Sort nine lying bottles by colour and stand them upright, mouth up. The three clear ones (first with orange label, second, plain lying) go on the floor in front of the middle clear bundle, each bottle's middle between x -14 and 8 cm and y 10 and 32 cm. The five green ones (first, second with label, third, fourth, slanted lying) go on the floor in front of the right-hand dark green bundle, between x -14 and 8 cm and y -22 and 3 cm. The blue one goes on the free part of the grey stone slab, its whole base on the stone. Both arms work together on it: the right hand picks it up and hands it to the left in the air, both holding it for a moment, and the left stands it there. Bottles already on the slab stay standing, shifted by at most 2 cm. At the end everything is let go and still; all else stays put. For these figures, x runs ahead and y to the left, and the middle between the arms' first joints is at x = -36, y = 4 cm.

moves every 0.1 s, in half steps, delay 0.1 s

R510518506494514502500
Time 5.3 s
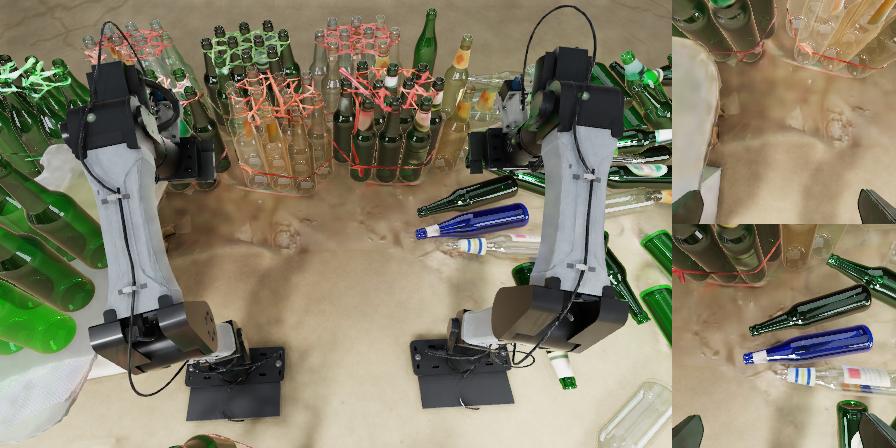C558 R571637363497589545600502502092 L434635360499588548600498506092

R519536515488530501500
R529544521486548503500
R535542524486560503500
R539536522490570502500
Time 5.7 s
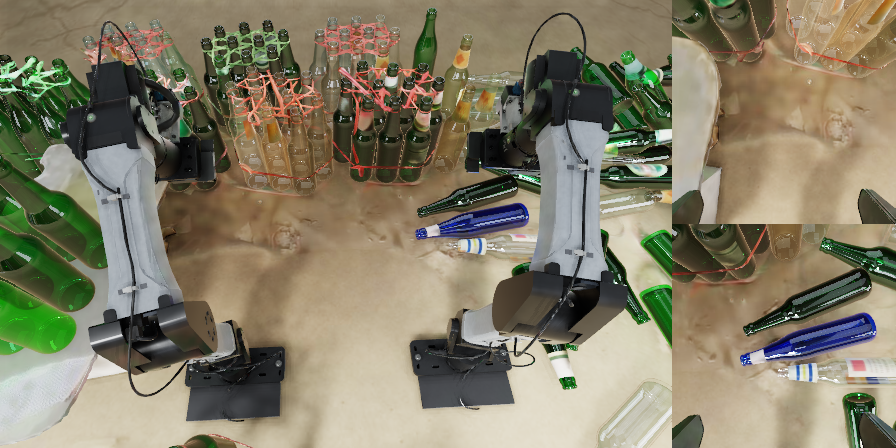C558 R573643365501592539599504489092 L434635360499588548600498506092

R543536522492576500500
R543540520492580500500
R545542518492582500500
R545546518494582498500
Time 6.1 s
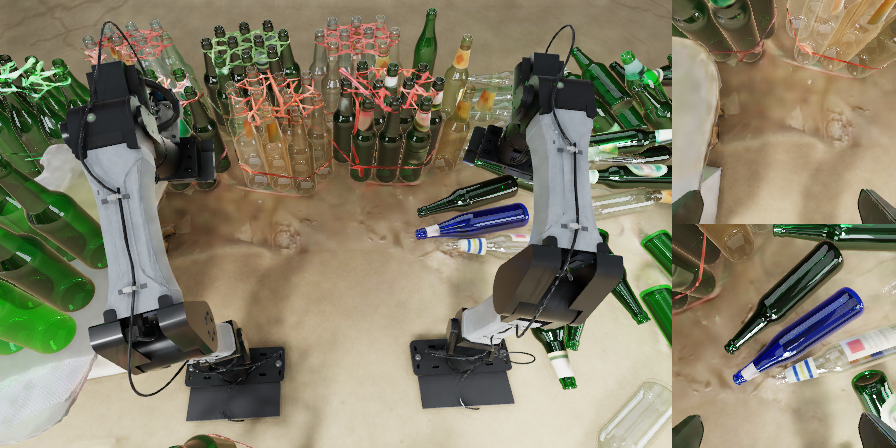C558 R579649368511595530590503456092 L434635360499588548600498506092

R545546518496582496500
R547548516496582496500
R547548514498582496500
R551554514500582496500
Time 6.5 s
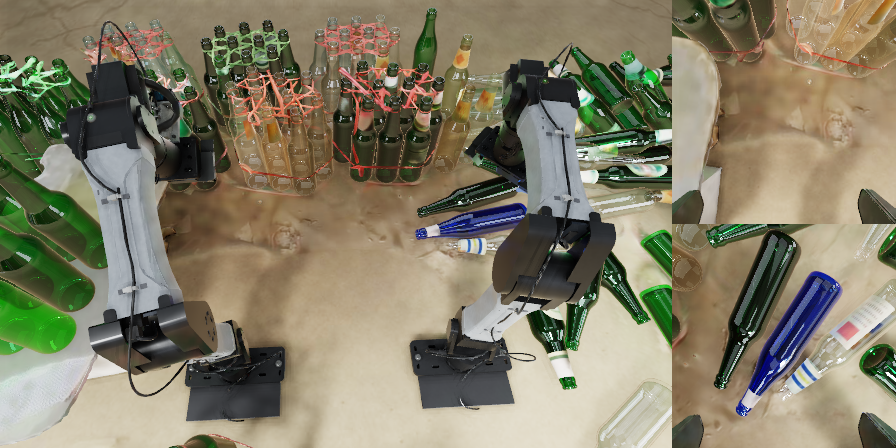C558 R584658371521596519567500425092 L434635360499588548600498506092

R551562514500582494500
R556578512500574494500
R558590511500566494500
R552586502500546494500
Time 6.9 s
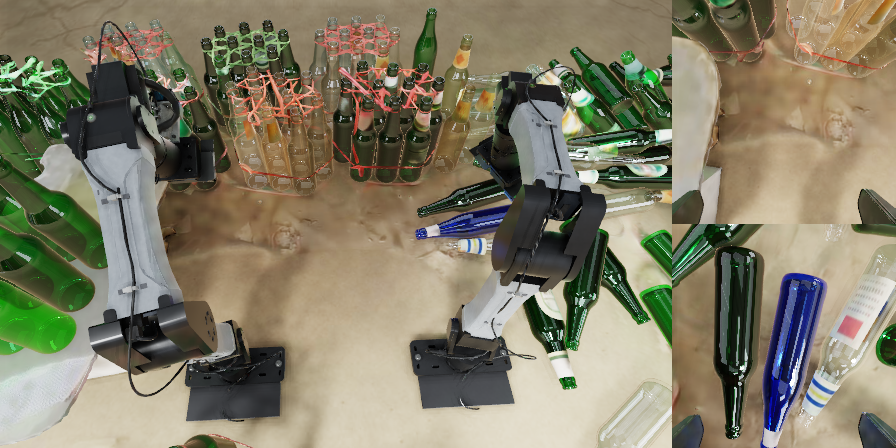C558 R589670375526596509536500407092 L434635360499588548600498506092

R546578498500530494500
R534546496500516494500
R524520493498510494500
R518504495498506494500
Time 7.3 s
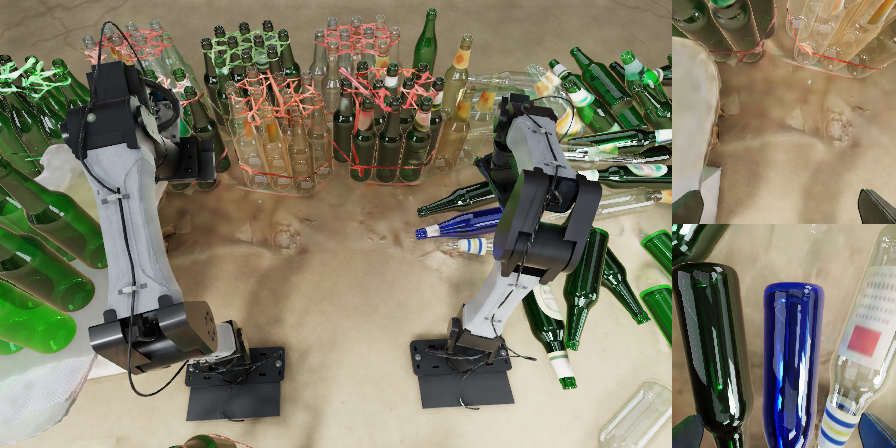C558 R594681375526596506523500403092 L434635360499588548600498506092

R518500497500506494500
R518500497500506494500
R518500497500506494500
R514500497498506494500
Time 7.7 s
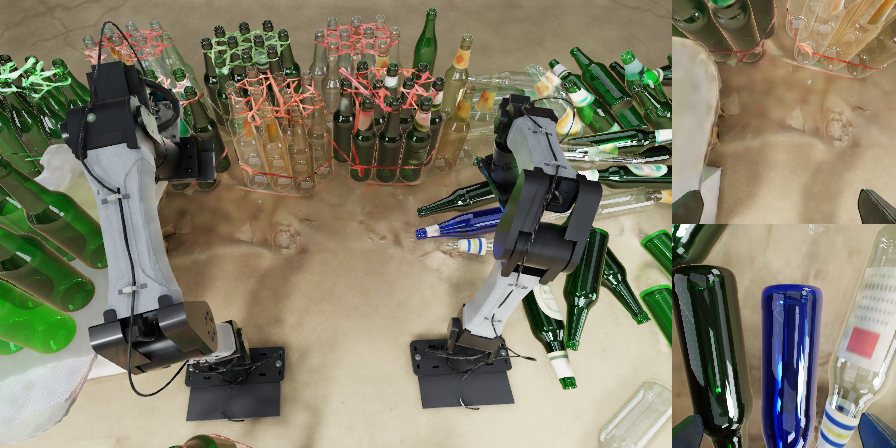C558 R594682375527596506522500402092 L434635360499588548600498506092

R508500498
R506500500
hold
hold
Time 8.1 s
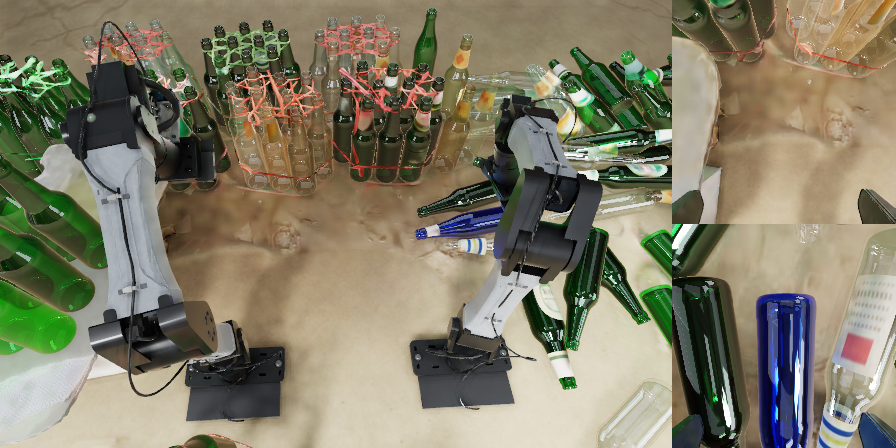C558 R596682374529595505520499402092 L434635360499588548600498506092

hold
hold
R506522500502498500477
R512548501502498500477
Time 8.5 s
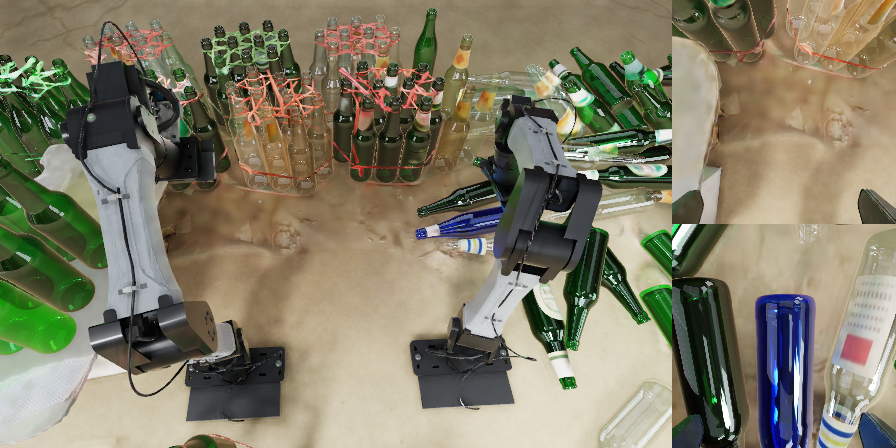C558 R596682375530595505520499402086 L434635360499588548600498506092

R514570493498500502489
R515576487494500502500
R512572491494498502500
R512564493494496502500
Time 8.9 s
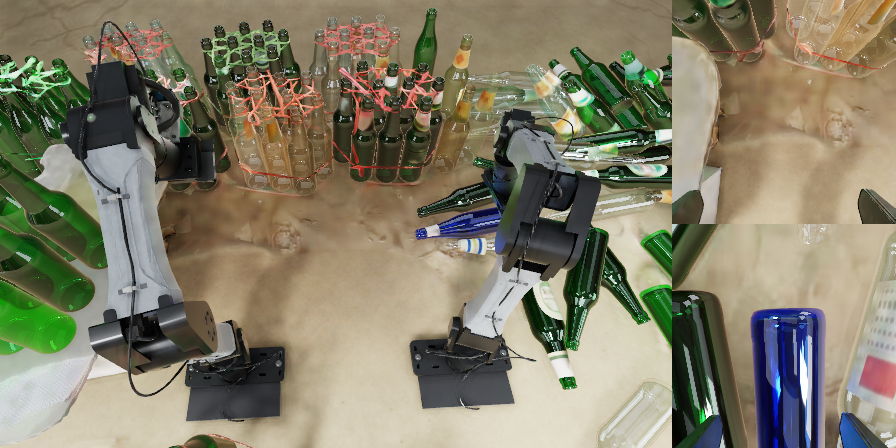C558 R600692375531595506517501401070 L434635360499588548600498506092

R506542492496494502500
R500522492496494502500
R496508494498494502500
R494506498
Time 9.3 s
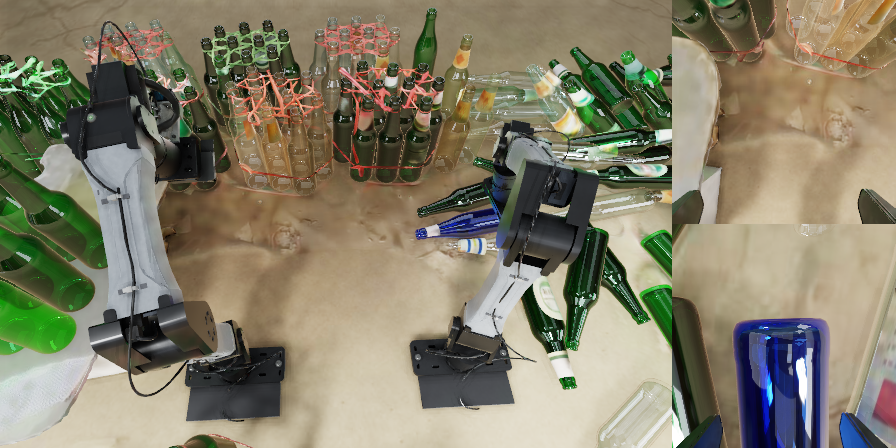C558 R601698375530595505517499401070 L434635360499588548600498506092

R494506498
R494506496
R496504498
hold
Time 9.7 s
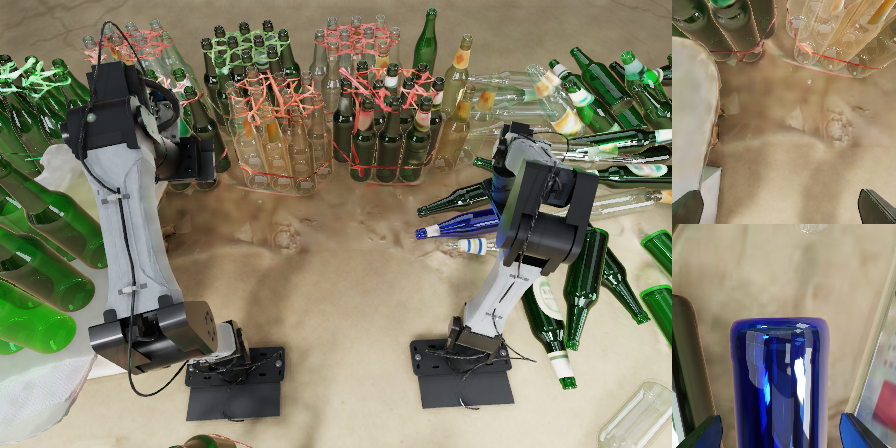C558 R601699374530595504518499402070 L434635360499588548600498506092

hold
hold
hold
R496498500
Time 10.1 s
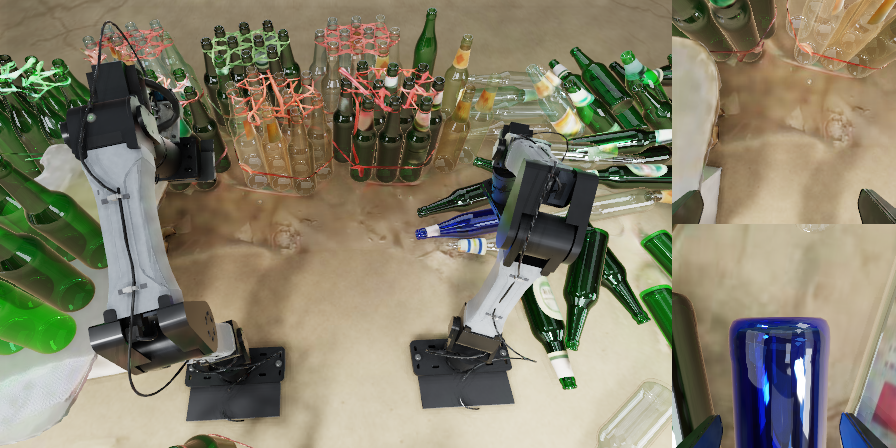C558 R601699374530595504519498402070 L434635360499588548600498506092

hold
hold
R500496502
R500496502
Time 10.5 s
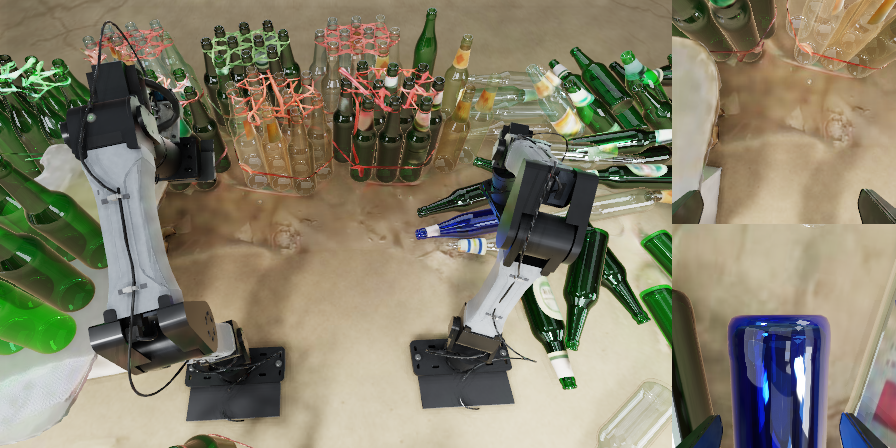C558 R601699374530595504519498402070 L434635360499588548600498506092

R500496502
R500496502
R500496502
R500496502
R500496502
R500496502
R500496502
R500496502
R500496502
R504508502
R508518502
R510528500
R508536492
R508540490492500504500
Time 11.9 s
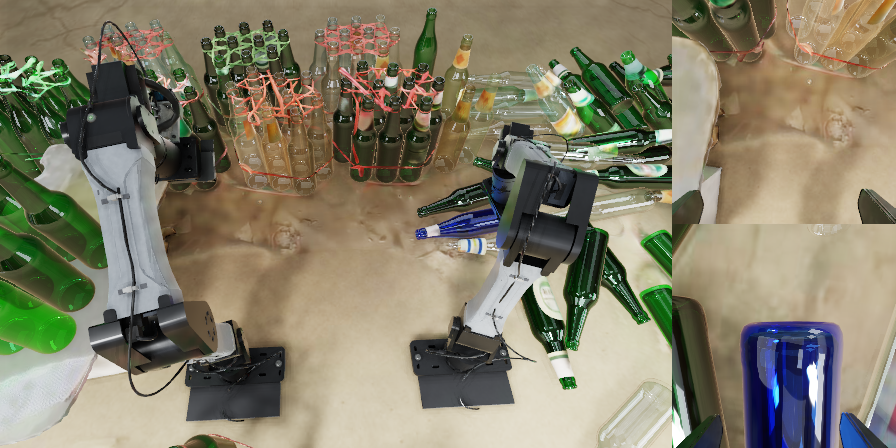C558 R602700376531595508519502402070 L434635360499588548600498506092

R507544488490500504500
R507546488490500504500
R504548490492500504500
R500542490492498504500
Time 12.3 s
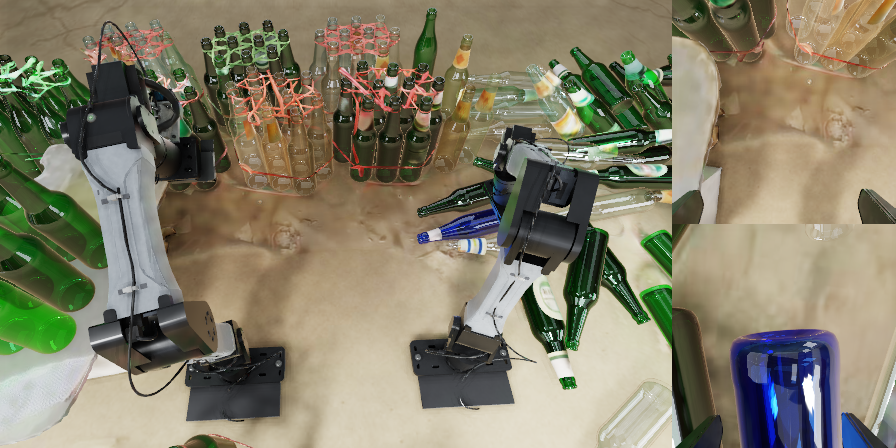C558 R603701376531595508519502402070 L434635360499588548600498506092

R499536488490498504500
R497532488490498504500
R499530488490500504500
R499530488490500504500
R499530488490500504500
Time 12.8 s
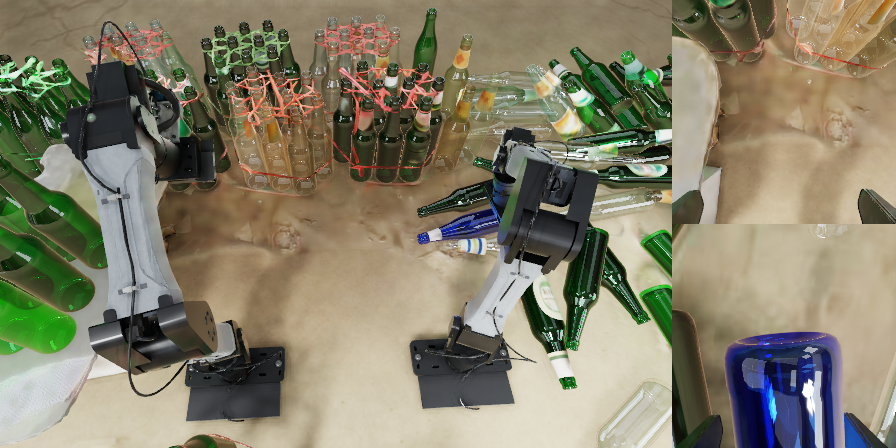C558 R603703376531595508519502402070 L434635360499588548600498506092

R498522490492500504500
R500512494
R500506496
R500504496
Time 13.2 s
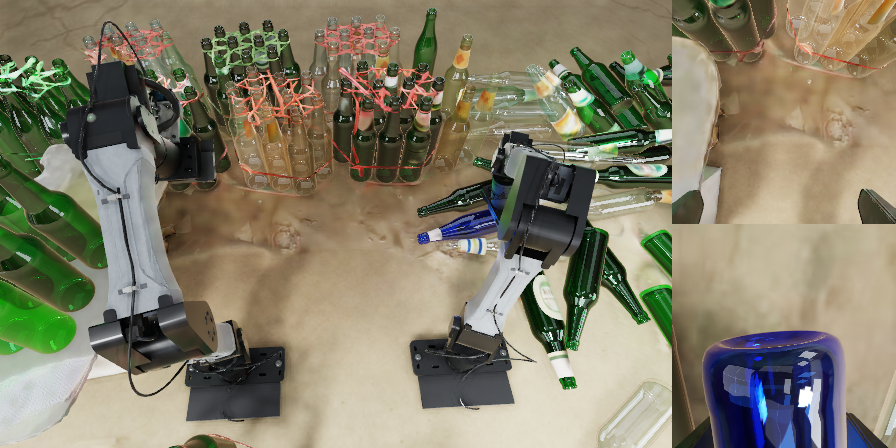C558 R603706375530595505519499402070 L434635360499588548600498506092

hold
hold
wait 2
R500500498500500500475
R500500498500500500475
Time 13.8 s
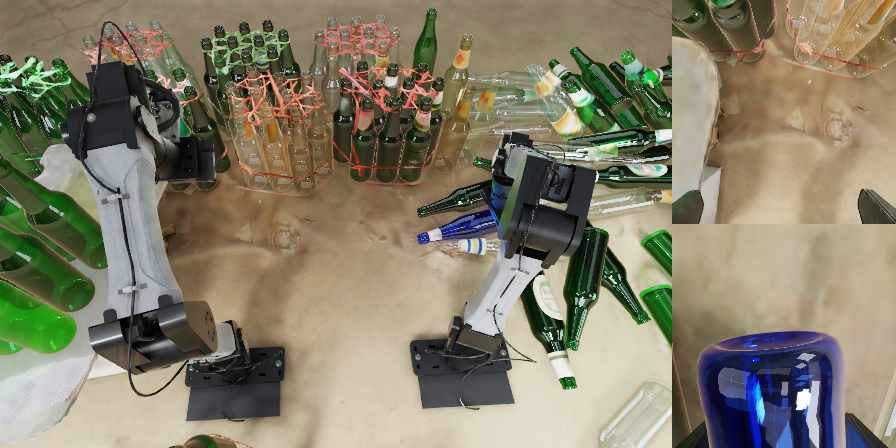C558 R603706375529595505519499402070 L434635360499588548600498506092

R500500500500500500484
R500500500500500500484
R500500500500500500484
R500474508504498502490
R499450516508498506490
R499434516508498510490
R503420522510500510490
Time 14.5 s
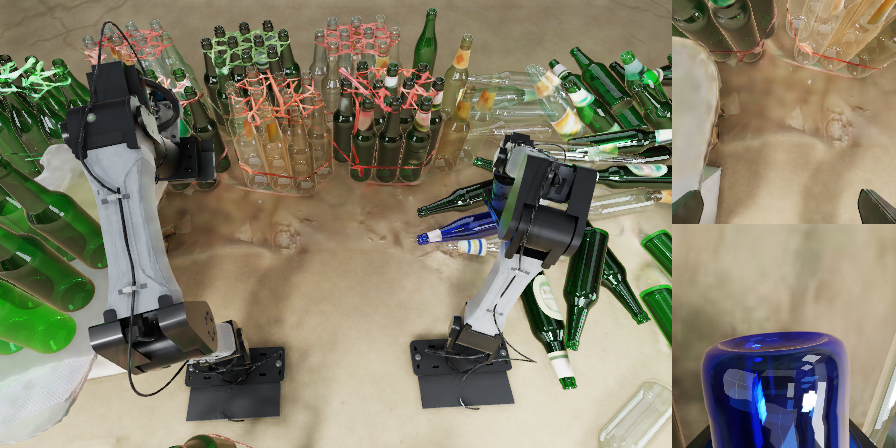C558 R602706373526597501519496402062 L434635360499588548600498506092

R507412528512500509490
R509408530512500509490
R509402532514498509490
R508400534516498511490
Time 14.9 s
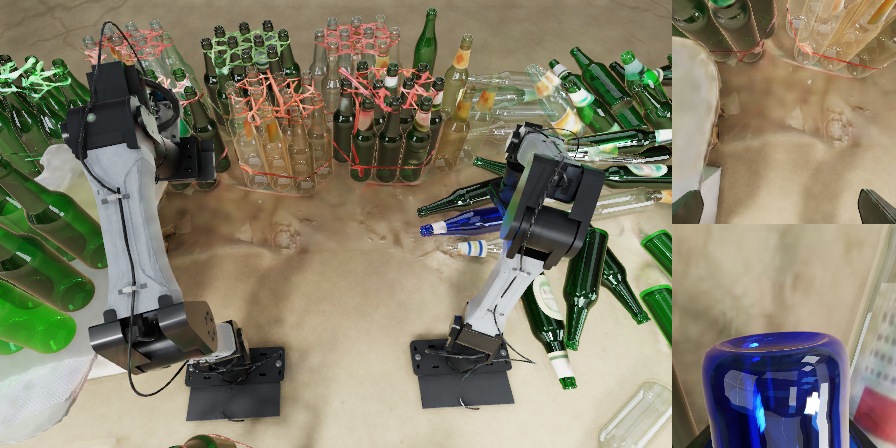C558 R602698371518598495518492402062 L434635360499588548600498506092

R506422536518498507490
R504446534518498501490
R501466528514498499490
R501468524512498499490
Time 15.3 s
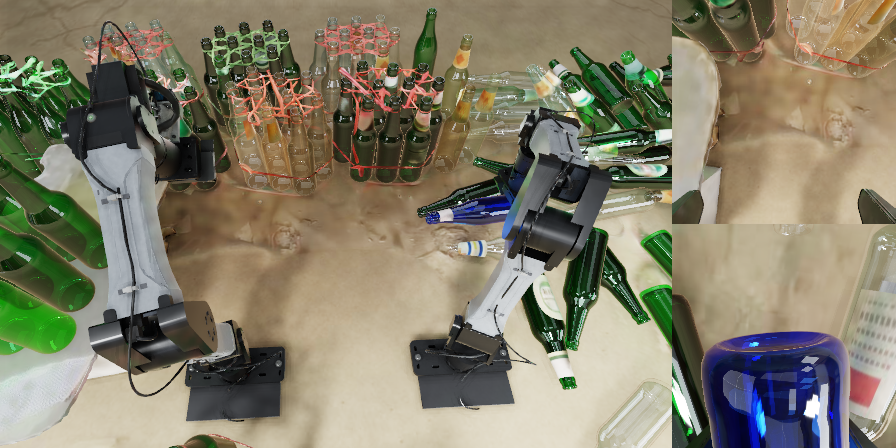C558 R603691372514599496518494402062 L434635360499588548600498506092

R503468524512498499490
R503468524514498499490
R503474522512500499490
R501480512508500498490
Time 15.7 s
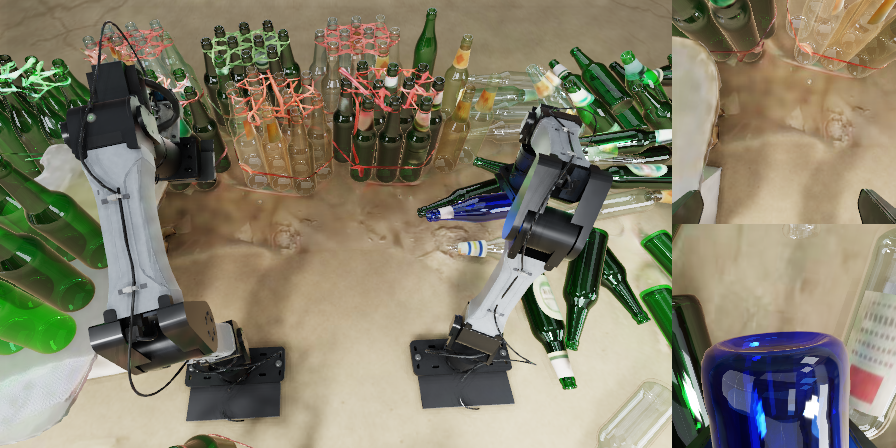C558 R603689373513599498519496402062 L434635360499588548600498506092

R502482508506500498490
R500488504
R500490502
R500492502
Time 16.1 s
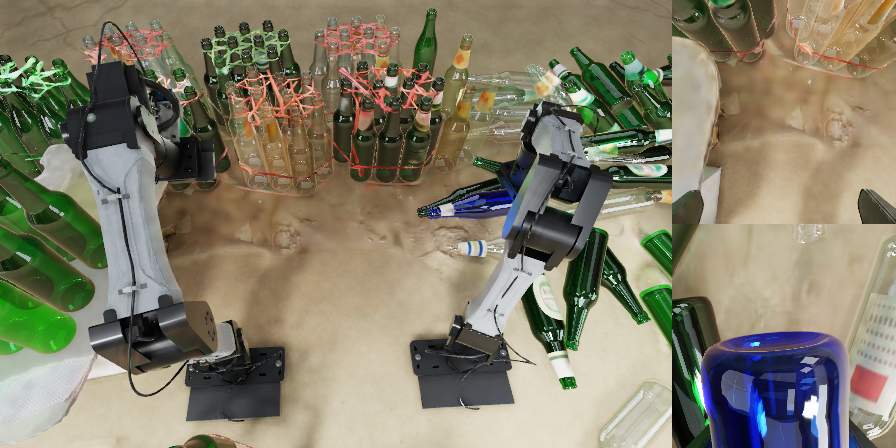C558 R603688375513599500519498402062 L434635360499588548600498506092

R500492502
R500492500
R500494500
hold
hold
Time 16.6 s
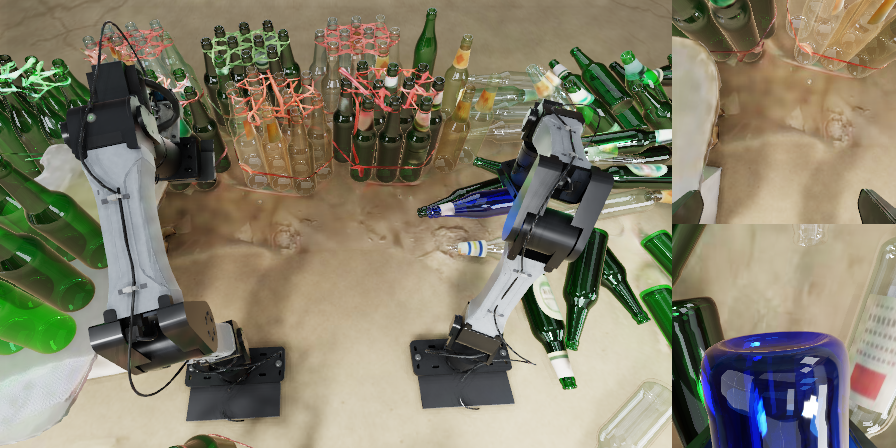C558 R603687375514599502519499402062 L434635360499588548600498506092

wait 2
R464494490502504510490 L518506503510512494500
R429488479503508520490 L538512504519524489500
R393486471502510534490 L562516507531538479500
R365492466502512546490 L578516511539548474500
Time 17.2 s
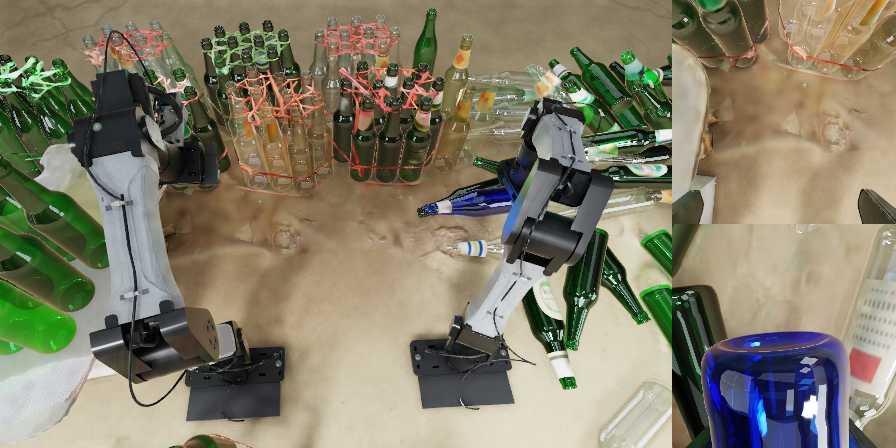C558 R599684373510599503517501402062 L436638361504585553600495500092

R347502467497514558490 L588518512541554470500
R337504467497516564490 L592522512541558468500
R329502472497516570490 L596522508543560468500
R323498474495516574490 L596520502546562466500
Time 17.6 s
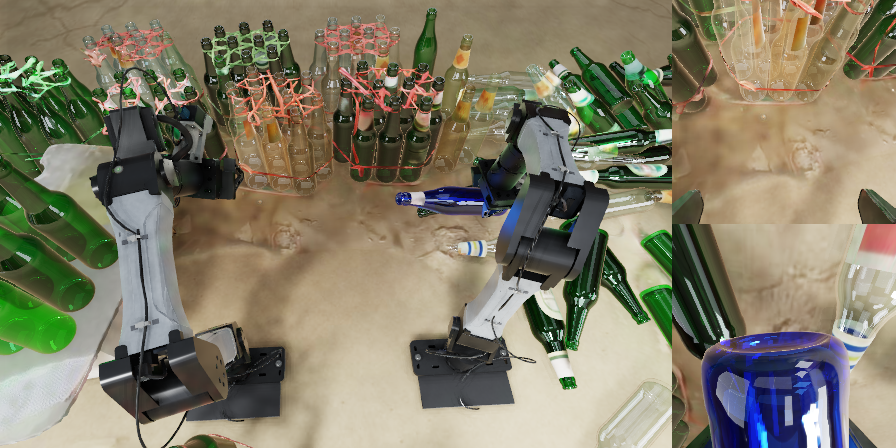C558 R580681369490599505513506401062 L446642364525571566597487478092

R321496476493514578490 L600516492546564466500
R319496478490514582490 L603516485544566466500
R321492482488512584490 L601514474542564466500
R325486484484512585490 L599514468540564466500
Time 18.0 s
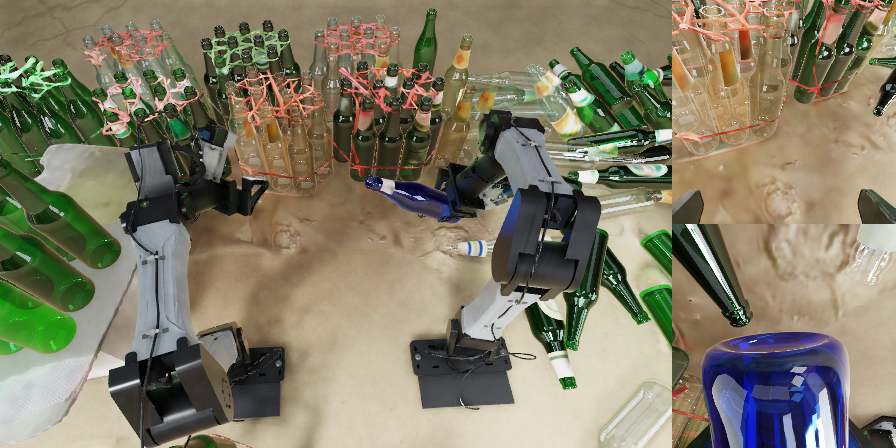C558 R552679366456589507506511401062 L459649367555545570582484445092

R333484483480508587490 L598514460533564467500
R339482483476506589490 L594516456527562469500
R355484484472502589490 L590516454523558473500
R369486484468496587490 L586520454517554477500
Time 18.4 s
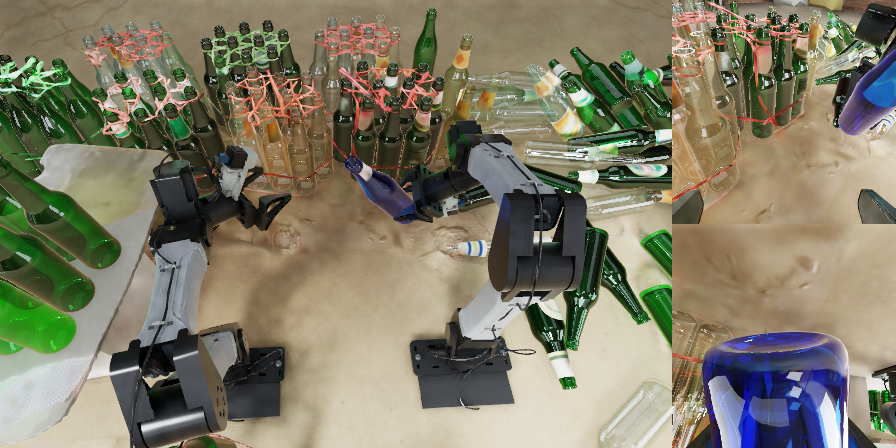C558 R529678368427568509501513401062 L473652365578520559561494421092

R395488483466492579490 L588516464511544484500
R417494482465490569490 L587512474507536488500
R439498477465488557490 L580510494498522492500
R453500474466488547490 L572514509490510496500
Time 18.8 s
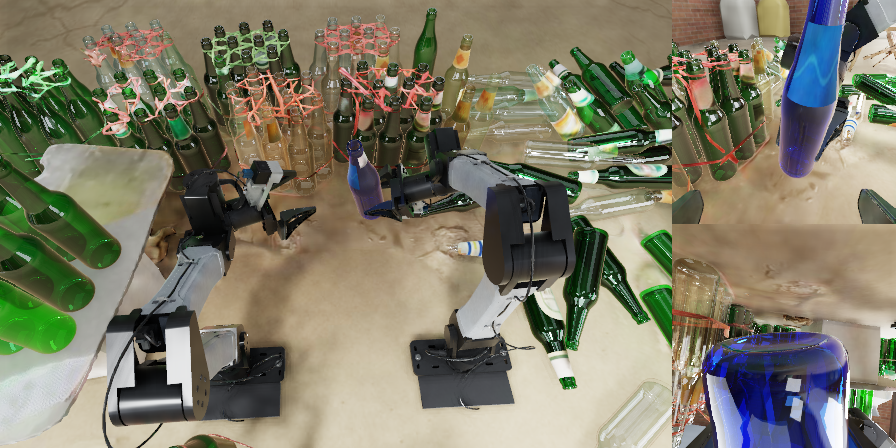C558 R514676371410543506500512401062 L487653360591507540540504408092

R467506471468490535490 L543512514488500497500
R479508471473492525490 L517504515494494498500
R485512473475492519490 L504496510
R487514475479492517490 L504498506
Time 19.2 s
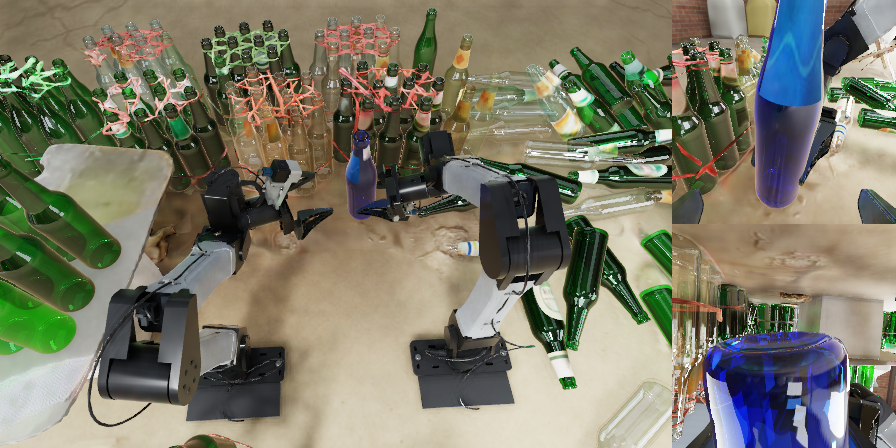C558 R510674370405533502500507400062 L494654361592507537537500407092

R489516477481492515490 L504502502
R489516477481492515490 L504502500
R491512480485494511490
R495502486492496510490
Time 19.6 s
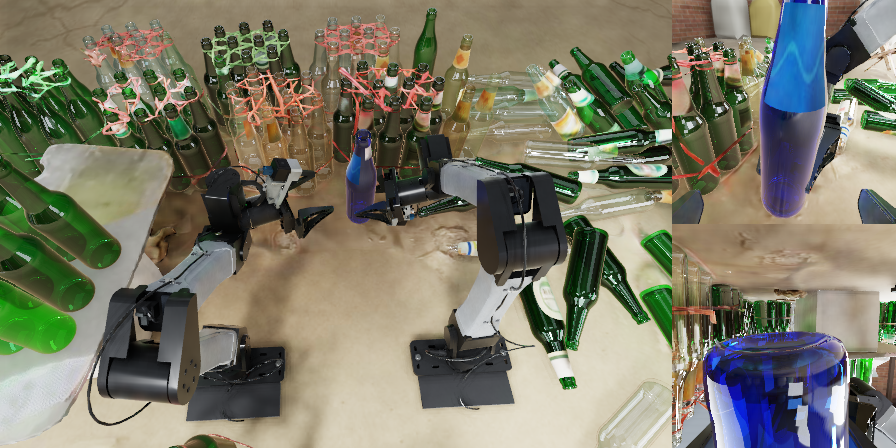C558 R510676369404529499502501400062 L494654362592507538538500408092

R496494494498496506490
R498496498
hold
R500498504
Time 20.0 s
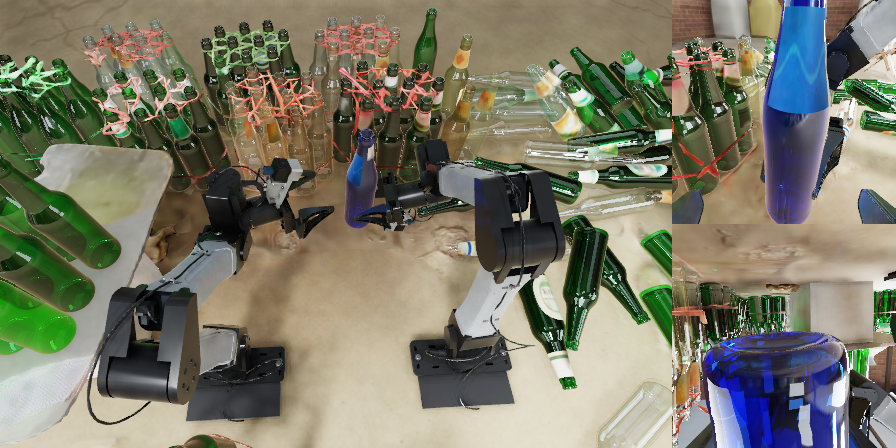C558 R509676367403526496503497400062 L495654362592507538538499408092

R500496504
R500496504
R500496504
R500496506
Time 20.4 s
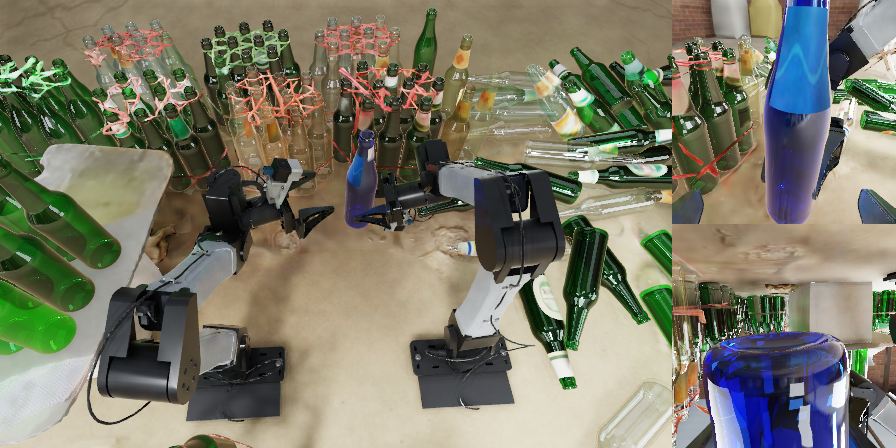C558 R509676367403526496504497400062 L495654362592507538538499408092

R500496506
R500498504
hold
hold
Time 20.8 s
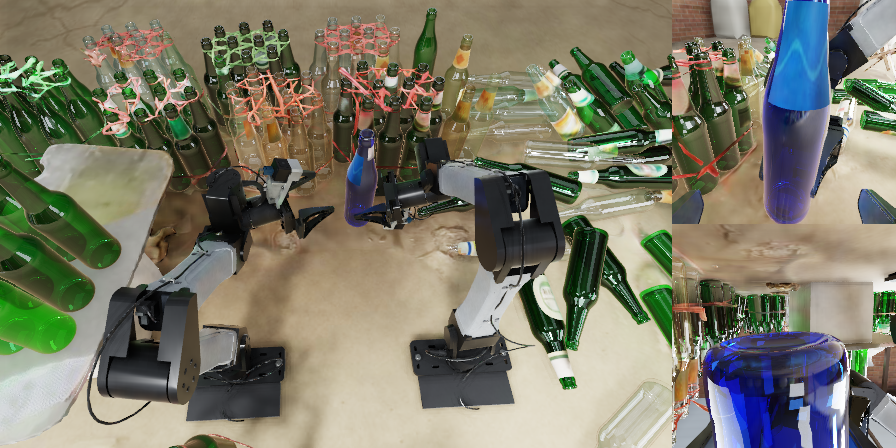C558 R509676367403526496504498400062 L495654362592507538538499408092

hold
L524494503506502502500
L546488506512502505500
L569488517510498504500
L577486533512494503500
L570486543510492502500
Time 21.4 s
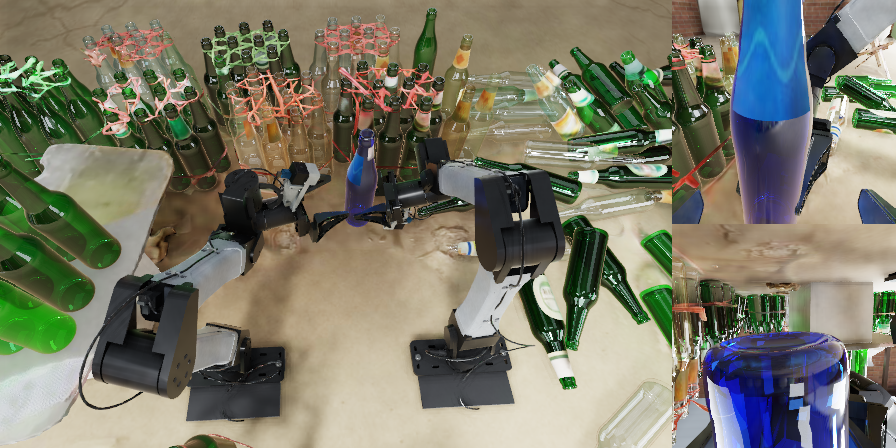C558 R509676367403526496504498400062 L504656360594509534534501406092

L560490547506490502500
L546486542506490500500
L538478540506490498500
L523474531506492496500
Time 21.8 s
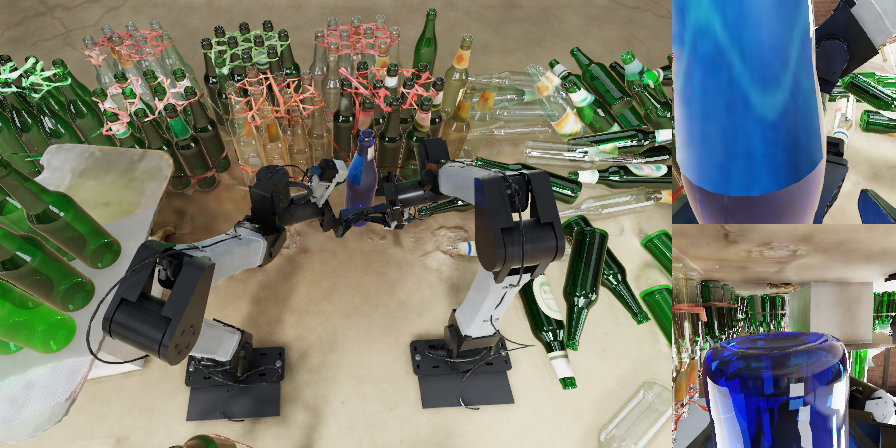C558 R509676367403526496504499400062 L514659364593511534534502406092

L511472525506494496500
L503472518506494496500
L503472516506496496500
L503472514506498496500
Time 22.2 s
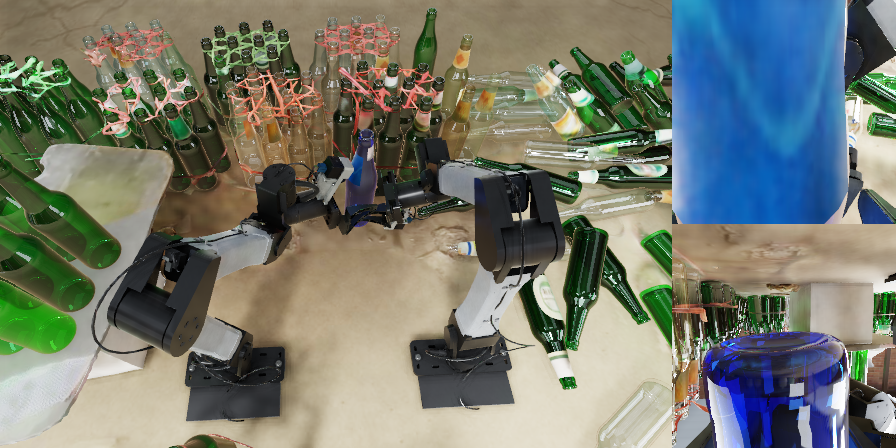C558 R509676367404526496504499400062 L516659366592511537537502407092

L503474512506498498500
L502480508
L502488506
L500494502
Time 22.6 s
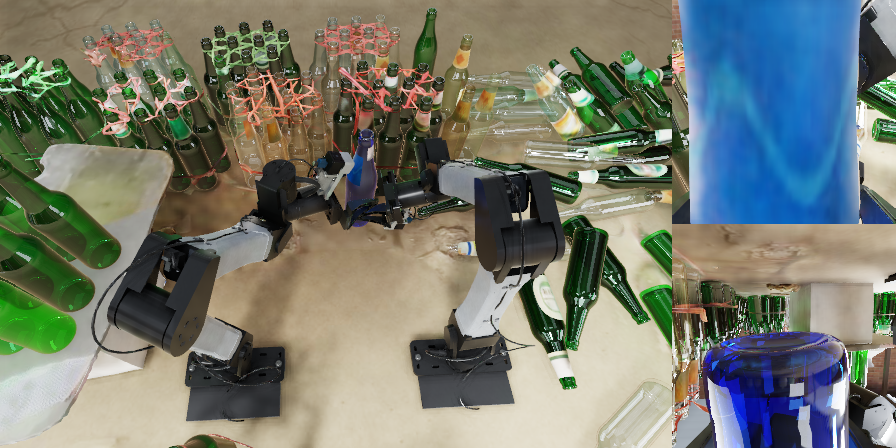C558 R509676367404526496504499400062 L516656368592509538538504408092

L500496500
hold
hold
hold
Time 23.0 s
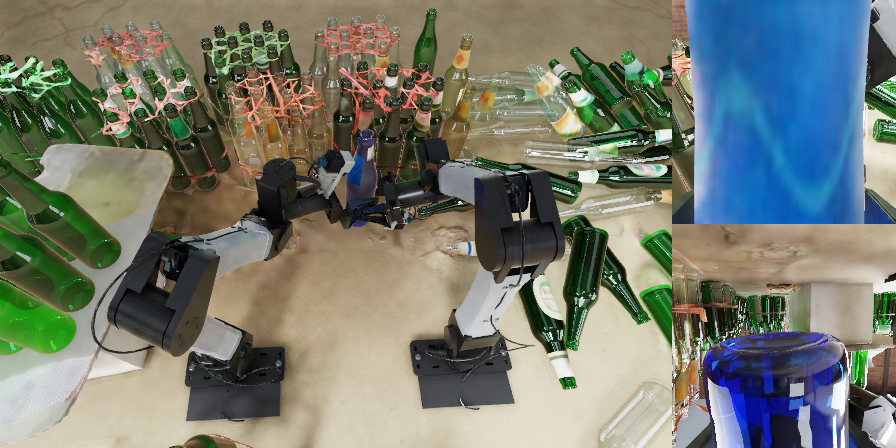C558 R509676367404526496504499400062 L516656368592509538538503408092

hold
L500496498502500498460
L500496498502502498460
L500496500502500500474
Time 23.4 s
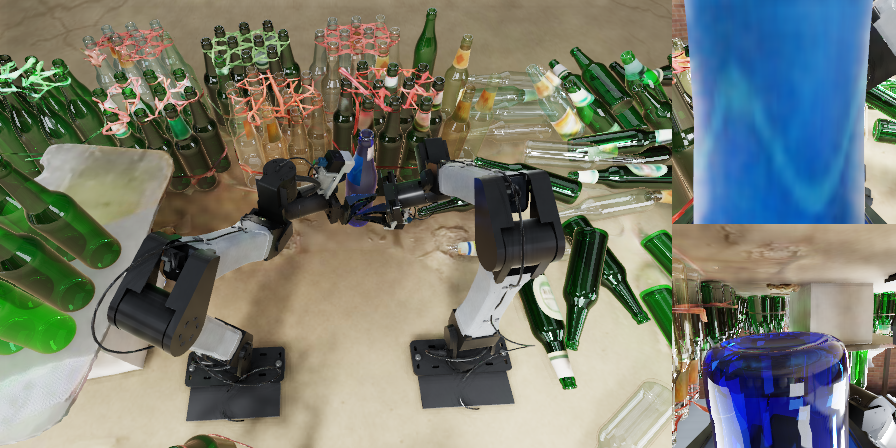C558 R509676367404526496504499400062 L516656368592509538538503408071

L500498498502500500485
L500498500502500500486
L500498498502502500486
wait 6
R500500500500502500531
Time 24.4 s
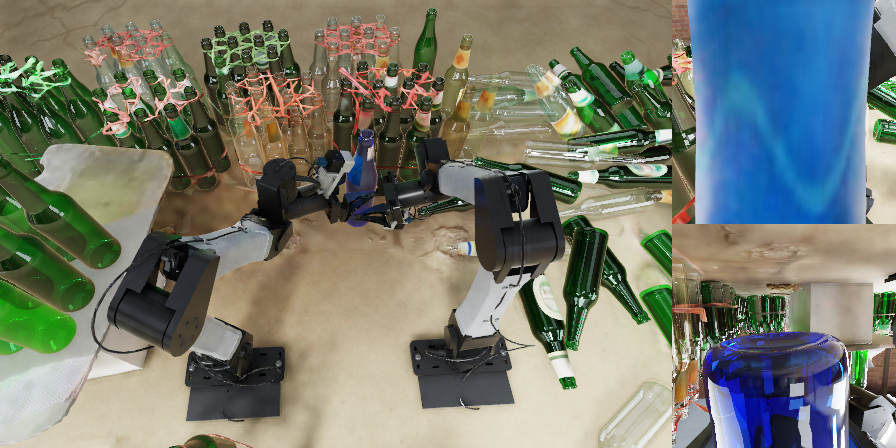C558 R509676367404526496504499400062 L516656368592509538538503408060

R500500500500502500531
R502502498496502500520
R502506496
R502508496
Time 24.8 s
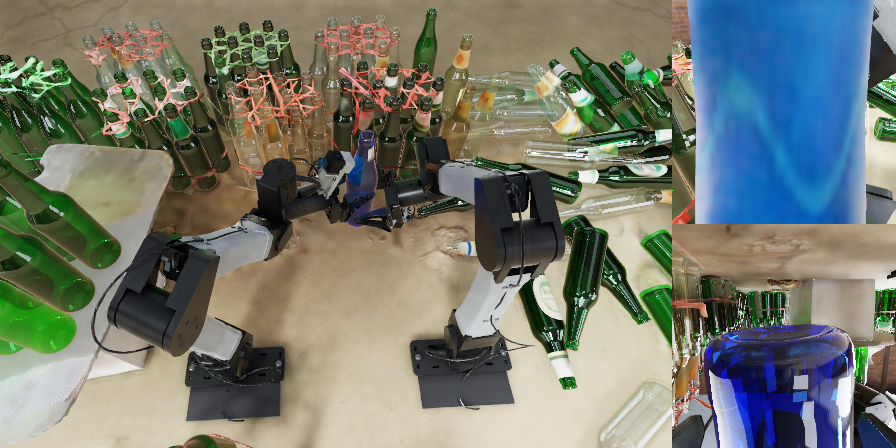C558 R509675368403524496504499400091 L516656368592509538538505408060

R502508496
R516496507506502496500
R531482517514502499500
R541476524520502499500 L474498503498488500490
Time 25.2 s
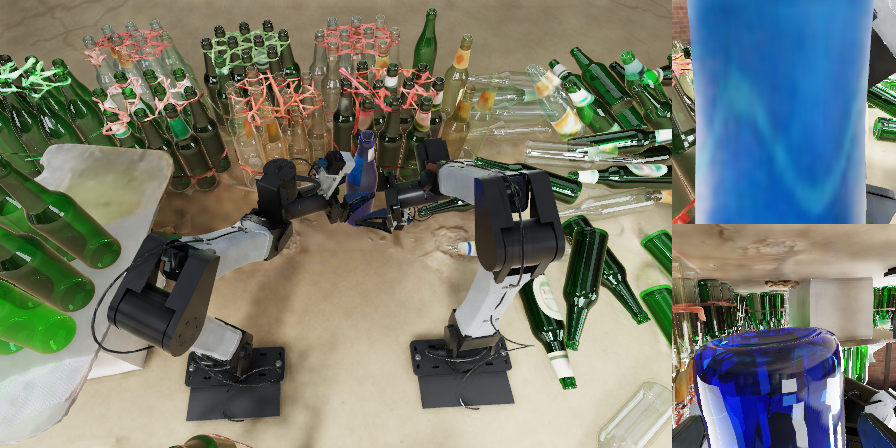C558 R509675366403525495504494400091 L516656368592509538538505407060

R551476532526502499500 L450498506496478500490
R557488525522500499500 L431494515496466500490
R563496521522498497500 L419492528498458502490
R583492514522502493500 L402482544498444502490
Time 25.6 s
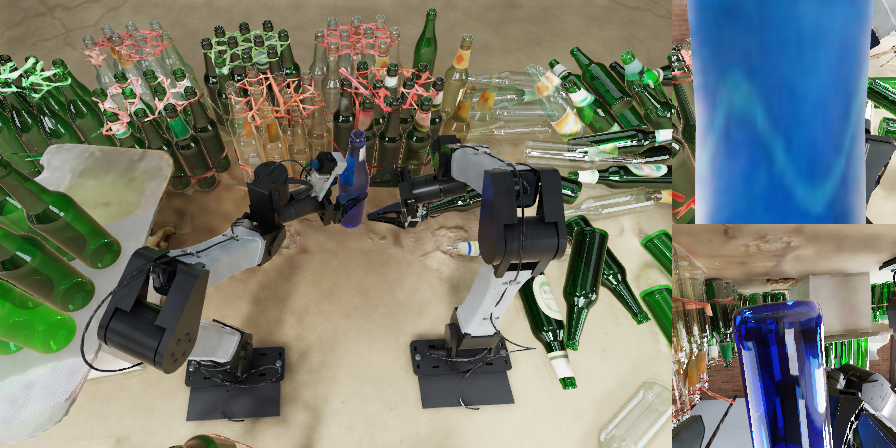C558 R517671367403526496502492400091 L511655368589510545544504410060

R600488506521504489500 L386470553498434500490
R625490484513516481500 L371438560504426496490
R640496462503526476500 L363414564508420494490
R645510446487536473500 L359404562510418494490
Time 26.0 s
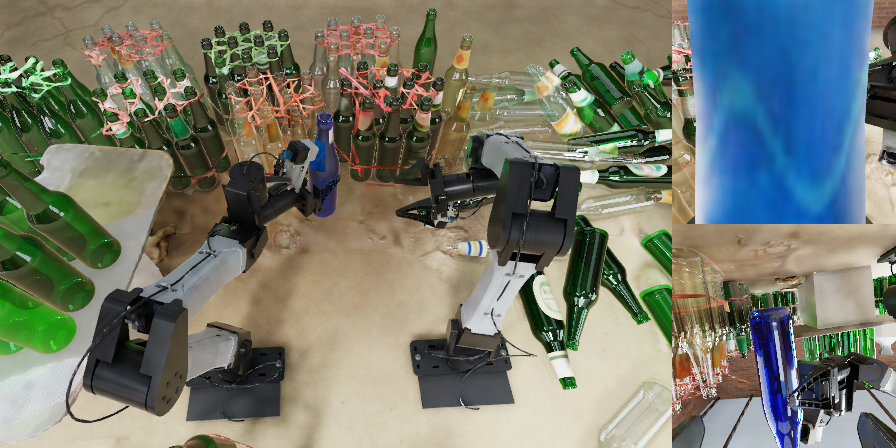C558 R533666365404528505491487401091 L495650374572512569569503428060

R639520436473542473500 L355390560514416495490
R627536434463546474500 L352388551514416495490
R617542429457548478500 L348394545512416495490
R610542423453550480500 L346398537510414494490
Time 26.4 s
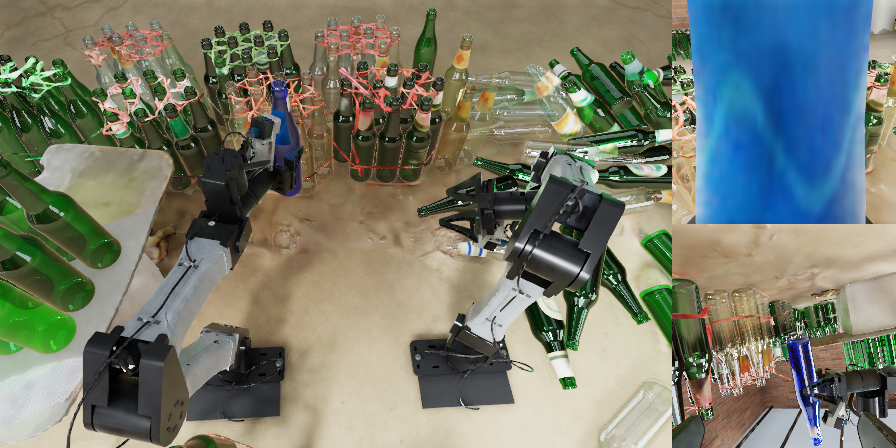C558 R554667359411538525466481408091 L477640381545511589589504455060

R606542419451550482500 L343398529510414494490
R602542412449552484500 L339400517510414494490
R598542408449552486500 L337404509510414494490
R595538400449552486500 L338416499508414496490
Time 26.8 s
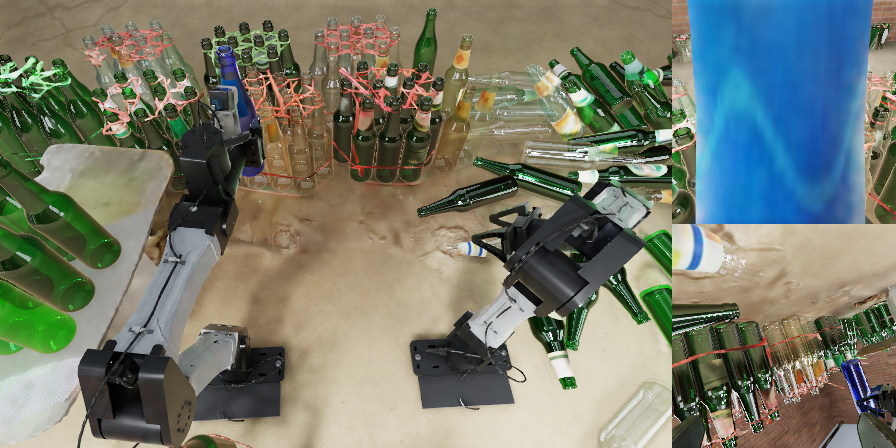C558 R575671347428553544434466433091 L454626386503510600600504497060

R593536396448552488500 L336426491506414496490
R589532386448552488500 L335436479506414496490
R589526380448554488500 L335440471508412496490
R590518370450554488500 L336452461508412498490
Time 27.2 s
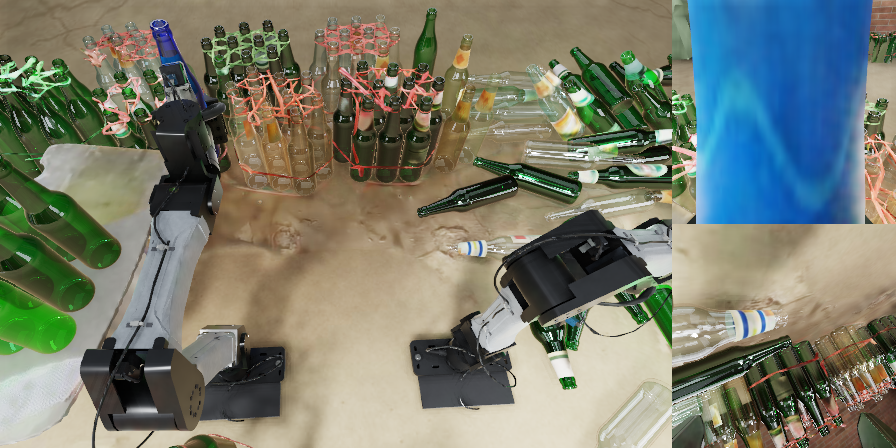C558 R591675332447567552415459467091 L431617386464509593593503536060

R590510366451554486500 L336464455506414498490
R584502356450554488500 L344484451502418498490
R581498349448554490500 L356498450502422498490
R575492341450556494500 L384516455502434500490
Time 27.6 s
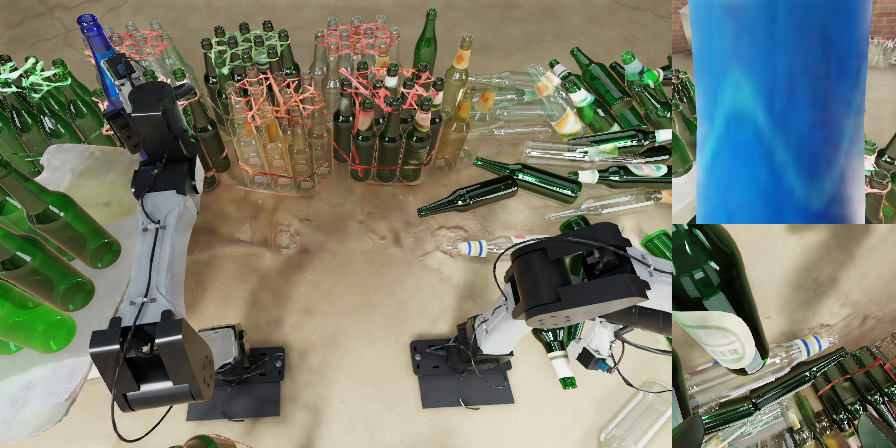C558 R606676313470580551408462506091 L407614382430509571572503570060

R569490335450558498500 L406528460504444500490
R562488331454558502500 L437536467504460500490
R554486328456560504500 L455556472500470500490
R546488324456560506500 L471564481494480498490
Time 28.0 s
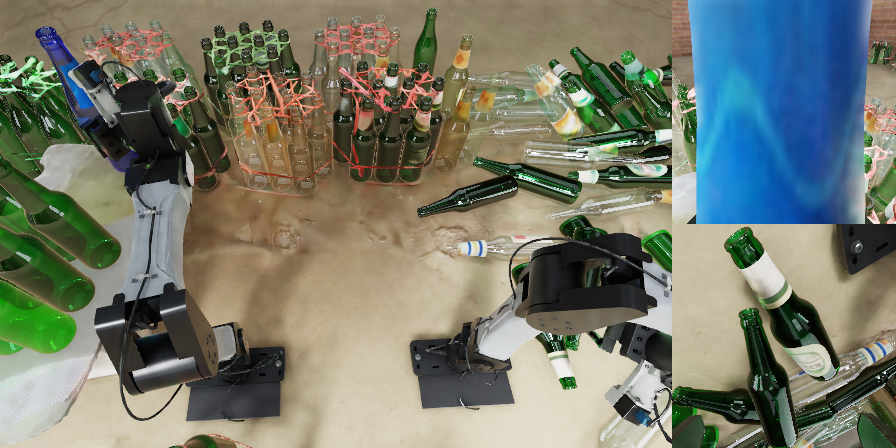C558 R617672292489590542412471539091 L395615378416506555555500584060

R540490322458562506500 L479562487494484498490
R533520337462558508500 L484548489496488498490
R529546353466556508500 L488540489496490498490
R510570406477538511500 L488532489496490498490
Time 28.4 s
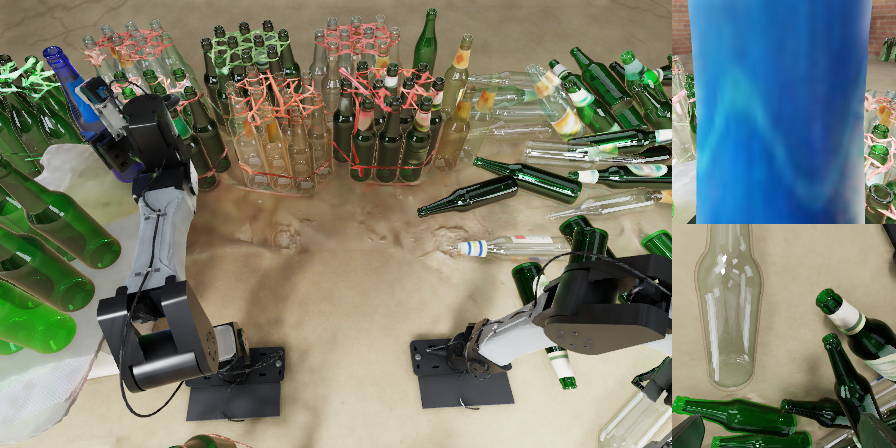C558 R627671265504597524432485572091 L393623377414507551551501586060

R496578450485522513500 L488526489496490500490
R483560479493510516500 L488526489496492500490
R481538485495506514500 L488526491494492500490
R487522483493504512500 L490526492494492498490
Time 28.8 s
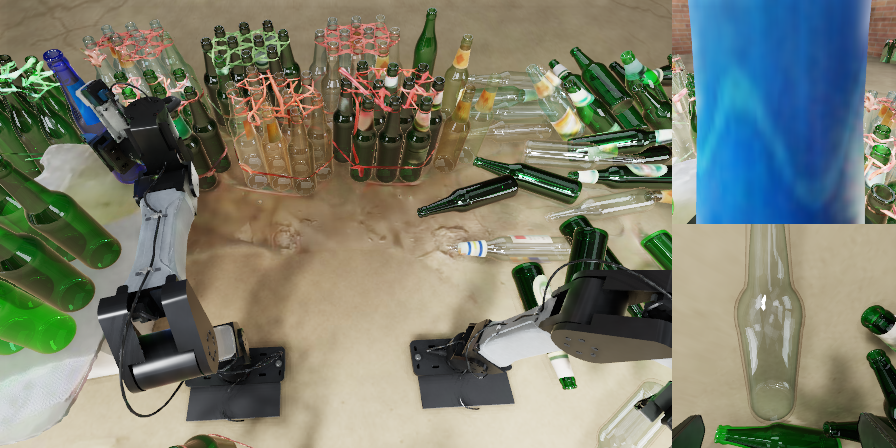C558 R629679258506598518441488580091 L393623377414506550550500586060

R489518483494502510500 L490526492494492498490
R489516483494502510500 L490524492494492498490
R489516483496502510500 L490524494494494500490
R489516487496502510500 L492524494492496500490
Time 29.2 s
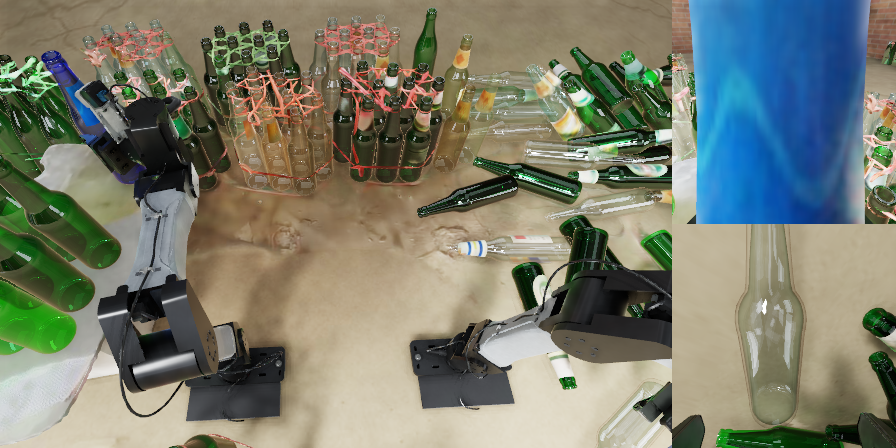C558 R629680257505598517442489581091 L393623376413505549549499587060

R492512490498502506500 L494522496492496500490
R494506494 L494522498490498500490
R498502496 L494522498490498500490
L494520498490498500490
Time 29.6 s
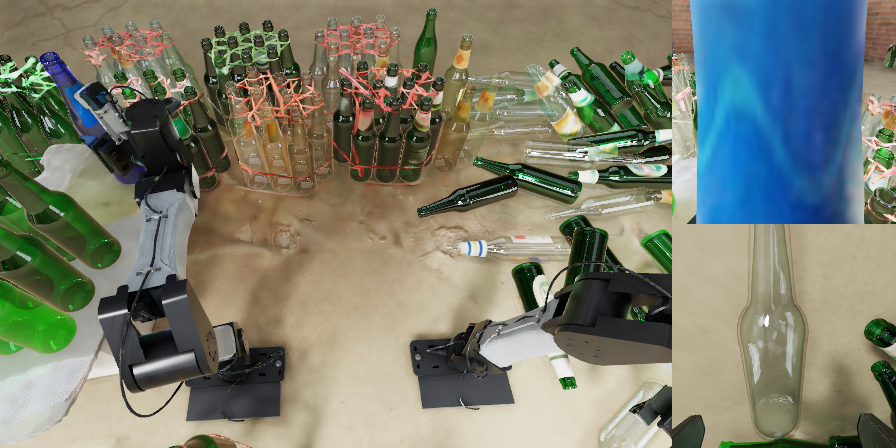C558 R628682256502599516443488581091 L393623376413505549549498587060

L494520498490498500490
L496520498490498500490
L496520498492498500533
L494520498492498500533
L498510502494500500520
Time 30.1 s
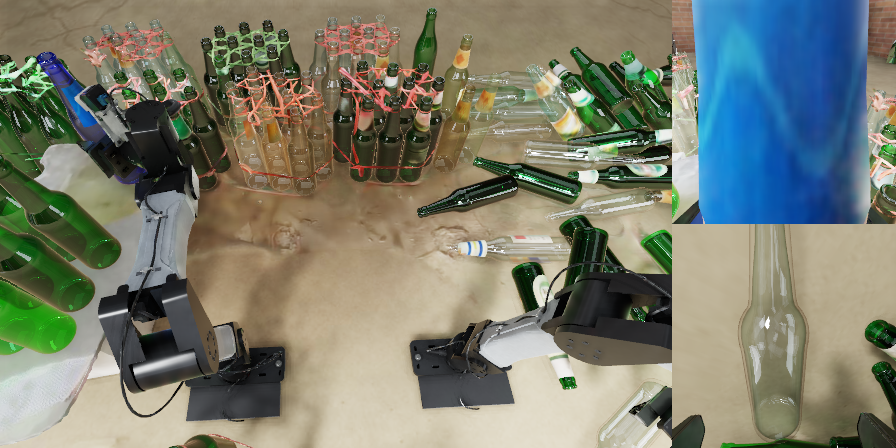C558 R628682256502599516443488582091 L392626375412507547547501588082

L506486506
L508482506506504500500
L506482506506504500500
R506528500 L534468490510506500500
R512554501 L561456473512506503500
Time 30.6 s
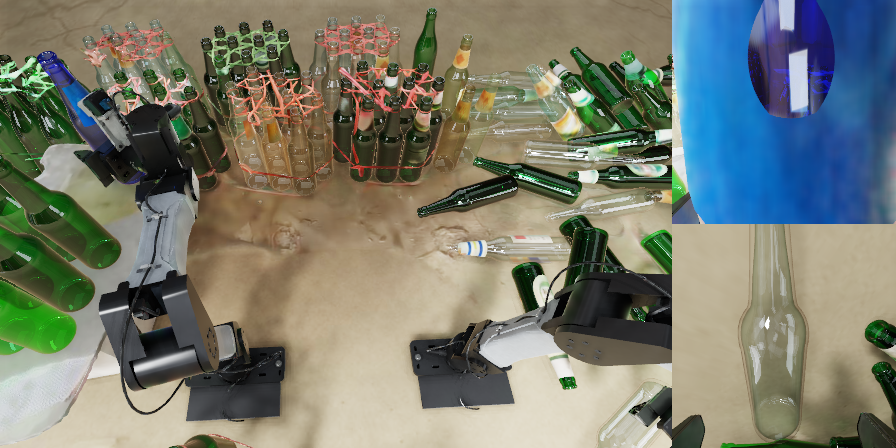C558 R628682256502599515443489582091 L391629375411509546546504589091

R508570508 L584452454514504503500
R505572514 L593466442510500500500
R503562516 L583446444502494498500
R501554516 L570412449502490496500
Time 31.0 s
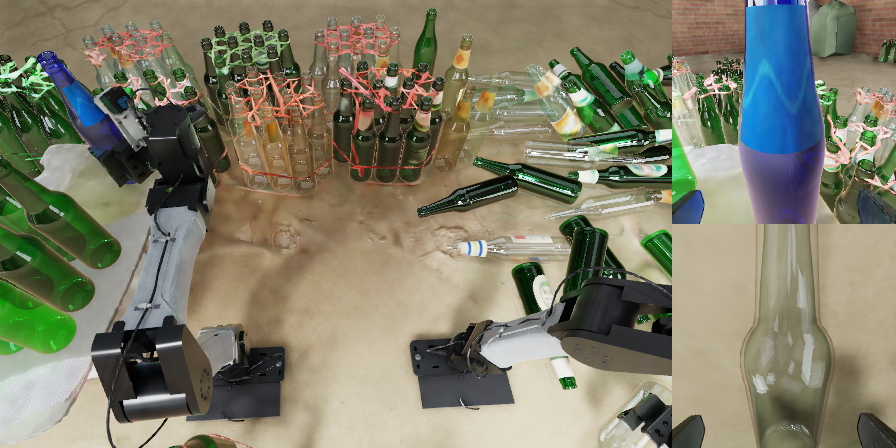C558 R629694255503599515444489582091 L405621369414507551551503586091

R501544516 L546370464510488498500
R503540516 L527354473516488497500
R503534516 L517382483510490496500
R503532518 L514400491510494496500
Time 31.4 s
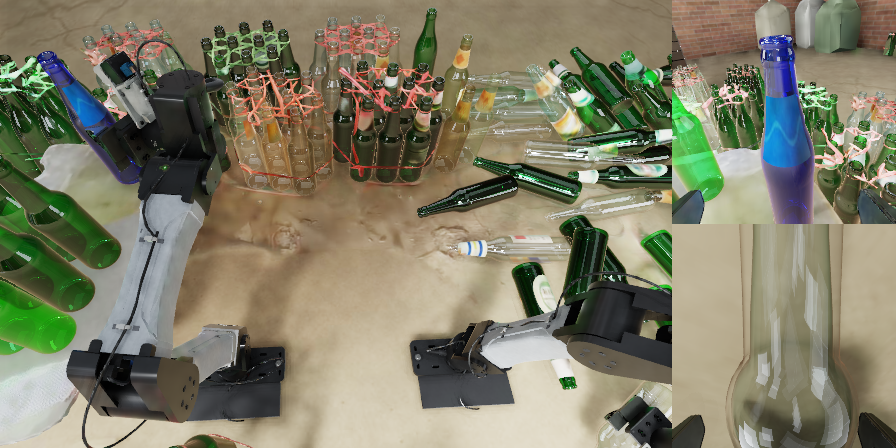C558 R629703255503599515445489583091 L413604364413509548548507587091

R505518516 L510434492512496499500
R505508514 L506464494512498499500
R507500512 L506488498506500498500
R508498510 L506492500506500498500
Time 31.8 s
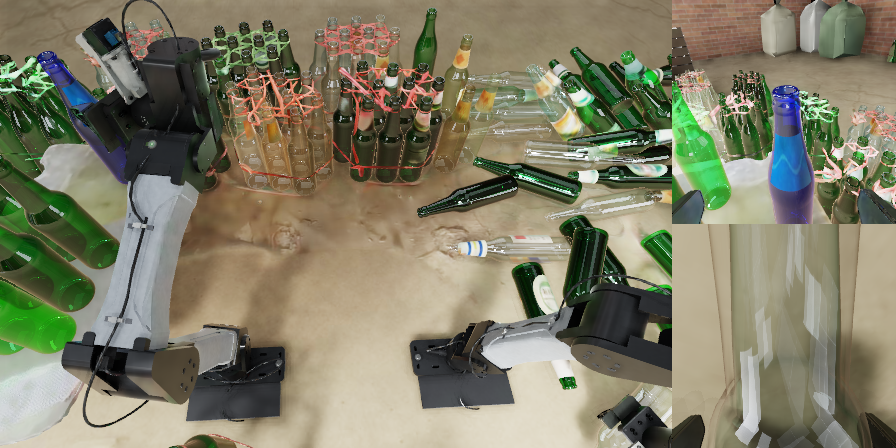C558 R628706256502599515445488583091 L414594363411508546546505589091

R508498510 L506490500506502498500
R508498510 L506490500506502498500
R506498508 L506492500
R504498506 L504494500
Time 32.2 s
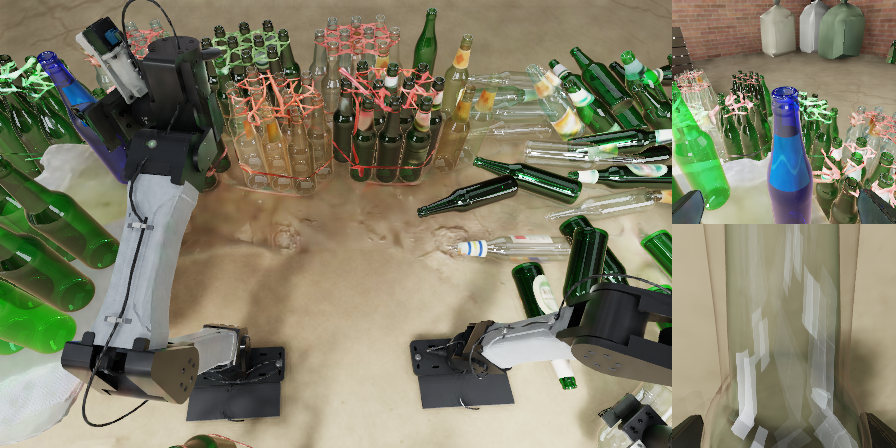C558 R629706257502599515444488582091 L414594363412508546547504588091

R502498504
hold
hold
hold
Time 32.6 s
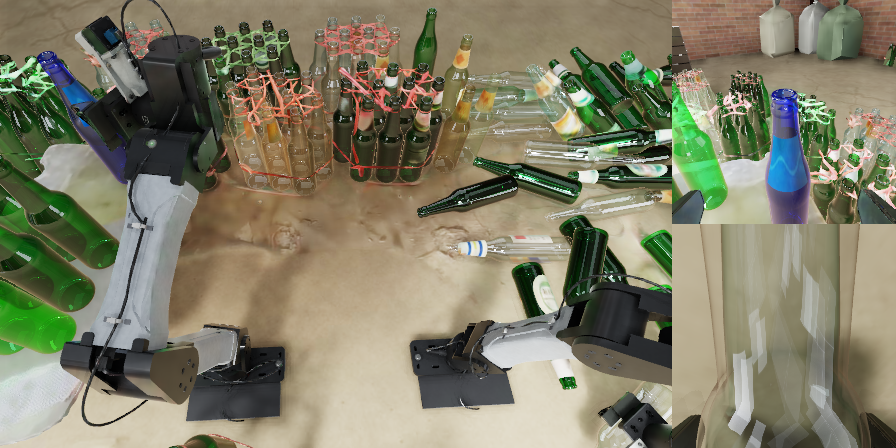C558 R629706257502599515444488582091 L415593363412508547547502588091

hold
R500500500500500500460
R500500500500500500460
R500498500500500500481
R500500500500500500484
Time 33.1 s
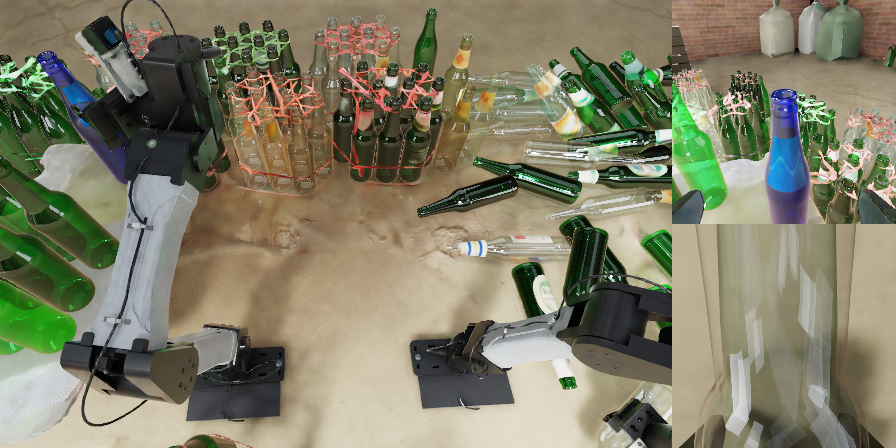C558 R629706257502599516444488582067 L415593363412507547547502588091

R502500500500500500484
R500500500500500500484
R510448492496500494490
R521398485491502488490
R522358497487490481490
R532332507479480471490
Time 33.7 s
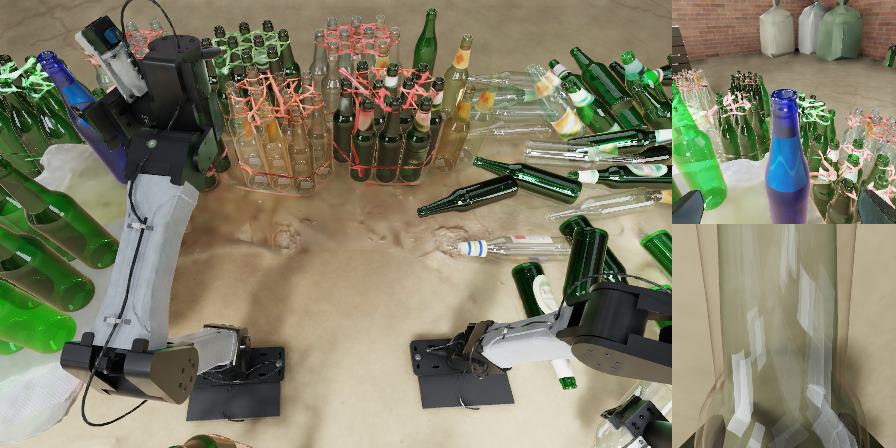C558 R627701259498598518444484582067 L415593363412507547547502588091

R509344568475456469490
R489368620473436467490
R473394649472424465490
R465416653472420465490
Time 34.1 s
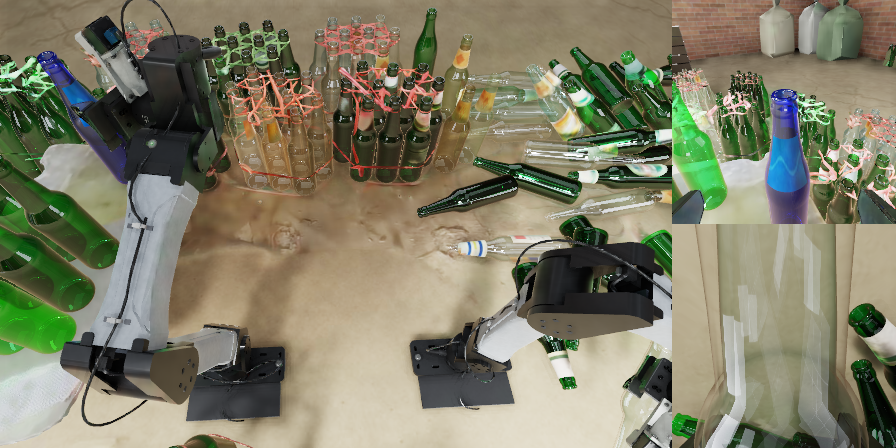C558 R629681269507599510429498570067 L415593363412507547547502588091

R464432641472426461490
R460442632474432459490
R459450622476436457490
R461454614478438455490
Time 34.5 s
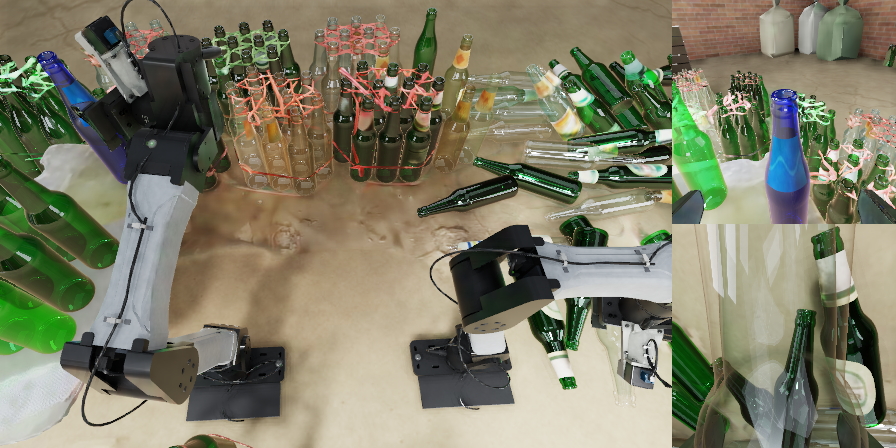C558 R621671298521598506406519529067 L415593363412507547547502588091

R459460604482440455490
R460462596484442455490
R458464590486444453490
R458462588488446451490
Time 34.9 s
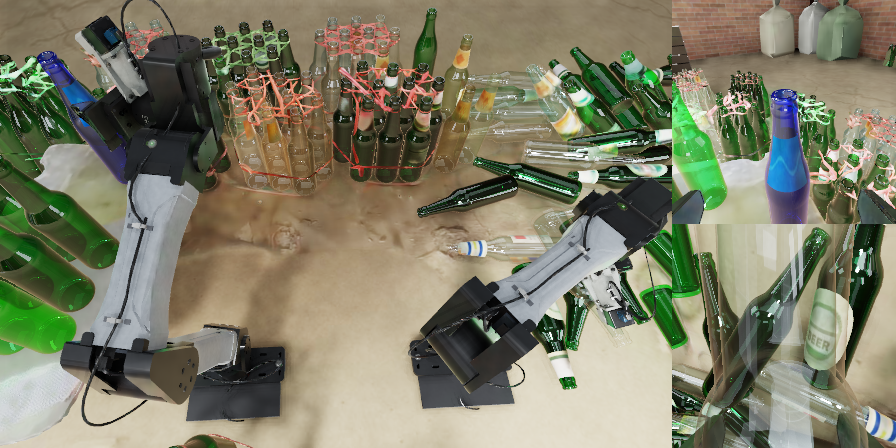C558 R611667321537592511409538484067 L415593363412507547547502588091

R454462586490446448490
R452460588494448446490
R444460588496448444490
R438460589499448442490
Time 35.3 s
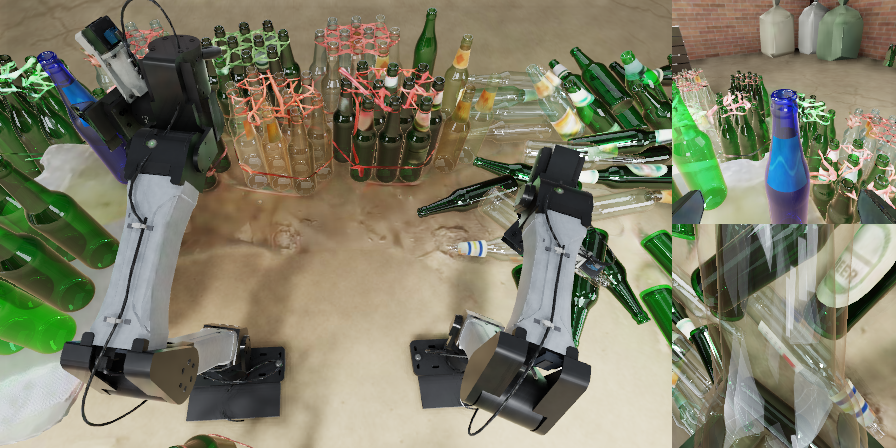C558 R596666342547584527438554443067 L415593363412507547547502588091

R424460589501448438490
R410460590503448434490
R390458587509450430490
R378456587513450429490
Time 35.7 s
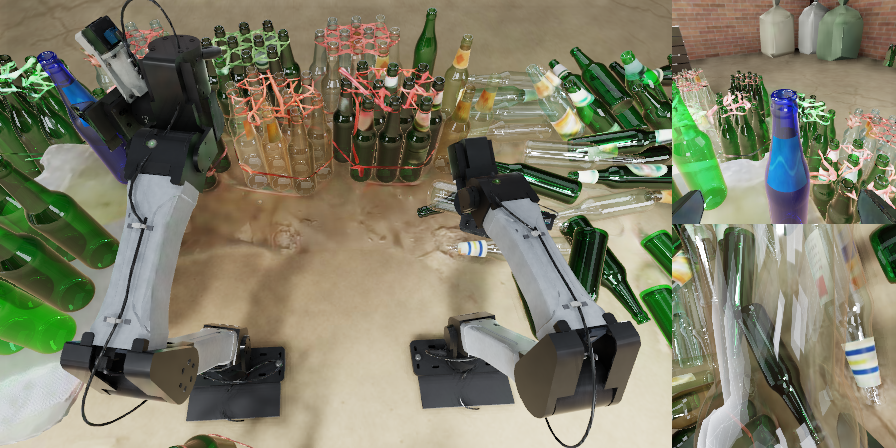C558 R576665359551572547481562424067 L415593363412507547547502588091

R366452580519452429490
R359446576523452429490
R349436567527454429490
R339428565529454431490
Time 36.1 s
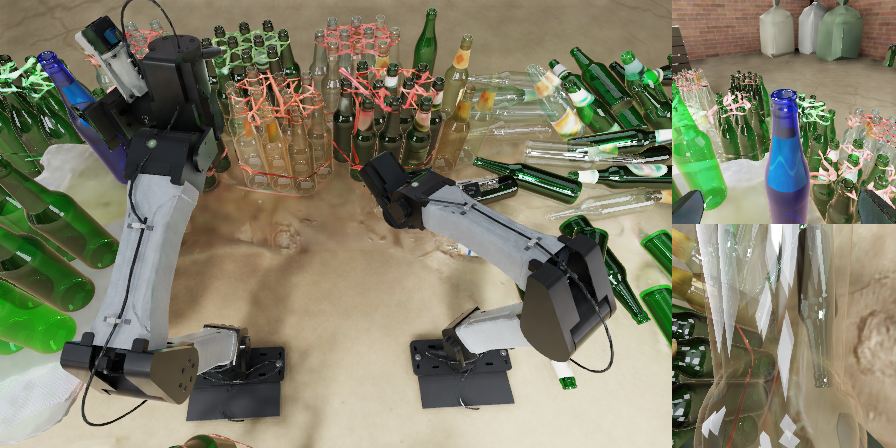C558 R547668371548557566530561426067 L415593363412507547547502588091

R333426555529458433490
R332428547527460433490
R328434536527464433490
R326436530525466433490
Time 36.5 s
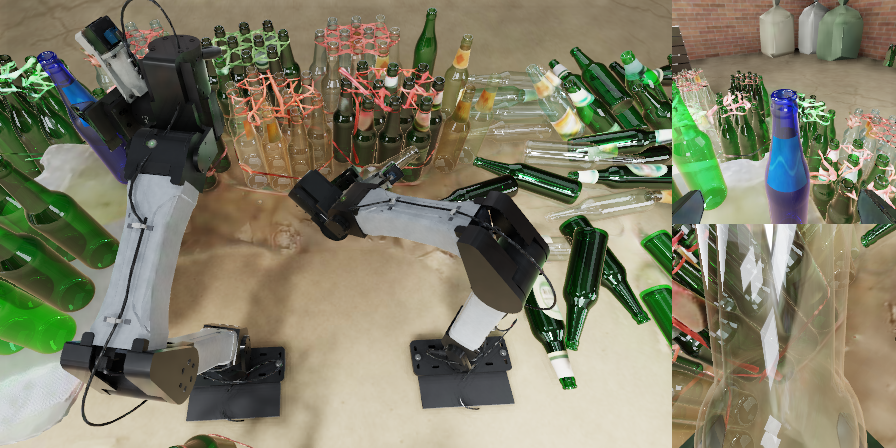C558 R518668378538542582563553443067 L415593363412507547547502588091

R325442524523470431490
R325446522521474431490
R331456525519478431490
R335466529517480431490
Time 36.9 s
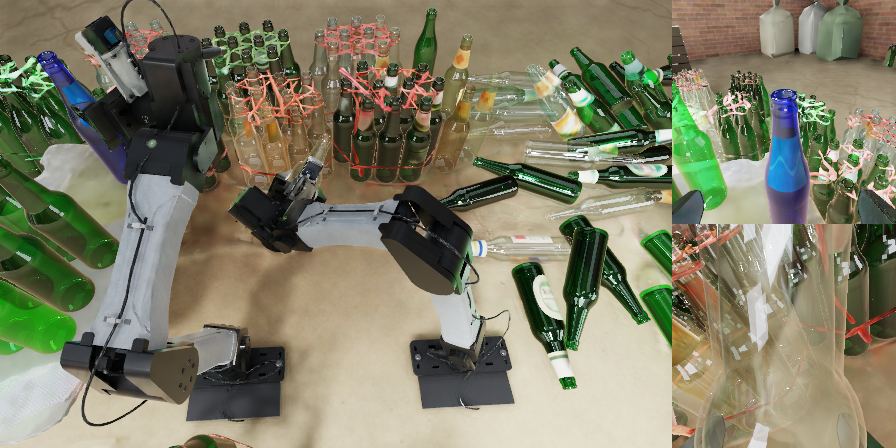C558 R479670382521526594589534470067 L415593363412507547547502588091

R363480530515486435490
R387490531513490439490
R425498527512498450490
R447500522512502462490
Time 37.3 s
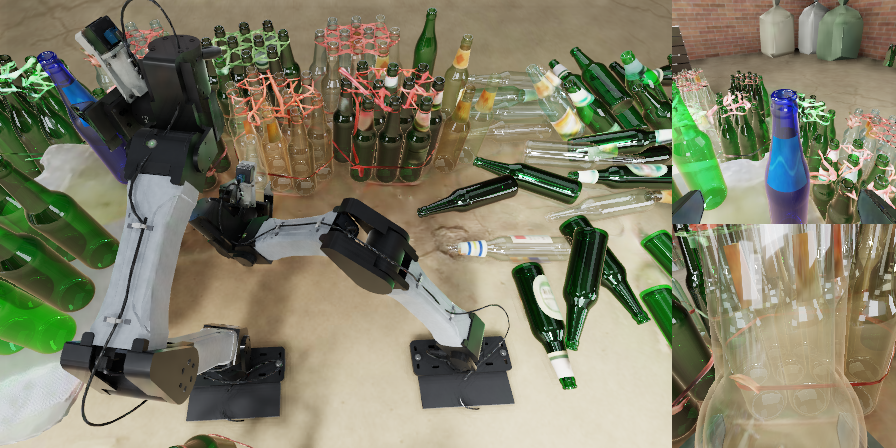C558 R454675386511518598598514486067 L415593363412507547547502588091

R471496515511506476490
R485494511511506486490
R498502508506508492490
R504512508504508494490
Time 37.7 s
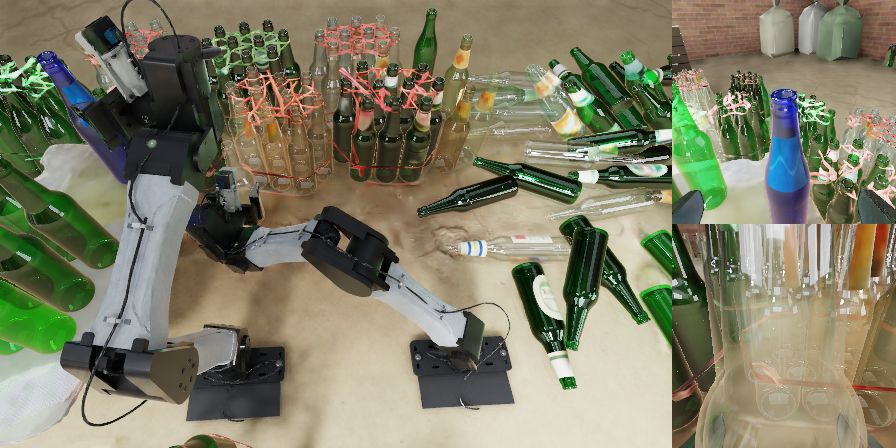C558 R446680388510512599600500490067 L415593363412507547547502588091

R506518508502508496490
R508524508502506496490
R508522508500506496490
R508524508500504494490
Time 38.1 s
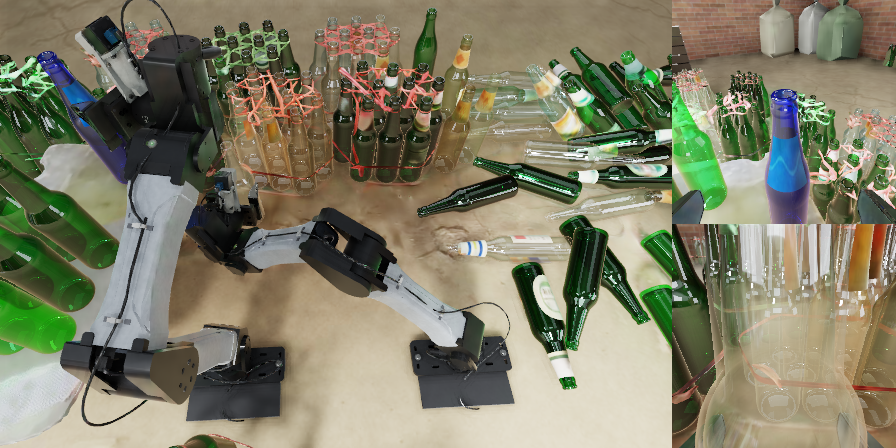C558 R446680388511510599599500489067 L415593363412507547547502588091

R508522508500504496490
R508524506498504494490
R508524506498504494490
R508522506498504496490
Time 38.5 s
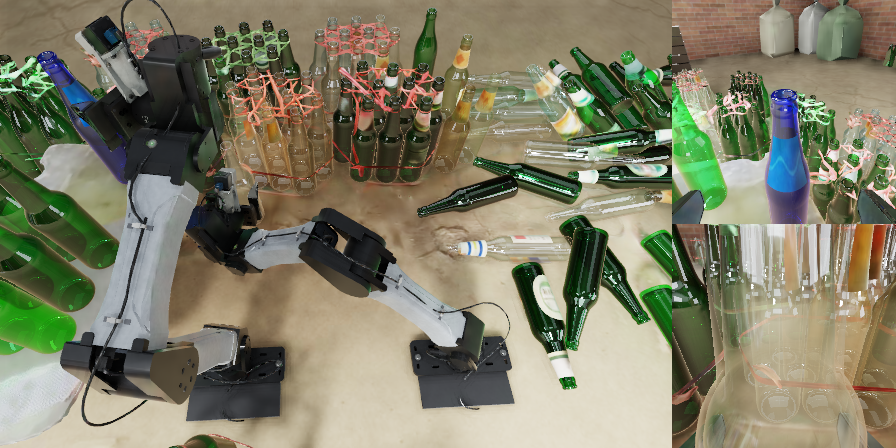C558 R446680388511509599599500489067 L415593363412507547547502588091

R506522506498504496490
R504522504
R504520502
R502520502
R502520502
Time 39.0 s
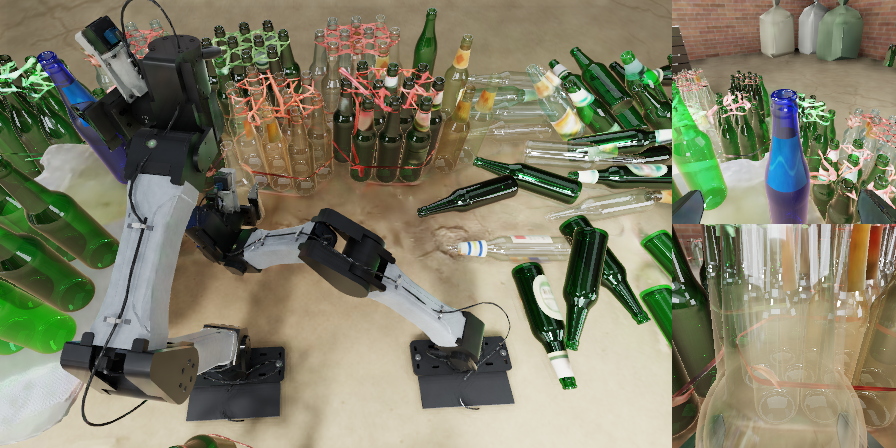C558 R446680388513509599599500487067 L415593363412507547547502588091

R502520502498500496526
R502520502498500496526
R502516502498500496518
R502488502
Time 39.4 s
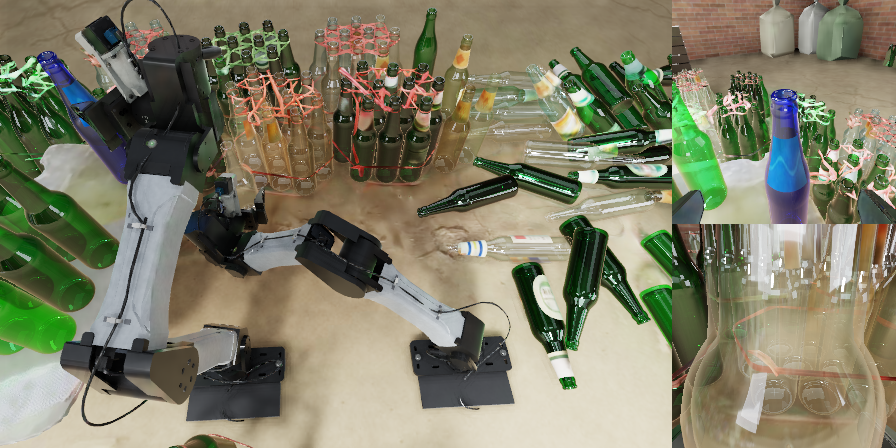C558 R446686388513510599599496487091 L415593363412507547547502588091

R502470502502500506500
R502470504502500506500
R505454480504502510500
R508438454507504514500
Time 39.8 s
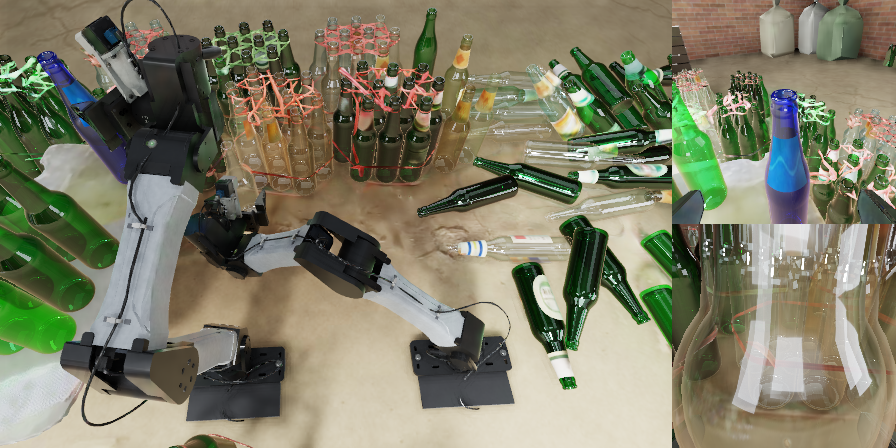C558 R446687388514511598599495487091 L415593363412507547547502588091

R505430424507504516500
R497430398507502514500
R505426390501496520500
R523420397497494528500
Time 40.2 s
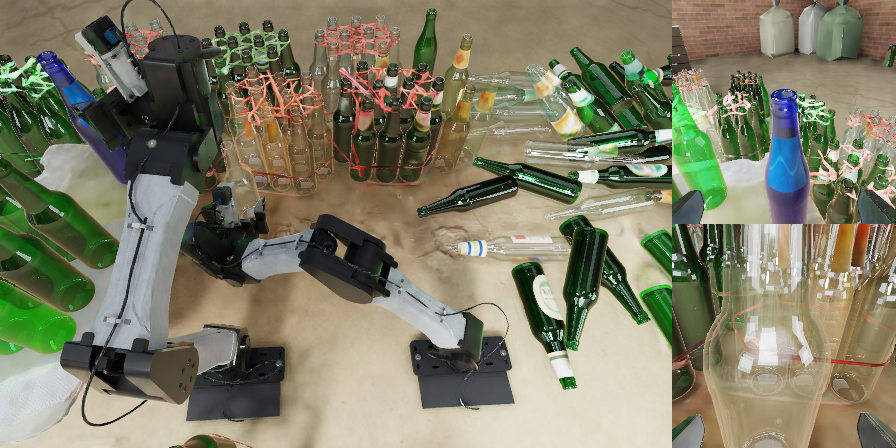C558 R447683377512512598599492489091 L415593363412507547547502588091

R559410427494500542500
R578406449490504554500
R613424487486518555500
R636444514482526555500
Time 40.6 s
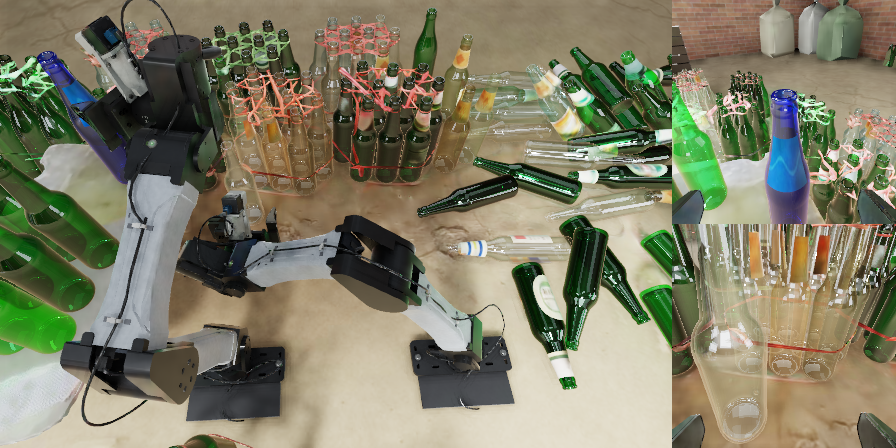C558 R456674365510519598599493491091 L415593363412507547547502588091

R645468532480536553500
R648480539476540547500
R639490534476542543500
R637494530476544539500
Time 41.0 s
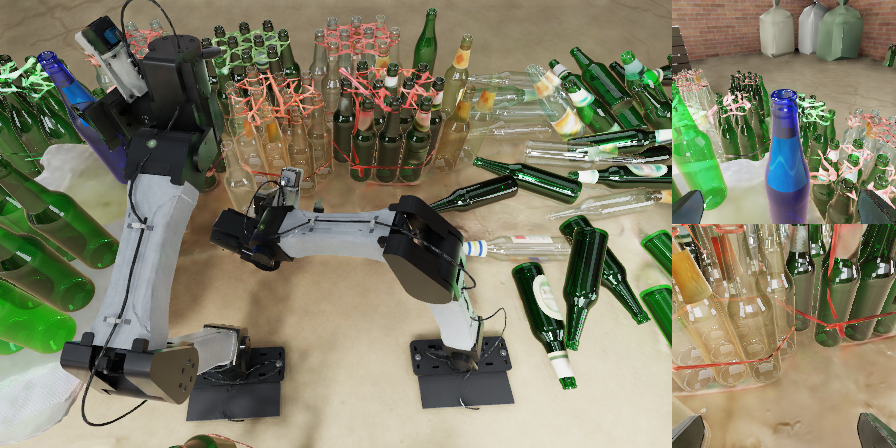C558 R484667370524537590595507471091 L415593363412507547547502588091

R637498528475544533500
R639500528475546531500
R639502524475546527500
R639504522473546525500
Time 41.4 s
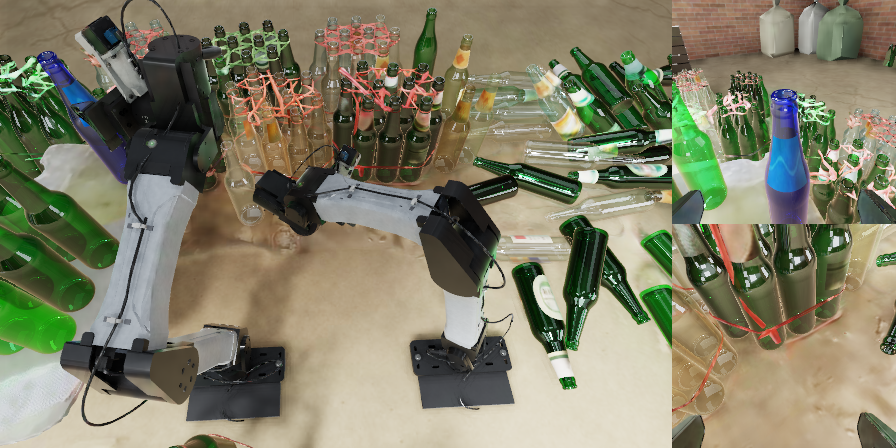C558 R508667375541553574583513445091 L415593363412507547547502588091

R639508518473546523500
R639510518473544521500
R640514514473544521500
R642518512473542519500
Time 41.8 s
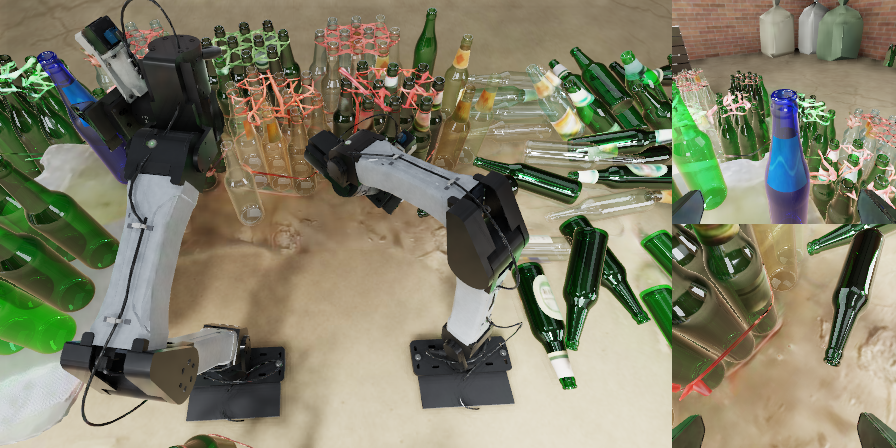C558 R534669380553568551562510422091 L415593363412507547547502588091

R640526512475538519500
R636530514475534517500
R619546519477524513500
R603560527481518511500
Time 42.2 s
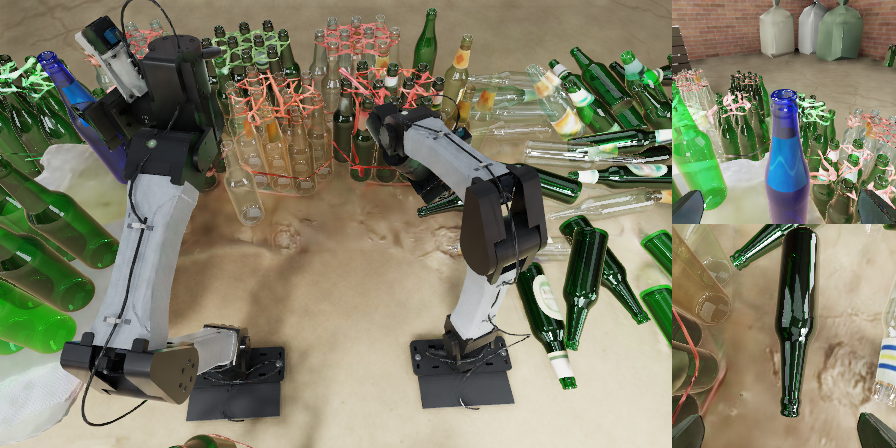C558 R559674382556578526537505407091 L415593363412507547547502588091

R573574525484506505500
R553580514484498501500
R526554503486492499500
R514530499488492497500
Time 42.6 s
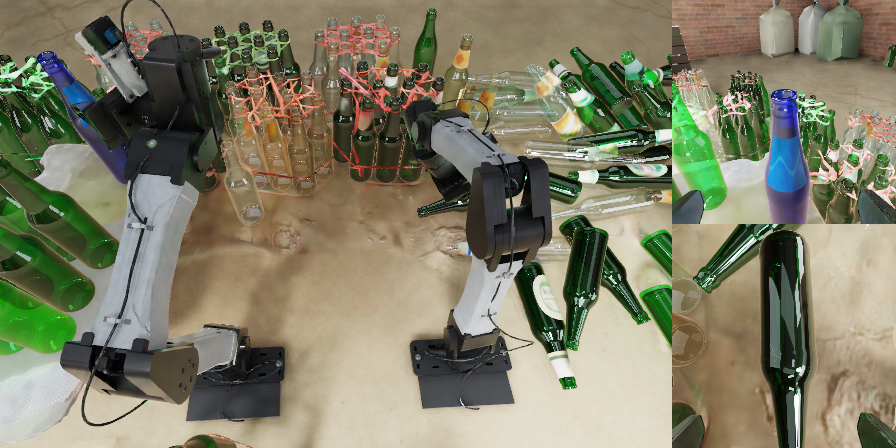C558 R572683387554582519529503404091 L415593363412507547547502588091

R506514500492494498500
R504510502494496498500
R504510500494496498500
R506510500494496498500
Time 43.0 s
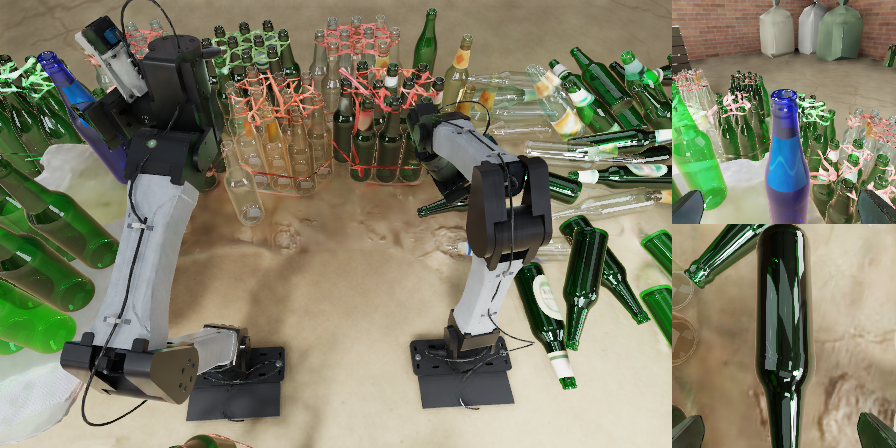C558 R572685386553583518531501405091 L415593363412507547547502588092

R506508500
R504506500
R500504500
hold
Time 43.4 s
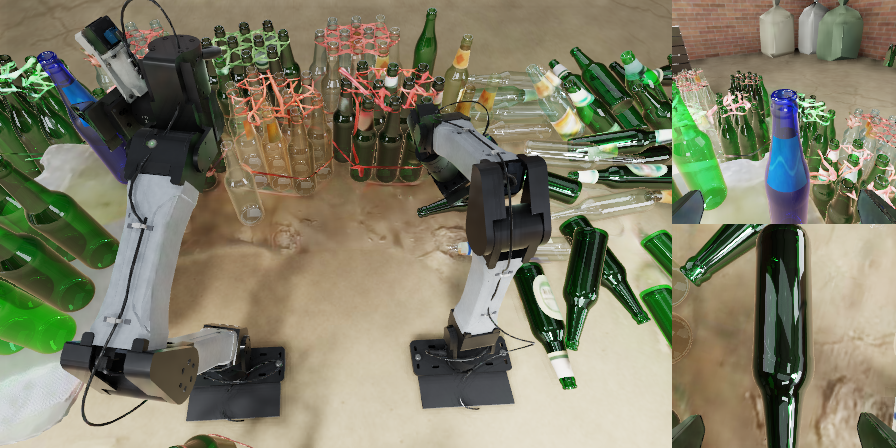C558 R573686387553583517532499405091 L415593363412507547547502588092

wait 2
R514522505
R526546509
R538562506
R542566502
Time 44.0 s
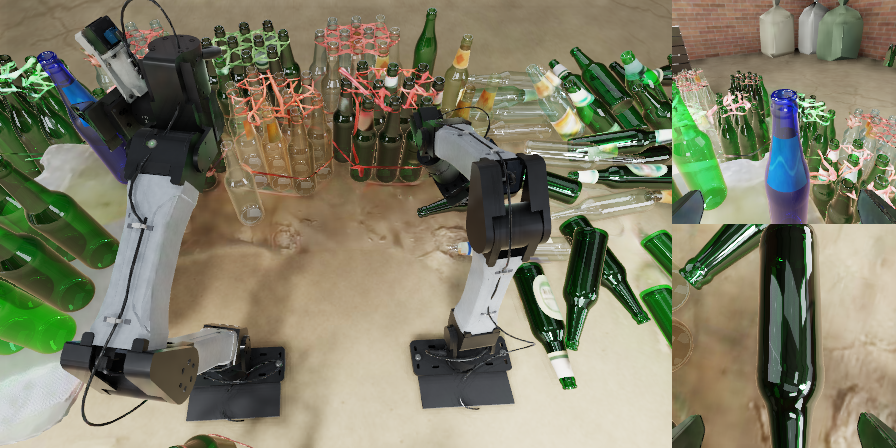C558 R574689388553582519532501405091 L415593363412507547547502588092

R536556504
R532550503
R526542505
R522538503
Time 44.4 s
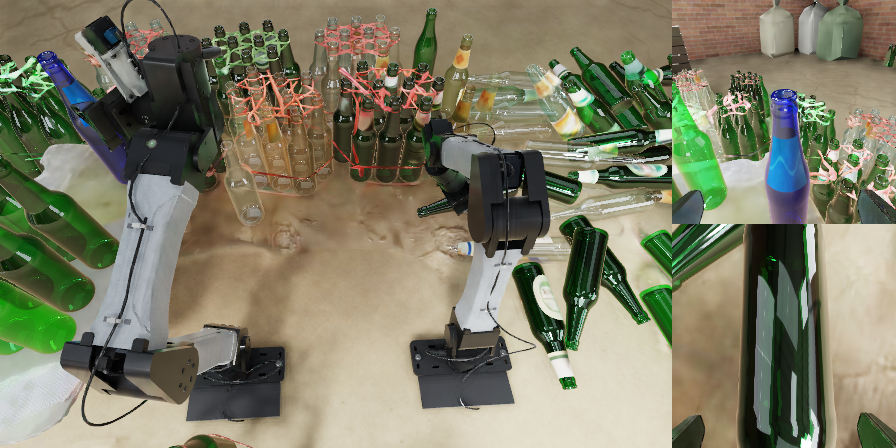C558 R582700390554582518531500405091 L415593363412507547547502588092

R518532503
R516530503
R510518502
R504510498
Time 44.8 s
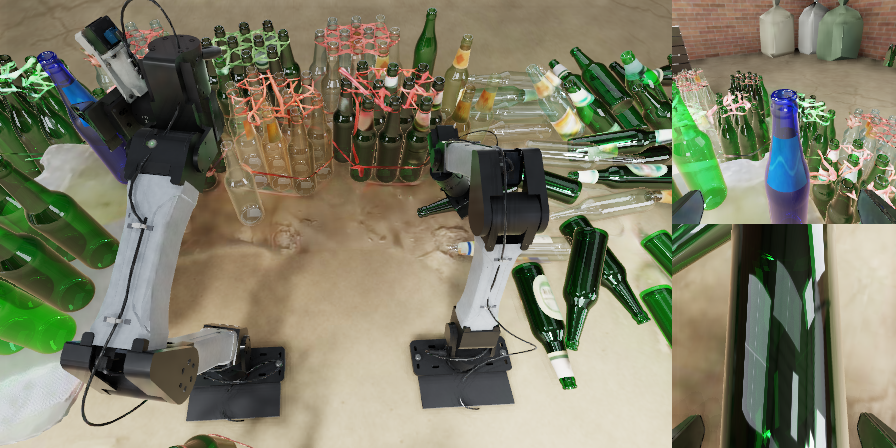C558 R585705391554582518532499405091 L415593363412507547547502588092

hold
hold
hold
hold
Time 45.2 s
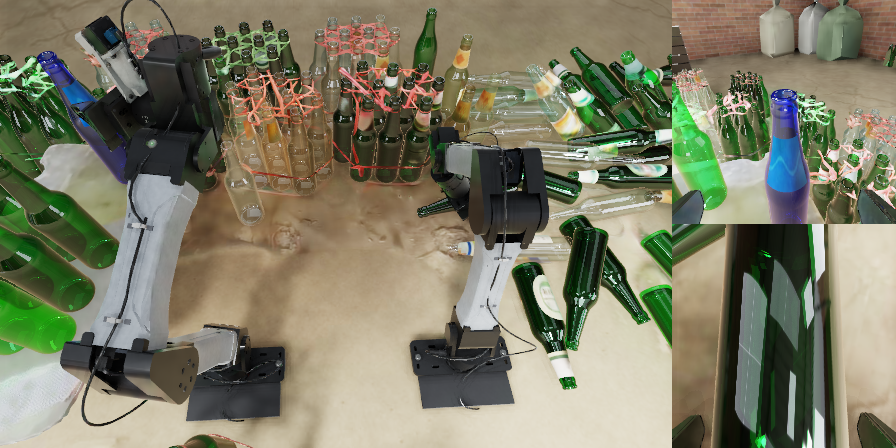C558 R586706390554582517532498405091 L415593363412507547547502588092

R500498502502502500460
R500498502502502500460
R500498502502502500475
R500498500500502500484
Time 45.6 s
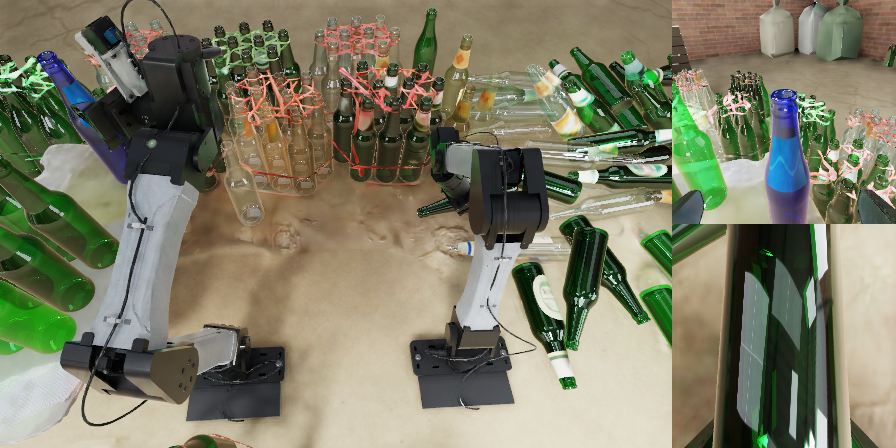C558 R586707390554583517532498405063 L415593363412507547547502588092

R500498500500502500484
R500498502500502500484
R494462502508502500490
R488426501514504501490
R480390499518504501490
R476358509528502499490
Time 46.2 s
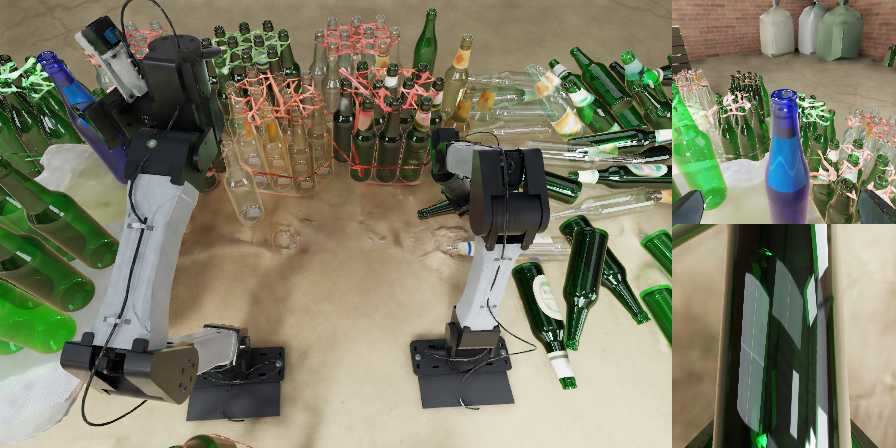C558 R585706388553583514532496405062 L415593363412507547547502588092

R468326507534500502490
R460310492532500503490
R433328471525500525490
R410354462522500545490
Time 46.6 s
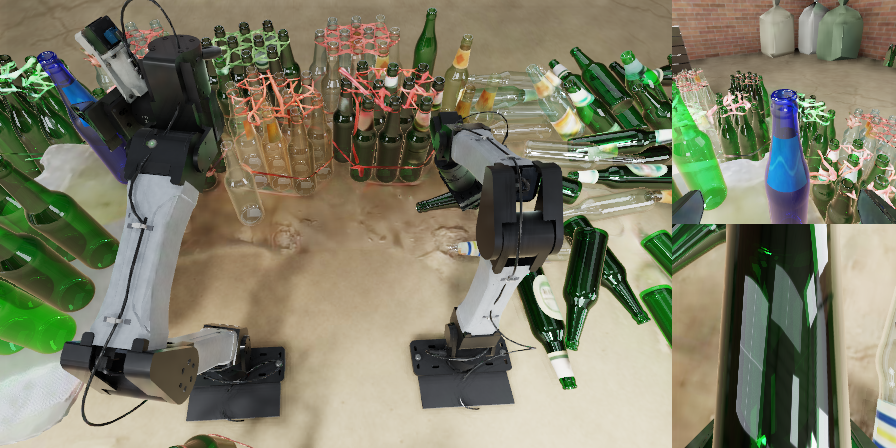C558 R580687380549586512531496405062 L415593363412507547547502588092

R386392463517498563490
R371418464515498573490
R363440468509498576490
R361450466501496578490
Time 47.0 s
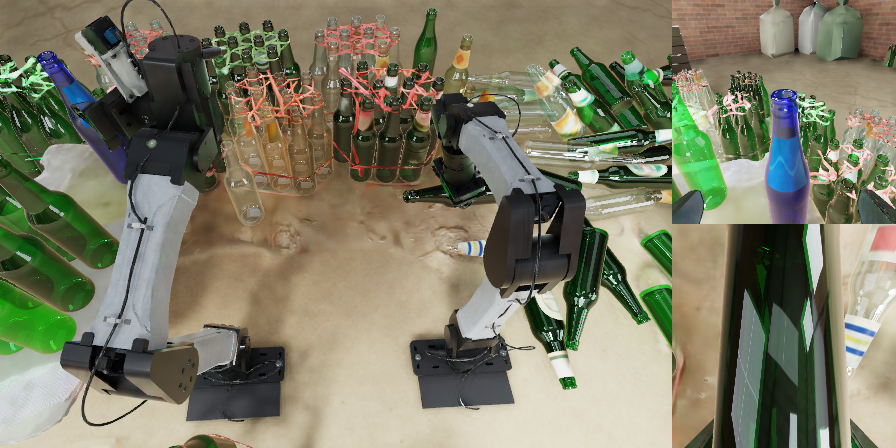C558 R565675371522597510529504404062 L415593363412507547547502588092

R359452468496496580490
R357452470494496582490
R355454468492498584490
R355460464486498585490
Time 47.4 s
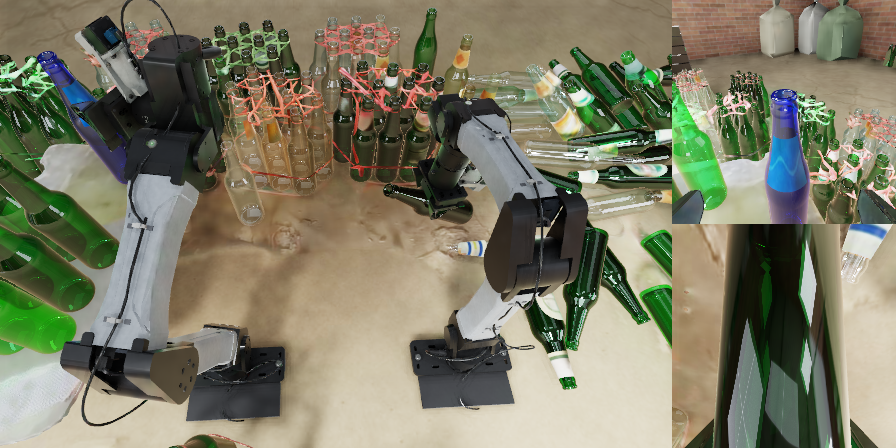C558 R549674365490599501526504403062 L415593363412507547547502588092

R356464462480498585490
R358468460476496587490
R361470466476496587490
R369474468476496585490
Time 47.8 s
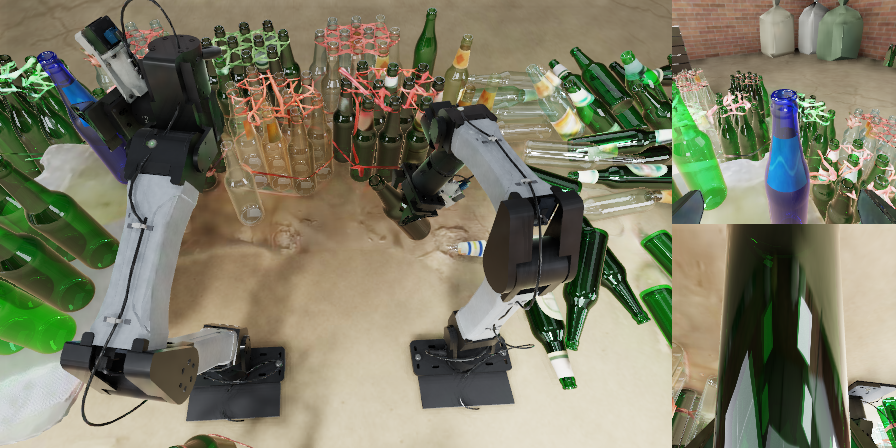C558 R529673360451587491523503403062 L415593363412507547547502588092

R385482469477496577490
R399488472477496571490
R423498475481496557490
R439506479486496545490
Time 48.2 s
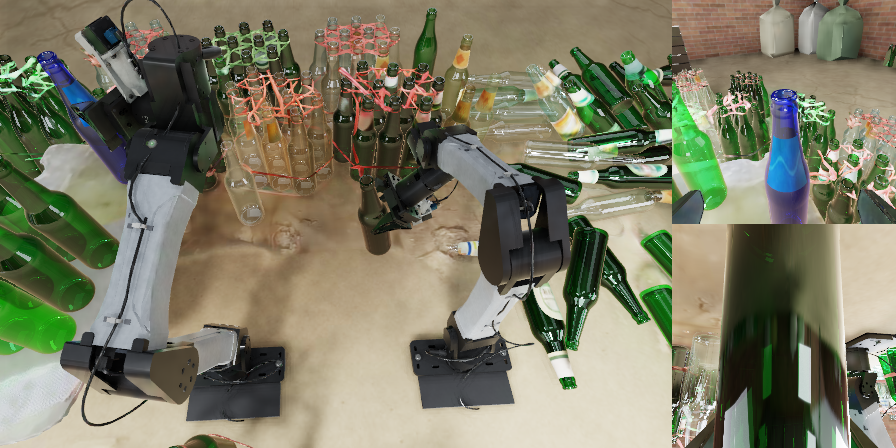C558 R515677357428567482523499403062 L415593363412507547547502588092

R457504484491498534490
R467500487495498528490
R475500487495496520490
R481508487495496514490
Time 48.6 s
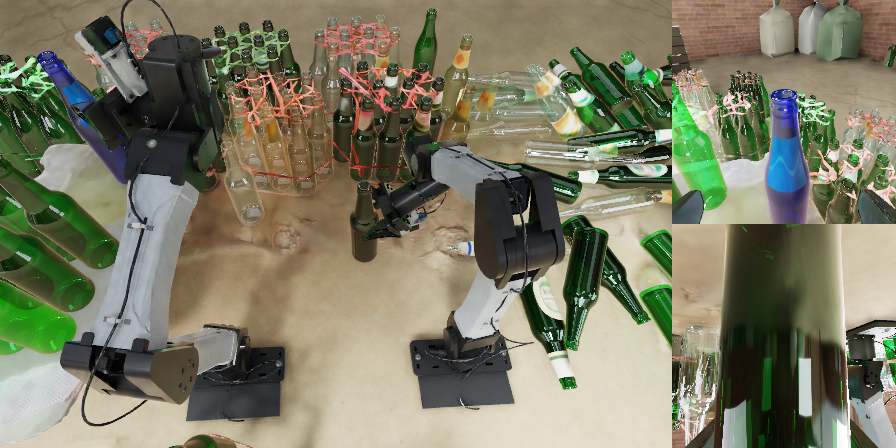C558 R511681356421558481522499403062 L415593363412507547547502588092

R483506487495496512490
R485506485496496510490
R487506485496494508490
R487506485496494506490
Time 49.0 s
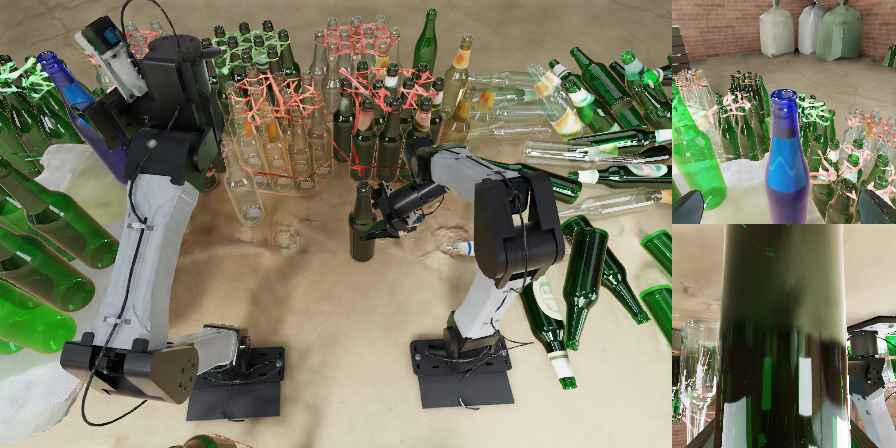C558 R511681356419555482522500402062 L415593363412507547547502588092

R487506485496494506490
R487506485496496506490
R487506485496496506490
R487506485496494506490
R489506485496494506490
R489506485496494504490
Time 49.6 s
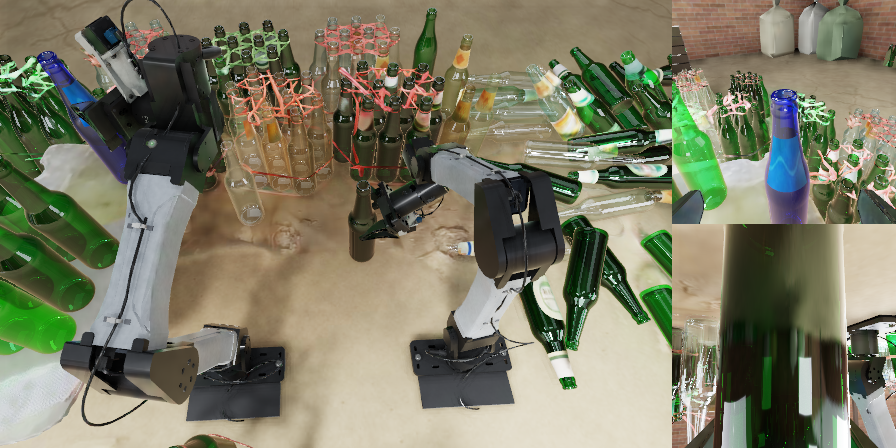C558 R511681356418555482522500402062 L415593363412507547547502588092

R486506491496494504490
R486506495496494504490
R486506495496494504530
R486506493498494504530
R488504493500494504520
R488494493502496506500
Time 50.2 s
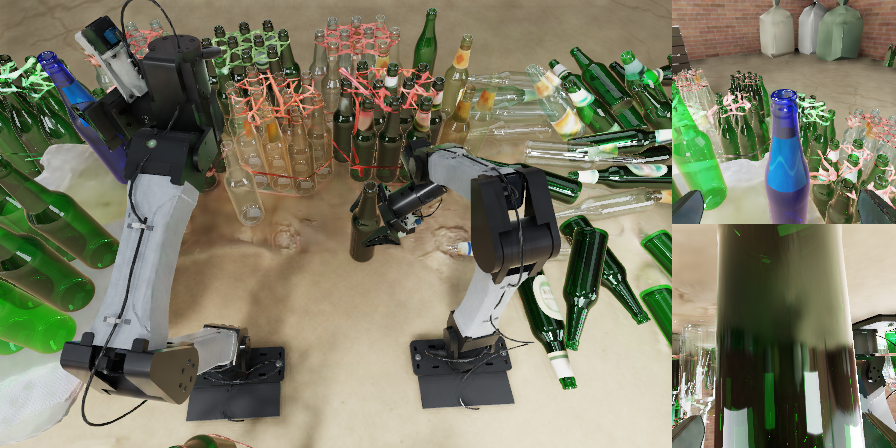C558 R510682356419554480522497403091 L415593363412507547547502588092

R490494496502496506500
R492494498
R513480513508498504500
R537464530514500503500
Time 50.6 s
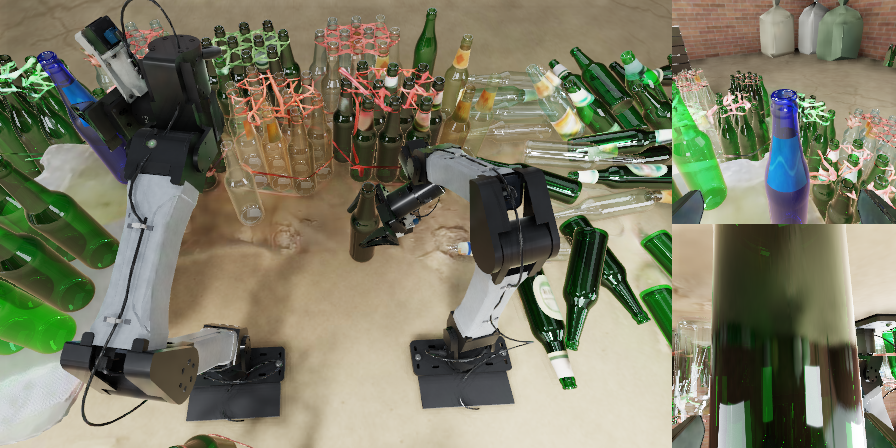C558 R509682356418554479524498403091 L415593363412507547547502588092

R562454537516500499500
R584452542518500497500
R617456533527500489500
R645458530537500484500
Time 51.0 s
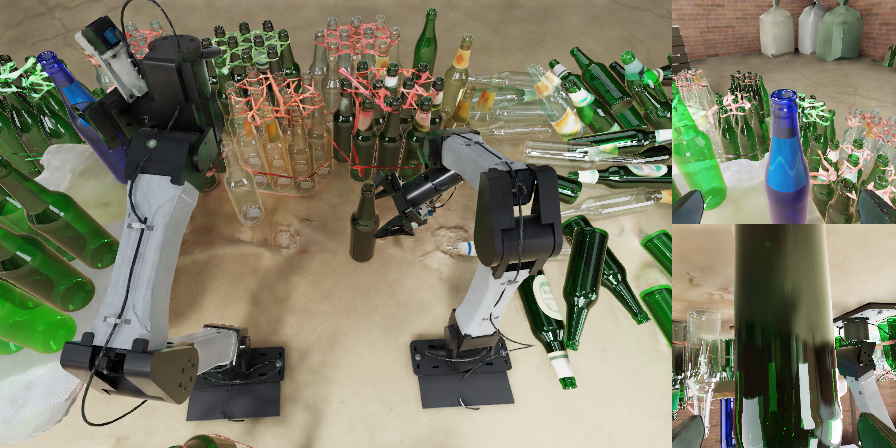C558 R518674358418553479523497403091 L415593363412507547547502588092

R665462515551496472500
R674468498562488463500
R672488466564480453500
R669504443562474447500
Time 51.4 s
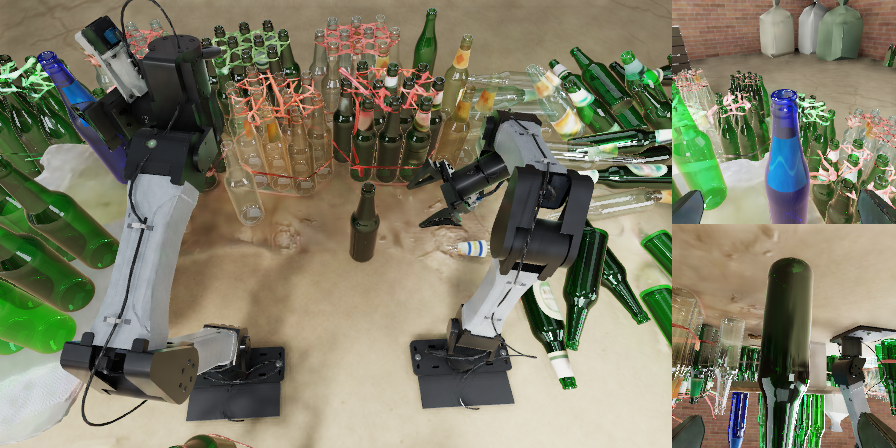C558 R540669361421560491518509402091 L415593363412507547547502588092

R661510427557470442500
R654516413549466442500
R648510406547462440500
R643504400545460438500
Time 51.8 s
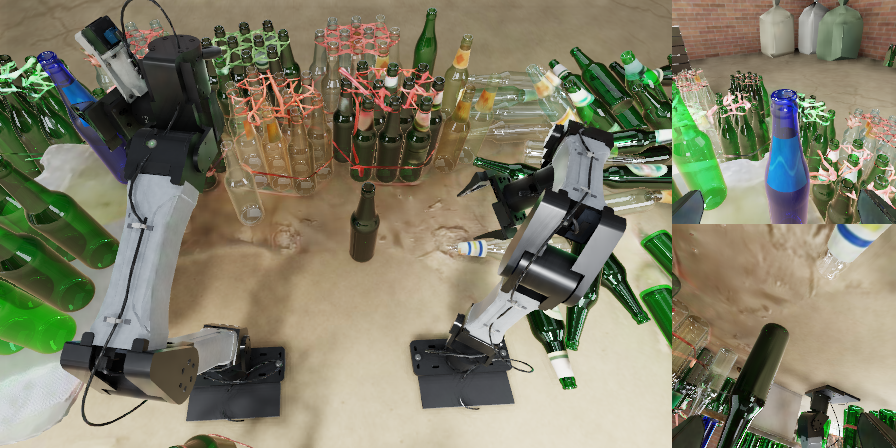C558 R569669352440579511531535412091 L415593363412507547547502588092

R637498396543456438500
R631496396539456438500
R623494395537454438500
R617494395535452435500
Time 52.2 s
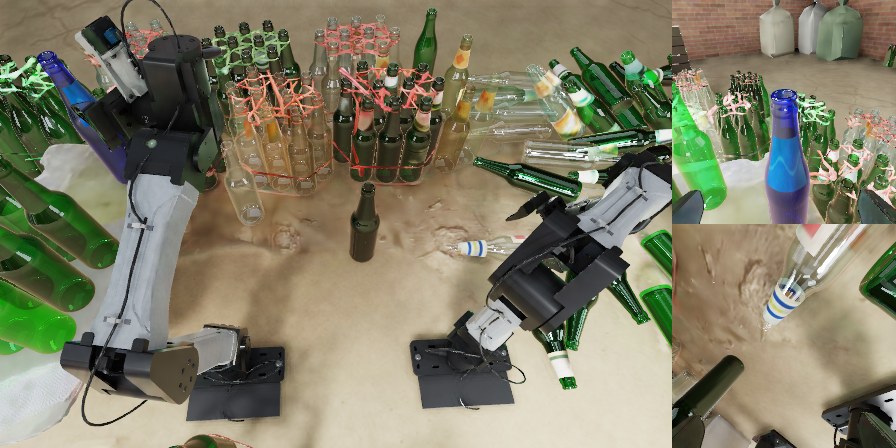C558 R590668340459588524549543424091 L415593363412507547547502588092

R609494397535452435500
R601494400533452435500
R592498408533452433500
R588500418535454433500
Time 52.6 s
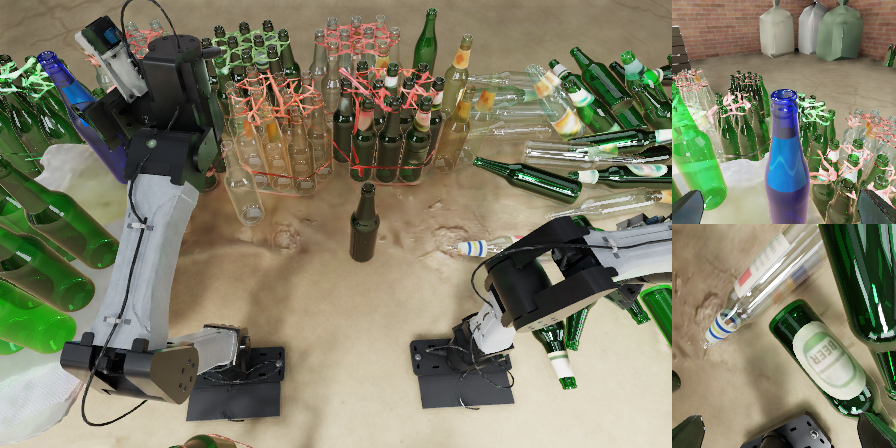C558 R610668324483591538572538441091 L415593363412507547547502588092

R578522447533456437500
R573544471533460443500
R540560508524470465500
R517562531517480483500
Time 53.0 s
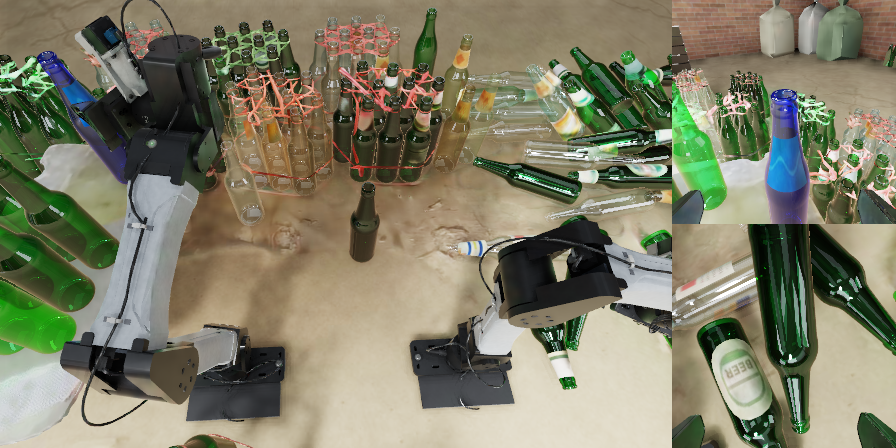C558 R627672312507585551590516460091 L415593363412507547547502588092

R499536530510490494500
R493514520506496502500
R496502508
R498500504
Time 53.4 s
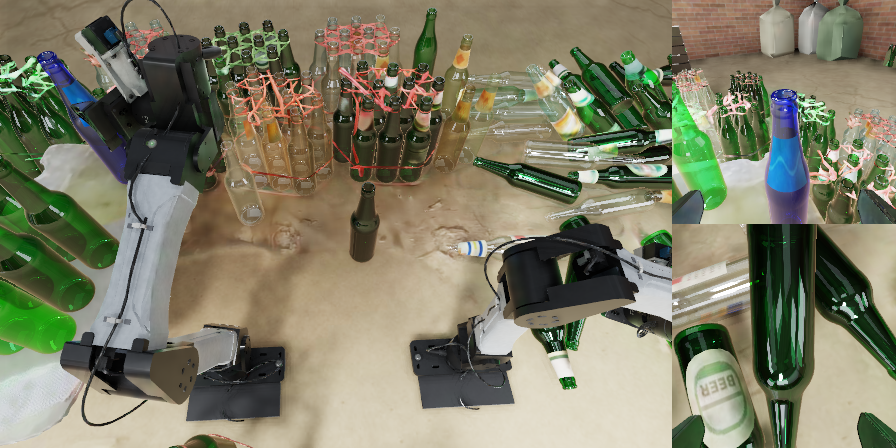C558 R629679315509582557594511469091 L415593363412507547547502588092

hold
hold
hold
hold
hold
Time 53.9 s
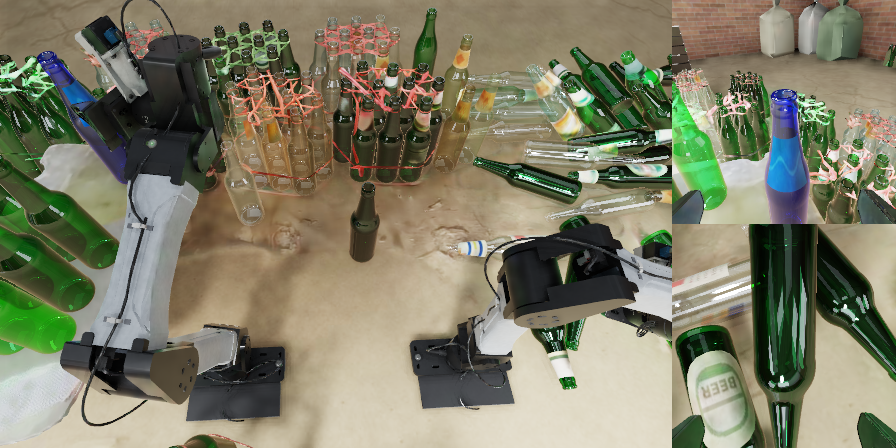C558 R629679316509581558595511469091 L415593363412507547547502588092

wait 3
R503520512
R509540522
R507554530498498504500
R503556530498500506500
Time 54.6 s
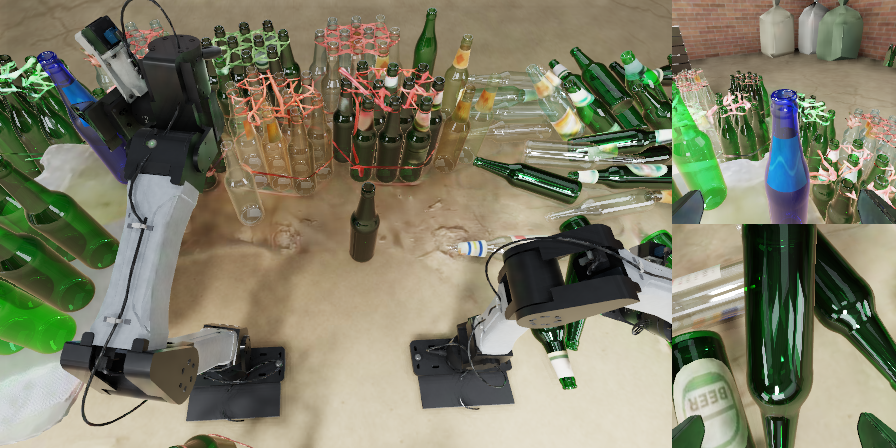C558 R631683318510581558595509470091 L415593363412507547547502588092

R503550526496502504500
R501546522496504504500
R501542518494504506500
R499540516494504506500
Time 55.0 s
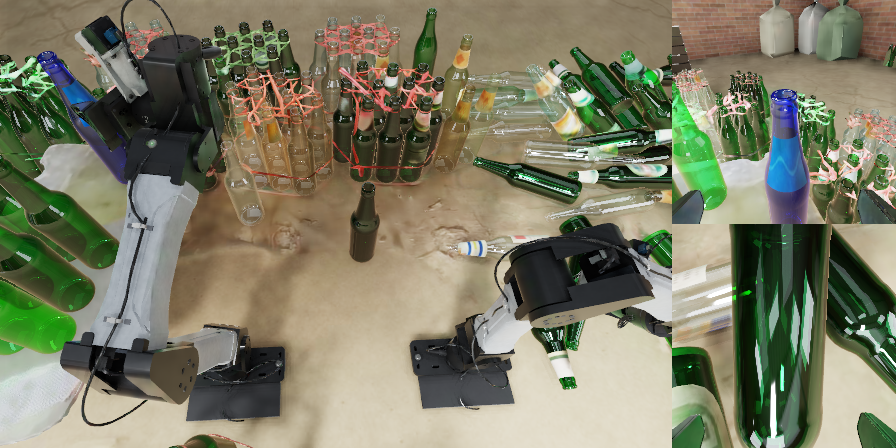C558 R632691323510580559595509471091 L415593363412507547547502588092

R501534514494504504500
R501530512496504504500
R502526510
R500524510498502504500
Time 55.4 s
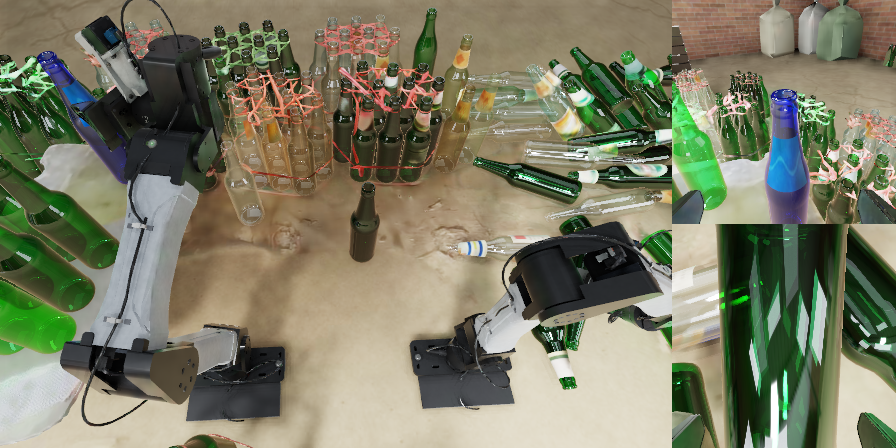C558 R632696327509580559595510471091 L415593363412507547547502588092

R500522508
R502520508
R502514504
R500508500
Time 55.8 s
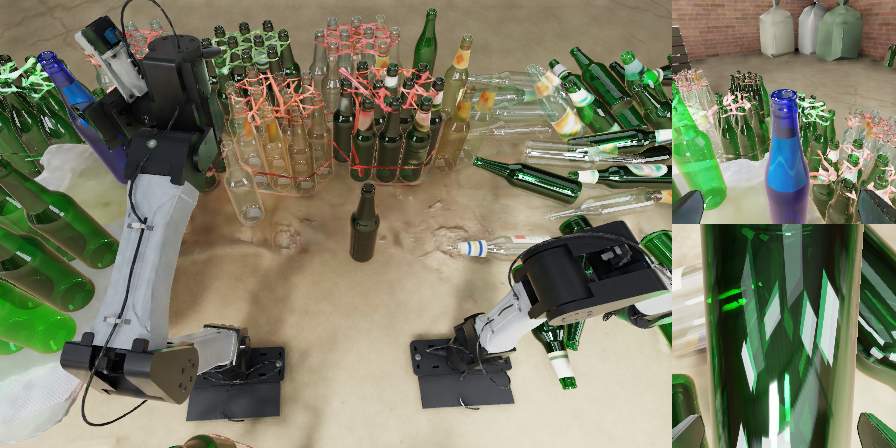C558 R632699330508580560595512471091 L415593363412507547547502588092

R500504496
R502504496
R502504496
R502504496
R502504496
R502504496
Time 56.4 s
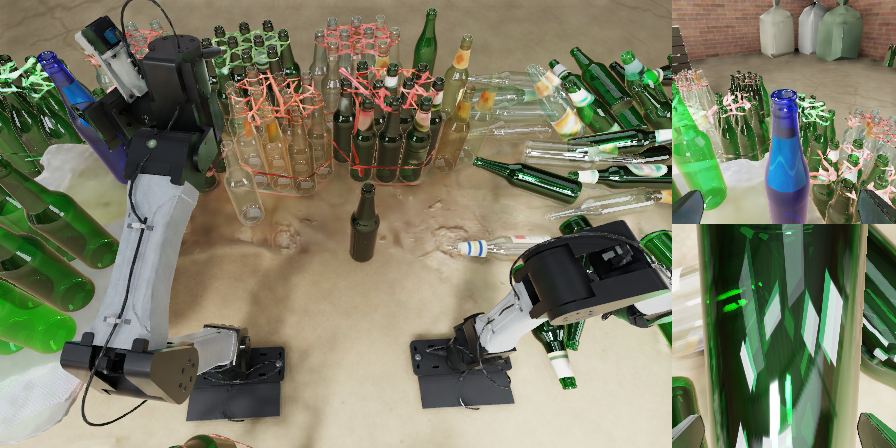C558 R632700330508580559595512471091 L415593363412507547547502588092

R502502496
R502502498
hold
hold
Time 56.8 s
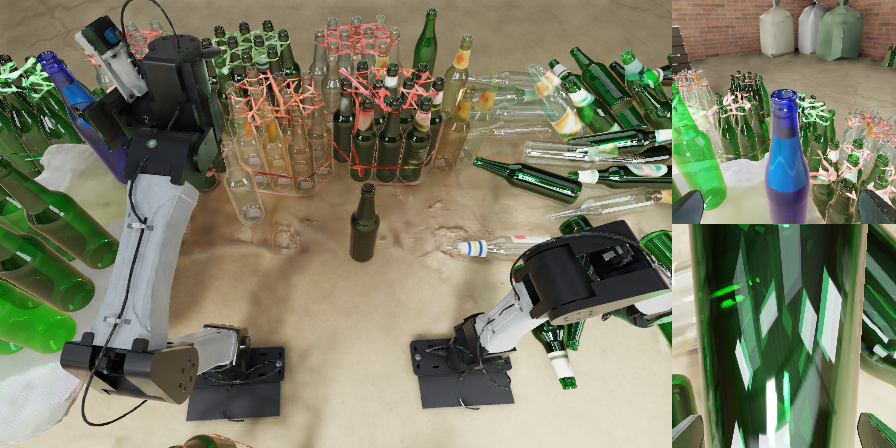C558 R632700330508581558595512470091 L415593363412507547547502588092

hold
hold
R500498500500500500460
R500498500500500500460
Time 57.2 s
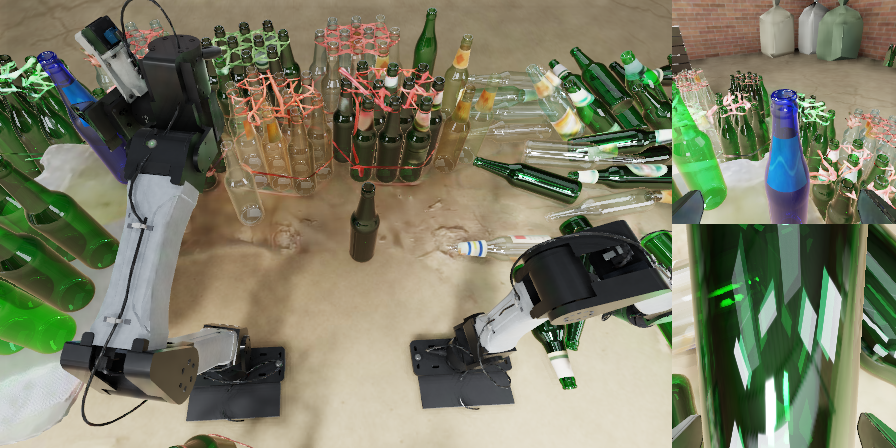C558 R632700329508581558595512470081 L415593363412507547547502588092

R500498500500500498478
R502498500500500498485
R502498500500500500485
R502498500500500500485
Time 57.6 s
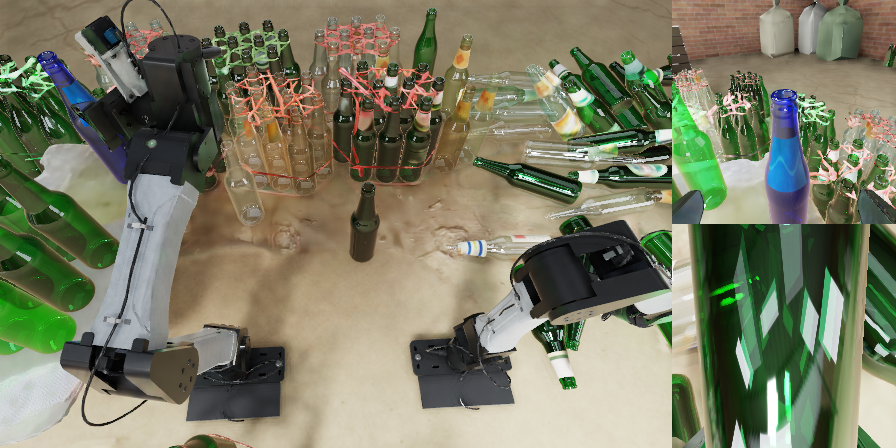C558 R632700329508581558595512470064 L415593363412507547547502588092

R522456493500500492490
R543414486503498484490
R557382481499498484490
R567360483499500484490
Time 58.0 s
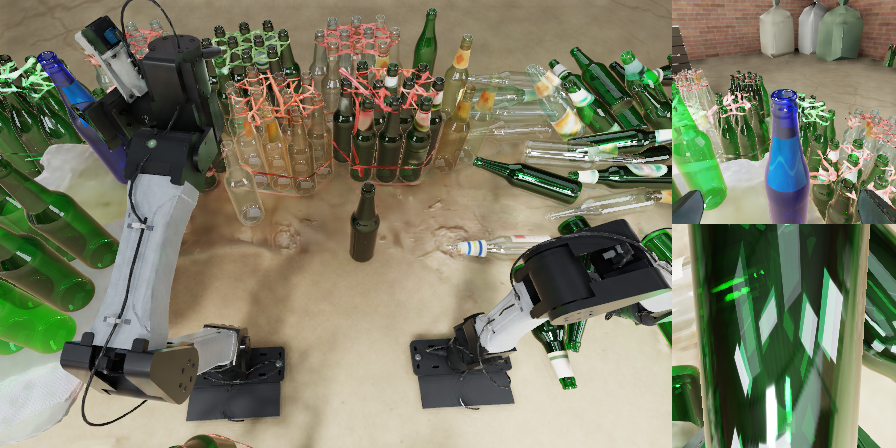C558 R632697328505583555594515470064 L415593363412507547547502588092

R525358513494510502490
R482366541491518522490
R439390563488528536490
R421404575490534538490
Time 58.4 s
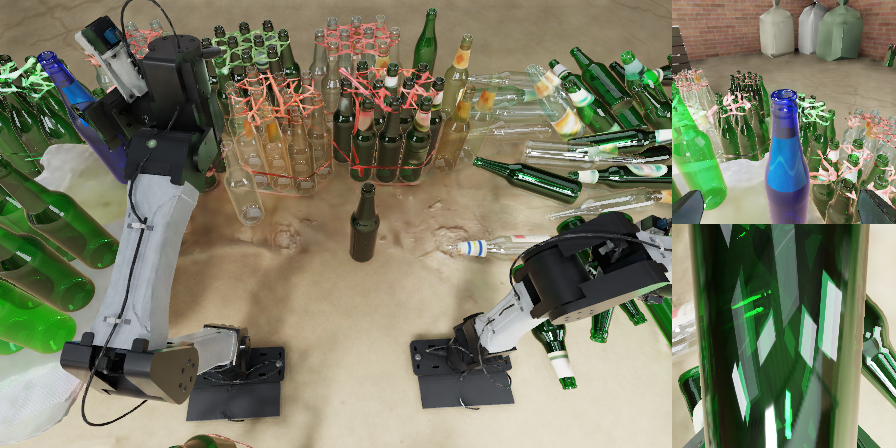C558 R631680329497588547591522465064 L415593363412507547547502588092

R409422572488540540490
R401430572488542544490
R392442577488544552490
R386450583487546558490
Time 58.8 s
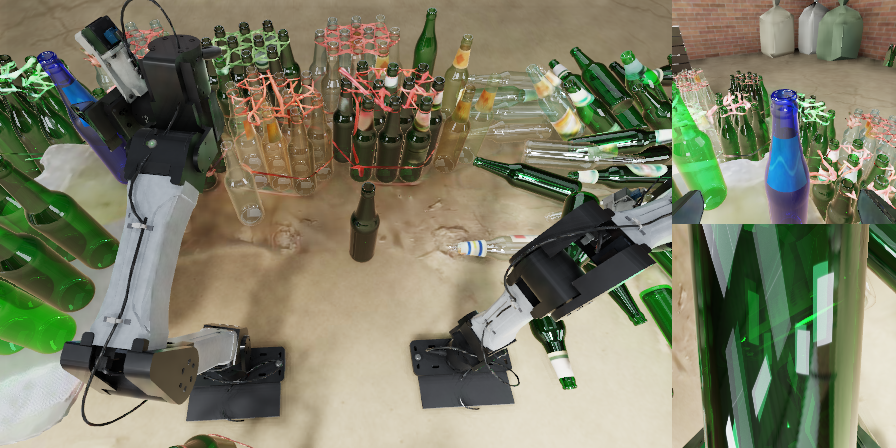C558 R615673339479590538579538452064 L415593363412507547547502588092

R380456585483546561490
R378462587481546563490
R376462587477546565490
R372460584475546567490
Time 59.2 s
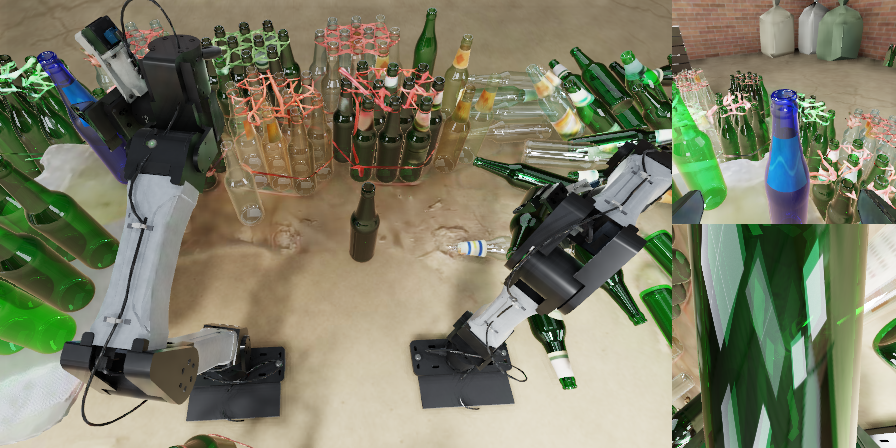C558 R595671350459587528557548433064 L415593363412507547547502588092

R366454582473546567490
R366450582473546567490
R364450580469544569490
R362452578467542573490
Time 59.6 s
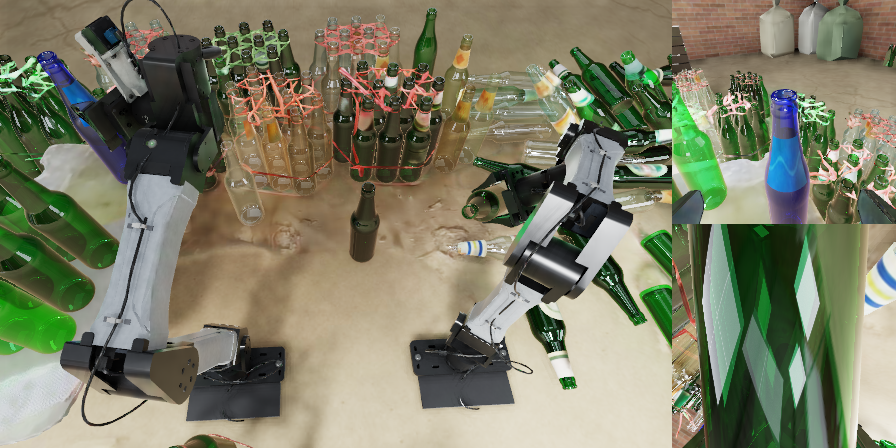C558 R571669362438576520527545415064 L415593363412507547547502588092

R362452576463538574490
R361452570458534578490
R357460562452528580490
R355468558446522580490
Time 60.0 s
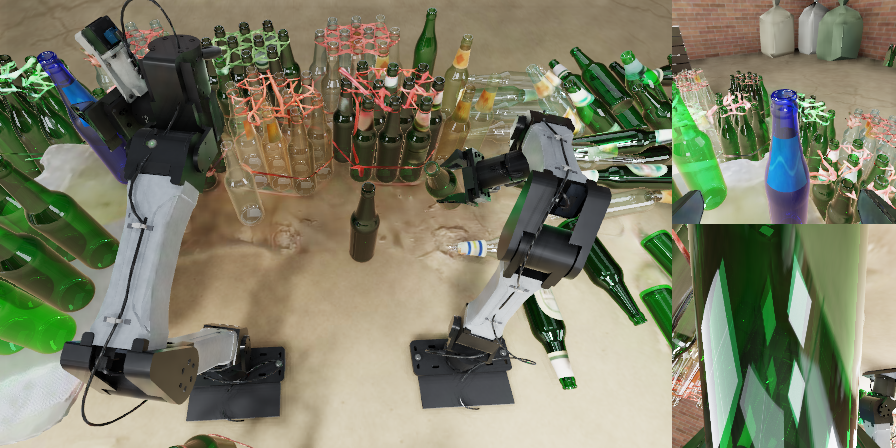C558 R553668373424562518506536407064 L415593363412507547547502588092

R360486542445512574490
R367500528445504568490
R393510509453498556490
R416512496460494544490
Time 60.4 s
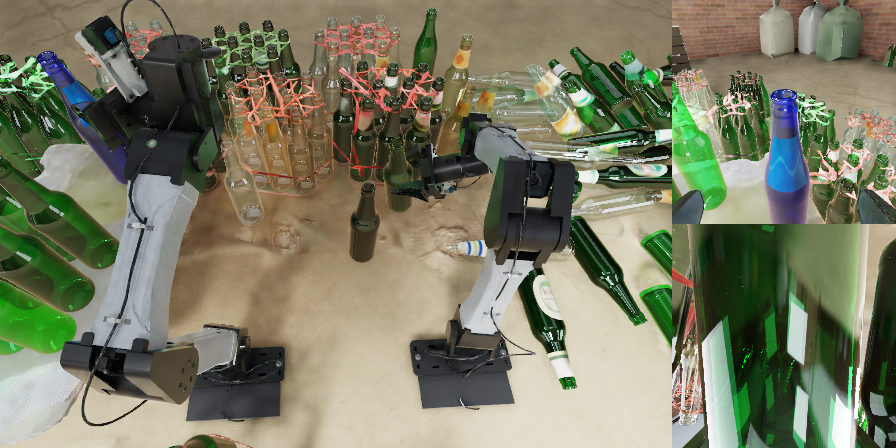C558 R528674383409541511495514401064 L415593363412507547547502588092

R444506492472494535490
R458502494485494527490
R474496495491496524490
R484496493495498522490
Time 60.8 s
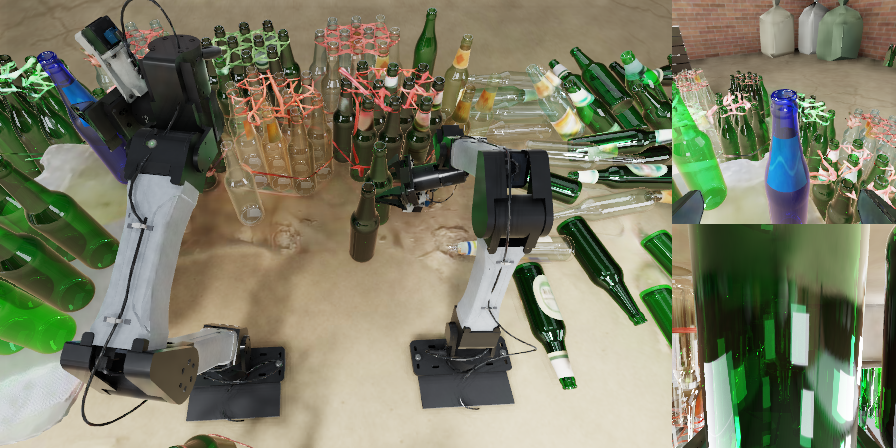C558 R520681382406534504496501400064 L415593363412507547547502588092

R494500492495498518490
R498504492495500514490
R500504494496500510490
R500504492496500508490
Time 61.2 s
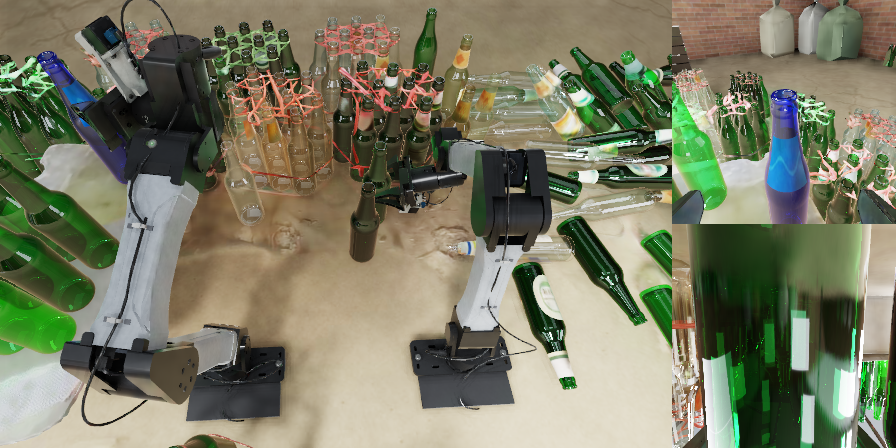C558 R519681383404529504496501400064 L415593363412507547547502588092

R500504492496500508490
R500504492496500508490
R500504494496500506490
R500504494496500506490
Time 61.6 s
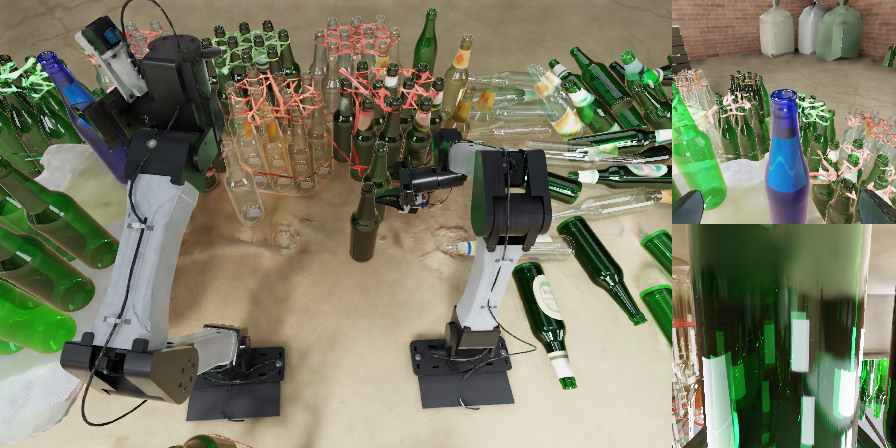C558 R519681383404528504496501400064 L415593363412507547547502588092

R500504494496500506490
R500504494496500506490
R500504494494500504490
R500504496
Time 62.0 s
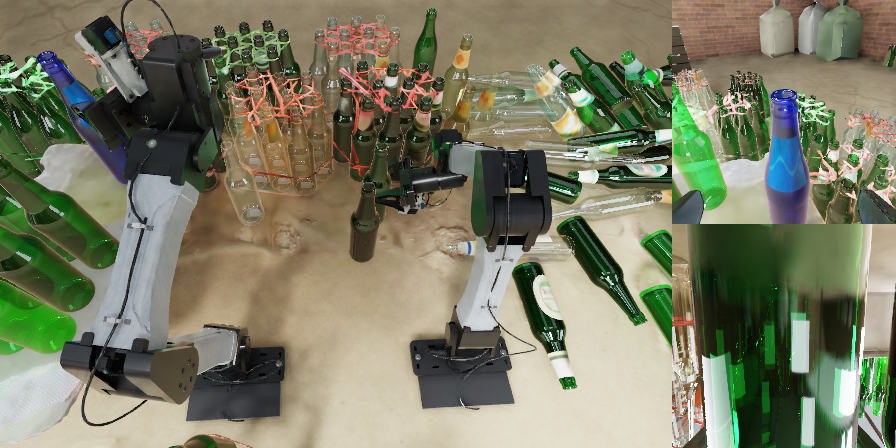C558 R519681382404527504496501400064 L415593363412507547547502588092

R500504496
R500504496
R500504496
R500504496
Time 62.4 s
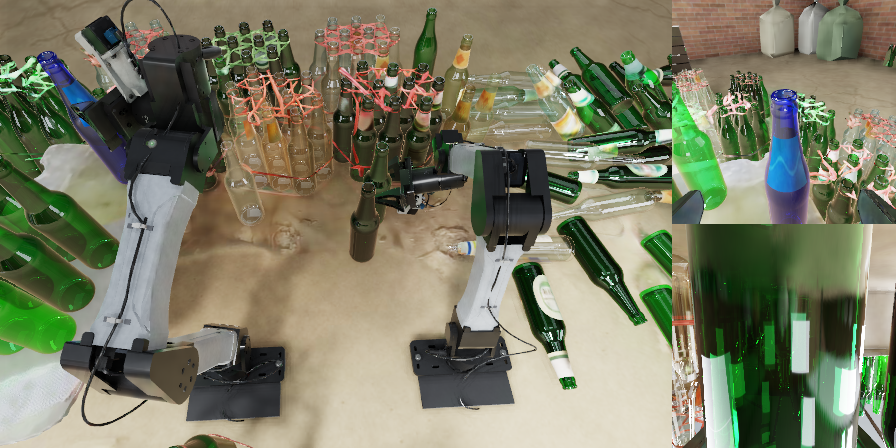C558 R519680382403526504496501400064 L415593363412507547547502588092

R500504498
R500504498
R500504498
R500504498
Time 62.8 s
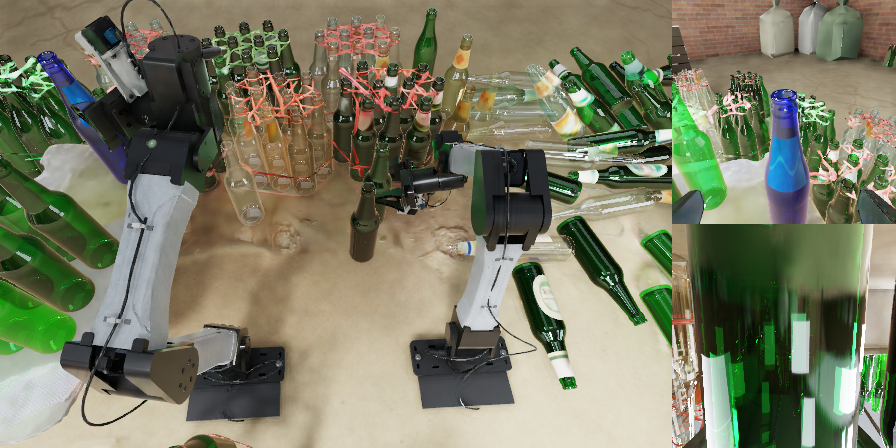C558 R519680382403525504496501400064 L415593363412507547547502588092

R500506498
R500506498
R500506498498500498528
R500504498498500498528
R500502502500500498518
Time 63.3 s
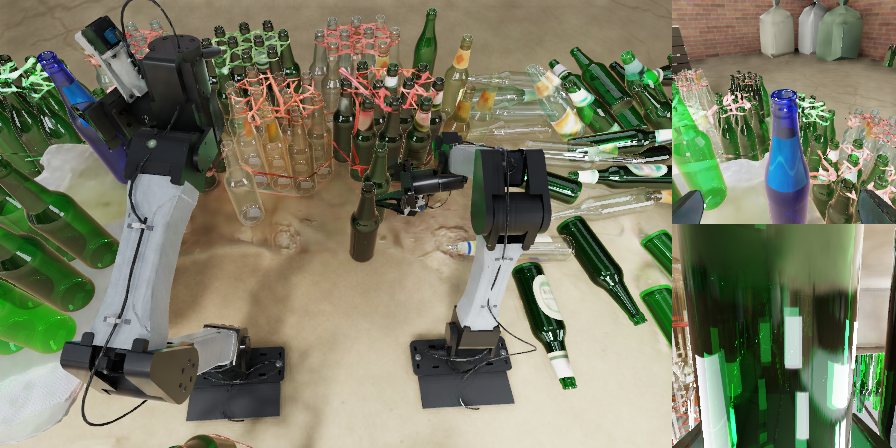C558 R519681382403525503496499400073 L415593363412507547547502588092

R500490508508500498500
R500488508508500498500
R500488508508500498500
R513476517514500497500
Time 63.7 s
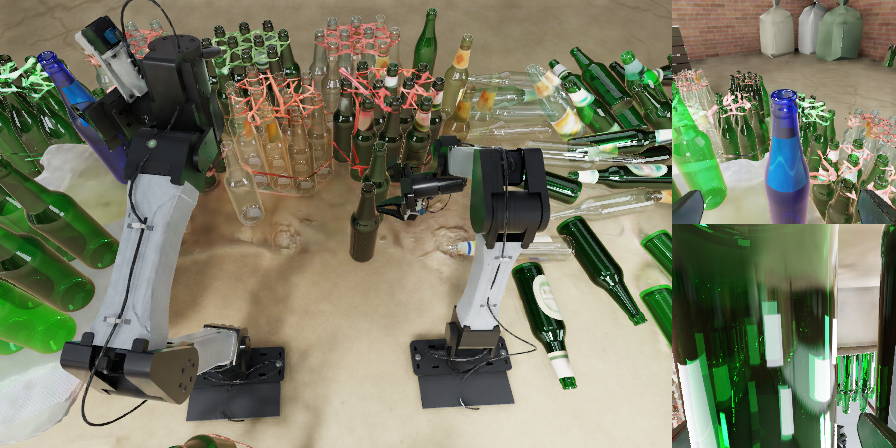C558 R519683381403525502496495400091 L415593363412507547547502588092

R529466525520500497500
R543466524522500497500
R557478521522500499500
R576496511520498493500
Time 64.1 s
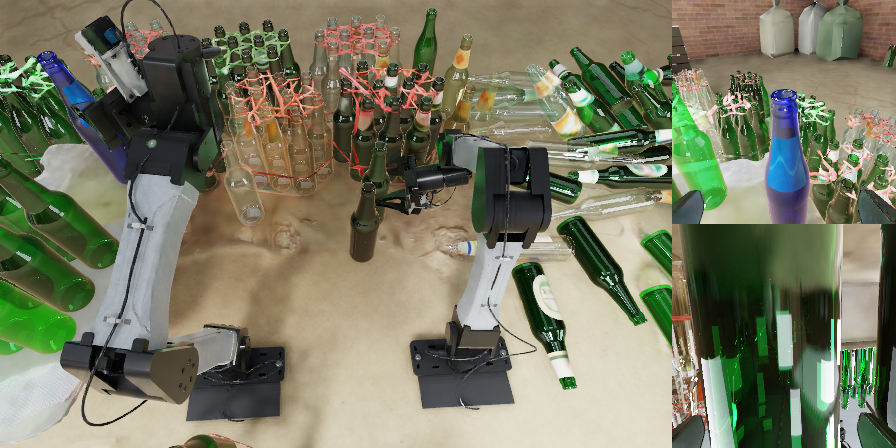C558 R522677382403525502497495400091 L415593363412507547547502588092

R588504506527496489500
R615498489547488476500
R635496470564482467500
R637506440574472457500
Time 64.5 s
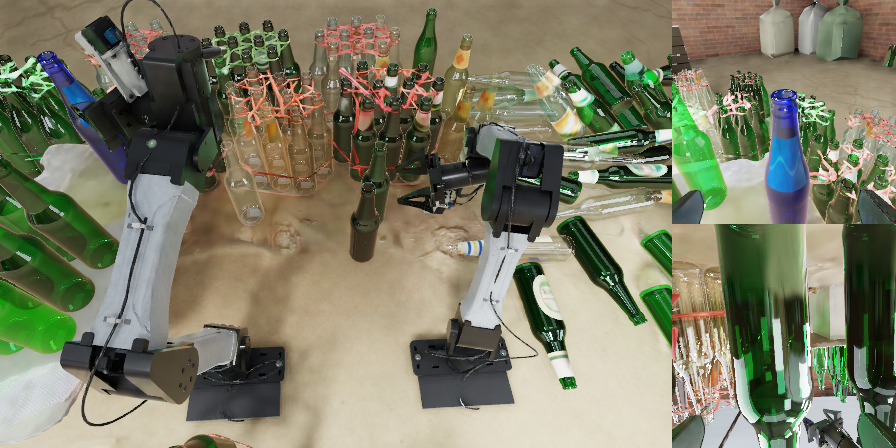C558 R536675379404529503496496400091 L415593363412507547547502588092

R628516416574464449500
R614514401573460445500
R607512395567458445500
R605514395559458445500
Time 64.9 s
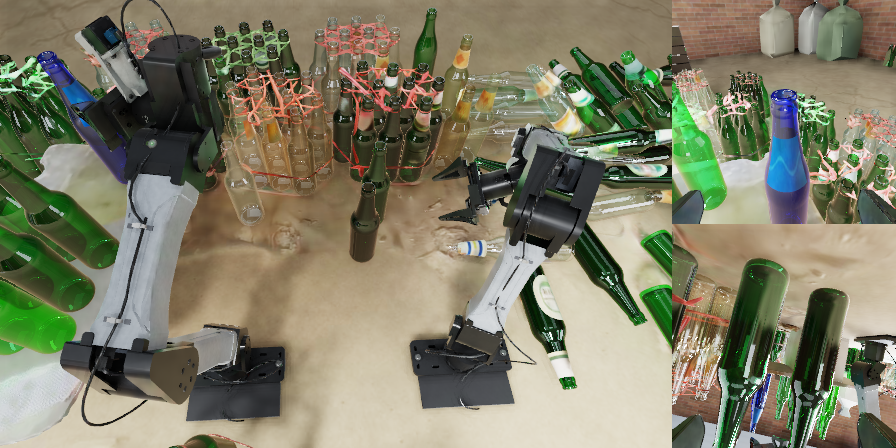C558 R557676369413549506509528404091 L415593363412507547547502588092

R601516392554456446500
R599512390552456446500
R597508388550454446500
R595504386548452446500
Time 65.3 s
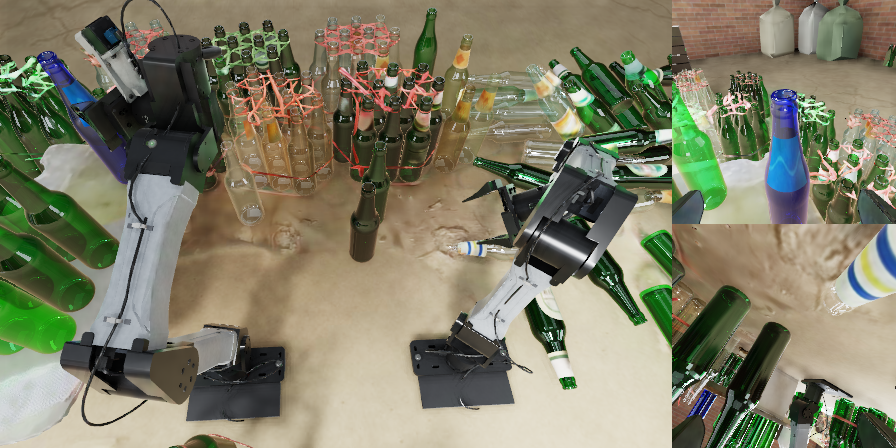C558 R573678354427568510532547418091 L415593363412507547547502588092

R593502386548452446500
R589500384546450446500
R585498384544448446500
R581494381542444446500
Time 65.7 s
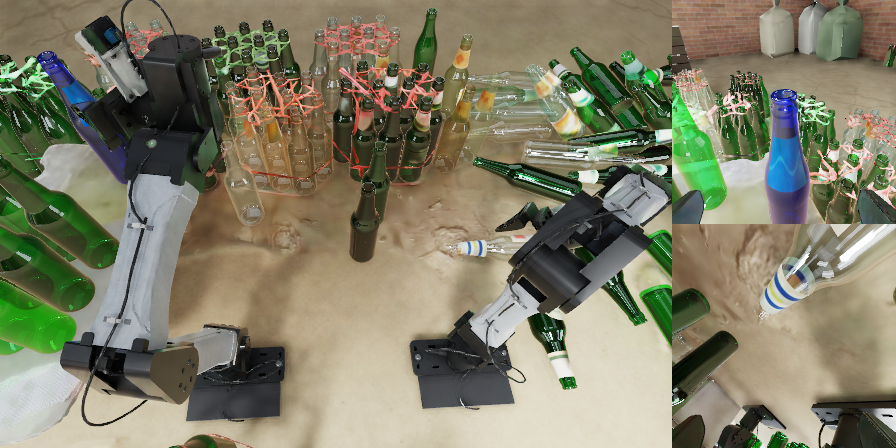C558 R589677337445582519557553437091 L415593363412507547547502588092

R577492379543442444500
R567490381541438444500
R561488383539436444500
R551488388537436444500
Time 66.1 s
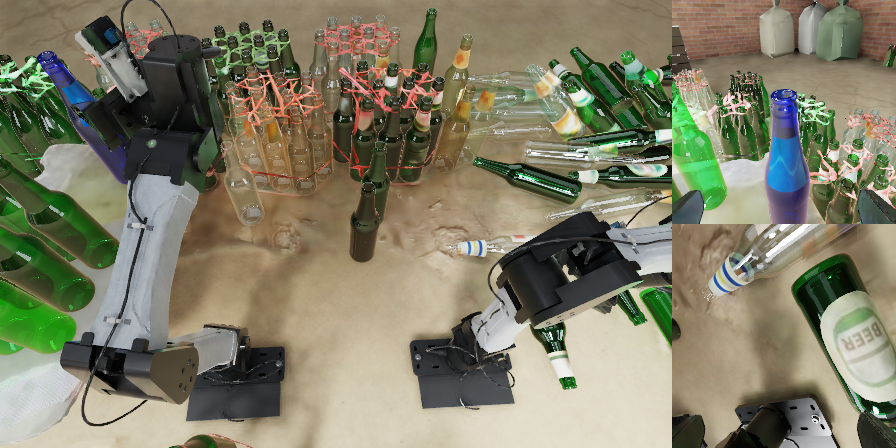C558 R602675321463588528578546457091 L415593363412507547547502588092

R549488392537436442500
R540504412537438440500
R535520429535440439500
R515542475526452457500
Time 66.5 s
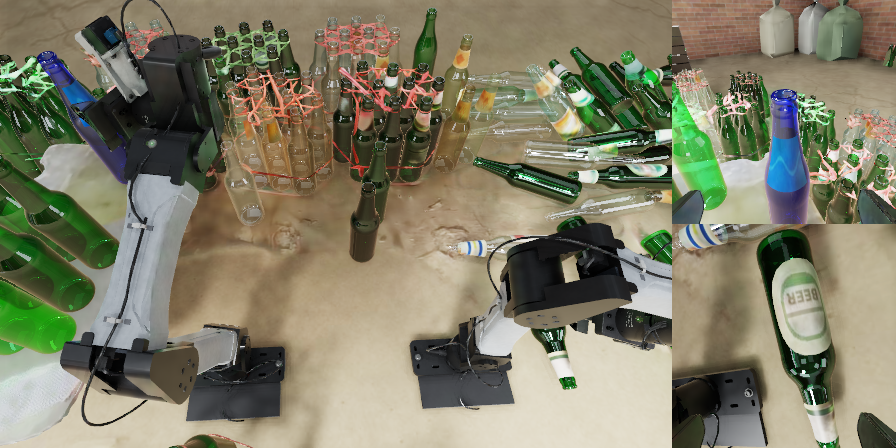C558 R611676301481590539596526487091 L415593363412507547547502588092

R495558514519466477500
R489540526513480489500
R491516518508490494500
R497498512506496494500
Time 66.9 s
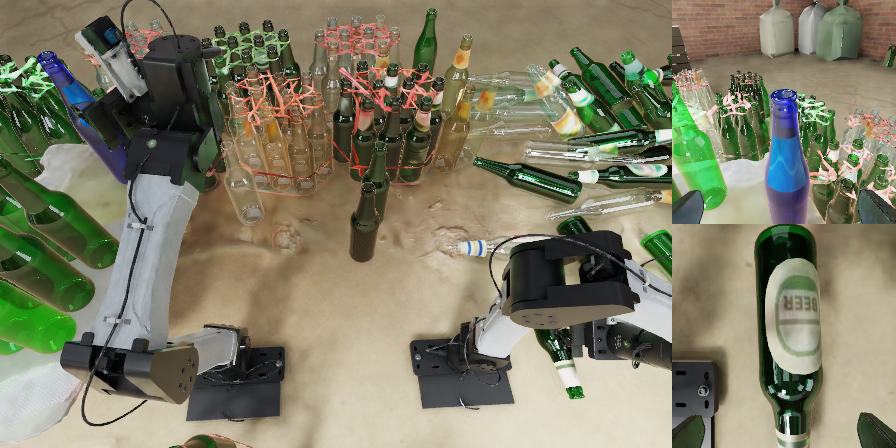C558 R612684300486589543599514503091 L415593363412507547547502588092

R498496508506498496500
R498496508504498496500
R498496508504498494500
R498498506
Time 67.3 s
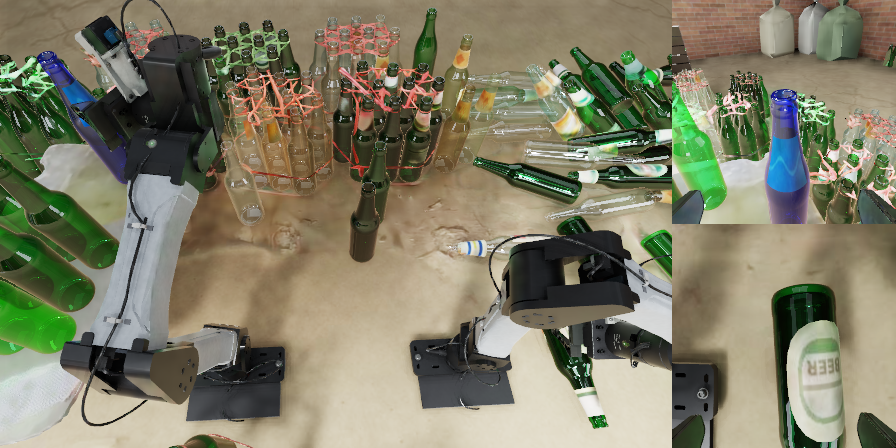C558 R612684301486589544599513504091 L415593363412507547547502588092

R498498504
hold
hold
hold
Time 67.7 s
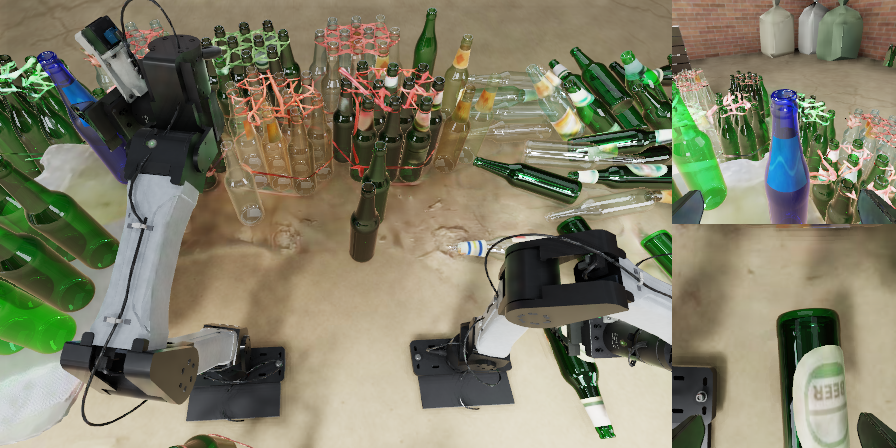C558 R611683301488588545599511505091 L415593363412507547547502588092

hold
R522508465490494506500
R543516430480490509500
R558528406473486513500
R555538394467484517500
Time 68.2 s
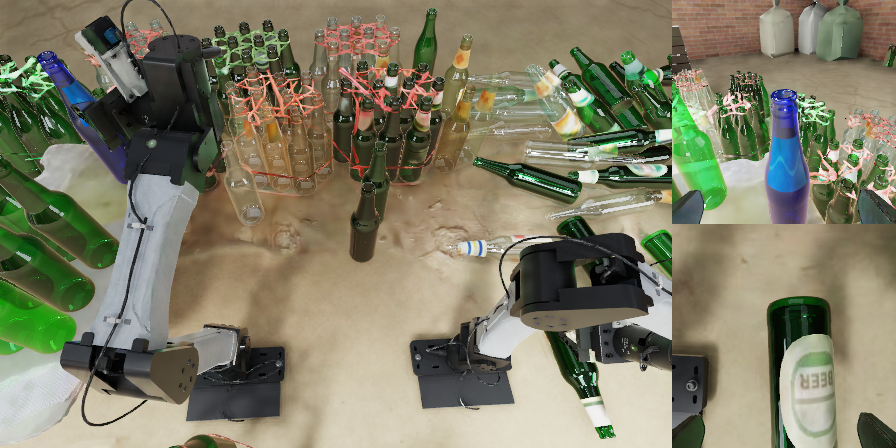C558 R616685297485589542599513508091 L415593363412507547547502588092

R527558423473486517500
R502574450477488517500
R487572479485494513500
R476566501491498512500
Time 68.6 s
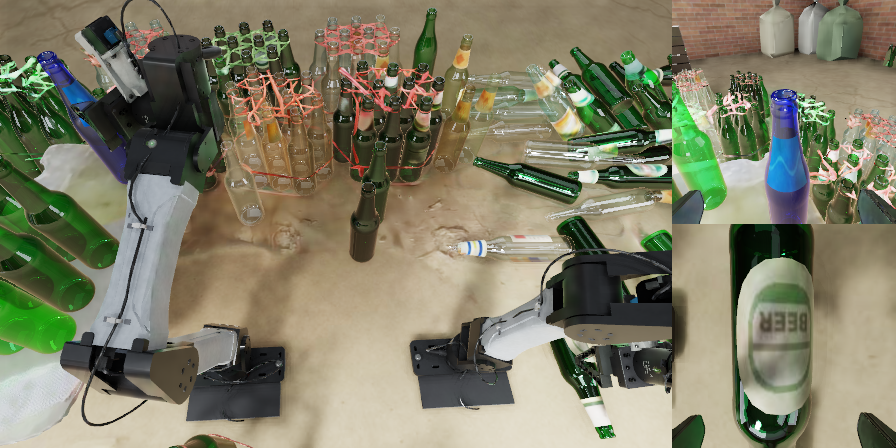C558 R622694288479593532598518512091 L415593363412507547547502588092

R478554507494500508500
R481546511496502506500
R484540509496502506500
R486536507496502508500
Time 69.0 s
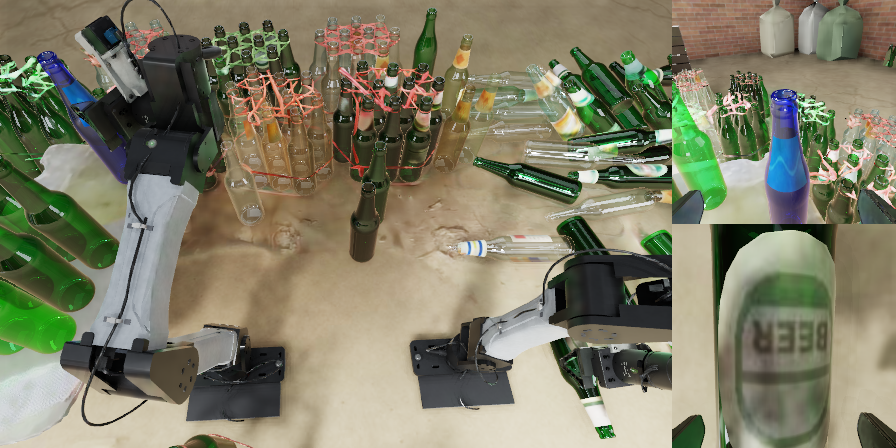C558 R620701290478593530597519512091 L415593363412507547547502588092

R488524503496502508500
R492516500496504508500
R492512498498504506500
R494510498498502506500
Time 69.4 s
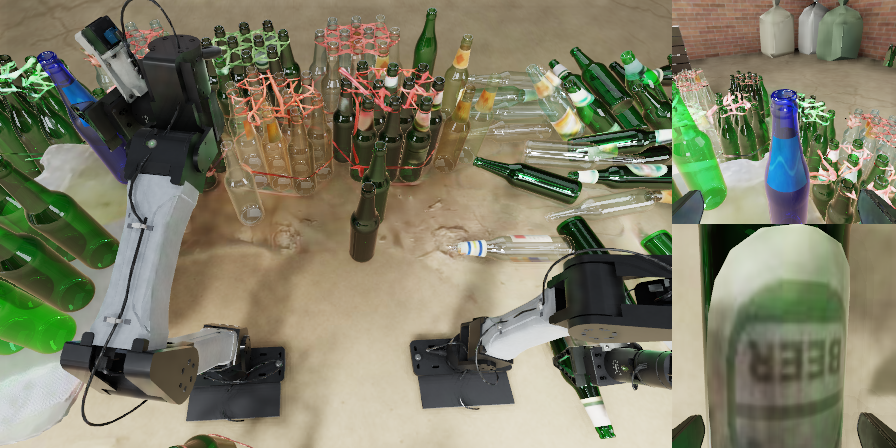C558 R618705291478593530597519512091 L415593363412507547547502588092

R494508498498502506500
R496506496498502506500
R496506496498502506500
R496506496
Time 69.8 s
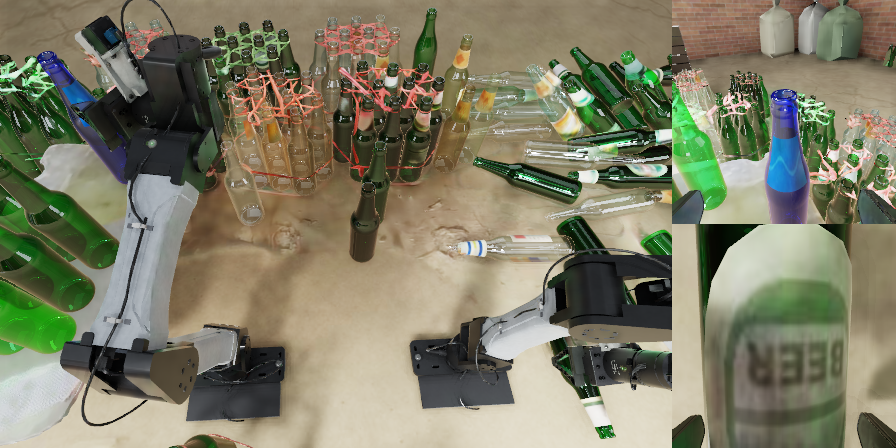C558 R618705291478593530597520511091 L415593363412507547547502588092

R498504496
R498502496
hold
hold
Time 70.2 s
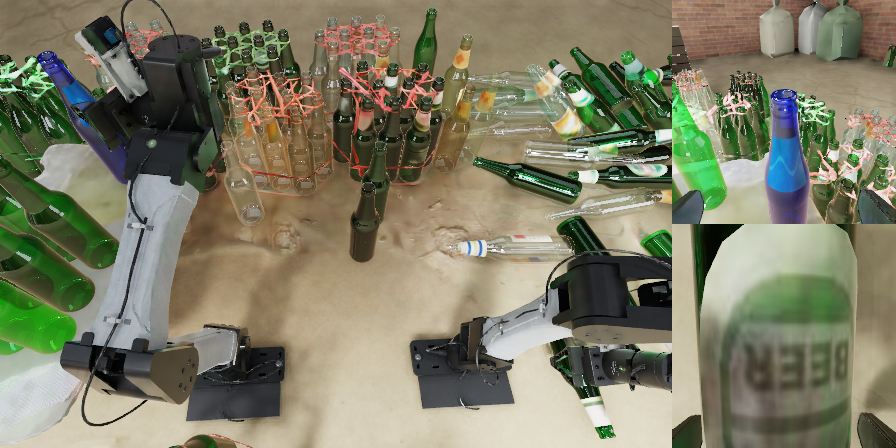C558 R618706291476593530597521511091 L415593363412507547547502588092

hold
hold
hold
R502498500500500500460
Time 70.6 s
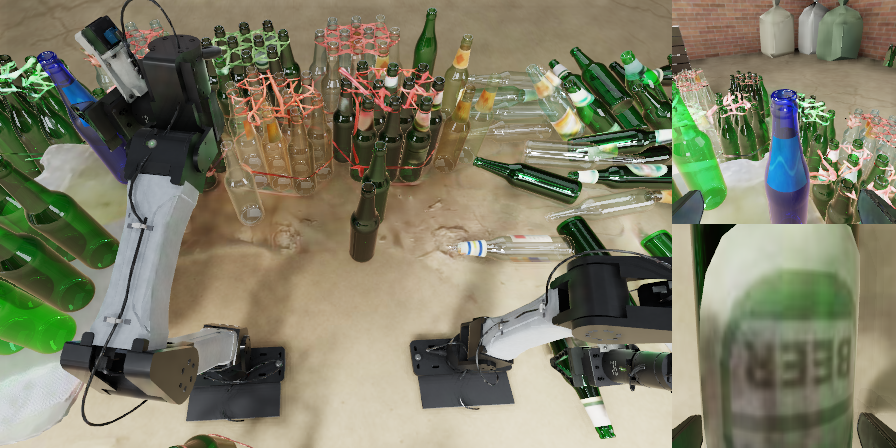C558 R618706291476593529597522511091 L415593363412507547547502588092

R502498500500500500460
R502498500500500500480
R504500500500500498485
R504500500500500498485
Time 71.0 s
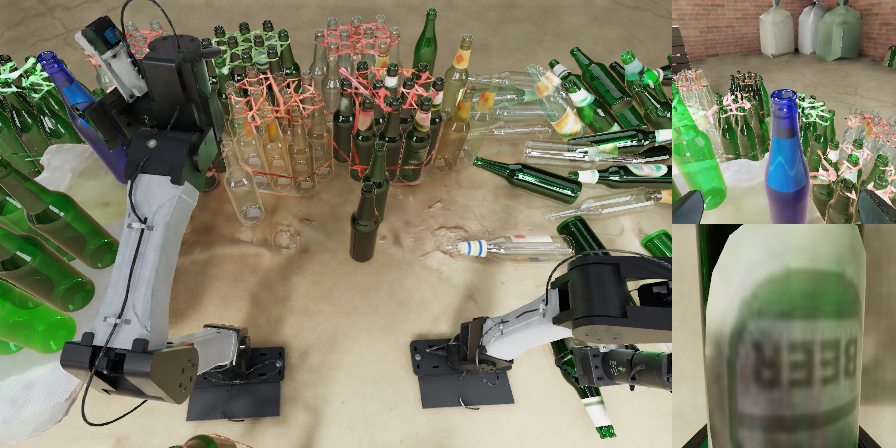C558 R617706291475592529597522511065 L415593363412507547547502588092

R504498500500500498485
R516458497498498492490
R526418493497498486490
R522384511499504486490
R513366531501512486490
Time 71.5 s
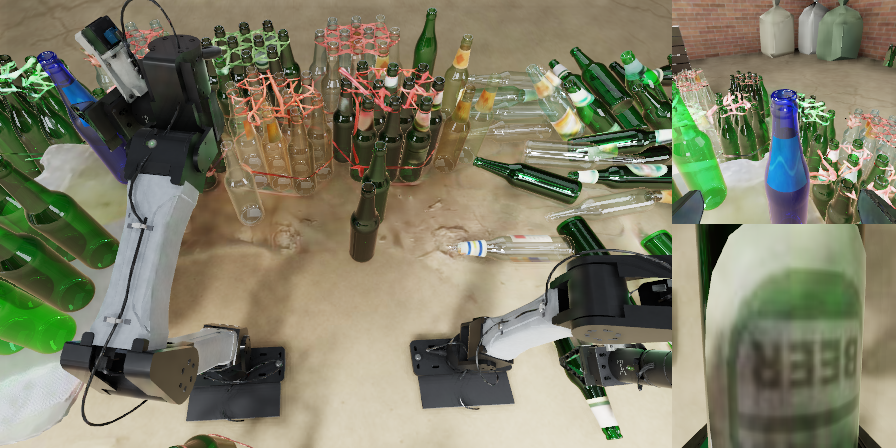C558 R618700290474592528596524511065 L415593363412507547547502588092

R491374576500528502490
R477390611501544512490
R464412639503558522490
R455424648503568528490
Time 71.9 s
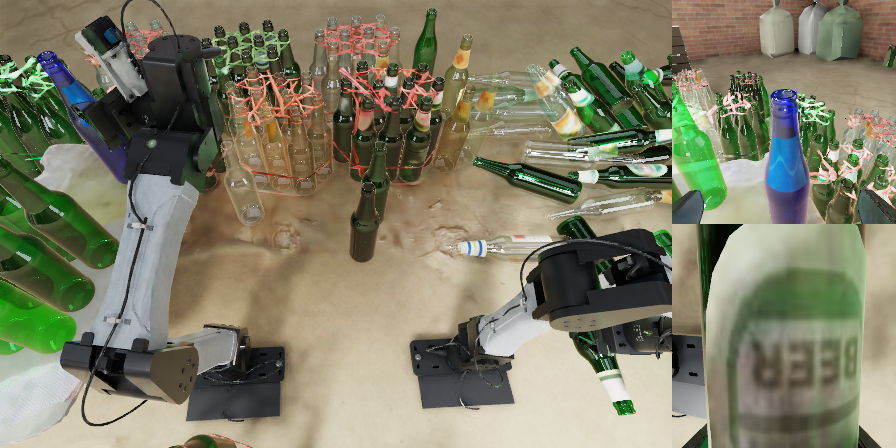C558 R614683301470592526595531502065 L415593363412507547547502588092

R451432652500574534490
R445434652502578538490
R439440647500580542490
R434444643498580544490
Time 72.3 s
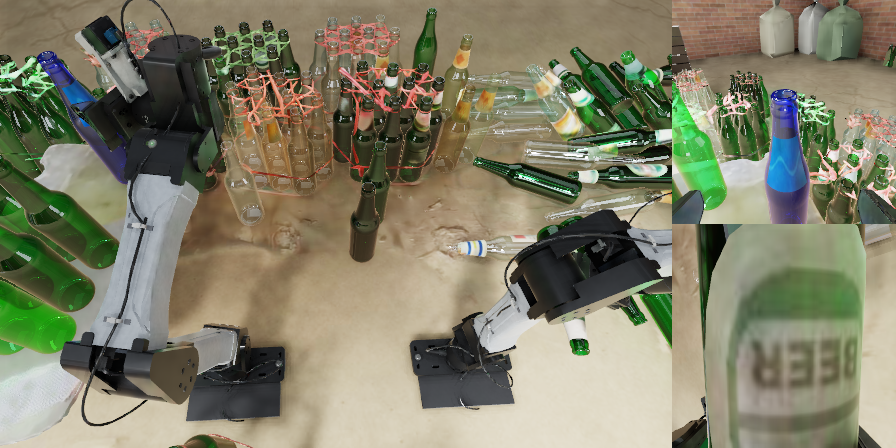C558 R606677323461587529585546475065 L415593363412507547547502588092

R424452637494578550490
R418458629492576556490
R411462616487574561490
R407466608485570565490
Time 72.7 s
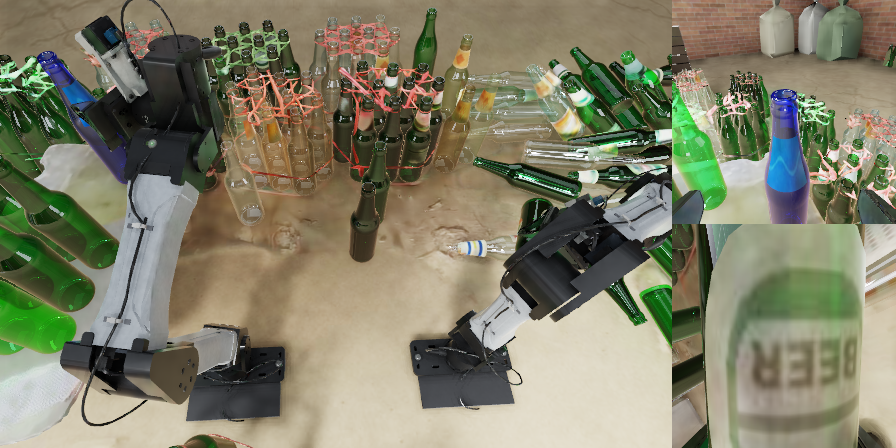C558 R596674340455583533565556450065 L415593363412507547547502588092

R409468602481566567490
R414468598479564569490
R416468592475560573490
R416468586473556575490
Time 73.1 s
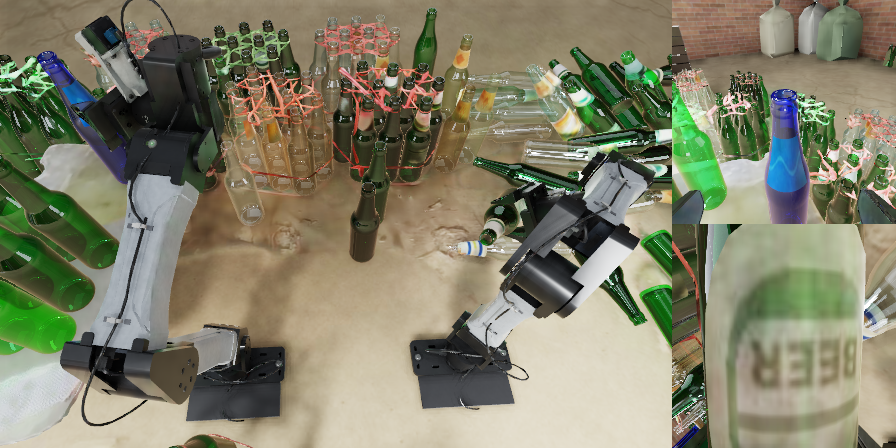C558 R582673358444574538529560426065 L415593363412507547547502588092

R418468580471552577490
R421466575469548577490
R425464571466544581490
R427464569464540581490
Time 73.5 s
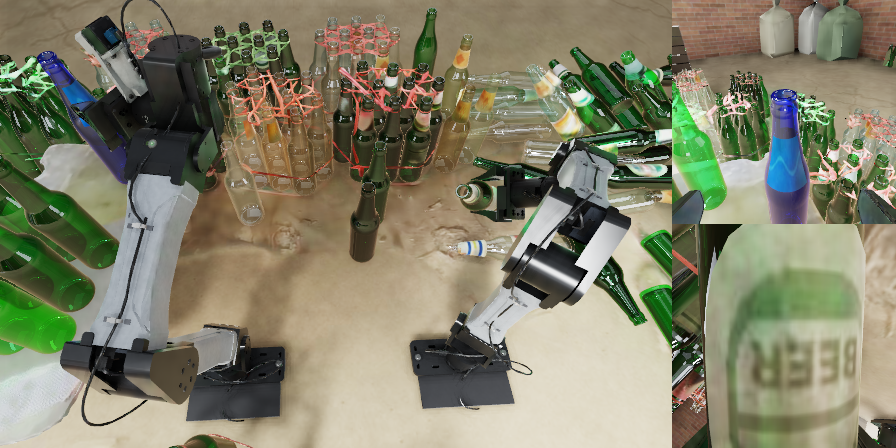C558 R572672371434563542494550414065 L415593363412507547547502588092

R431466567464534583490
R433466565462530584490
R437476563462524582490
R441482561464518579490
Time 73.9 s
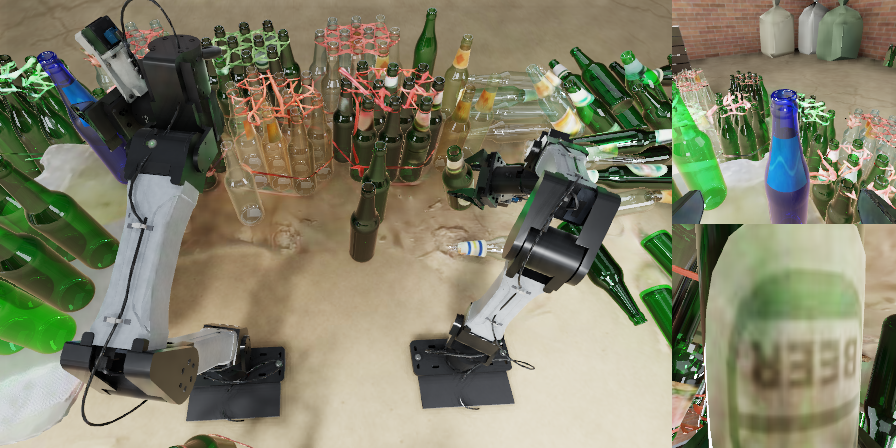C558 R564673382426551544469532410065 L415593363412507547547502588092

R448492552469510569490
R454500542475502559490
R463502528484498547490
R469502519492496536490
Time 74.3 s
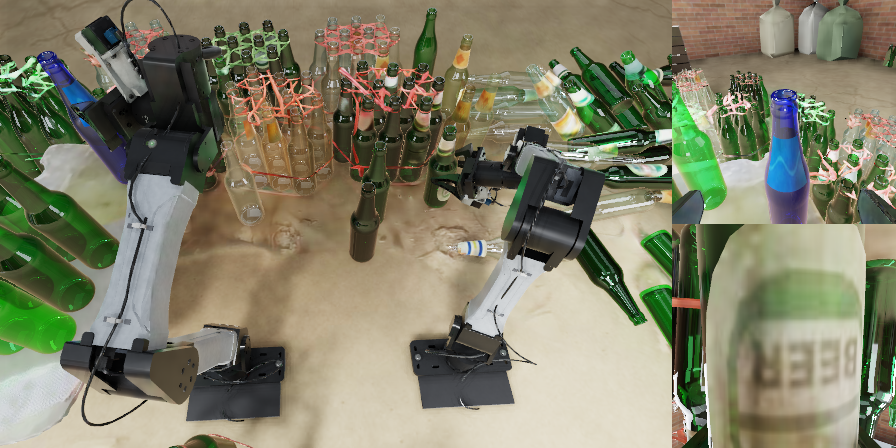C558 R558678393419538544456508411065 L415593363412507547547502588092

R478494505499496528490
R482494495501496524490
R485498487503496518490
R487504483501496516490
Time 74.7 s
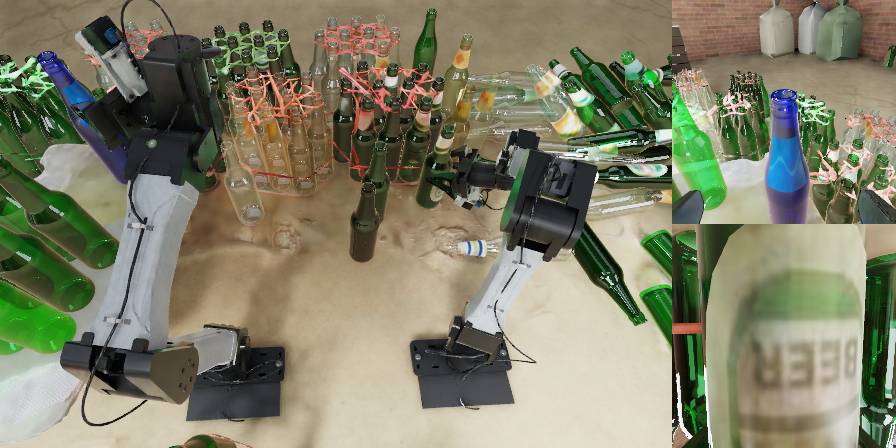C558 R556681397416532543454501411065 L415593363412507547547502588092

R487504483501496512490
R487504485499496512490
R489504485500496510490
R489504485498496510490
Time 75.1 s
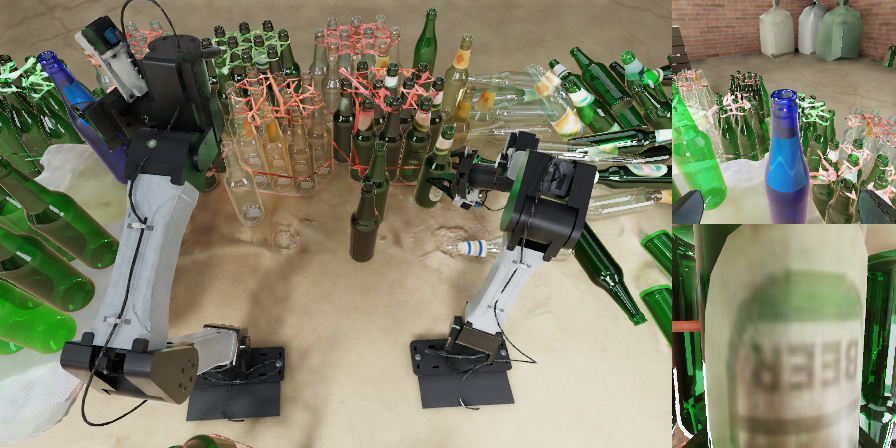C558 R556681397415530544455501411065 L415593363412507547547502588092

R489504485498496510490
R489504485498496510490
R491504486498496510490
R492504490498498508490
R494504492
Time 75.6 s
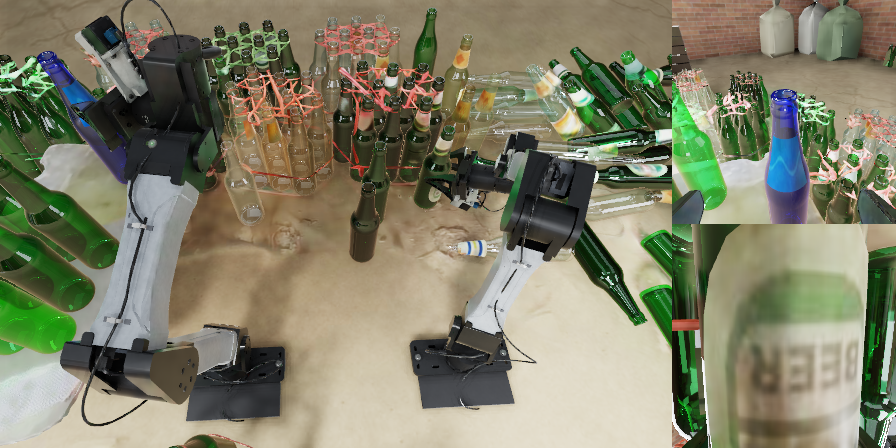C558 R555681396414527543456501410065 L415593363412507547547502588092

R494504494496500504490
R496504494
R496504496
R498504496
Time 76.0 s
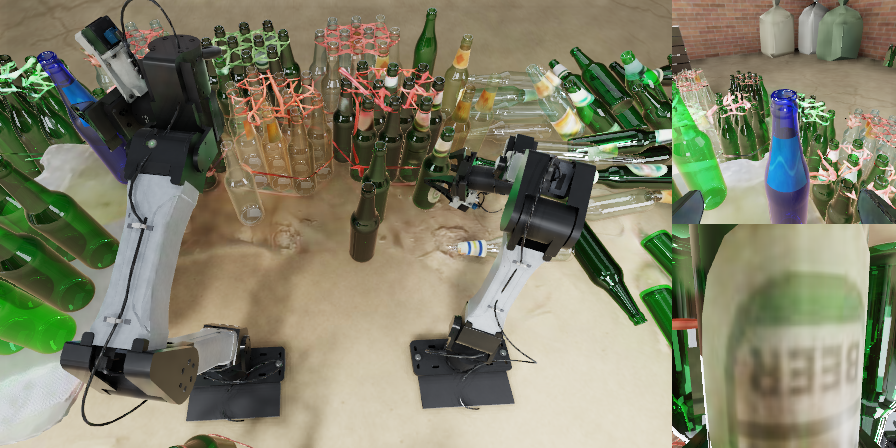C558 R555681395413526542456501410065 L415593363412507547547502588092

R498504498
R500504498
R500504498496500500528
R500504498496500500528
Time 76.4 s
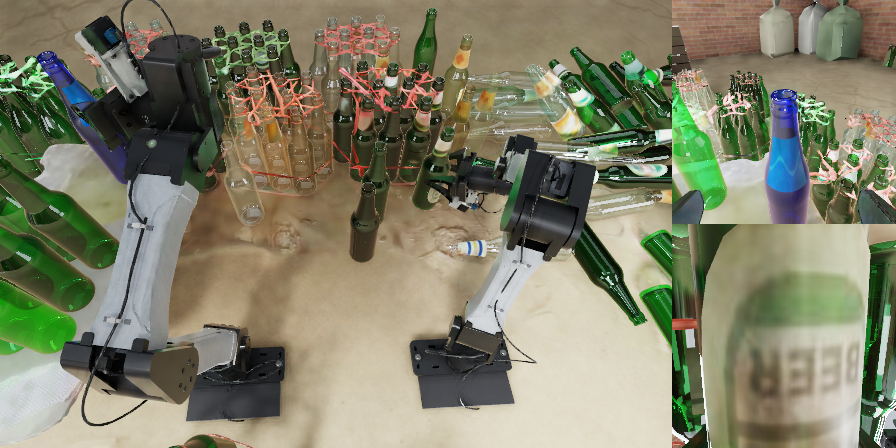C558 R555681395413525542456499410069 L415593363412507547547502588092

R502502502500500498518
R506492510508500494500
R506492510508500494500
R506492508508500494500
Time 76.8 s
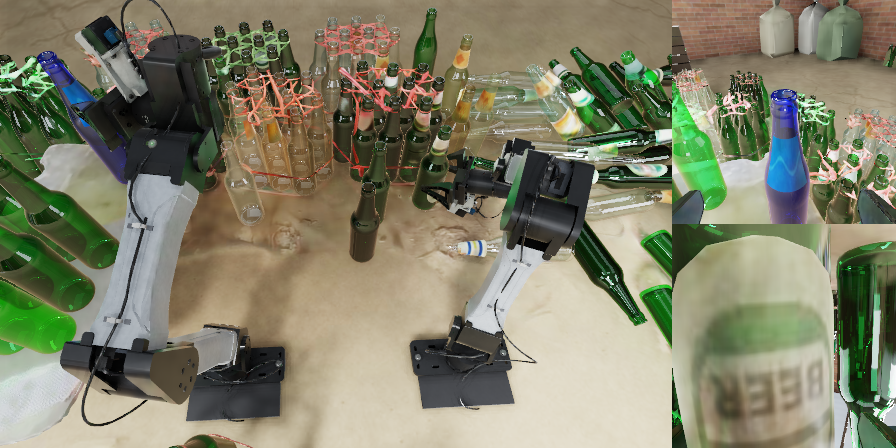C558 R554683394412526541456494410091 L415593363412507547547502588092

R522480511512502493500
R539468514518502491500
R552466504516502491500
R562472497518502493500
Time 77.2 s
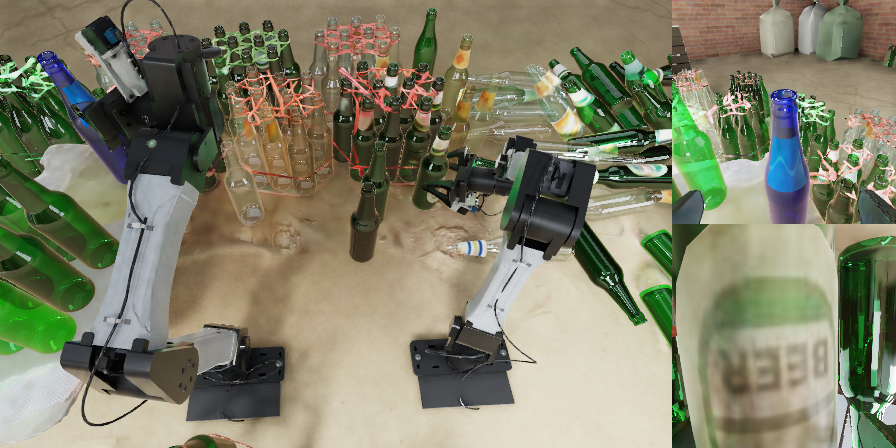C558 R555680394413526541457495410091 L415593363412507547547502588092

R571486485515500487500
R573492477515496483500
R580472467520490459500
R584454458525484439500
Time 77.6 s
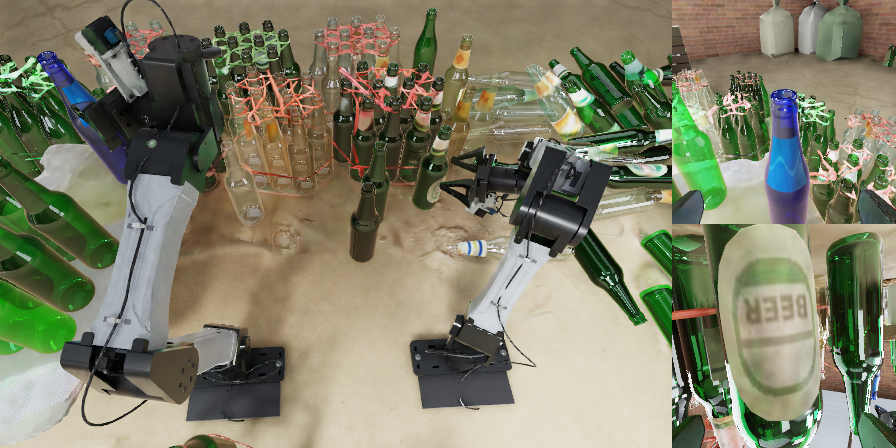C558 R563677390413527540456490411091 L415593363412507547547502588092

R574456451517480425500
R562462447510478416500
R545472444496478416500
R535482443486482417500
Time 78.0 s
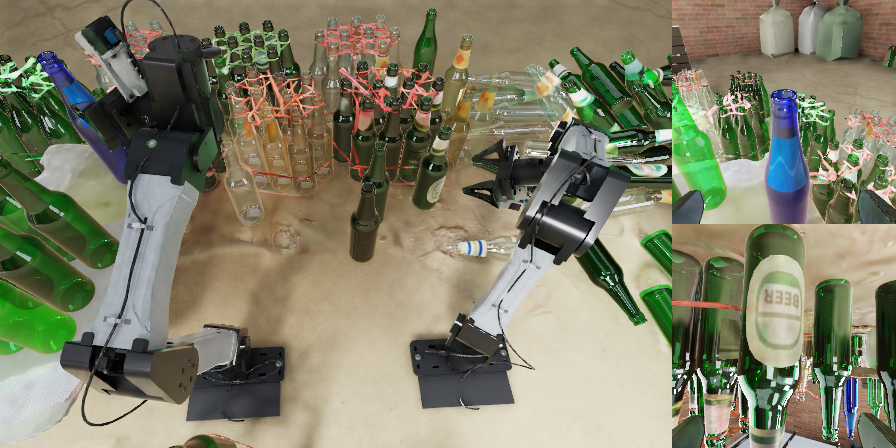C558 R574671383422553534464506407091 L415593363412507547547502588092

R531496441480486419500
R527500441477490421500
R531502439477492421500
R533506435475494421500
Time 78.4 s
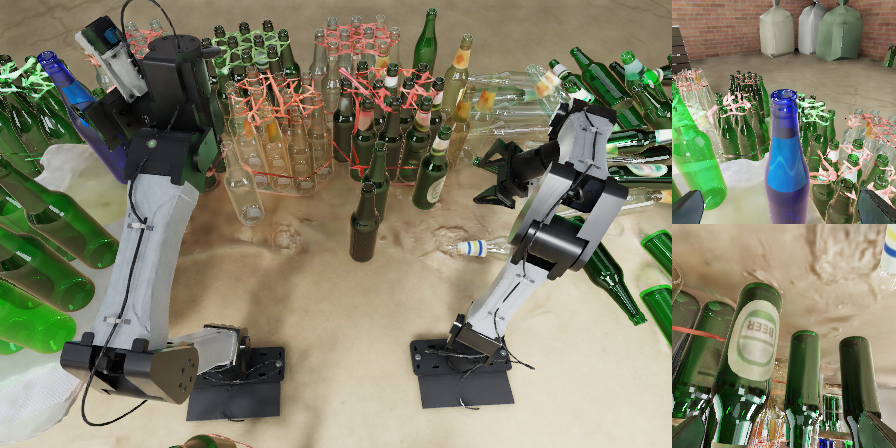C558 R576670376442578524475511404091 L415593363412507547547502588092

R535510435476496419500
R541508438478496419500
R547506440480496417500
R551504440480496415500
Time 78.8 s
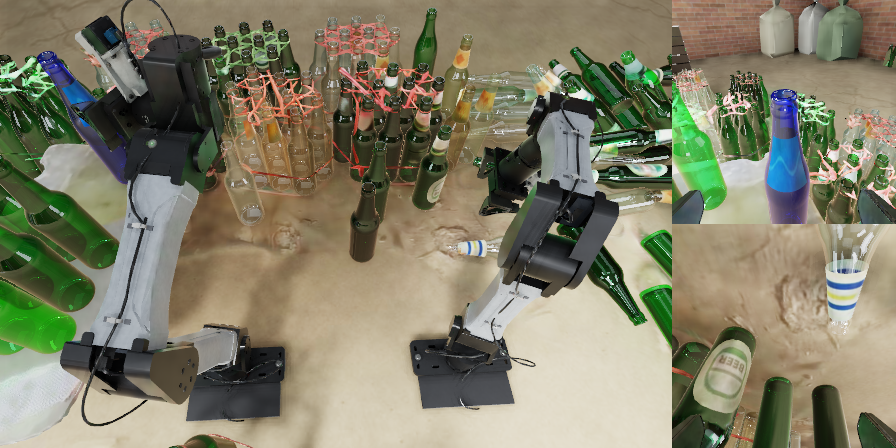C558 R577671367477597511487508401091 L415593363412507547547502588092

R557506440482496413500
R563506443484498411500
R576520445486498415500
R584532450488500419500
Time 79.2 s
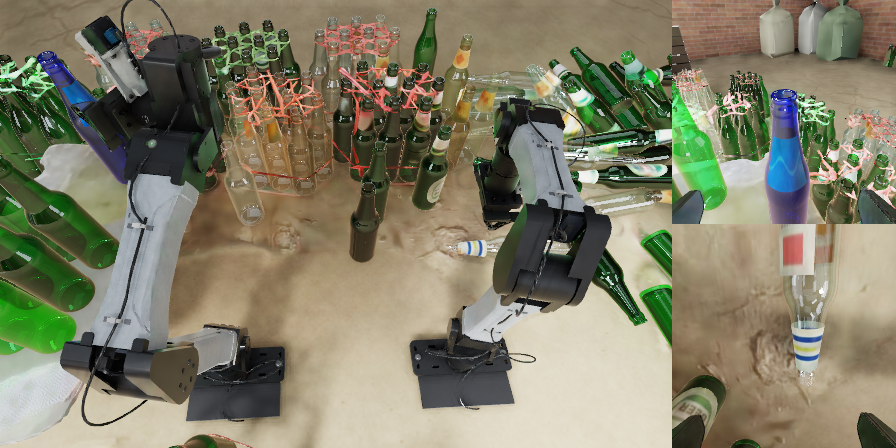C558 R580674361510599503496503400091 L415593363412507547547502588092

R584544460491502440500
R575548469494502458500
R555524478495502474500
R539502478495502482500
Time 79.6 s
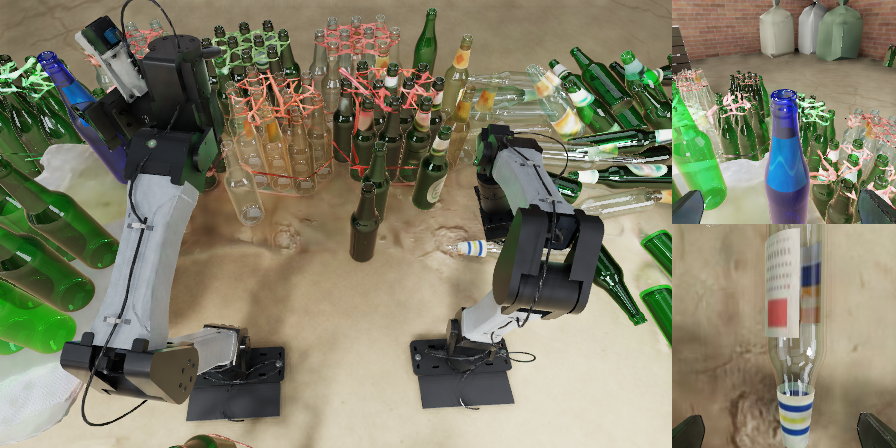C558 R590685357538592499498500400091 L415593363412507547547502588092

R527490485499500486500
R523490487499502488500
R521490487498502490500
R521490489500502490500
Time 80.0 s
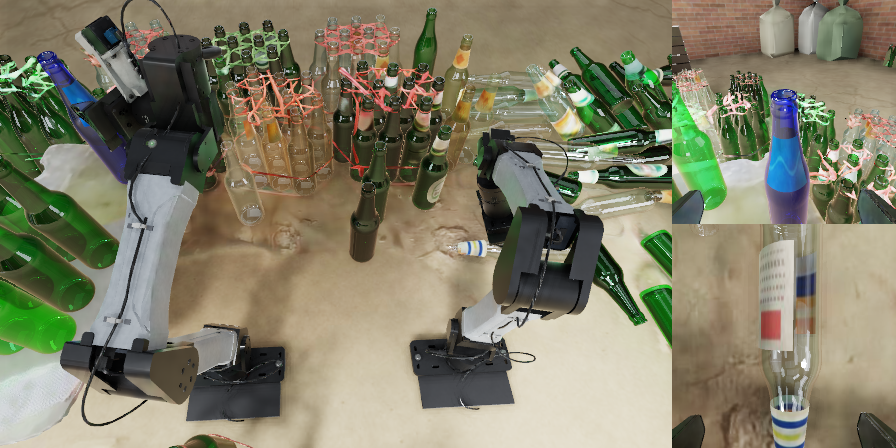C558 R592685356541591498499499400091 L415593363412507547547502588092

R516490491500502492500
R510492494
R506496496
hold
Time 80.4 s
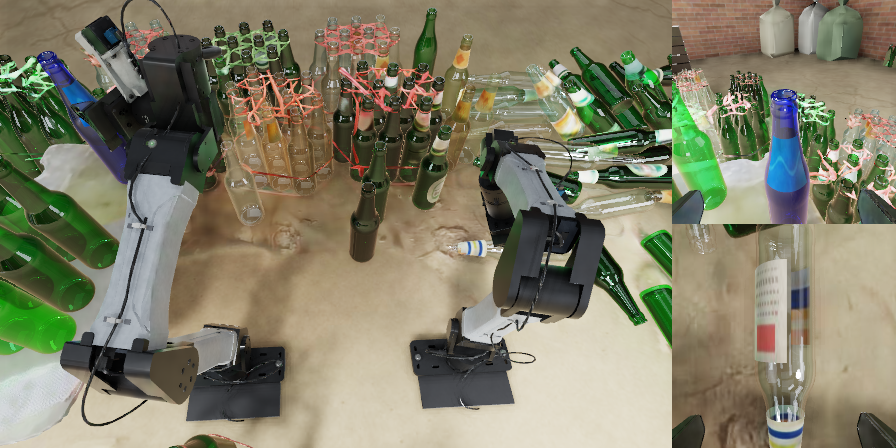C558 R594684355544590498498499400091 L415593363412507547547502588092

hold
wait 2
R510534498496500502500
R522566497492500504500
R530580491492500506500
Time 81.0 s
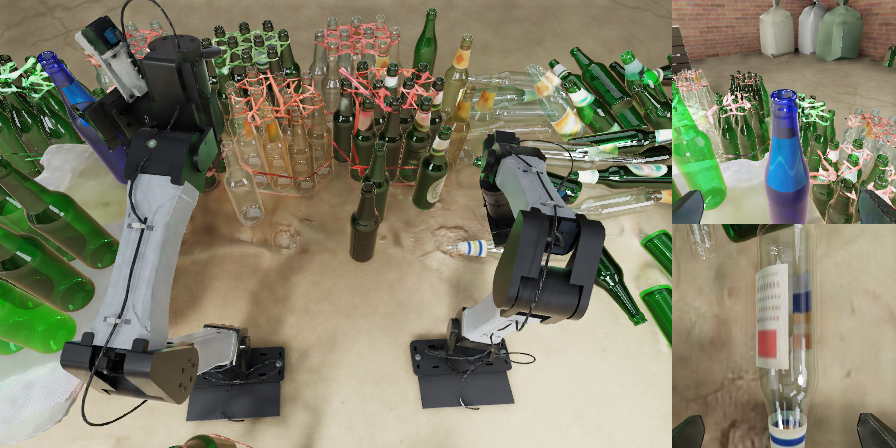C558 R595685355545589499498500400091 L415593363412507547547502588092

R529582489492498506500
R524570491494496506500
R520562495494494506500
R516554497494494506500
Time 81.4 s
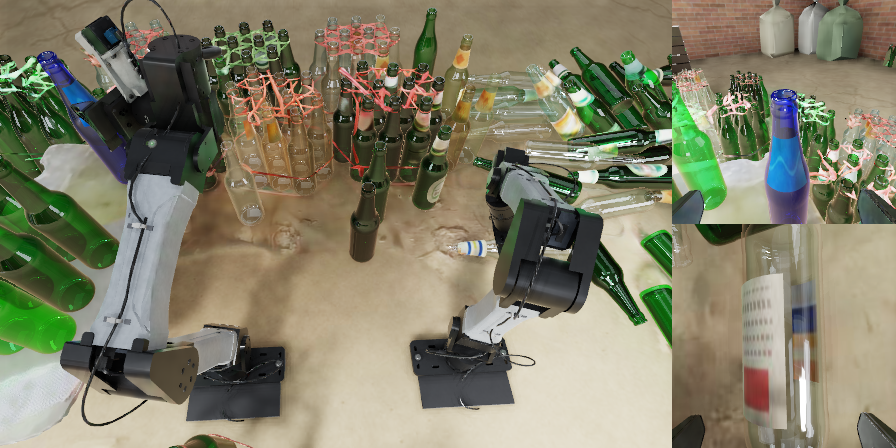C558 R602697354546589499496501400091 L415593363412507547547502588092

R512548497494496506500
R510546496494496506500
R508546496494496506500
R500538496494496508500
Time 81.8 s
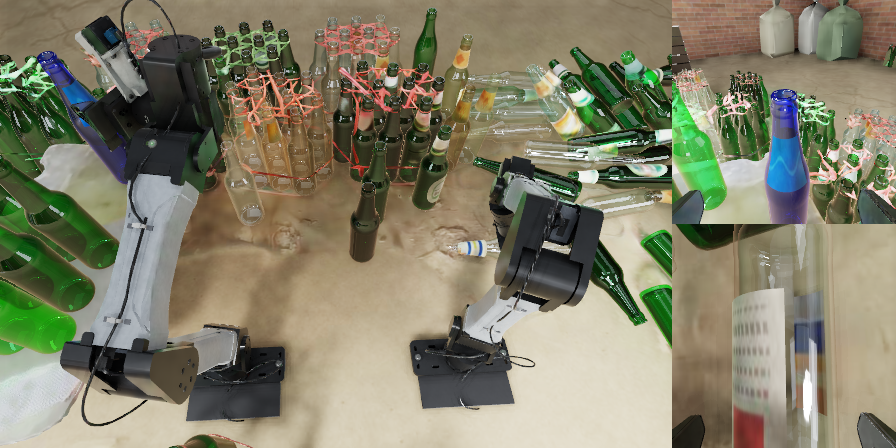C558 R606702354547588500496502400091 L415593363412507547547502588092

R494526496494496508500
R492518500496498508500
R492518502498498508500
R492518502498498508500
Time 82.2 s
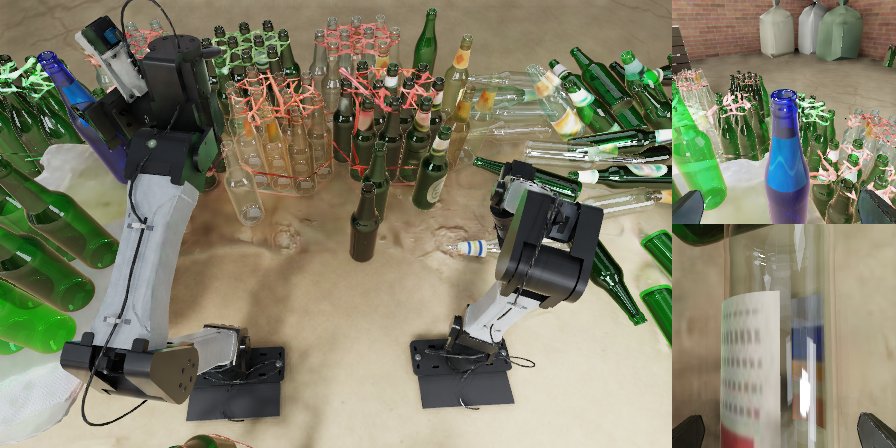C558 R607704353547588499497500400091 L415593363412507547547502588092

R490518502498498508500
R492514502498500506500
R494508502
R496504502
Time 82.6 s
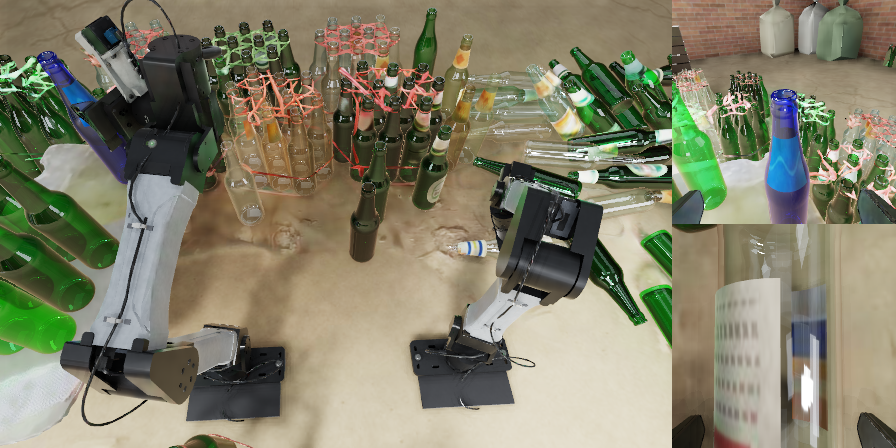C558 R606706353545589498498499400091 L415593363412507547547502588092

hold
hold
hold
R500500502500500500460
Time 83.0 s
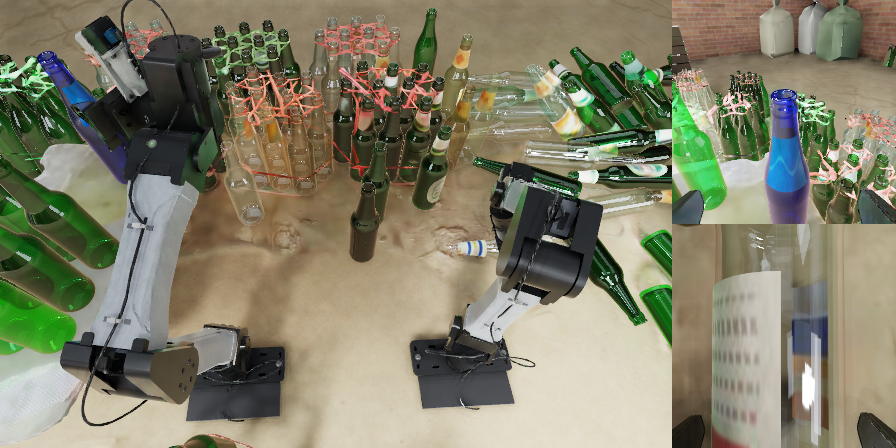C558 R606706353544590498498499400091 L415593363412507547547502588092

R500500502500500500460
R500498502500500500476
R500498500500500500485
R500498502500500500485
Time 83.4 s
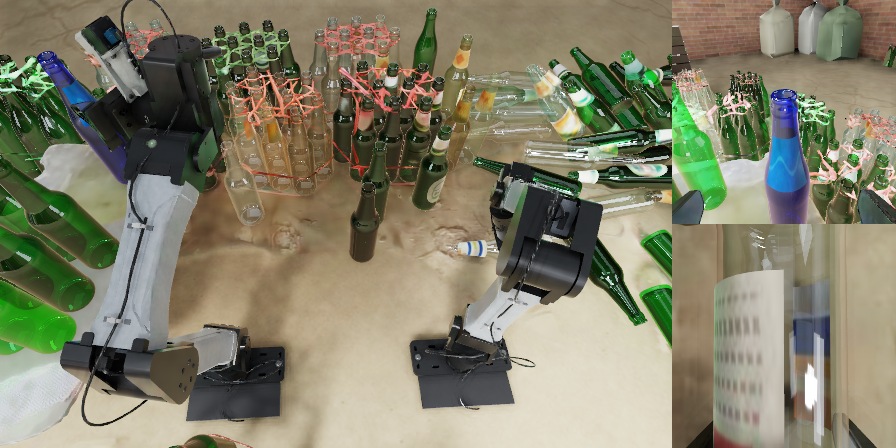C558 R606706353544590498498499400061 L415593363412507547547502588092

R500498502500500500485
R495460516508502496490
R489420530518504493490
R483394531520504491490
R484370535525502485490
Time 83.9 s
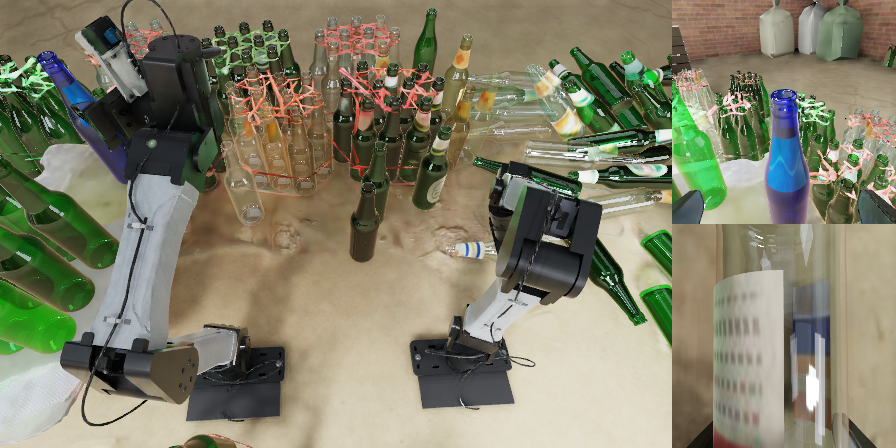C558 R603704352541591494497495400061 L415593363412507547547502588092

R477344531523498483490
R467332523519494481490
R461320530511466468490
R458316536504442456490
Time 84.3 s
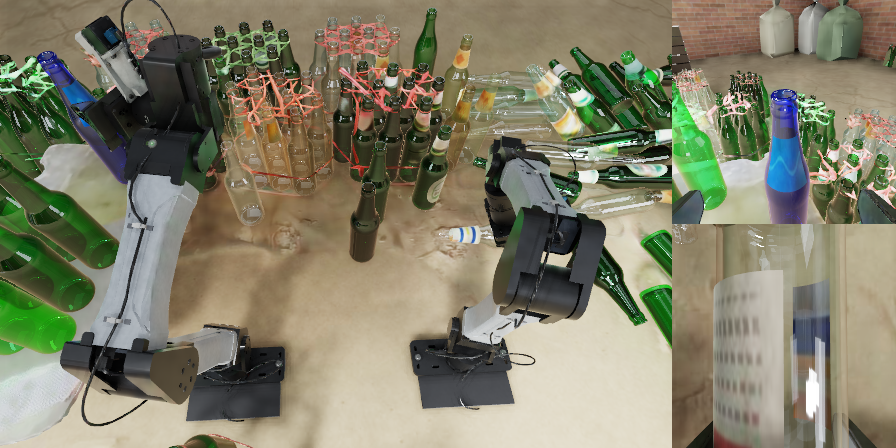C558 R594685353542591497503495400061 L415593363412507547547502588092

R460328536496426450490
R467340533494422446490
R473354531490422444490
R473360527489422441490
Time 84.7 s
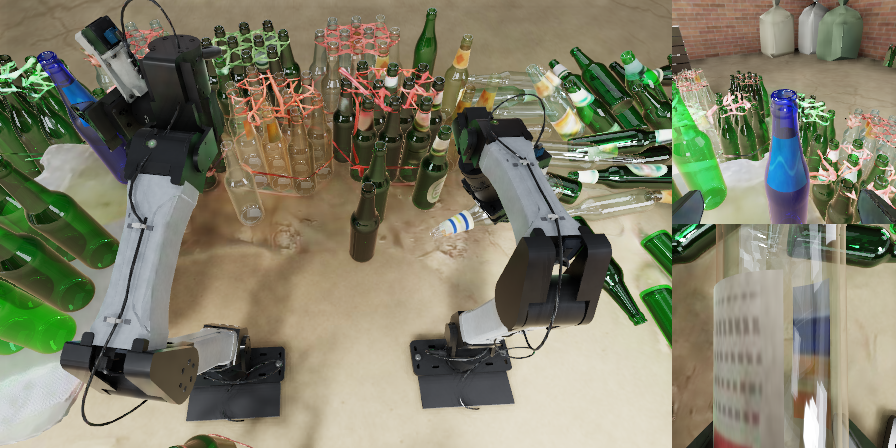C558 R584667357552585508534488407061 L415593363412507547547502588092

R469366529487420441490
R467372531485420441490
R460378534483420441490
R456386536481420439490
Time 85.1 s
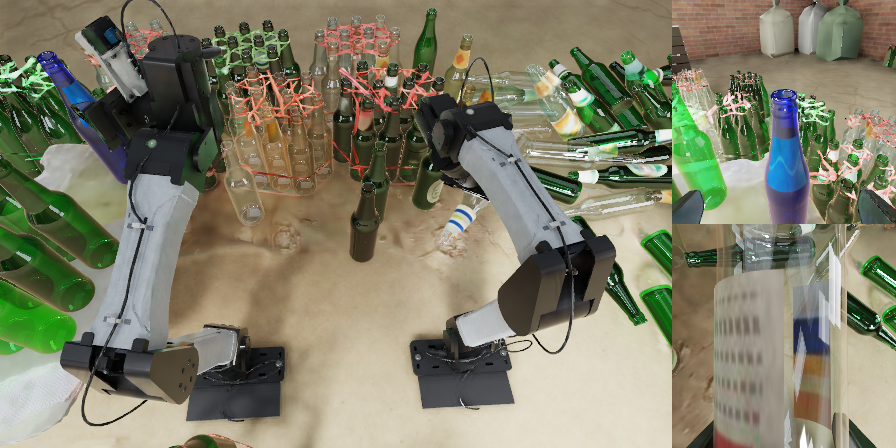C558 R573650361562574527569465437061 L415593363412507547547502588092

R448394538481420439490
R444398534479420439490
R441400531481420439490
R437402529481420439490
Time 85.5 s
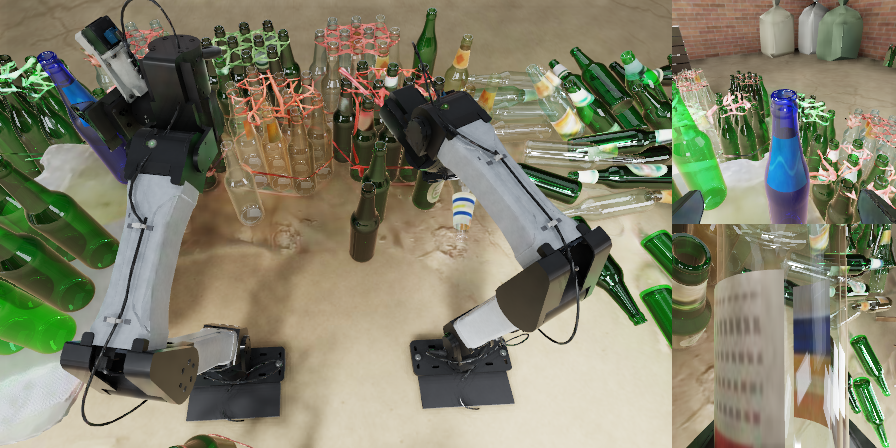C558 R561640367560566545579442479061 L415593363412507547547502588092

R431408529481422437490
R425412529483422437490
R421418527483422437490
R419422524483424439490
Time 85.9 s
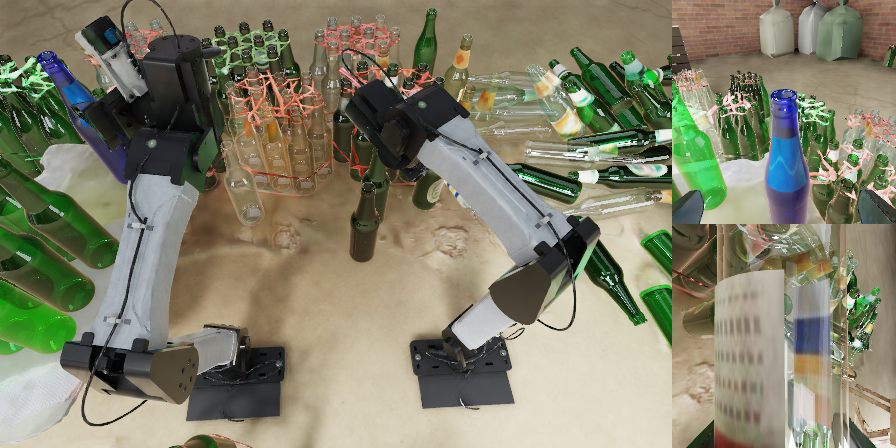C558 R546632371551561561562425522061 L415593363412507547547502588092

R417430522483424439490
R415438522483424439490
R415454518483426437490
R413466518481426437490
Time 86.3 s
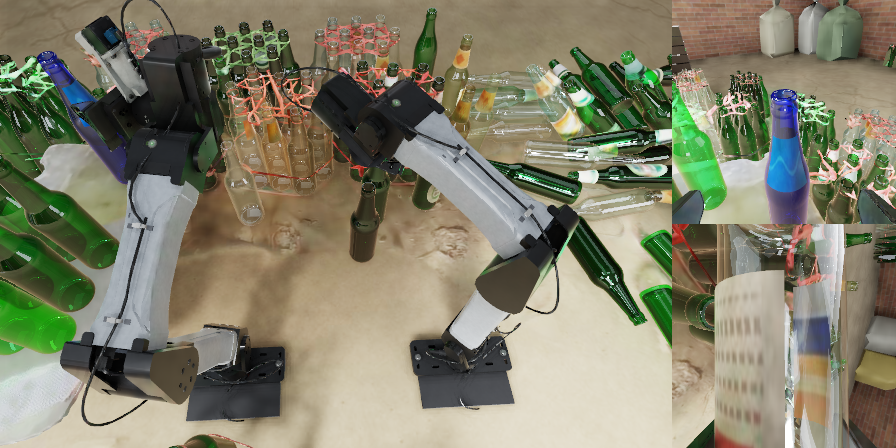C558 R529628374539559571525419553061 L415593363412507547547502588092

R411482516479428437490
R411490518479428437490
R409506520479430435490
R409518524479430433490
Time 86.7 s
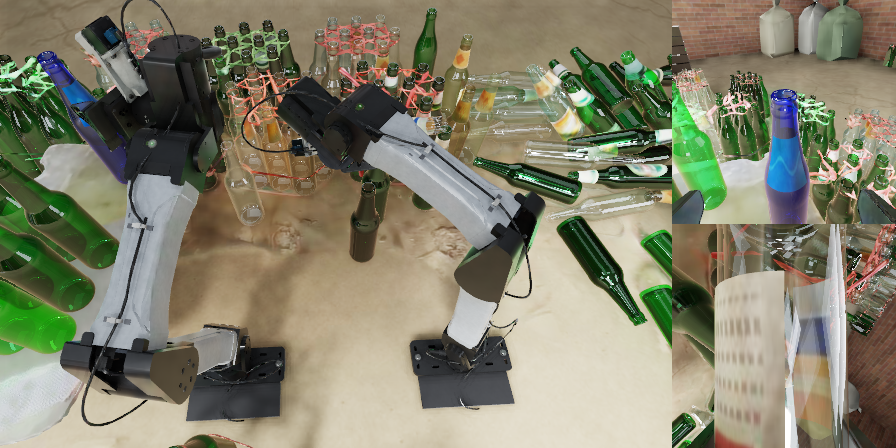C558 R513631377529560574478429567061 L415593363412507547547502588092

R407542528481436427490
R406560532485440423490
R405582526492448418490
R409596516500454414490
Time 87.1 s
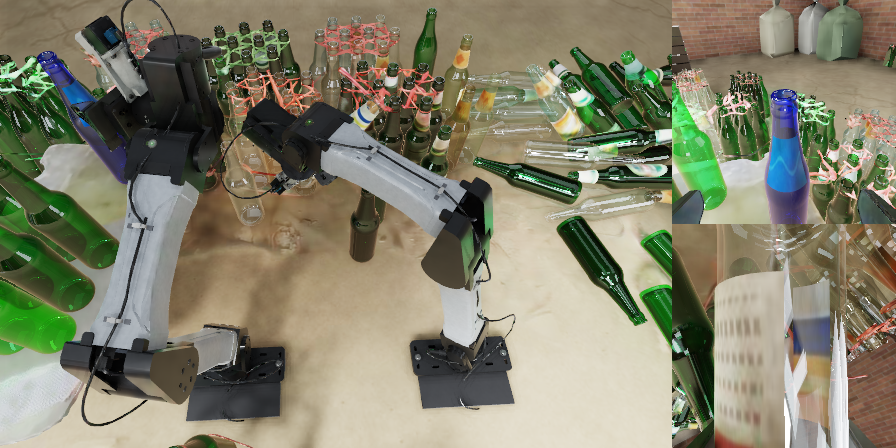C558 R496646382525563574435455561061 L415593363412507547547502588092

R430600509508464414490
R448594506514472419490
R471568511519482435490
R485544517522488449490
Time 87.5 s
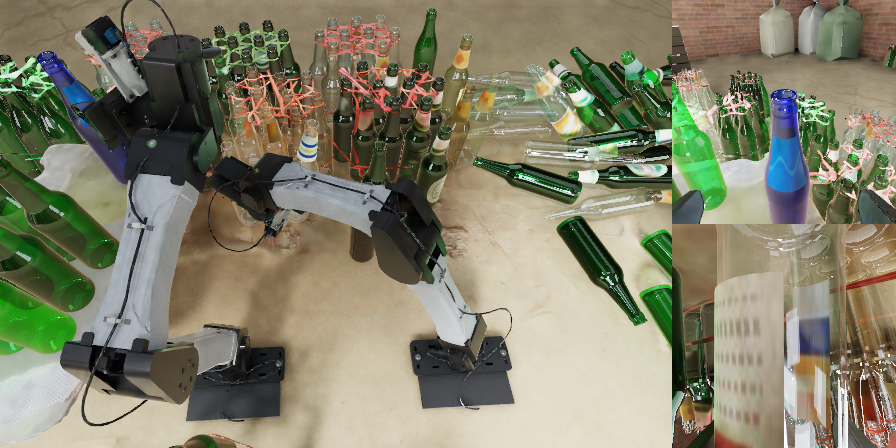C558 R481671382532556576412488545061 L415593363412507547547502588092

R497520518524494463490
R501508516521496471490
R503500512521496481490
R504498508519498487490
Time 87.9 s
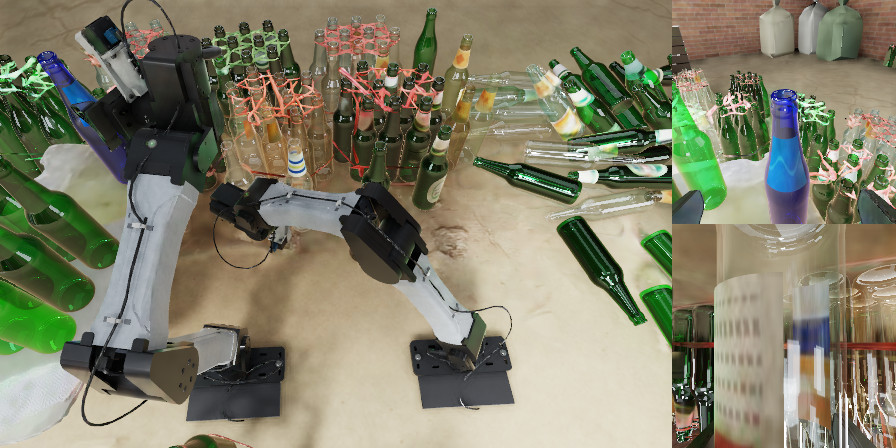C558 R480681383536549579409500542061 L415593363412507547547502588092

R508504504513500489490
R510510502506500492490
R510510502506500492490
R510510502504500492490
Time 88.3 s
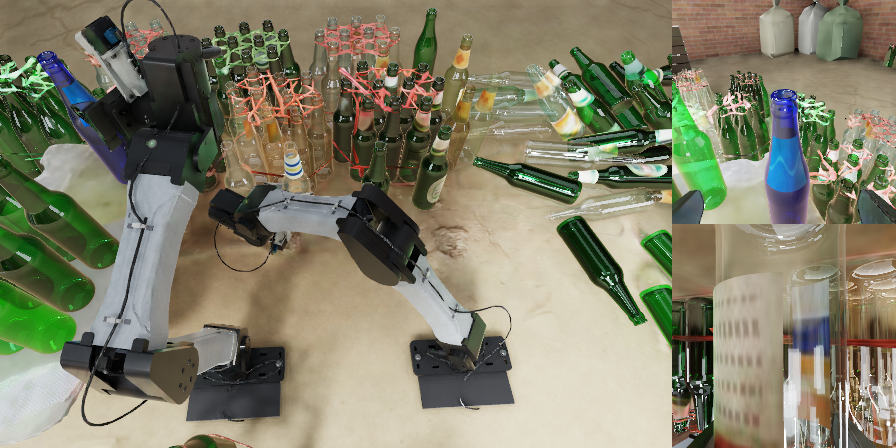C558 R478681383536543583408500540061 L415593363412507547547502588092

R512510503502502494490
R512510505
R512510505
R512510505
R512510505
R512510505
R508510506
R504508508
R504508508500502496531
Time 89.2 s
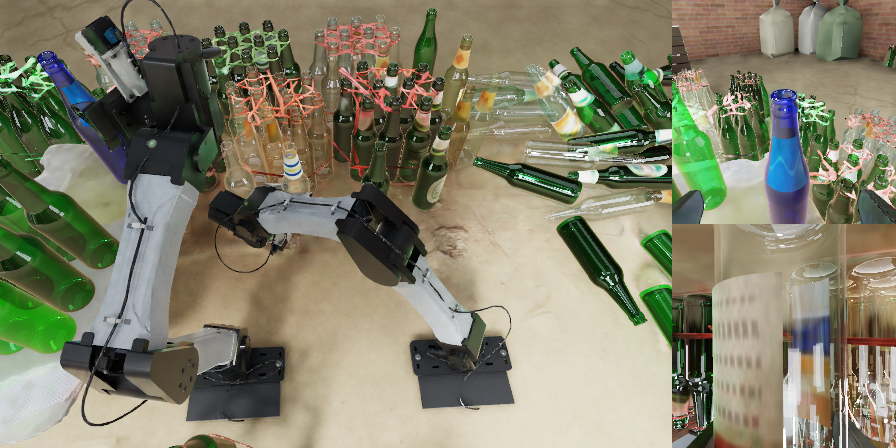C558 R478681383536541584408500539061 L415593363412507547547502588092

R504508508500502496531
R504506508500502496520
R504496508
R504492506
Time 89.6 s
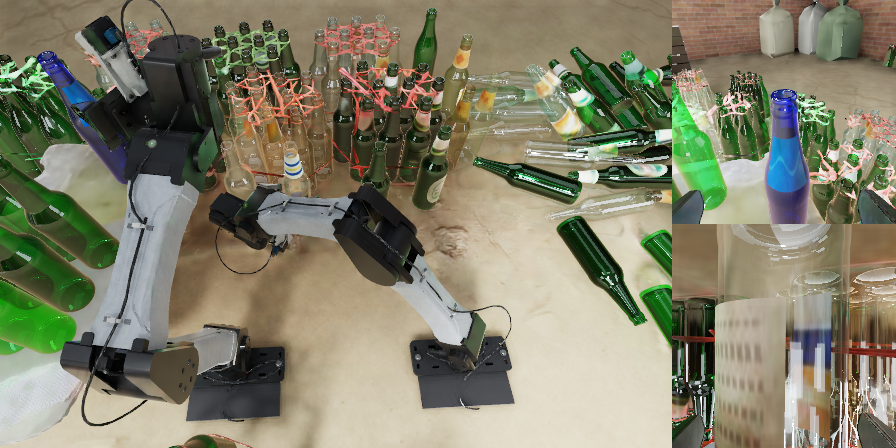C558 R478683383536541583408502539091 L415593363412507547547502588092

R502494506
R488476493506502506500
R475458479509504512500
R466450456509502514500
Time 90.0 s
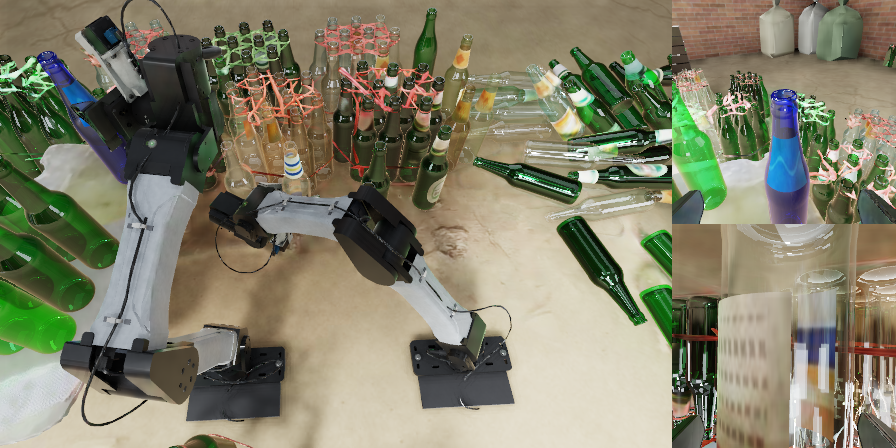C558 R479683383537542583408503540091 L415593363412507547547502588092

R455454436509500514500
R458436398505500528500
R468414374502500546500
R512408374497510562500
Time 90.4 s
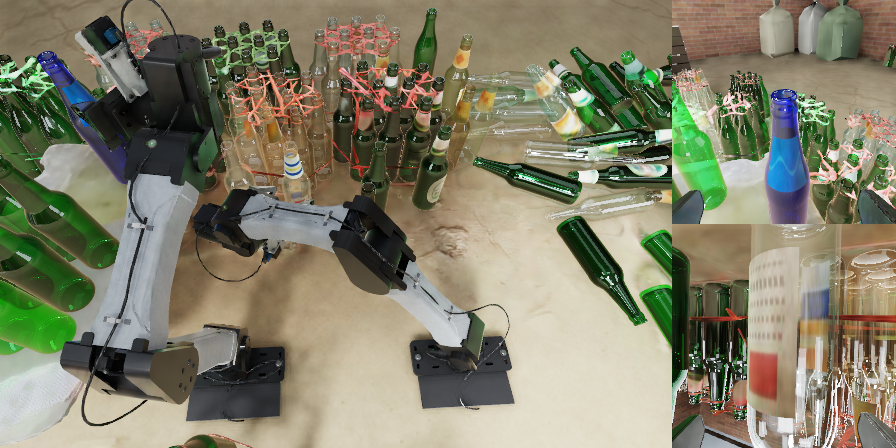C558 R476675375539541583409503541091 L415593363412507547547502588092

R555398382493520572500
R602390412489530578500
R623398437486536579500
R628412454483536573500
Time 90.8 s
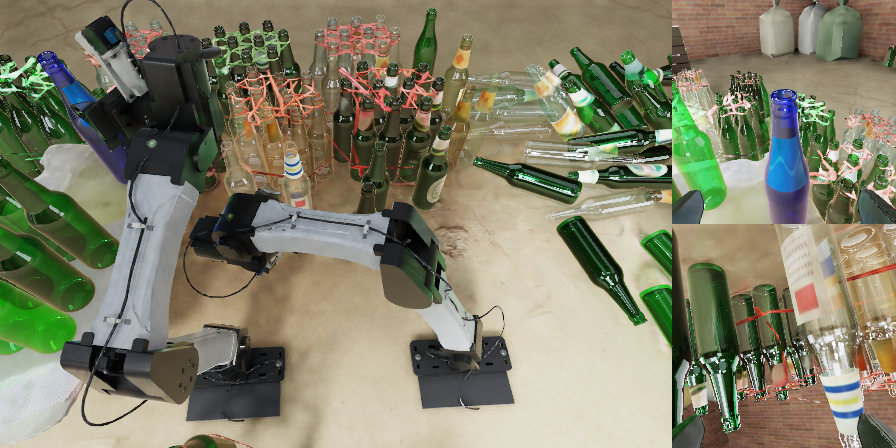C558 R484658356530553579416476548091 L415593363412507547547502588092

R632418466479536567500
R633430480477532561500
R633438488475530557500
R638454494474530551500
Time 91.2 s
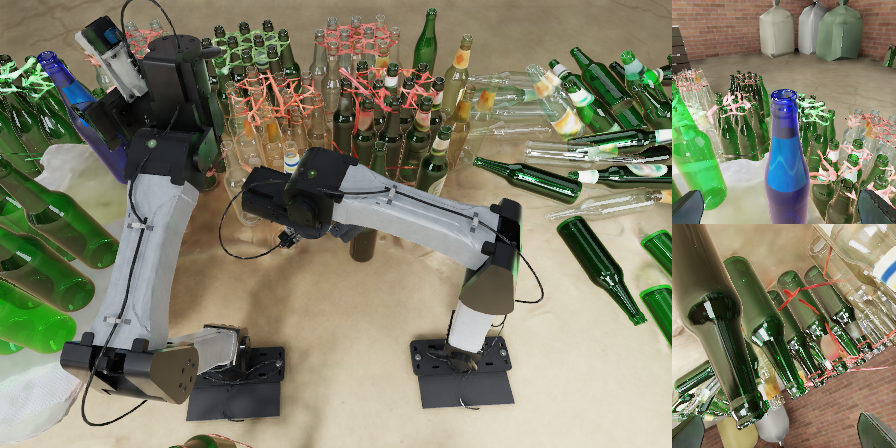C558 R506642354523568570440454565091 L415593363412507547547502588092

R638468496474530547500
R632486496472528541500
R622498493474526539500
R607508491474524535500
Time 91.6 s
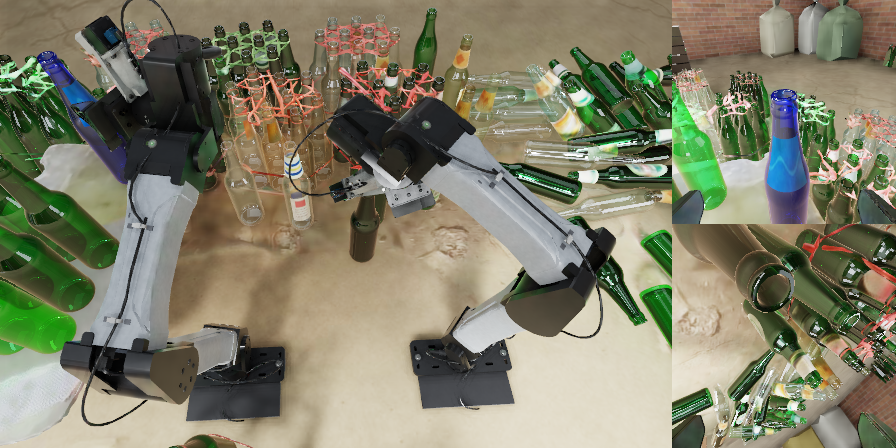C558 R532634357522579558471449581091 L415593363412507547547502588092

R595512488476520535500
R585514486481518533500
R581514484485516533500
R575514481488514536500
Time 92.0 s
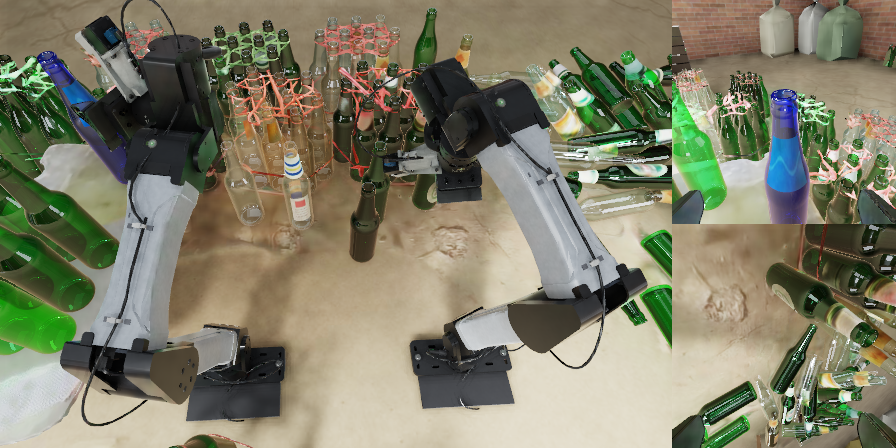C558 R552635359522586546495454589091 L415593363412507547547502588092

R571514481490514536500
R569516481492514536500
R567518483496514534500
R567520483498514534500
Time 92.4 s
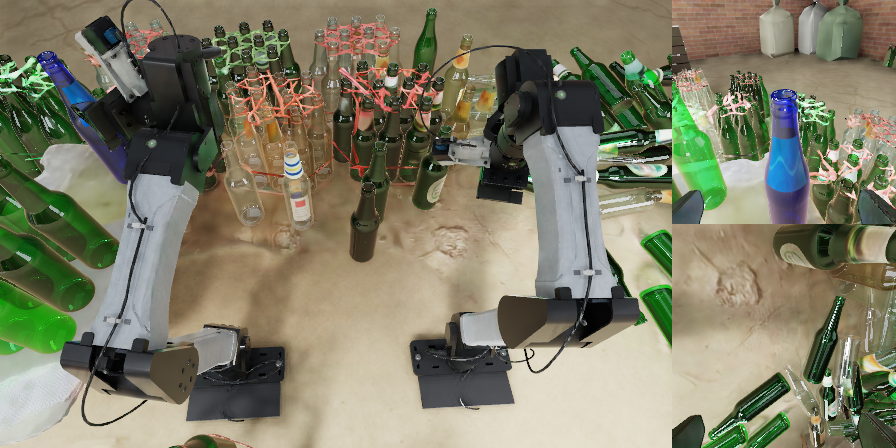C558 R573637357517592535523461589091 L415593363412507547547502588092

R569524485498512534500
R575528487500514536500
R579532487502516538500
R587534482508518538500
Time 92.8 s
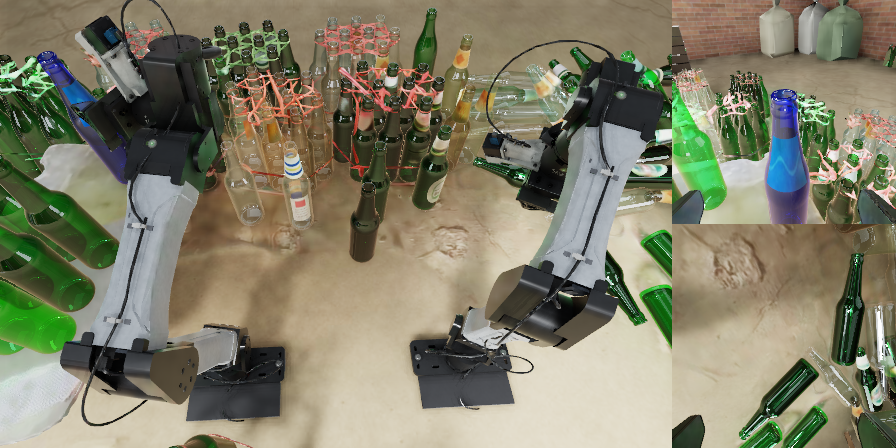C558 R592641352511595530546469583091 L415593363412507547547502588092

R593534480512520539500
R599536476516522539500
R605538477520522539500
R607538475524524535500
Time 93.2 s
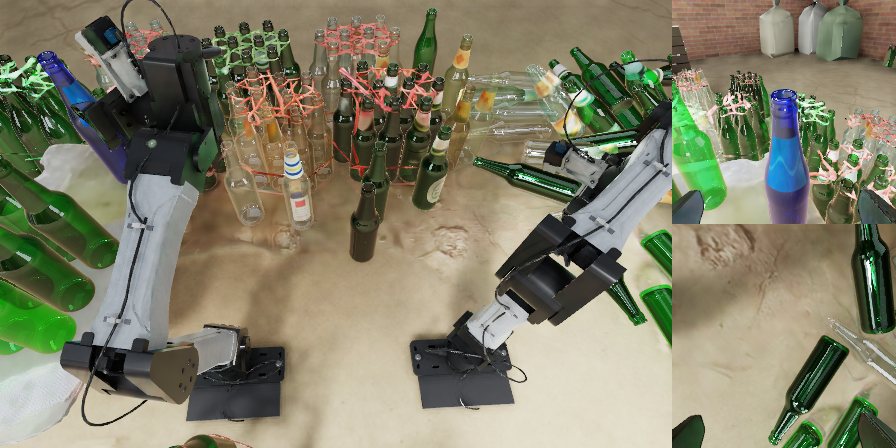C558 R613650345498596528569481570091 L415593363412507547547502588092

R609538473527526533500
R607544471531528529500
R609548471531530527500
R603558473533532527500
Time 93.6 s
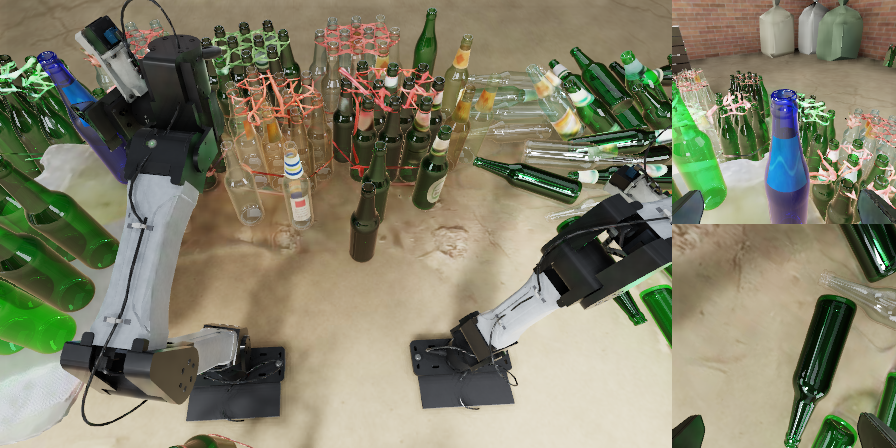C558 R632659337488593533583491555091 L415593363412507547547502588092

R607564477533532525500
R588576496531530521500
R571584513529526515500
R530568539524518511500
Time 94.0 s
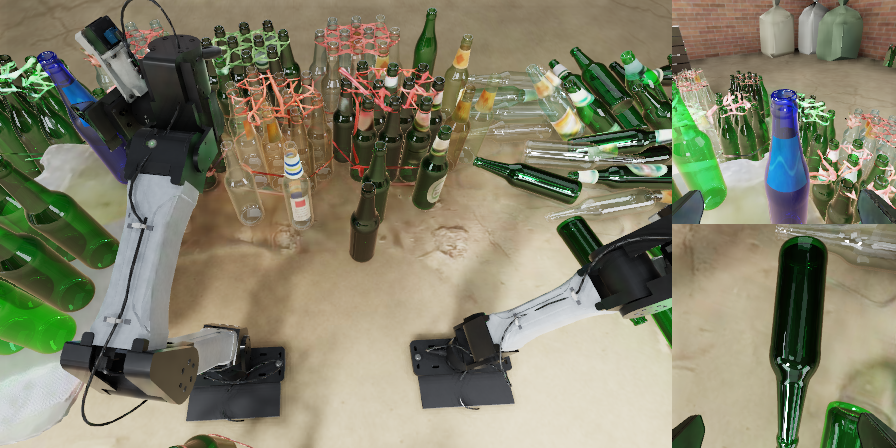C558 R652676328483587546594500534091 L415593363412507547547502588092

R496558554520510511500
R482530547516506511500
R478508537514502509500
R485494531512500507500
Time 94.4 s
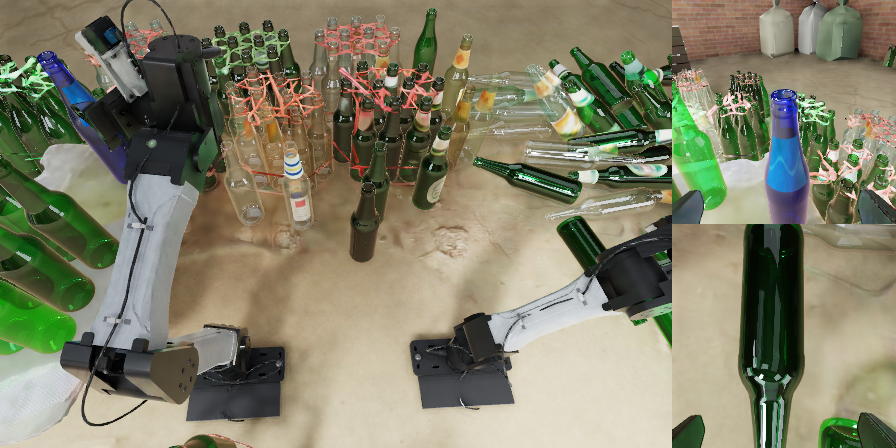C558 R656686331484585550596501528091 L415593363412507547547502588092

R487492527512500505500
R487492527512498503500
R487492527512498503500
R489492524510498502500
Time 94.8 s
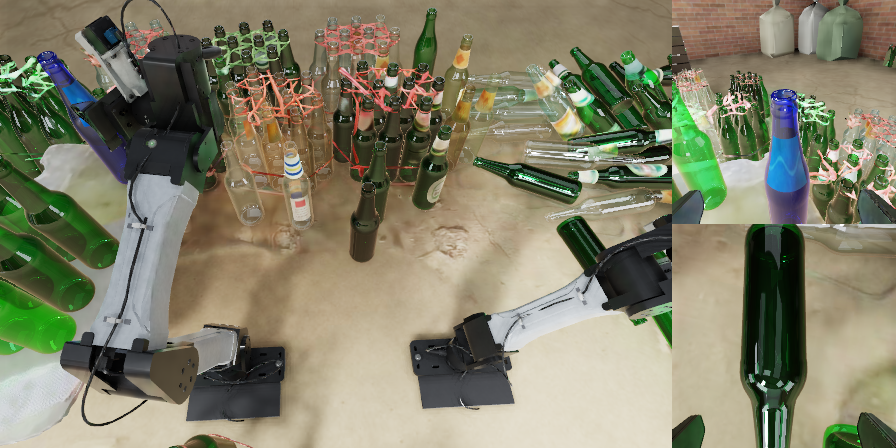C558 R655687331484584551596502527091 L415593363412507547547502588092

R495490516508500500500
R498492508
R498494502
R498494500
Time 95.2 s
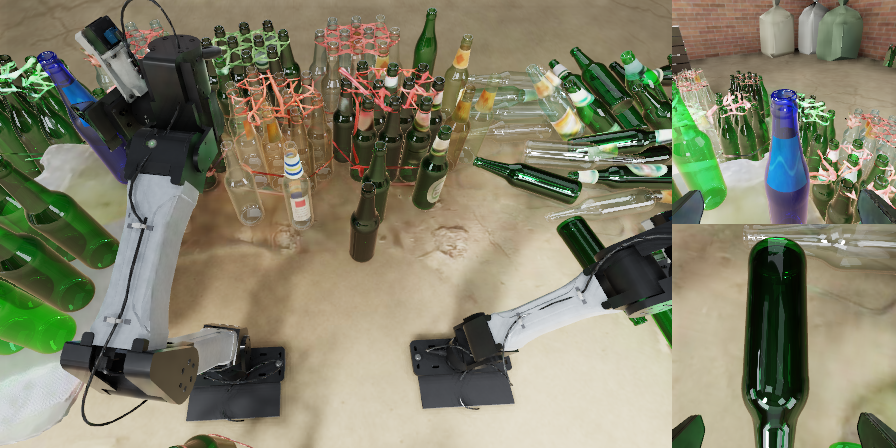C558 R654687334482582555596503528091 L415593363412507547547502588092

R500492498
R502492498
R502492498
R502492498
R502494498
R502496498
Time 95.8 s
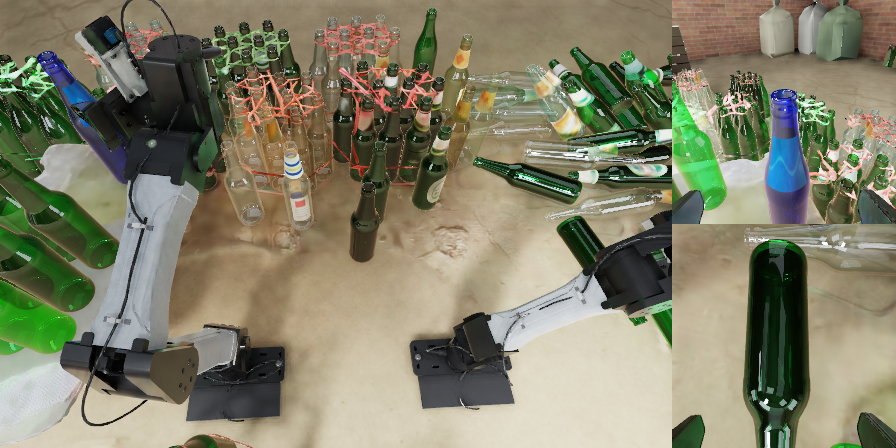C558 R654686335482581555596503528091 L415593363412507547547502588092

hold
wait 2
R495508512500500496500
R489516524500502492500
R476540537
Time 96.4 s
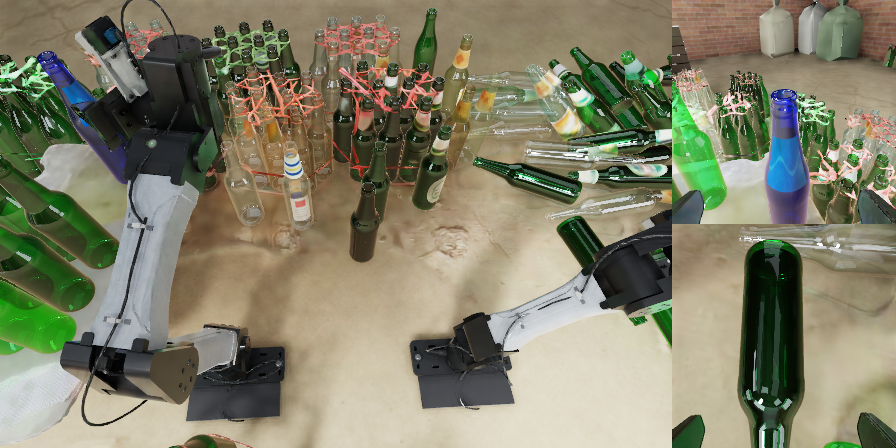C558 R655686335485582556596499528091 L415593363412507547547502588092

R468562543498502506500
R470578539497504514500
R472582535495504516500
R479574529495504516500
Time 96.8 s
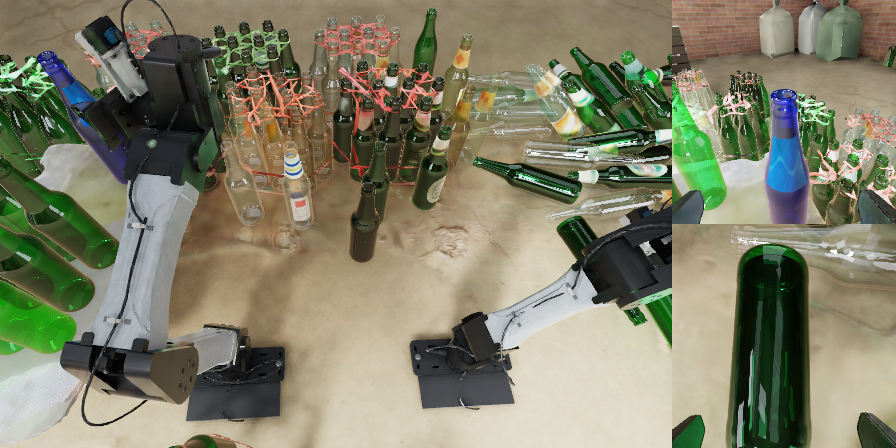C558 R652693342488582556596495528091 L415593363412507547547502588092

R477574525495504516500
R479572519495502516500
R477570517495502516500
R482556509495502514500
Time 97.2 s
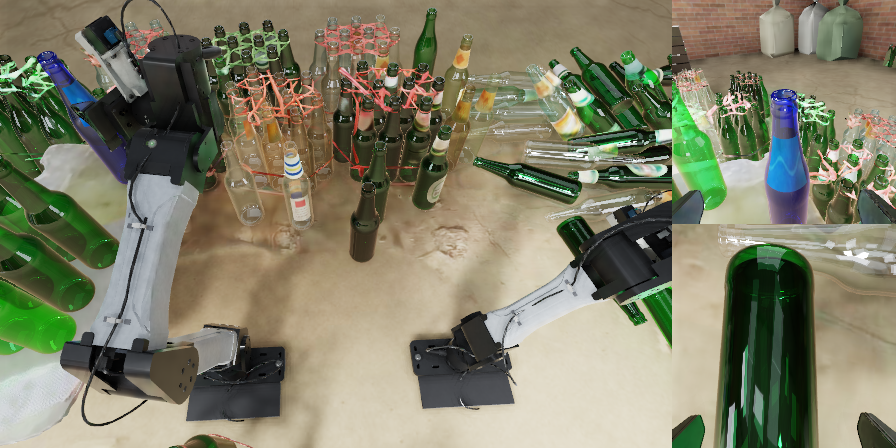C558 R651700347488582556596495527091 L415593363412507547547502588092

R482546503495502514500
R486538497495502514500
R488538497495502512500
R488536497495500512500
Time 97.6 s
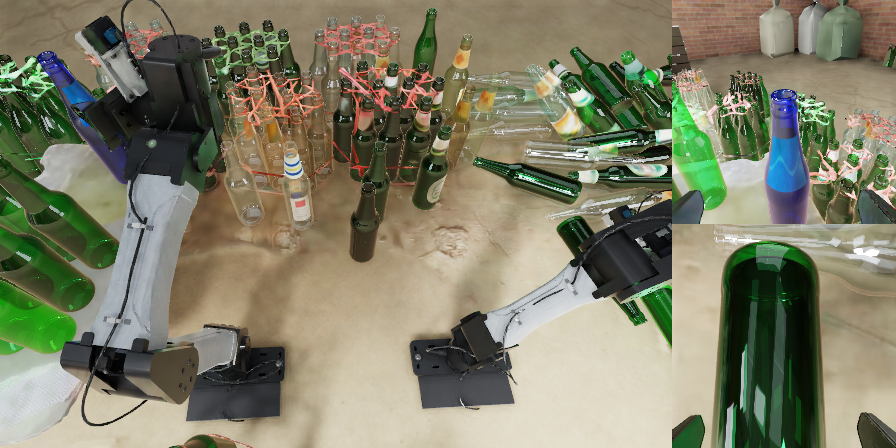C558 R650701348487582556596496527091 L415593363412507547547502588092

R488538497495500512500
R490530498498500510500
R492518500498500506500
R496506500
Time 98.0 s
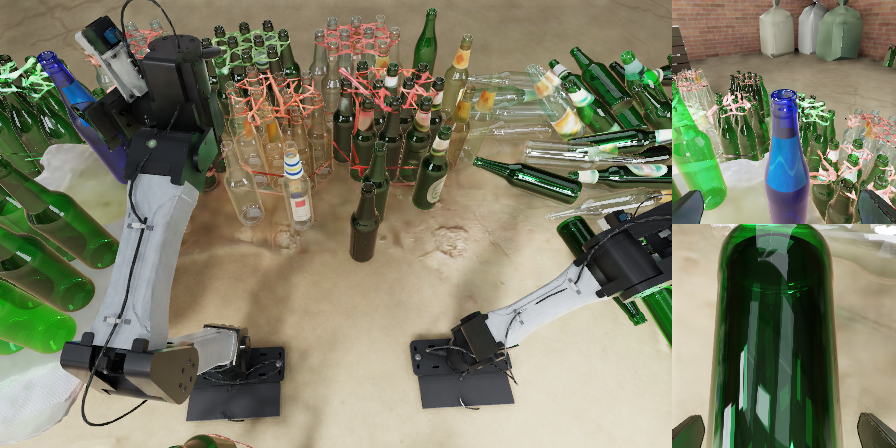C558 R649706348484582555596501526091 L415593363412507547547502588092

hold
hold
hold
R500502500500500500460
R500502500500500500460
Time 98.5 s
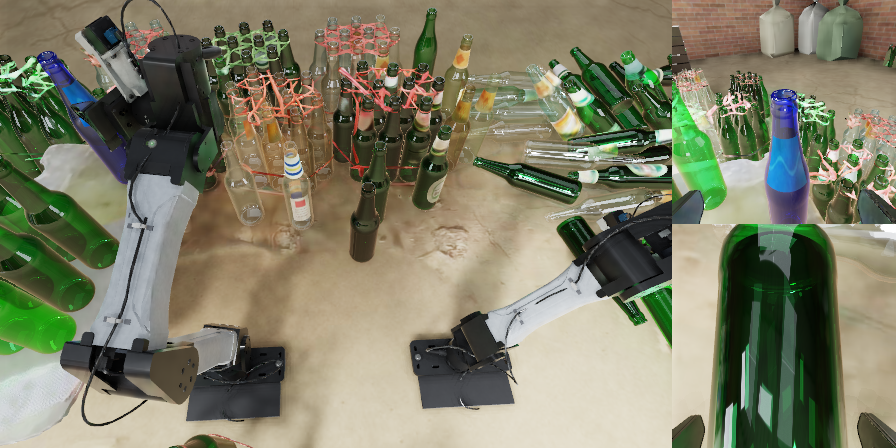C558 R648706348484582555596502527081 L415593363412507547547502588092

R500502500500500500479
R502500500500500500485
R502500500500500500485
R502500500500500500485
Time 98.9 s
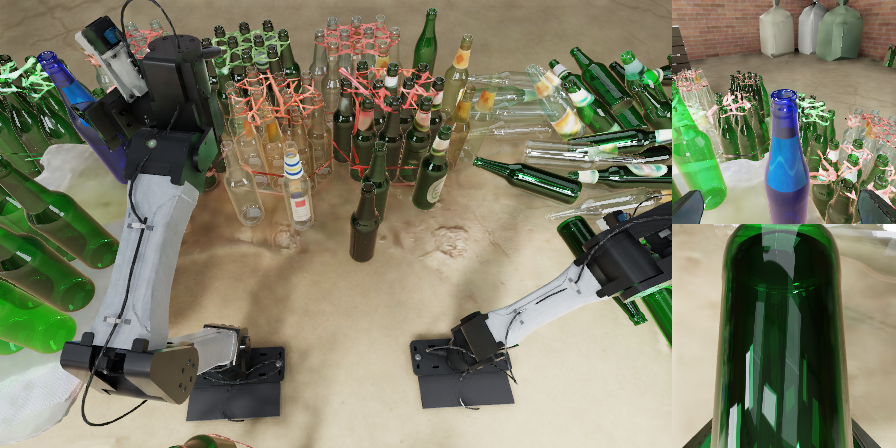C558 R648706348483582555596502527065 L415593363412507547547502588092

R516460491502498490490
R531418483505496480490
R531392473505496478490
R537368468509498474490
R532336457507502474490
R524314453505504474490
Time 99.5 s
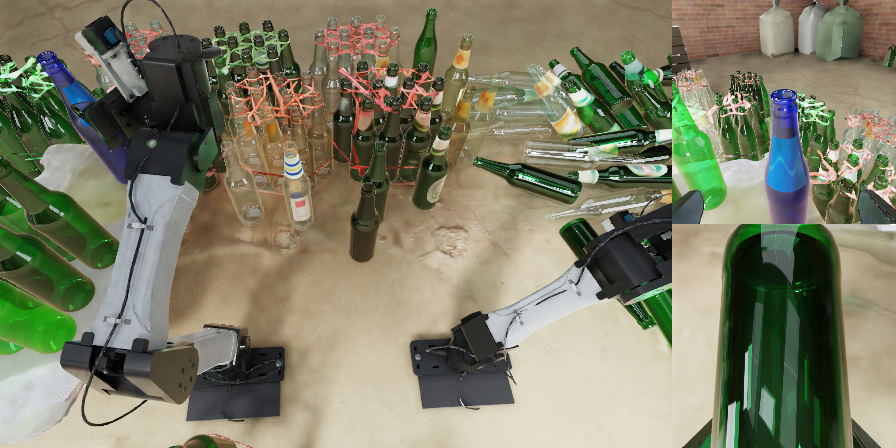C558 R647702344479583551596507528065 L415593363412507547547502588092

R489320471495516486490
R454338492482530499490
R416382504471542517490
R399418516467548525490
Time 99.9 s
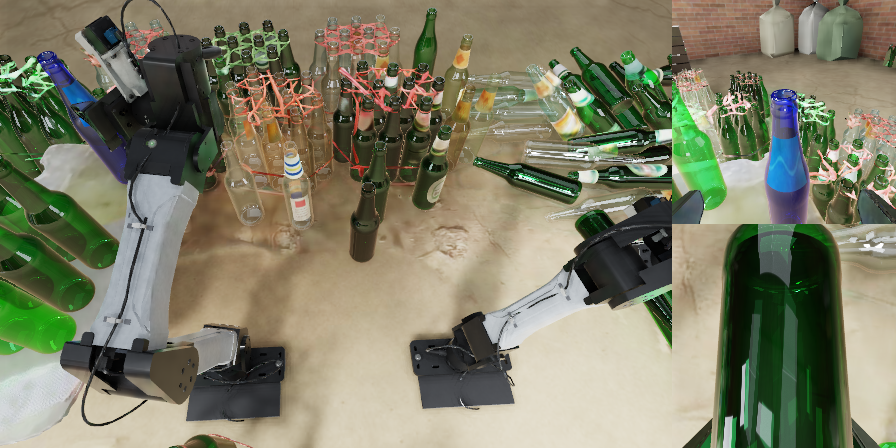C558 R641680337478587544597515519064 L415593363412507547547502588092

R393444521465554528490
R387460519465558532490
R389464523463560532490
R387464525463562530490
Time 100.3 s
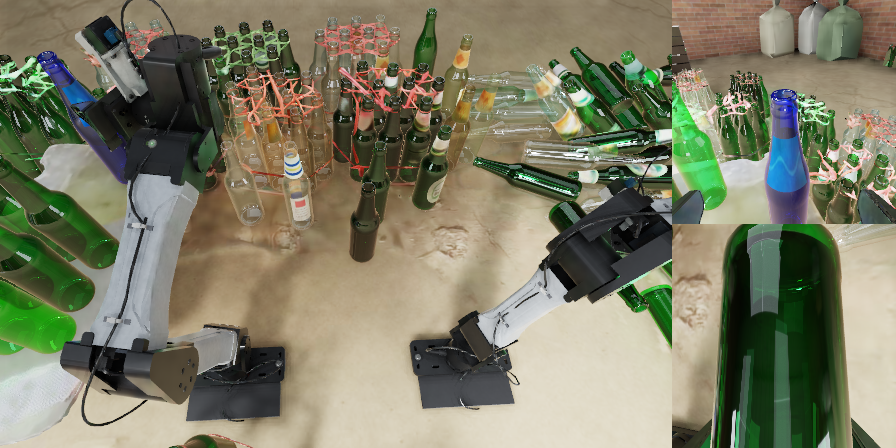C558 R625676341470590532595532497064 L415593363412507547547502588092

R383466527465562530490
R379468527465562530490
R377470527463562532490
R377470529463564532490
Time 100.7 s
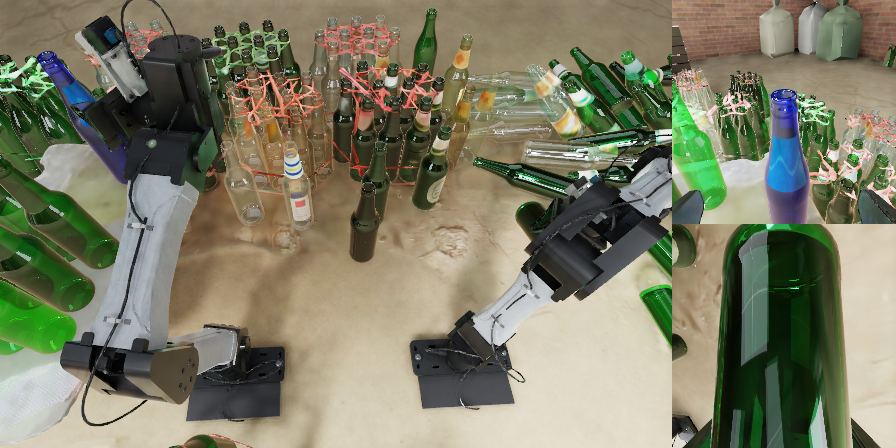C558 R603676345458589516580545461064 L415593363412507547547502588092

R375470528462564534490
R373470528460564534490
R371466526460564536490
R369464526460564536490
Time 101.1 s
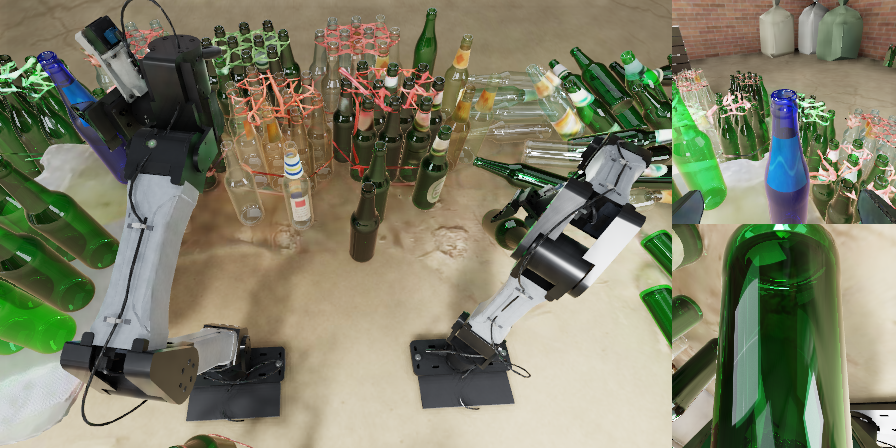C558 R583677349446584505560542432064 L415593363412507547547502588092

R367462524460564536490
R367462526460564538490
R369468528458562540490
R369470528456560542490
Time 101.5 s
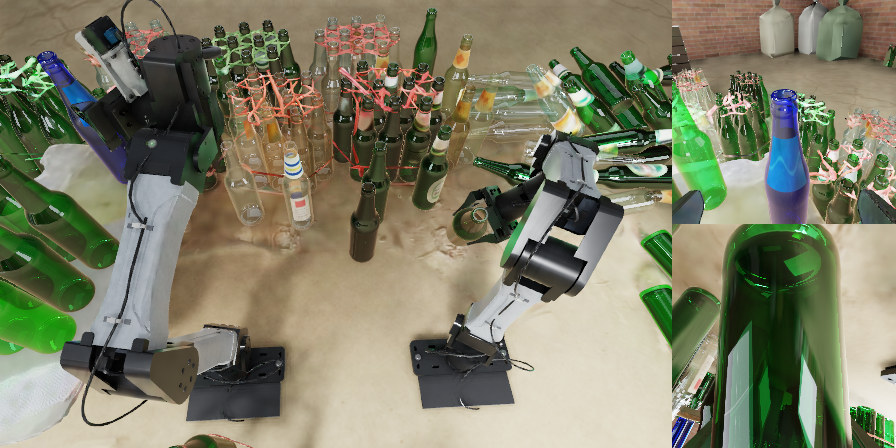C558 R563677351435576499534529411064 L415593363412507547547502588092

R371476526456556544490
R375480524458554544490
R393486519464544540490
R407490514470534539490
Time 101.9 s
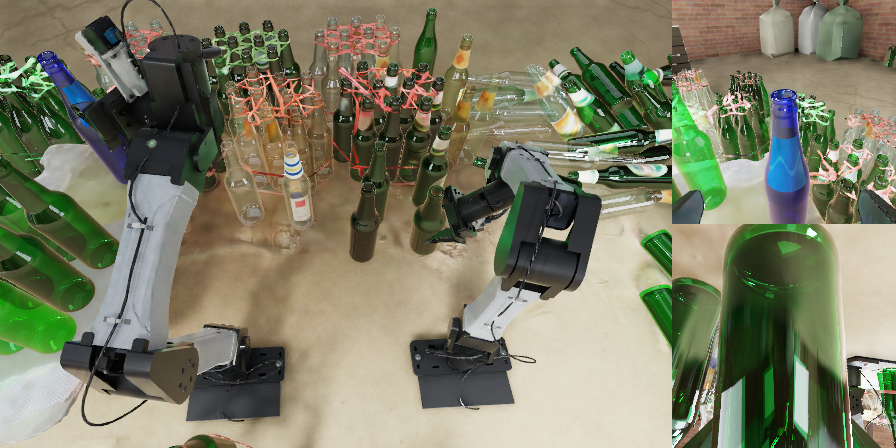C558 R543682355424565498511510401065 L415593363412507547547502588092

R433492511479524531490
R452496508487518527490
R470496507493514522490
R480498505497508518490
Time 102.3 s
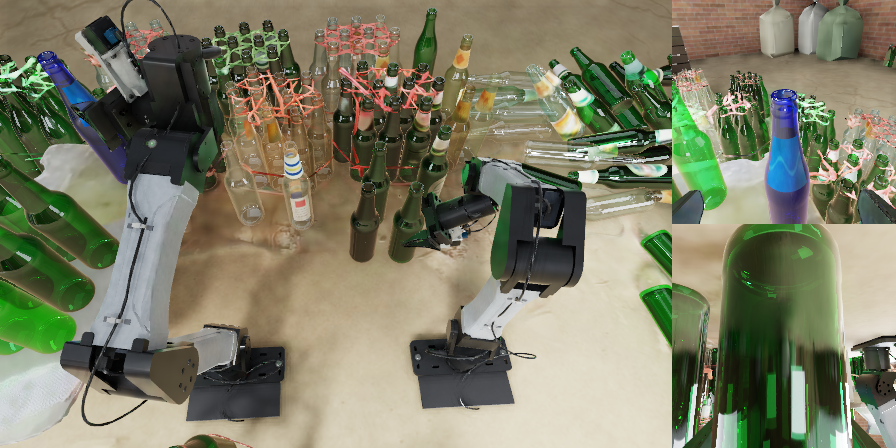C558 R534686356419558500500499400065 L415593363412507547547502588092

R488496503499506514490
R492502502500504510490
R494502500500502508490
R496502498500500506490
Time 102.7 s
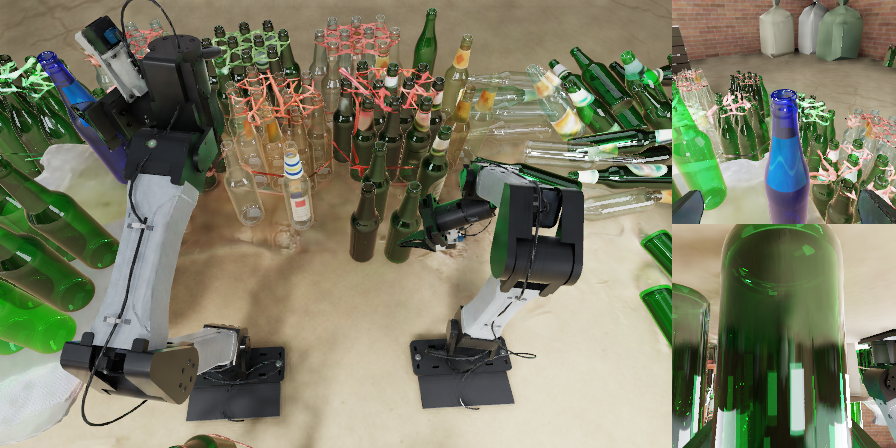C558 R533687356416554502497499400064 L415593363412507547547502588092

hold
hold
hold
hold
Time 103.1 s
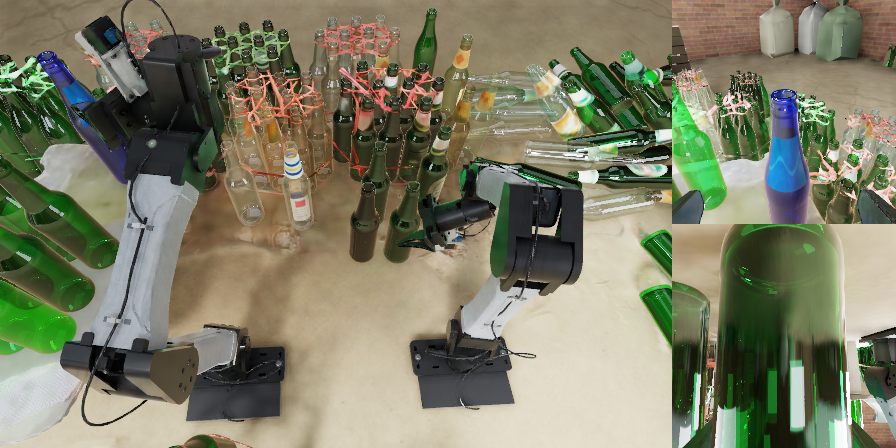C558 R533687356416554502497499400064 L415593363412507547547502588092

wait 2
R500502498500500502528
R500502498500500502528
R500500498500500502518
R500496502
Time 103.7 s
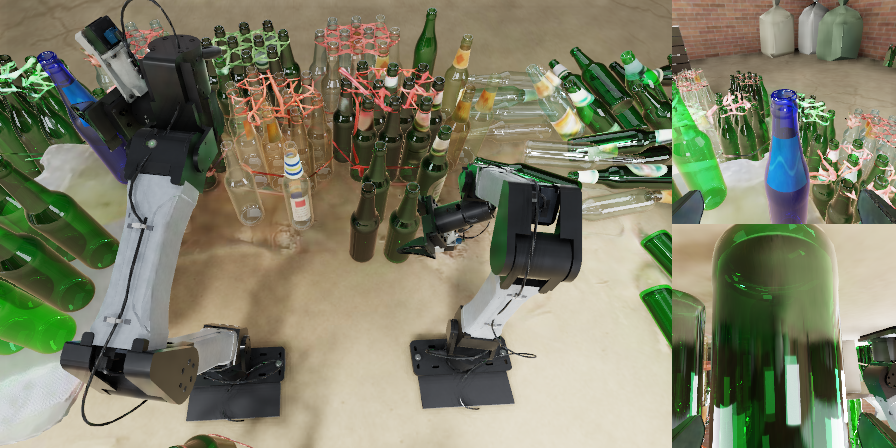C558 R533688356415553501497497400091 L415593363412507547547502588092

R500494502
R500494502
R522482509508500498500
R545470518512500495500
R571456519514498493500
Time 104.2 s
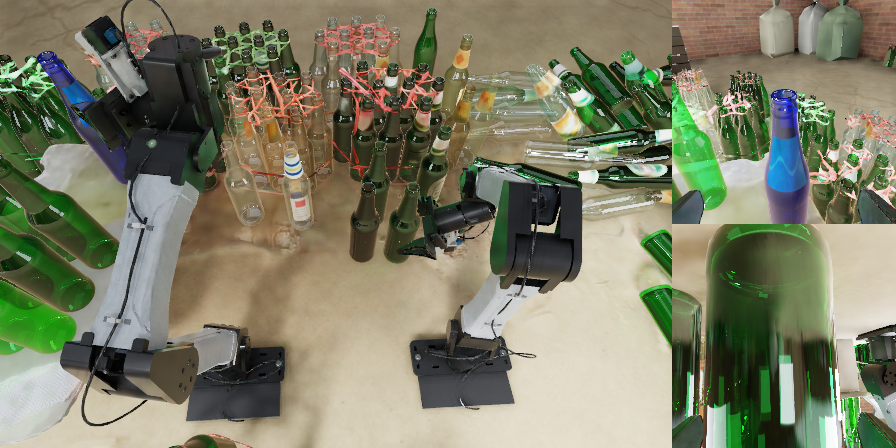C558 R533687355415552501497496400091 L415593363412507547547502588092

R589454518517496489500
R619458515513498471500
R647460521512498454500
R653466535503506436500
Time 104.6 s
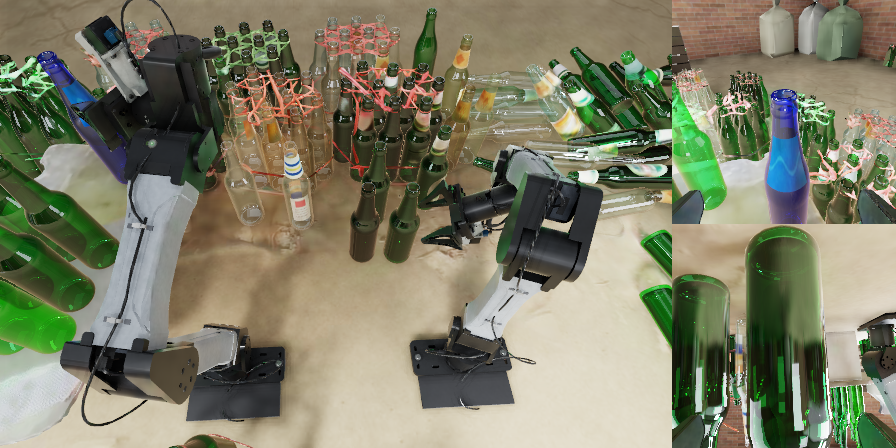C558 R548677357417555505493497400091 L415593363412507547547502588092

R646474543493512424500
R622480549486518419500
R612484553482524419500
R604490555479530421500
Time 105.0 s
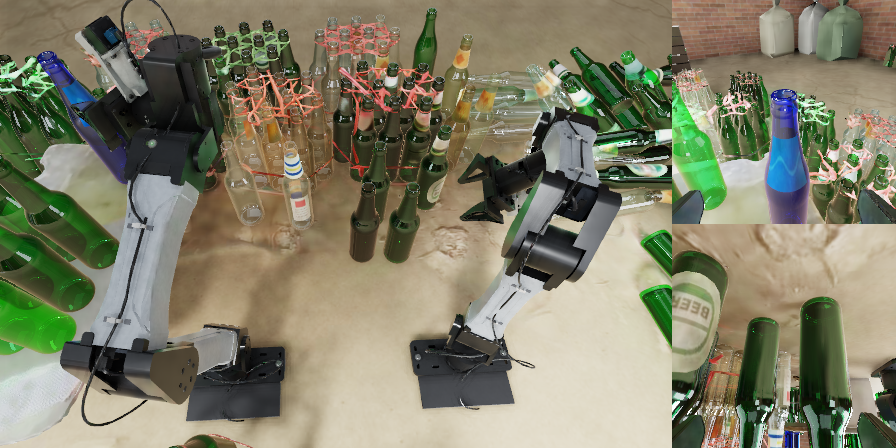C558 R568670367440579512488505401091 L415593363412507547547502588092

R598492558481532421500
R596492558484536419500
R595492560486538417500
R597494560488540417500
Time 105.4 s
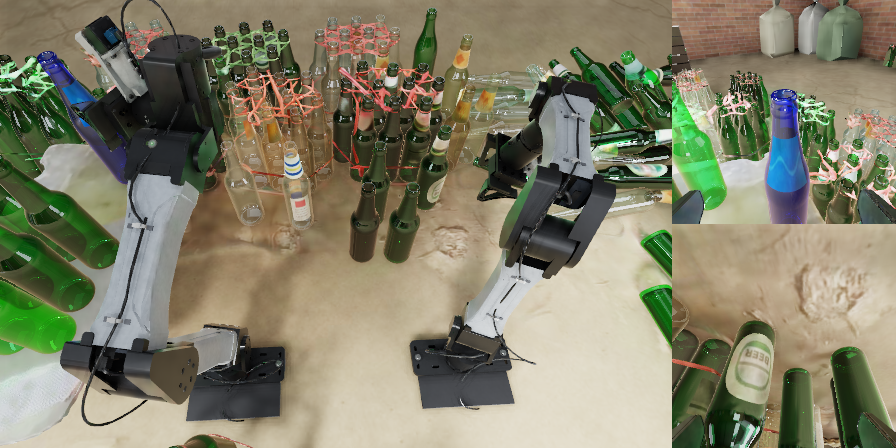C558 R578668376469594512480506402091 L415593363412507547547502588092

R599494560490542417500
R602498559492542416500
R603498561494540414500
R609508563496540412500
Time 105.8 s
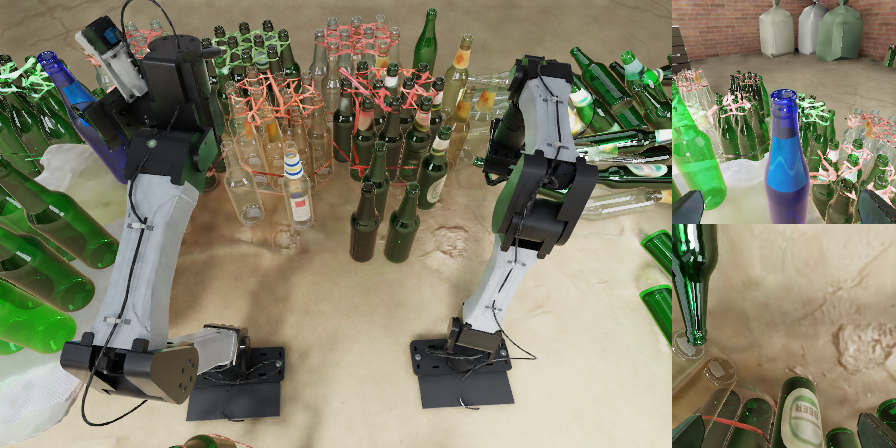C558 R588670387505599509468510406091 L415593363412507547547502588092

R615516565496538410500
R621536559496534418500
R622550555497530426500
R609548531498522444500
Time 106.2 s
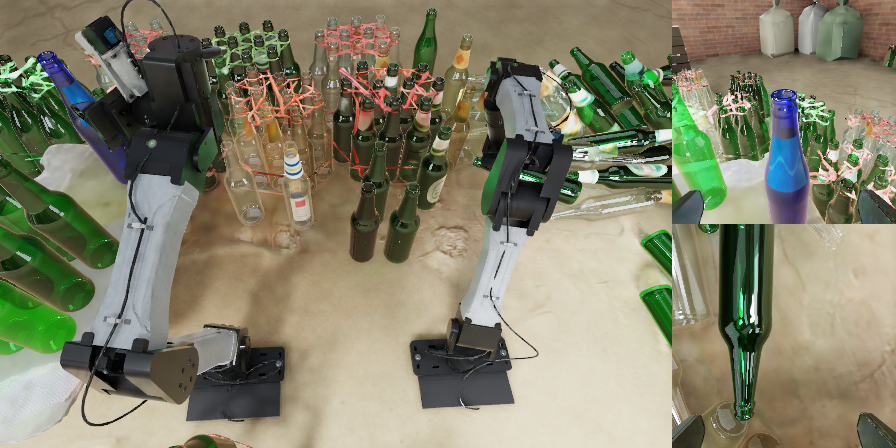C558 R601677398541591502461520410091 L415593363412507547547502588092

R592538510500516460500
R568510491499512474500
R549500482495510480500
R533494487495506484500
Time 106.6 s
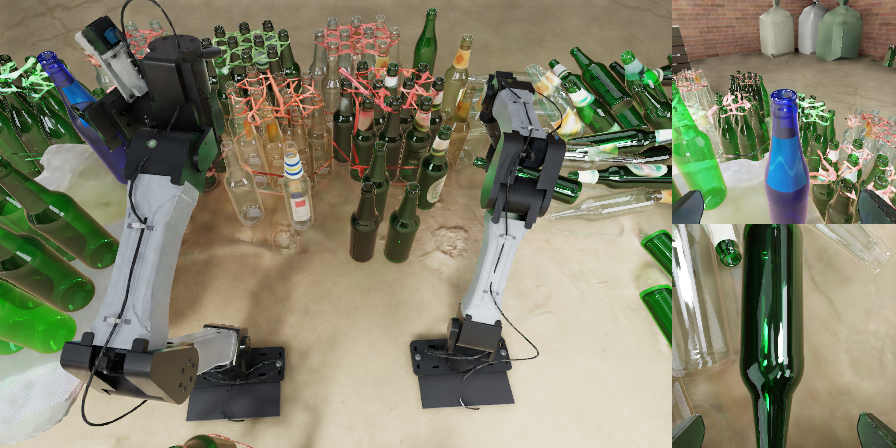C558 R612687404556583500458529414091 L415593363412507547547502588092

R524494491495504486500
R522494491495504486500
R524494491495504486500
R520496493495504488500
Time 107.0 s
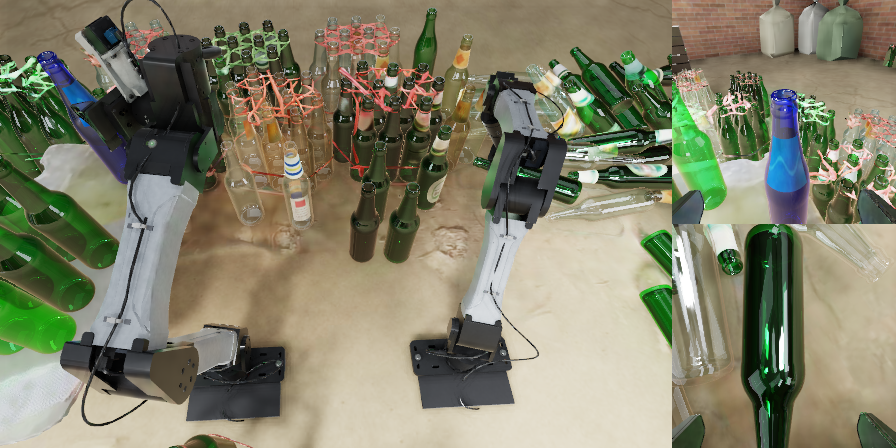C558 R613686403558581499458529414091 L415593363412507547547502588092

R516498495496502492500
R512498497
R506494498
R502496500
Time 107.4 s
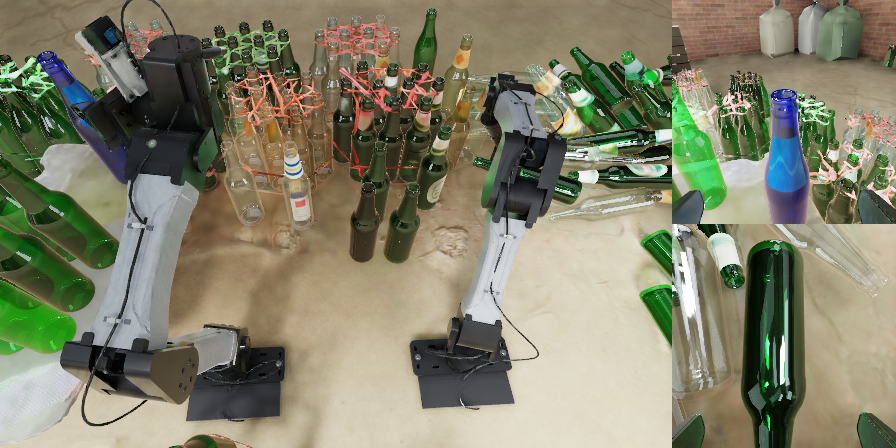C558 R616687402562579497459529414091 L415593363412507547547502588092

hold
R498498502
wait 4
R514514499502500502500
R530530495502500504500
R538544494
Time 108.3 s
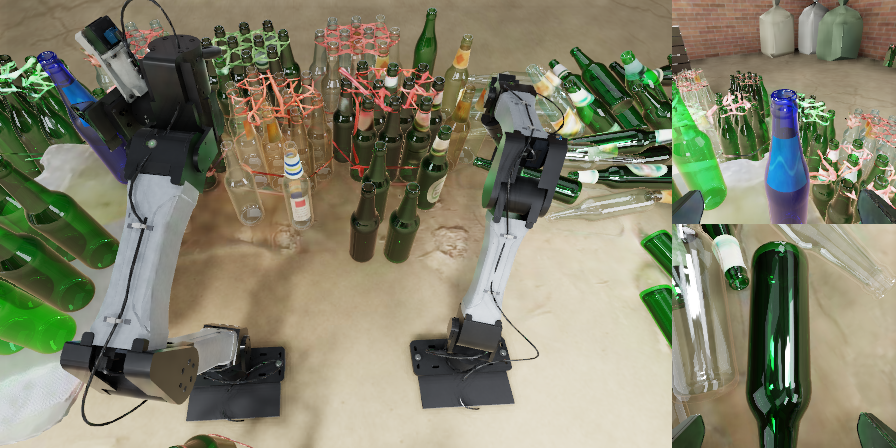C558 R616687403562578498459530414091 L415593363412507547547502588092

R536552496496500502500
R528556499
R522564497492498504500
R514548493492498506500
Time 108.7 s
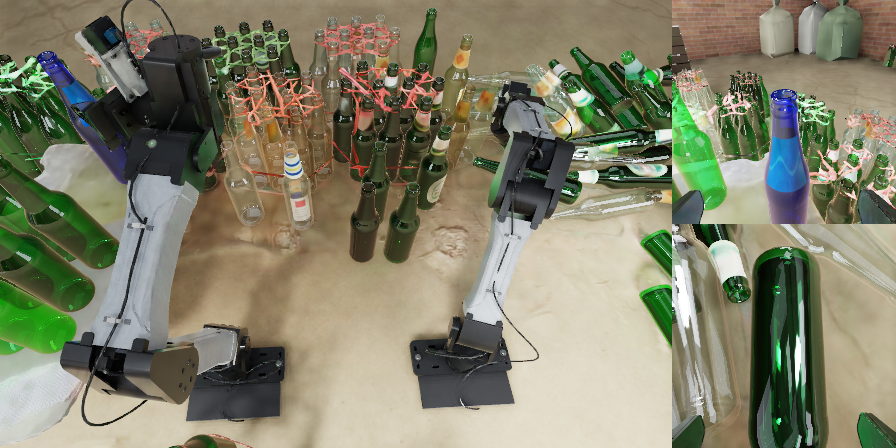C558 R624693403563577499458533415091 L415593363412507547547502588092

R506530492494498506500
R498518496496498504500
R494516500
R494514500
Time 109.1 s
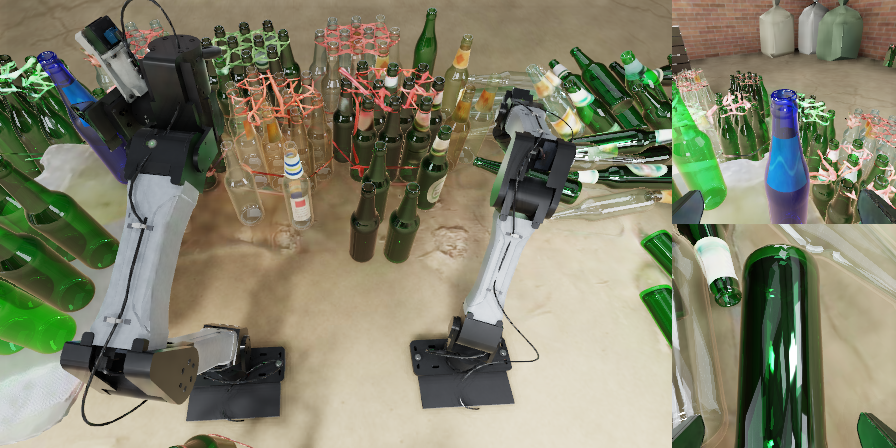C558 R626696403563577497458531414091 L415593363412507547547502588092

R494514500
R494514500
R494512500
R496508500
R498504500
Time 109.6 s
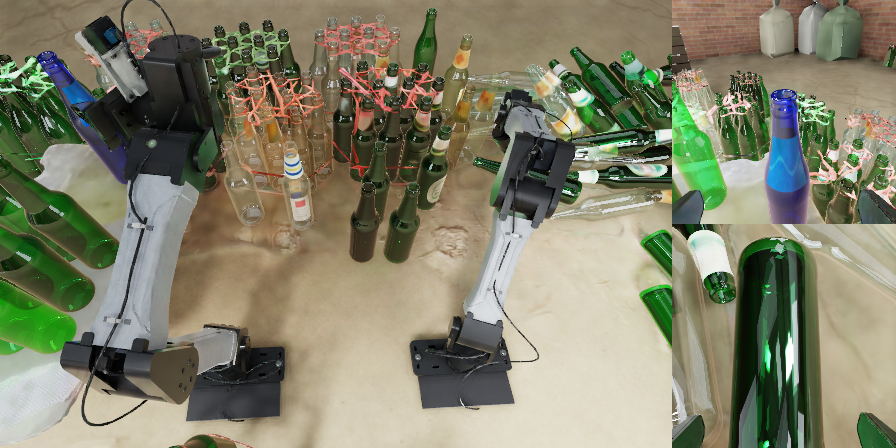C558 R626698402562578497458530414091 L415593363412507547547502588092

hold
R508510500
R516522499
R522530497
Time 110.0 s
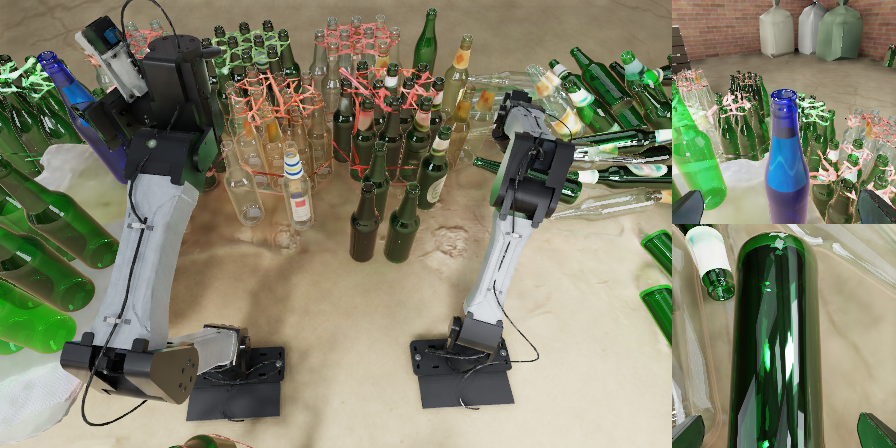C558 R626698403562578497458530414091 L415593363412507547547502588092

R528532493
R526526493
R524520495
R516512495
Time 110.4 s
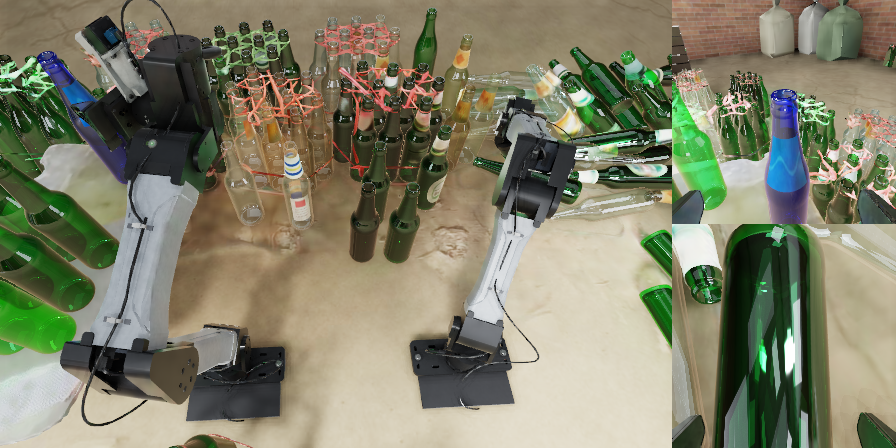C558 R629704403562578497458530414091 L415593363412507547547502588092

R510506496
R506500496
R506498498
R506498498
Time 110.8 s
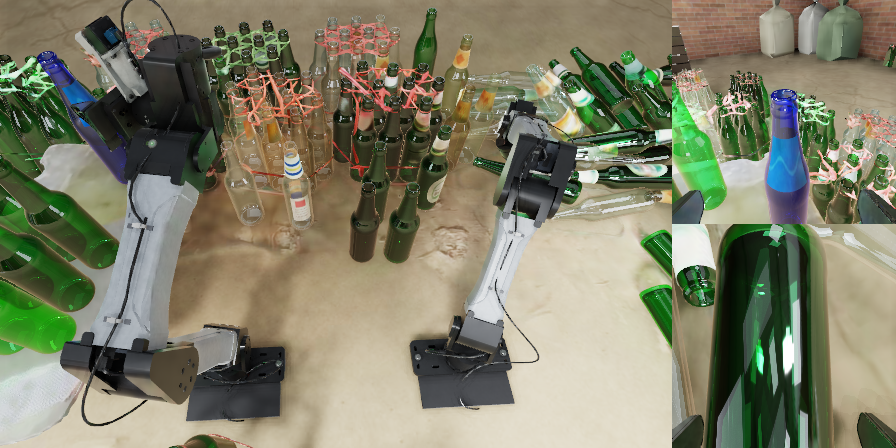C558 R630705402562579497459529414091 L415593363412507547547502588092

R506498498
R506498498
R504498500
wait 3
R500498502500500500460
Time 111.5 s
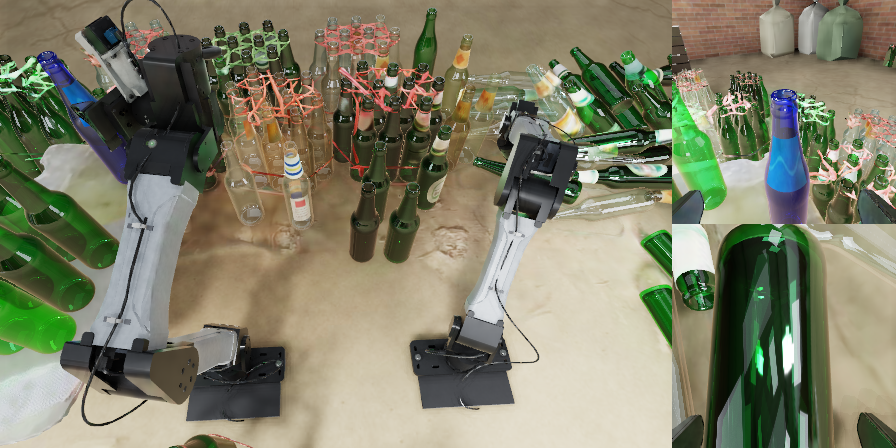C558 R631705402562579497458529414091 L415593363412507547547502588092

R500498502500500500460
R500500500500500500479
R498502496498500502484
R498502496498500502484
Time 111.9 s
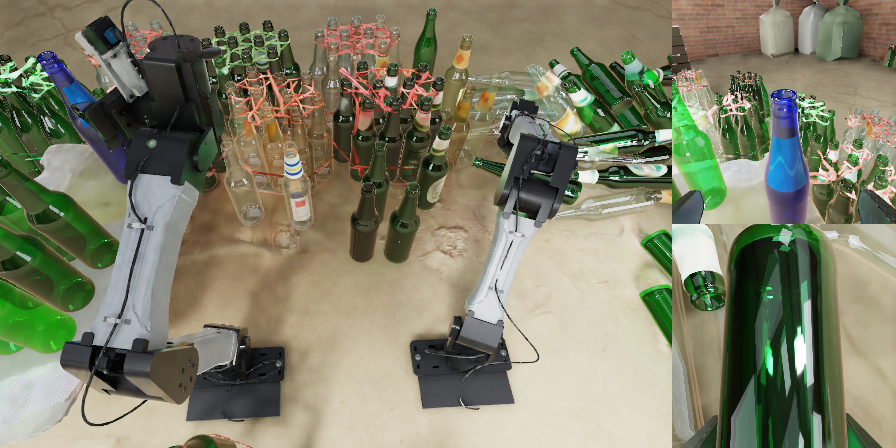C558 R631705403562578498459531414066 L415593363412507547547502588092

R498502498498500502484
R492464498504502498490
R484426499510502496490
R476394503514502495490
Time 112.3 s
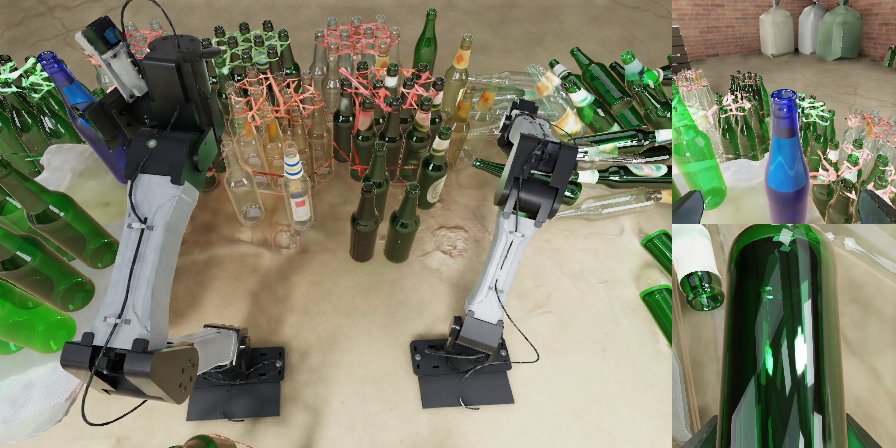C558 R631705402561579496458528414066 L415593363412507547547502588092

R469362511522502493490
R463324512530502491490
R459288512536500490490
R455292478536496506490
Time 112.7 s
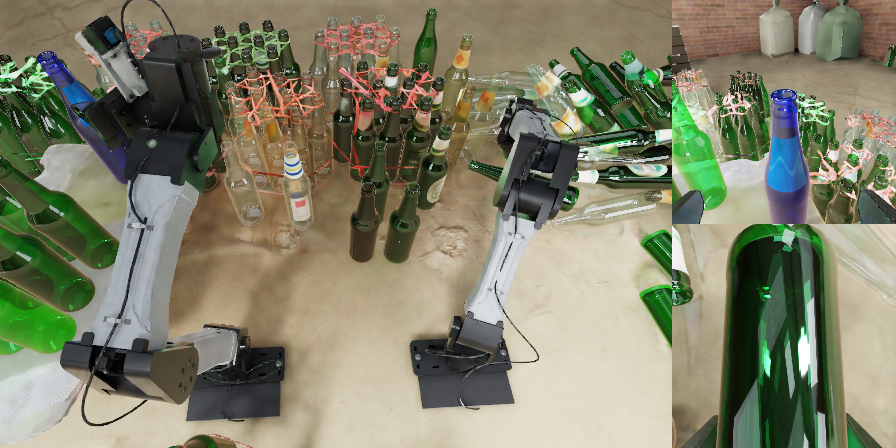C558 R624699396556583490456519412066 L415593363412507547547502588092

R455316440533492523490
R447356428534490542490
R445396424534490552490
R439432437535488558490
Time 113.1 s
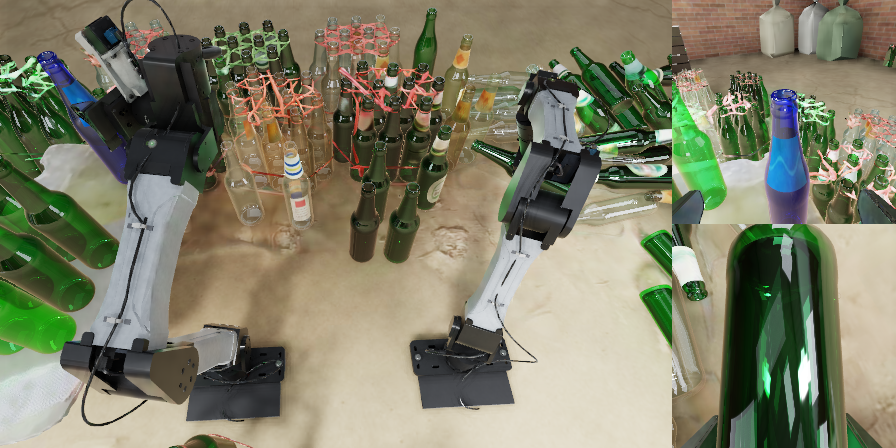C558 R617678388544590498455520413066 L415593363412507547547502588092

R424450449537486562490
R410456458541484564490
R402458464543486566490
R391458469543486566490
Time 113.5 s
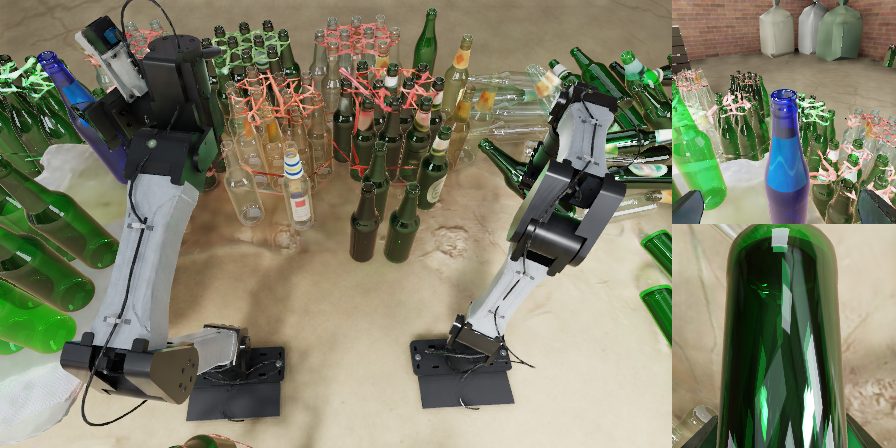C558 R607675374507599509450511414066 L415593363412507547547502588092

R383460473543486568490
R375462478545486568490
R371464482547486570490
R367466484547488570490
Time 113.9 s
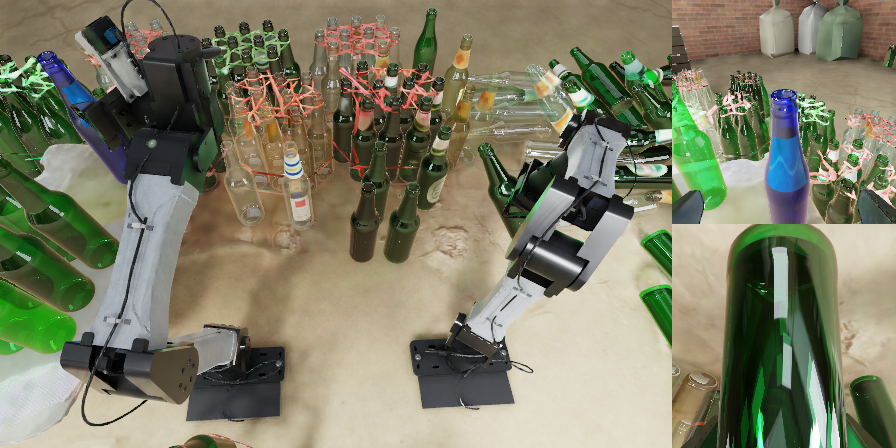C558 R594676366477596518449504414066 L415593363412507547547502588092

R364468486547490572490
R368474490547490570490
R374478494547492566490
R392482503546494556490
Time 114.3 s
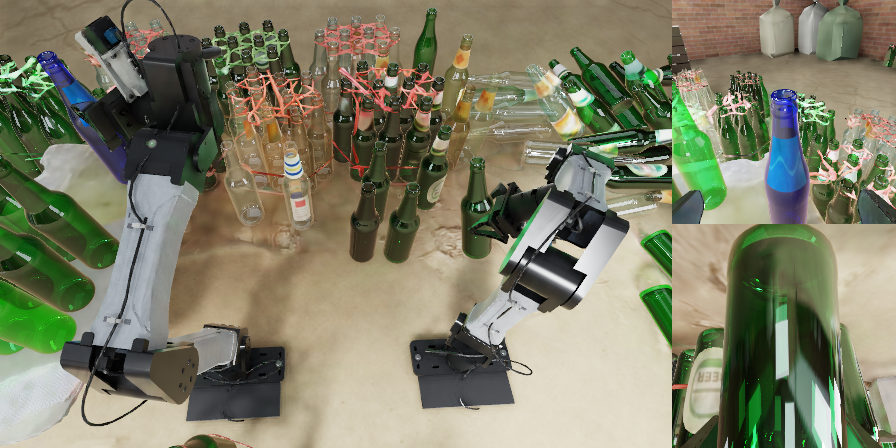C558 R572680358441576526453493412066 L415593363412507547547502588092

R406486506540496548490
R427486511534496536490
R441490511529496527490
R459488516525498519490
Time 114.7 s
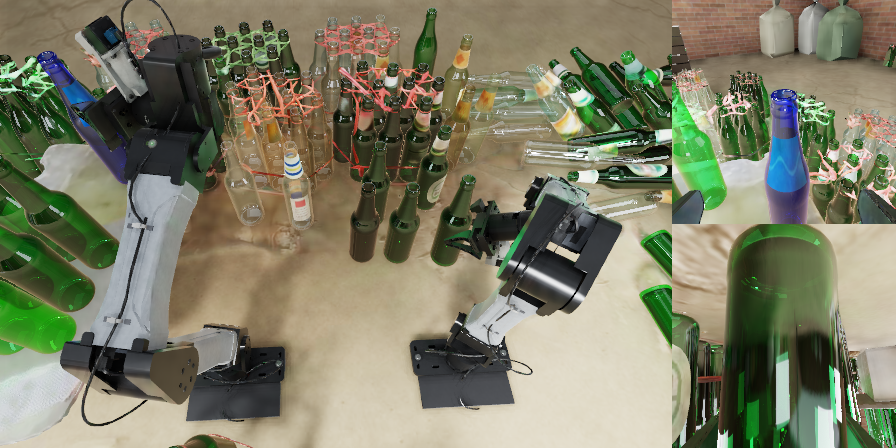C558 R561686356427561531456493411066 L415593363412507547547502588092

R469496511519498515490
R480502507514498509490
R486508505510498504490
R488508503508498502490
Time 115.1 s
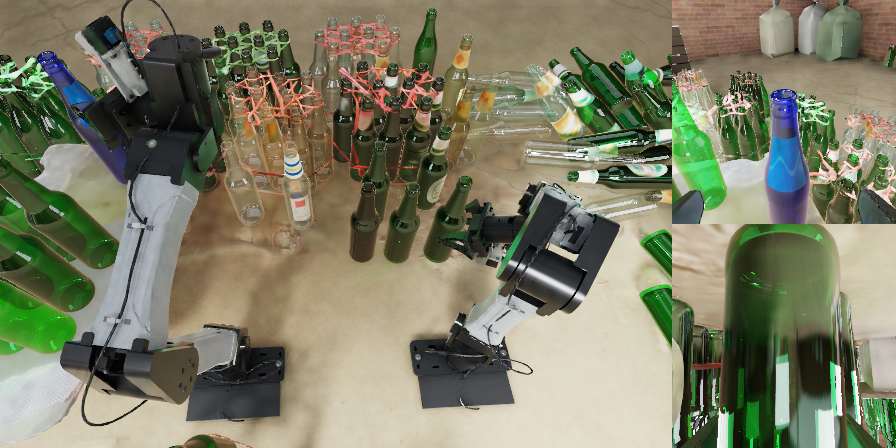C558 R558686358424554536455496411066 L415593363412507547547502588092

R488508501506498502490
R490508500
R490508500
R490508500
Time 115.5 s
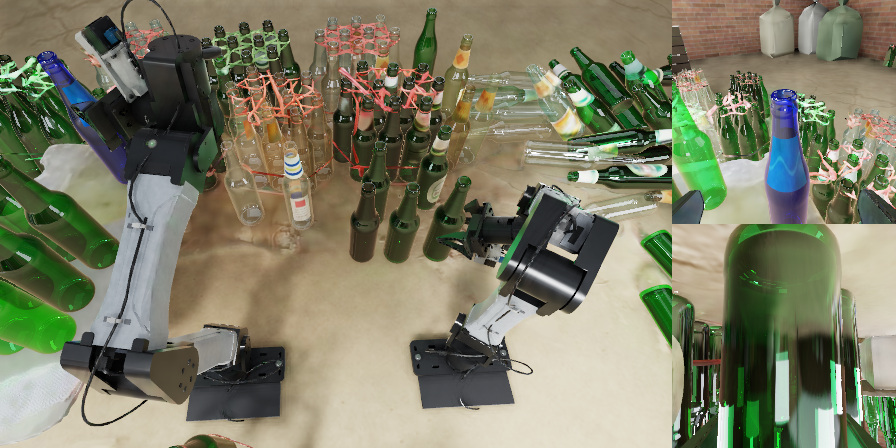C558 R558686358423552537455498411066 L415593363412507547547502588092

R490508500
R490508498
R492508498
R490508498502498500527
R490508498502498500527
R492504500502498500518
R494498500
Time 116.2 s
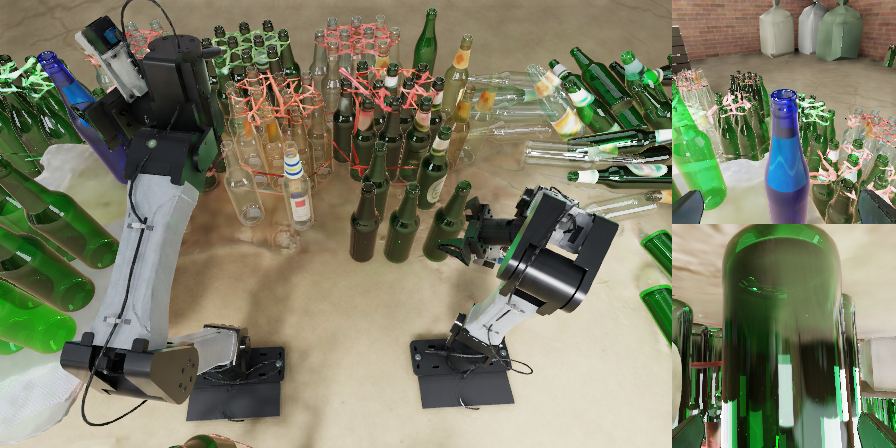C558 R558687358423552537455498411091 L415593363412507547547502588092

R496496502
R498496502
R520486501502500496500
R542476500502502492500
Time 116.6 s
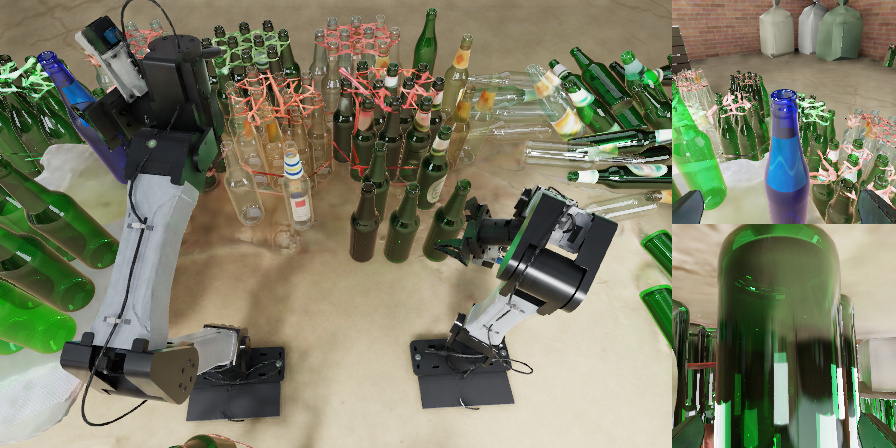C558 R557687358423552536456498410091 L415593363412507547547502588092

R562464493506500490500
R577460487509498488500
R603460475509490474500
R628460466512484458500
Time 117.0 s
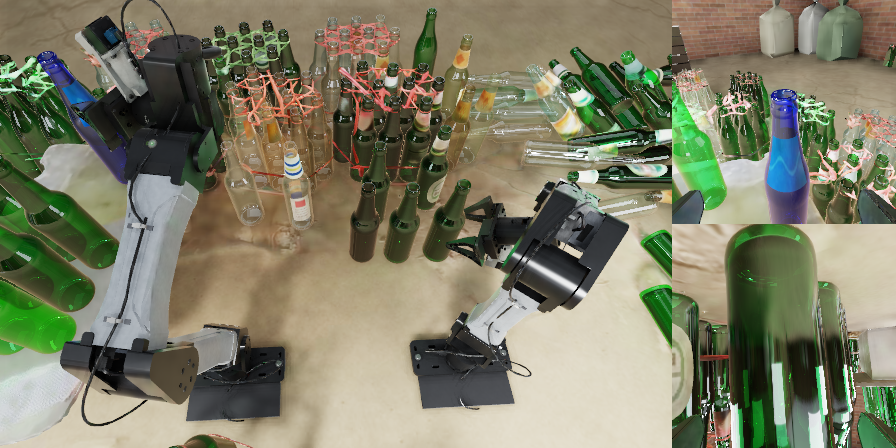C558 R564681354423553535454492411091 L415593363412507547547502588092

R643470474513476441500
R643482480507468430500
R632490492499466426500
R628494498495468426500
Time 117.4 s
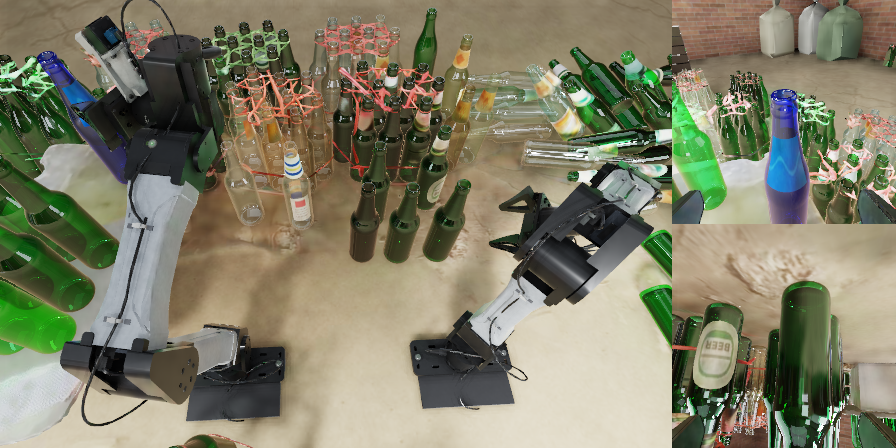C558 R583676352434567534460506409091 L415593363412507547547502588092

R620496505491472428500
R614496511489472429500
R613496515487474429500
R611494519487474429500
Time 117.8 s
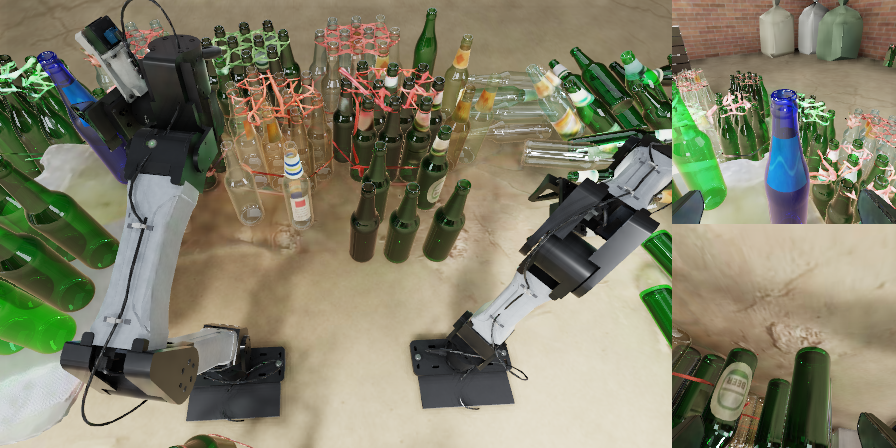C558 R603674355462589525480519404091 L415593363412507547547502588092

R615492521485476431500
R617490521485478431500
R621492527483478431500
R621492527481478431500
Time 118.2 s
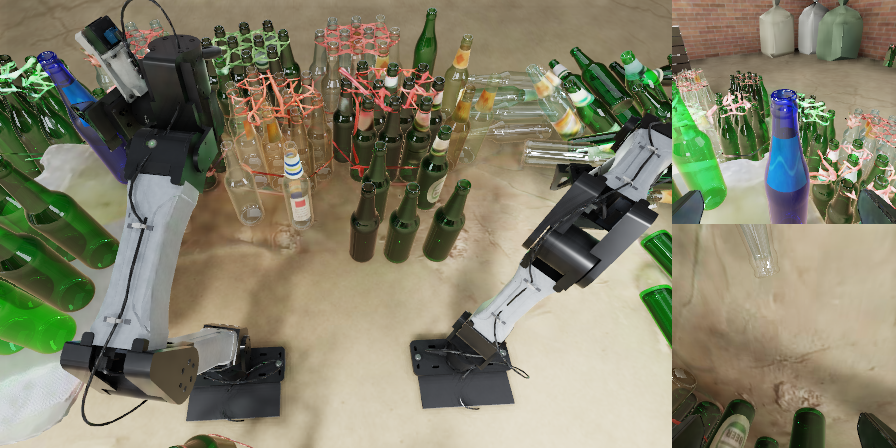C558 R619674361492598520499520402091 L415593363412507547547502588092

R627496532481476429500
R629498532479478429500
R627514530477480437500
R625528528477484443500
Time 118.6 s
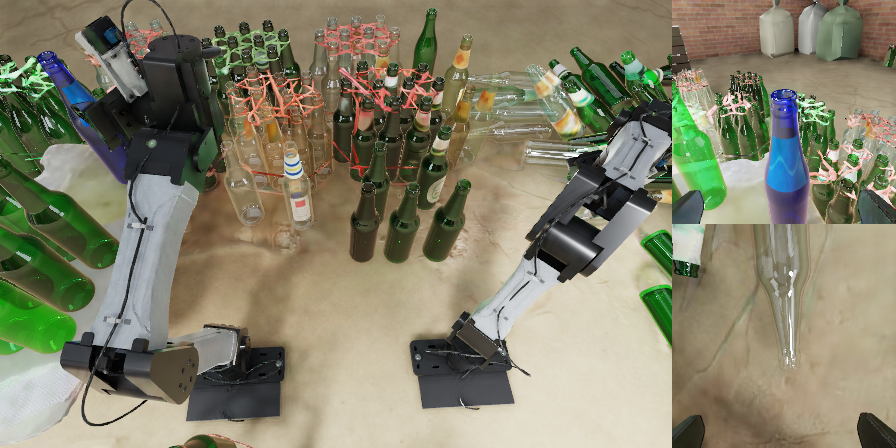C558 R637676370524596517516513402091 L415593363412507547547502588092

R599544514480490461500
R570552501483494477500
R540536490486498489500
R523522485488500495500
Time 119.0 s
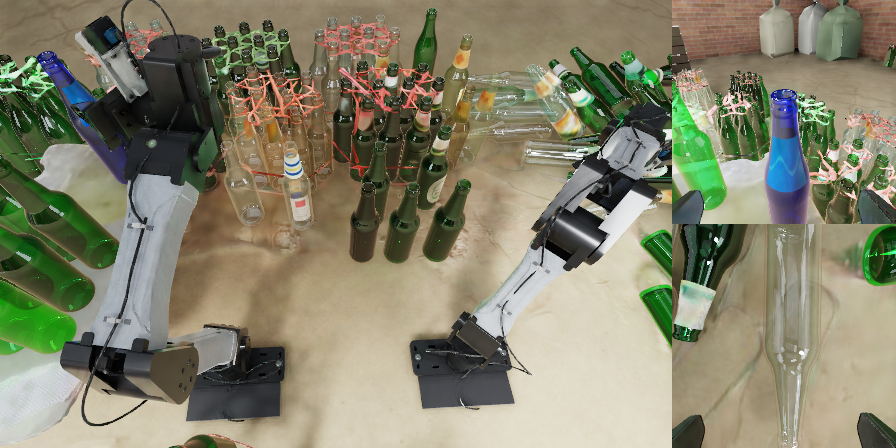C558 R651683375540590514524505403091 L415593363412507547547502588092

R517508483490500496500
R517504485492502496500
R515504485494502496500
R515504485494502496500
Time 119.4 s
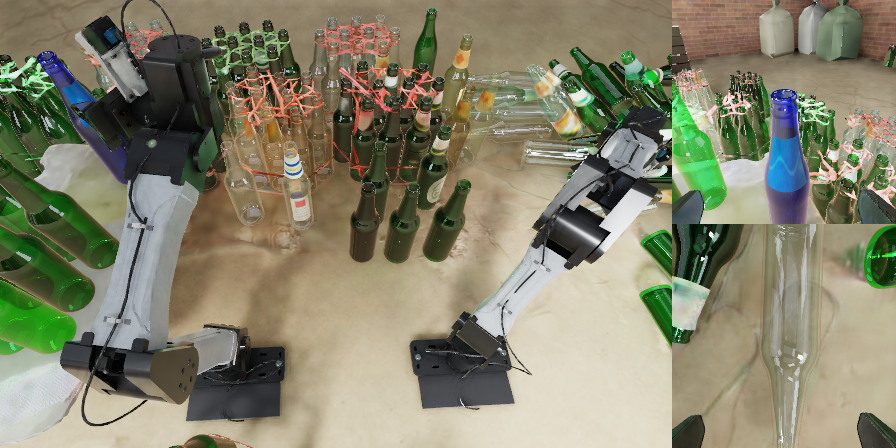C558 R651684375541590513526502403091 L415593363412507547547502588092

R513504487494502498500
R511504488
R506502492
R504498498
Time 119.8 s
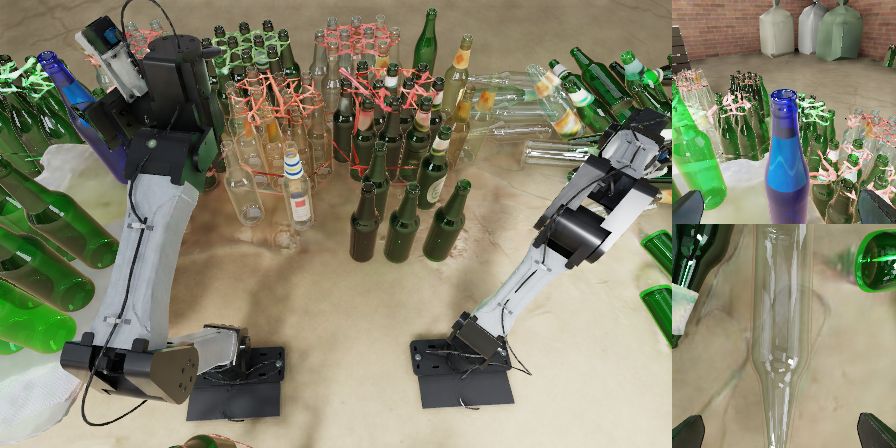C558 R653685374542590510525499403091 L415593363412507547547502588092

R502496500
R500496502
R500496502
R500496502
R502496502
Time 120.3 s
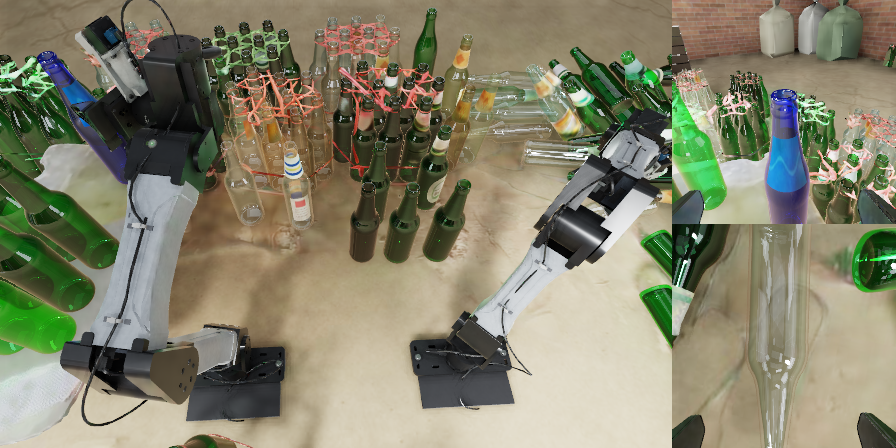C558 R653685373542590510525499403091 L415593363412507547547502588092

R502496502
R502496502
R502496502
R502496502
R502496502
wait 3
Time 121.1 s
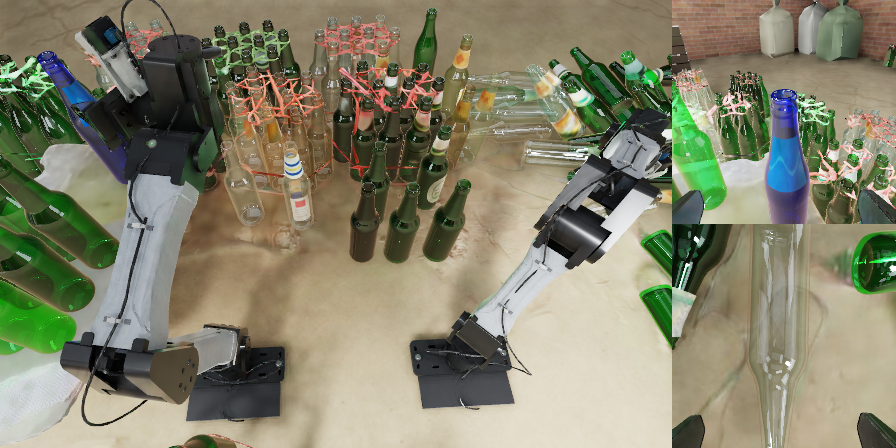C558 R653685373542590510525499403091 L415593363412507547547502588092

hold
R524510511504506496500
R547522520508510494500
R553550520506510496500
R546572512500508500500
R530578507498504504500
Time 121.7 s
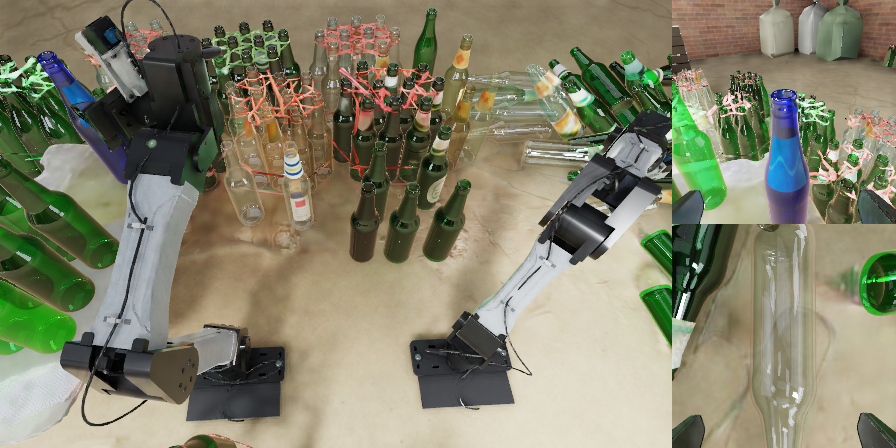C558 R660690376544589511522501402091 L415593363412507547547502588092

R524572507498500502500
R518558505498500502500
R512554503
R512548503
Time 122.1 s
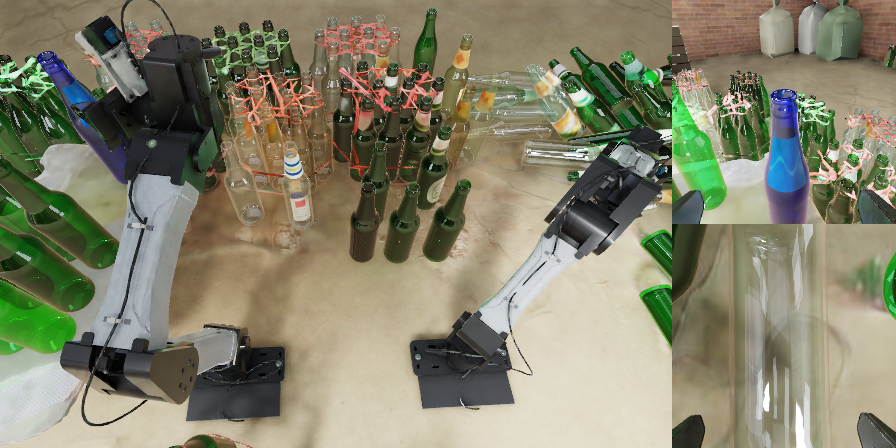C558 R664701377543590509520500402091 L415593363412507547547502588092

R512542503
R506528500
R502516502
R500508504
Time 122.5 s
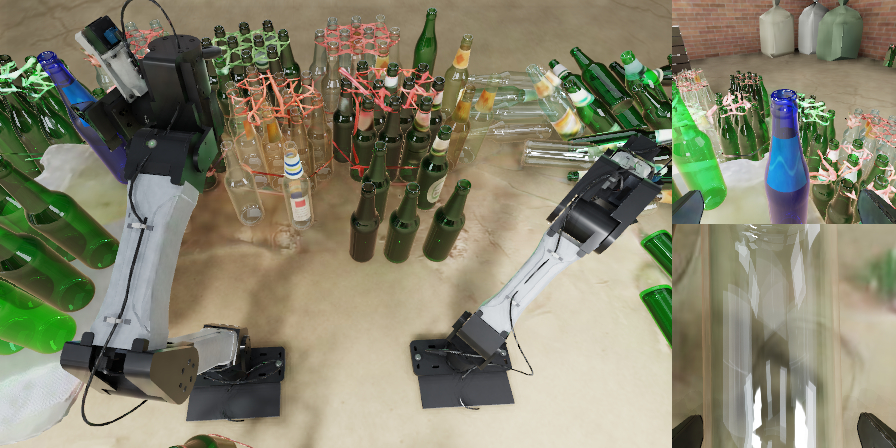C558 R666707377543590508520499402091 L415593363412507547547502588092

R500506504
R500506504
R500506504
R498506502
R496506502
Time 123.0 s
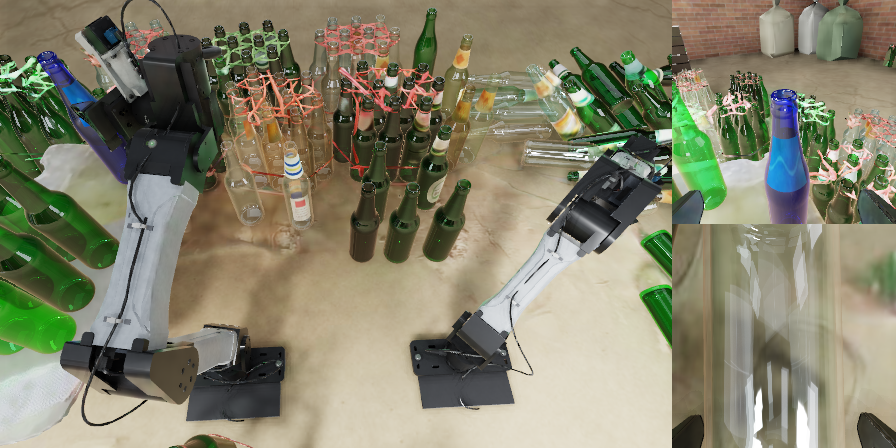C558 R666707377543590508520499402091 L415593363412507547547502588092

R496504500
R496504500
R496504500
R496504500
R496504500
R496504498
R498504498
R498504498
R498504498
R498504498
R498504498
hold
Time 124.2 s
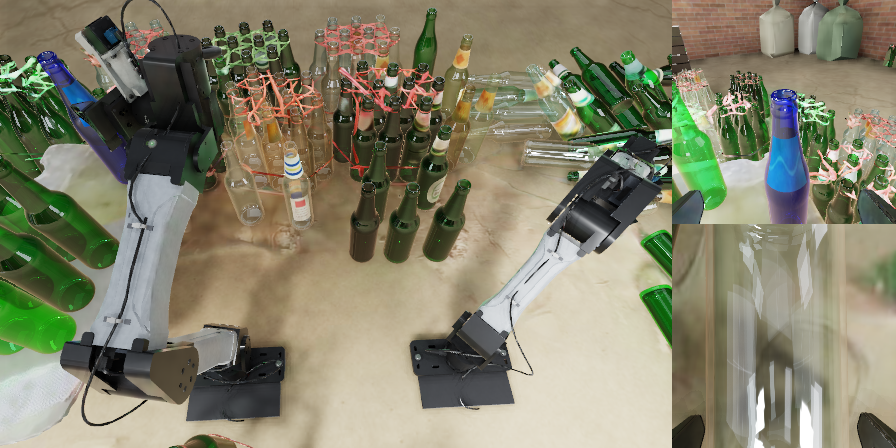C558 R666707377543590509521500402091 L415593363412507547547502588092

hold
hold
hold
R500500500500500500460
R500500500500500500460
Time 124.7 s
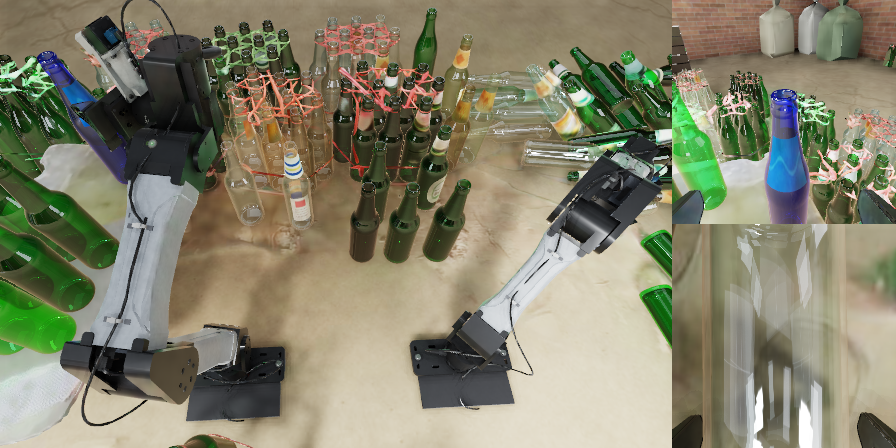C558 R666707377543590509521500402081 L415593363412507547547502588092

R500500500500500500476
R500500498498500500484
R500500498498500500484
R500500498498500500483
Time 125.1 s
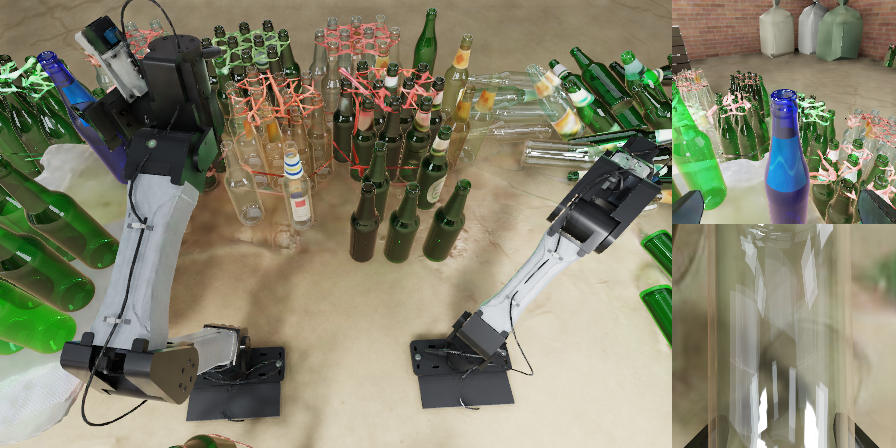C558 R666707377543590509521500402063 L415593363412507547547502588092

R492464494500500498490
R484430489502500496490
R475400485504500494490
R469372487506502492490
R462326496509496484490
R460284506513492475490
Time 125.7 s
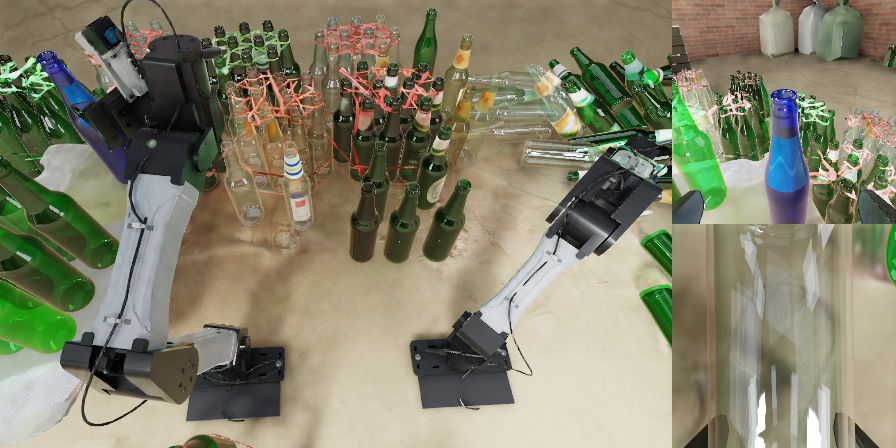C558 R660704372536593503522495403063 L415593363412507547547502588092

R429266513504476462490
R403266514490460454490
R381276513479446443490
R374292506471440437490
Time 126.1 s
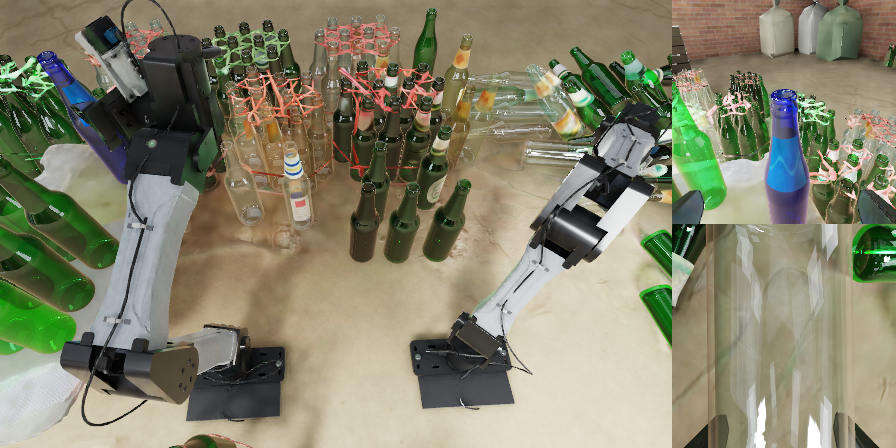C558 R645679372543590505536488407063 L415593363412507547547502588092

R378306503469438431490
R384314497469438429490
R386320491471440427490
R388326487473440425490
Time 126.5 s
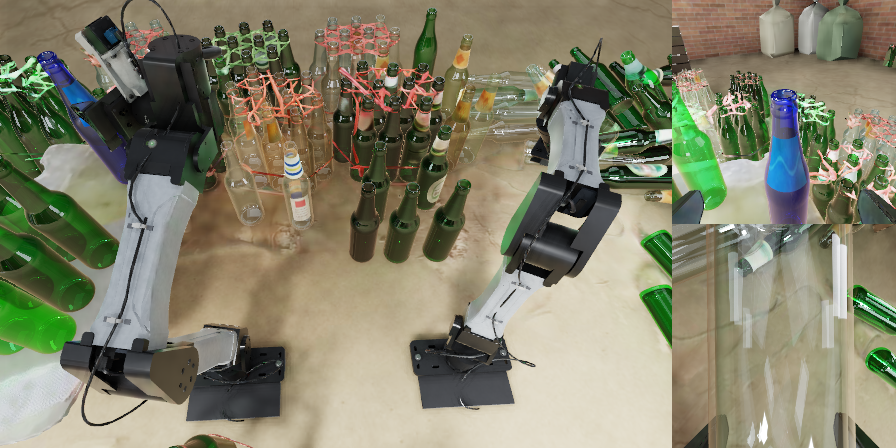C558 R621657377561579511563461433063 L415593363412507547547502588092

R387334483475440425490
R387340477477440425490
R385348473481442425490
R387354469483444425490
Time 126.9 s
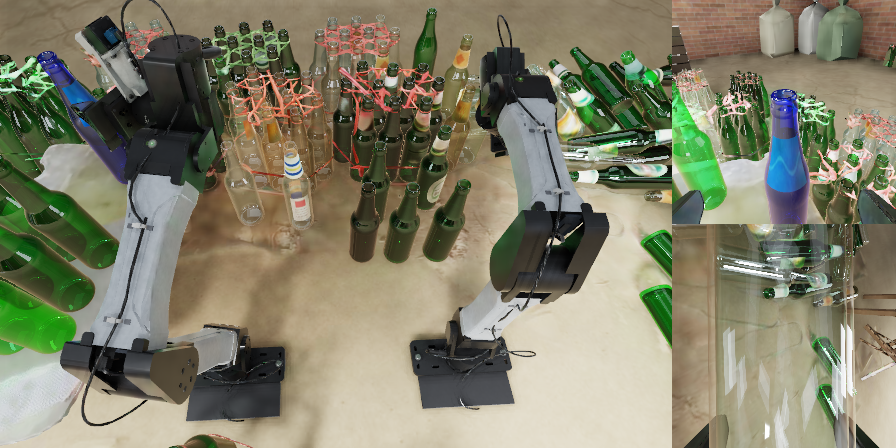C558 R597641379573562528568433471063 L415593363412507547547502588092

R386364463485444427490
R388372461487444427490
R388380455491444430490
R388386451493444430490
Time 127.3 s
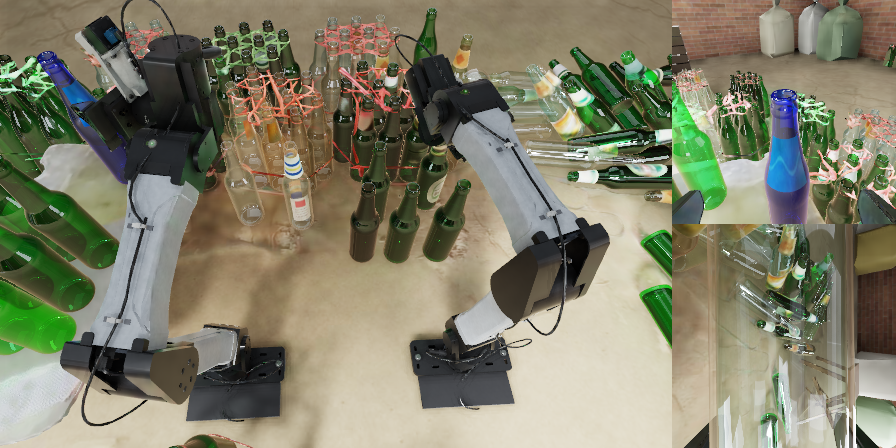C558 R572629379573546550548413509063 L415593363412507547547502588092

R390396445495444432490
R390402445499444434490
R392410441499444434490
R395416439499444436490
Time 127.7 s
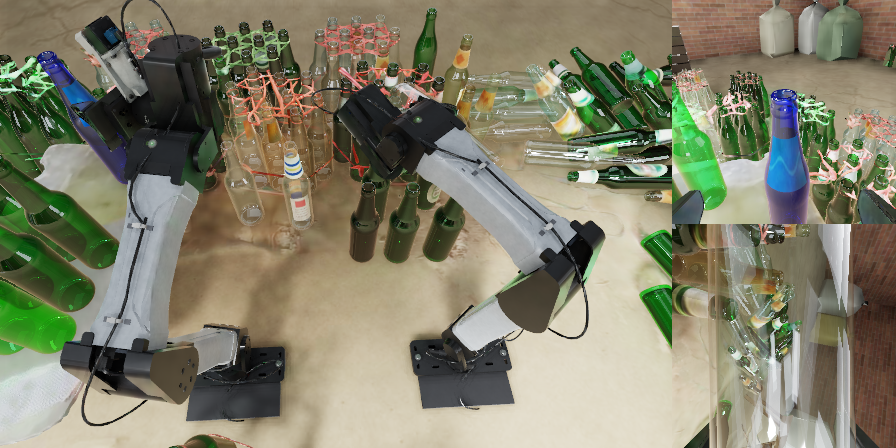C558 R546622374560533573509406534063 L415593363412507547547502588092

R395428437499444436490
R393436439499444438490
R391456441497444436490
R388472445495446434490
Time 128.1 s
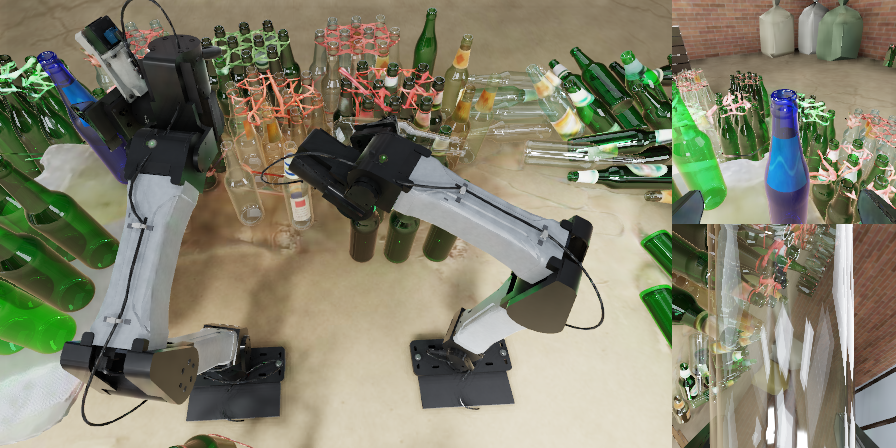C558 R523620364536527589466415539063 L415593363412507547547502588092

R390506449491450430490
R392536455485452425490
R397576465481458423490
R401606474477460423490
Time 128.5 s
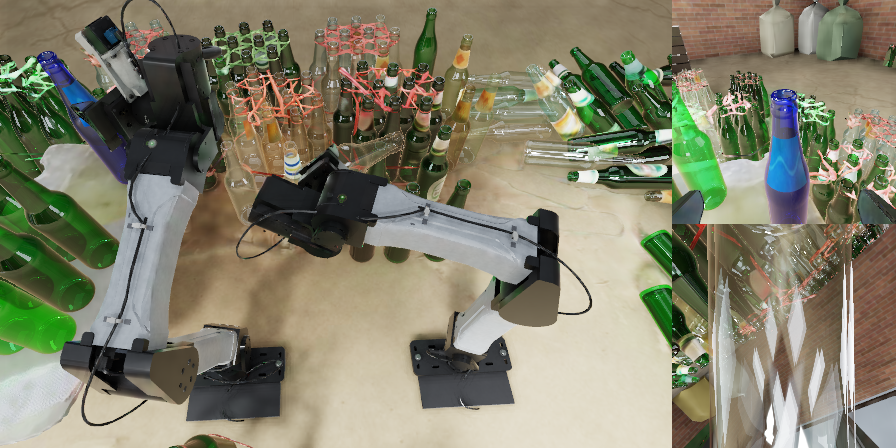C558 R504626357518527594431435532063 L415593363412507547547502588092

R413632486477464425490
R422644495477466427490
R444630504483472435490
R458614508488478445490
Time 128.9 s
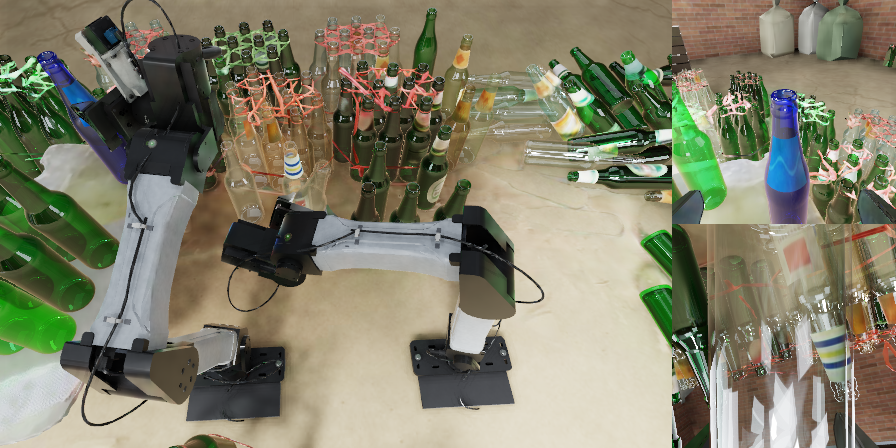C558 R485656355512540591405476522063 L415593363412507547547502588092

R473580515496484460490
R481558519501488472490
R493532522507494482490
R499518524511498486490
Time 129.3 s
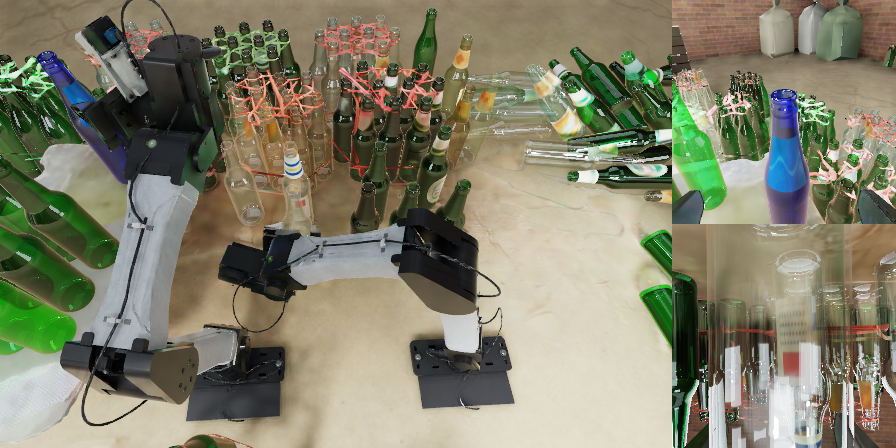C558 R479677356511546588401498513063 L415593363412507547547502588092

R503506518512500491490
R505504514510502494490
R510512508508504496490
R512516505506504496490
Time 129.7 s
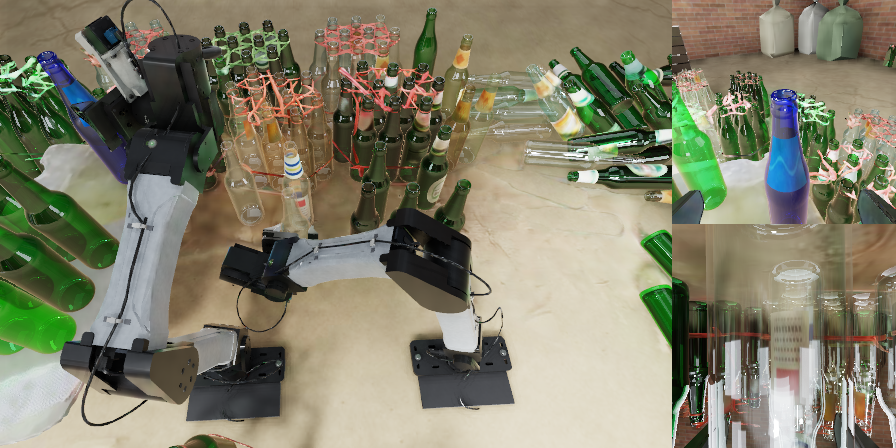C558 R478680357511543590401500512063 L415593363412507547547502588092

R512516503504504496490
R510516502
R510516502
R510516502
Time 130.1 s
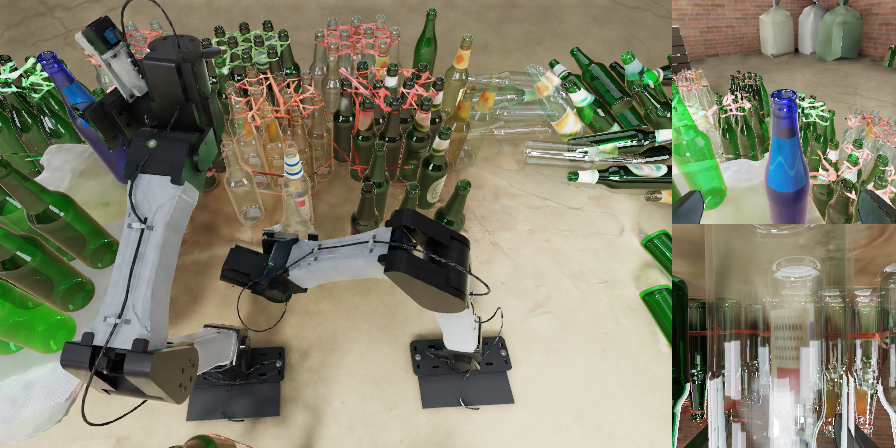C558 R478680358511541591401500512063 L415593363412507547547502588092

R510516502
R510516502
R510516502
R510516502
R506512502
R500508504
R500508504500502496529
R500508504500502496529
R502504504500502498520
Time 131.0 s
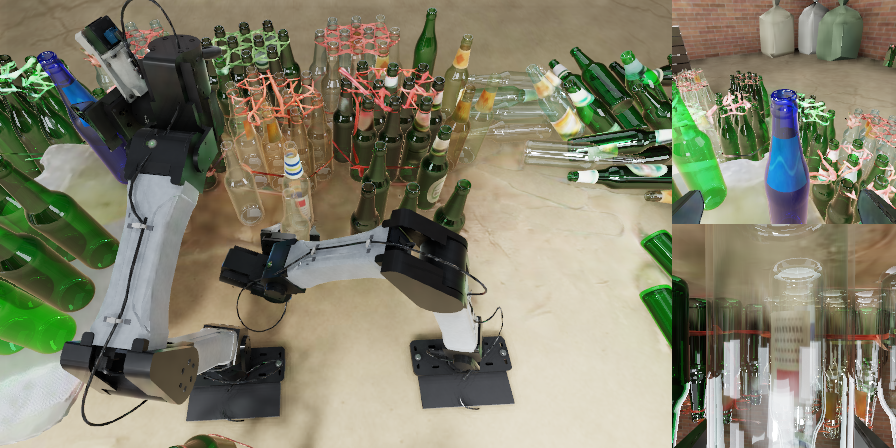C558 R478681358512541590401502513081 L415593363412507547547502588092

R500492504
R500490502
R500490502
R487470485504500510500
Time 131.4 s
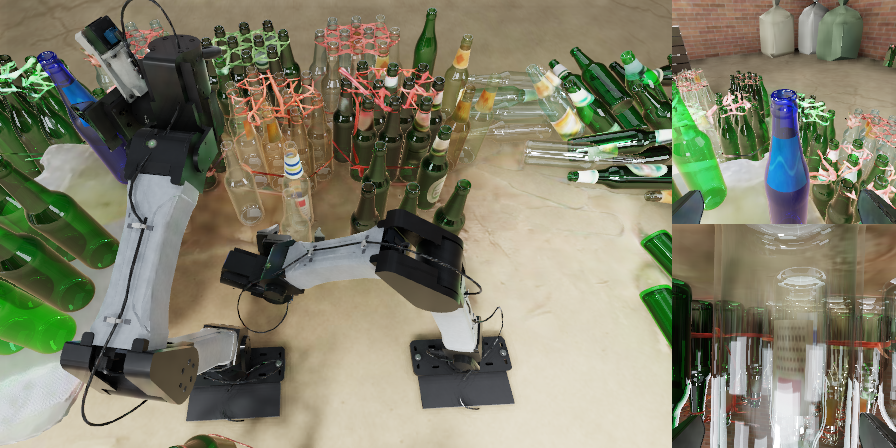C558 R479682358513541590401503513091 L415593363412507547547502588092

R473452467505500516500
R472448449507500516500
R471452437509500514500
R483428429495496518500
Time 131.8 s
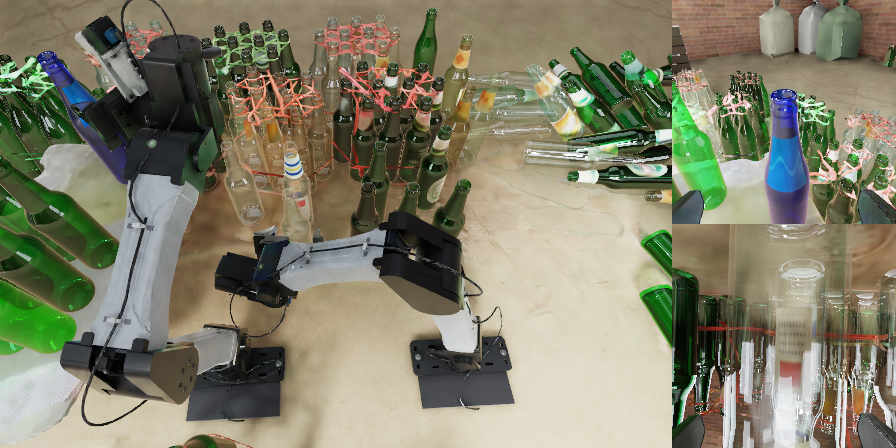C558 R478678353514542590401505513091 L415593363412507547547502588092

R489398425481492525500
R486406451481496525500
R483422475487500523500
R487474487505504512500
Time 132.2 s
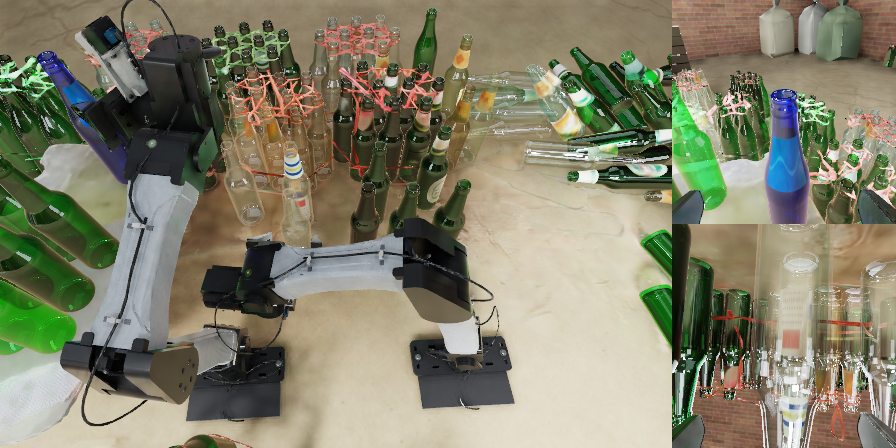C558 R478668345512547587401505510091 L415593363412507547547502588092

R493512488522506501500
R492518490522504499500
R488508491518502503500
R494490494512500505500
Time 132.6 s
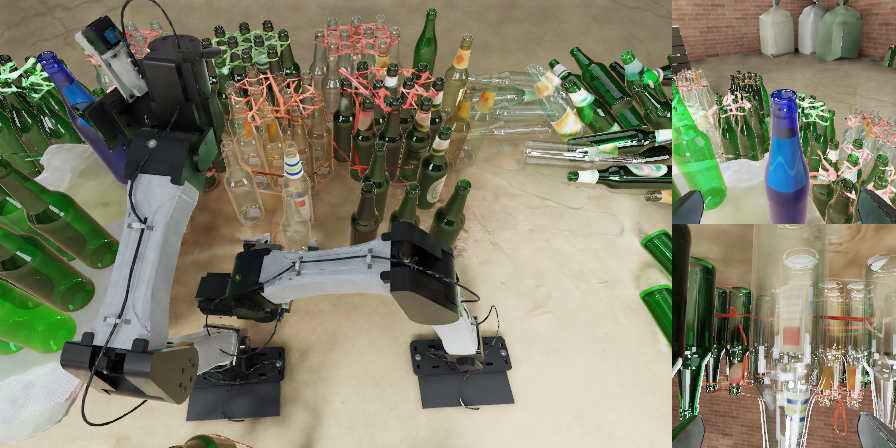C558 R477668344514545588401504514091 L415593363412507547547502588092

R494488494510498504500
R492490494508496502500
R492490494506496502500
R494494494
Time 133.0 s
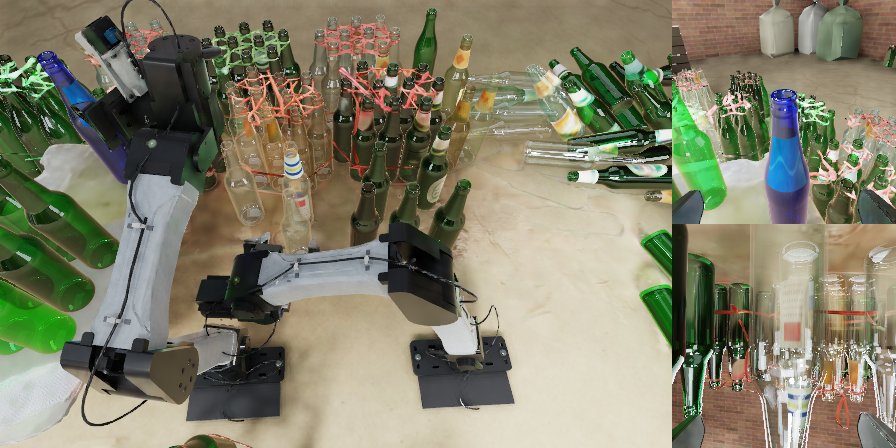C558 R477667343514542590401502515091 L415593363412507547547502588092

R496496496
hold
hold
hold
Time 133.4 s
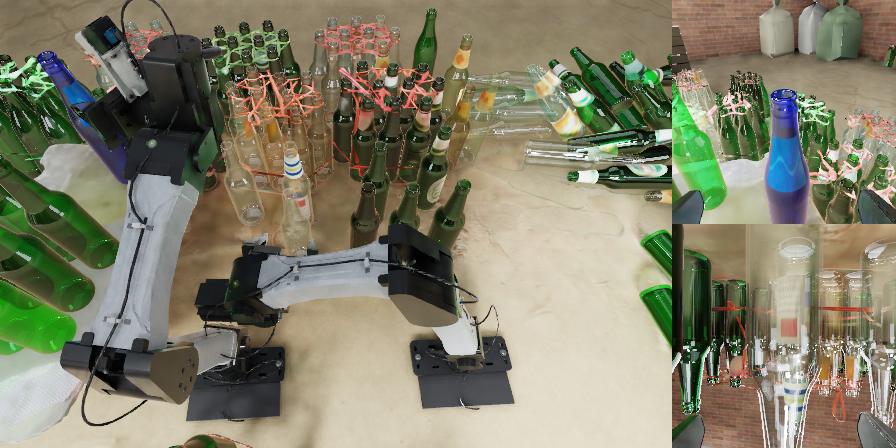C558 R476667343513541590401502514091 L415593363412507547547502588092

hold
hold
hold
hold
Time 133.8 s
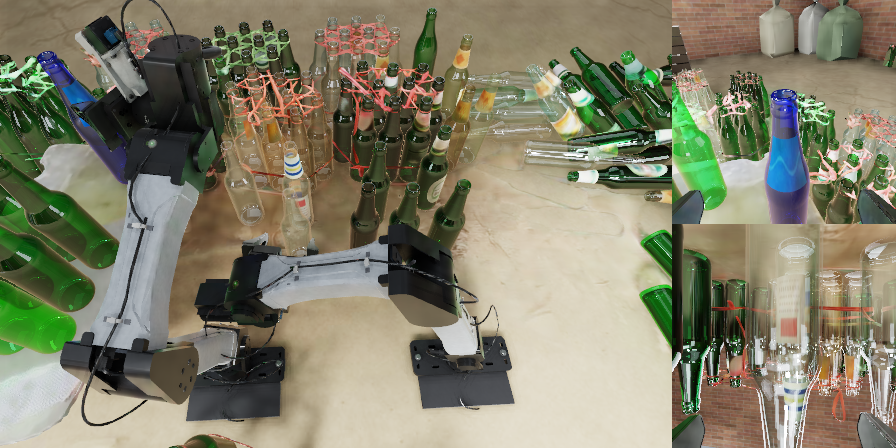C558 R476667343513540590401501514091 L415593363412507547547502588092

hold
hold
hold
hold
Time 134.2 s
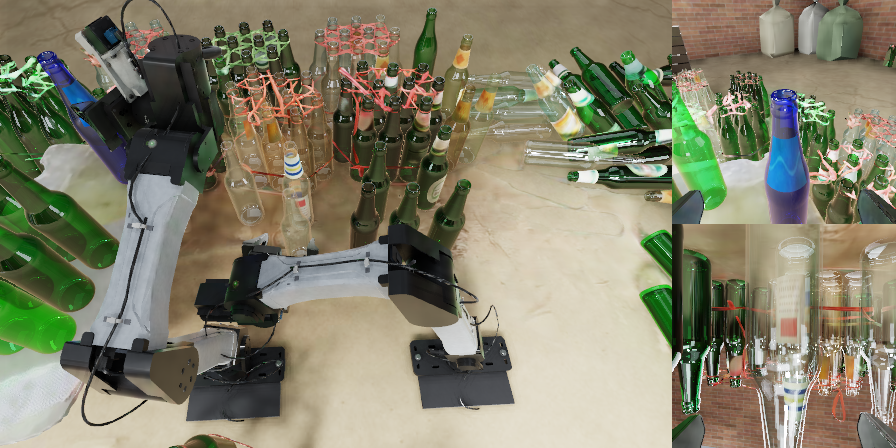C558 R476667343513540590401501514091 L415593363412507547547502588092

hold
hold
hold
hold
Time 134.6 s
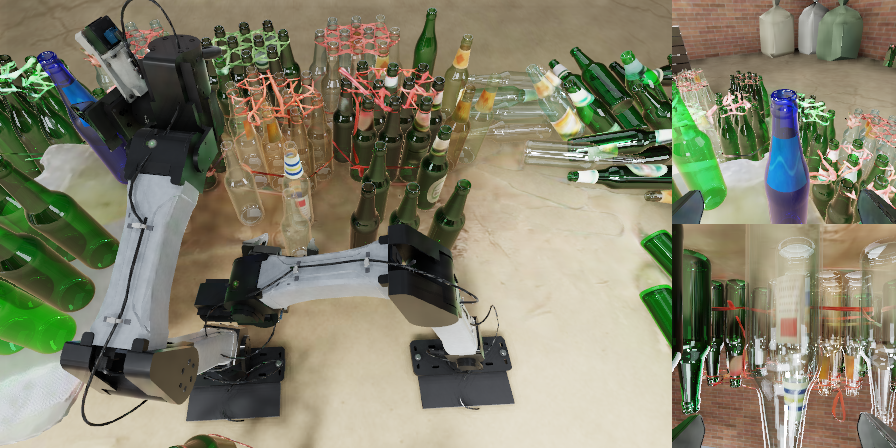C558 R476667343513540590401501514091 L415593363412507547547502588092

done
